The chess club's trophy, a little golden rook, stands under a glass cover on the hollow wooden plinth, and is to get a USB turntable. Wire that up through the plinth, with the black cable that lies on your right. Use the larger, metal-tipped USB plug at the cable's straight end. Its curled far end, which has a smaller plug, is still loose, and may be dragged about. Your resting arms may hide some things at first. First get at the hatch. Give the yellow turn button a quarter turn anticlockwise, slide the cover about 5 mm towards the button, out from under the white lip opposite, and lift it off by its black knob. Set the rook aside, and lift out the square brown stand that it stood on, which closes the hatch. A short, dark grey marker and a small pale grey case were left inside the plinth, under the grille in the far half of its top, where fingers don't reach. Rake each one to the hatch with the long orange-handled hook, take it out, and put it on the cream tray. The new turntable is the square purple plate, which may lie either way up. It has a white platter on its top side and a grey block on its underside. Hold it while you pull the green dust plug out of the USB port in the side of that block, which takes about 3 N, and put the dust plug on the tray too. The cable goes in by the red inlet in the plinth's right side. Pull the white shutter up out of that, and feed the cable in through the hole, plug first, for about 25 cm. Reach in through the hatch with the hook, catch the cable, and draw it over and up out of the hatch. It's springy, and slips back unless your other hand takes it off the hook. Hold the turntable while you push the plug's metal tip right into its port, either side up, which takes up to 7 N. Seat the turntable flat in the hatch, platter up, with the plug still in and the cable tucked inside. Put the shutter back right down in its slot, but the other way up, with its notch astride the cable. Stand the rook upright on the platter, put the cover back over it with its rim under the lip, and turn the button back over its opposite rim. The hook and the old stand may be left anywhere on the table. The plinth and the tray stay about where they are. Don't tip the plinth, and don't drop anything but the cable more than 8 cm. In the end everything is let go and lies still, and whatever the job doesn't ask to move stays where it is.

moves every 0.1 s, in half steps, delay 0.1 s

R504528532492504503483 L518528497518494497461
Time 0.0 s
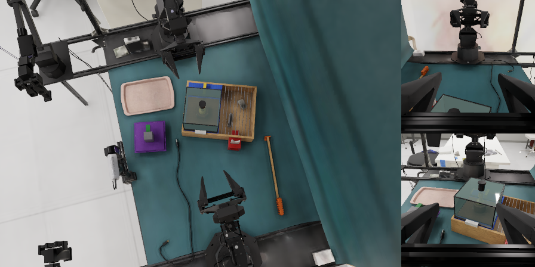C576 R512771281471505596596498529063 L493767361525499403403500475060

R508556564486508503483 L538556494536488492461
R521586585480514503491 L556578496550484491475
R534596592480520503500 L564580500556484490494
R548602587482524503500 L565580510560486492500
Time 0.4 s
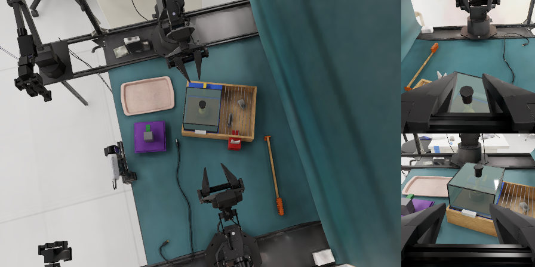C576 R515786292477517596597502523050 L500780361532524408405510470029

R553602581484526503500 L563582518560488494500
R564602568486528501500 L558580528560492498500
R570604556488530499500 L552578535558494504500
R571598540490528495500 L541574541557498510500
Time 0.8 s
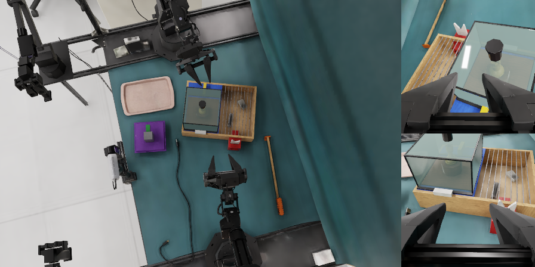C576 R524808303493531595600504506050 L510798366536557426407525473029

R570592530492528493500 L531572544555504515500
R557566518494522494500 L511564539548514523500
R545546513498516496500 L496556536542522529500
R527516510502510498500 L484538525528526534500
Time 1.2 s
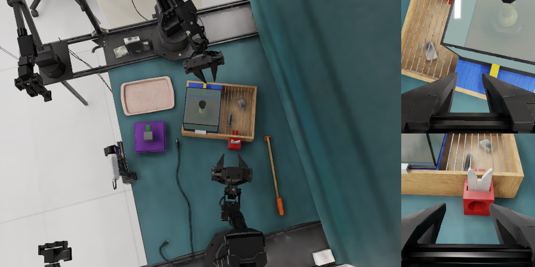C576 R534825306507539592600500493050 L511813375518584449402517493029

R515496509504506498500 L477524516518528537500
R506484508 L478510503508524532500
R505482508506500500500 L484498497502518524500
R504484506 L492492495497510512500
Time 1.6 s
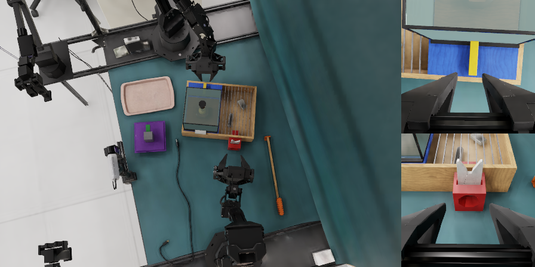C576 R535826306508539592600499492050 L506817378495589455400499509029

R502482506506500500500 L500490494496502504500
R504484506 L506488494
R502486506 L506490494
R502490502 L506488494
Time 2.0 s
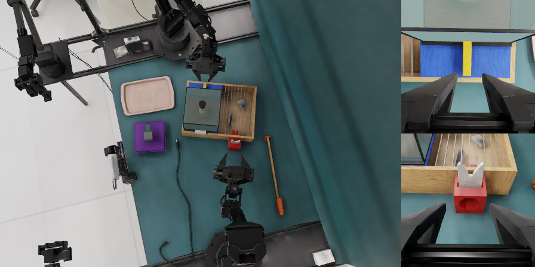C576 R535825306508538592600499491050 L506817378494589455400498509029

R500494502 L506490494
L506490496
L504492498
L502496500
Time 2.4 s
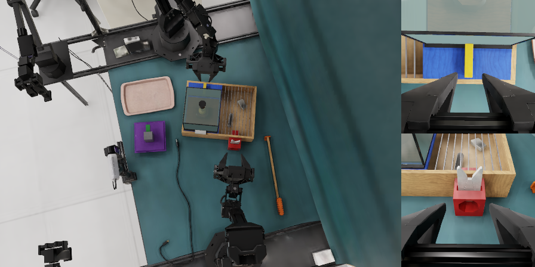C576 R535824307508537593600499491050 L507816377494588454400498509029

hold
hold
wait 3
R501500522 L501520492
R507500546 L501540482
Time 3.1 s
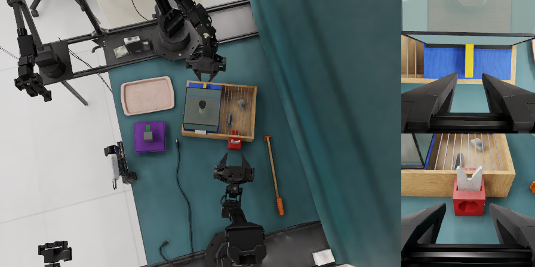C576 R535824308508536593600499491050 L507816376495588453400499509029

R510506556 L495554480
R512510555 L487558483
R509514546 L485552485
R507518540 L483546489
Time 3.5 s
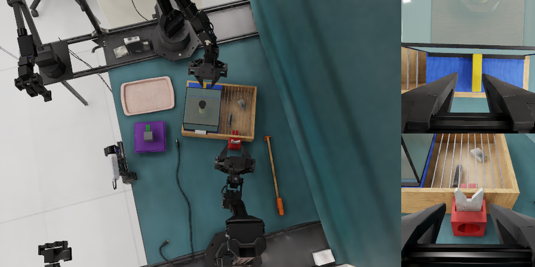C576 R536824318508536593600499491050 L509823372496588452400500508029

R503516522 L484532497
R500500500 L500500500500500500500
R500500500 L500500500
hold
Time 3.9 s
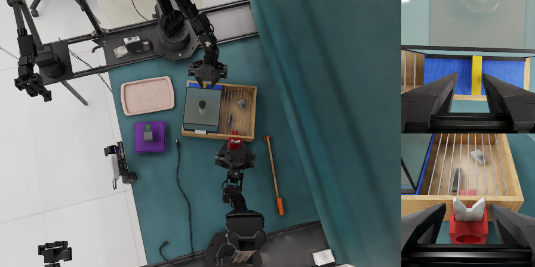C576 R537825320509536593600499491050 L509823372496587452400500507029

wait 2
R500506502 L494500504
R502510504 L490498507502502502500
R502510504 L487498511
R502506502 L483502513504502504500
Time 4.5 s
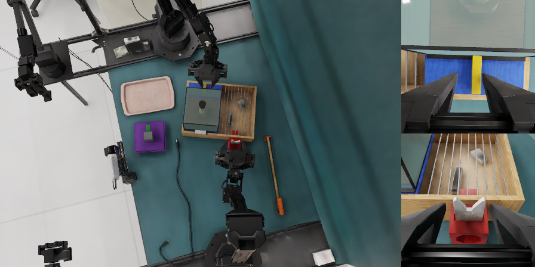C576 R536826320508537593600499492050 L508822373496587452400500509029

L487502509
L486506507
L486514501
L488522497
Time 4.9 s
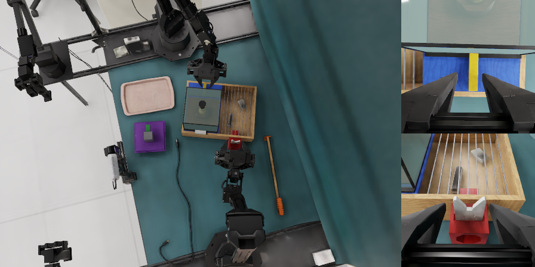C576 R536826320508537593600499491050 L508822373496588452400500508029

L486526497
L486524501
L488524501
L488524501
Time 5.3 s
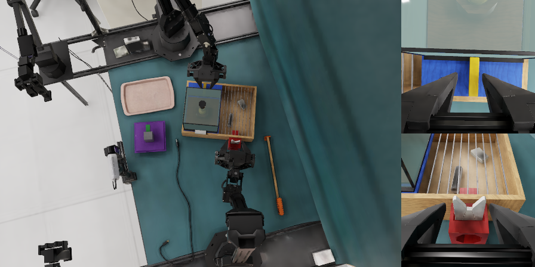C576 R537826320508537593600499491050 L508824372496588452400500508029

L488526499
L488526499
L488520503
L488514505
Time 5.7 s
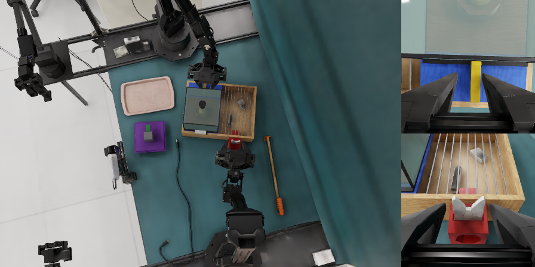C576 R537827320508537593600499491050 L508826370496588452400500508029

L486512507
L484512507
L486512507
L486512507
L490508505
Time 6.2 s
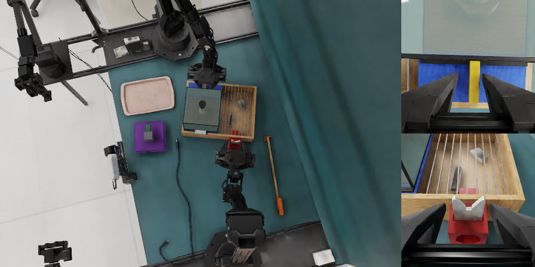C576 R537827320508537593600499491050 L507827371495588453400499508029

L494504502
L496502500
L498502502
hold
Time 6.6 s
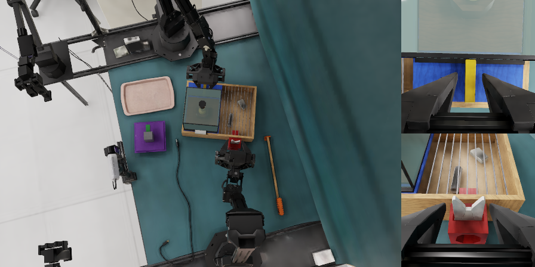C576 R537826320508537593600499491050 L506827371494588453400498509029

hold
L500500500500500500485
L500500500500500500485
L500500500501470516491
L500500500502440530500
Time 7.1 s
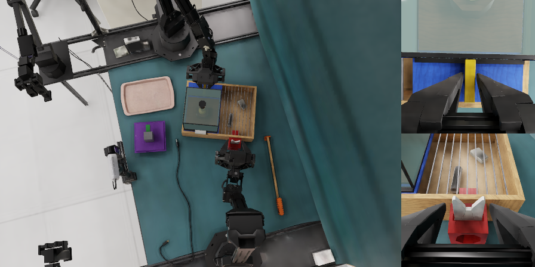C576 R537826320508537593600499491050 L506827371494588453400495503014

L502500500505422540500
L500500502505416544500
L500500500503416546500
L502500500503414544500
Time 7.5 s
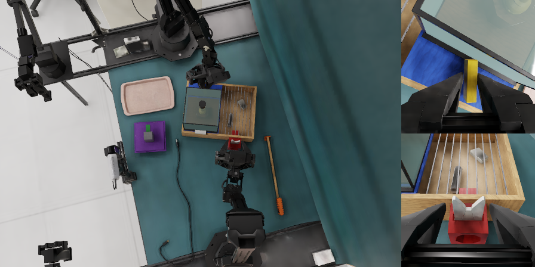C576 R537826320508537593600499491050 L507827371495588453418470452015

L502500500503412546500
L502500500505412546500
L502500500505414544507
L502500500503418542500
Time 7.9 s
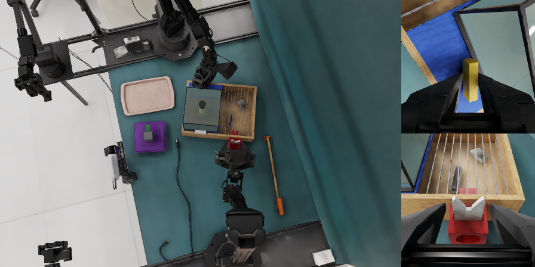C576 R537826320508537593600499491050 L507828371495588453470454417017

L504498500502434534500
L504500502502446528500
L504500502501468516500
L504500502500484506500
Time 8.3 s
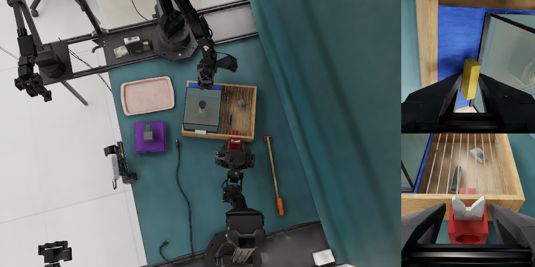C576 R537826320508537593600499491050 L507828371495588453507454412019

L504500502500492504500
L504498502500494502500
L504500502500494502500
L506498502
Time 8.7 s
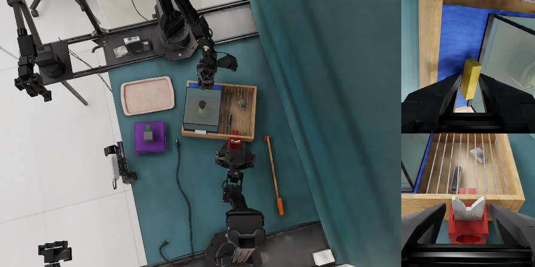C576 R537826320508537593600499491050 L507828371495588453508454412020

L504498502
L504500502
L504500502
L504500502
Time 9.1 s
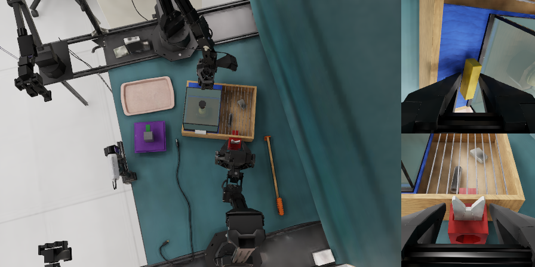C576 R537826320508537593600499491050 L507828371495588453509454412020

L504500502
L504500502
hold
L504498502
L504498502
L504500502
L508500503500496500514
L512500505500494500500
L505470518500502498496
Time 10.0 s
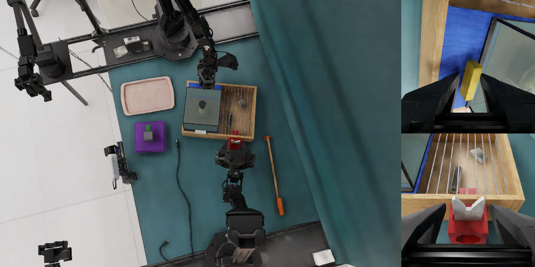C576 R537826320508537593600499491050 L509828372497588453515454412032

L492440525500512496491
L487418521505540488494
L489410509509566481500
L490412493512588475500
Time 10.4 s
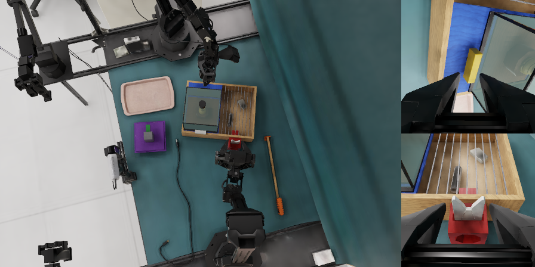C576 R537826320508537593600499491050 L507815377491590458494457410023

L489416485514596473500
L486428469514600471500
L483436457514602473500
L482450443514602473500
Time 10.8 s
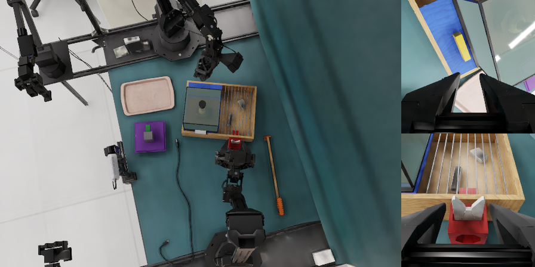C576 R537826320508537593600499491050 L506804373485595474441470425023

L486458433514600473500
L487468419514598473500
L488474411512596473500
L492480410512592475500
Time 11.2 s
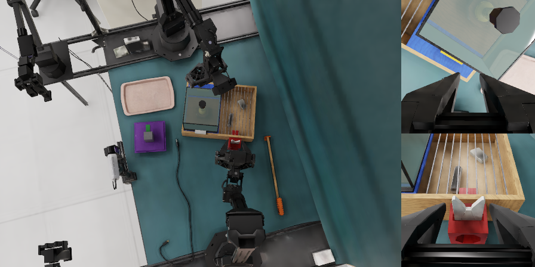C576 R537826320508537593600499491050 L505800363488599490409485461023

L494480412510586475500
L497482426509570479500
L496482440505556484500
L493484460501534490500
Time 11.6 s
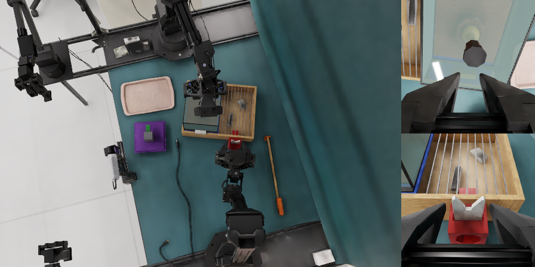C576 R537826320508537593600499491050 L506799352497600501400497499023

L490486477498520494500
L489486485496514496500
L487486487496512498500
L487486485496512498500
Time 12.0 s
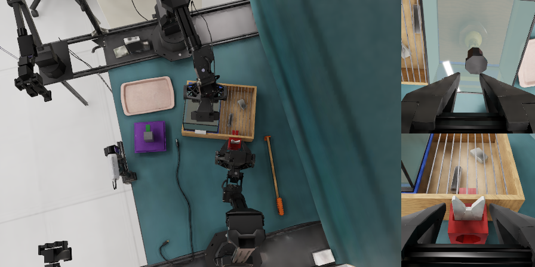C576 R537826320508537593600499491050 L506799351498600502400498503023

L487486485496512498500
L487492489498510498500
L492494495
L498496496
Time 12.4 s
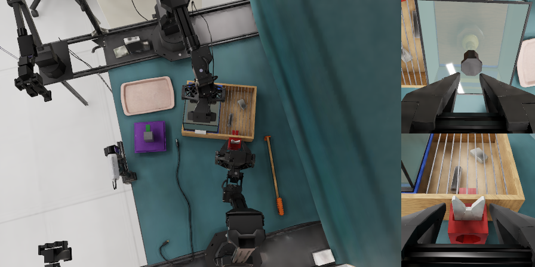C576 R537826320508537593600499491050 L504798349499600501400499508023

hold
hold
hold
hold
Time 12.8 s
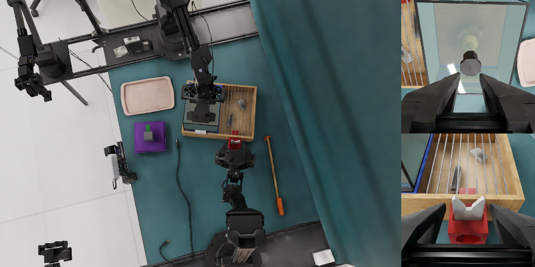C576 R537826320508537593600499491050 L504798349499600501400499508023

L500500500500500500524
L500502500500498500524
L498522502500500500513
L498542504
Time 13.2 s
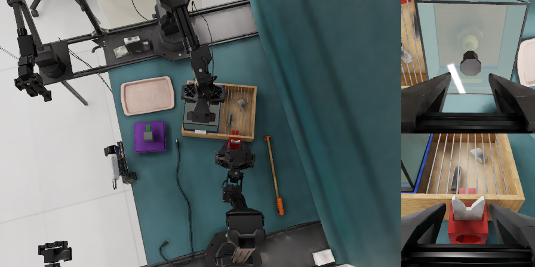C576 R537826320508537593600499491050 L505799349499600499400500508046

L496556506
L497558508
L496540506
L497522508
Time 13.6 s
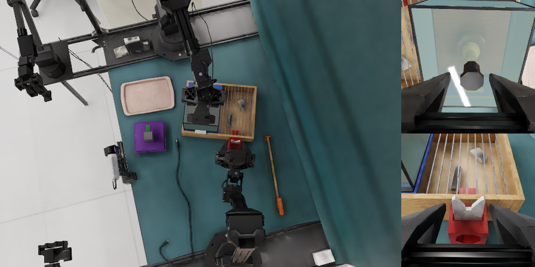C576 R537826320508537593600499491050 L505805348500600499400500508046

L497514508
L497512508
L497510508
L497510508
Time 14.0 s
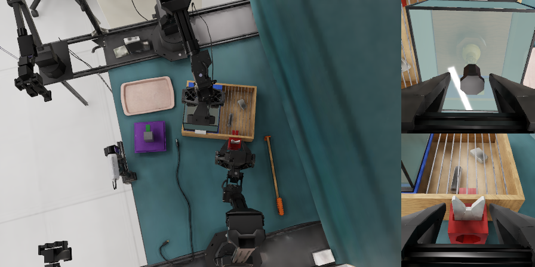C576 R537826320508537593600499491050 L505806349500600499400500508046

L496506506
L500504504
L500502502
hold
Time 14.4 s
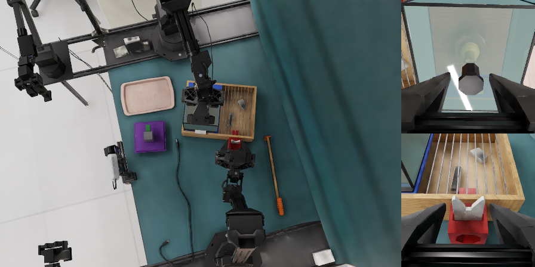C576 R537826320508537593600499491050 L504807349499600500400499508046

hold
L500500500500500500460
L502500500500500500460
L500500504500500500469
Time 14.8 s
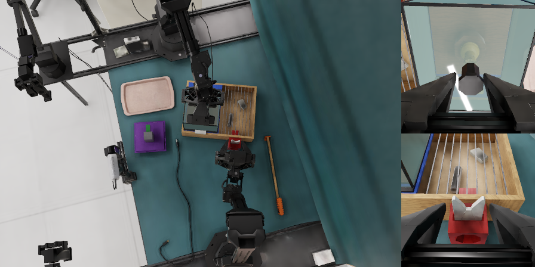C576 R537826320508537593600499491050 L504807349499600500400499508021

L503498510500498500480
L501498512500500500480
L499498516500500500480
L501498514
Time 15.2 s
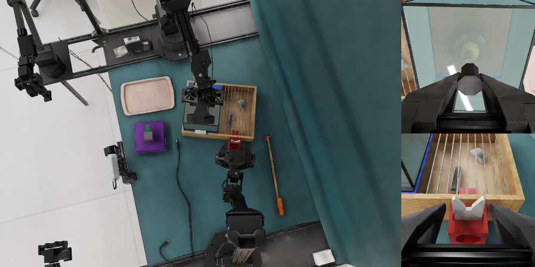C576 R537826320508537593600499491050 L504807350499600500400499509021

L501498512
L503498508
L503498508
L503498508
L503498508
L502498506
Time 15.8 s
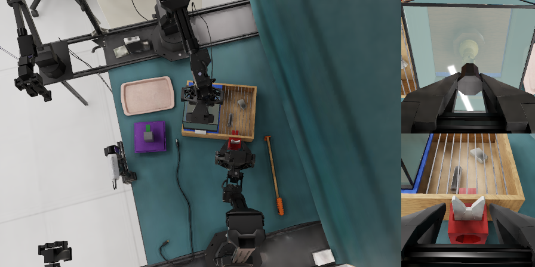C576 R537826320508537593600499491050 L504807351499600500400499509021

L502498504
L502498502
L504498502
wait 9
R502500500500500500460 L502488500
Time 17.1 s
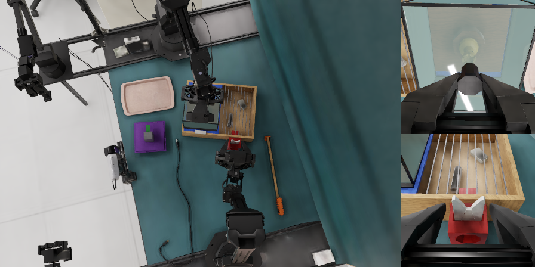C576 R537826320508537593600499491050 L504807351499600500400499509021

R500500500500500500460 L500476500
R500500500500500500463 L500462500
R500500500500500500468 L502448494
R500500500500500500468 L504412494
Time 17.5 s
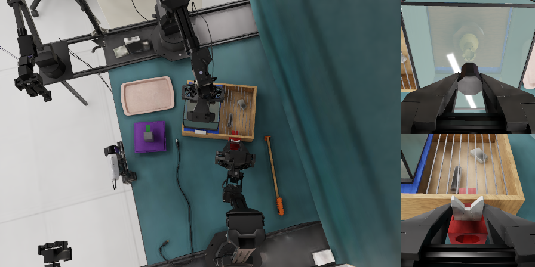C576 R537826320508537593600499491032 L505802353498600503400498508021

R500500500500500500468 L506380494494498498490
L521380509494494498490
L536396524494492498490
R500482500 L560434556494490498490
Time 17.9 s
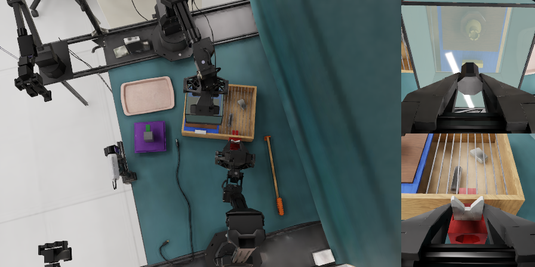C576 R537826320508537593600499491032 L509787355498600503400498504021

R500462500 L575462581494490498490
R498430500 L583480601494488498490
R498406500 L583494609498488500490
R486408493502496500490 L581498609498488500490
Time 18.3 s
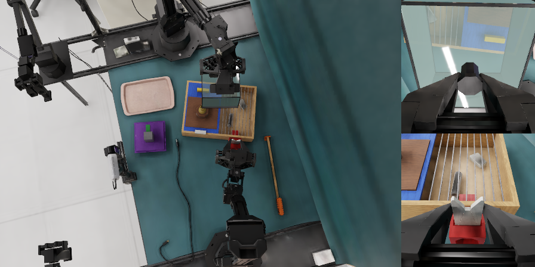C576 R537818320509538592600499491032 L525782373499600501400499496021

R475418486502492500490 L579498605498490500490
R439456488495476488490 L576506599498492500490
R405488492489462479490 L574516595498494500490
R379518492480448465490 L567550582
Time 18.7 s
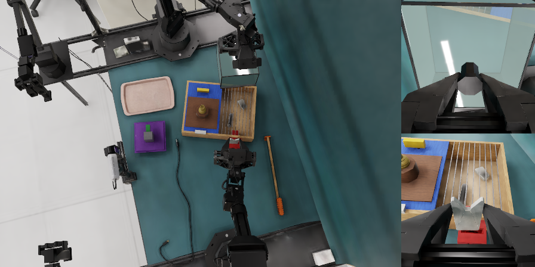C576 R527811317498543590599490506032 L541784395499600500401499489021

R367528490477440457490 L563578572
R371530484479436451490 L556604555498504500490
R374534476479436449490 L549618543498508502490
R382536467481434447490 L534624524498508502490
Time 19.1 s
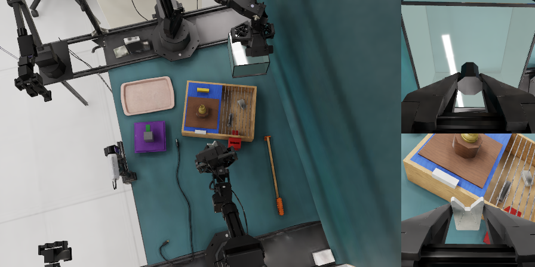C576 R509816313482556581585468542032 L550798406500600500401500489021

R387534461483434449490 L521624509
R393532453485434451490 L508602495
R396532446485432451490 L501582488
R400530440489430453490 L499564486
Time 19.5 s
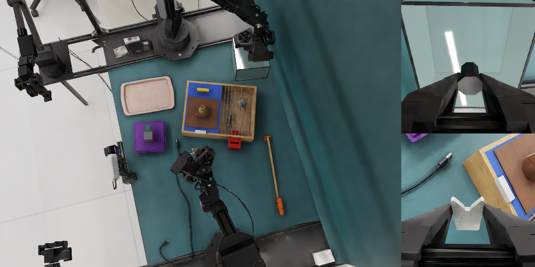C576 R491823305470572563546453575032 L553816409500600500400500490021

R406528436491428450490 L497554488
R411524430493426450490 L495534488
R417520425493422452490 L495520488
R427518423495422454490 L495510488
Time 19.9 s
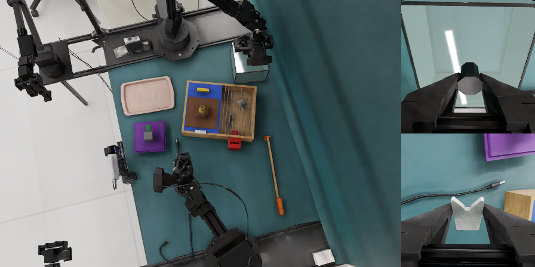C576 R477828292469584544491451587032 L554821409500600500400500490021

R435518422495426454490 L495510488
R447514425497426452490 L495510488
R457510431501426450490 L495510488
R472506438505428446490 L493508490
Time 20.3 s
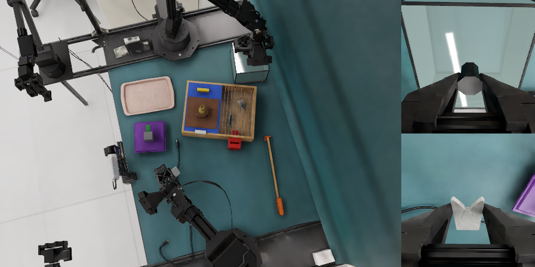C576 R469830279478593530440463571032 L554822408500600499400500490021

R476500441506428443490 L494506492
R483492453509432445490 L498504494
R492488462511436447490 L496504496
R497488478509450455490
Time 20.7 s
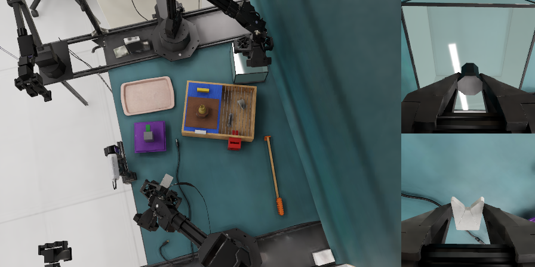C576 R467829270499596529406490532032 L553822408499600499400499492021

R499490486508462463490
R500524496507476478490
R498558498505486488490
R498570498502492494490
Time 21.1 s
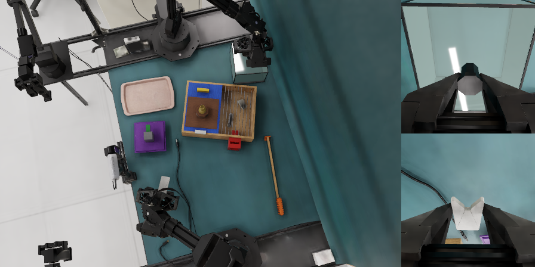C576 R466834270507594533402500519032 L553822407499600499400499492021

R504570494500496494490
R505558492
R505552492
R505532492
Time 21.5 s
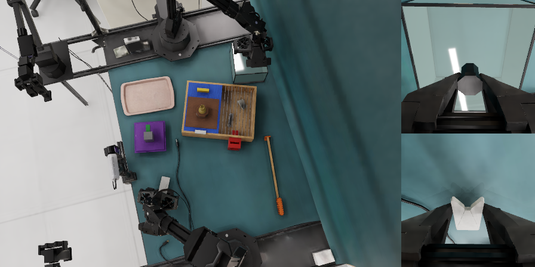C576 R466843270507594533402501519032 L553822407499600499400499492021

R505518492
R505508492
R505506492
R505504492
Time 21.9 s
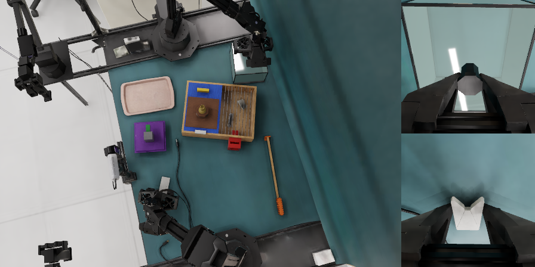C576 R466844270507594533402501518032 L553822407499600499400499492021

R507506490
R503504492
R505504492
R504504494
R504504494
R500502494498498500518 L500498498500500500520
R497502490498498500518 L502498500500500500520
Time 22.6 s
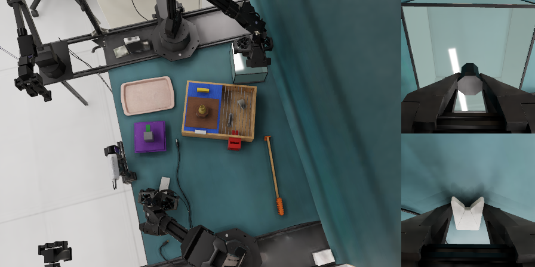C576 R466844269508594533402502518039 L553823407499600499400499492030

R503472484498502500516 L500458494500502500516
R509442481500506500500 L499416490
R543432485500530506500 L486390465496508494500
R578440493503554514500 L470386442492510493500
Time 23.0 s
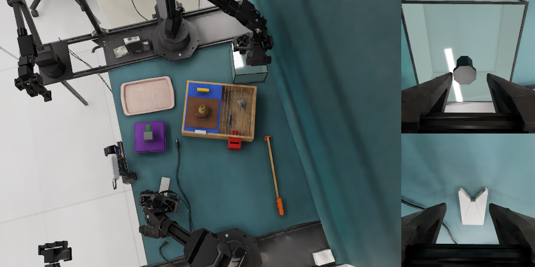C576 R471837265510594532404501528050 L550811405497600499400497493040

R618456496501580518500 L440410412486512495500
R642464499501596522500 L421434397482512495500
R652470498503602522500 L409456388480514495500
R654474494503602522500 L401472388478512497500
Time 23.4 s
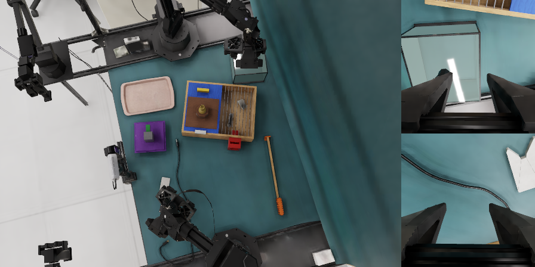C576 R491831264515595527430491571050 L538801390498600491400498500040

R654478488501602522500 L399486388478512499500
R655482486502604524500 L399496390478512499500
R655486482502606524500 L403506392478510499500
R655490480503608522500 L405512394478508499500
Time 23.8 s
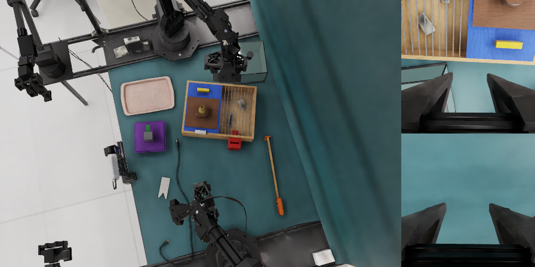C576 R521828261516597517496483598050 L517801368496597477400497507040

R651494476501606522500 L420520403480506499500
R645498475504604524500 L432524412480504497500
R639500475504600524500 L454524433486500499500
R637500477503598522500 L471518450490498499500
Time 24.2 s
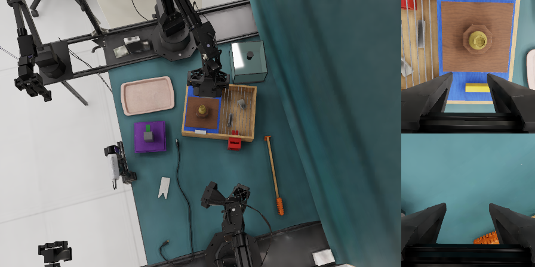C576 R546827256511599509558486581050 L506805354496595468400499509040

R631504482504596524500 L488510471494500498500
R630504492504594524500 L495506486
R624502502505586522500 L500502494
R617502507505578520500 L500502496
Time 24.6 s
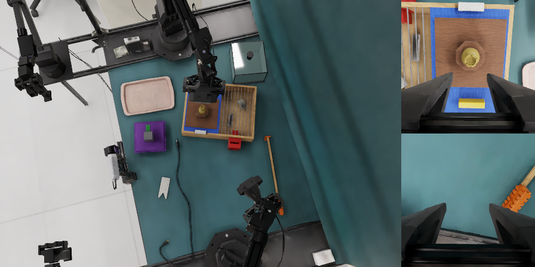C576 R566829254501600506593497537050 L505806352496594467400499508040

R593500512505560514500 L502500496
R573500515503546510500 L502500496
R543498515502526506500
R527494510502512502500
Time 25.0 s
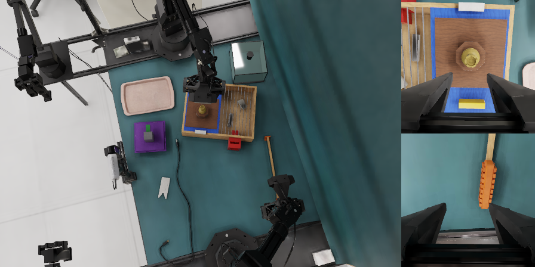C576 R575830255496600506599503514050 L505806352496594466400499508040

R517494509504506500500
R515492509
R515494509
R514494507
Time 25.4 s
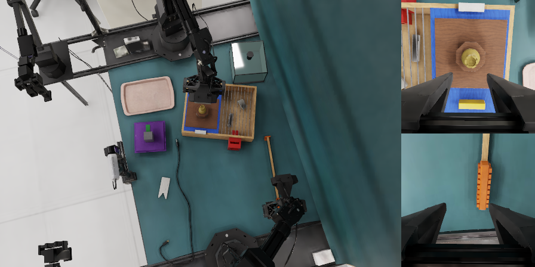C576 R576830256496600507599503512050 L505806352496594466400499508040

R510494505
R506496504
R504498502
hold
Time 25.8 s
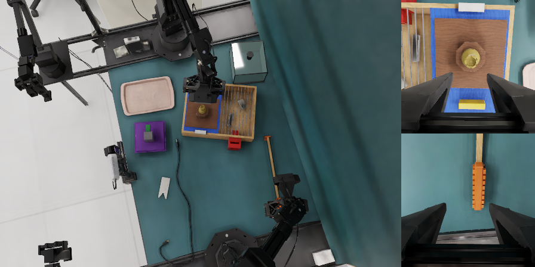C576 R577829256496600508599503511050 L505806352496594466400499508040

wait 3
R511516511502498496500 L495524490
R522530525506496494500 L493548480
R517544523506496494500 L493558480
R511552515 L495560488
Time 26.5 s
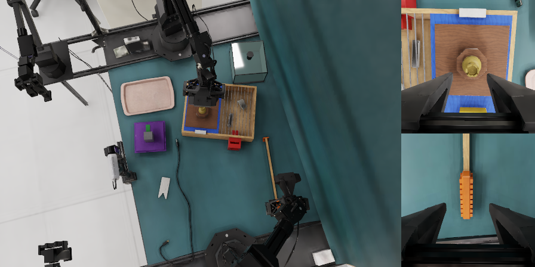C576 R580833259499599510599500512050 L505811348497594465400500509040

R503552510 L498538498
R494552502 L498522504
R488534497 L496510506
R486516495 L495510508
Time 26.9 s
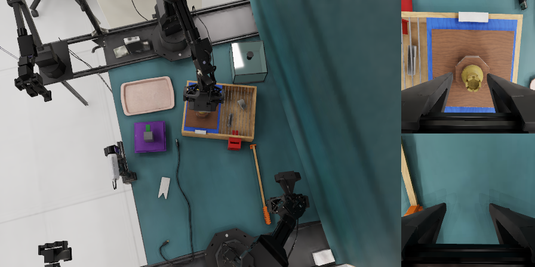C576 R582841261501599511599498511050 L505815347497594465400500508040

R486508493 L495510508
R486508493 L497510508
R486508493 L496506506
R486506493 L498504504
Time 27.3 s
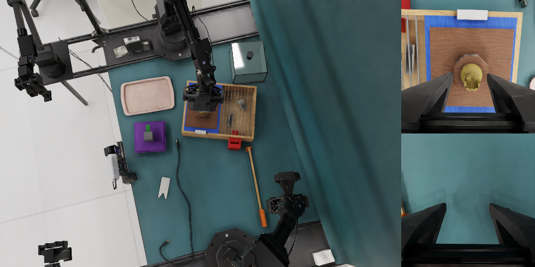C576 R581841260500599511599499512050 L504816348497594466400500509040

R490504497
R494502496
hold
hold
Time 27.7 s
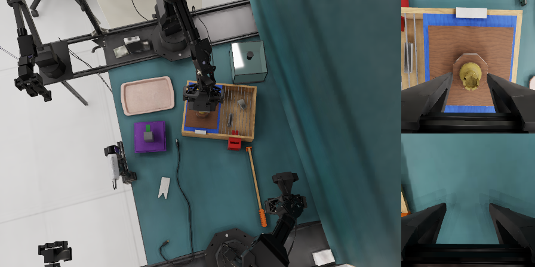C576 R580842260499599510599499513050 L504816348497594466400499509040

hold
hold
R498468500 L500500500500500500470
R496436500 L500500500500500500470
R475428488 L500498500500500500482
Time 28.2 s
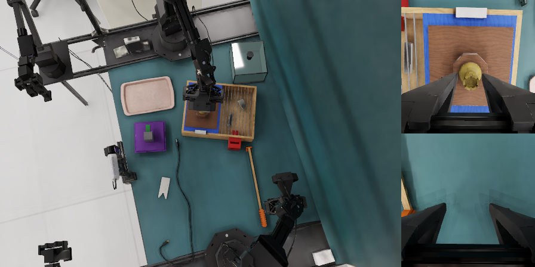C576 R579838259499600510599500513050 L504816348496594466400499509015

R461434478502498498500 L500498500500500500495
R437458458500496500500
R422476443500496500500
R433488448 L500498498500502500505
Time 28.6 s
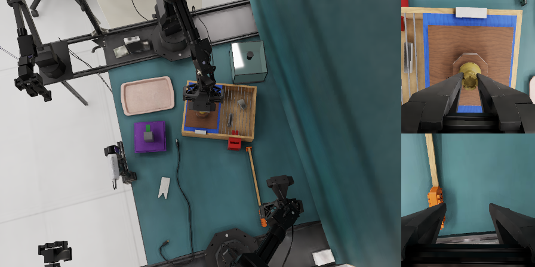C576 R568828252500599511599498516050 L504816348496594466400499509014

R447492459
R470498476 L486478499500504502500
R487502489 L474454500498504500500
R498504496 L439454520498506498500
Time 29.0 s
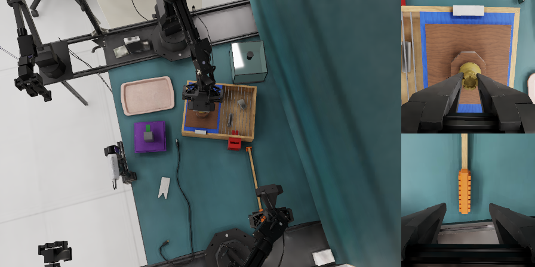C576 R563827248500599511599498516050 L502815349494595468401498510014

L410466540496506498500
L386488567498508498500
L377500582500508500500
L373504588498508498500
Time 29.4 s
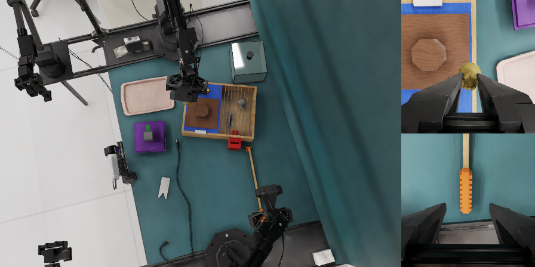C576 R563828247500599511599498516050 L483810359494594467401498513014

L374510592500508498500
L378520594500508498500
L384530594500508498500
L392542591500506496500
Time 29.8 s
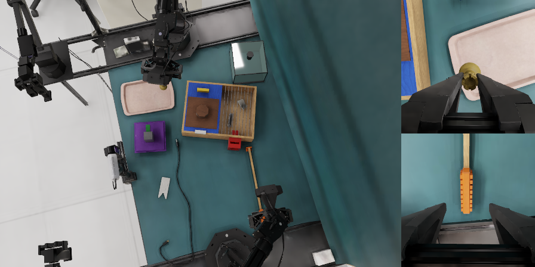C576 R563828247500599511599499516050 L460812375493594467401498515014

L395550589500506496500
L405554584500504496500
L411556578500502494500
L424560561500494494500
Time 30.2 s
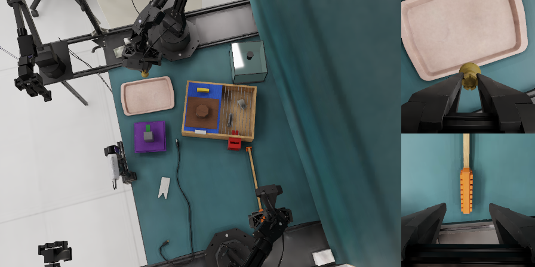C576 R563828247500599511599499516050 L441820391493594467401497513014

L435562548500492494500
L464570526500494494500
L485578513500498494500
L500568502
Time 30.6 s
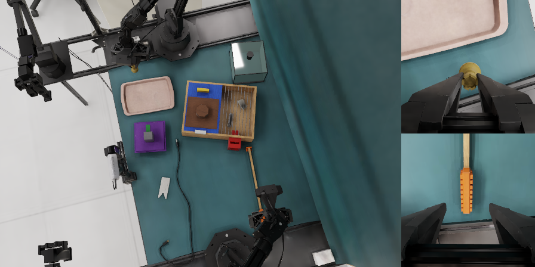C576 R563828247499599511599499516050 L432833397496594467400498507014

L504556500
L506534500500504494500
L506518502500504494500
L508510501
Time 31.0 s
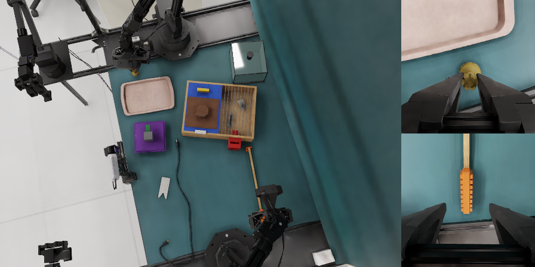C576 R563828247500599511599499516050 L431838397496594466400499508014

L508506501
L510508501
L510508501
L506506500
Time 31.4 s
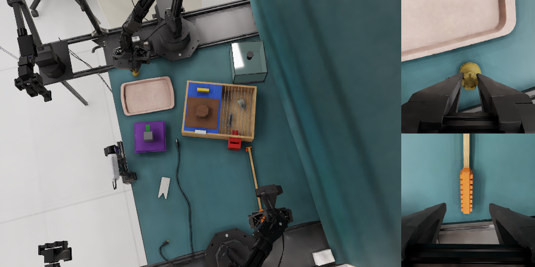C576 R563828247500599511599499516050 L432839397497594466400500508014

L504502500
hold
hold
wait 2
R498520504 L500500500500500500540
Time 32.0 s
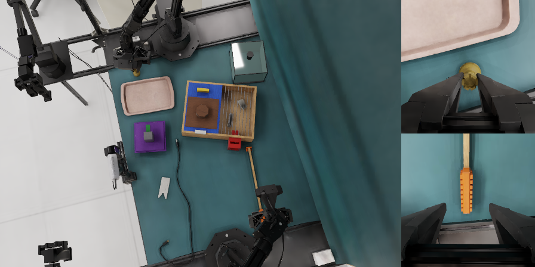C576 R563828247500599511599499516050 L433839397498594466400501509014

R497542508500498500500 L500500500500500500540
R494556506 L498500500498502502540
R492562503 L496500502500502502520
R492556501 L506468504500494500508
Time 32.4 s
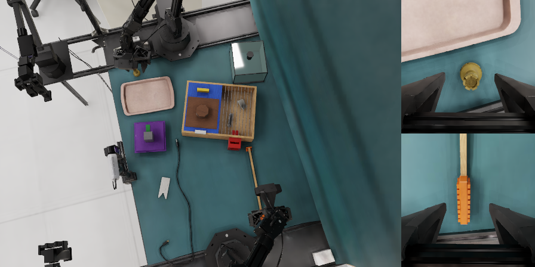C576 R564835249500599511599498516050 L433839397498594466400501509065

R492552499498500502500 L518438503500486500500
R492534497 L545426479500476502500
R492518495 L563432456502466506500
R492508495 L588438432506456506500
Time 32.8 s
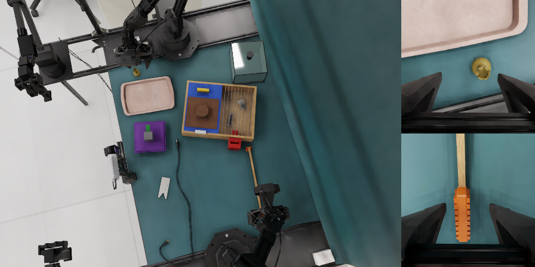C576 R564841250500599511599498515050 L440829396502594467400502498066

R490506493 L599440424506454508500
R492504493 L603444421506456508500
R490504493 L603446419506458508500
R494502496 L603454417505460508500
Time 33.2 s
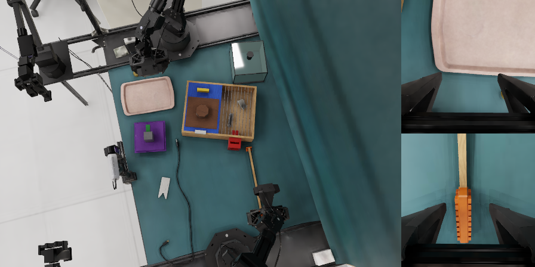C576 R563842249499599510599499515050 L462820382508597475404500471066

R496502496 L607464415504462506500
L609480415504466506500
L611488413502468506500
L611494411502470504500
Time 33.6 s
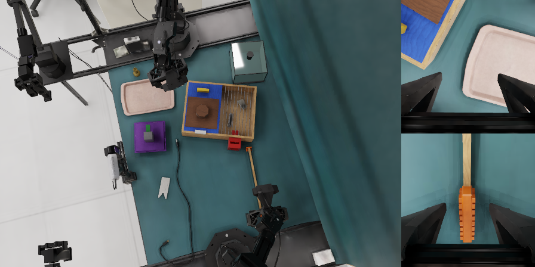C576 R563842249499599510599499515050 L481818369509598482412500452066

L612496409502472504500
L605494411500474502500
L597494416500476502500
L574492429498482502500
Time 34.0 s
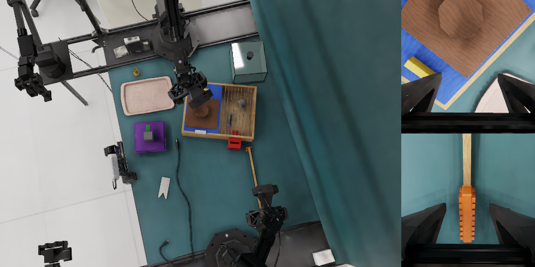C576 R563842249499599510599499516050 L498820356510599488420501440066

L558492442498486500500
L536488462496492500500
L518486475494496498500
L511486483494498498500
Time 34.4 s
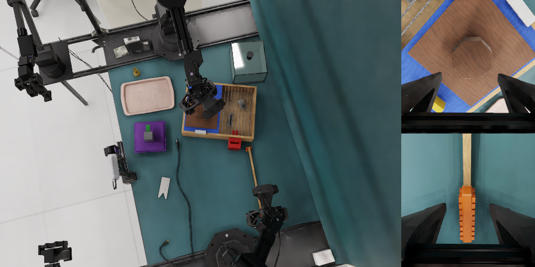C576 R563842249499599510599499516050 L503821351510599489423501436066

L509484485494498498500
L507484486
L509484485494498498500
L505488490
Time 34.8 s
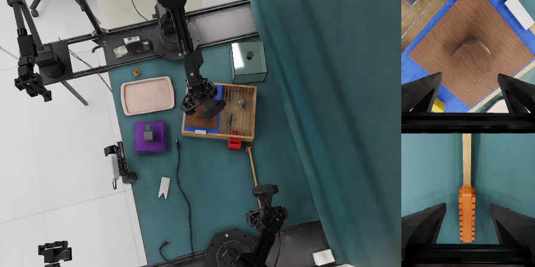C576 R563842249499599510599499515050 L503820350510599488423501436066

L506492494
L504494498
hold
L500496498
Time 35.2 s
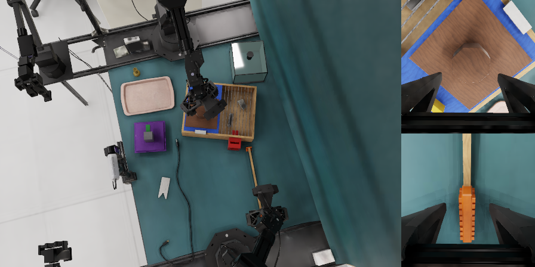C576 R563842249499599510599499516050 L504819350511599488423500436066

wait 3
L500514496
L502532494
L502542496
L500548502
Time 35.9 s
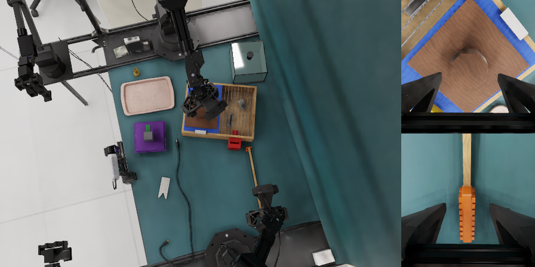C576 R563842249499599510599499516050 L505822347511598485423499436066

L500550506
L501548508
L499536510
L499526512506500502500
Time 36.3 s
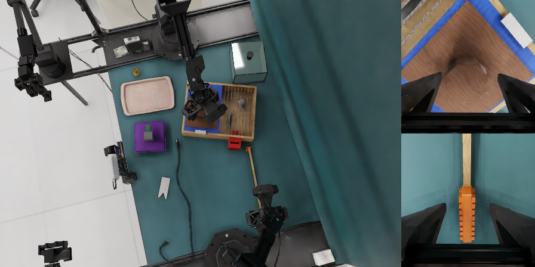C576 R563842249499599510599499516050 L505826346511598484423499436066

L499520514506500502500
L499518514
L499518514
L499516514
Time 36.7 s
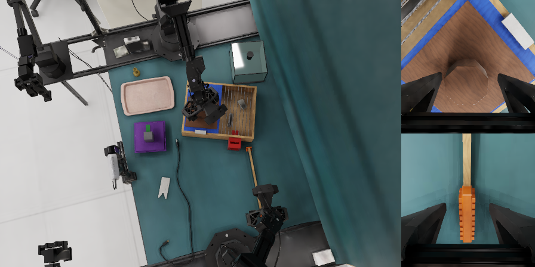C576 R563842249499599510599499516050 L505827347511598485423499436066

L499512510
L498508506
L498504504
hold
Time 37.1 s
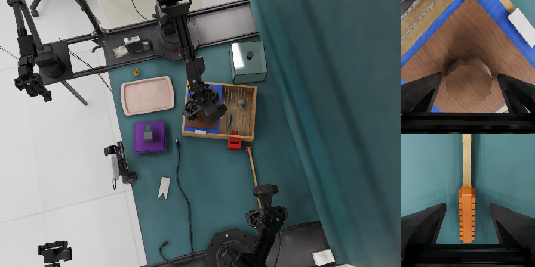C576 R563842249499599510599499516050 L505828348511599487423500436066

hold
hold
L500500500500500500460
L500500502500500500460
L500500500500500500460
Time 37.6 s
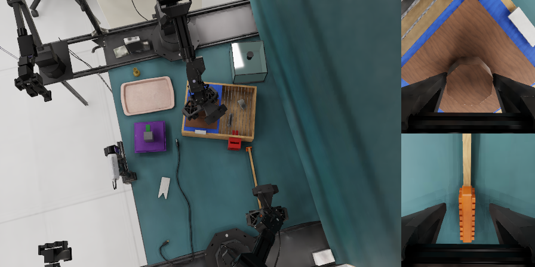C576 R563842249499599510599499516050 L505828348511599487423500436048

L500500500500500500460
L500500500500500500460
L500500500500500500460
L500484500
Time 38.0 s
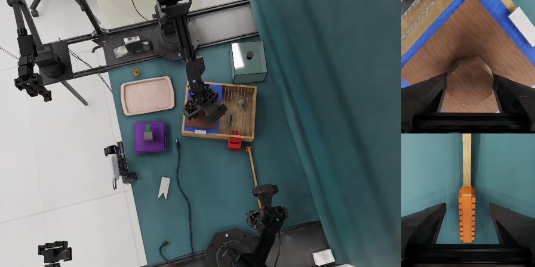C576 R563842249499599510599499516050 L505828348511599487423500436048

L500470502
L506440504498498500490
L514416505498496500490
L526424532494492498490
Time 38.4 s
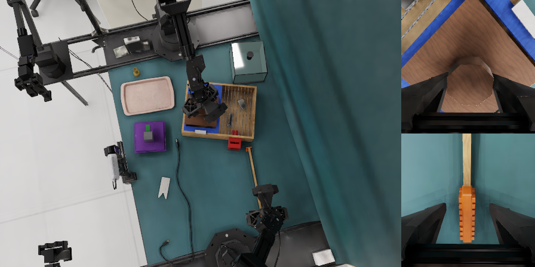C576 R563842249499599510599499516050 L506821351510599490424501435048

L532446562492488499490
L535470606494486498490
L534484632498484500490
L533490644498482500490
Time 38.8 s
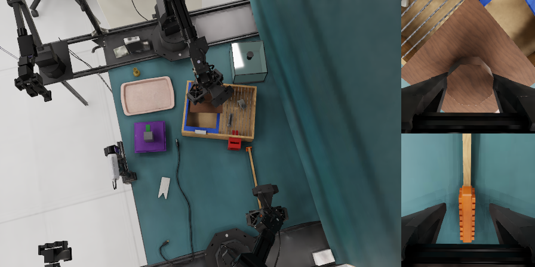C576 R563842249499599510599499516050 L511817367511599489429500430048

L532494648498482500490
L525496643498484500490
L519496637498488500490
L509502610498494500490
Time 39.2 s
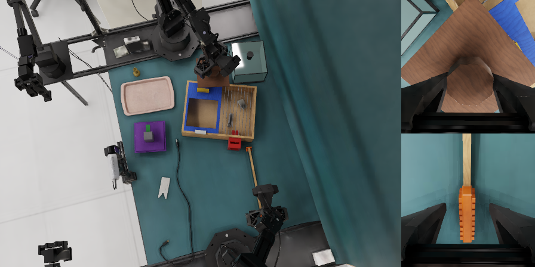C576 R563842249499599510599499516050 L516815393512599489435500424048

L503506584
L497534544498502502490
L499558518
L500582500
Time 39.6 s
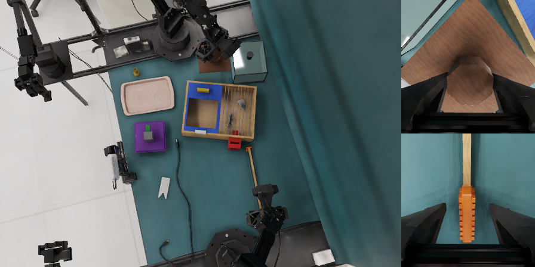C576 R563842249499599510599499516050 L517820404513598488435499424048

L500590496
L500590496
L500584496
L500570496
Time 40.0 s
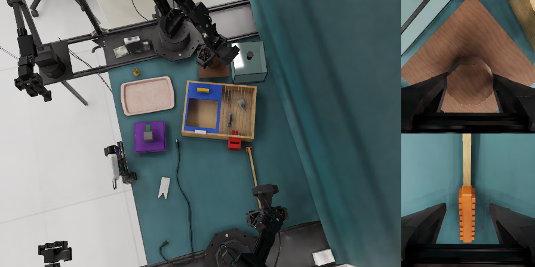C576 R563842249499599510599499516050 L517837404513598488435499424048

L500558496
L498534498
L498516498
L496506498
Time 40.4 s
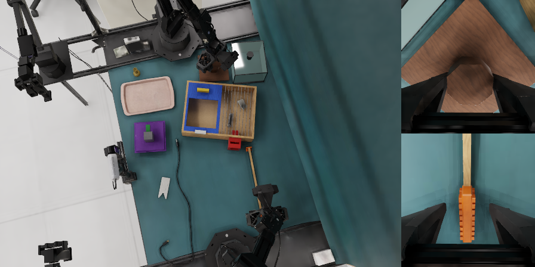C576 R563842249499599510599499516050 L517842404513598488435499424048

L496504498
L496504498
L498504498
L498504498
hold
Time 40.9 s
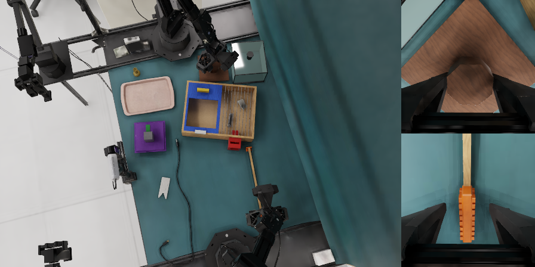C576 R563842249499599510599499516050 L517843404513598488436499423048

hold
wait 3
L498500500500500500519
L500500500500500500519
L496468502500500500516
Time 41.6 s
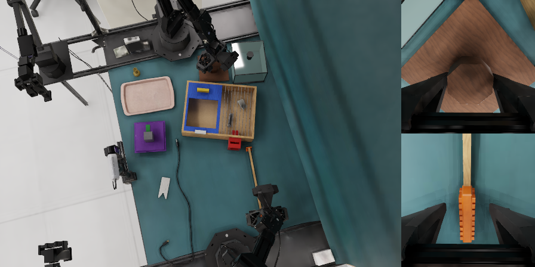C576 R563842249499599510599499516050 L517842404512599488436499423064

L494434502500502498500
L510412473492520495500
L530406442481536491500
L546408411471554488500
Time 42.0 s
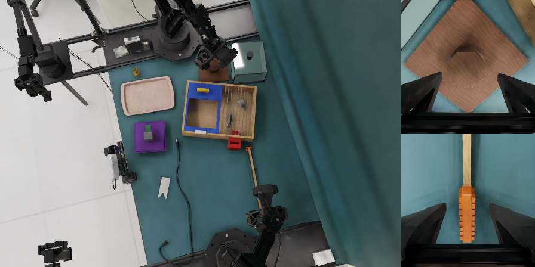C576 R563842249499599510599499516050 L517830399511597480423496436066

L555408394465562486500
L561412384463566484500
L563416382463566486500
L561424386463562488500
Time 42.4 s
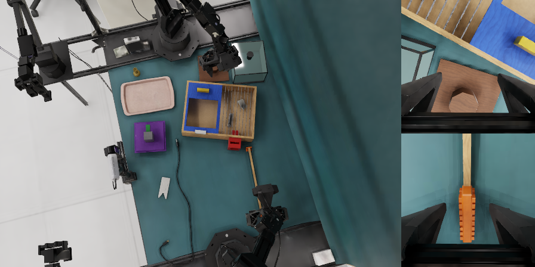C576 R563842249499599510599499516050 L524818382505591460404494474066

L557432392465560488500
L549444415471546490500
L538454433478534493500
L526466462486516497500
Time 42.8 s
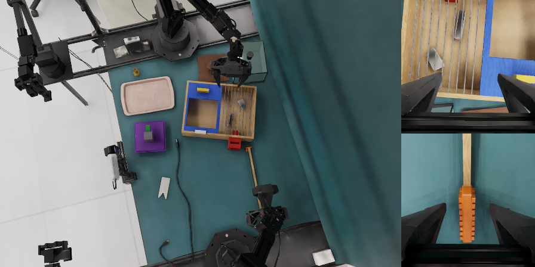C576 R563842249499599510599499516050 L531811366494584446400498508066

L519474481492504499500
L516478493494498498500
L514482495494498496500
L512482495496498496500
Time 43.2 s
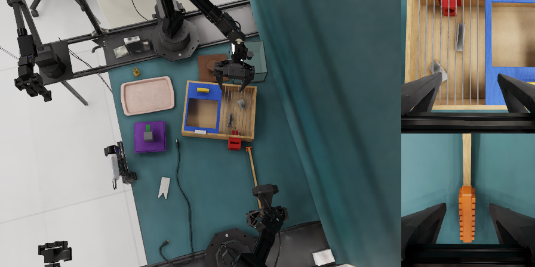C576 R563842249499599510599499516050 L532810364492582444401498511066

L510482497
L510486497
L508488499
L504492500
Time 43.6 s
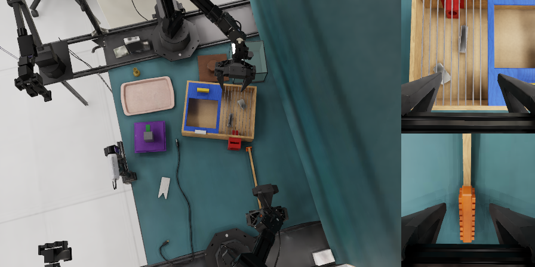C576 R563842249499599510599499516050 L533808364493582443401499510066

L500494500
L500496498
hold
hold
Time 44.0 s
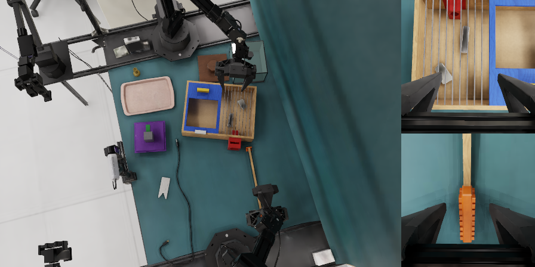C576 R563842249499599510599499516050 L533808364494582443400499510066

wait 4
R498500502500498500460
R498498504500498500460
R487458509500496500464
R477418514500492500482
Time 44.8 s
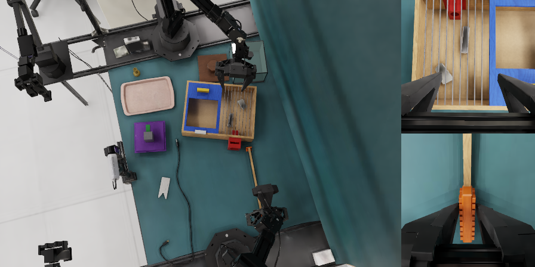C576 R561838249498600509599500517016 L533808364494582443400499510066

R452386529504488500484
R430376537504486502484
R401394542502500502484
R381416546498514504490
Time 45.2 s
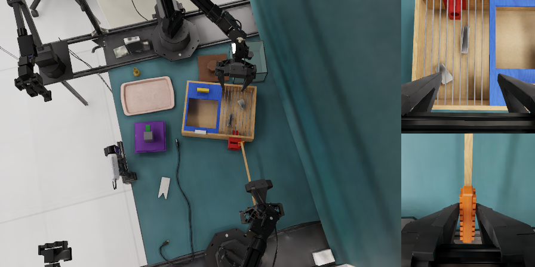C576 R551822253497600509598501518016 L533808364494582443400499510066

R371440548494526504490
R371454550492534505490
R371460552492538503490
R371462556492538503490
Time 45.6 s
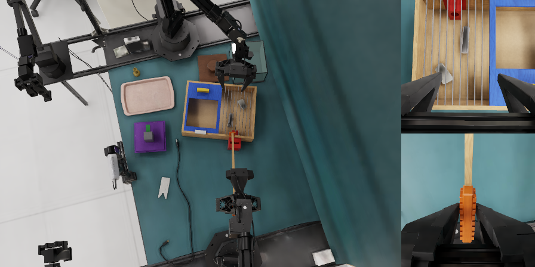C576 R528814260498600504600503495016 L533808364494582443400499510066

R371464558490538503490
R372464560490538505490
R374464566492540506490
R376462572492542506490
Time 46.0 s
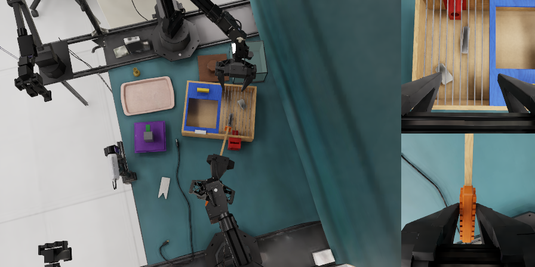C576 R506809269497600497595502468016 L533808364494582443400499510066

R381462586493542508490
R388464595495542512490
R397466607499544516490
R401466617501544520490
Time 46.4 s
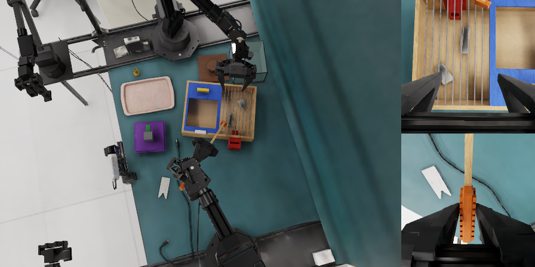C576 R487805285491599493581504442016 L533808364494582443400499510066

R403464620501542522490
R406464622503542522490
R408462622503544522490
R408460622503544522490
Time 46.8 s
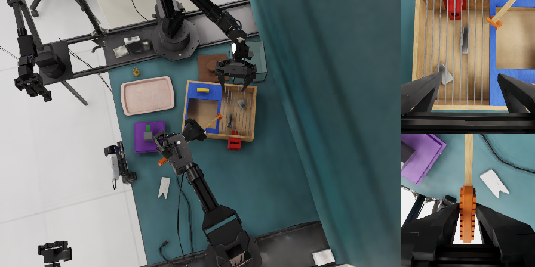C576 R470803306479598496561510421016 L533808364494582443400499510066

R413458616503540522490
R421458609505536522490
R437460588505530518490
R450460569505524514490
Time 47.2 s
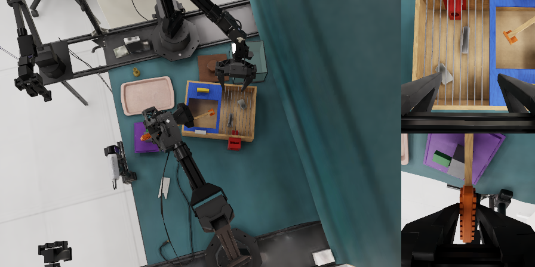C576 R457801324469595502539514409016 L533808364494582443400499510066

R470462540507512510490
R487466519508504505490
R492466506508500505490
R494468504506500504490
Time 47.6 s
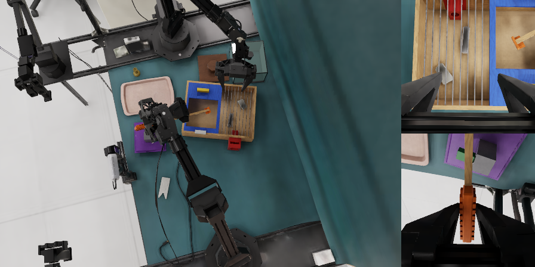C576 R454801329467594503533515407016 L533808364494582443400499510066

R494468504506500504490
R494468504506500504490
R496474502506500504490
R498480500
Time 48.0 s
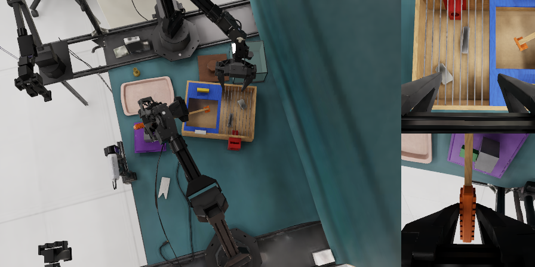C576 R453799330466594504533516407016 L533808364494582443400499510066

R498484498
R500484498
R500490496
R500494498
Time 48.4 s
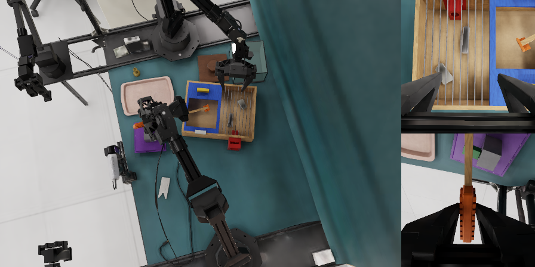C576 R453797330465594506533518407016 L533808364494582443400499510066

hold
hold
hold
hold
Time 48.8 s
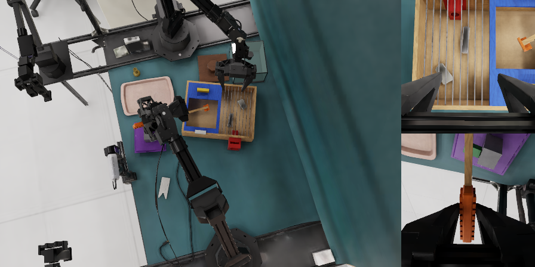C576 R453797330465594506533518407016 L533808364494582443400499510066

hold
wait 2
R518522505494498496490
R537544510488498493490
R535544510488500495490
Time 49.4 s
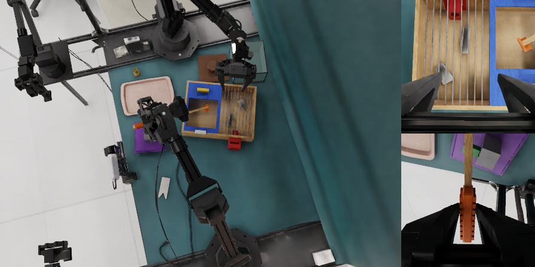C576 R455799329466594503535515408016 L533808364494582443400499510066

R539558516488498497490
R537570514484496497490
R543586513483496491490
R551588517485496485490
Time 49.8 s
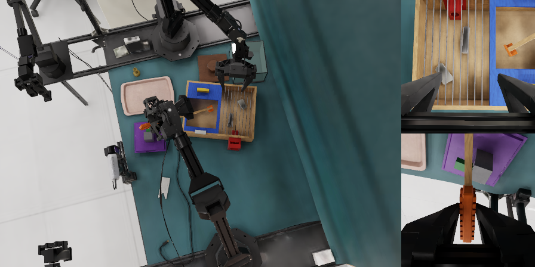C576 R460807331469595496538509408016 L533808364494582443400499510066

R564576522491498481490
R572570525493500478490
R556546523497502486490
R551538519499502488490
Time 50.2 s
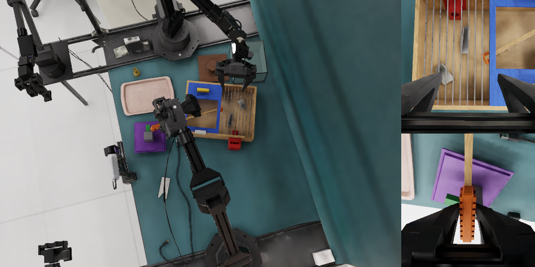C576 R469815333477597494539503408016 L533808364494582443400499510066

R551538517499500488490
R551538513497500488490
R551538509497504490490
R547536507497508492490
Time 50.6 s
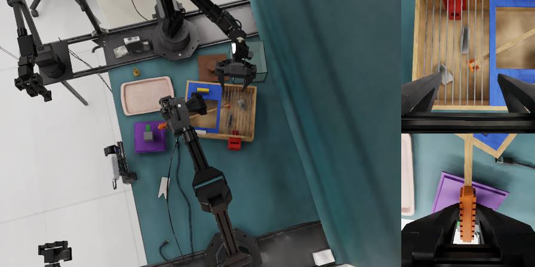C576 R475818335483598495540502408016 L533808364494582443400499510066

R538530506497508492490
R528516504500506494490
R520508507500514496490
R517502509500522498490
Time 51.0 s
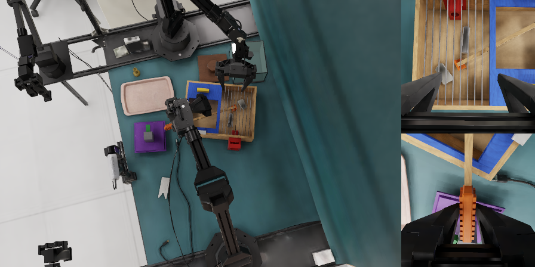C576 R479822335486599495535500406016 L533808364494582443400499510066

R511498509500524500490
R509498509500526500490
R503496510500524500490
R499496508500520502490
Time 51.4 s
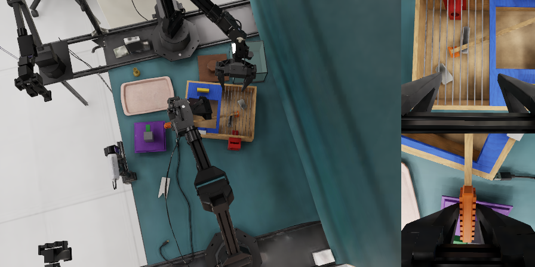C576 R479822336485599496521500402016 L533808364494582443400499510066

R496496506500514502490
R498494506502508502490
R500494506
R502496504
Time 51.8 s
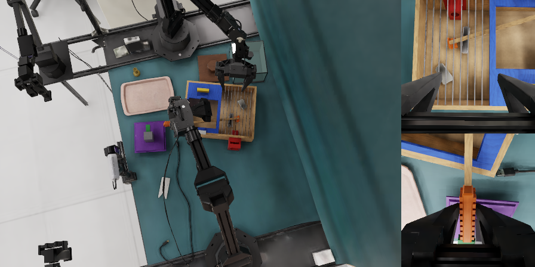C576 R478822337484599498517500401016 L533808364494582443400499510066

R502496502
R502498502
R502496502
hold
hold
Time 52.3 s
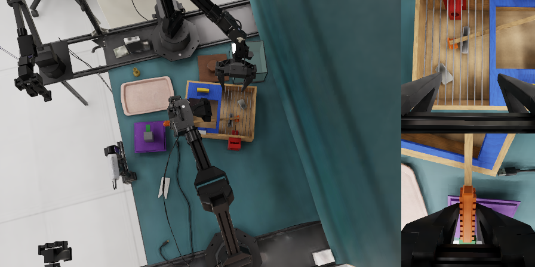C576 R478822337484599498516501401016 L533808364494582443400499510066

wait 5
R472490496500500504490
R445478491499498510490
R449482491499496510490
R445486487499496510490
R445488487497498512490
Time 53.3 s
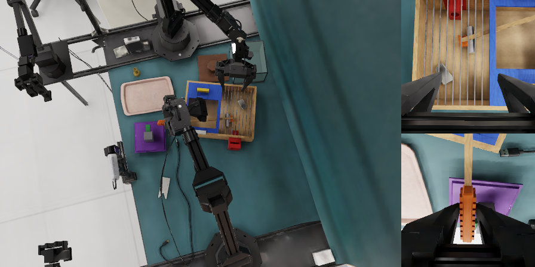C576 R471817336478598499516502401016 L533808364494582443400499510066

R443484490499500514490
R445482489499500514490
R451482489499498514490
R459478491501500516490
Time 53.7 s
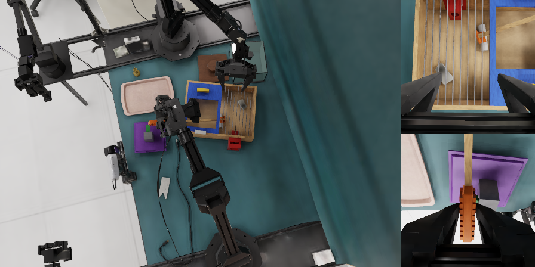C576 R463812335471596499516504401016 L533808364494582443400499510066

R467476490501500516490
R471470490499498516490
R475474488497496516490
R479472489497498516490
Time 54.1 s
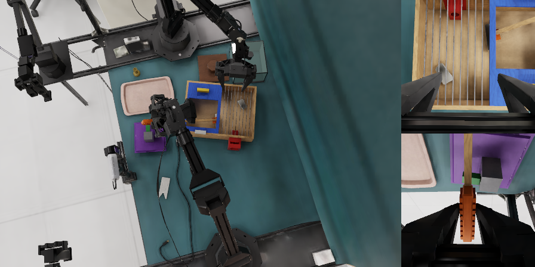C576 R458808334462592498515505401016 L533808364494582443400499510066

R482466493499498516490
R483464491501496516490
R492476495501496512490
R498488498500498506490
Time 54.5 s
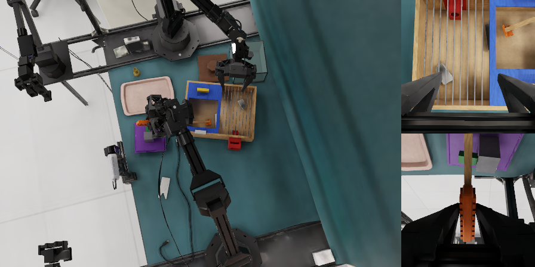C576 R454802332454589497517506402016 L533808364494582443400499510066

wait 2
R502502502
hold
R492524495503498488490
R483544489508496473490
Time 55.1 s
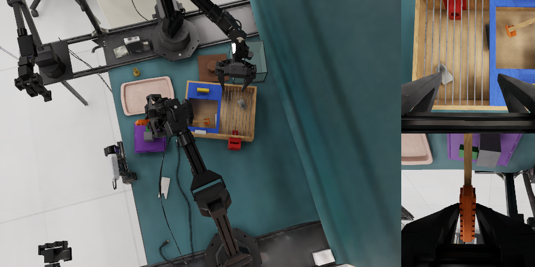C576 R455802333455589498517506402016 L533808364494582443400499510066

R490560493510498463490
R495572492507500459490
R518576501502502464490
R539576510498504470490
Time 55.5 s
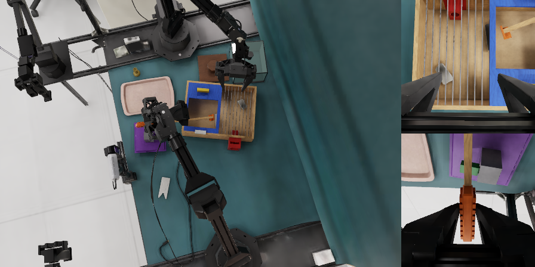C576 R454809332474596505519510402016 L533808364494582443400499510066

R543564511495504478490
R549560513493504480490
R557558516491506481490
R568556522493508482490
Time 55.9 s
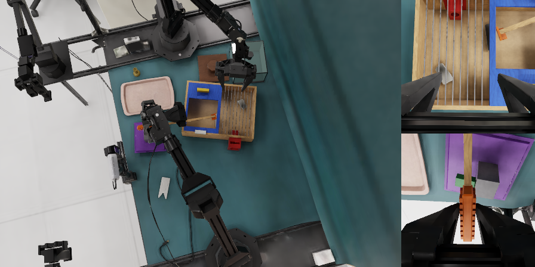C576 R454814331480598503522508403016 L533808364494582443400499510066

R574544529495510484490
R578540535495514486490
R584534535492512493490
R591522538490512501490
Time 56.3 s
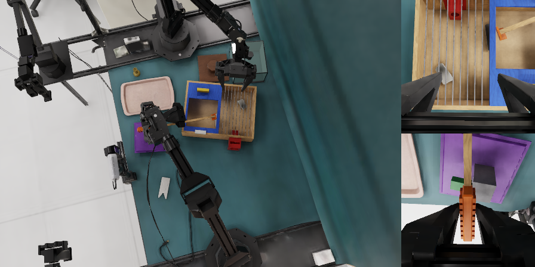C576 R454815330481598502524506403016 L533808364494582443400499510066

R589516536488512507490
R589510538489512509490
R589514538490512503490
R587518539494514496490
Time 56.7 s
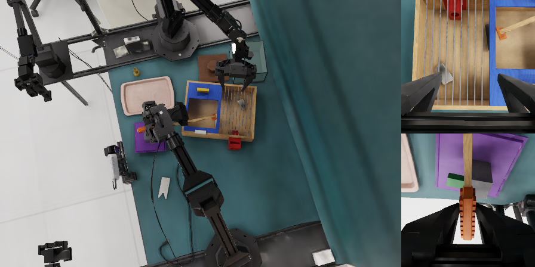C576 R455814329473596495526503403016 L533808364494582443400499510066

R585520541497516492490
R585520543497516492490
R585520543497516492490
R587522543497516492490
R585522543497516492490
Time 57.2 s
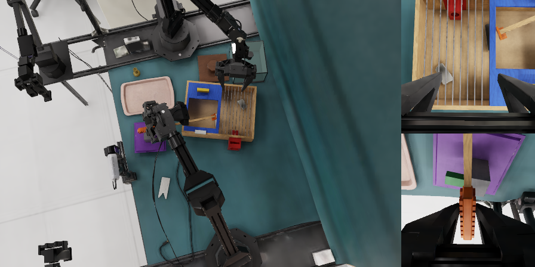C576 R455813329472596495526502404016 L533808364494582443400499510066

R585522543499516492490
R585524543499516490490
R585522543499516490490
R585522541497516490490
R585522541497516490490
R560520532499512492490
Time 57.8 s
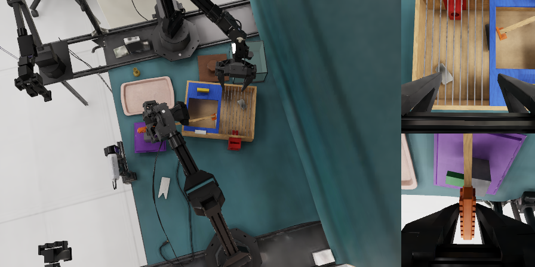C576 R455813329472596495526502404016 L533808364494582443400499510066

R544518527500510494490
R538518526500510494490
R527516520500508494490
R517514517500506496490
R509516511
R505518508498502496490
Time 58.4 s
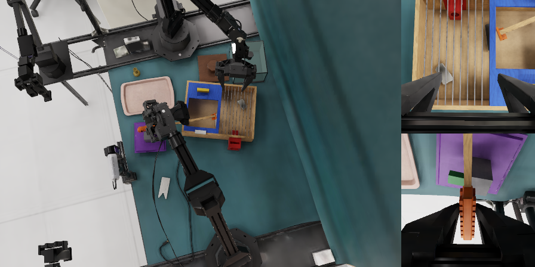C576 R455813330471596496525503403016 L533808364494582443400499510066

R498520504
R492518503
R488516501498500498490
R484516495
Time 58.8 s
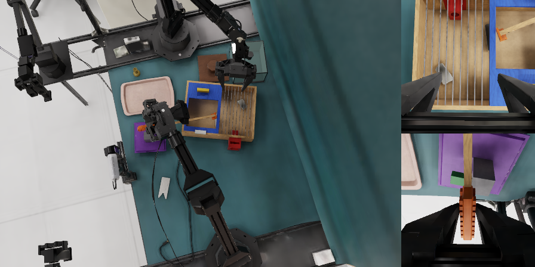C576 R455812331472596496525503403016 L533808364494582443400499510066

R482516495498498500490
R482518493
R486520495
R490518495
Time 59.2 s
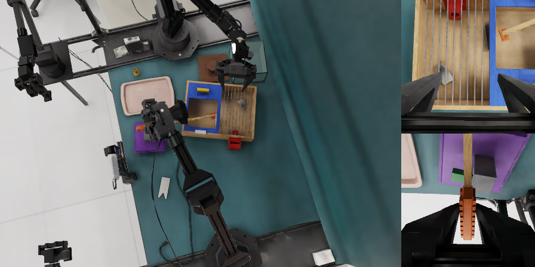C576 R453812331471596496525504403016 L533808364494582443400499510066

R492518499
R492518497
R492518497
R494514496
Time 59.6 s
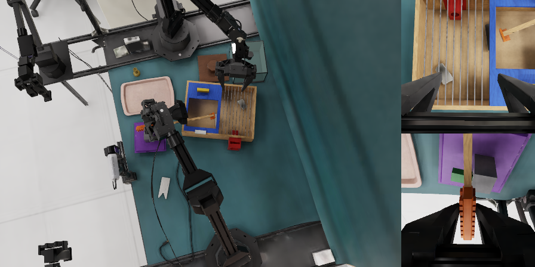C576 R453813330472596496525503403016 L533808364494582443400499510066

R494510496
R498506498
hold
hold
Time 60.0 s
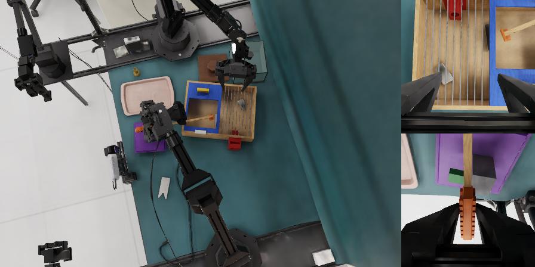C576 R452815330472596495526502403016 L533808364494582443400499510066

hold
R511496509500502504490
R517488519503502510490
R521484523505502514490
R526480524505502516490
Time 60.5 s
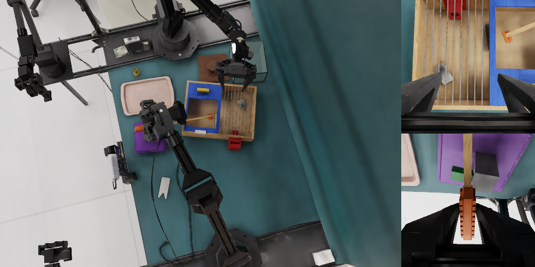C576 R452814332468595496525504403016 L533808364494582443400499510066

R527476522505502514490
R525468520507502516490
R527466520507502516490
R530468524507502516490
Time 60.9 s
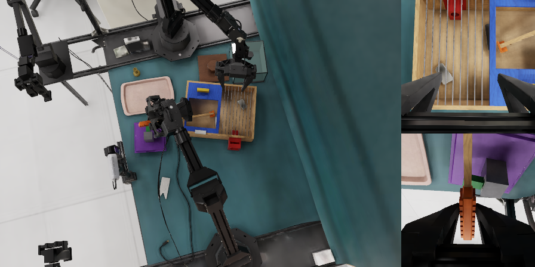C576 R456813336460592498524509403016 L533808364494582443400499510066

R540474528507504514490
R546476531507504514490
R554480525505502510490
R559482518500500506490
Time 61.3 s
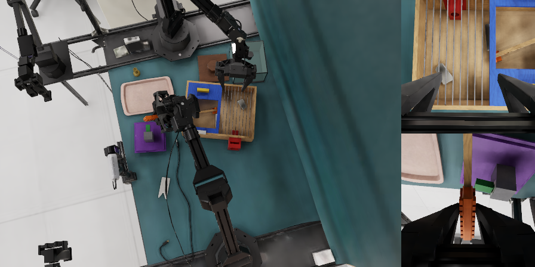C576 R464812342453588501521513403016 L533808364494582443400499510066

R556488504496496502490
R552488495494494500490
R534488494
R519488485494496500490
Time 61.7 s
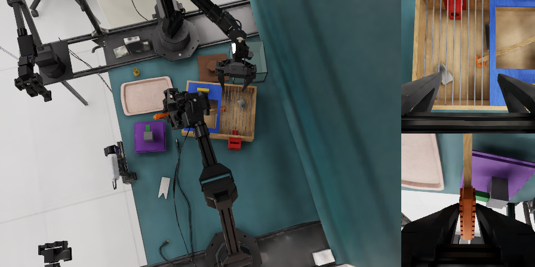C576 R471812342453588497523509403016 L533808364494582443400499510066

R513488477492494501490
R510488473492494499490
R506488474492494499490
R507486478494494500490
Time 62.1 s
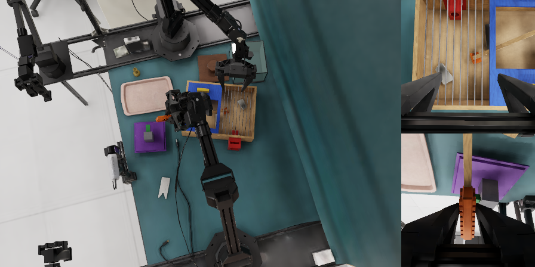C576 R472813338454589491526503404016 L533808364494582443400499510066

R501484482494506502490
R495480486494516504490
R491478489494520504490
R494480492498512504490
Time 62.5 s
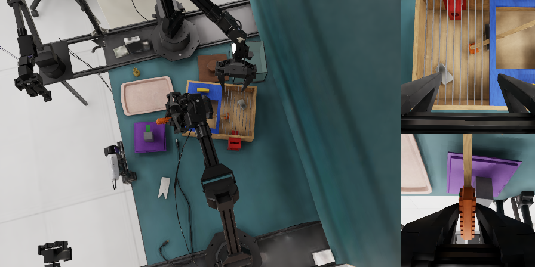C576 R472812337453588491519500402016 L533808364494582443400499510066

R495482492
R495484492
R498484494
R499486492
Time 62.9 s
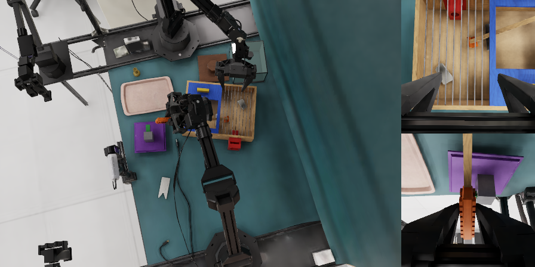C576 R472812337453588492517500401016 L533808364494582443400499510066

R498484494
R498488494
R500494496
hold
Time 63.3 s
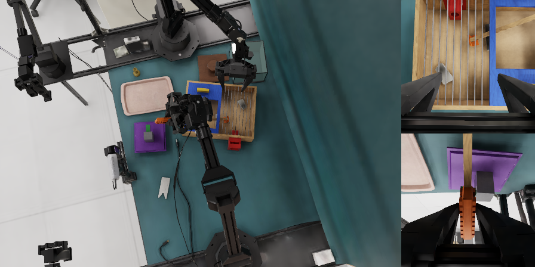C576 R471810336452587492517500401016 L533808364494582443400499510066

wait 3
R490504499
R482504495
R473506492498498502490
R467500490
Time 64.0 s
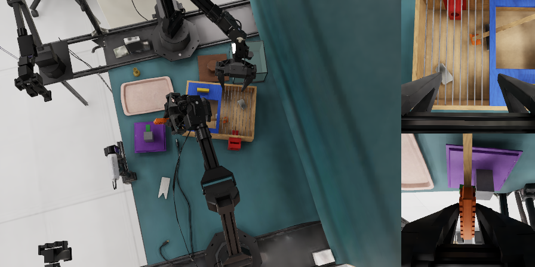C576 R469810335451587492517500402016 L533808364494582443400499510066

R467496490498496504490
R464494494498496506490
R466490494498496506490
R470492496498496506490
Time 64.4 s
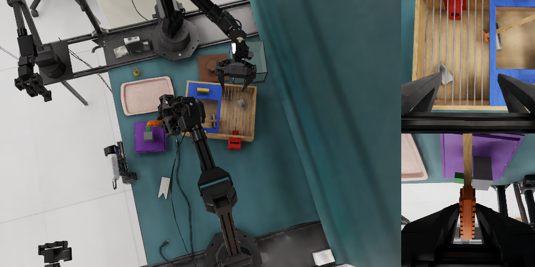C576 R462808333449585490520501402016 L533808364494582443400499510066

R480500499
R480500499496498506490
R482498499497498508490
R482496497497496508490
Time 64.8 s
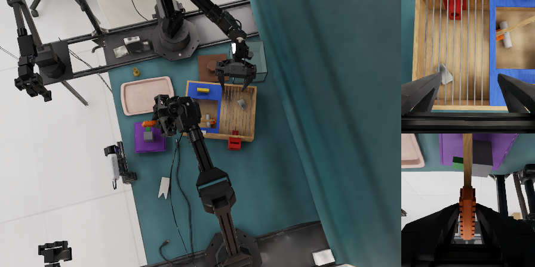C576 R459805332446583489521501402016 L533808364494582443400499510066

R482496495497494508490
R488500497496494506490
R492508503
R498512506
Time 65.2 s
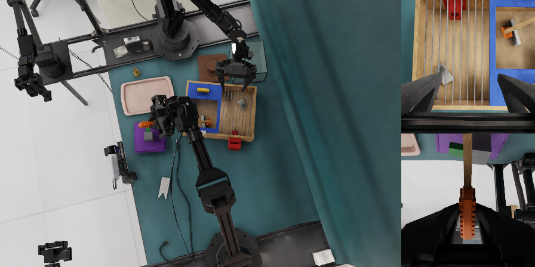C576 R457803330443581486523500403016 L533808364494582443400499510066

R498514504
R498516504
R498516504
R500510506
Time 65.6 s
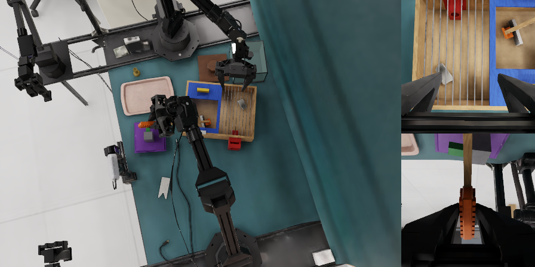C576 R457804331443581486524500403016 L533808364494582443400499510066

R500506504
hold
hold
hold
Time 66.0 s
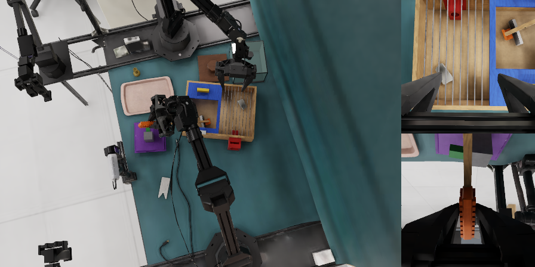C576 R457805331443581485524500403016 L533808364494582443400499510066

hold
R506502500502498496490
R510506497502496494490
R514508495501494490490
R514508495503494490490
R514510497503494490490
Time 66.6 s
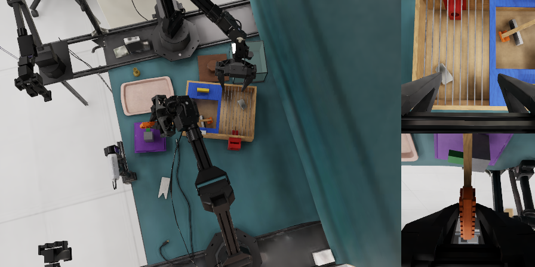C576 R459806331447584485527500404016 L533808364494582443400499510066

R514516497503496490490
R512516497503496488490
R512522495501496488490
R514522495501496488490
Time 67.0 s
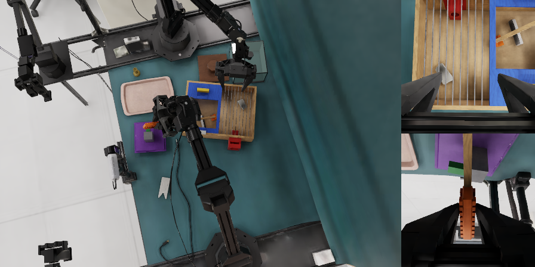C576 R461808331452587486529501404016 L533808364494582443400499510066

R516526495501496488490
R518528497501498486490
R518530495501498486490
R518530497501496488490
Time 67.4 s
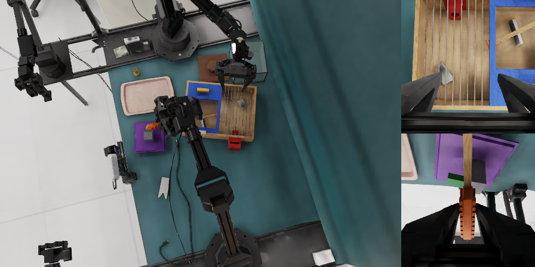C576 R464811332458590487531501405016 L533808364494582443400499510066

R520528497501496488490
R524528498499498488490
R526528500499498488490
R528530500501498488490
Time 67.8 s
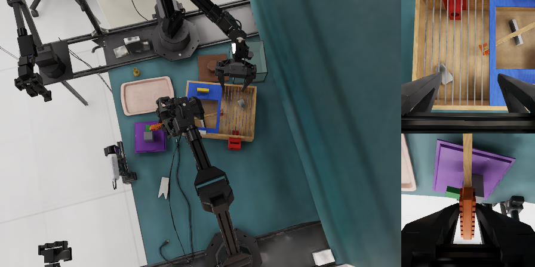C576 R467814332464593488534501406016 L533808364494582443400499510066

R532530502501498488490
R534528504501498488490
R536526504501498488490
R540528505501500488490
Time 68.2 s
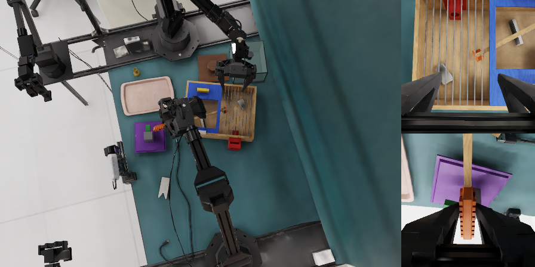C576 R470817333469595489536501407016 L533808364494582443400499510066

R541528507499500488490
R530520504499502492490
R526518502499502492490
R524516502499502492490
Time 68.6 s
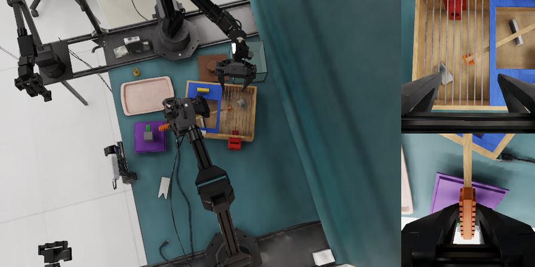C576 R474820334474596491536501407016 L533808364494582443400499510066

R526516502499500492490
R522514501
R522516501500500494490
R524518502500502494490
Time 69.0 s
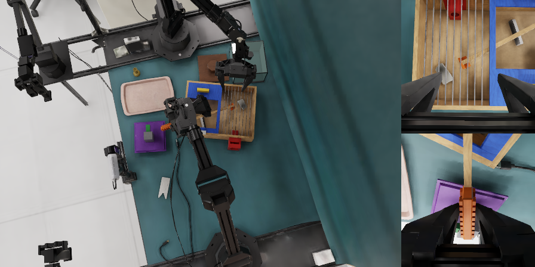C576 R476821335476597492537501407016 L533808364494582443400499510066

R526518502499502492490
R524516500498502494490
R520512501
R518510499
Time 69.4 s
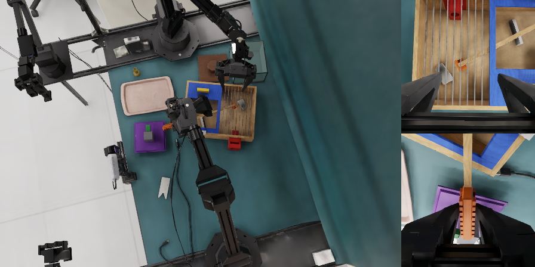C576 R477822335477597492537501407016 L533808364494582443400499510066

R516510497
R512508497
R512508497
R510506497
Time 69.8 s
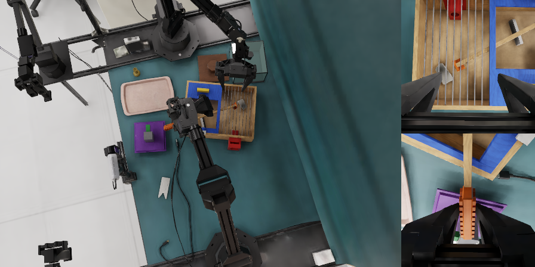C576 R478823335478597492537500407016 L533808364494582443400499510066

R506504498
hold
hold
hold
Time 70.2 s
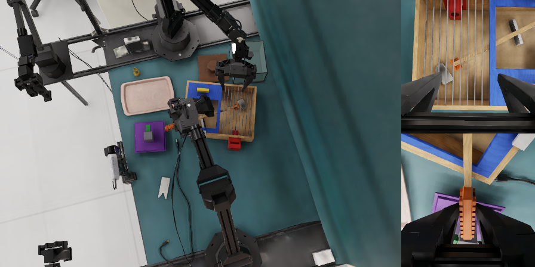C576 R479824335479597491537499407016 L533808364494582443400499510066

R514502505502500500490
R531506512
R541504517504498498490
R543504517
R535504516
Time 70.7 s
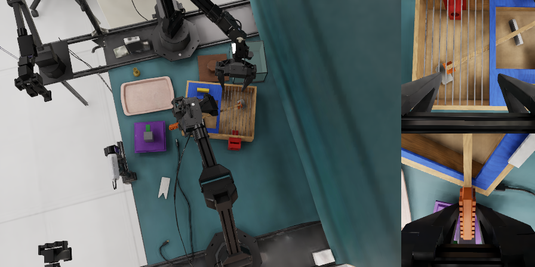C576 R485825337479598492537500407016 L533808364494582443400499510066

R529506514
R517504509
R515500511
R515496513
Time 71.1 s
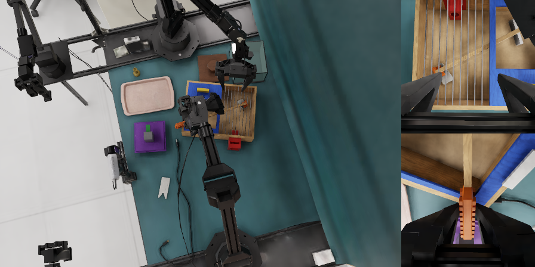C576 R489826338480598491537499407016 L533808364494582443400499510066

R515498513502498498490
R513496513
R511496515
R511496515
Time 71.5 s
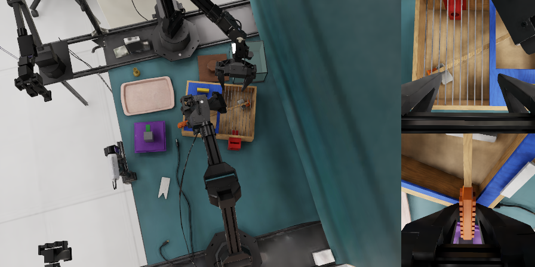C576 R492827339481598491538499407016 L533808364494582443400499510066

R513498515
R511496511
R505494510
R501494508
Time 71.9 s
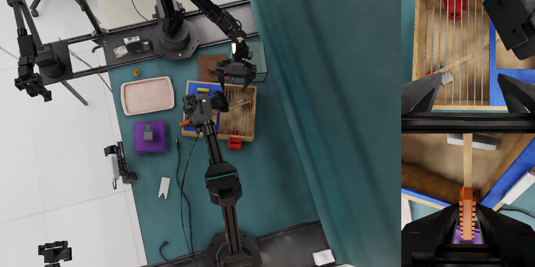C576 R494827340481598491538499407016 L533808364494582443400499510066

R499494508
R499494508
R498492506
R498494504
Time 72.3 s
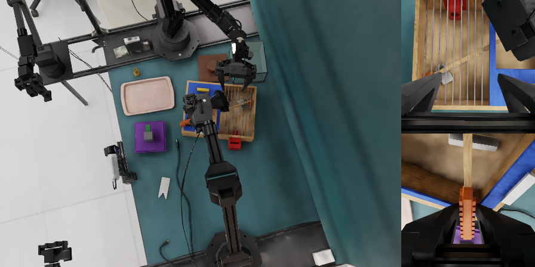C576 R494827341481598491538499407016 L533808364494582443400499510066

R498496504
R498498502
hold
hold
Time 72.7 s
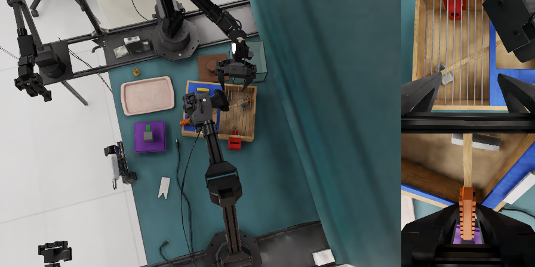C576 R493826341480598492538500408016 L533808364494582443400499510066

hold
R502500502500498502490
R506500504498498504490
R506500502496500506490
R506500502497502508490
R500498500497500508490
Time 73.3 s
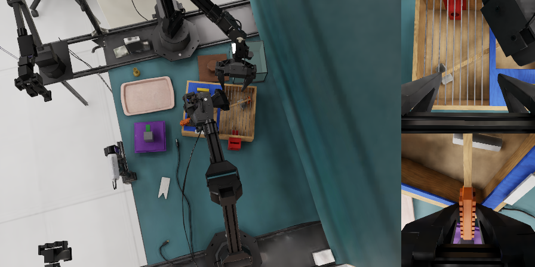C576 R494826341478597491539500408016 L533808364494582443400499510066

R496496500497500508490
R486494499499500508490
R480492497499502508490
R474490500501502508490
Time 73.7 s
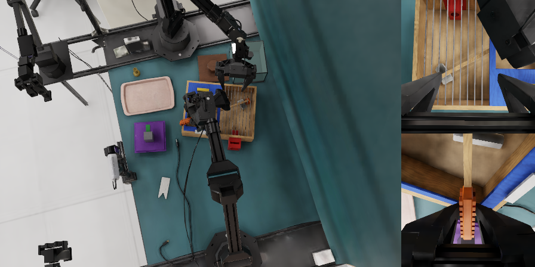C576 R493826341473596489539501408016 L533808364494582443400499510066

R468486500501504508490
R462482500501506510490
R458482499503504510490
R458482499503504510490
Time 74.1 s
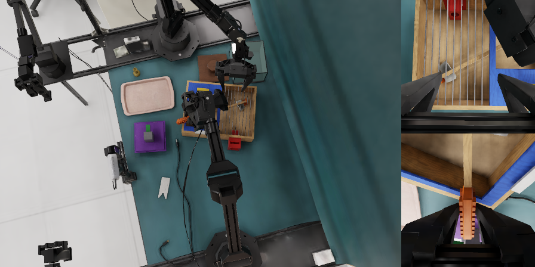C576 R488824342469595491536503407016 L533808364494582443400499510066

R458478499503504510490
R458474501503506510490
R460472503505506512490
R462472502505506512490
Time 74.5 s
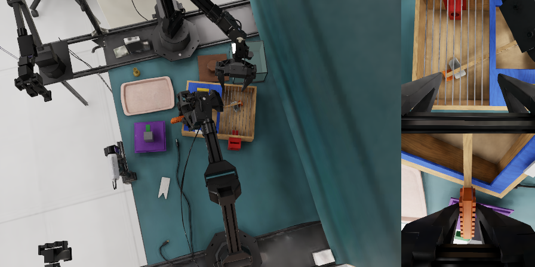C576 R483823342464593493533505406016 L533808364494582443400499510066

R462472502505506510490
R464470500505506510490
R462466502505506510490
R462462502507506512490
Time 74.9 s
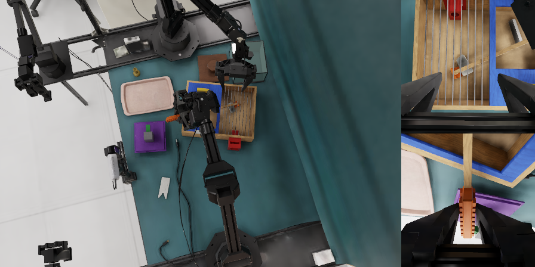C576 R478822343460591495529507404016 L533808364494582443400499510066

R464462504507506512490
R464460502507506510490
R466462502507506510490
R464460502507506510490
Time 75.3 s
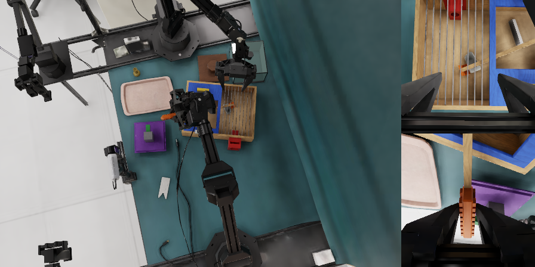C576 R475820344456590498525510404016 L533808364494582443400499510066

R464458500507506512490
R464458500507506512490
R466458502507506512490
R468460498505506510490
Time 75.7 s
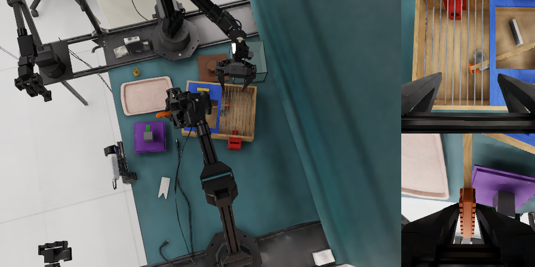C576 R470817345452588502521513403016 L533808364494582443400499510066

R468464498505506510490
R468460500505506512490
R470460498505506512490
R470460498505506512490
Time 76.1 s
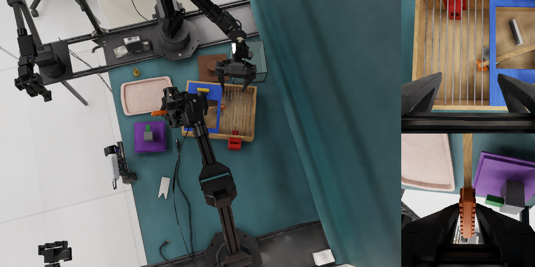C576 R465814346447585505516516403016 L533808364494582443400499510066

R470458498505506512490
R472460496503506512490
R474460494501504512490
R474458494501504512490
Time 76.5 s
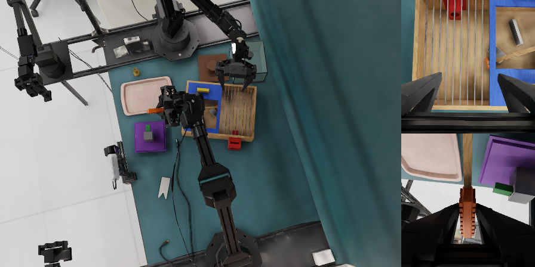C576 R462812347444582507512517402016 L533808364494582443400499510066

R476458496503504512490
R478460497505502510490
R484466495504502506490
R488470495
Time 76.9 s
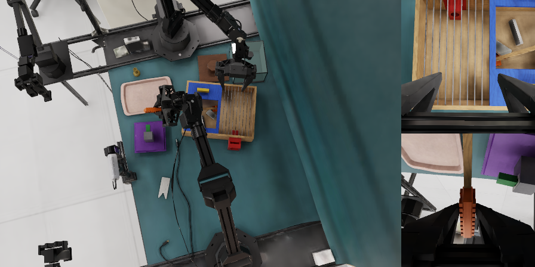C576 R460810347441580508510518402016 L533808364494582443400499510066

R490472495
R492474495
R494474494
R494480494
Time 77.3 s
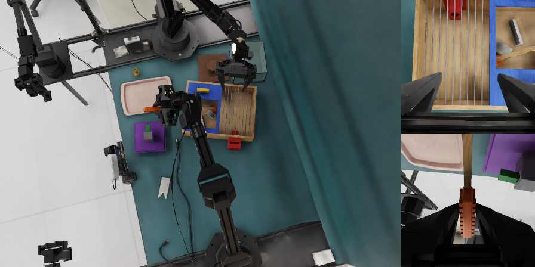C576 R460807347440580510509519402016 L533808364494582443400499510066

R494488494
hold
hold
hold
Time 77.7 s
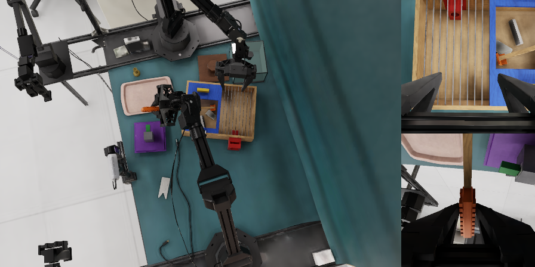C576 R459806346440579510509519402016 L533808364494582443400499510066

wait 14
R502500506502500502490
R501498510504498504490
R501498514506498506490
R503500518506500506490
R505508522504502506490
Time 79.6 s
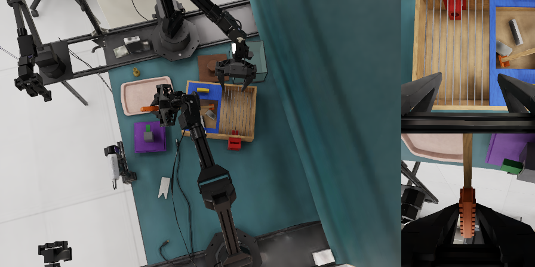C576 R458805347438577512509522403016 L533808364494582443400499510066

R505516520500504506490
R501518514
R499520510
R496518502496500500490
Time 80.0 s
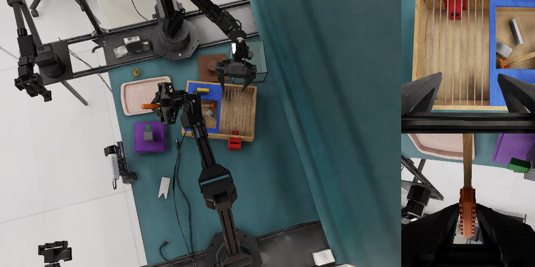C576 R459805349436576513507523403016 L533808364494582443400499510066

R496518494
R495518492494498498490
R495516488492500499490
R497514486490500499490
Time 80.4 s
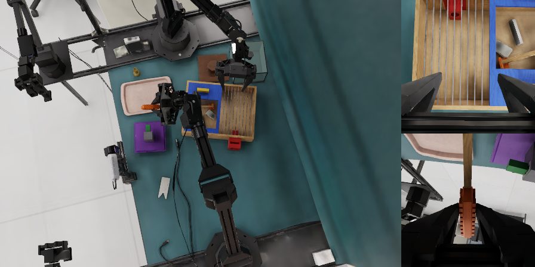C576 R459806348436576511507521402016 L533808364494582443400499510066

R495512488492500499490
R495510490
R496508494
R494508496
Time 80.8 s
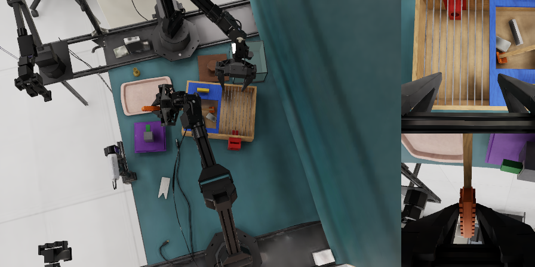C576 R459806347437577510507518402016 L533808364494582443400499510066

R494506496
R494508496
R494506496
R496506498
R498506500
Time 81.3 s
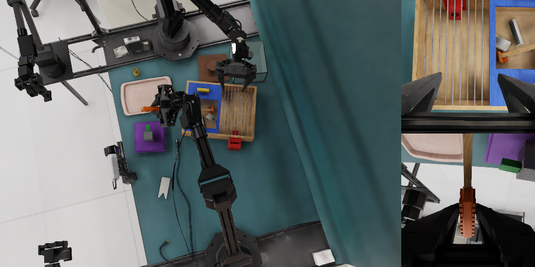C576 R458806346437577509507518402016 L533808364494582443400499510066

R502506502
R502504502
R502506502
R502504502
R500506500
R500506500
hold
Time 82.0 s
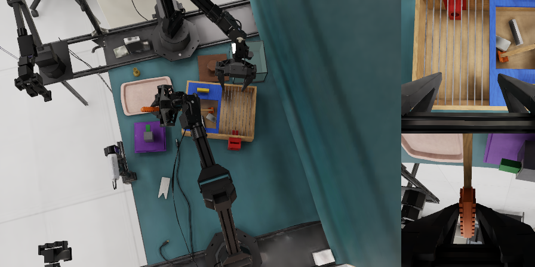C576 R458807346437577509507517402016 L533808364494582443400499510066

hold
R496484502
R492462505
R494426502
R494402496
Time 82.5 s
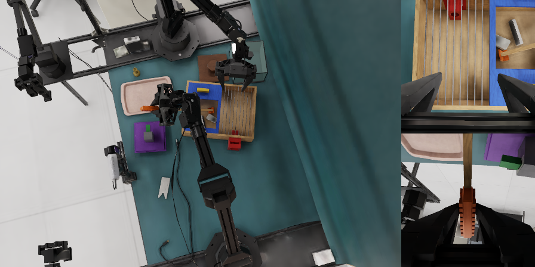C576 R458802347437577508507516401016 L533808364494582443400499510066

R504414476504490498490
R515438455504484494490
R537466415505470488490
R551478383507458482490
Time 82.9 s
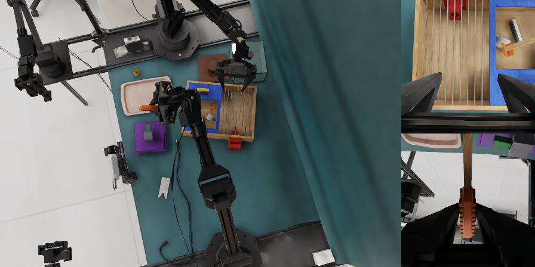C576 R460794340440580502517515403016 L533808364494582443400499510066

R564494366505454478490
R567504361503452478490
R569508359501452478490
R569514359500452476490
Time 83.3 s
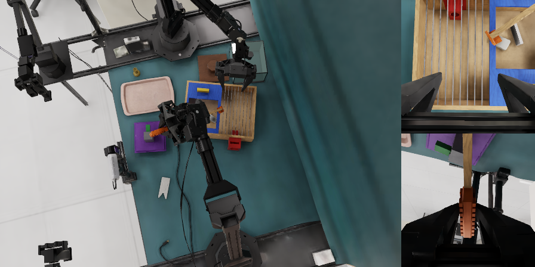C576 R473795314454588485551512415016 L533808364494582443400499510066

R571516363500454476490
R573518363500454476490
R594522376502456476490
R609524385503458478490
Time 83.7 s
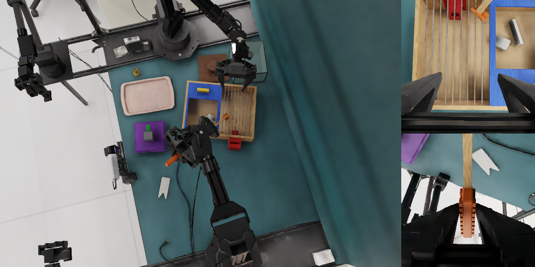C576 R485798293469592476572506431016 L533808364494582443400499510066

R628528408505462482490
R646530427505464486490
R655530444505468490490
R657532450505470490490
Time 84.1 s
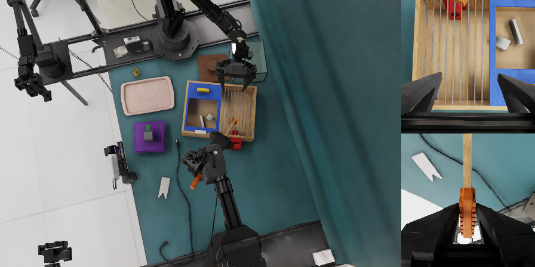C576 R508801279482595475587503452016 L533808364494582443400499510066

R653532452507468492490
R653532452507468492490
R651532450505468492490
R651532448505470492490
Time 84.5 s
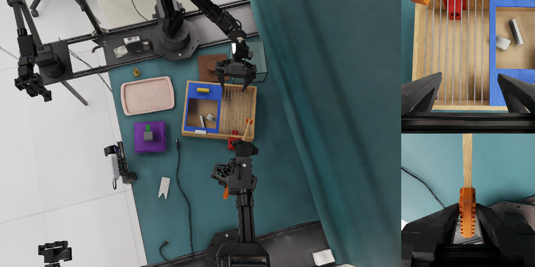C576 R537806271491597479597503475016 L533808364494582443400499510066

R649532446503470492490
R649532446503468492490
R643532451504464494490
R637532453504462494490
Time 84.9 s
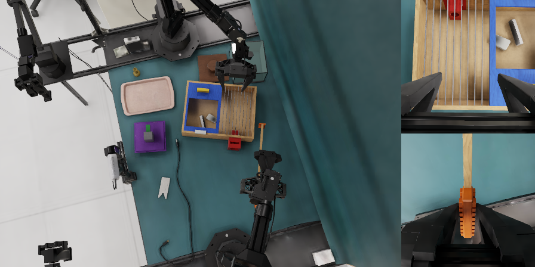C576 R563810263499599484600501498016 L533808364494582443400499510066

R612552463502468494490
R588572472500472496490
R551598481498482500490
R525614484498490500490
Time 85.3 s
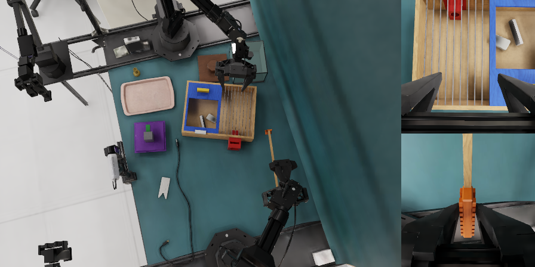C576 R577822259504599487599498513016 L533808364494582443400499510066

R507612488496496502490
R501604490
R499582490
R499564488
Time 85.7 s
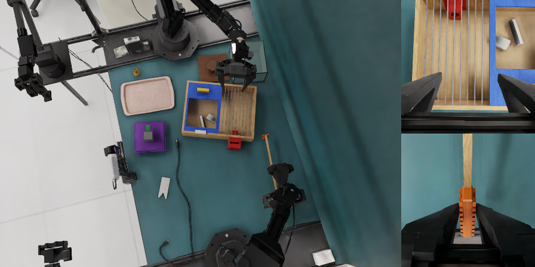C576 R578836260504599487599498515016 L533808364494582443400499510066

R497540486
R497524486
R495516486
R497514486
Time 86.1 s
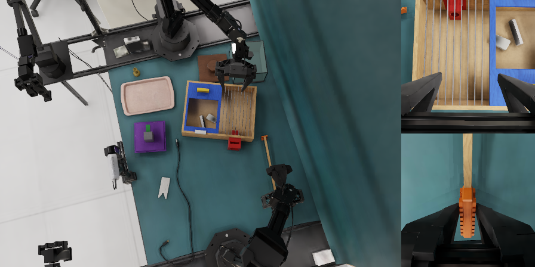C576 R578839260504599488599498515016 L533808364494582443400499510066

R497514486
R495512486
R497508490
R497506492
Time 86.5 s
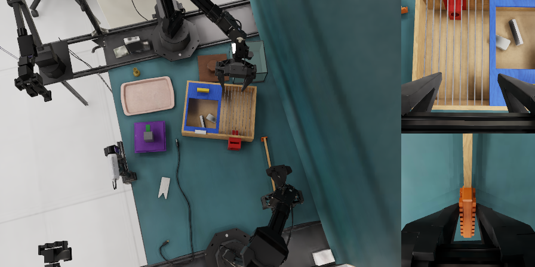C576 R578840258503599486599499515016 L533808364494582443400499510066

R500504496
hold
hold
hold
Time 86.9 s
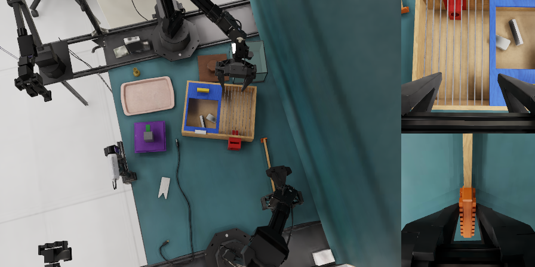C576 R578841258503599485599499515016 L533808364494582443400499510066

hold
R500500500500500500521 L448514463512506499461
R500500500500500500521 L395530427526512498461
R498500502500498500516 L372550412536512496475
R496500502 L385564421540506493494
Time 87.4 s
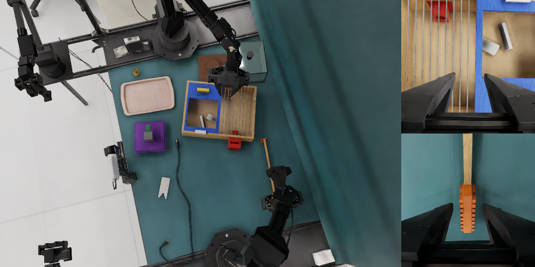C576 R578841258503599485599499515035 L516814353491590458401496511028

R487466515500496500500 L422570439537496490500
R477434523500492500500 L444568443533494490500
R445426544508492499500 L465552456525496490500
R416438559514494499500 L480540467518496493500
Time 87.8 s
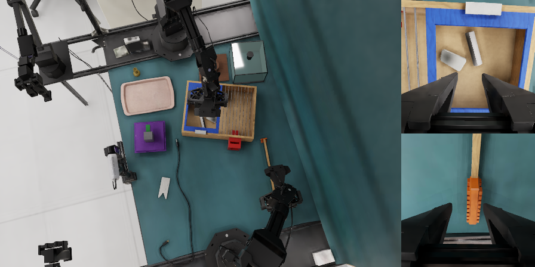C576 R572833260502599485599500516035 L505826345496597477400497505028

R384454568520498501500 L495520480510498495500
R364462569522500503500 L501506490
R354474561520502505500 L504496494
R351480560520502505500 L506494494
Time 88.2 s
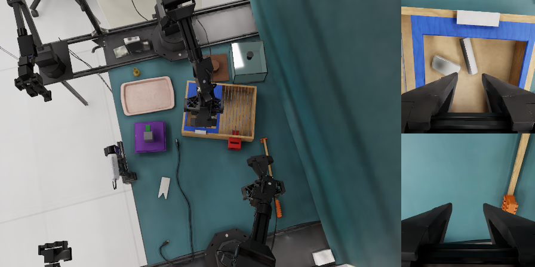C576 R549827271502600496599499513035 L505828344497598480400498505028

R351488558522502505500 L504494494
R353490557522502505500 L504496496
R355496559522504505500
R356500563522504503500
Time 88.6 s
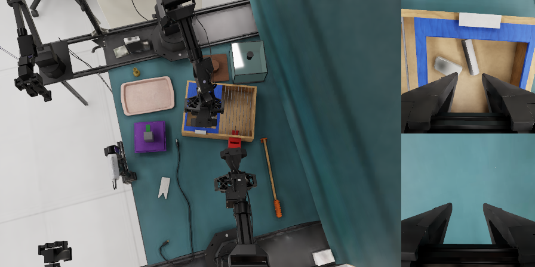C576 R527827279501600506600499509035 L505828343498598480400499505028

R356504569522502503500
R356504573524502504500
R358512573522504505500
R361514575524504504500
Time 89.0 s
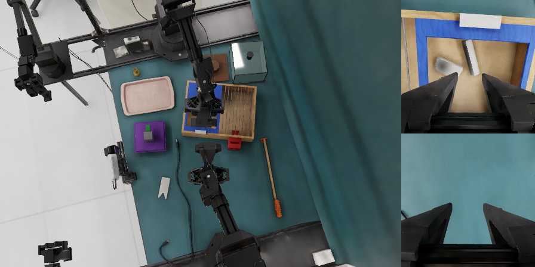C576 R504830289501599517600498502035 L505828343498598480400499505028

R372516572522504503500
R382516572522504503500
R408510560518502503500
R429504551514502503500
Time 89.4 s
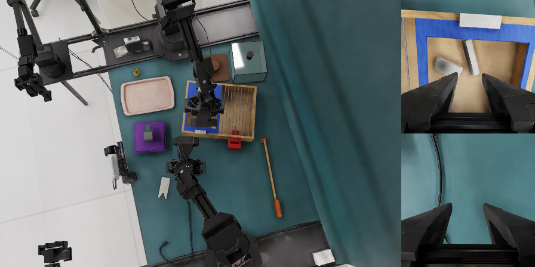C576 R485837300503596527600498496035 L505828343498598480400499505028

R456494535510500503500
R473488522508498501500
R481484515506496502500
R483482513506496504500
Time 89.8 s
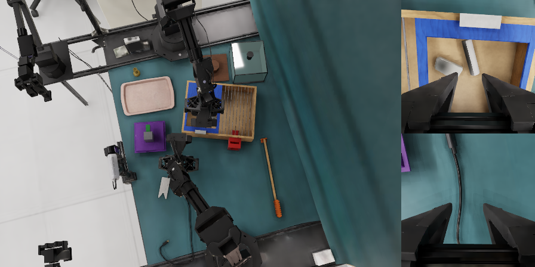C576 R482838302503596529600498495035 L505828343498598480400499505028

R483482511506498504500
R485484511506498504500
R487484509
R490488505
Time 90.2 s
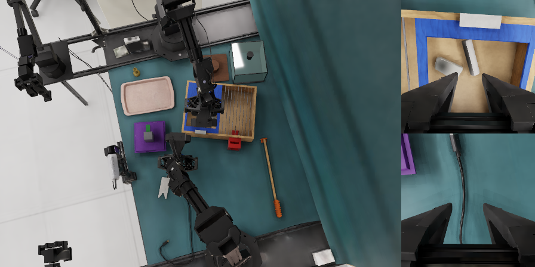C576 R481837303502595530600499496035 L505828343498598480400499505028

R494492504
R498494502
R500494502
R500494502
hold
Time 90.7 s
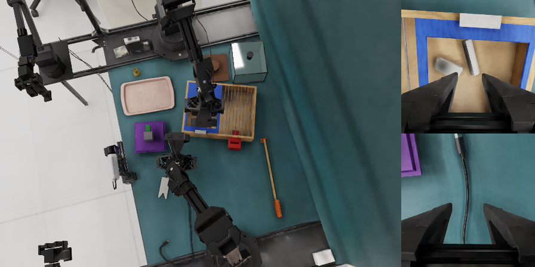C576 R480836303502595531600500497035 L505828343498598480400499505028

hold
hold
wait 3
R502508500496502500486
R504512500492502501486
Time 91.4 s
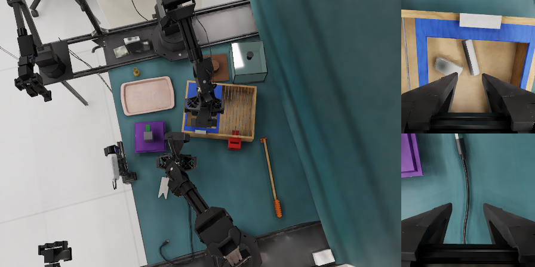C576 R480835303501595531600500496027 L505828343498598480400499505028

R504518498488502499492
R506526498486504499500
R506530496486506499500
R506530496486504499500
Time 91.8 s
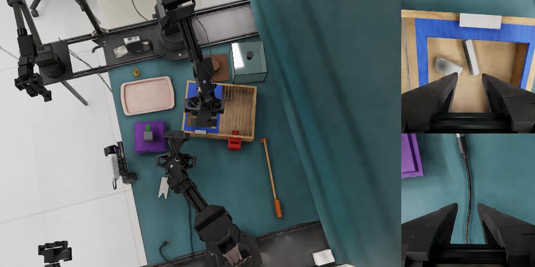C576 R480837303501597525600501494022 L505828343498598480400499505028

R504530496488502499500
R504530496488504499500
R506528496488504499500
R506528496492502499500
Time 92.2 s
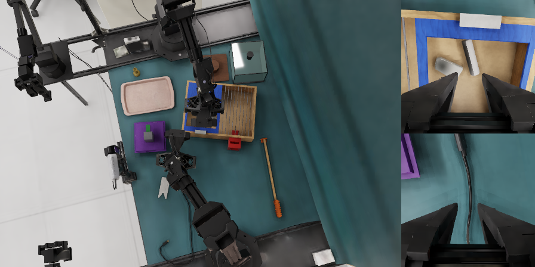C576 R480840303501598520600501493022 L505828343498598480400499505028

R506528498494500498500
R506528498
R504528496
R504528498
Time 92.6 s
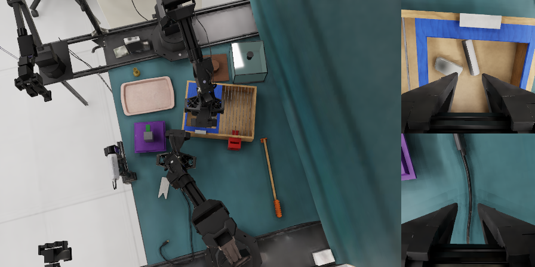C576 R479842303501598519600501493022 L505828343498598480400499505028

R506530498
R506526496
R506520498
R508516495
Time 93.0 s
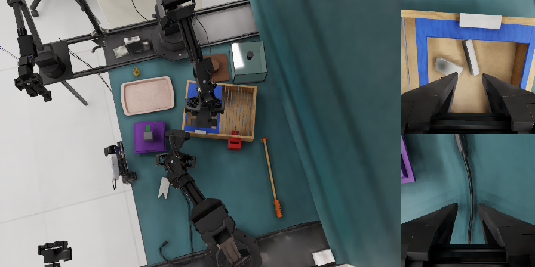C576 R479843303501598519600501493022 L505828343498598480400499505028

R508516494
R508516495
R508516495
R508512495
R500500500500500500500
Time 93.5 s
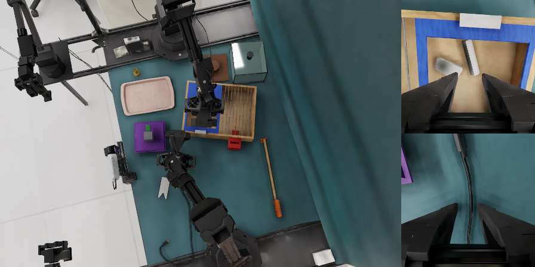C576 R479844303501598519600500493022 L505828343498598480400499505028

hold
R500498500
R500496498
R502496500
R502498498500500500478 L498526496500494500500
R500498496500500500478 L493552490500486500500
R500498498500500500490 L493564488500488500500
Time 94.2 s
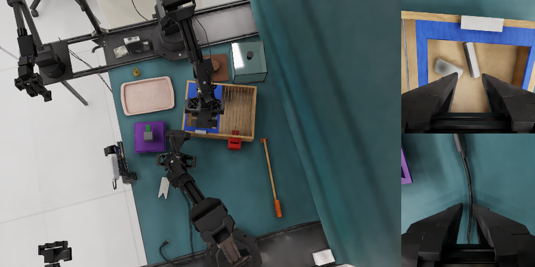C576 R479844303501598519600500493002 L506831342499598479400499500028

L494566494
L496560498
L498556498
L496536502
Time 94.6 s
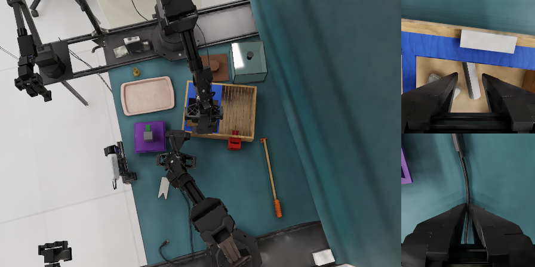C576 R479844303501598519600500493002 L505842339500598479400499498028

L494518506
L497508508
L495506510
L497506510
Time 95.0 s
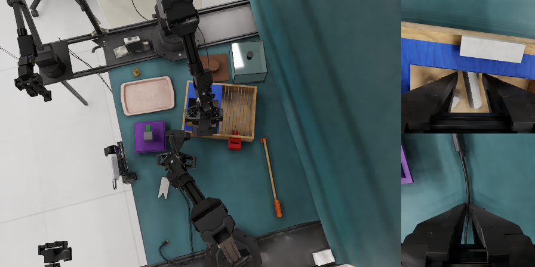C576 R479844303501598519600501493002 L505843339500598479400499498028

L497504510
L499504508
L498502504
hold
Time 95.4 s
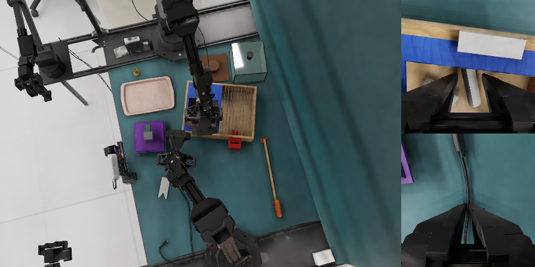C576 R479844303501598519600501493002 L505844340499598479400499498028

hold
hold
R505486484 L500498500500498500472
R510474467 L500498500500500500472
R537474446500504500499 L500498498500500500486
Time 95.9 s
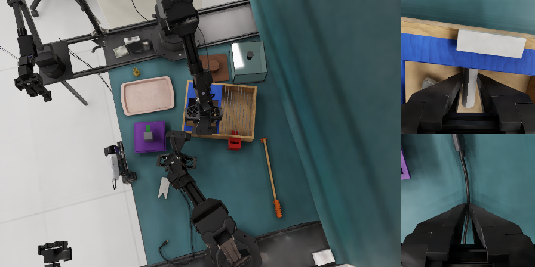C576 R481842301501598519600500492002 L505844340499598480400499498014

R560482432500506500499 L500498500500500500487
R590492436500510500499 L500498500500500500487
R609498447500512500499
R626502458500514500499
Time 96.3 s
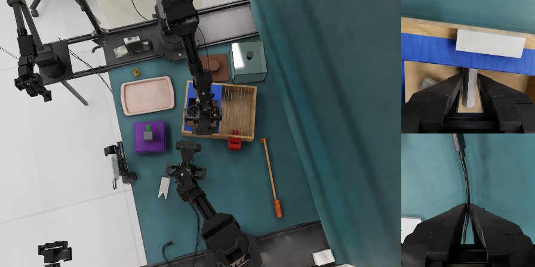C576 R494838289501598519599501487002 L505844340499598480400499498014

R628506462498514498499
R626508470498512498499
R621508480498510498499
R612510493498508500499
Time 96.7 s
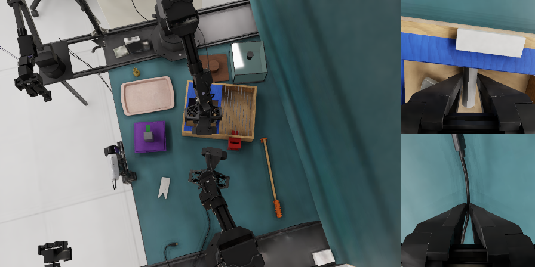C576 R516837285503598520598501481002 L505844340499598480400499498014

R602510501
R579510511498502500499
R563510518
R540508530498498500499
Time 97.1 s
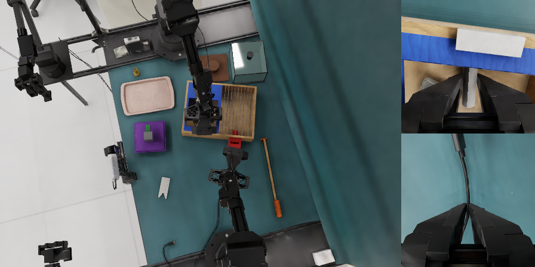C576 R532838286503598519598501479002 L505844340499598480400499498014

R525508541
R512508531
R505508518
R503508510
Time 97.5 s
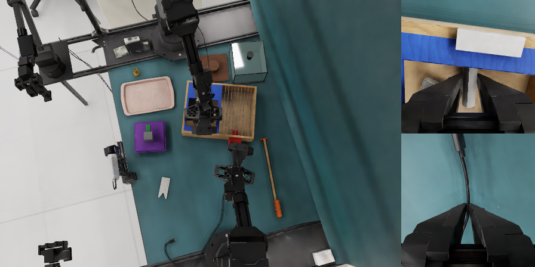C576 R534838290503598519598501480002 L505844340499598480400499498014

R501508508
R501506510
R501506510
R502506504
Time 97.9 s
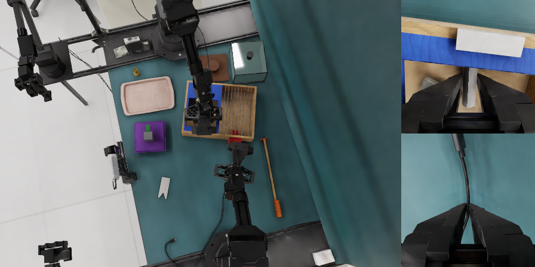C576 R534838290503598519598501480002 L505844340499598480400499498014

R502504504
hold
hold
hold
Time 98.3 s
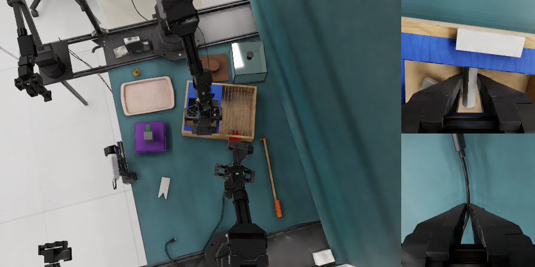C576 R534839291503598518598501480002 L505844340499598480400499498014

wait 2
R503498512 L501478512
R508496526 L504454526498498500490
R510496531 L500418532
R508498536 L498396534502500500490
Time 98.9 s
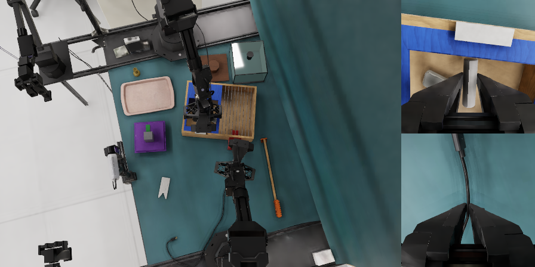C576 R535838295503598519598501480002 L504833343499598478400499499014

R504500538498498498499 L480402533502504500490
R502500538 L464412528500508500490
R499498546498490498499 L424444533500512500490
R499498552500486498499 L391476543502516500490
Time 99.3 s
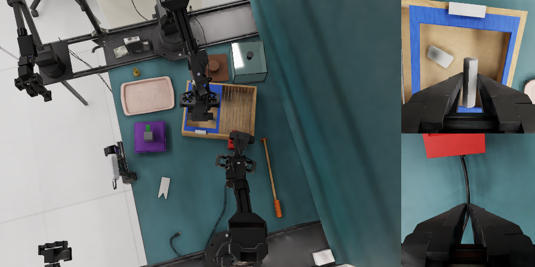C576 R536839303503598518599500484002 L495819349498597478400499503014

R499500550500486498499 L369498554504518500490
R499498548500486498499 L366510561504518500490
R498496530498492498499 L372524562504514500490
R499496514 L374538562502510500490
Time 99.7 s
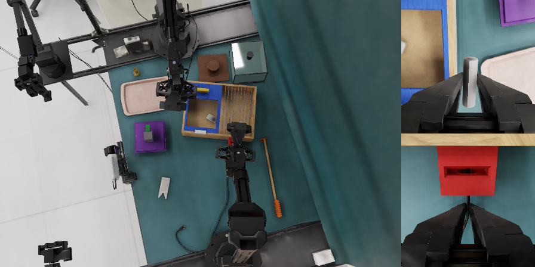C576 R536839309503598517600499491002 L474818357496598478401499512014

R500496504 L384552560
R498496502 L392562559504502498490
R498496502 L415572548504496496490
R498496502 L434580538504494496490
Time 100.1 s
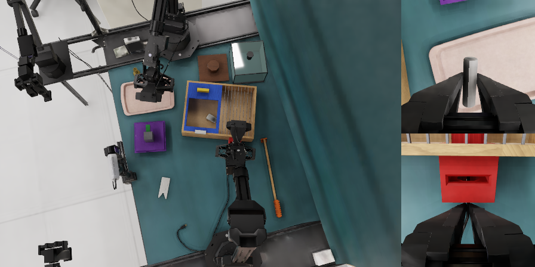C576 R536839310503599517600499491001 L453826366496597478401498511014

L466586526506496496490
L487588517506500496490
L503578510
L507566510
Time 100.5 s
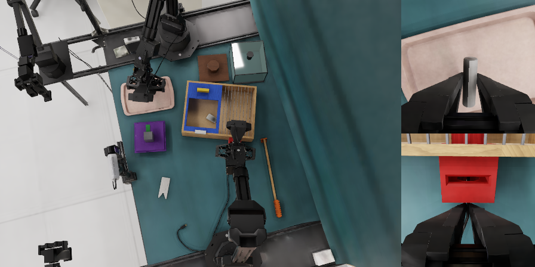C576 R536839310503599517600499491001 L448838368497597478400499508014

L507544510
L507530512
L507520510
L507518510
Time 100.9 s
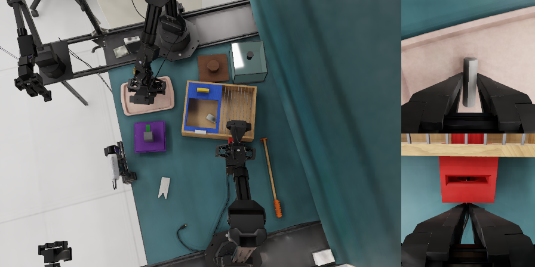C576 R536839310503599517600499491001 L448842368497597477400499509014

L507516512
L507516512
L505512508
L504508506
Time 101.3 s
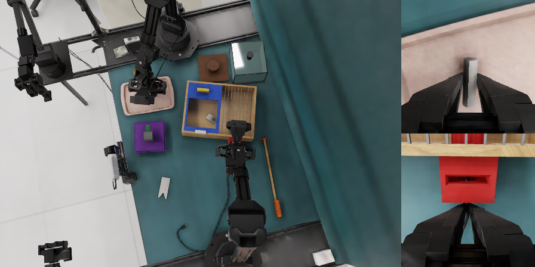C576 R536839310503599517600499491001 L449843369498598479400500509014

L502504504
hold
hold
hold
R498498502502500500540 L500500500500500500525
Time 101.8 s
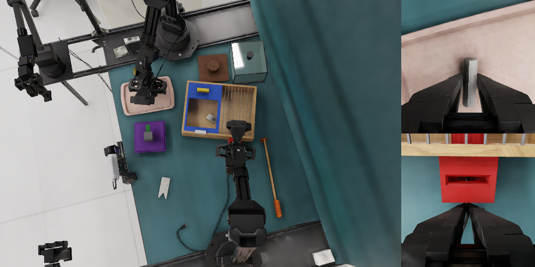C576 R536839310503599517600499491001 L449844370498598480400500509014

R496498500502498500540 L500500500500500500525
R488506473500498500540 L510468503500496500518
R481512447500498500535 L522436507500492500500
R475520417498502502522 L542410493506498502500
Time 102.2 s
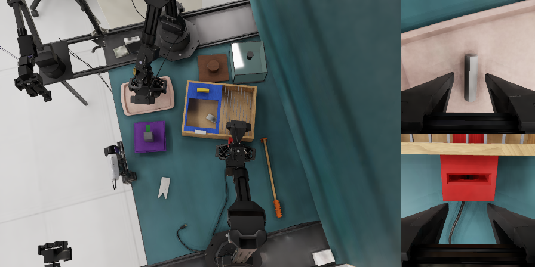C576 R535839306503598519600499491060 L451838371499598482400501508037

R472522400498504502509 L559402478512504499500
R477522397496506502500 L576398459518508499500
R480522399496506500500 L585398452522514499500
R485526421 L591418448516492499500
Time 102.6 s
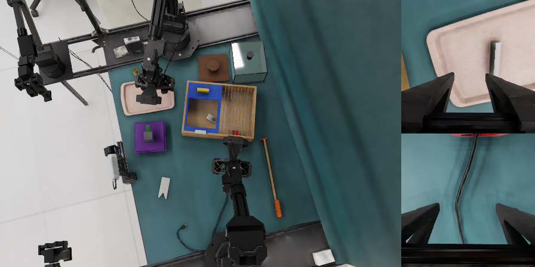C576 R531840292503598520599500487065 L463824368500600494401501516037

R490530443 L593438450510468497500
R496524464 L593468452498442496500
R498518476 L595488456490422493500
R499514480 L597504456485412491500
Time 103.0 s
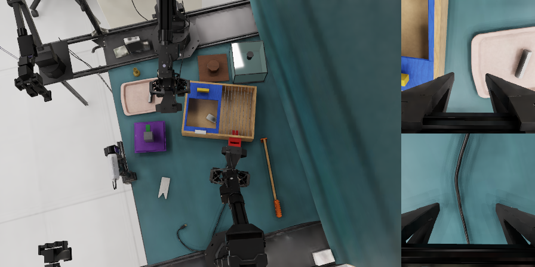C576 R530842287503598520599499487065 L479819361504600498401503483037

R499514482 L599508456485412491500
R499514482 L599514456485412489500
R499514482 L601516453483410489500
R497512488 L591520454483418489500
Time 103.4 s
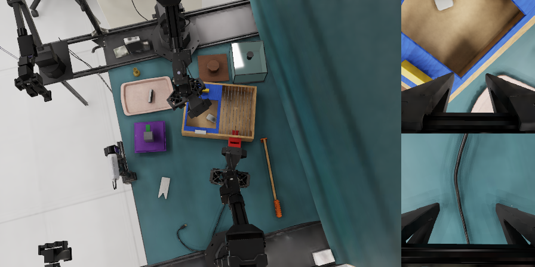C576 R530843286503598519599499487065 L498824355513599497432506427037

R497508492 L587520456485422489500
R500506496 L568514462487440491500
R502506496 L554508466490456493500
R502504496 L533498476492478495500
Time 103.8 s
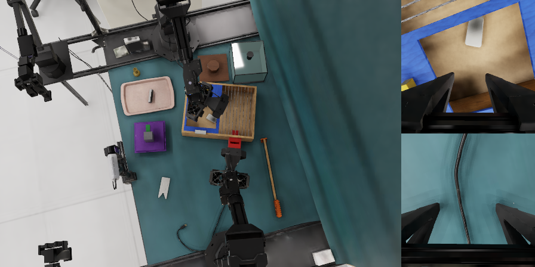C576 R530843285503598518599499488065 L508829351519598498463505407037

L519492483494492496500
L511486485494498498500
L509486487
L509486487
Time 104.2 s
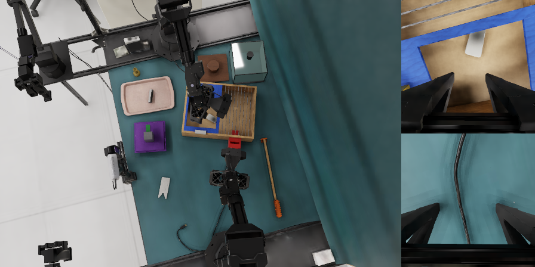C576 R530844285503598518599499488065 L509829350519598498465505407037

L511486487
L507490492
L506492494
L502494496
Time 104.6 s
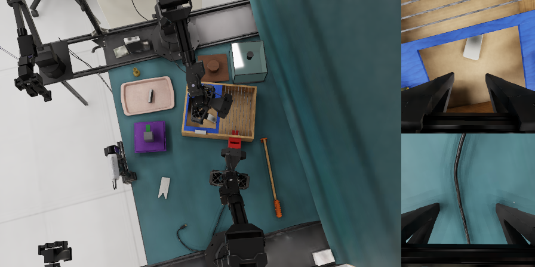C576 R530844285503598518599499488065 L510828349520598496465503406037

L502496498
hold
hold
R492500503500502502460 L504520498
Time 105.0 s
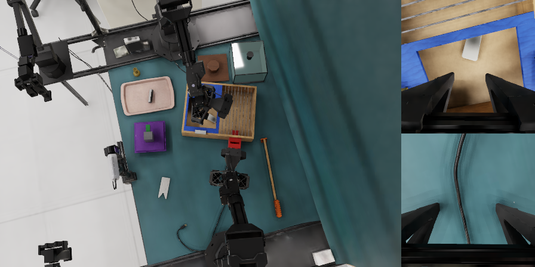C576 R530844285503598518599499488065 L510828349520598496465503406037

R488500503500502502460 L508540495
R490500503500502500460 L510556499502500498500
R492498505502500500467 L508562505
R496498502502500500479 L507562510
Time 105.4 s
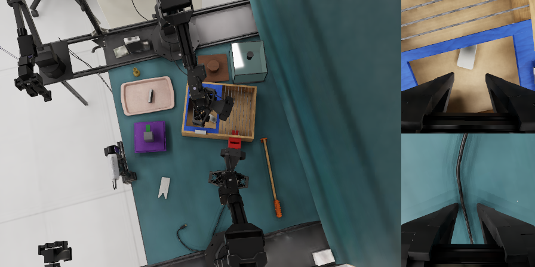C576 R529844285503598518599499486004 L512833346521598494465502406037

R498498504 L505560512
L505554512
L503550512
L499536514506500502500
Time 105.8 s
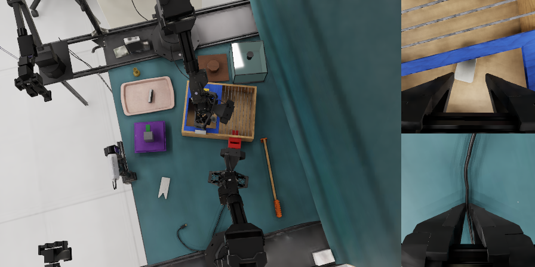C576 R529844285503598518599499486002 L513841346521598494465502406037

L497524516506500502500
L497516514
L497516516
L497514514
L497516516
L497514514
L497512512
L497514512
L495506512
L493500512
L493494512
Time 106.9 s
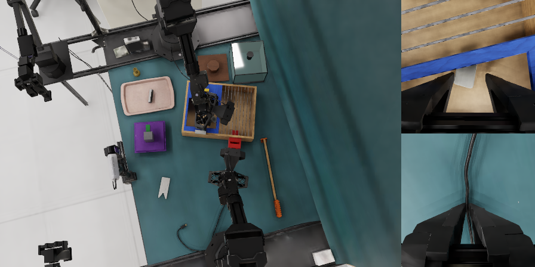C576 R529844285503598518599499486002 L514842346521598495465503407037

L491488511
L494486502
L494486500
L496488498
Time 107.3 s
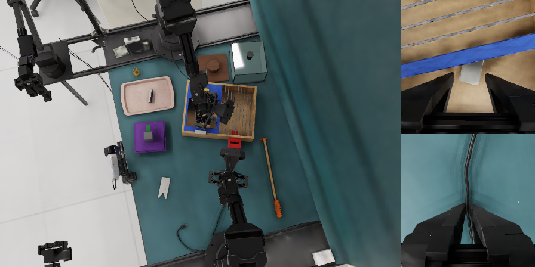C576 R529844285503598518599499486002 L513842348521598497466505406037

L494492498
L496492498
L496492498
L496492498
L496496498
hold
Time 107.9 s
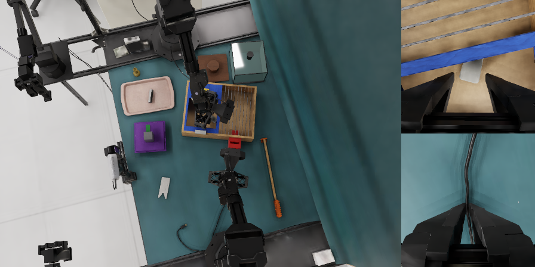C576 R529844285503598518599499486002 L513841348521598496465504406037

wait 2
L498504500
L500508500
L502512500
L502516502
L502518502
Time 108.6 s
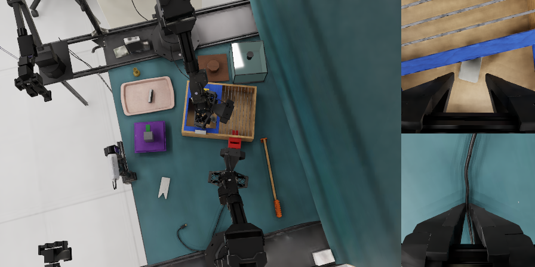C576 R529844285503598518599499486002 L513841347521598495465503406037

L502522504
L502520506
L504514504
L502512504
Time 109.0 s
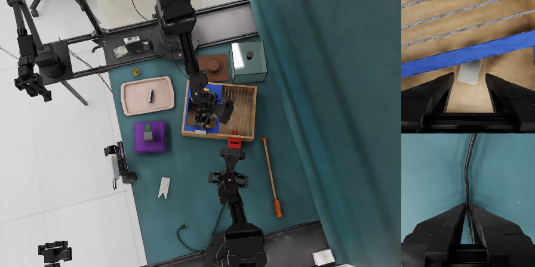C576 R529844285503598518599499486002 L513842347521598495464503407037

L502512504
L502512504
L504510504
L502508504
L502504502
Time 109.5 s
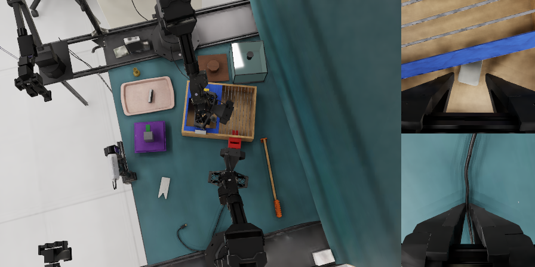C576 R529844285503598518599499486002 L513843348521598496464504407037

hold
hold
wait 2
L502500500500500500464
L502500500500500500464
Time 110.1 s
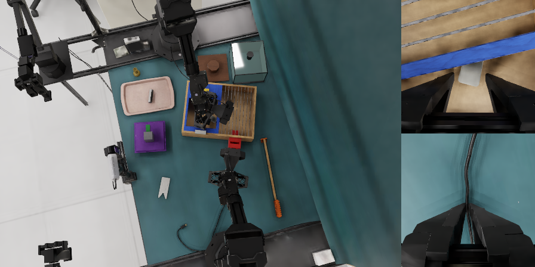C576 R529844285503598518599499486002 L513844348521598496465504407025

L502500500500500500476
L502500500500500500476
L502500500500500500476
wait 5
L478480499
L452460499498502500490
R506500500500502500499 L446430499
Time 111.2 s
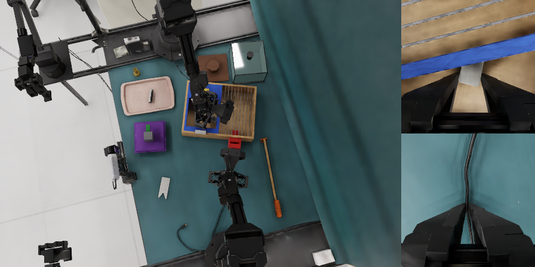C576 R529844285503598518599499486002 L511842348521598497466505406025

R514500501500506500499 L448408499
R527492518500492500499 L454406507498514502490
R540486537498480498499 L454410507498524502490
R538484560498484500499 L443438512496554502490
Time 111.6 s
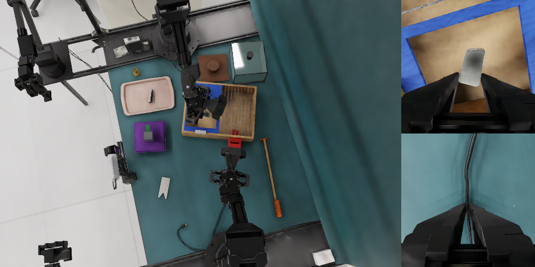C576 R533842290502598519600499495002 L503826350519598495455505411025

R527488570498492500499 L427468521494578502490
R515488577 L418490531496592502490
R511488579 L416498535496594502490
R511490571498498500499 L410500536496596504490
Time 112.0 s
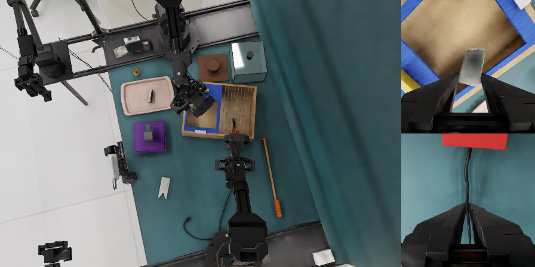C576 R535840302501598519600499497002 L491824355513598486418503443025

R510492563 L402504538496598504490
R508496538 L387514549496596504490
R507500518 L378524560498592504490
R506502506 L390542567498556504490
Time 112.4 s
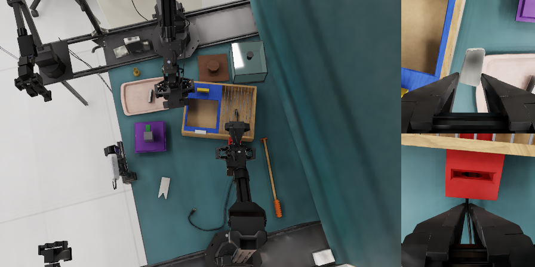C576 R536839309501598518600499499002 L473826363501598480400501501025

R504502504 L410558568498520504490
R504502502 L445570550
R504500502 L468576532
R504500500 L487568515
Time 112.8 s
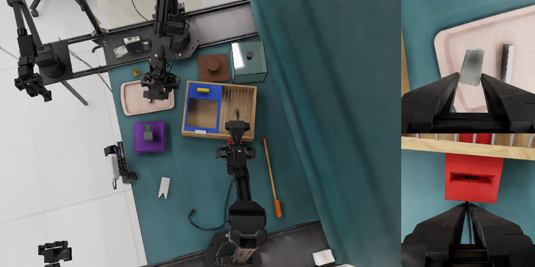C576 R536839310501598518600499498002 L462838371497598478400499509025

L493558510
L493534508
L495520510
L495510510
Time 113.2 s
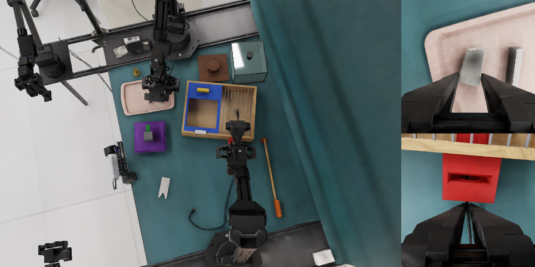C576 R536839310501598518600499498002 L462842371498598478400499509025

L495508508
L495508508
L495508510
L495506508
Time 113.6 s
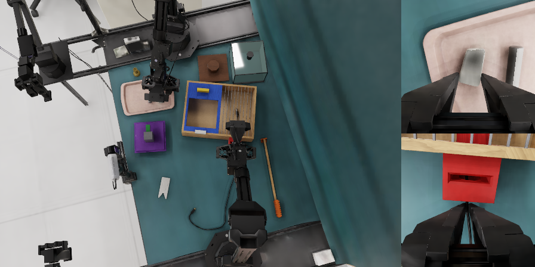C576 R536839310501598518600499498002 L462843372497598479400499509025

L496502504
hold
hold
hold
R500500500500500500540
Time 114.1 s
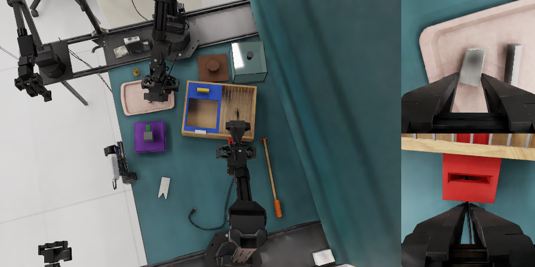C576 R536839310501598518600499498002 L461843372497598479400499509025

R500500502500500500540
R498506476500502500540
R497512452500502500534
R495514424500508500521
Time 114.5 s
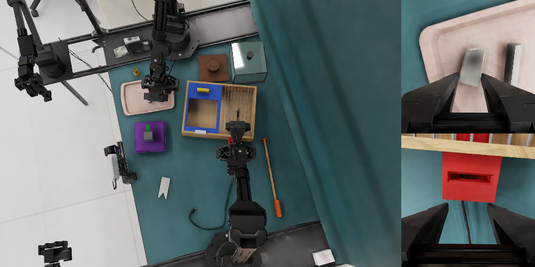C576 R536840307501598518600499498057 L461843372497598479400499509025

R494512408500514500509
R494512406500514500500
R494512408500512502500
R492516430500508500500
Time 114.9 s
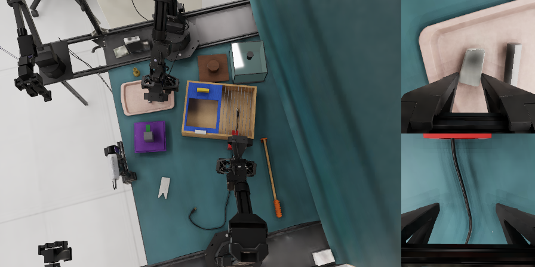C576 R536842292503598518599500487065 L461843373497598479400499509025

R493518452500506500500
R492516470
R493510480
R495504486
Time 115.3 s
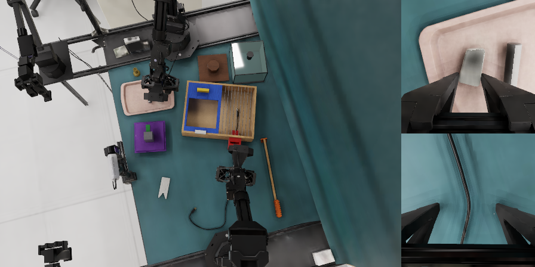C576 R536843288503598519599500485065 L461843373497598479400499509025

R495504488
R495504486
R495504490
R496502496
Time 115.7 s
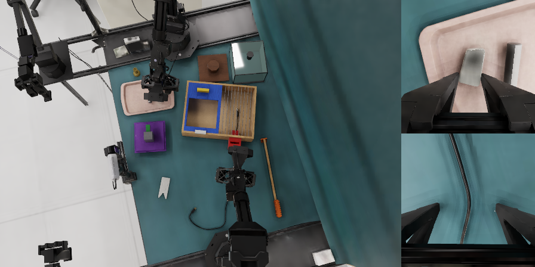C576 R536844287503598518599500486065 L461843373497598479400499509025

R500502496
hold
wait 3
R502500500500500500460
R504500500498500500460
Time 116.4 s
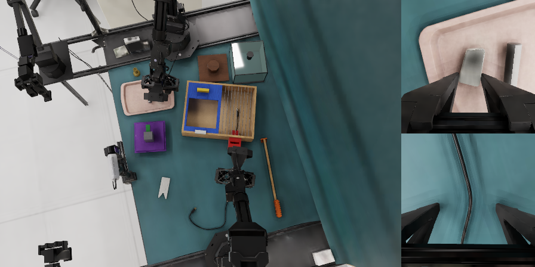C576 R536844287503598518599500486052 L461843373497598479400499509025

R506500500500500500460
R504500502500500500467
R504500502500500500479
hold
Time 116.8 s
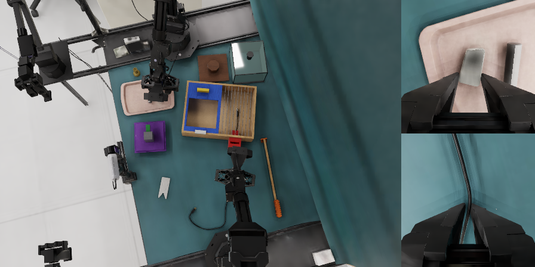C576 R536844287503598518599499486000 L461843373497598479400499509025

hold
hold
R506500500
R508500499500502500500
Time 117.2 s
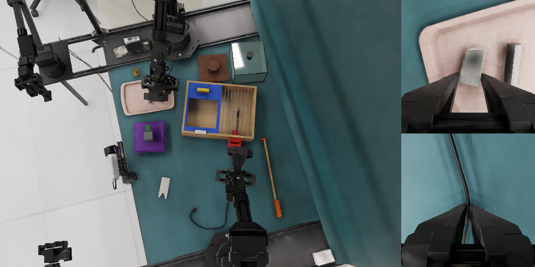C576 R536844287503598518599499486000 L461843373497598479400499509025

R507492520500482500500
R505486540500462498500
R502482566500468500500
R501482578500482500500
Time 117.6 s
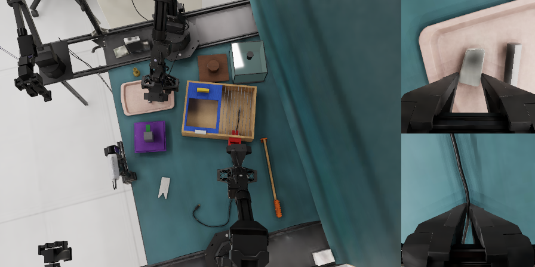C576 R537842293500598517600499504000 L461843373497598479400499509025

R499484582500492500500
R499482584
R499484576
R498486566
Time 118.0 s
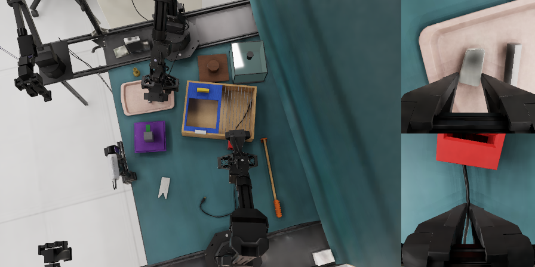C576 R537840305500599517600499506000 L461843372497598479400499509025

R497490544
R498494524
R497496514
R497494512
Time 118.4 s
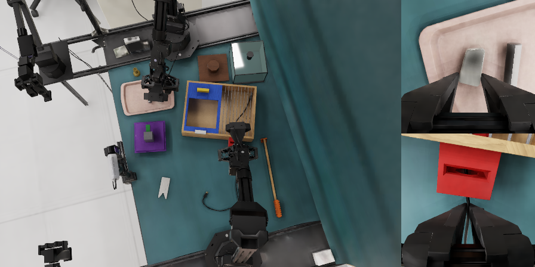C576 R538839308500599516600499506000 L461843372497598479400499509025

R497496512
R497496512
R498498506
R496496506
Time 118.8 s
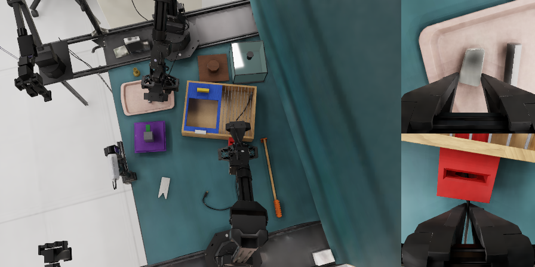C576 R538839309500599517600499506000 L461843372497598479400499509025

R498498502
R496498502
hold
hold
hold
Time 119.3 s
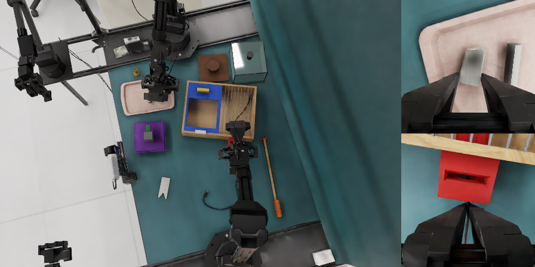C576 R537839309500598517600499506000 L461843372497598479400499509025

hold
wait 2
R500500500500500500540
R500500500500500500540
R500500502502500500540
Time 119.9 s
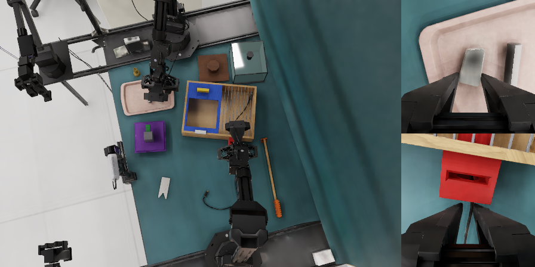C576 R537839310500598517600499506036 L461843373497598479400499509025

R502500500500500500525
R502500498500500500511
hold
hold
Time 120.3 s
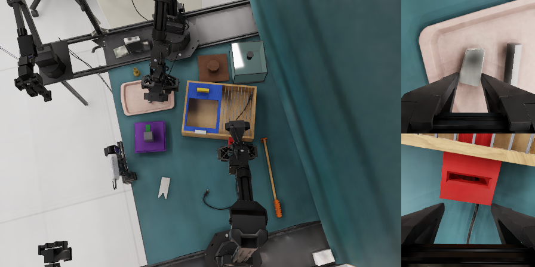C576 R537839310500598518600499506054 L461843373497598479400499509025

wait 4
R498458496
R496414494500498500500
R480388505502484498500
R465386514504468496500
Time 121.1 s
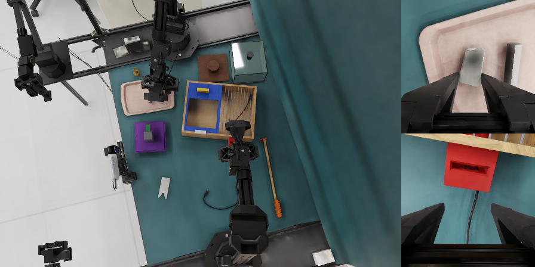C576 R537829308499599516600499509054 L461843373497598479400499509025

R438418532503438490500
R423448545503416484500
R413472552503406482500
R409488548501402482500
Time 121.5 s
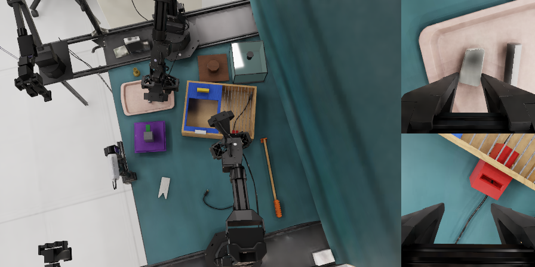C576 R525818314499598517584492554054 L461843373497598479400499509025

R409494546501402482500
R404494542501404482500
R400494538503404482500
R396494533503402482500
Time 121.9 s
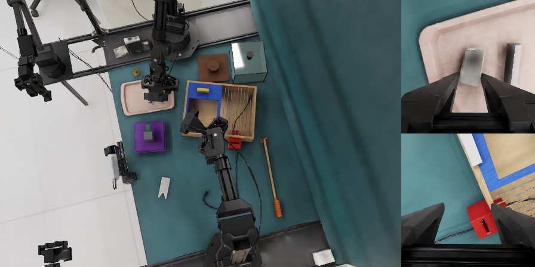C576 R507817321498599517526484595054 L461843373497598479400499509025

R393496527503402482500
R391496523503404482500
R391496515503404482500
R388496511503402482500
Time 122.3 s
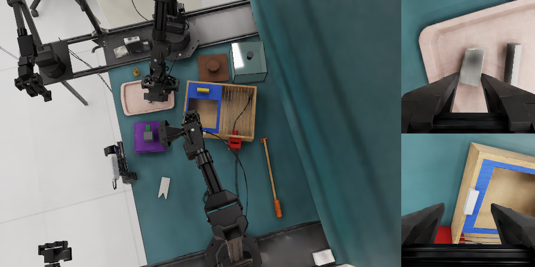C576 R492817325498599517470484594054 L461843373497598479400499509025

R388496505503402482500
R386498501503404482500
R385498493505404482500
R385500487505404482500
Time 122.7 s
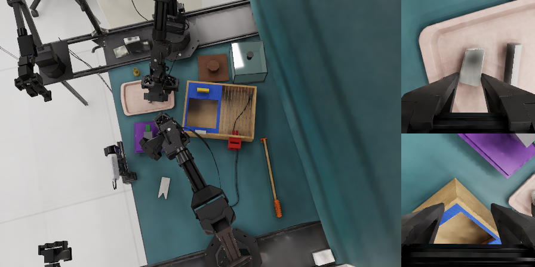C576 R473817325498599517418489557054 L461843373497598479400499509025

R395498485505408482500
R405500486503412482500
R429498490503432486500
R448496495503450490500
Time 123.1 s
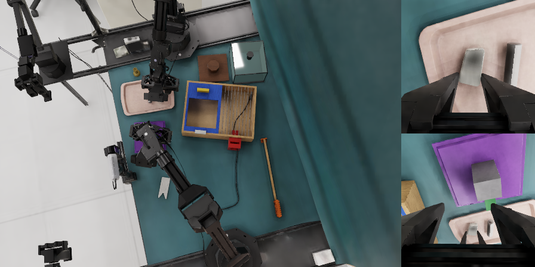C576 R456818322499599517400498504054 L461843372497598479400499509025

R474494502502474494500
R488496501502490498500
R496494502
R498494502
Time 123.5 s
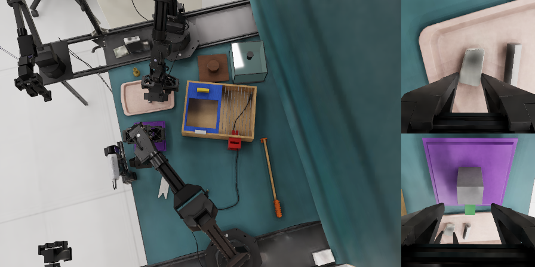C576 R453818322499598517400500493054 L461843372497598479400499509025

R498494500
R498494500
R498496500
R498494500
R498496500
R498496500
R496496500
R496496500
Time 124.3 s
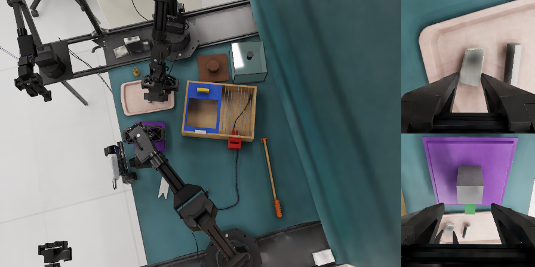C576 R453818322499598518400500493054 L461843372497598479400499509025

hold
hold
hold
R500522504
R499544508
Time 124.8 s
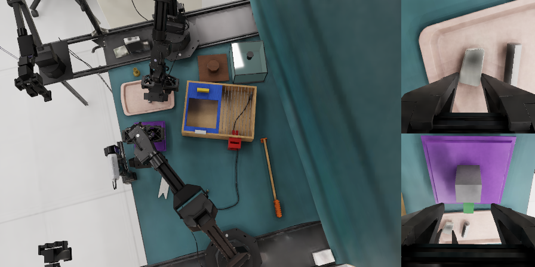C576 R452818323498598518400500493054 L461843372497598479400499509025

R501562508
R504568506
R506562504
R508556503
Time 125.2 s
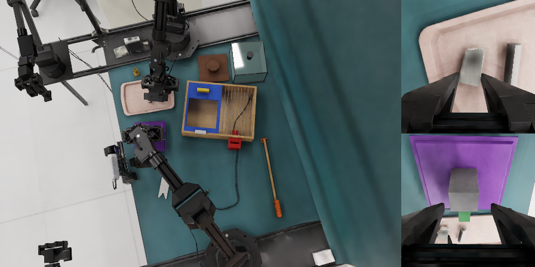C576 R451826324497598519400499492054 L461843372497598479400499509025

R508540501
R510526499
R510520495
R510518495
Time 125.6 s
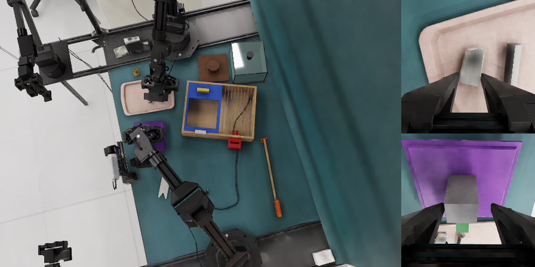C576 R451828325497598519400499491054 L461843372497598479400499509025

R510518495
R508514497
R508508499
R506504502
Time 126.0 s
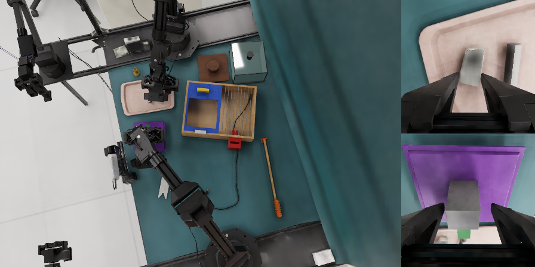C576 R451831324498598518400500492054 L461843372497598479400499509025

R504502502
hold
hold
hold
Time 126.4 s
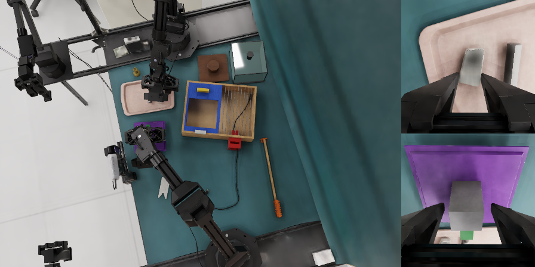C576 R452831324499598518400500493054 L461843372497598479400499509025

hold
R498498500500500500460 L500500500500498500516
R500500500500500500460 L500502502502500500516
R504462494500500500460 L501470508500500500513
R509424487500500500467 L501438512
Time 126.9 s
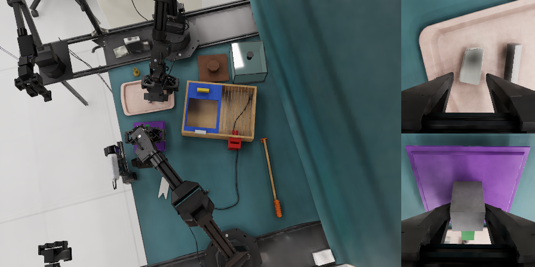C576 R453830323500599516400501493034 L461840373497598480400499508040

R521398489508504497467 L502404498494496498500
R526374498520506499467 L499386482488494499500
R541396509536514492490 L500372466480490499500
R555430519543520485490 L501368458478488499500
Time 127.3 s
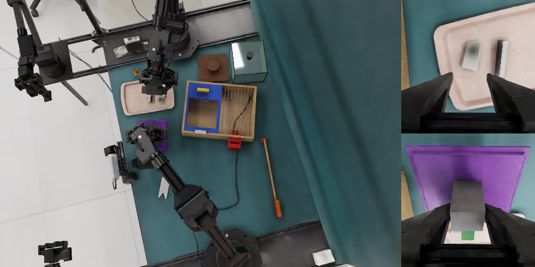C576 R459817323505597524400505499034 L461823371498596473400500505040

R554446523553518485490 L503368450476486500500
R549450521559512486490 L504370444476484500500
R537442514564502492490 L505378428476484500500
R527438508566492496490 L506386413474484498500
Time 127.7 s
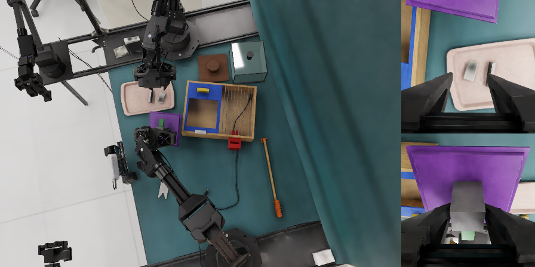C576 R470812327518581556402511516034 L462798359502590457400499494040

R507440490562478502490 L509410393474486498500
R494446474559466506490 L508430377476486498500
R477460451545456511490 L510450375478488499500
R468476434533450510490 L512464381480488499500
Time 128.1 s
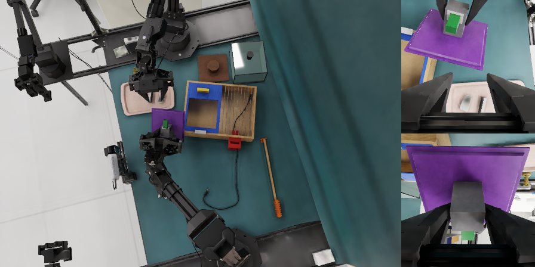C576 R471806322503561579400501502034 L462786339506583445401498487040

R470488438520456507490 L510474405484490499500
R475494448514464505490 L509480427488492499500
R484494469508478501490 L507486457492496499500
R489490487506488500490 L509490477
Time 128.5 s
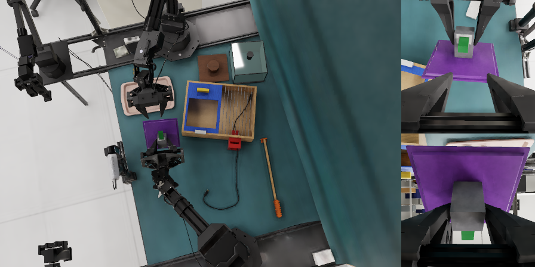C576 R468807314487555582401498486034 L463784328508580441401498484040

R492488497504494498490 L507494490
R494488498 L509494491
R494488496 L509494491
R494488498 L510494493
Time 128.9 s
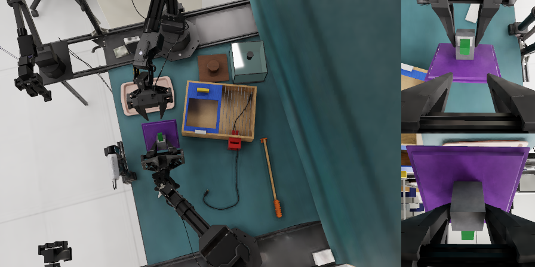C576 R468807314486555582401498484034 L463784328508580440401497484040

R494490498 L506496496
R496496498 L502498498
R498496500
hold
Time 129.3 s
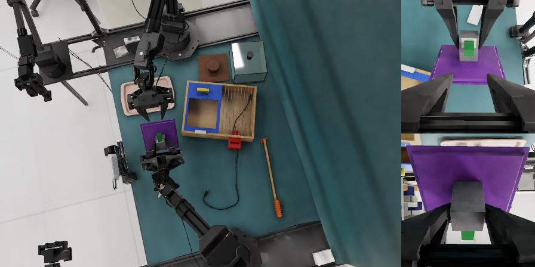C576 R467806314485555582401499483034 L464783327508579440401498483040

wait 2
L505530478
L511562453
L515572447
L511570453
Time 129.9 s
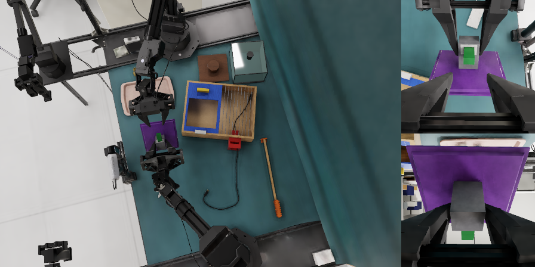C576 R467806314485554583401499483034 L465791321509579440402498483040

L506558462
L500550466
L501528480
L499510490
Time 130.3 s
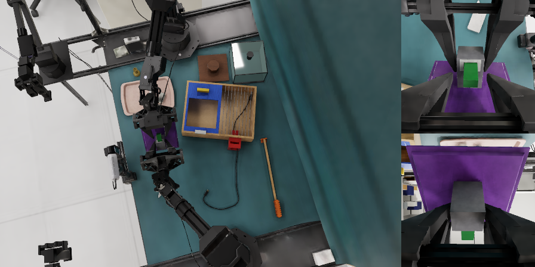C576 R467806314485554583401499483034 L466800315509580440401498483040

hold
hold
hold
hold
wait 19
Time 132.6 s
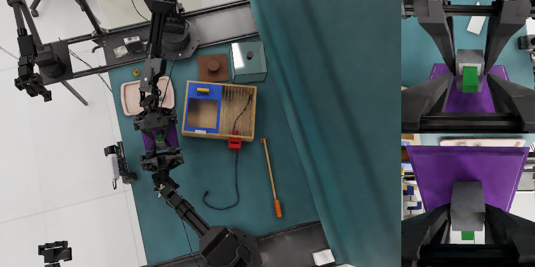C576 R467806314485554583401499483034 L466800314509579440402498483040

L498502500500500500460
L500502500500500498460
L499494508500500498475
L497488514500502498486
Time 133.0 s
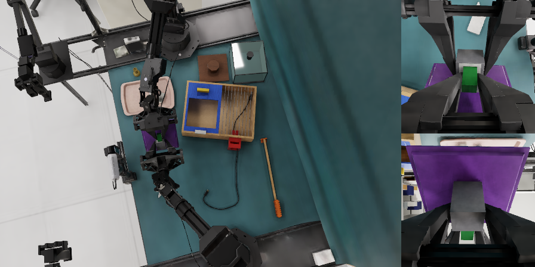C576 R467806314485554583401499483034 L466800314509579440402498482015

L493480520500502500486
L491478523500502500486
R498502498 L488466535
L483460545
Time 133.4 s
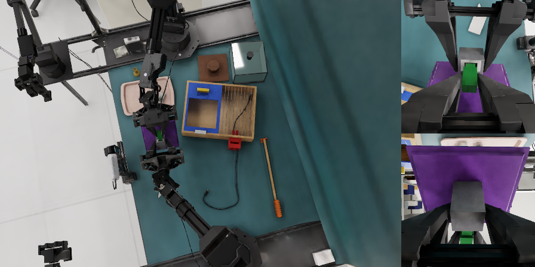C576 R467805314485554583401499483034 L466795317509578439402497482015

L478446560
L477440572504504500490
L465476574510508499490
L457520573518510499490
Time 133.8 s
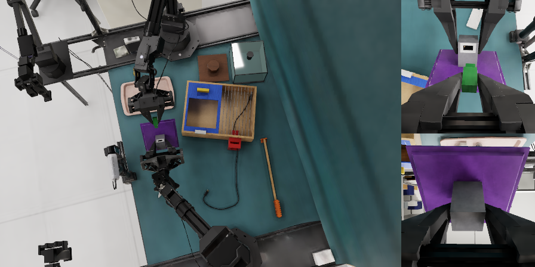C576 R467805314485554583401498483034 L461784329508579439401497484015

L445576578528512498490
L437606586532514498490
L434622590536514500490
L434624592536514500490
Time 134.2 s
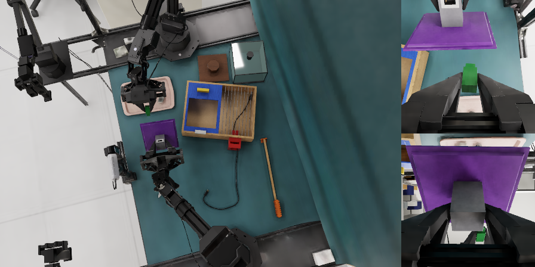C576 R467805314485554583401498483034 L452796342504587451400499490015

R492502493500498500490 L438626592536514500490
R481500489500494500490 L440632594538514498490
R489500479509496479490 L445632588536512498490
R502502472515498457490 L451634585536510498490
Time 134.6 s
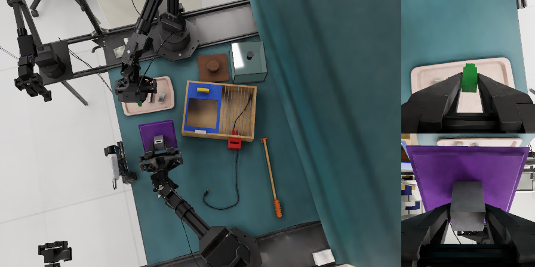C576 R465804312486552584402506480034 L440818358499595470400499498015

R516506467522500438490 L472626562528506496490
R526512464524502430490 L487620543518504497490
R532514466527502424490 L498598526512502497490
R534512468527502422490 L501580520508502495490
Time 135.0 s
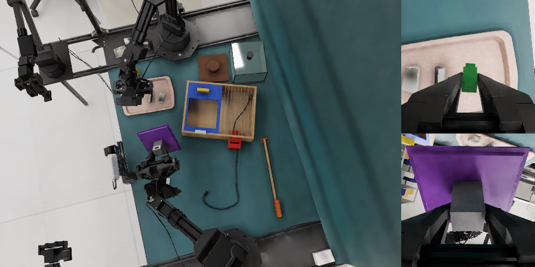C576 R468804306505540591413547484034 L437835363498597477400498499015

R532508466527502422490 L505552516506502496490
R532508466529502422490 L505534518506502496490
R532508466529502422490 L505522518508502495490
R532506466529502420490 L507520518508502495490
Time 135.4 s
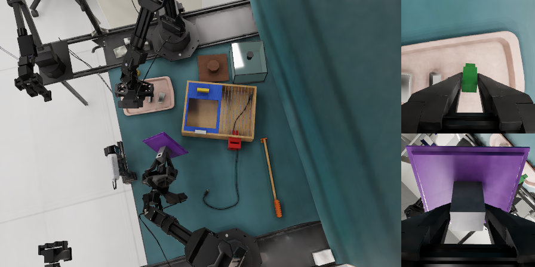C576 R472804301518521596439579494034 L437838362498597477400498499015

R532504468527502424490 L505520518508502495490
R530506468525502426490 L505518518506502496490
R524504474520500441490 L503514514506502498490
R521504479515500455490 L503508508
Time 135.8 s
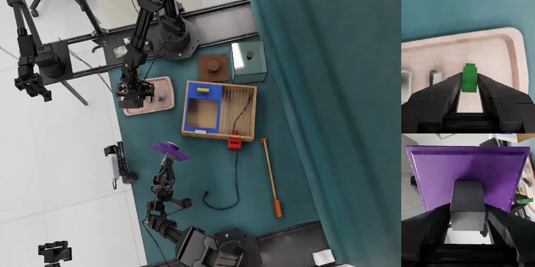C576 R475803295522496597478597509034 L437839364499598479400499500015

R515506487508500471490 L502506506
R512506493503500484490
R508508495501500490490
R508508495501500492490
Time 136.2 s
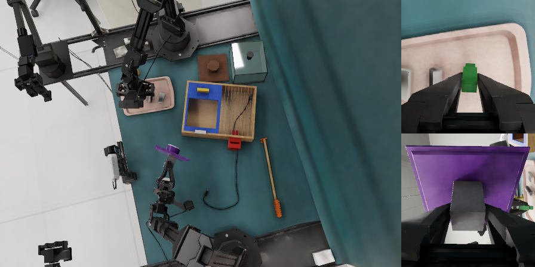C576 R476803295522493597484598511034 L438840365500598480400500500015

R508506495499500492490
R508506495499500492490
R506504498500500494490
R504504498
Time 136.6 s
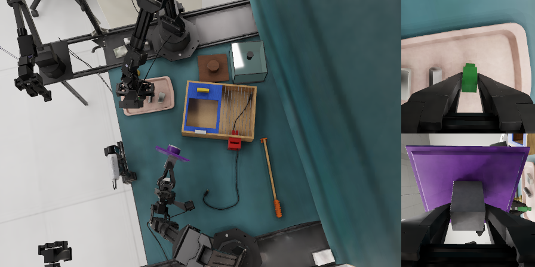C576 R477804294522492597486598511034 L438840365500598480400500500015

hold
hold
hold
hold
L500500500500500498540
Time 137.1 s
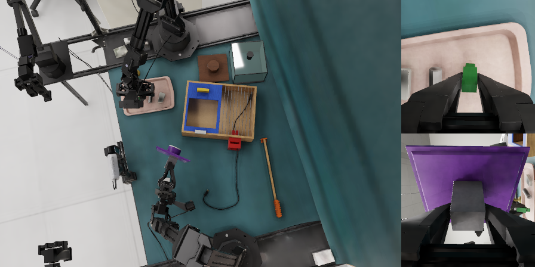C576 R477804294522492597487599511034 L438840365500598480400500500019

L500500500500500498540
L512464495500494500540
L524430492500488502523
L534402472501466518509
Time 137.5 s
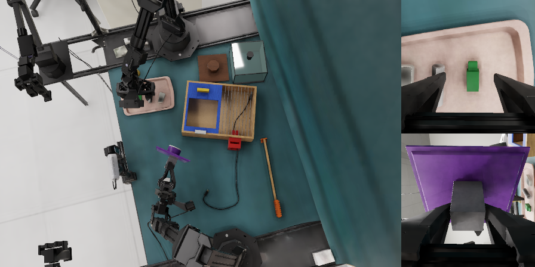C576 R477804294522492597487599511034 L440836366501598482400501498063

L543394453504448532500
L548398439507432544500
L546404435507426550500
L542412433507426554500
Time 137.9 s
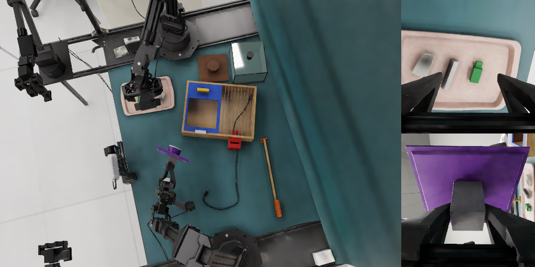C576 R477804294522492597487599511034 L448819357482597486413478456065

L542418433507426554500
L544428433507428554500
L544438433509426554500
L546448435511426553500
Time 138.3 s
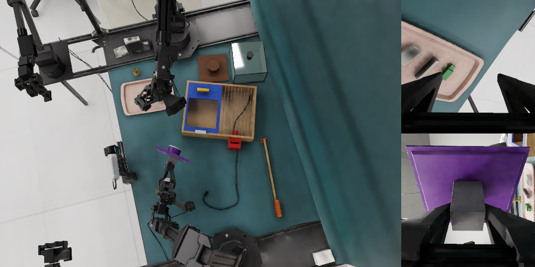C576 R477804294521492597487599511034 L455810348462591480446461426065

L546452433511426553500
L544458433509426554500
L546460433509426552500
L546462433511426551500
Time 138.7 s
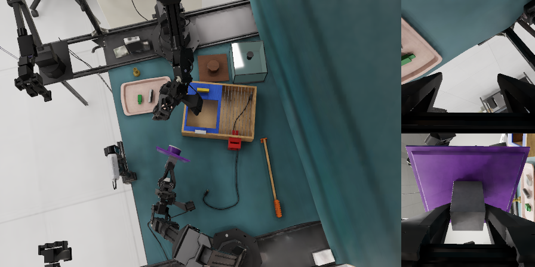C576 R477804294522492597487599511034 L463805338447578467498460408065

L548464431511426551500
L550470433509426552500
L550472433509426552500
L550476433511426551500
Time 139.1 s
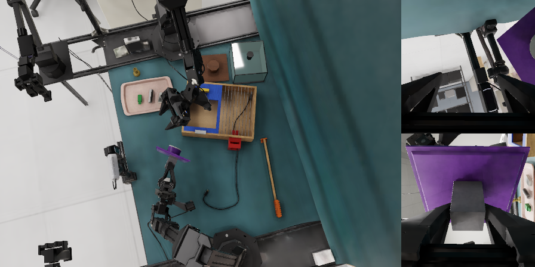C576 R477804294522492597487599511034 L472801326445564446555479419065

L550482435511426551500
L550486439511428549500
L552488443511430549500
L543492455509444540500
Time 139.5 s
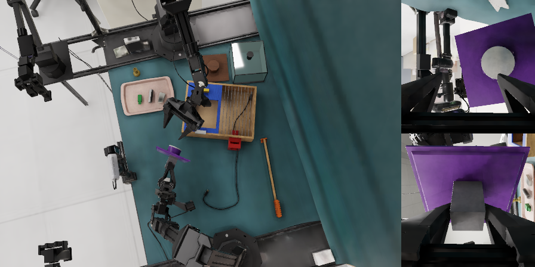C576 R477804294522492597487599511034 L479800317454555430584503446065

L536494466508456532500
L523494481503474520500
L511492489501488510500
L506492496498496504500
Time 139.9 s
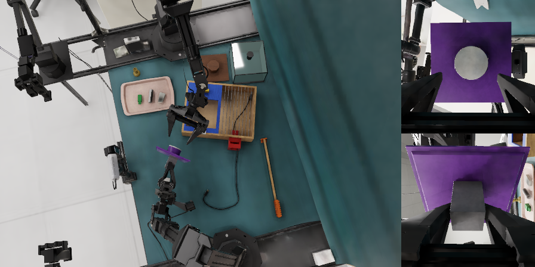C576 R477804294522492597487599511034 L483800313460553425591515462065

L506492496
L504492496
L504490496
L504492498
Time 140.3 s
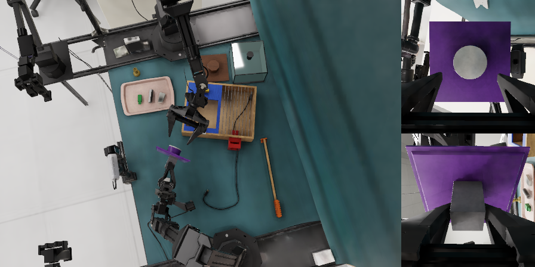C576 R477804294522492597487599511034 L483800313460552424592516463065

L504494498
L504494498
L502494498
L502496498
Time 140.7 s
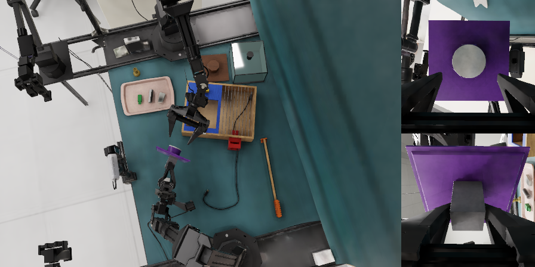C576 R477804294522492597487599511034 L484800313460552424592516463065

L500494498
L500496498
L500496498
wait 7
L485508479500500502500
L469516460498500504500
L463526452
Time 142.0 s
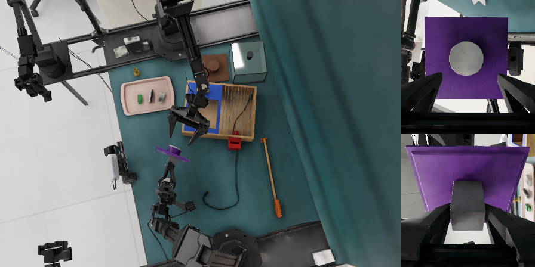C576 R477804294522492597487599511034 L483800310461551423592517465065

L463528454498502502500
L475524461
L486522465498498500500
L491514479
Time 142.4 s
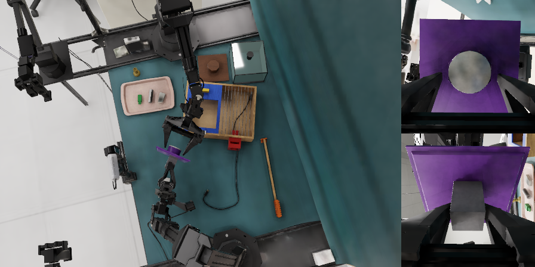C576 R477804294522492597487599511034 L479804303461550422592517465065

L489508491
L492502497
L492502499
L492502499
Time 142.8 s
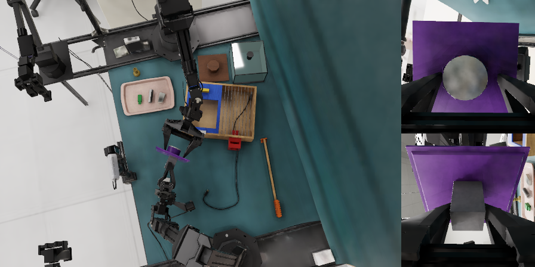C576 R476804294521492597487599511034 L479805302461549422592517465065

L492502499
L494502498
L494502498
L494500498
R502500502 L494502500
R504500502 L496502500
R504500502
R504500502
R502498502
L496500500
R504500502
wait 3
L498500500500500500460
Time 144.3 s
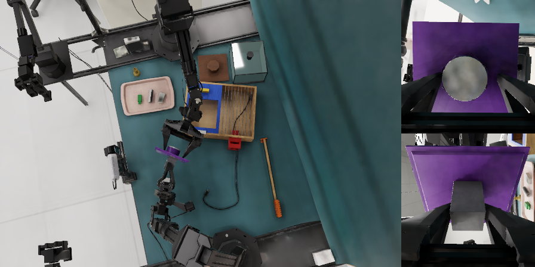C576 R476804294521492598487599511034 L478805301461549422592517465065

L498502500502500500460
L504500500502500500460
R504498504 L508500499500498500460
R504498504 L506500500500498500460
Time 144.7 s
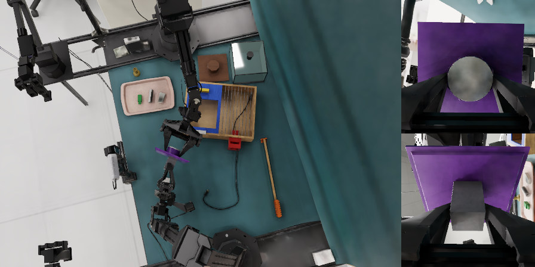C576 R476804293521492598488599511034 L477805301460550423592517464048

R502498504 L506500500500498500460
R502498504 L506500500
R504498504 L508500499
R502498504 L508498499
R502498504 L508500499
R504498504 L508500499
R504498504 L506500500
R502498504 L506500500
R502498504 L506500500
R502498504 L508500499
R492498497502498500522 L508500499
R481498489502494500522 L506500500
R473500456500494500518 L506500500
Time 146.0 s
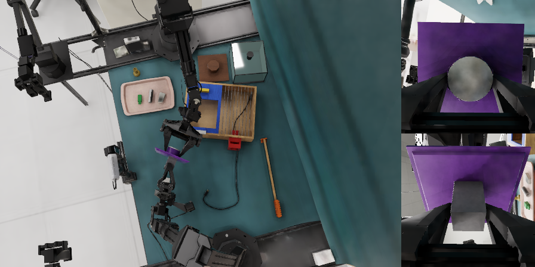C576 R476804293521491597488599512051 L477806301460550423592517464048

R467508422498494502500 L510494501
R480510403496500506500 L508494501
R504506402495508512500 L508494501
R547494425488522527500 L506496502
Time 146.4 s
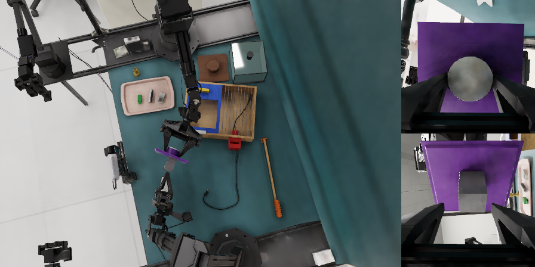C576 R477804279526494596483598511054 L477806301460550423592517464048

R579484443481532541500 L506494502
R598488458479540549500 L504494500
R600498462477542554500 L504498502
R596512466477544552500 L504496502
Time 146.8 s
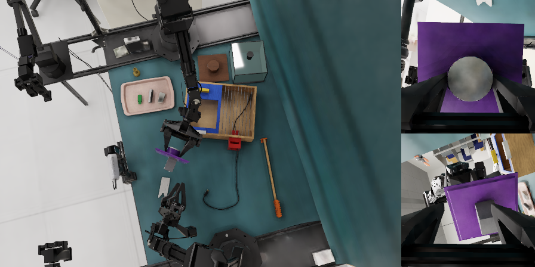C576 R492801273546512588460591508054 L477806301461550423592517464048

R594520466479546551500 L504496502
R588528466481546549500 L502500498499518482490
R582532465481548549500 L500502494498538462490
R572536465485550549500 L501504488497554446490
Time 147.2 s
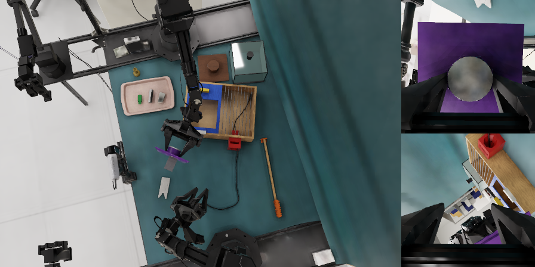C576 R509804268563538568437576516054 L478805302458553426589508455048

R566538464487552549500 L501514486498560440490
R558540464489554547500 L503518488498562436490
R552540465491556545500 L501518486496562436490
R544540467495560544500 L499518484496562436490
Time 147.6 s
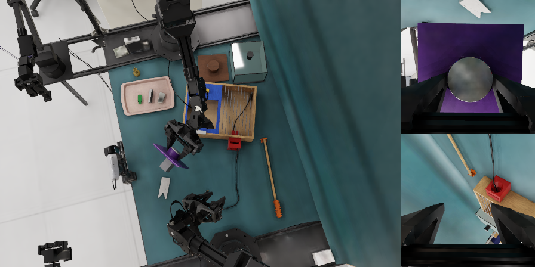C576 R522809263568561541427557537054 L479807300456568441564478426048

R540540469497562544500 L495516484496564436490
R534538472501564542500 L493516482496564434490
R530536474503564542500 L495516482496564434490
R527534480505568540500 L497516480496564434490
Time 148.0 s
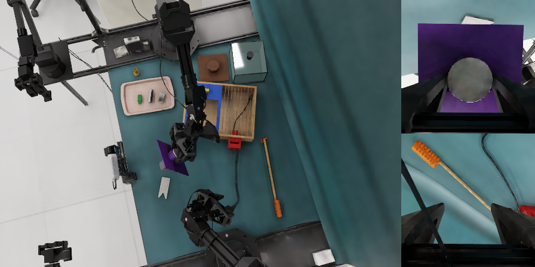C576 R531815258561578514436538567054 L479809299466583455519460410048

R525530486509570540500 L501516480496564434490
R525528490510574537500 L503516478494564434490
R524526496514574535500 L502518476494564436490
R526524502516576533500 L504520472494564434490
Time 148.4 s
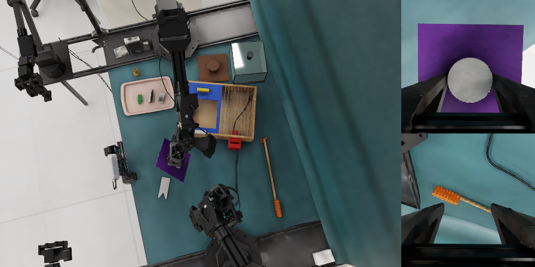C576 R537819255544589494468522592054 L480812297483592464468460414048

R528522506516578531500 L506524472494562434490
R537520510518582529500 L510528467492562434490
R541516515522584527500 L510534463492562434490
R547514519523584523500 L514538463492560438490
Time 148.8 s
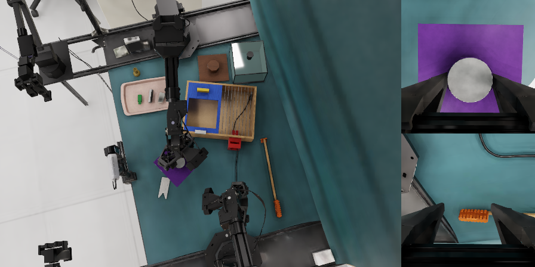C576 R546823254521597486522509597054 L483819292508593463423482438048

R554512523525586520500 L516542465492556440490
R563510520525588518500 L510550475495538458490
R571508517527588516500 L503556486498524476490
R581508511527590512500 L495548492499514488490
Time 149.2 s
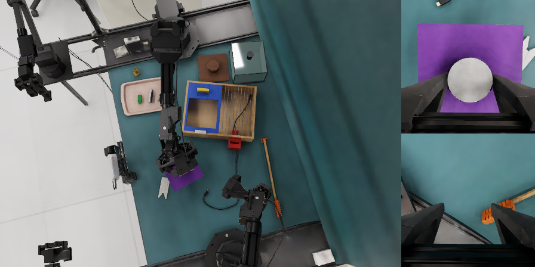C576 R556824254507599490565503576054 L485825289519589459411498454048

R589506506527588510500 L494538494499508492490
R589506508527582508500 L494524494498506494490
R585504511524576506500 L492514497498504496490
R565502518520560503500 L490508495498506496490
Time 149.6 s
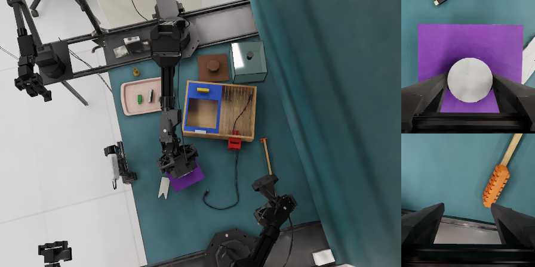C576 R571826252499600502594500533054 L486829289520589458410499456048

R550502523516544503500 L490506495500506496490
R528500526512522501500 L490506497500506496490
R516498525508510499500 L490504495500504496490
R508498524506504498500 L490504495
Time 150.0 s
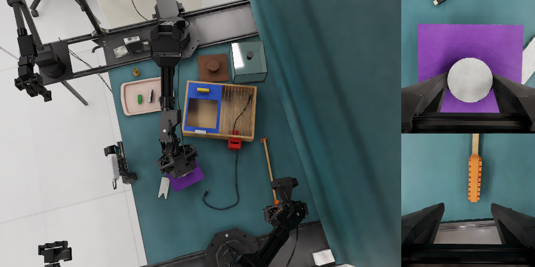C576 R577827252499600507599500514054 L485830289521588458410501457048

R506498524 L494502496
R505498522
R503498522
R503498518
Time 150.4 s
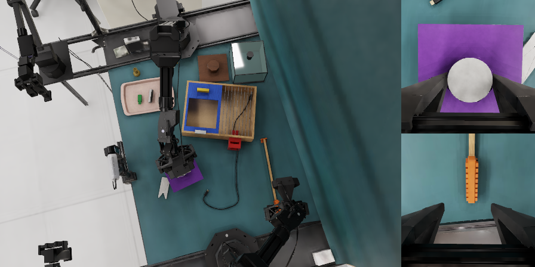C576 R577827254499600508599499513054 L485830289521588458410501457048

R501498512
R498500506
R500500504
hold
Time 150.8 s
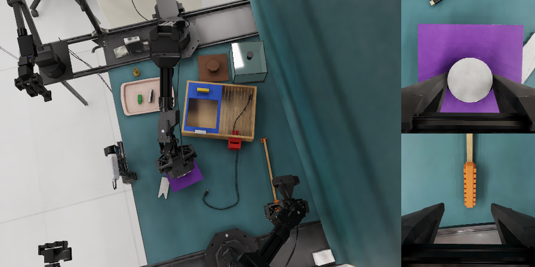C576 R577827255500600509599499513054 L485830289521588458410501457048

hold
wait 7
R501524508500498500486 L500500500500502500519
R501548518500496500486 L500500500500502500519
R499562518500496500491 L498500500500500500516
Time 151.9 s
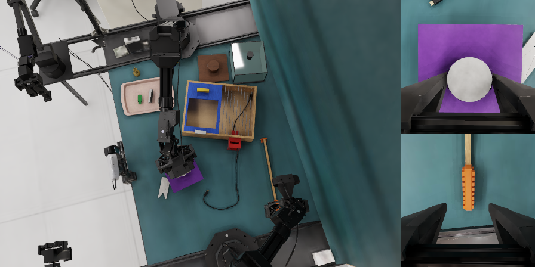C576 R578830257500600509599498514042 L485830288521588457410501457063

R497564510 L496500500
R492560499 L495470516
R492556495 L496438532
R490538493 L518420555
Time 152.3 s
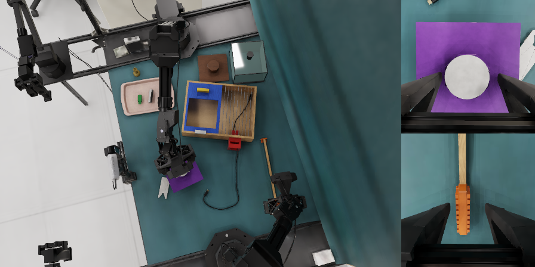C576 R579840260501599510599498514040 L483825291521588458409501458066

R489520491 L538416568496500500500
R489510489 L568440594496508500500
R487508489 L597458614496512500500
R487508487 L614468627494514500500
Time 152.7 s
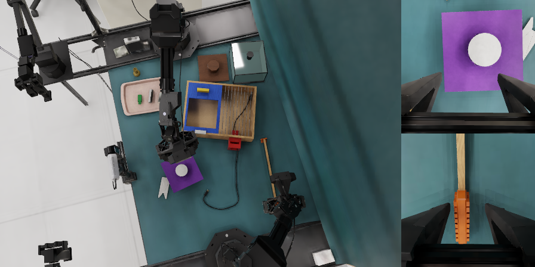C576 R579841260501599510599498514040 L490815304518587455406501465066

R489508487 L613476633494514502500
R493504490 L605482636494516502500
R496502494 L599488636494516502500
R498500496 L595492636494514504500
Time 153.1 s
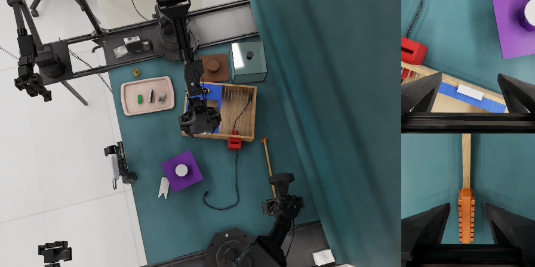C576 R578842258500600509599499515040 L511809328511585448402501481066

L593494636496514504500
L585500635496514506500
L577504631497516508500
L559506614495520508500
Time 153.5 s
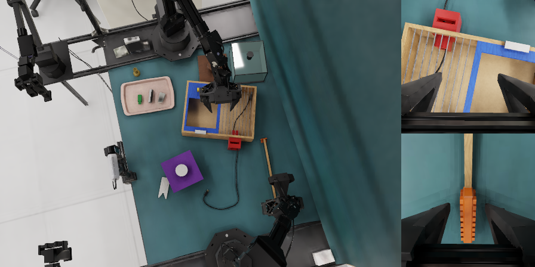C576 R578842258500600509599499515040 L525807348505583445400503495066

L547508601495522508500
L527510574497518510500
L515510553499514510500
L502512528499508508500
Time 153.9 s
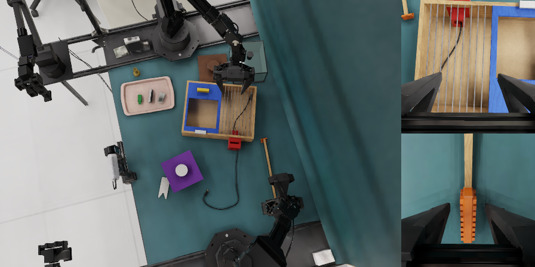C576 R578842258500600509599499515040 L533806362497582442400502508066

L499510512501502508500
L498512506501498508500
L500510504500496506500
L502510504500496506500
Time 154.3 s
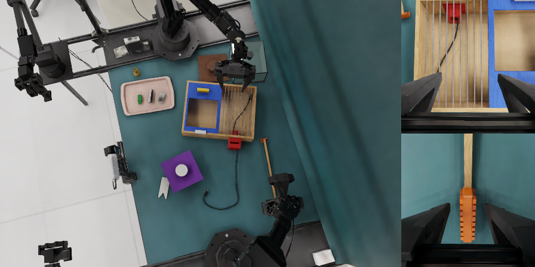C576 R578842258500600509599499515040 L532806363495582442401501511066

L502510504500496506500
L500510504500496506500
L500508504
L498506502
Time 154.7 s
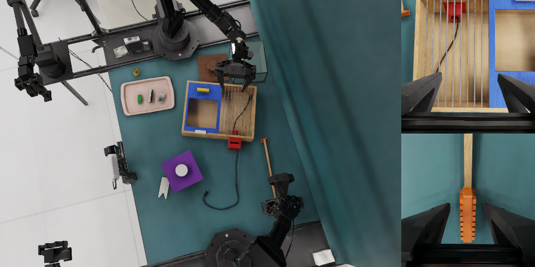C576 R578842258500600509599499515040 L533807363494581442400500510066

L498504502
L496504502
L498504502
L498504502
hold
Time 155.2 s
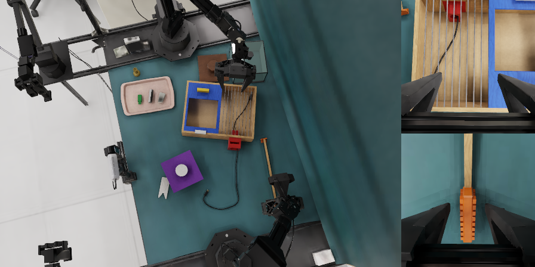C576 R578842258500600509599499515040 L533807363494582442400499509066

hold
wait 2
R500500502500500500460
R498500502500500502460
R490460507500498502475
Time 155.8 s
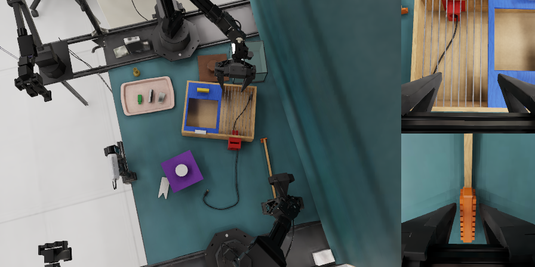C576 R578842258500600509599499515014 L533808363494582442400499509066

R481418511502496502486
R464380526504494500486
R444362536506494498486
R410382538502502500490
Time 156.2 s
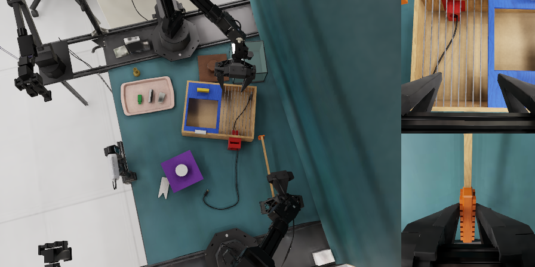C576 R569822261498600509599500516015 L533808363494582442400499509066

R384406535500512500490
R366440533496520502490
R360460531496524502490
R360470531494528502490
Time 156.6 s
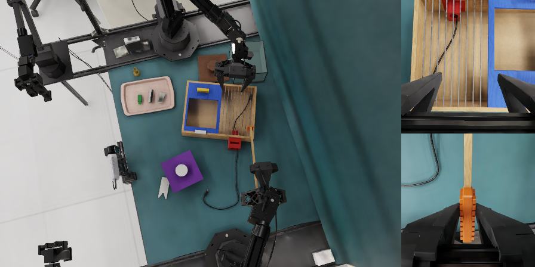C576 R545813265498600505600502500015 L533808363494582442400499509066

R360470531494530502490
R362472531494530502490
R362474531494530502490
R364474535494532502490
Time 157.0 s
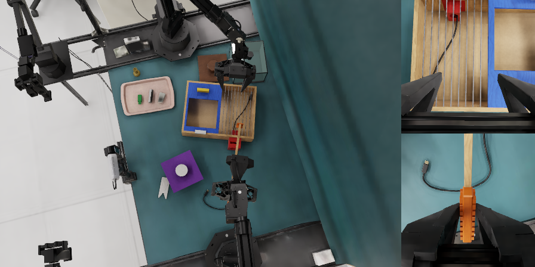C576 R521809269499600500597501477015 L533808363494582442400499509066

R362474537492532503490
R367474545492534505490
R367474549492536506490
R376474570497540510490
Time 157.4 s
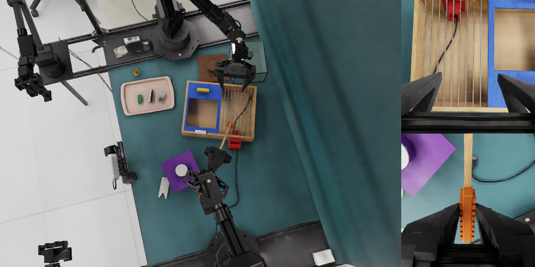C576 R498806276497600495589501454015 L533808363494582442400499509066

R383472586499544512490
R390474605501544516490
R397476617503544518490
R402476623505544520490
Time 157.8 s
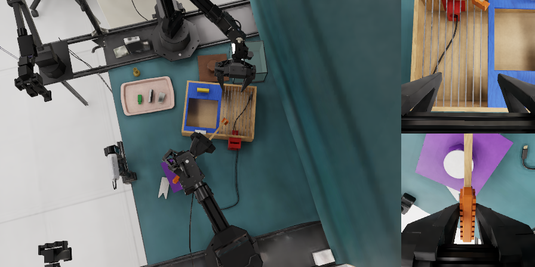C576 R480803294488599497571507430015 L533808363494582442400499509066

R404472624507542522490
R404470624507542522490
R404470622508542524490
R409470616507540522490
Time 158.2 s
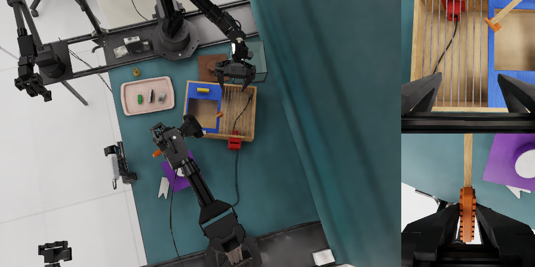C576 R465801315477597504547515413015 L533808363494582442400499509066

R415468608507538520490
R432468589507530516490
R442468570509522513490
R464472540509512509490
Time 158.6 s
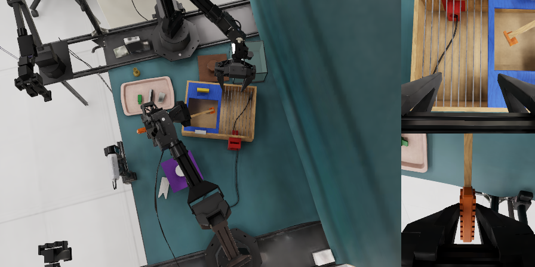C576 R455800329471595510530518406015 L533808363494582442400499509066

R481474519506504506490
R490474507506500504490
R492474505506500504490
R492474503506500504490
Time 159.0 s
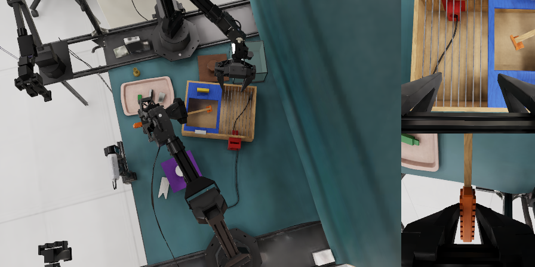C576 R453800331471595511527519406015 L533808363494582442400499509066

R492476503506500504490
R494476502
R496480500
R498484500
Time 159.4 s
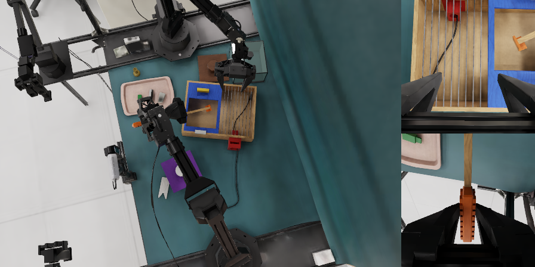C576 R453799331470595512527520406015 L533808363494582442400499509066

R500484500
R500486500
R500492500
R500496500
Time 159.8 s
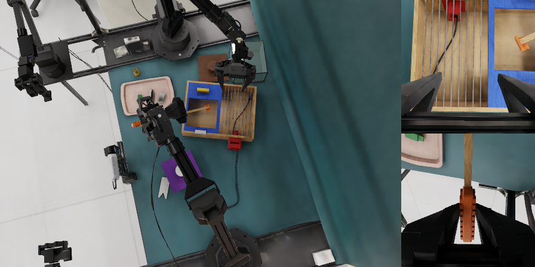C576 R452798332469594513527522406015 L533808363494582442400499509066

hold
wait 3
R508522503494500496490
R514544507490498495490
R519564509488498495490
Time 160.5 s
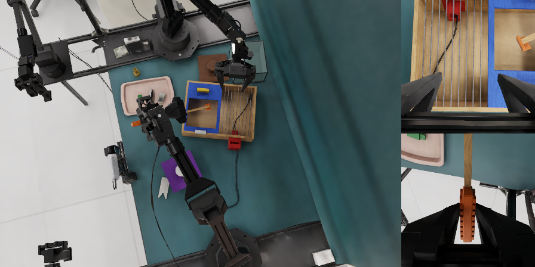C576 R452797331469594512528521406015 L533808363494582442400499509066

R517578509486498493490
R521578511486498493490
R518578507486498493490
R516562507490498495490
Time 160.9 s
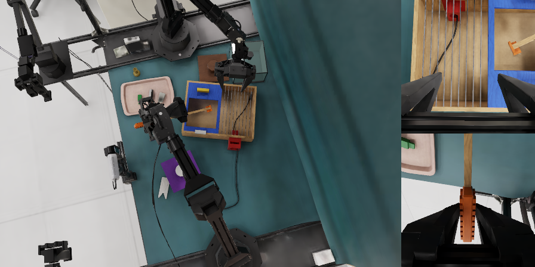C576 R454807332472596506530515406015 L533808363494582442400499509066

R519550509492500497490
R527546510494502494490
R535548514493502490490
R541552515493504488490
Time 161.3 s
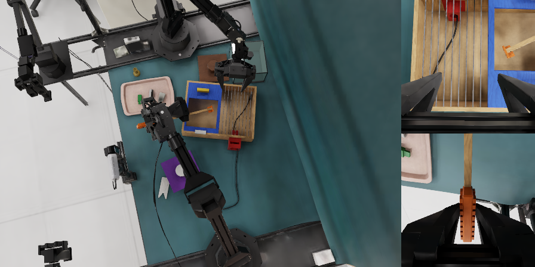C576 R457810334474596505530513406015 L533808363494582442400499509066

R543552515493504488490
R545548517495504488490
R547546515493504488490
R549548515493504488490
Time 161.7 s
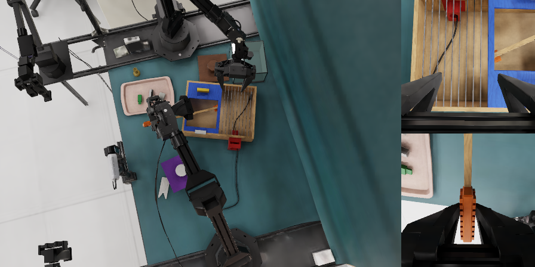C576 R462814336479598505529511405015 L533808363494582442400499509066

R551548517493504488490
R553546517493504488490
R553544515493504488490
R539538512495502492490
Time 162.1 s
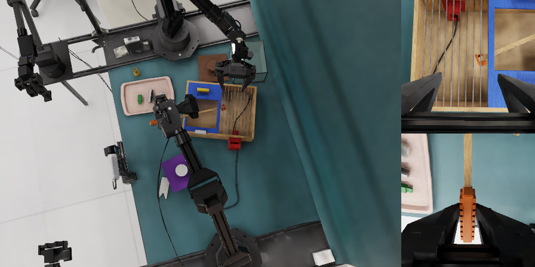C576 R468817339483599505528509404015 L533808363494582442400499509066

R535534508495502492490
R534536506494502492490
R539538508494502492490
R538538506494502492490
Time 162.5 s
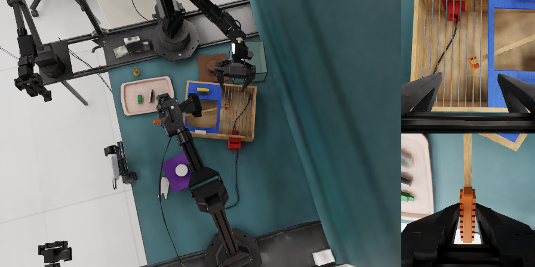C576 R471818340485599505528509404015 L533808363494582442400499509066

R534536504494502492490
R532538502492502493490
R532540502492502493490
R534540504492502493490
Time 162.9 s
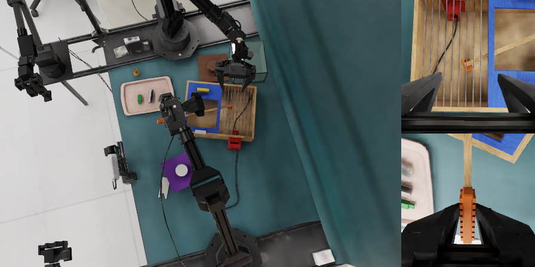C576 R474819341488599504527507404015 L533808363494582442400499509066

R526534502494500494490
R518530499494500494490
R514526499494500496490
R510526497
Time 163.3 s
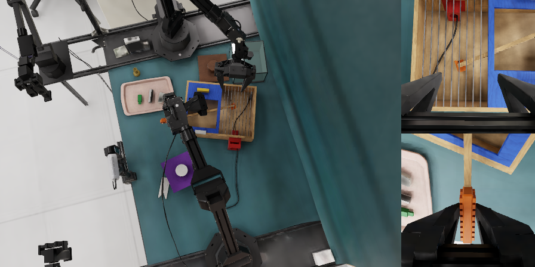C576 R476820341489599503528506404015 L533808363494582442400499509066

R512526499
R510526499
R510520501
R508512499
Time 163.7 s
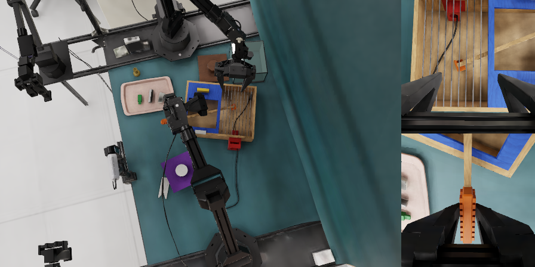C576 R477823341490599502528504404015 L533808363494582442400499509066

R504506500
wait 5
R510502503500500498490
R520504505500500496490
R527504508
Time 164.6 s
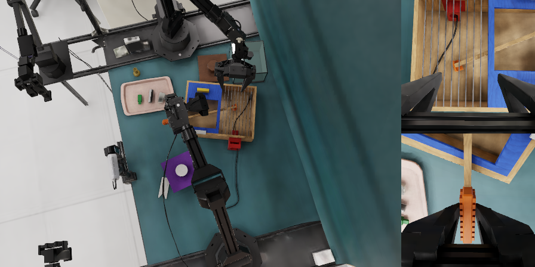C576 R479824341491600501528504404015 L533808363494582442400499509066

R531506510502502496490
R531508510502502494490
R531510508500502494490
R528510506
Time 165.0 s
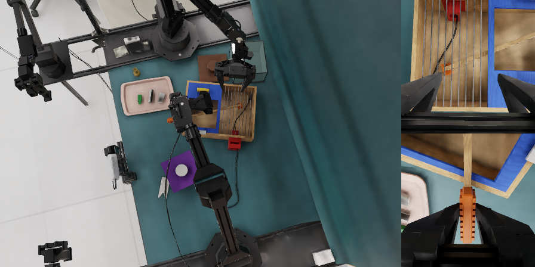C576 R483824343494600502527504404015 L533808363494582442400499509066

R528510506500502496490
R526508506500504496490
R526510502
R524512500496502496490
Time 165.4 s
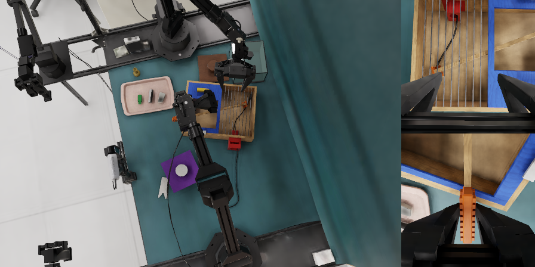C576 R488825344495600502526503403015 L533808363494582442400499509066

R520510499
R514508495496502498490
R503502492
R499502484496502498490
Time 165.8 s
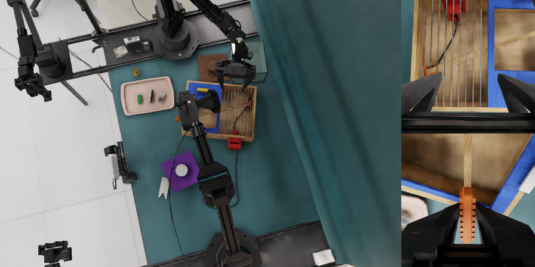C576 R490826344497600501525501403015 L533808363494582442400499509066

R495500482
R493496478498504500490
R490494477498506502490
R491494481
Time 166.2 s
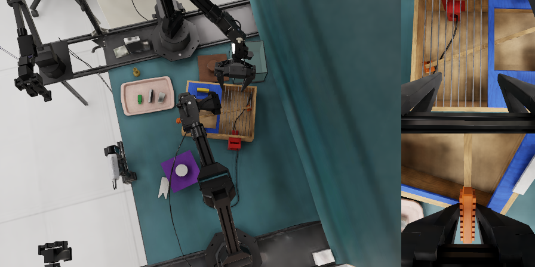C576 R491827342497600499523500403015 L533808363494582442400499509066

R487492483498506504490
R487492481498506506490
R487488485499504508490
R491488489499502508490
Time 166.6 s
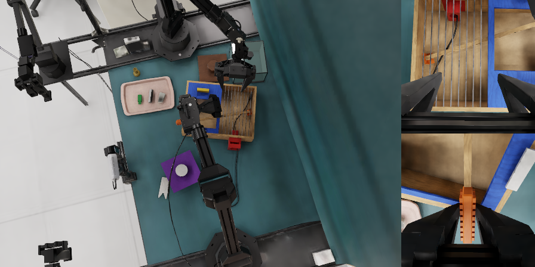C576 R490827340495600499520500402015 L533808363494582442400499509066

R493486490499502508490
R493486490499500508490
R492484493500498506490
R492488495
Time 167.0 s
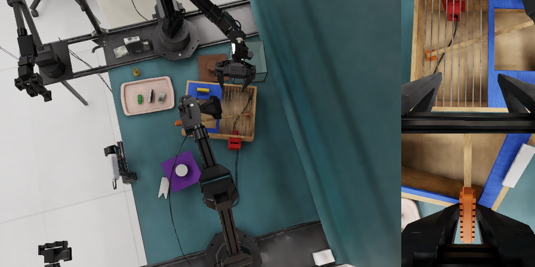C576 R490827339491600497520499402015 L533808363494582442400499509066

R494486496
R496486496
R496486496
R496486498
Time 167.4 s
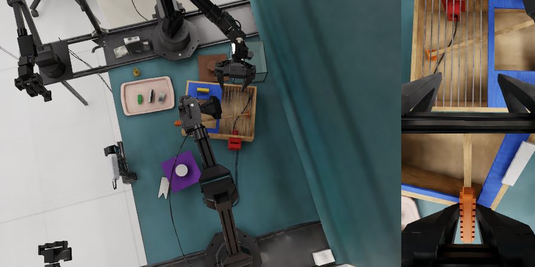C576 R489826339490599497520499402015 L533808363494582442400499509066

R498490498
R498494498
hold
hold
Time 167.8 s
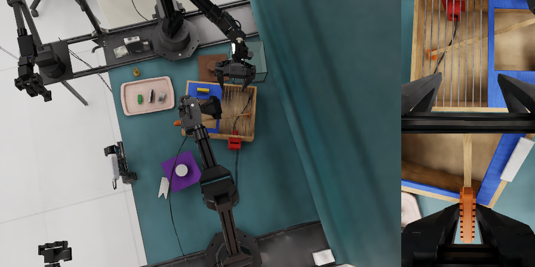C576 R489825339490599498520500402015 L533808363494582442400499509066

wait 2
R478496493500498502490
R453494489500496504490
R437490486500494506490
R431484484499494508490
R437480488501494510490
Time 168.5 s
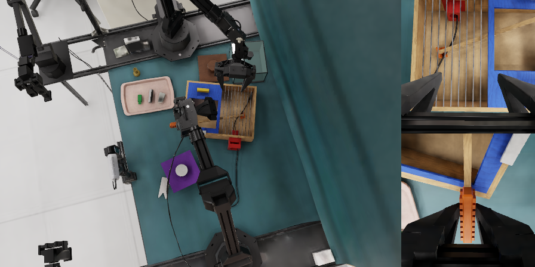C576 R482824336488599496523499403015 L533808363494582442400499509066

R445480491501496510490
R451482493501496508490
R451478493501494508490
R455480493499494510490
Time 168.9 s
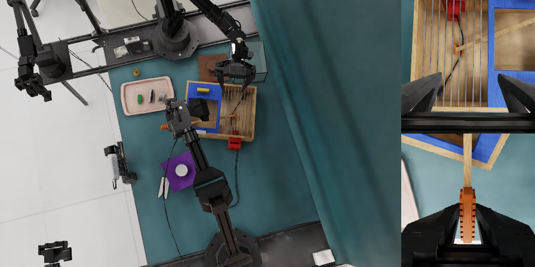C576 R474820334483598495526499403015 L533808363494582442400499509066

R455482491499494510490
R457484493499496510490
R458484495499496510490
R460484497499496510490
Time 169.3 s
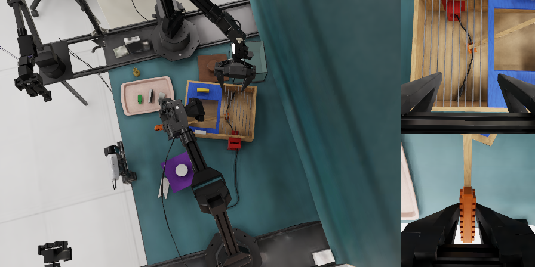C576 R469816333478597494528500404015 L533808363494582442400499509066

R460486499501498510490
R464490500501498512490
R466492500501500512490
R472490504503502510490
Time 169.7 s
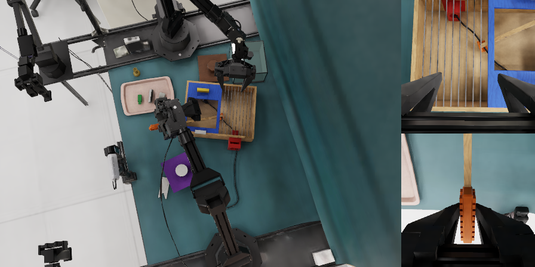C576 R465814332473596493528501404015 L533808363494582442400499509066

R472486504503502510490
R472482504503500512490
R472478504505500512490
R472476504505502512490
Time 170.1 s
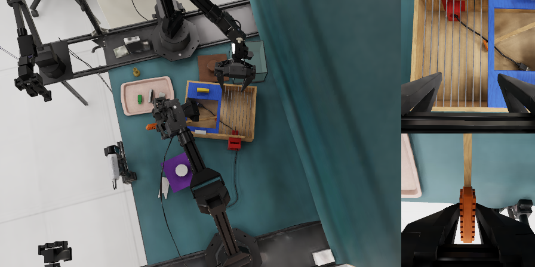C576 R463813332469595494527502404015 L533808363494582442400499509066

R474472504505502514490
R480478503505500510490
R486486501502500506490
R490492501
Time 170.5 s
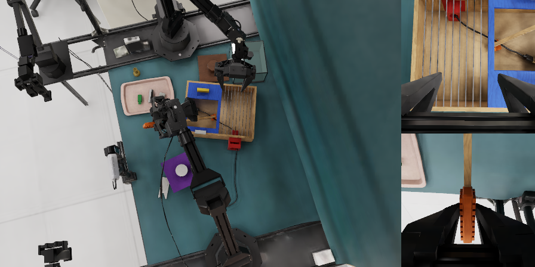C576 R461810333465594495526505403015 L533808363494582442400499509066

R490492501
R488492501
R490492503
R490492503
R492496501
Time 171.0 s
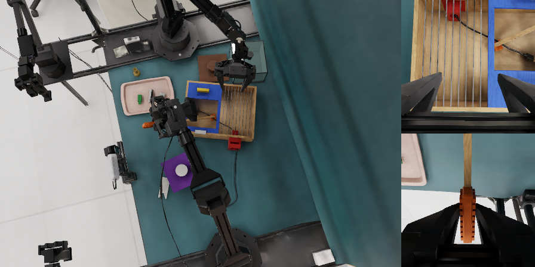C576 R460809333464593496526506404015 L533808363494582442400499509066

hold
hold
hold
hold
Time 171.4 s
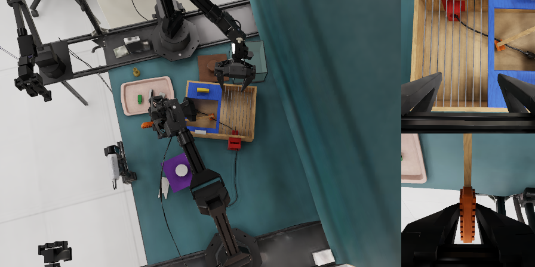C576 R459809332464593496526506404015 L533808363494582442400499509066

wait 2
R503492490498492498490
R507486478498486498490
R510482469496480496490
R510476463498478496490
R513480459496478494490
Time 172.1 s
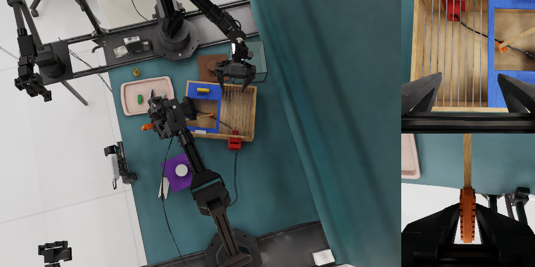C576 R460806329465593491535504406015 L533808363494582442400499509066

R513482455496476494490
R517486455496476494490
R521488457496476494490
R523488456498476494490
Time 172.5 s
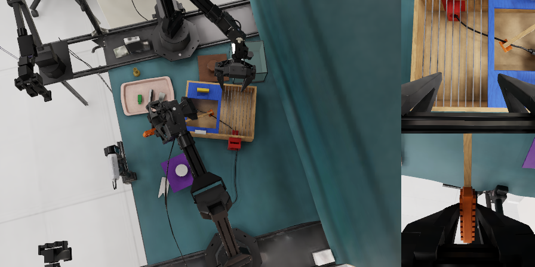C576 R462802323468594486548503412015 L533808363494582442400499509066

R525490454498476494490
R527492454498476494490
R529494452498476494490
R535496452498474494490
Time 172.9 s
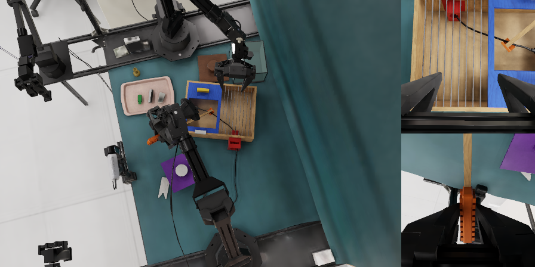C576 R466800316473594482560502420015 L533808363494582442400499509066

R537494454500474494490
R541498455498474494490
R543498457498476496490
R532502470498486496490
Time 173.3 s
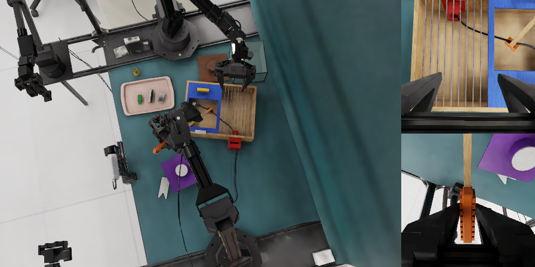C576 R472797308477595478573502432015 L533808363494582442400499509066

R530502474498488496490
R535504476498486496490
R535502476498486496490
R529504484498492496490
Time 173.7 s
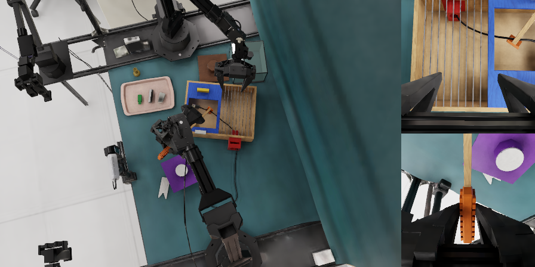C576 R475796305480595477578502438015 L533808363494582442400499509066

R523506486498492496490
R523506484498492496490
R525504484498492496490
R523504484498492496490
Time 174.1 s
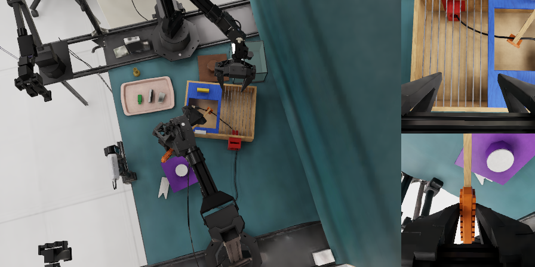C576 R477796303481595476581501442015 L533808363494582442400499509066

R523504484498492496490
R523504484498492498490
R519506489498494498490
R516508493
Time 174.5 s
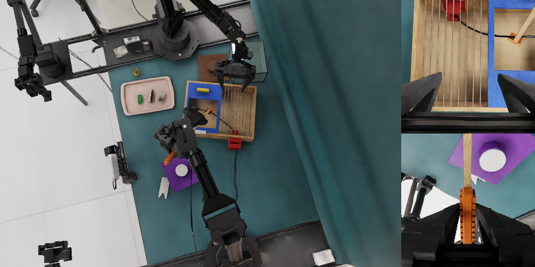C576 R479795301482595476584501445015 L533808363494582442400499509066

R512510495
R510508497
R510510495
R510508497
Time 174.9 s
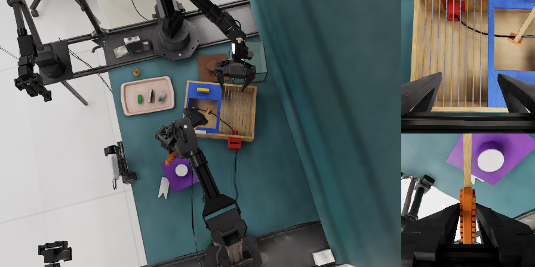C576 R479796301483595475584501446015 L533808363494582442400499509066

R508506499
R504504500
hold
hold
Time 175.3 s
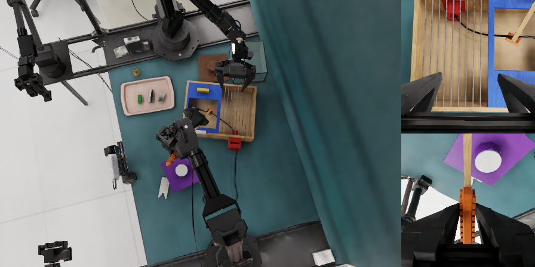C576 R480796300483595475584500446015 L533808363494582442400499509066

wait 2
L475506484515484511468
L448512467527468520468
L437516462538454526481
L446512467542446525500
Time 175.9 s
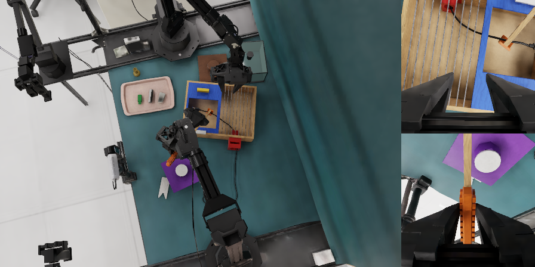C576 R480796300483595475584500446015 L525810360492588454402485487035

L458514477546438527500
L463518480548436529500
L461518478548438529500
L459518479548438529500
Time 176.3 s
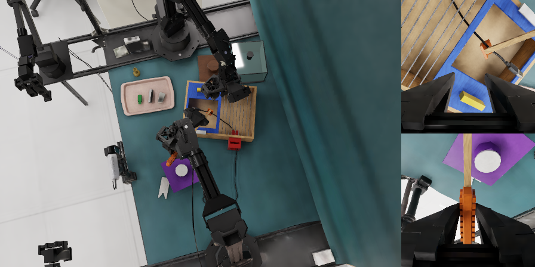C576 R480796300483595475584500446015 L517813357487597478423476441035

L458516477548436531500
L456516475546436531500
L458514477544438531500
L456514475542440531500
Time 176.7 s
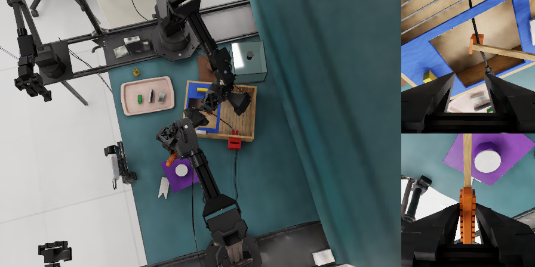C576 R480796300483595475584500446015 L509817353471596498460486410035

L465510478534452526500
L473506482525466518500
L485504491515484509500
L494500494506494504500
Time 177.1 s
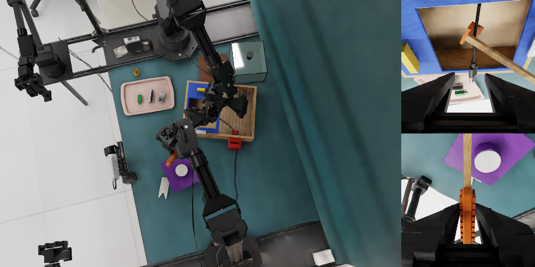C576 R480796300483595475584500446015 L504819350458591506485500401035

hold
L502498498
L502498498
hold
L502498498
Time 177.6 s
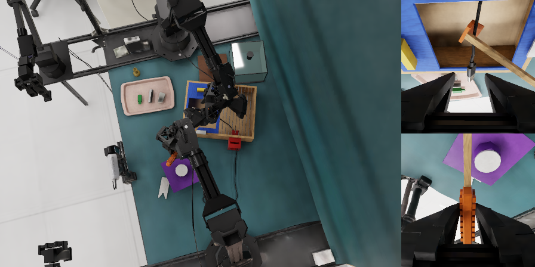C576 R480796300483595475584500446014 L504819350458590506485500401035

hold
hold
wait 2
L486514499
L474526498500502500500
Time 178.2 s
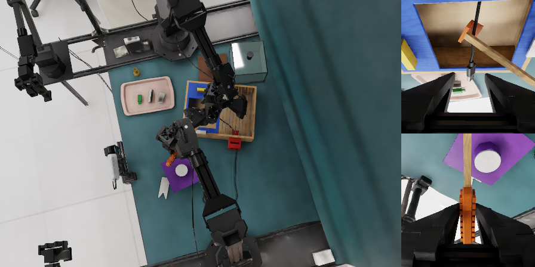C576 R480796300483595475584500446014 L503819349459591506485500401035

L470534502
L474538508
L483536509
L485534509
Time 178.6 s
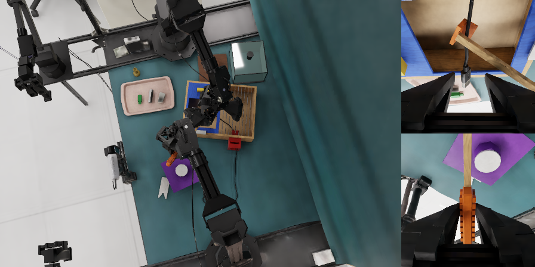C576 R480796300483595474584500446015 L500825349459591506484500401035

L489524509
L493516508
L493510508
L495508508
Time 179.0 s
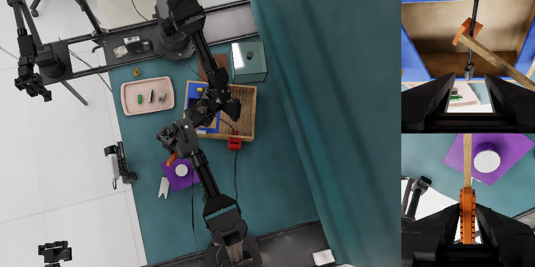C576 R480796300483595474584500445015 L499826349459591506485500401035

L495508508
L493508508
L496506506
L498502504
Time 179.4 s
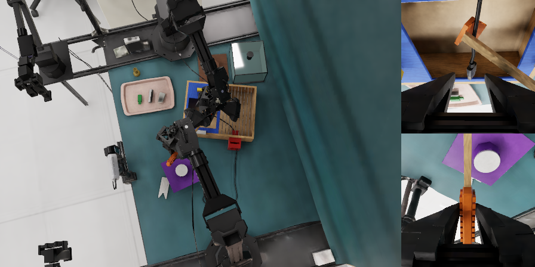C576 R480796300483595474584500445015 L499827350458591507484500401035

hold
hold
hold
hold
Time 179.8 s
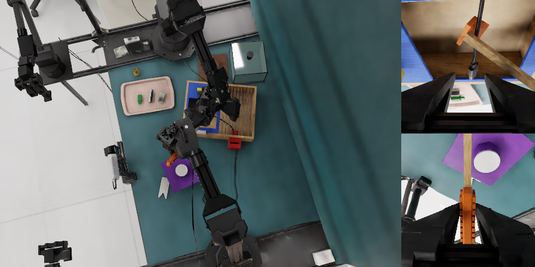C576 R480796300484595474584500445015 L498827350458591507484500401035

R510502495502496500490 L506490500498498500500
R517502489502490498490 L512478499494496500500
R523500484502488498490 L512468499490498503500
R525496482502486498490 L516460497488496501500
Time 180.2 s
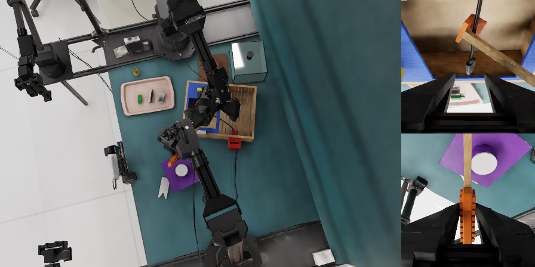C576 R482797299486595474586499450015 L498826350457590506484499401035

R527496480502486500490 L514468497492496499500
R529496480502486500490 L510478497494498498500
R529494482504488500490 L508486495
R529494484504488498490 L508486495
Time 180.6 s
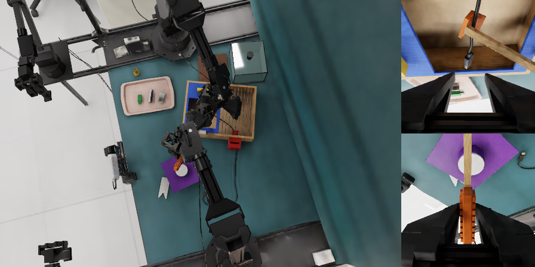C576 R487797296488596474591500458015 L499824350456590504484497401035

R519494489502492498490 L508486495
R517496489502494498490 L508486495
R517496489500492500490 L508490497
R519494489502492500490 L506492498
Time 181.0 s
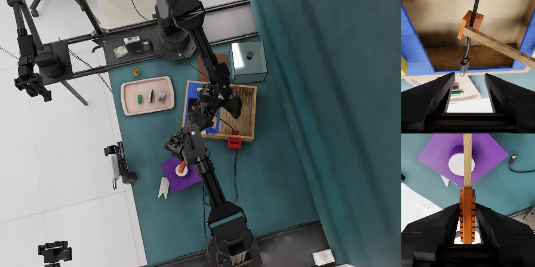C576 R490797295490596474593500463015 L500822350457590503485496401035

R514494493 L504496496
R511494491502494500490 L502498498
R515494489502494498490 L502498496
R517492489502492500490
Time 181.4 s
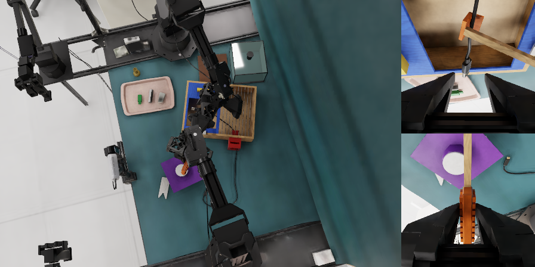C576 R492797294491596474594500466015 L500822350457590502485495401035

R513492491502494500490
R510492493
R504494496
R502494498
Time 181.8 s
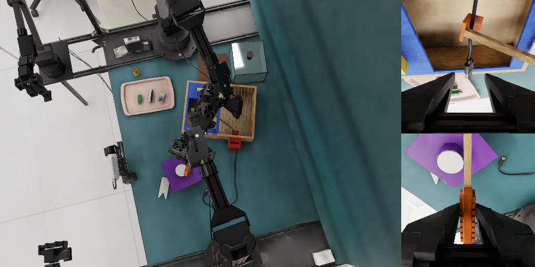C576 R493797293492596474595500469015 L500822350457590502485495401035

R502494498
R502494498
R502494498
R502496498
hold
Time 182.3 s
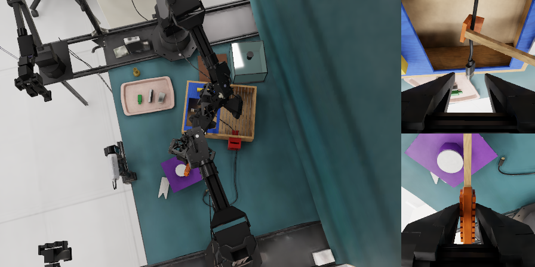C576 R494796293492596474595500469015 L500822349457590502485495401035

hold
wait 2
L496506500500498494500
L494512496497494488500
L488520497497494486500
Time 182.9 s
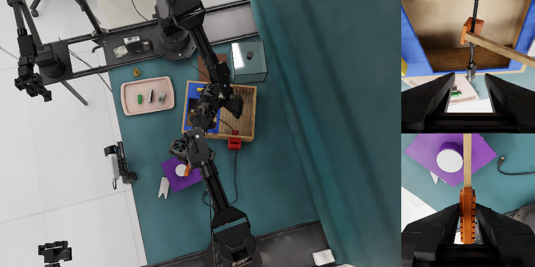C576 R494796293492596475595500469015 L501822349460592499487494401035

L484522499497494488500
L484516503500498494500
L486516507
L486518507502500498500
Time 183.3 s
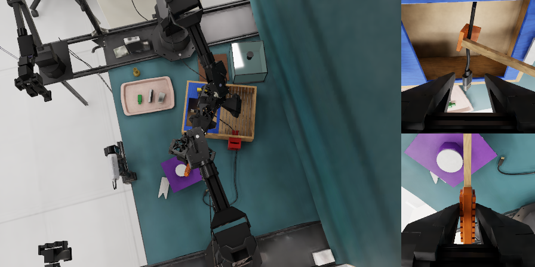C576 R494796293492596475595500469015 L501825348465594496490492401035

L484514507
L484516505
L482518507
L484518507
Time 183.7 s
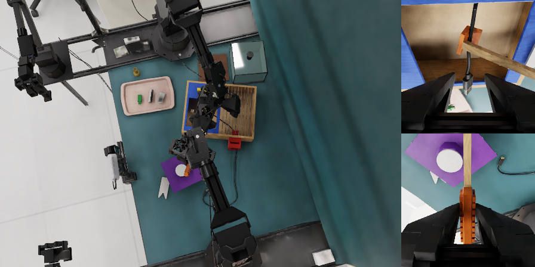C576 R494796292492596474595500469015 L500827348467594496490492401035

L484514507
L486512507
L486510507
L487510509
L486510507
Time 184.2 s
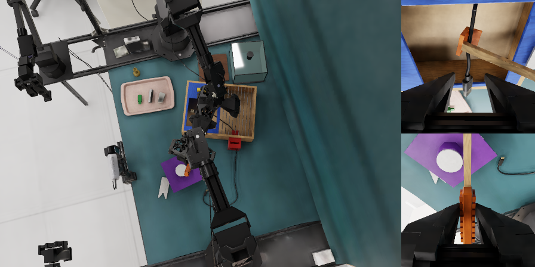C576 R494796292492596474595500469015 L500827348467594496490492401035

L490508505
L494508504
L496506502
hold
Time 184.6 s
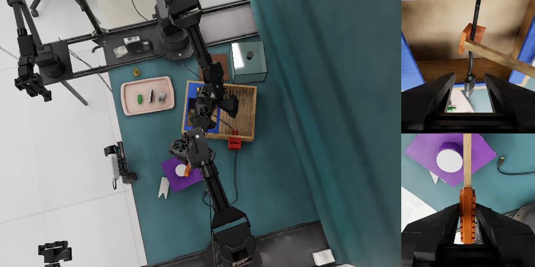C576 R494796292492596474595500469015 L498828349466594497489493401035

hold
hold
hold
L498502500500498500466
L498502498500500500466
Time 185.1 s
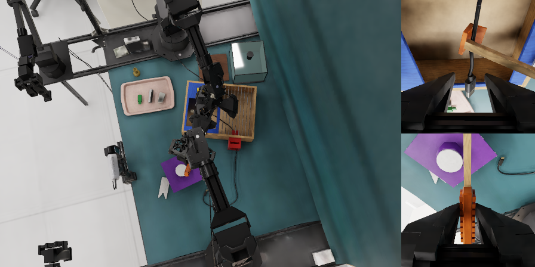C576 R494796292492596474595500469015 L498829349466594497490493401014

L498500498500500500481
L498500498500500500492
L500500498500500500492
L500500498500500500492
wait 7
R505512508504498498490
R511524511508496497490
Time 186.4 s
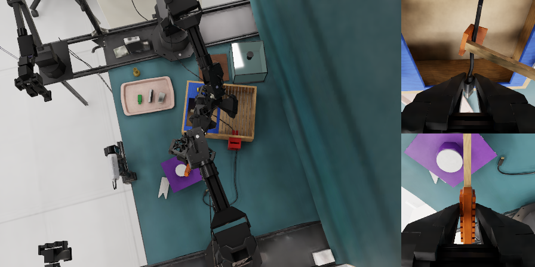C576 R494796293492596475595500469015 L498829349466594497490494401009

R515530515512494495490
R517530517514492495490
R519526515512492497490
R519526513510490497490
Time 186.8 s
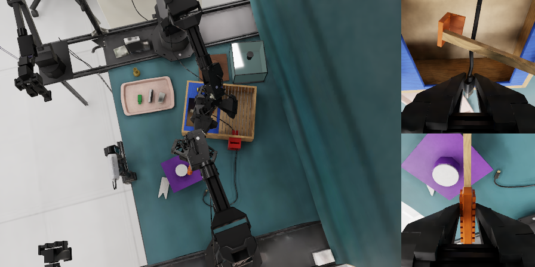C576 R497802296496598482596499472015 L498829348466594497490494401009

R520518505510490497490
R524510494510490497490
R527504490510490497490
R533506488510490497490
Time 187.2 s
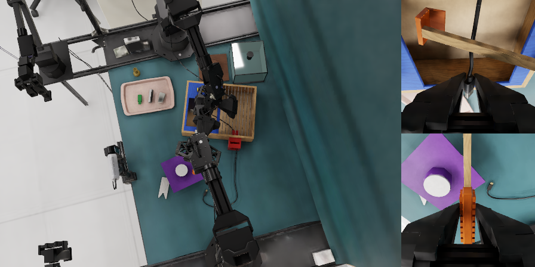C576 R501803295498599488597499475015 L498829348466594497490493401009

R537506486508490497490
R535506486506492500490
R531506488504492500490
R521506491502494500490
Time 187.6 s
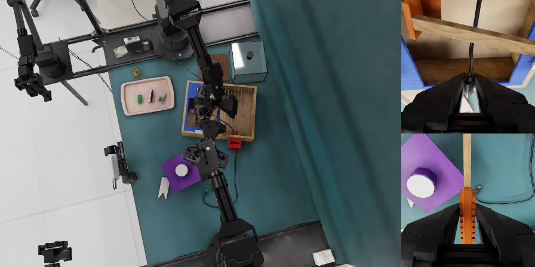C576 R508804293499600492598500479015 L498829348466594497490493401009

R515506491502494500490
R511506491502492500490
R511506491502492500490
R513508491500492500490
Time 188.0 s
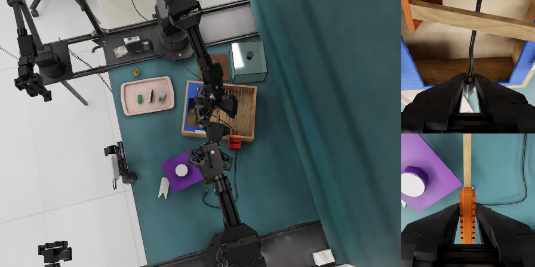C576 R511804291499600494598500481015 L498829348466594497490493401009

R513506491500494500490
R511506491500494498490
R506506496
R502506498
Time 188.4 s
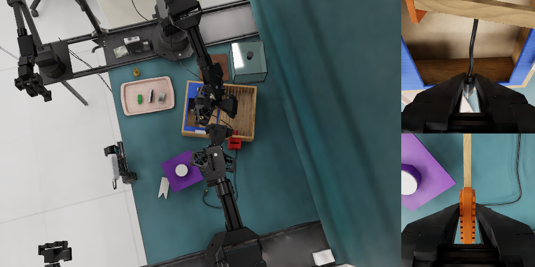C576 R513804290500600494598499483015 L498829348466594497490493401009

R498506498
R498506500
R498504500
R498506500
R498504500
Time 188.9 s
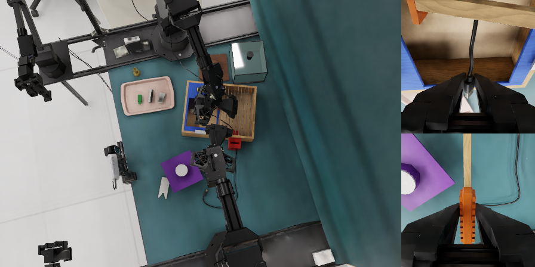C576 R513804290500600494599499484015 L498829348466594497490493401009

R498504500
R498504500
R498504500
R498504498
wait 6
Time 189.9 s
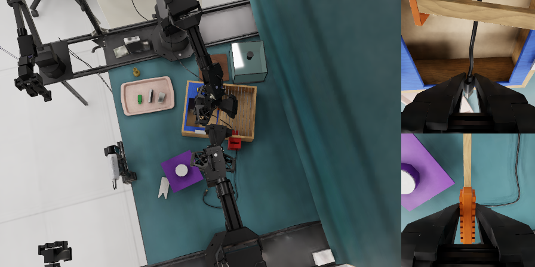C576 R513805289500600493599499485015 L498829348466594497490493401009

hold
R532498466502502500490
R562494430506502500490
R596486404510504499490
R614486395510504497490
R628496398508502497490
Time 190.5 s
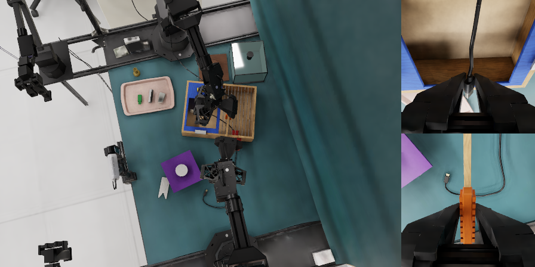C576 R529804273500600498599500486015 L498829348466594497490493401009

R636504405508498497490
R637508411508498495490
R635510411506496496490
R622524432508488495490
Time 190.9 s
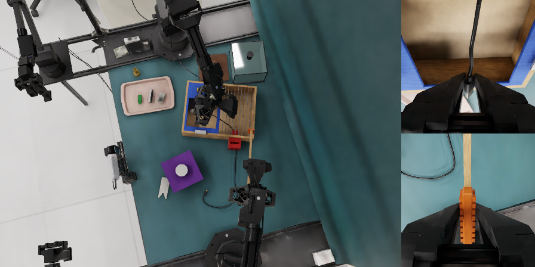C576 R553805257501600503600499492015 L498829348466594497490493401009

R615540453512484497490
R600572494518484499490
R590598524524486500490
R574618529520490501490
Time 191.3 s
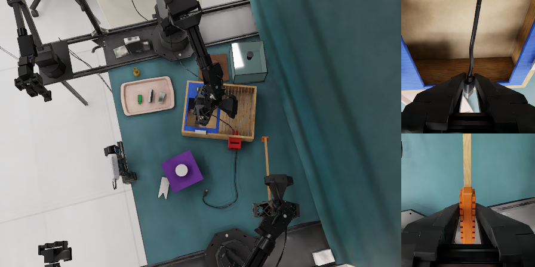C576 R570818256501599515600499505015 L498829348466594497490493401009

R562626522514494501490
R545610507508498501490
R530592498
R516570495
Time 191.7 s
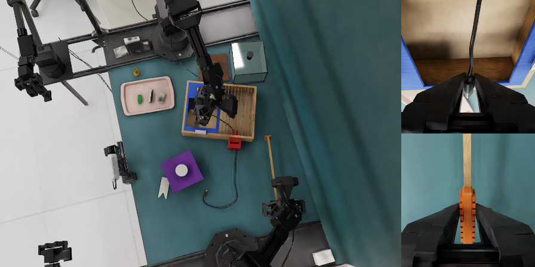C576 R577834258500598520600498508015 L498829348466594497490493401009

R508556497
R502532498
R500516498
R498506496
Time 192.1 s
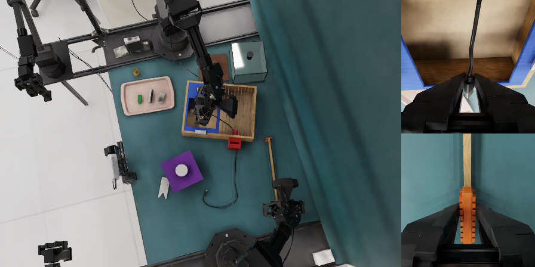C576 R578841258500598521600498508015 L498829348466594497490493401009

R498504496
R498504496
R498504496
R498504496
hold
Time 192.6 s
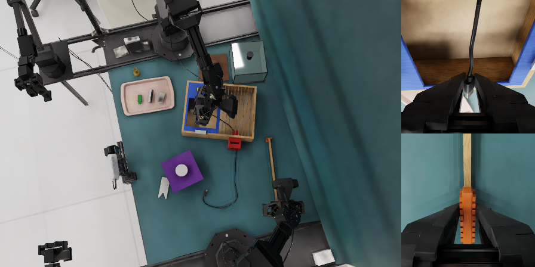C576 R578841258500598520600499507015 L498829348466594497490493401009

hold
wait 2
R500498500500500500540 L494474500502506500493
R502498500500498500540 L490448501506512498493
R502498500500500500540 L494440500516530493493
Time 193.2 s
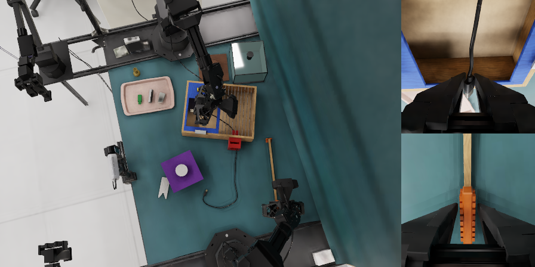C576 R578841258499598520600499507042 L498826349466594500488496401009

R504500498500502500524 L498442502525548490493
R498466496500498500510 L500456506533560488493
R492430497500494498500 L503466508537564488493
R465414510502488498500 L506472508539564485493
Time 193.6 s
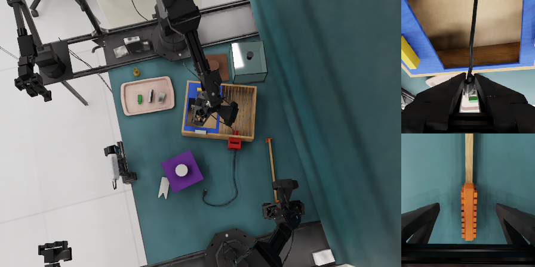C576 R577837256498598519600500508065 L499818350476593527457515411009

R442414526504482498500 L508472507539564485493
R404424542506478500500 L511474509539564485493
R379428548506478500500 L511474509539564485493
R365438547506478500500 L510474507539564485493
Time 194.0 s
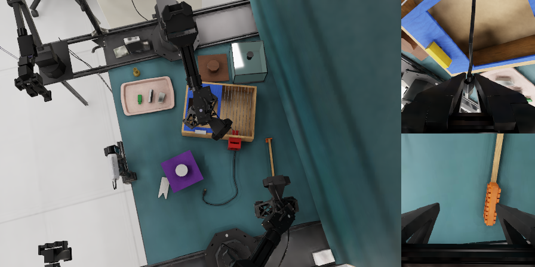C576 R560822262496597522598500518065 L502815353502583556427540445009

R356448541506478502500 L508472505539564483493
R356458539506478502500 L508470505537564484493
R358464537506480502500 L506472504537564484493
R360470541506482504500 L508472503537564484493
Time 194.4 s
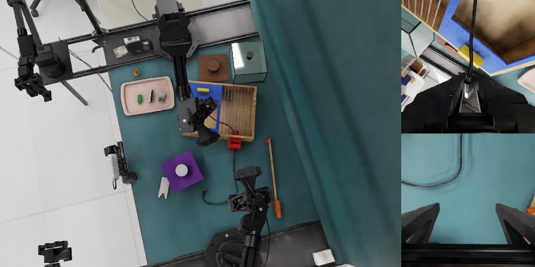C576 R535816267493597523596501527065 L505811354533567566416553487009

R363470547508482503500 L510476507541564481493
R363476553510482501500 L511480509541564481493
R363482555510484501500 L513482511541562481493
R363490559510484501500 L515482509541562481493
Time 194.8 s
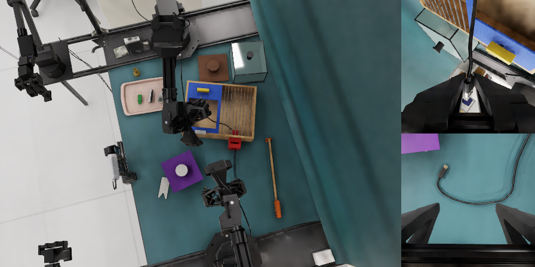C576 R512815274490596525594501535065 L507809356563547562425557533009

R364498561512484503500 L517480509539564481493
R376502560512486503500 L516476507535562484493
R384506560510488503500 L516476507531558484493
R411504552508492501500 L514480507525546486493
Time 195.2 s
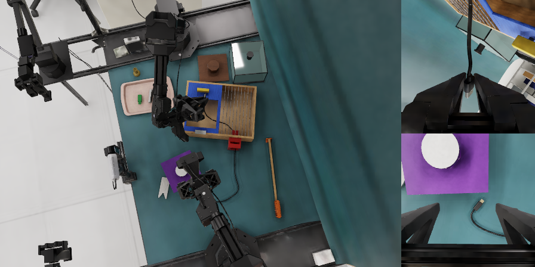C576 R494817281488596527592500540065 L510808357583530546445552565009

R431500543508494501500 L512482507519536491493
R458492531508496501500 L506484504510522493493
R475486520506496502500 L500488502504510496493
R485484515506498502500 L498488502
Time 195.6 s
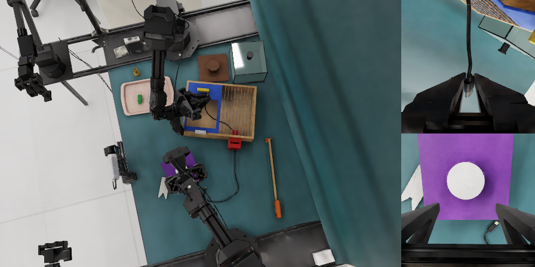C576 R487819285488595528591499542065 L512807358590524536456547577009

R487484513506498504500 L496488502
R487486511506498504500 L496490502
R487486511504498502500 L496490502
R489488509 L496490502
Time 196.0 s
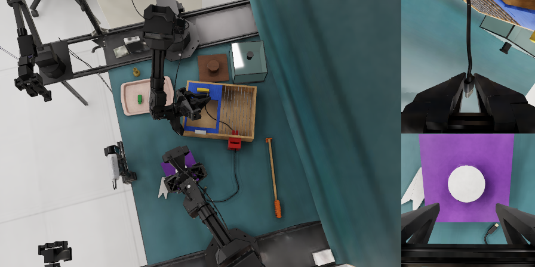C576 R486818286487595529591499542065 L512806358590524535457547577009

R494492504 L498494502
hold
hold
hold
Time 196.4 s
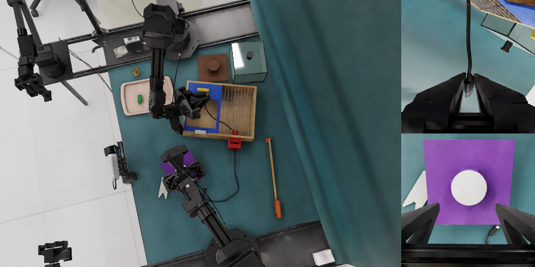C576 R485818287487595530590499543065 L512806358591523535458548577009

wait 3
R499522508
R497542514
R495554516
R497554514
R501550510
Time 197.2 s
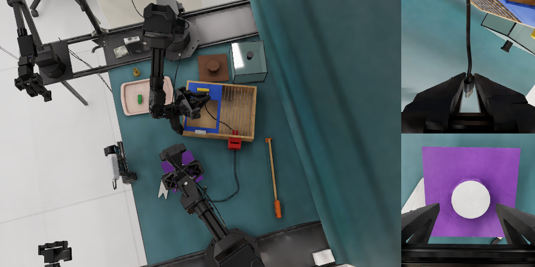C576 R483824290486594531590499544065 L512806358591523535458548577009

R503546508
R508532501
R510520497
R510512495
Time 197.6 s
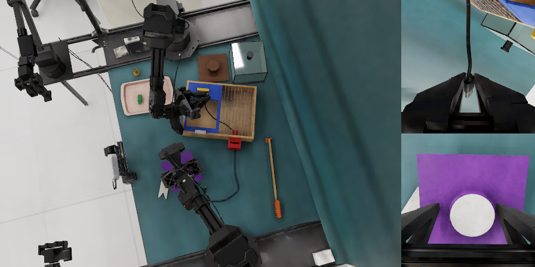C576 R482829291486594531590499544065 L512806358591523535458548577009

R510510493
R510508493
R510508493
R510508493
R508504495
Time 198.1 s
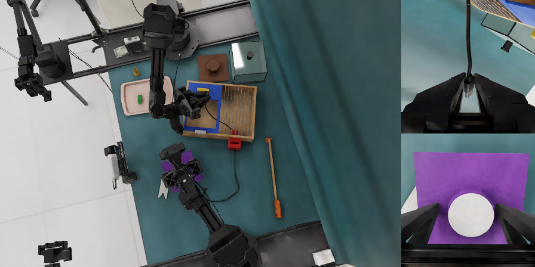C576 R483830291486594530590499543065 L512806358591523535458548577009

hold
hold
R504500500500500500460
R506502500500500500460
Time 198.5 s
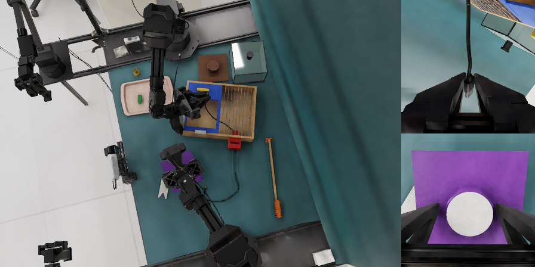C576 R483830291486594530590500543052 L512806358591523535458548577009

R525462510500508502460
R543422519500514502460
R576390533499528518460
R589374544500536534460
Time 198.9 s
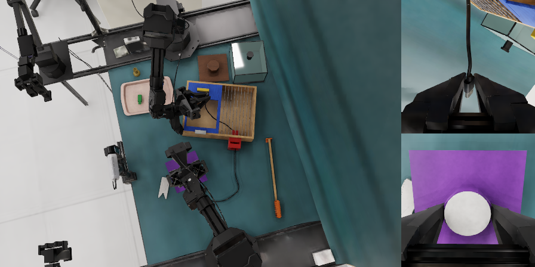C576 R491823291487595527593502536048 L512806358591523535458548577009

R601378550497546548490
R603382552495548554490
R594386558496550560490
R583386569496550562490
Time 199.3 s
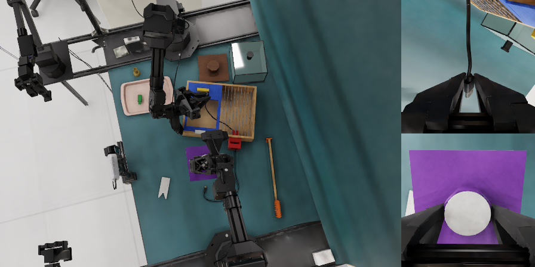C576 R513804301466589529593536500048 L512806358591523535458548577008

R569392584494550567490
R560402594494550567490
R547414609492552569490
R536422618492552569490
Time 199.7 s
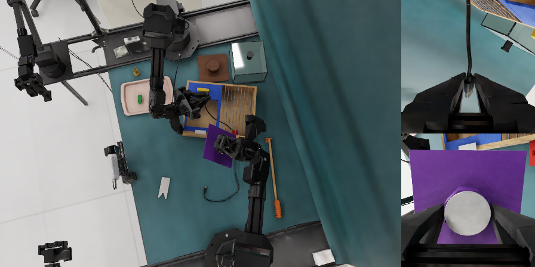C576 R524792314447577536571564470048 L512806358591523535458548577008

R523432633492552567490
R513438639492552567490
R502448650494552567490
R496454659496554564490
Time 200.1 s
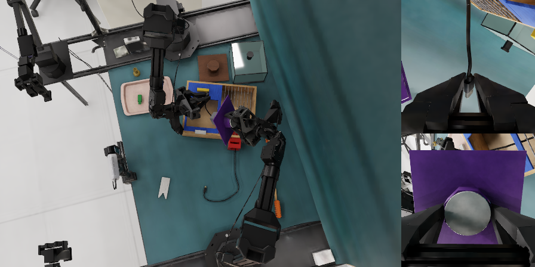C576 R528786337436558551526578443048 L512806358591523535458548577008

R487466647498548556490
R478472632499542548490
R467488582502526534490
R463502540505514522490
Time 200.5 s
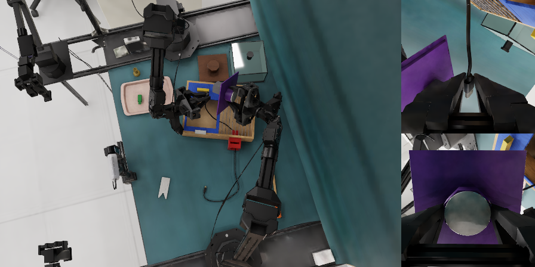C576 R529789358439544566485575436048 L512806358591523535458548577008

R464506508509506511490
R469516490508502505490
R475502490506500504490
R480480497506498502490
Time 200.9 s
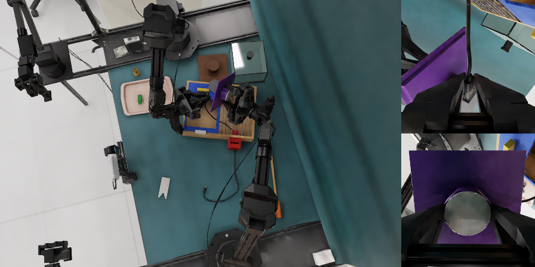C576 R526796358440541568479574436048 L512806358591523535458548577008

R484466501508498501490
R486464501510498501490
R482464501510496501490
R484462503510496499490
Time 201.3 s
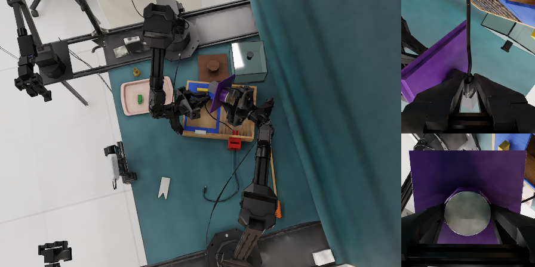C576 R525796358440541569478574437048 L512806358591523535458548577008

R486466501508498499490
R492468503508498499490
R496478502
R502486502
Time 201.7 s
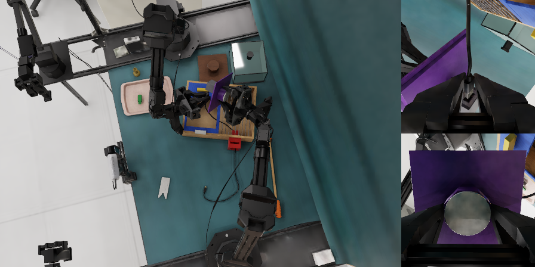C576 R523793358439539569479576438048 L512806358591523535458548577008

R502492502
R502492502
R502496502
hold
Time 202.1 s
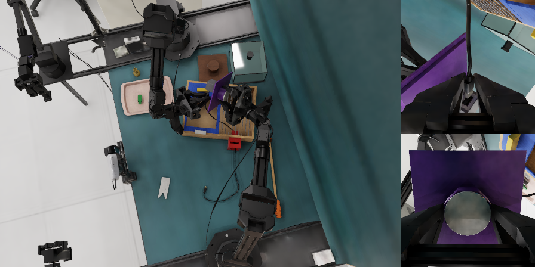C576 R523792358439539569479577439048 L512806358591523535458548577008

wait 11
R498506498
R496512496
R496512496498498500490
R495518492
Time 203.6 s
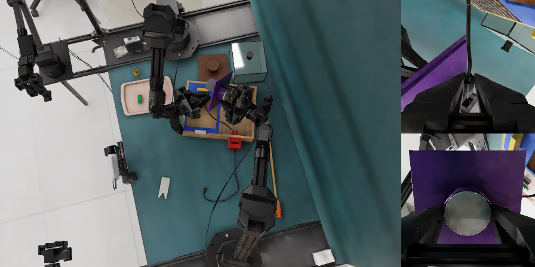C576 R523792358439538570480578440048 L512806358591523535458548577008

R495520490
R495520490
R495518492
R497516492
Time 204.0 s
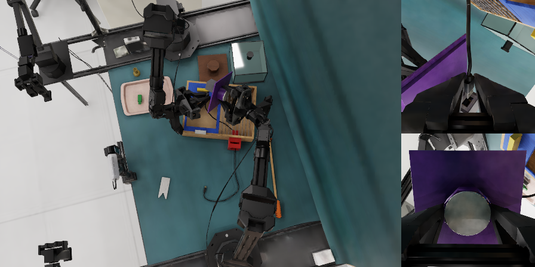C576 R523792358439538569480578440048 L512806358591523535458548577008

R497516492
R497516492
R498514494
R498512496
R498506496
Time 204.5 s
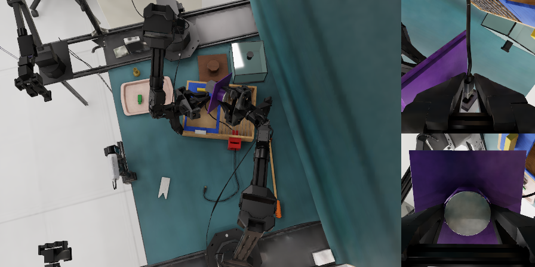C576 R523793357439538569480577439048 L512806358591523535458548577008

R498504498
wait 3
R496502498
R496506496
R494510496500500502490
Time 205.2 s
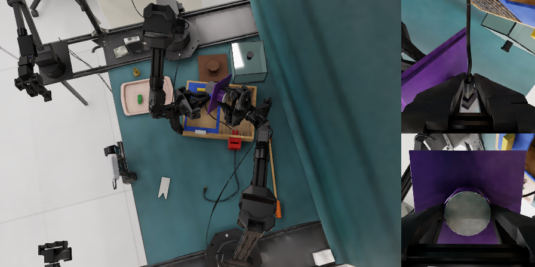C576 R523795357438539569480576439048 L512806358591523535458548577008

R496508496
R494506494
R494506496
R494506496
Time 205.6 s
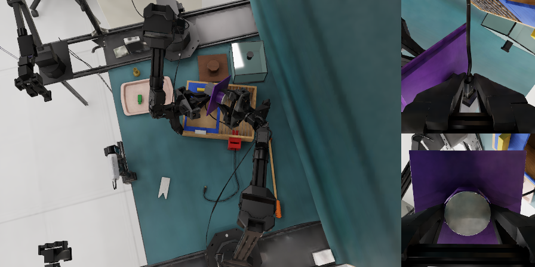C576 R522796356438538569479576439048 L512806358591523535458548577008

R496504496498500498490
R502504498
R504506498
R502508498498498498490
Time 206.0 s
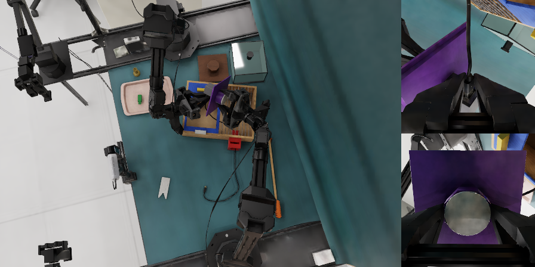C576 R522796356439539569479576439048 L512806358591523535458548577008

R502510498
R500516496498496496490
R496518494
R494522494496496496490
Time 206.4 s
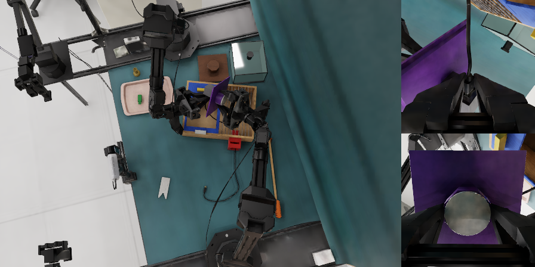C576 R522797355438539568481576438048 L512806358591523535458548577008

R491530491494496496490
R487536489494494496490
R487538487494494494490
R487540487494494494490
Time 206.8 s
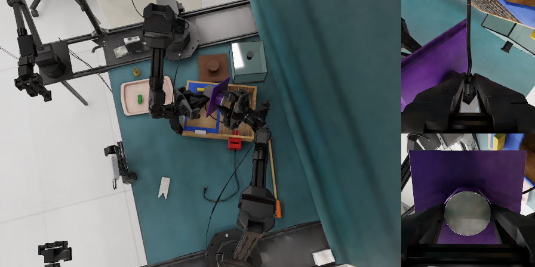C576 R521797355438540568481576438048 L512806358591524535458548577008

R487542489494494494490
R485546487494494492490
R485550485492492493490
R485550485492492493490
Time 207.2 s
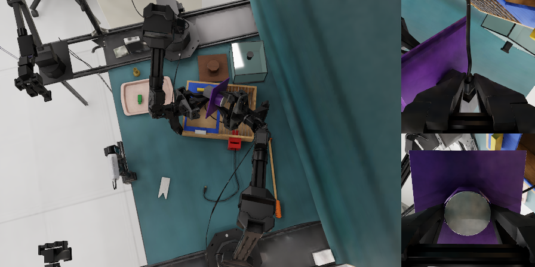C576 R521798354438540568482576438048 L512806358591524534458547577008

R485548487492492493490
R487548487492492493490
R487548487492492495490
R487548487492492493490
R485546487492492493490
R487548487492492495490
R487548487492492495490
R485548487492492495490
R494518496496496496490
R504488504500500500490
R502494502
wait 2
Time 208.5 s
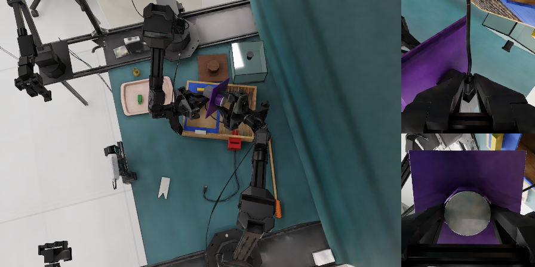C576 R521797354438540568481576438048 L512805358591523534459548578008

hold
hold
hold
hold
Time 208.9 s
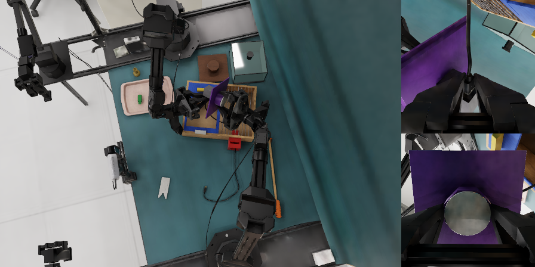C576 R521797354438540567482576438048 L512805358591523534459548578008

hold
hold
hold
L492502499500502502533
L486502495500504500533
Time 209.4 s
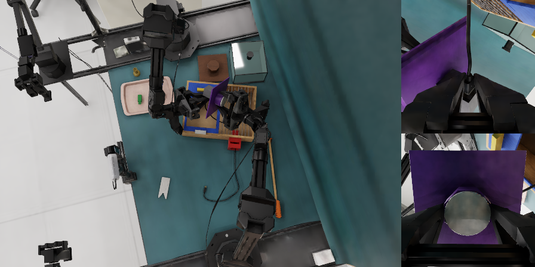C576 R521797354438541567483576438048 L512806358591523535458548577016

L455492483500506500523
R502502504 L426484471500506500505
R502500504 L401492480491504511500
R502502502 L392506497483500519500
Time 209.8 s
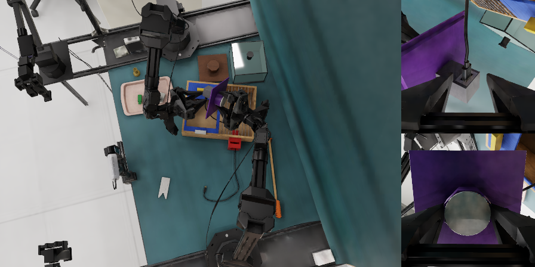C576 R521797354437540567483576438048 L502804356590526535457548576039

R500502502 L394522529470494532500
R494500500 L397530549459492543500
R476506498513480485490 L400536563455492549500
R455512493524462468490 L400542569457492551500
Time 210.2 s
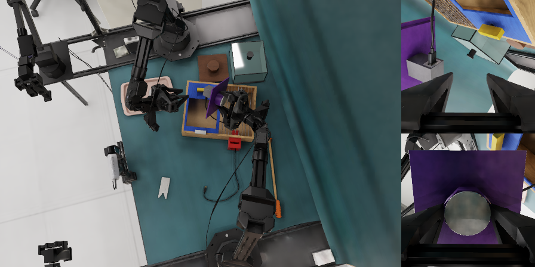C576 R521797354437540567486578439048 L485808364579553531441552561039

R437516488535446456490 L400544570457492553500
R427518487539438449490 L398544571457492551500
R429520486541436447490 L396544571457494551500
R435520488541436447490 L394546573457496551500
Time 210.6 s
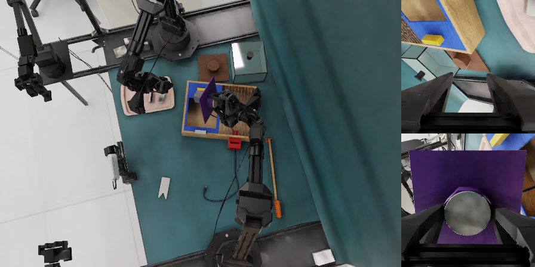C576 R509800352428547551534588468048 L465815378552584515419544539039

R455524491535446454490 L395546575457496551500
R471528492529456458490 L395546577459498551500
R492546493518472465490 L397546577459498551500
R501560492508482469490 L397546579459498551500
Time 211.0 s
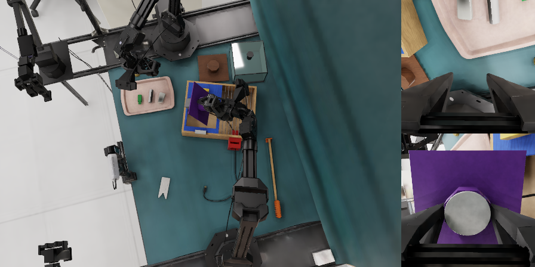C576 R504806351428557541560580493048 L447821391524597491406525522039

R500562494500492464490 L408544570461494549500
R496556496497496456490 L420542563463492544500
R484542497495498450490 L443536542472492532500
R482530499497498448490 L460530529477494521500
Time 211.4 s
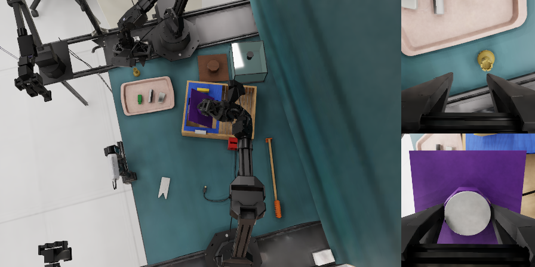C576 R504816350445575536578562492048 L434826400500595470400503508039

R486520503501498446490 L481522511487498511500
R492516505501498446490 L490514507494506502500
R500516506501498448490 L496512502500508498500
R502520506501498446490 L500512502502506496500
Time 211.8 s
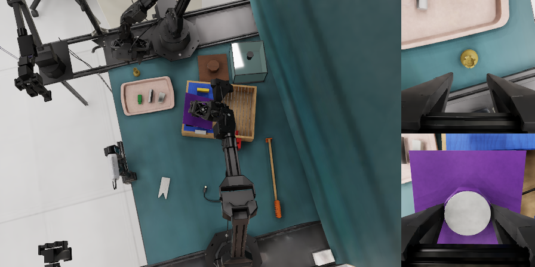C576 R502819350467588535592538492047 L433827401496594466400498506039

R508526505499500446490 L500512504502506494500
R512526505499500446490 L500512502502504494500
R518522507499500454490 L500510502500504496500
R523516509502500462490 L500506502
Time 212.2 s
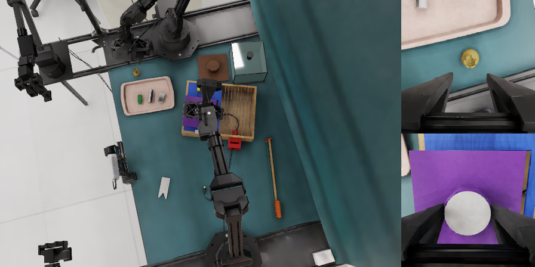C576 R502824350494595532599509491048 L433828401497594466400500507039

R518508507500500476490 L498502502
R514500507503500488490
R508496505504500494490
R506496504
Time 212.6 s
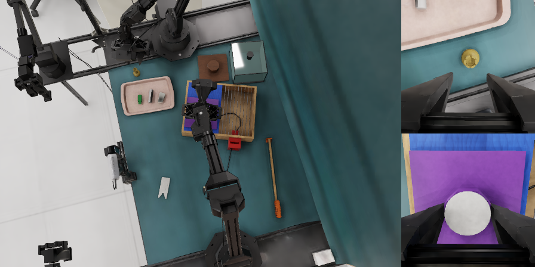C576 R504826350503595532600500491048 L433828401498594466400500508039

R506496504
R506496504
R504498504
R504498502
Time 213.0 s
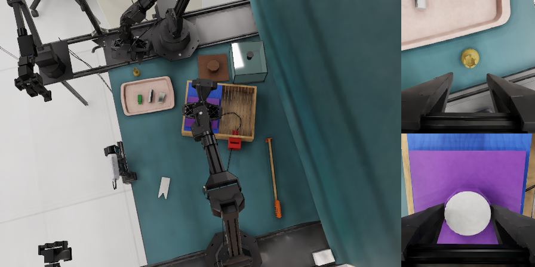C576 R505826351504594533600499491048 L433828401497594466400500508039

hold
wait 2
R498502498
R496504498502502500490
R498508498
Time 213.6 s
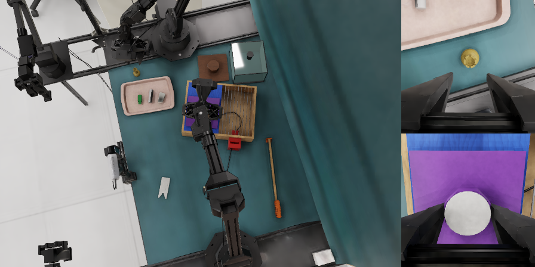C576 R505825351504594534600499490048 L433828401497594466400500508039

R496512496
R498514494
R498518494
R499518492
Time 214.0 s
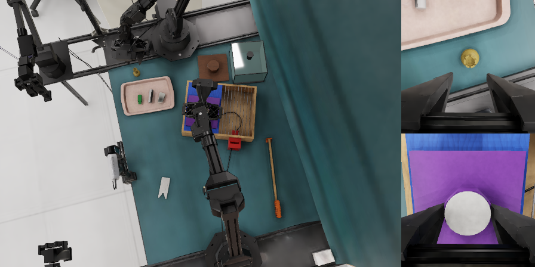C576 R505826351504594535599499490048 L433828401497594466400500508039

R500512494
R498510494
R500510494
R498510494
R496510494
R498510494
R498510494
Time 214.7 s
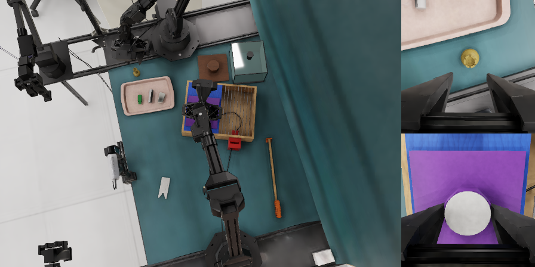C576 R505827351504594535599499490048 L433828401497594466400500508039

R500506496
R500504498
R500506498
R500506498
R500504498
R500504498
R500504498
R500504498
R500504498
hold
R500502500500500500519 L499526488
R500502498498500500519 L499550478
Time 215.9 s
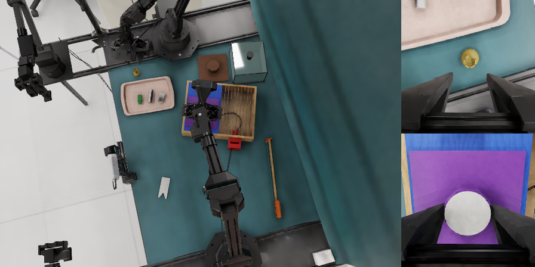C576 R505827351504594534600499490049 L432829401497594466400500509039

R500502500500500500516 L503560478
R496500500 L507558484
R489468487 L510540493
R484434475500496500500 L512522499
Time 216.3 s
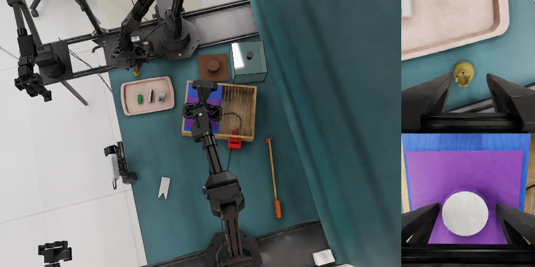C576 R505827349505594532599498489065 L430838397496594465400499509039

R467422454496496500500 L514510503
R452412443496496502500 L514506503
R436438412488498505500 L514506503
R427462388482502507500 L512506503
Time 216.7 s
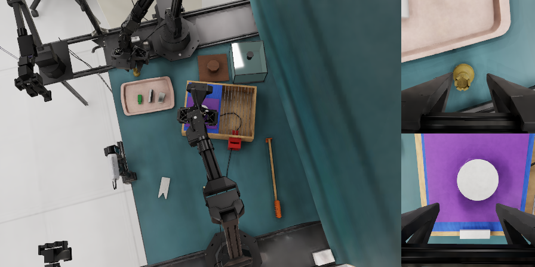C576 R498819339505596526600498491065 L431839397496594465400499509039

R422484375476502508500 L508504501
R420494373474502506500 L504502502
R424504373474502506500
R426512374476502506500
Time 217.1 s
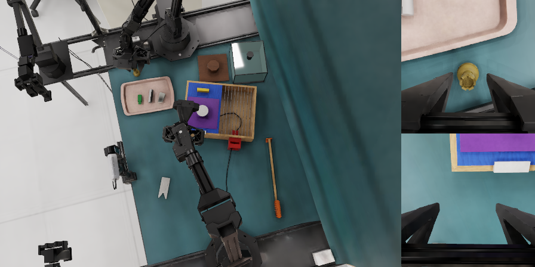C576 R483822313503600506599498489065 L432839397497594466400500508039

R428522376476502508500
R430528378474504508500
R439530390476506508500
R446532401478506505500
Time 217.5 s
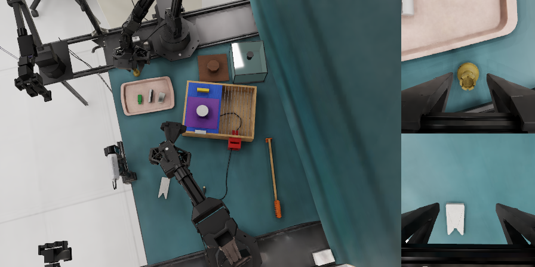C576 R472828293500600492599499487065 L432839397497594466400500508039

R459524428484504505500
R471518450488504505500
R486508477494504504500
R495504492
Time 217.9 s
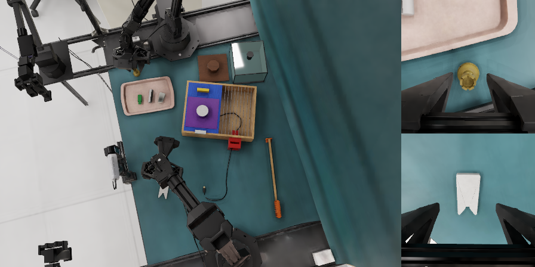C576 R467832283498599483599499485065 L432839397497594466400500508039

hold
hold
hold
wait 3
R500520500500500500486 L500498498500500500470
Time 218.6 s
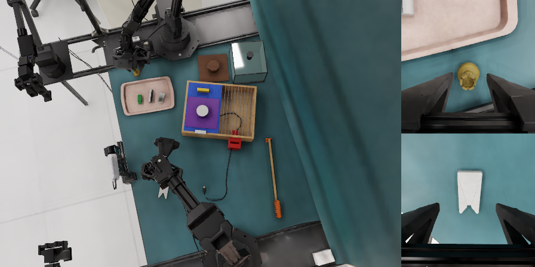C576 R466832282498599483599500484065 L432839397497594466400500508039

R504542500500502500486 L500500500500500500470
R506556498500502500492 L500498498500500500483
R504556498
R502548498
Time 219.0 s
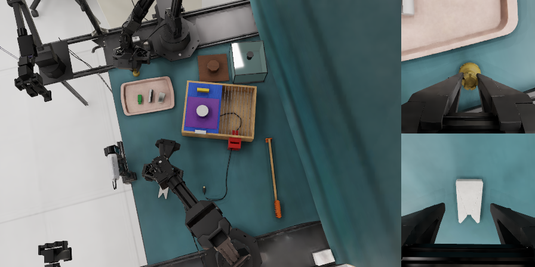C576 R467839282497599484599500483052 L432839398497594466400500508015

R502542498
R504528498 L500500498500500500505
R502514498
R502506500 L511458487500494500500
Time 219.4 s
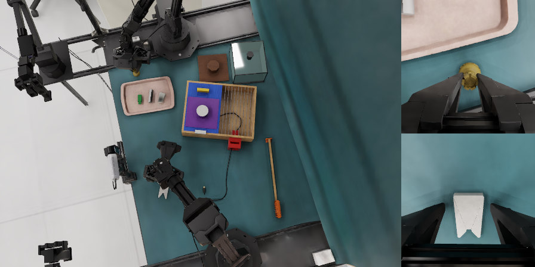C576 R467844282497599484598500482052 L432839398497594466400500508015

R502504500 L521418477500486500500
R502504498 L549394457500484502500
R502504498 L573390447500486502500
L598396438500486502500
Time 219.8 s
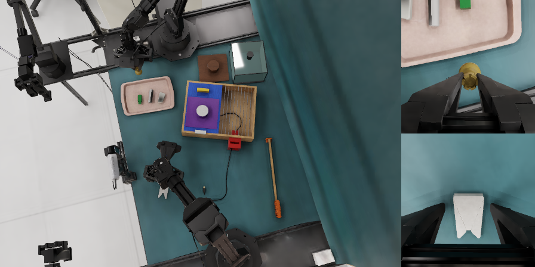C576 R467844282497599484598500483052 L441824392500594467400502504015

R502504498 L606402433500488504500
R502504498 L612420429498490504500
L614436427498492504500
R502504500 L611458423498498504500
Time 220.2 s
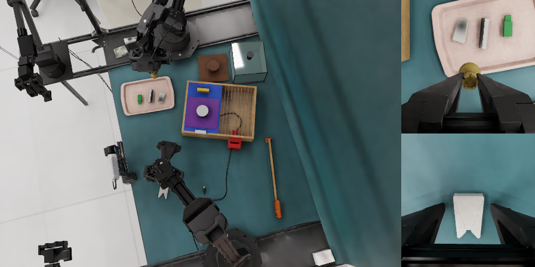C576 R467844282497599484599500483052 L463809379501595468400502503015

R502504500 L611476419496500504500
R502504500 L611488413496500506500
R502504500 L612492409496500504500
R502504500 L614494405496500504500
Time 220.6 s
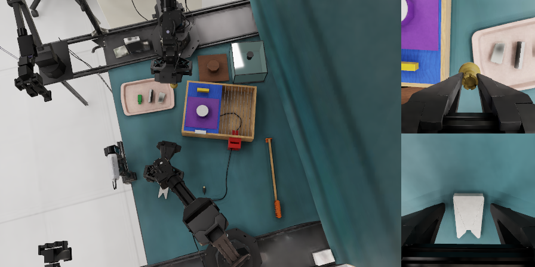C576 R467844282497599484599500483052 L481809368498595469400500506015

R502504498 L612494403494500502500
R502504500 L600496407494502502500
R502504500 L590494410494502502500
R502504500 L562508432
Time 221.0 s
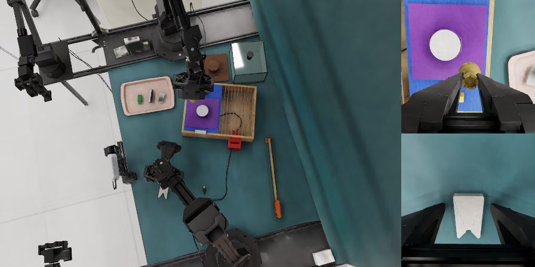C576 R467844282497599484599500483052 L499810354496595468400499509015

L537524454
R502504500 L518528471
R502504500 L509526479
R502504500 L505512488
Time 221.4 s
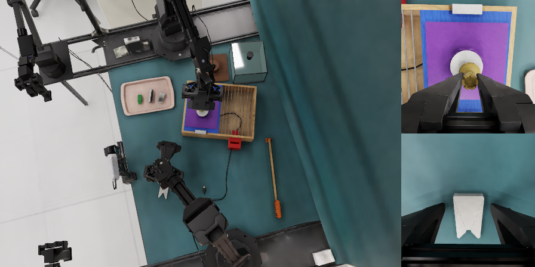C576 R467844282497599484599500483052 L504815348496594467400499509015

R502504500 L504506494
R502504498
R502504500
R502504500
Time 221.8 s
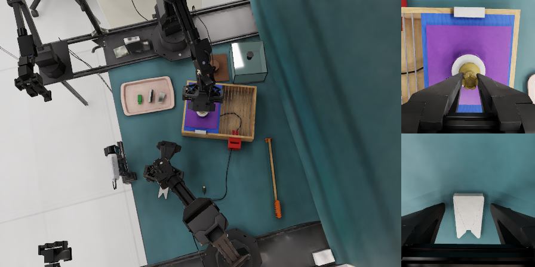C576 R467844282497599484599500483052 L504816348496594467400499509015

hold
R502504500
R502504500
R502504500
R502504500
R502502498498500500460 L498500500500502500532
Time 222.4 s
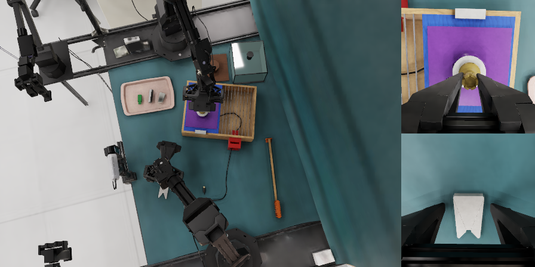C576 R467844282497599484599500483046 L504816348496594466400499509020

R502502498500498500460 L498500500500502500532
R500502498500500500461 L502500500500500500521
R500500500500500500468 L504500502
R502502500500500500468 L513468517500496498500
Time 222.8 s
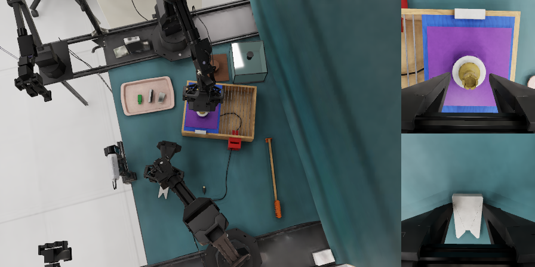C576 R467844282497599484599500483033 L504816348496594466400498509046

R500502500500500500468 L520436531
L539428554502492500500
L560432566504488498500
L582450587510488497500
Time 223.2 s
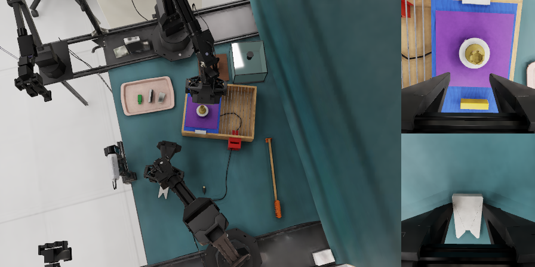C576 R467844282497599484599500483033 L511807359496595471400497504046

L588462599514490497500
R500460500 L593476606516490499500
R502420498 L591484606516490499500
R503392510504502502490 L593492606516490497500
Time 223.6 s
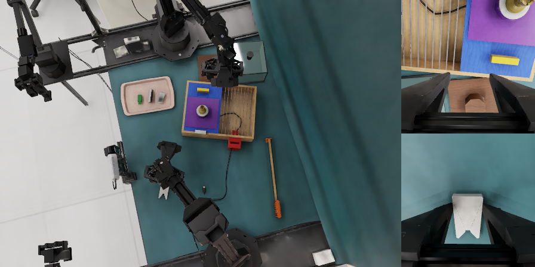C576 R468839281499598481599498484033 L527805378498598481400497498046

R501384520508502505490 L591502606518490499500
R507410542521502515490 L591510602518492499500
R512434561531502522490 L589516601518494499500
R519446583548500529490 L582522589518496499500
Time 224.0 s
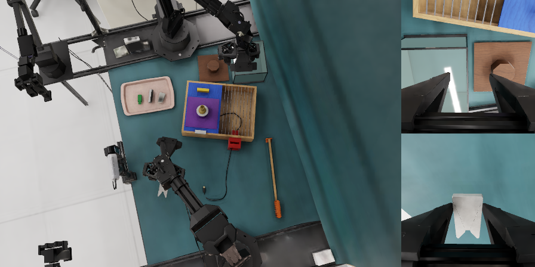C576 R469826287490599493598509484033 L542809397498600492400498493046

R530452588556500530490 L575524579516496499500
R538448594564500530490 L560518554512498497500
R546444593566500526490 L547512539508500497500
R560442590567502518490 L529502518
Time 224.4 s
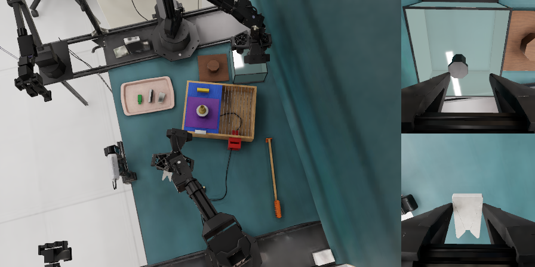C576 R476820303474592528595529493033 L551813407498600499400498492046

R570442586569502514490 L516496507
R583444577570504506490 L510492499
R593444570572508499490 L508490497
R604446557570512492490 L508492497
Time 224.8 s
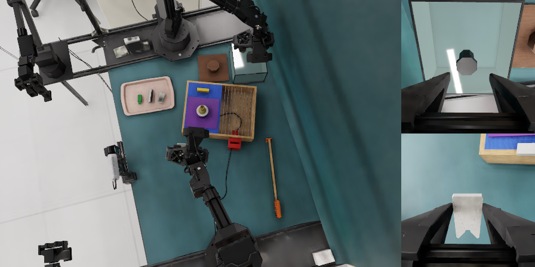C576 R488814314472576559594533502033 L552813408498600499400498492046

R601448548565510488490 L508492497
R574462529545508487490 L504494498
R587462518545516483490
R607462513551522479490
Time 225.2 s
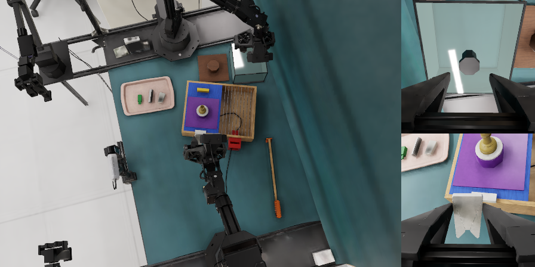C576 R506808320482552583598520508033 L553813407499600499400499492046

R630464500556526470490
R637468487556526462490
R614472473546524461490
R592478466536520464490
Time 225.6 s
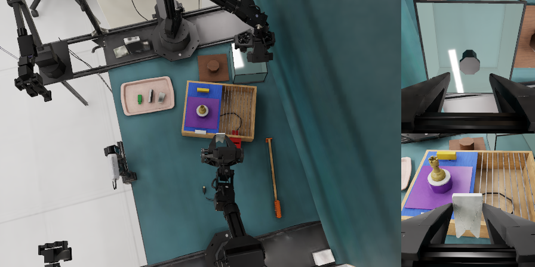C576 R528803318504526596600497497033 L553812407499600499400499492046

R561502478522514475490
R538522494515510483490
R520542505507504492490
R507548512
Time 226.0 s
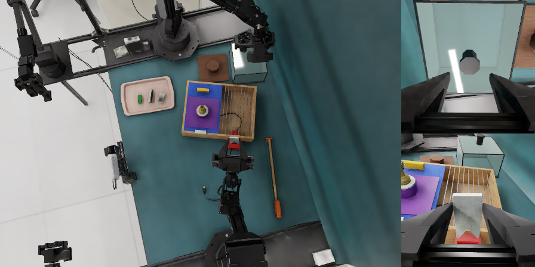C576 R534806317511517598599488491033 L553812407499600499400499492046

R503534510
R502516506
R502502504
R502498504
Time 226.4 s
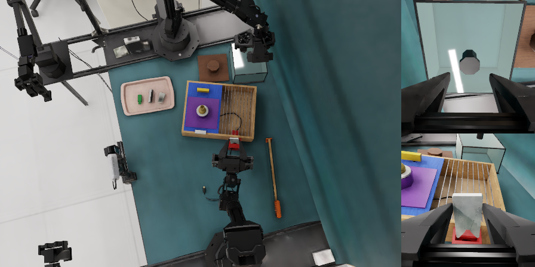C576 R534811317511517598599487491033 L553812407499600499400499492046

R502498504
R502498504
R502498504
R502496504
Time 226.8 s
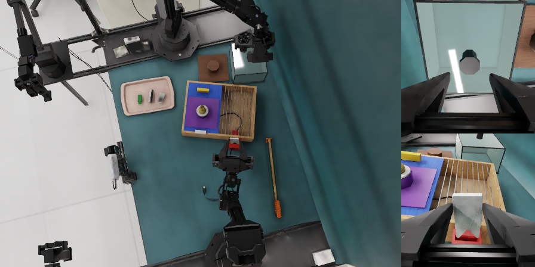C576 R534811318511517598599487491033 L553812407499600499400499492046

R500496504
hold
hold
hold
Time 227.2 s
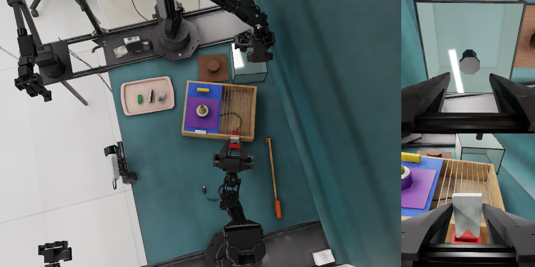C576 R534810318511517598599488491033 L553812407499600499400499492046

hold
R506502500500500504490 L500520500
R510504501500502506490 L500536500502498500500
R512506501501502508490 L498546500
R506504502 L492540503502498506500
R502504502500498504490 L490538501500498506500
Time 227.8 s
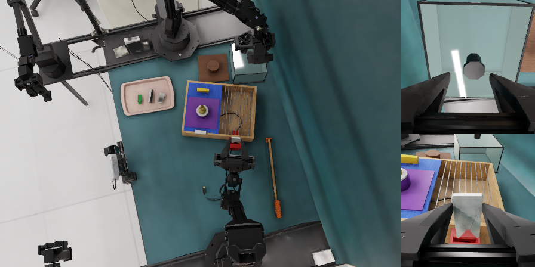C576 R536811318511517598599492490033 L554816407501600499400501491046

R502504500500498504490 L490538503500500506500
R504504502500500506490 L490538503
R504504500 L488536503502500506500
R502502500500500504490 L488530503
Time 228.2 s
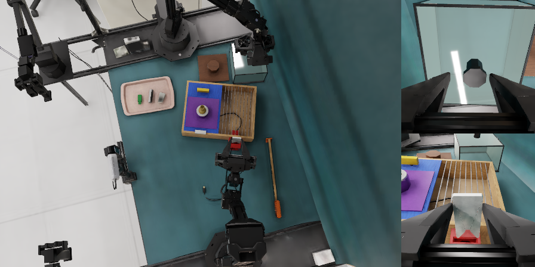C576 R537812318511517598599495490033 L554819407501600498400501491046

R502504502500498506490 L488524503502500506500
R504510502501498508490 L488520503
R502510502501498508490 L488518503
R502510502 L488518503502500506500
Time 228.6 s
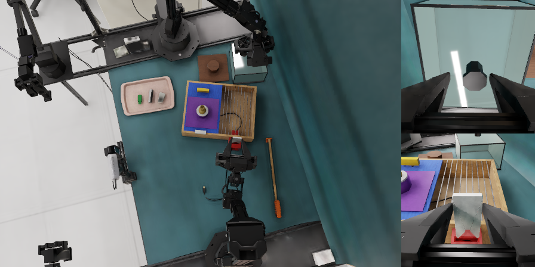C576 R537813319509517598600500491033 L554820407501600498400501491046

R500508500 L490518503
R500504500 L492512503
L494506500
L498504500
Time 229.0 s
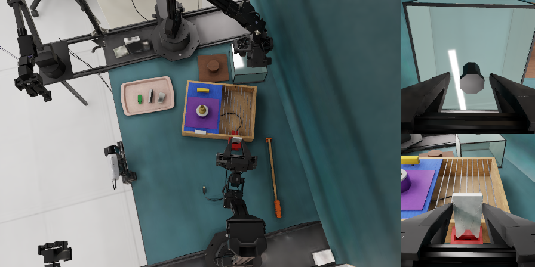C576 R537814319509517598600501491033 L553822407499600499400499491046

L498504500
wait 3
R496502500
R496506500
R496508500
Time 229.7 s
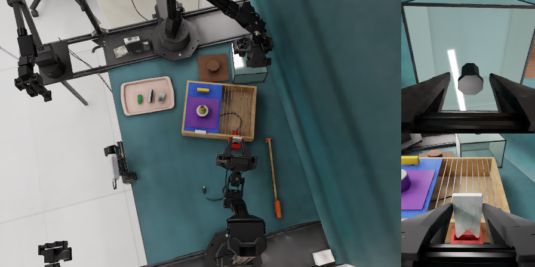C576 R537814319509517598600501491033 L553822407499600499400499491046

R496510500
R498508500
R496510500
R496516500
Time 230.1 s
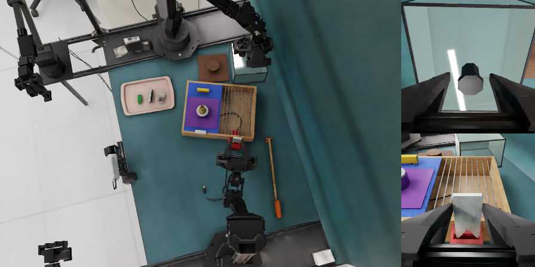C576 R537815319509516598600500491033 L553822407499600499400499491046

R496522500
R498522498
R498526496
R498526496
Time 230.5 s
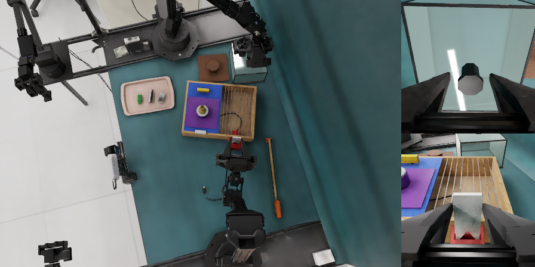C576 R537817319509516598600500491033 L553822407499600499400499491046

R498522496
R498518498
R500520496
R500518498
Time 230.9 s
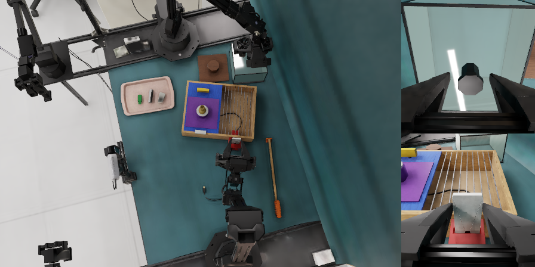C576 R537820319509516598600500491033 L553822407499600499400499491046

R500518498
R498520498
R500522498
R498524498
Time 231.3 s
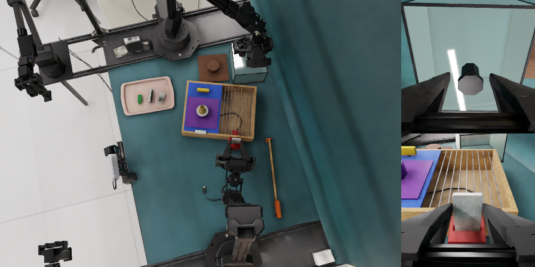C576 R537821319509515599600501491033 L553822407499600499400499491046

R498528498
R500500500500500500490
R500500500
R500504500
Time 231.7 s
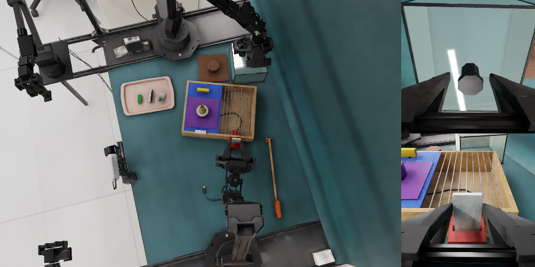C576 R537821319509513599600500491033 L553822407499600499400499491046

R498504500
R500508496
R497510492494500500490
R497520490494500500490
R497524490
R497532492494500500490
R497538490492500501490
R497538490492500501490
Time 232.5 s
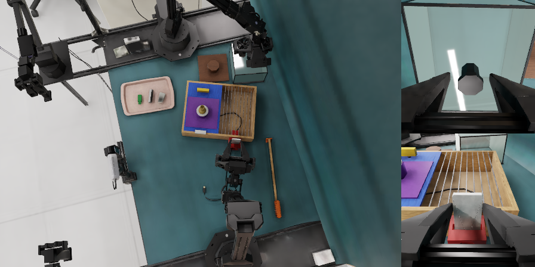C576 R537824319509513599600500491033 L553822407499600499400499491046

R497530488
R497522488
R497526488
R497530486492500503490
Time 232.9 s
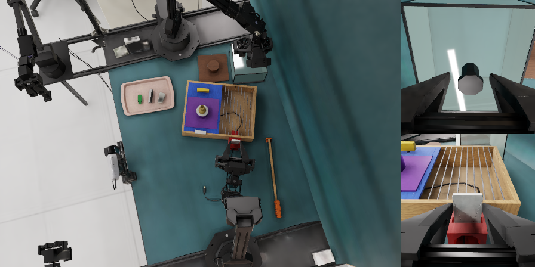C576 R537825319509511599600500491033 L553822407499600499400499491046

R497532486492500503490
R499530486490500503490
R497530486490498501490
R497530486488500501490
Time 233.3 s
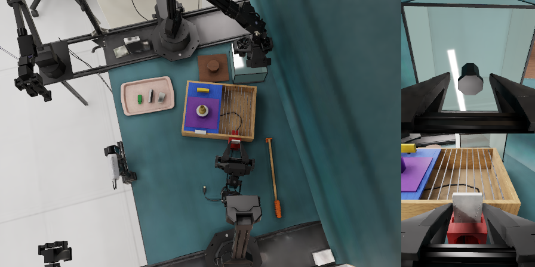C576 R537825319509510599600500491033 L553822407499600499400499491046

R497530486488500501490
R499530486488500501490
R497530486488500501490
R499530486488500501490
R497530488488500501490
R497516492494500500524 L500498500500500500460
R500504498498498500524 L500500502500500500460
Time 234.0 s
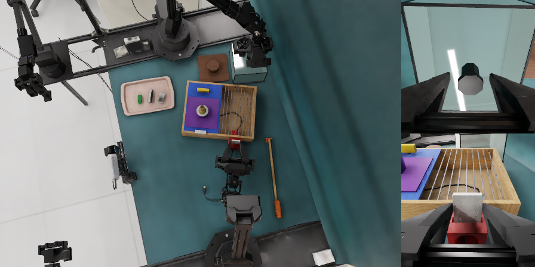C576 R537825318509510599600500491036 L553822407499600499400499491032

R500506498498498500519 L500500500500500500469
L500500500500500500480
R500500498 L500498500500500500480
R498500498 L500500502500500500480
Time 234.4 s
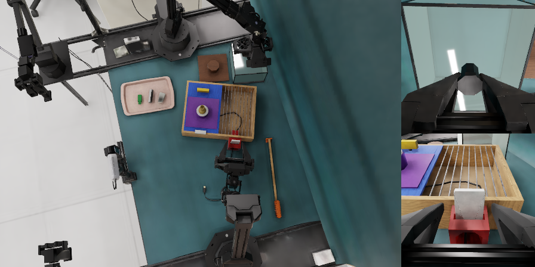C576 R537826318508511599600500492055 L553822407499600499400499491021

R494494462
R489490427
R488462409 L498458494
R490432410 L495418490500504500490
R495430428 L488374473
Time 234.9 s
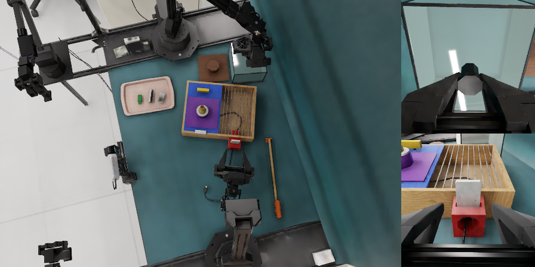C576 R535820307509510599600501491055 L551819408496600500400496491021

R496444442 L483352457497504492490
R498474462 L466350440498506494490
R496494476 L453354429498508494490
R497508484 L439374416498510494490
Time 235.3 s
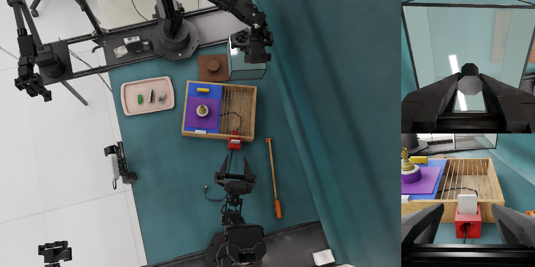C576 R535812301509509599600501491055 L544793397497600501400497494021

R499510488 L426392405498510494490
R497510488 L413428395498512494490
R497508488 L407456392498514496490
R497506492 L405474392498514496490
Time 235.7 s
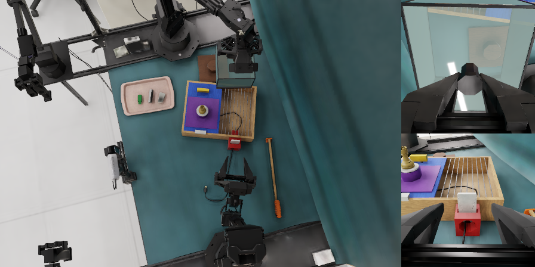C576 R535812300509511599600501491055 L528784379497600502400497500021

R500502496 L407480392498514496490
L411486391500512496490
L413490391500512496490
L427496398500508498490
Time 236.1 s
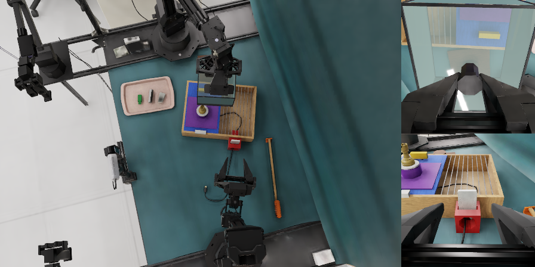C576 R535813300509511599600500491055 L513783363498600504400498506021

L438500406500506498490
L462530432
L479558455
L494574476
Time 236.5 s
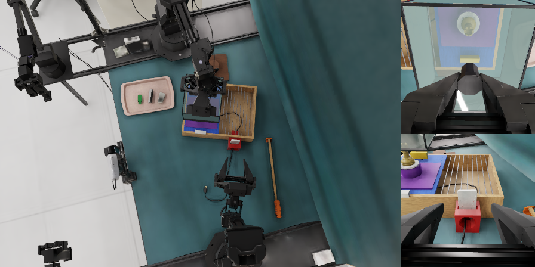C576 R535813300509511599600500491055 L504788351499600505400498509021

L499580492
L502568496
L502558498
L502532498
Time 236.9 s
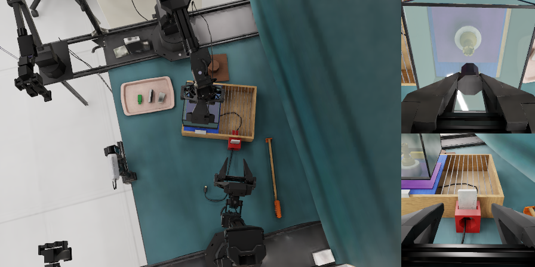C576 R535812300509511599600500491055 L504801350499600505400498509021

L502512498
hold
hold
hold
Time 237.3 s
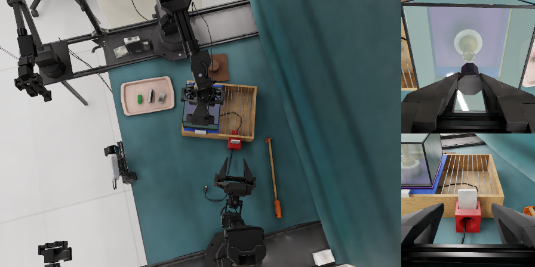C576 R535813300508511599600500491055 L504803350499600504400499509021

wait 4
L500502504
L503508510
L503512508
L500510504502500500490
L502508504
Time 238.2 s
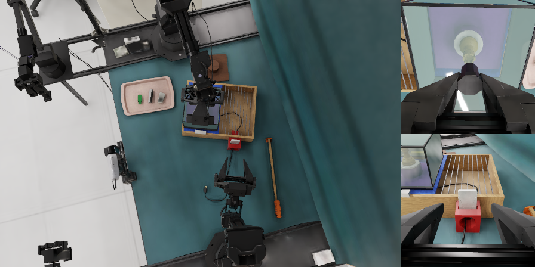C576 R535813300508511599600500491055 L504805350499600504400499509021

L500512502
L500512496
L499512492
L499508486498500500490
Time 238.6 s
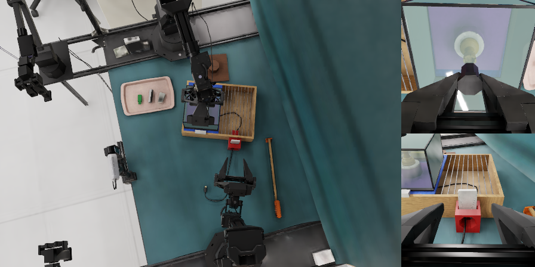C576 R535813300509511599600500491055 L504806350499600505400499508021

L499508480
L501506480
L499504486496500500490
L499504490492500501490
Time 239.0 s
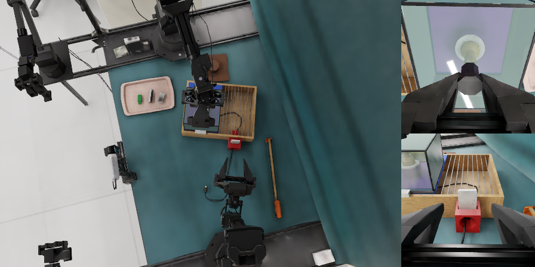C576 R535813300509511599600500491055 L504807349499600505400499508021

L500504494492500501490
L498506498490502501490
L498506498492502501490
L498504498
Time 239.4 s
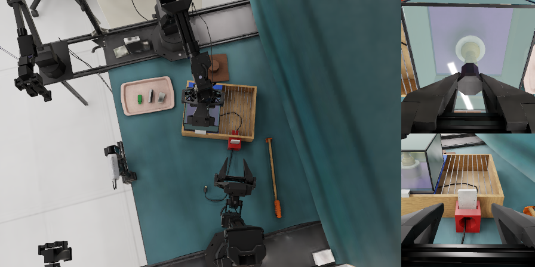C576 R535813300509511599600500491055 L504807349500600501400500508021

L498506498
L498504498
L498506498
L496506498
L498506498
L496506498
L496506498500500502520
L498504498498500502520
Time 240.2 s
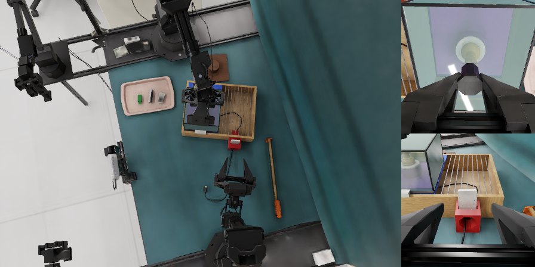C576 R535813300509511599600500491055 L504807349500600501400500508024

L504476502500498502516
L508446505
L515440521496478504500
L522444537488460507500
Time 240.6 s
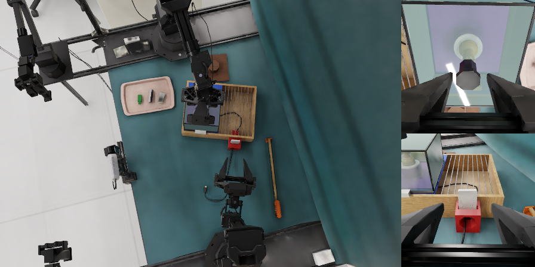C576 R535813300508511599600500491055 L505802351497600500400497502040

L522462559483436513500
L517480577481422519500
L511490581479416521500
L509492582479416521500
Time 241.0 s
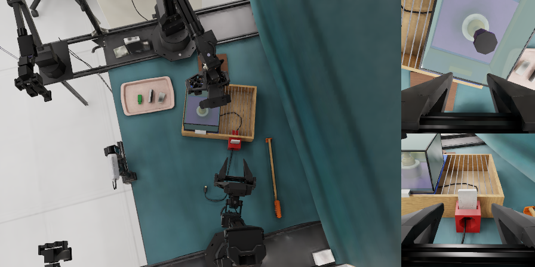C576 R535813300508511599600500491055 L508798362490599488408486463040

L503502576479418521500
L500510570479420521500
L497532554479420523500
L495552542479420523500
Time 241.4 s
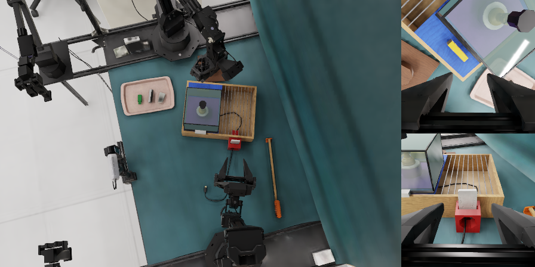C576 R535813300508511599600500491055 L508800374489594467446467423040

L496572524481424523500
L497584512483428521500
L498574506487444517500
L500558504491456513500
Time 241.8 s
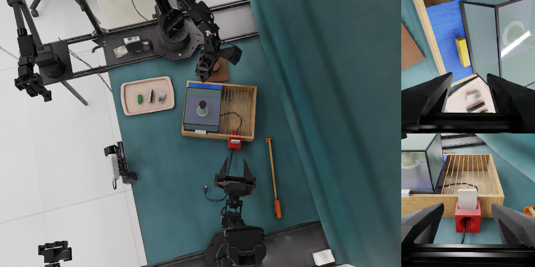C576 R535813300508511599600500491055 L508813377494589455484454412040

L500536504497476508500
L502518504498488504500
L500510504
L500508504
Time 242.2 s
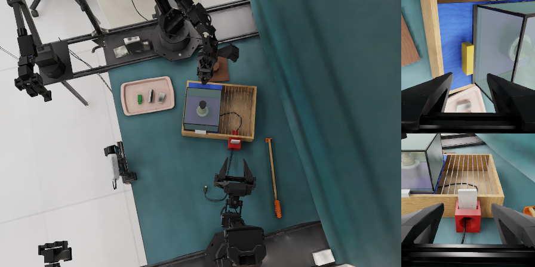C576 R535813300508511599600500491055 L508815377496588452492452412040

L502506504
L500506504
L502504502
L498504502
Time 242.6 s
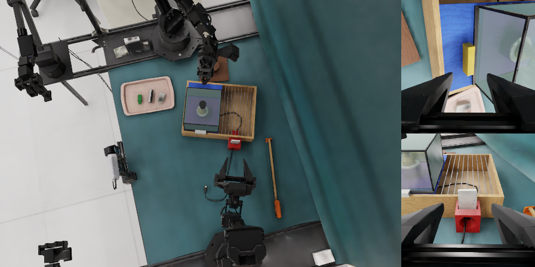C576 R535813300509511599600500491055 L508816377496588453492452412040

hold
hold
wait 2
L497516490500502500484
L493530482500504500484
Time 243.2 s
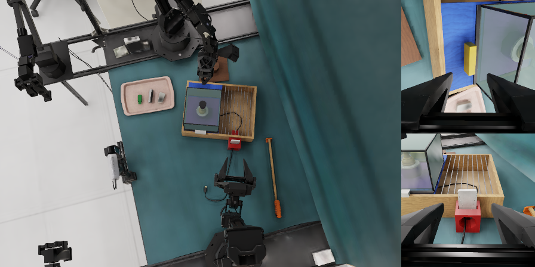C576 R535813300509511599600500491055 L508817377496588453494453412033

L493524484500504500491
L491522483
L495524482
L493524484
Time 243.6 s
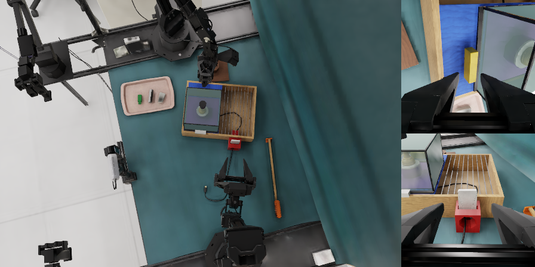C576 R535813300509511599600500491055 L507822374495588453494453412025

L495520486
L495516488
L495514488
L495514490
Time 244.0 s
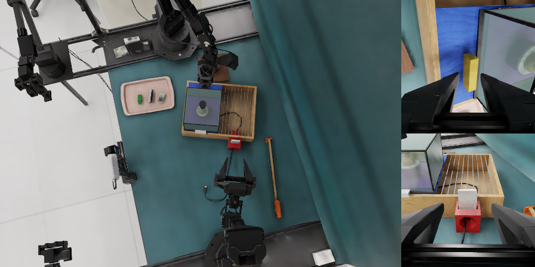C576 R535813300509511599600500491055 L507825373495588453494453412025

L495514490
L495514490
L495510492
L494504494
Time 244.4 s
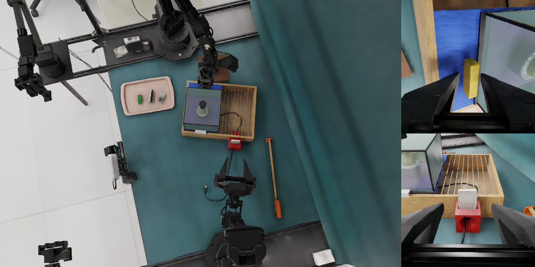C576 R535813300509511599600500491055 L508827371495588453494453412025

L494500496
L494500496
L494500496
L496500498
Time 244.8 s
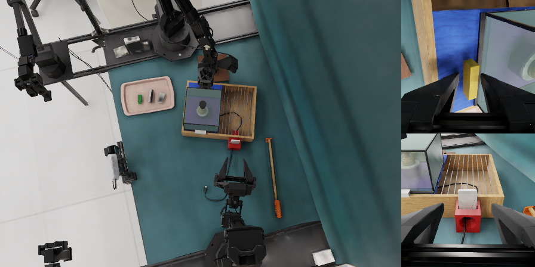C576 R535813300509511599600500491055 L507827371495588453493453412025

L496500498
hold
hold
hold
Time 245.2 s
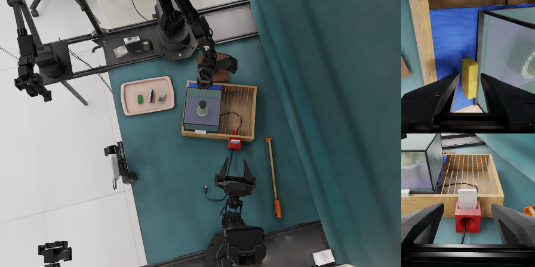C576 R535813300509511599600500491055 L507827371495588453493453412025

hold
L500500500500498500489
L500498500500498500489
L500498500500498500493
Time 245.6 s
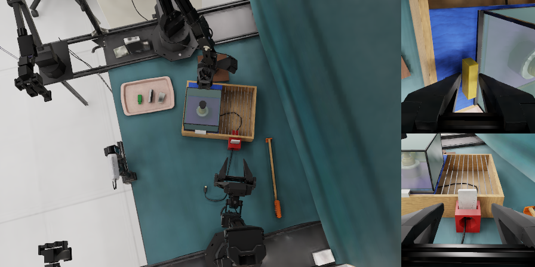C576 R535813300509511599600500491055 L507827371495588453492453412017

hold
hold
hold
L500498500499530484507
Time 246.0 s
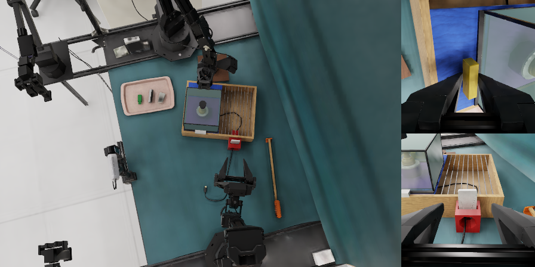C576 R535813300509511599600500491055 L507827371495588453490453412017

L500498500496560468500
L500498498495580456500
L500500500495586454500
L500502498497588454500
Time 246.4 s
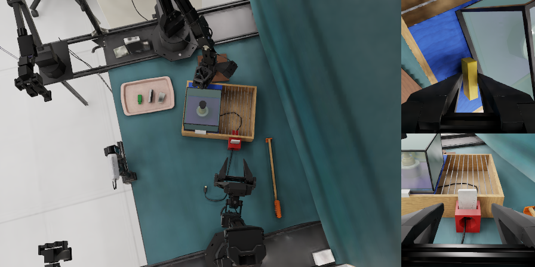C576 R535813300509511599600500491055 L506827371495588453438460432016

L500502500497588454500
L500502498497590454500
L500502498495590452500
L500500498495588454500
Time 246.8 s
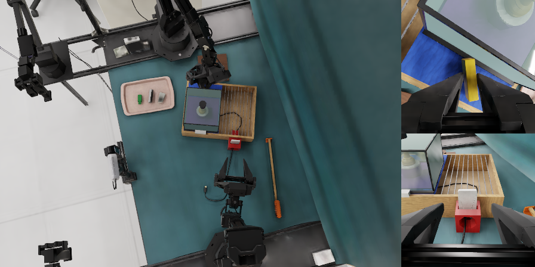C576 R535813300509511599600500491055 L506827371495588453405481474015

L500500496495584456500
L498500498498570464500
L498500498498556472500
L498500498499532484500
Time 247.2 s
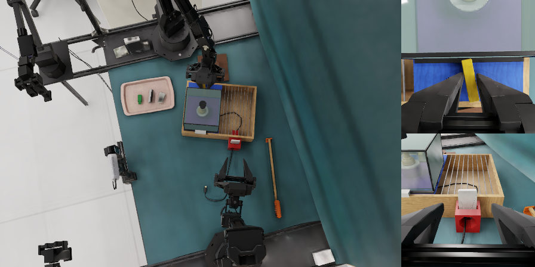C576 R535813300509511599600500491055 L506827372495588453403506522015

L498500498500514494500
hold
hold
hold
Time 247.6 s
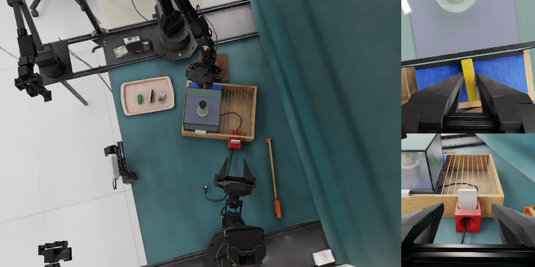C576 R535813300509511599600500491055 L506827372495588453403508525015

hold
L504500500500500500521
L510500503500496500521
L511466521500496500512
L512432537
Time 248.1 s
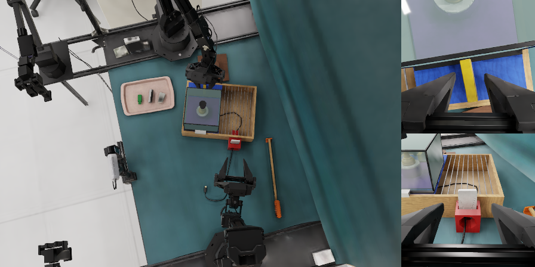C576 R535813300509511599600500491055 L505825374494588454404507526035

L515396543
L513380545
L510396535498500498500
L508418528
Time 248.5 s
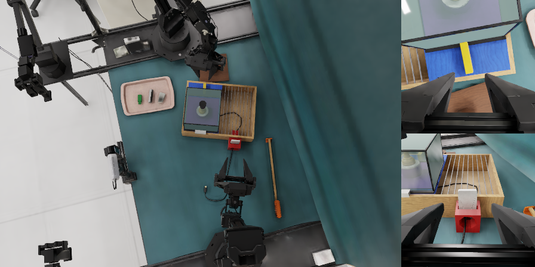C576 R535813300509511599600500491055 L505808380493588453404507527035

L509452513
L510474503
L512488499
L514492499
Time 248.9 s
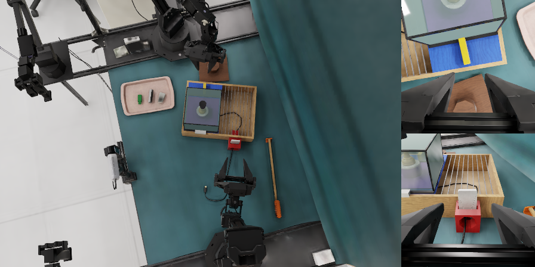C576 R535813300509511599600500491055 L505803382493588454404507528035

L514492497
L514492497
L510494497
L506498500
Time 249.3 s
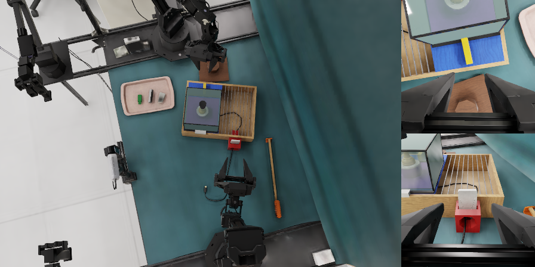C576 R535813300509511599600500491055 L506802382494588453404508527035

L504498498
hold
hold
hold
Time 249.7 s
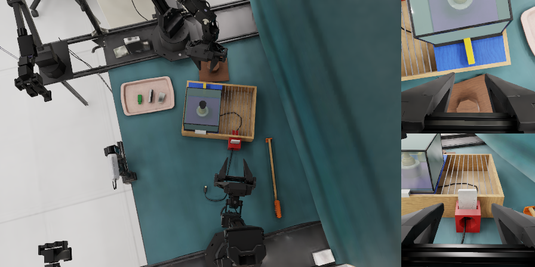C576 R535813300509511599600500491055 L507802382494588453404508526035

hold
hold
hold
hold
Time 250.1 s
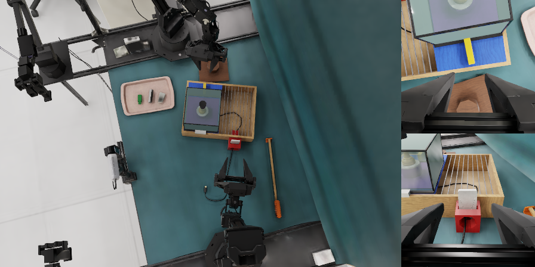C576 R535813300509511599600500491055 L507802382495588453404508526035

hold
hold
hold
hold
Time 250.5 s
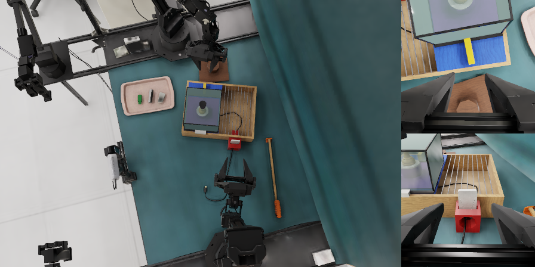C576 R535813300509511599600500491055 L507802382495588453404508526035

hold
hold
hold
hold
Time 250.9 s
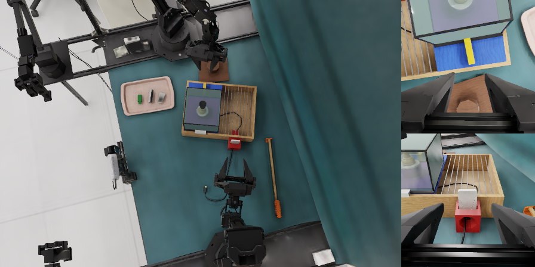C576 R535813300509511599600500491055 L507802382494588453404508526035

done
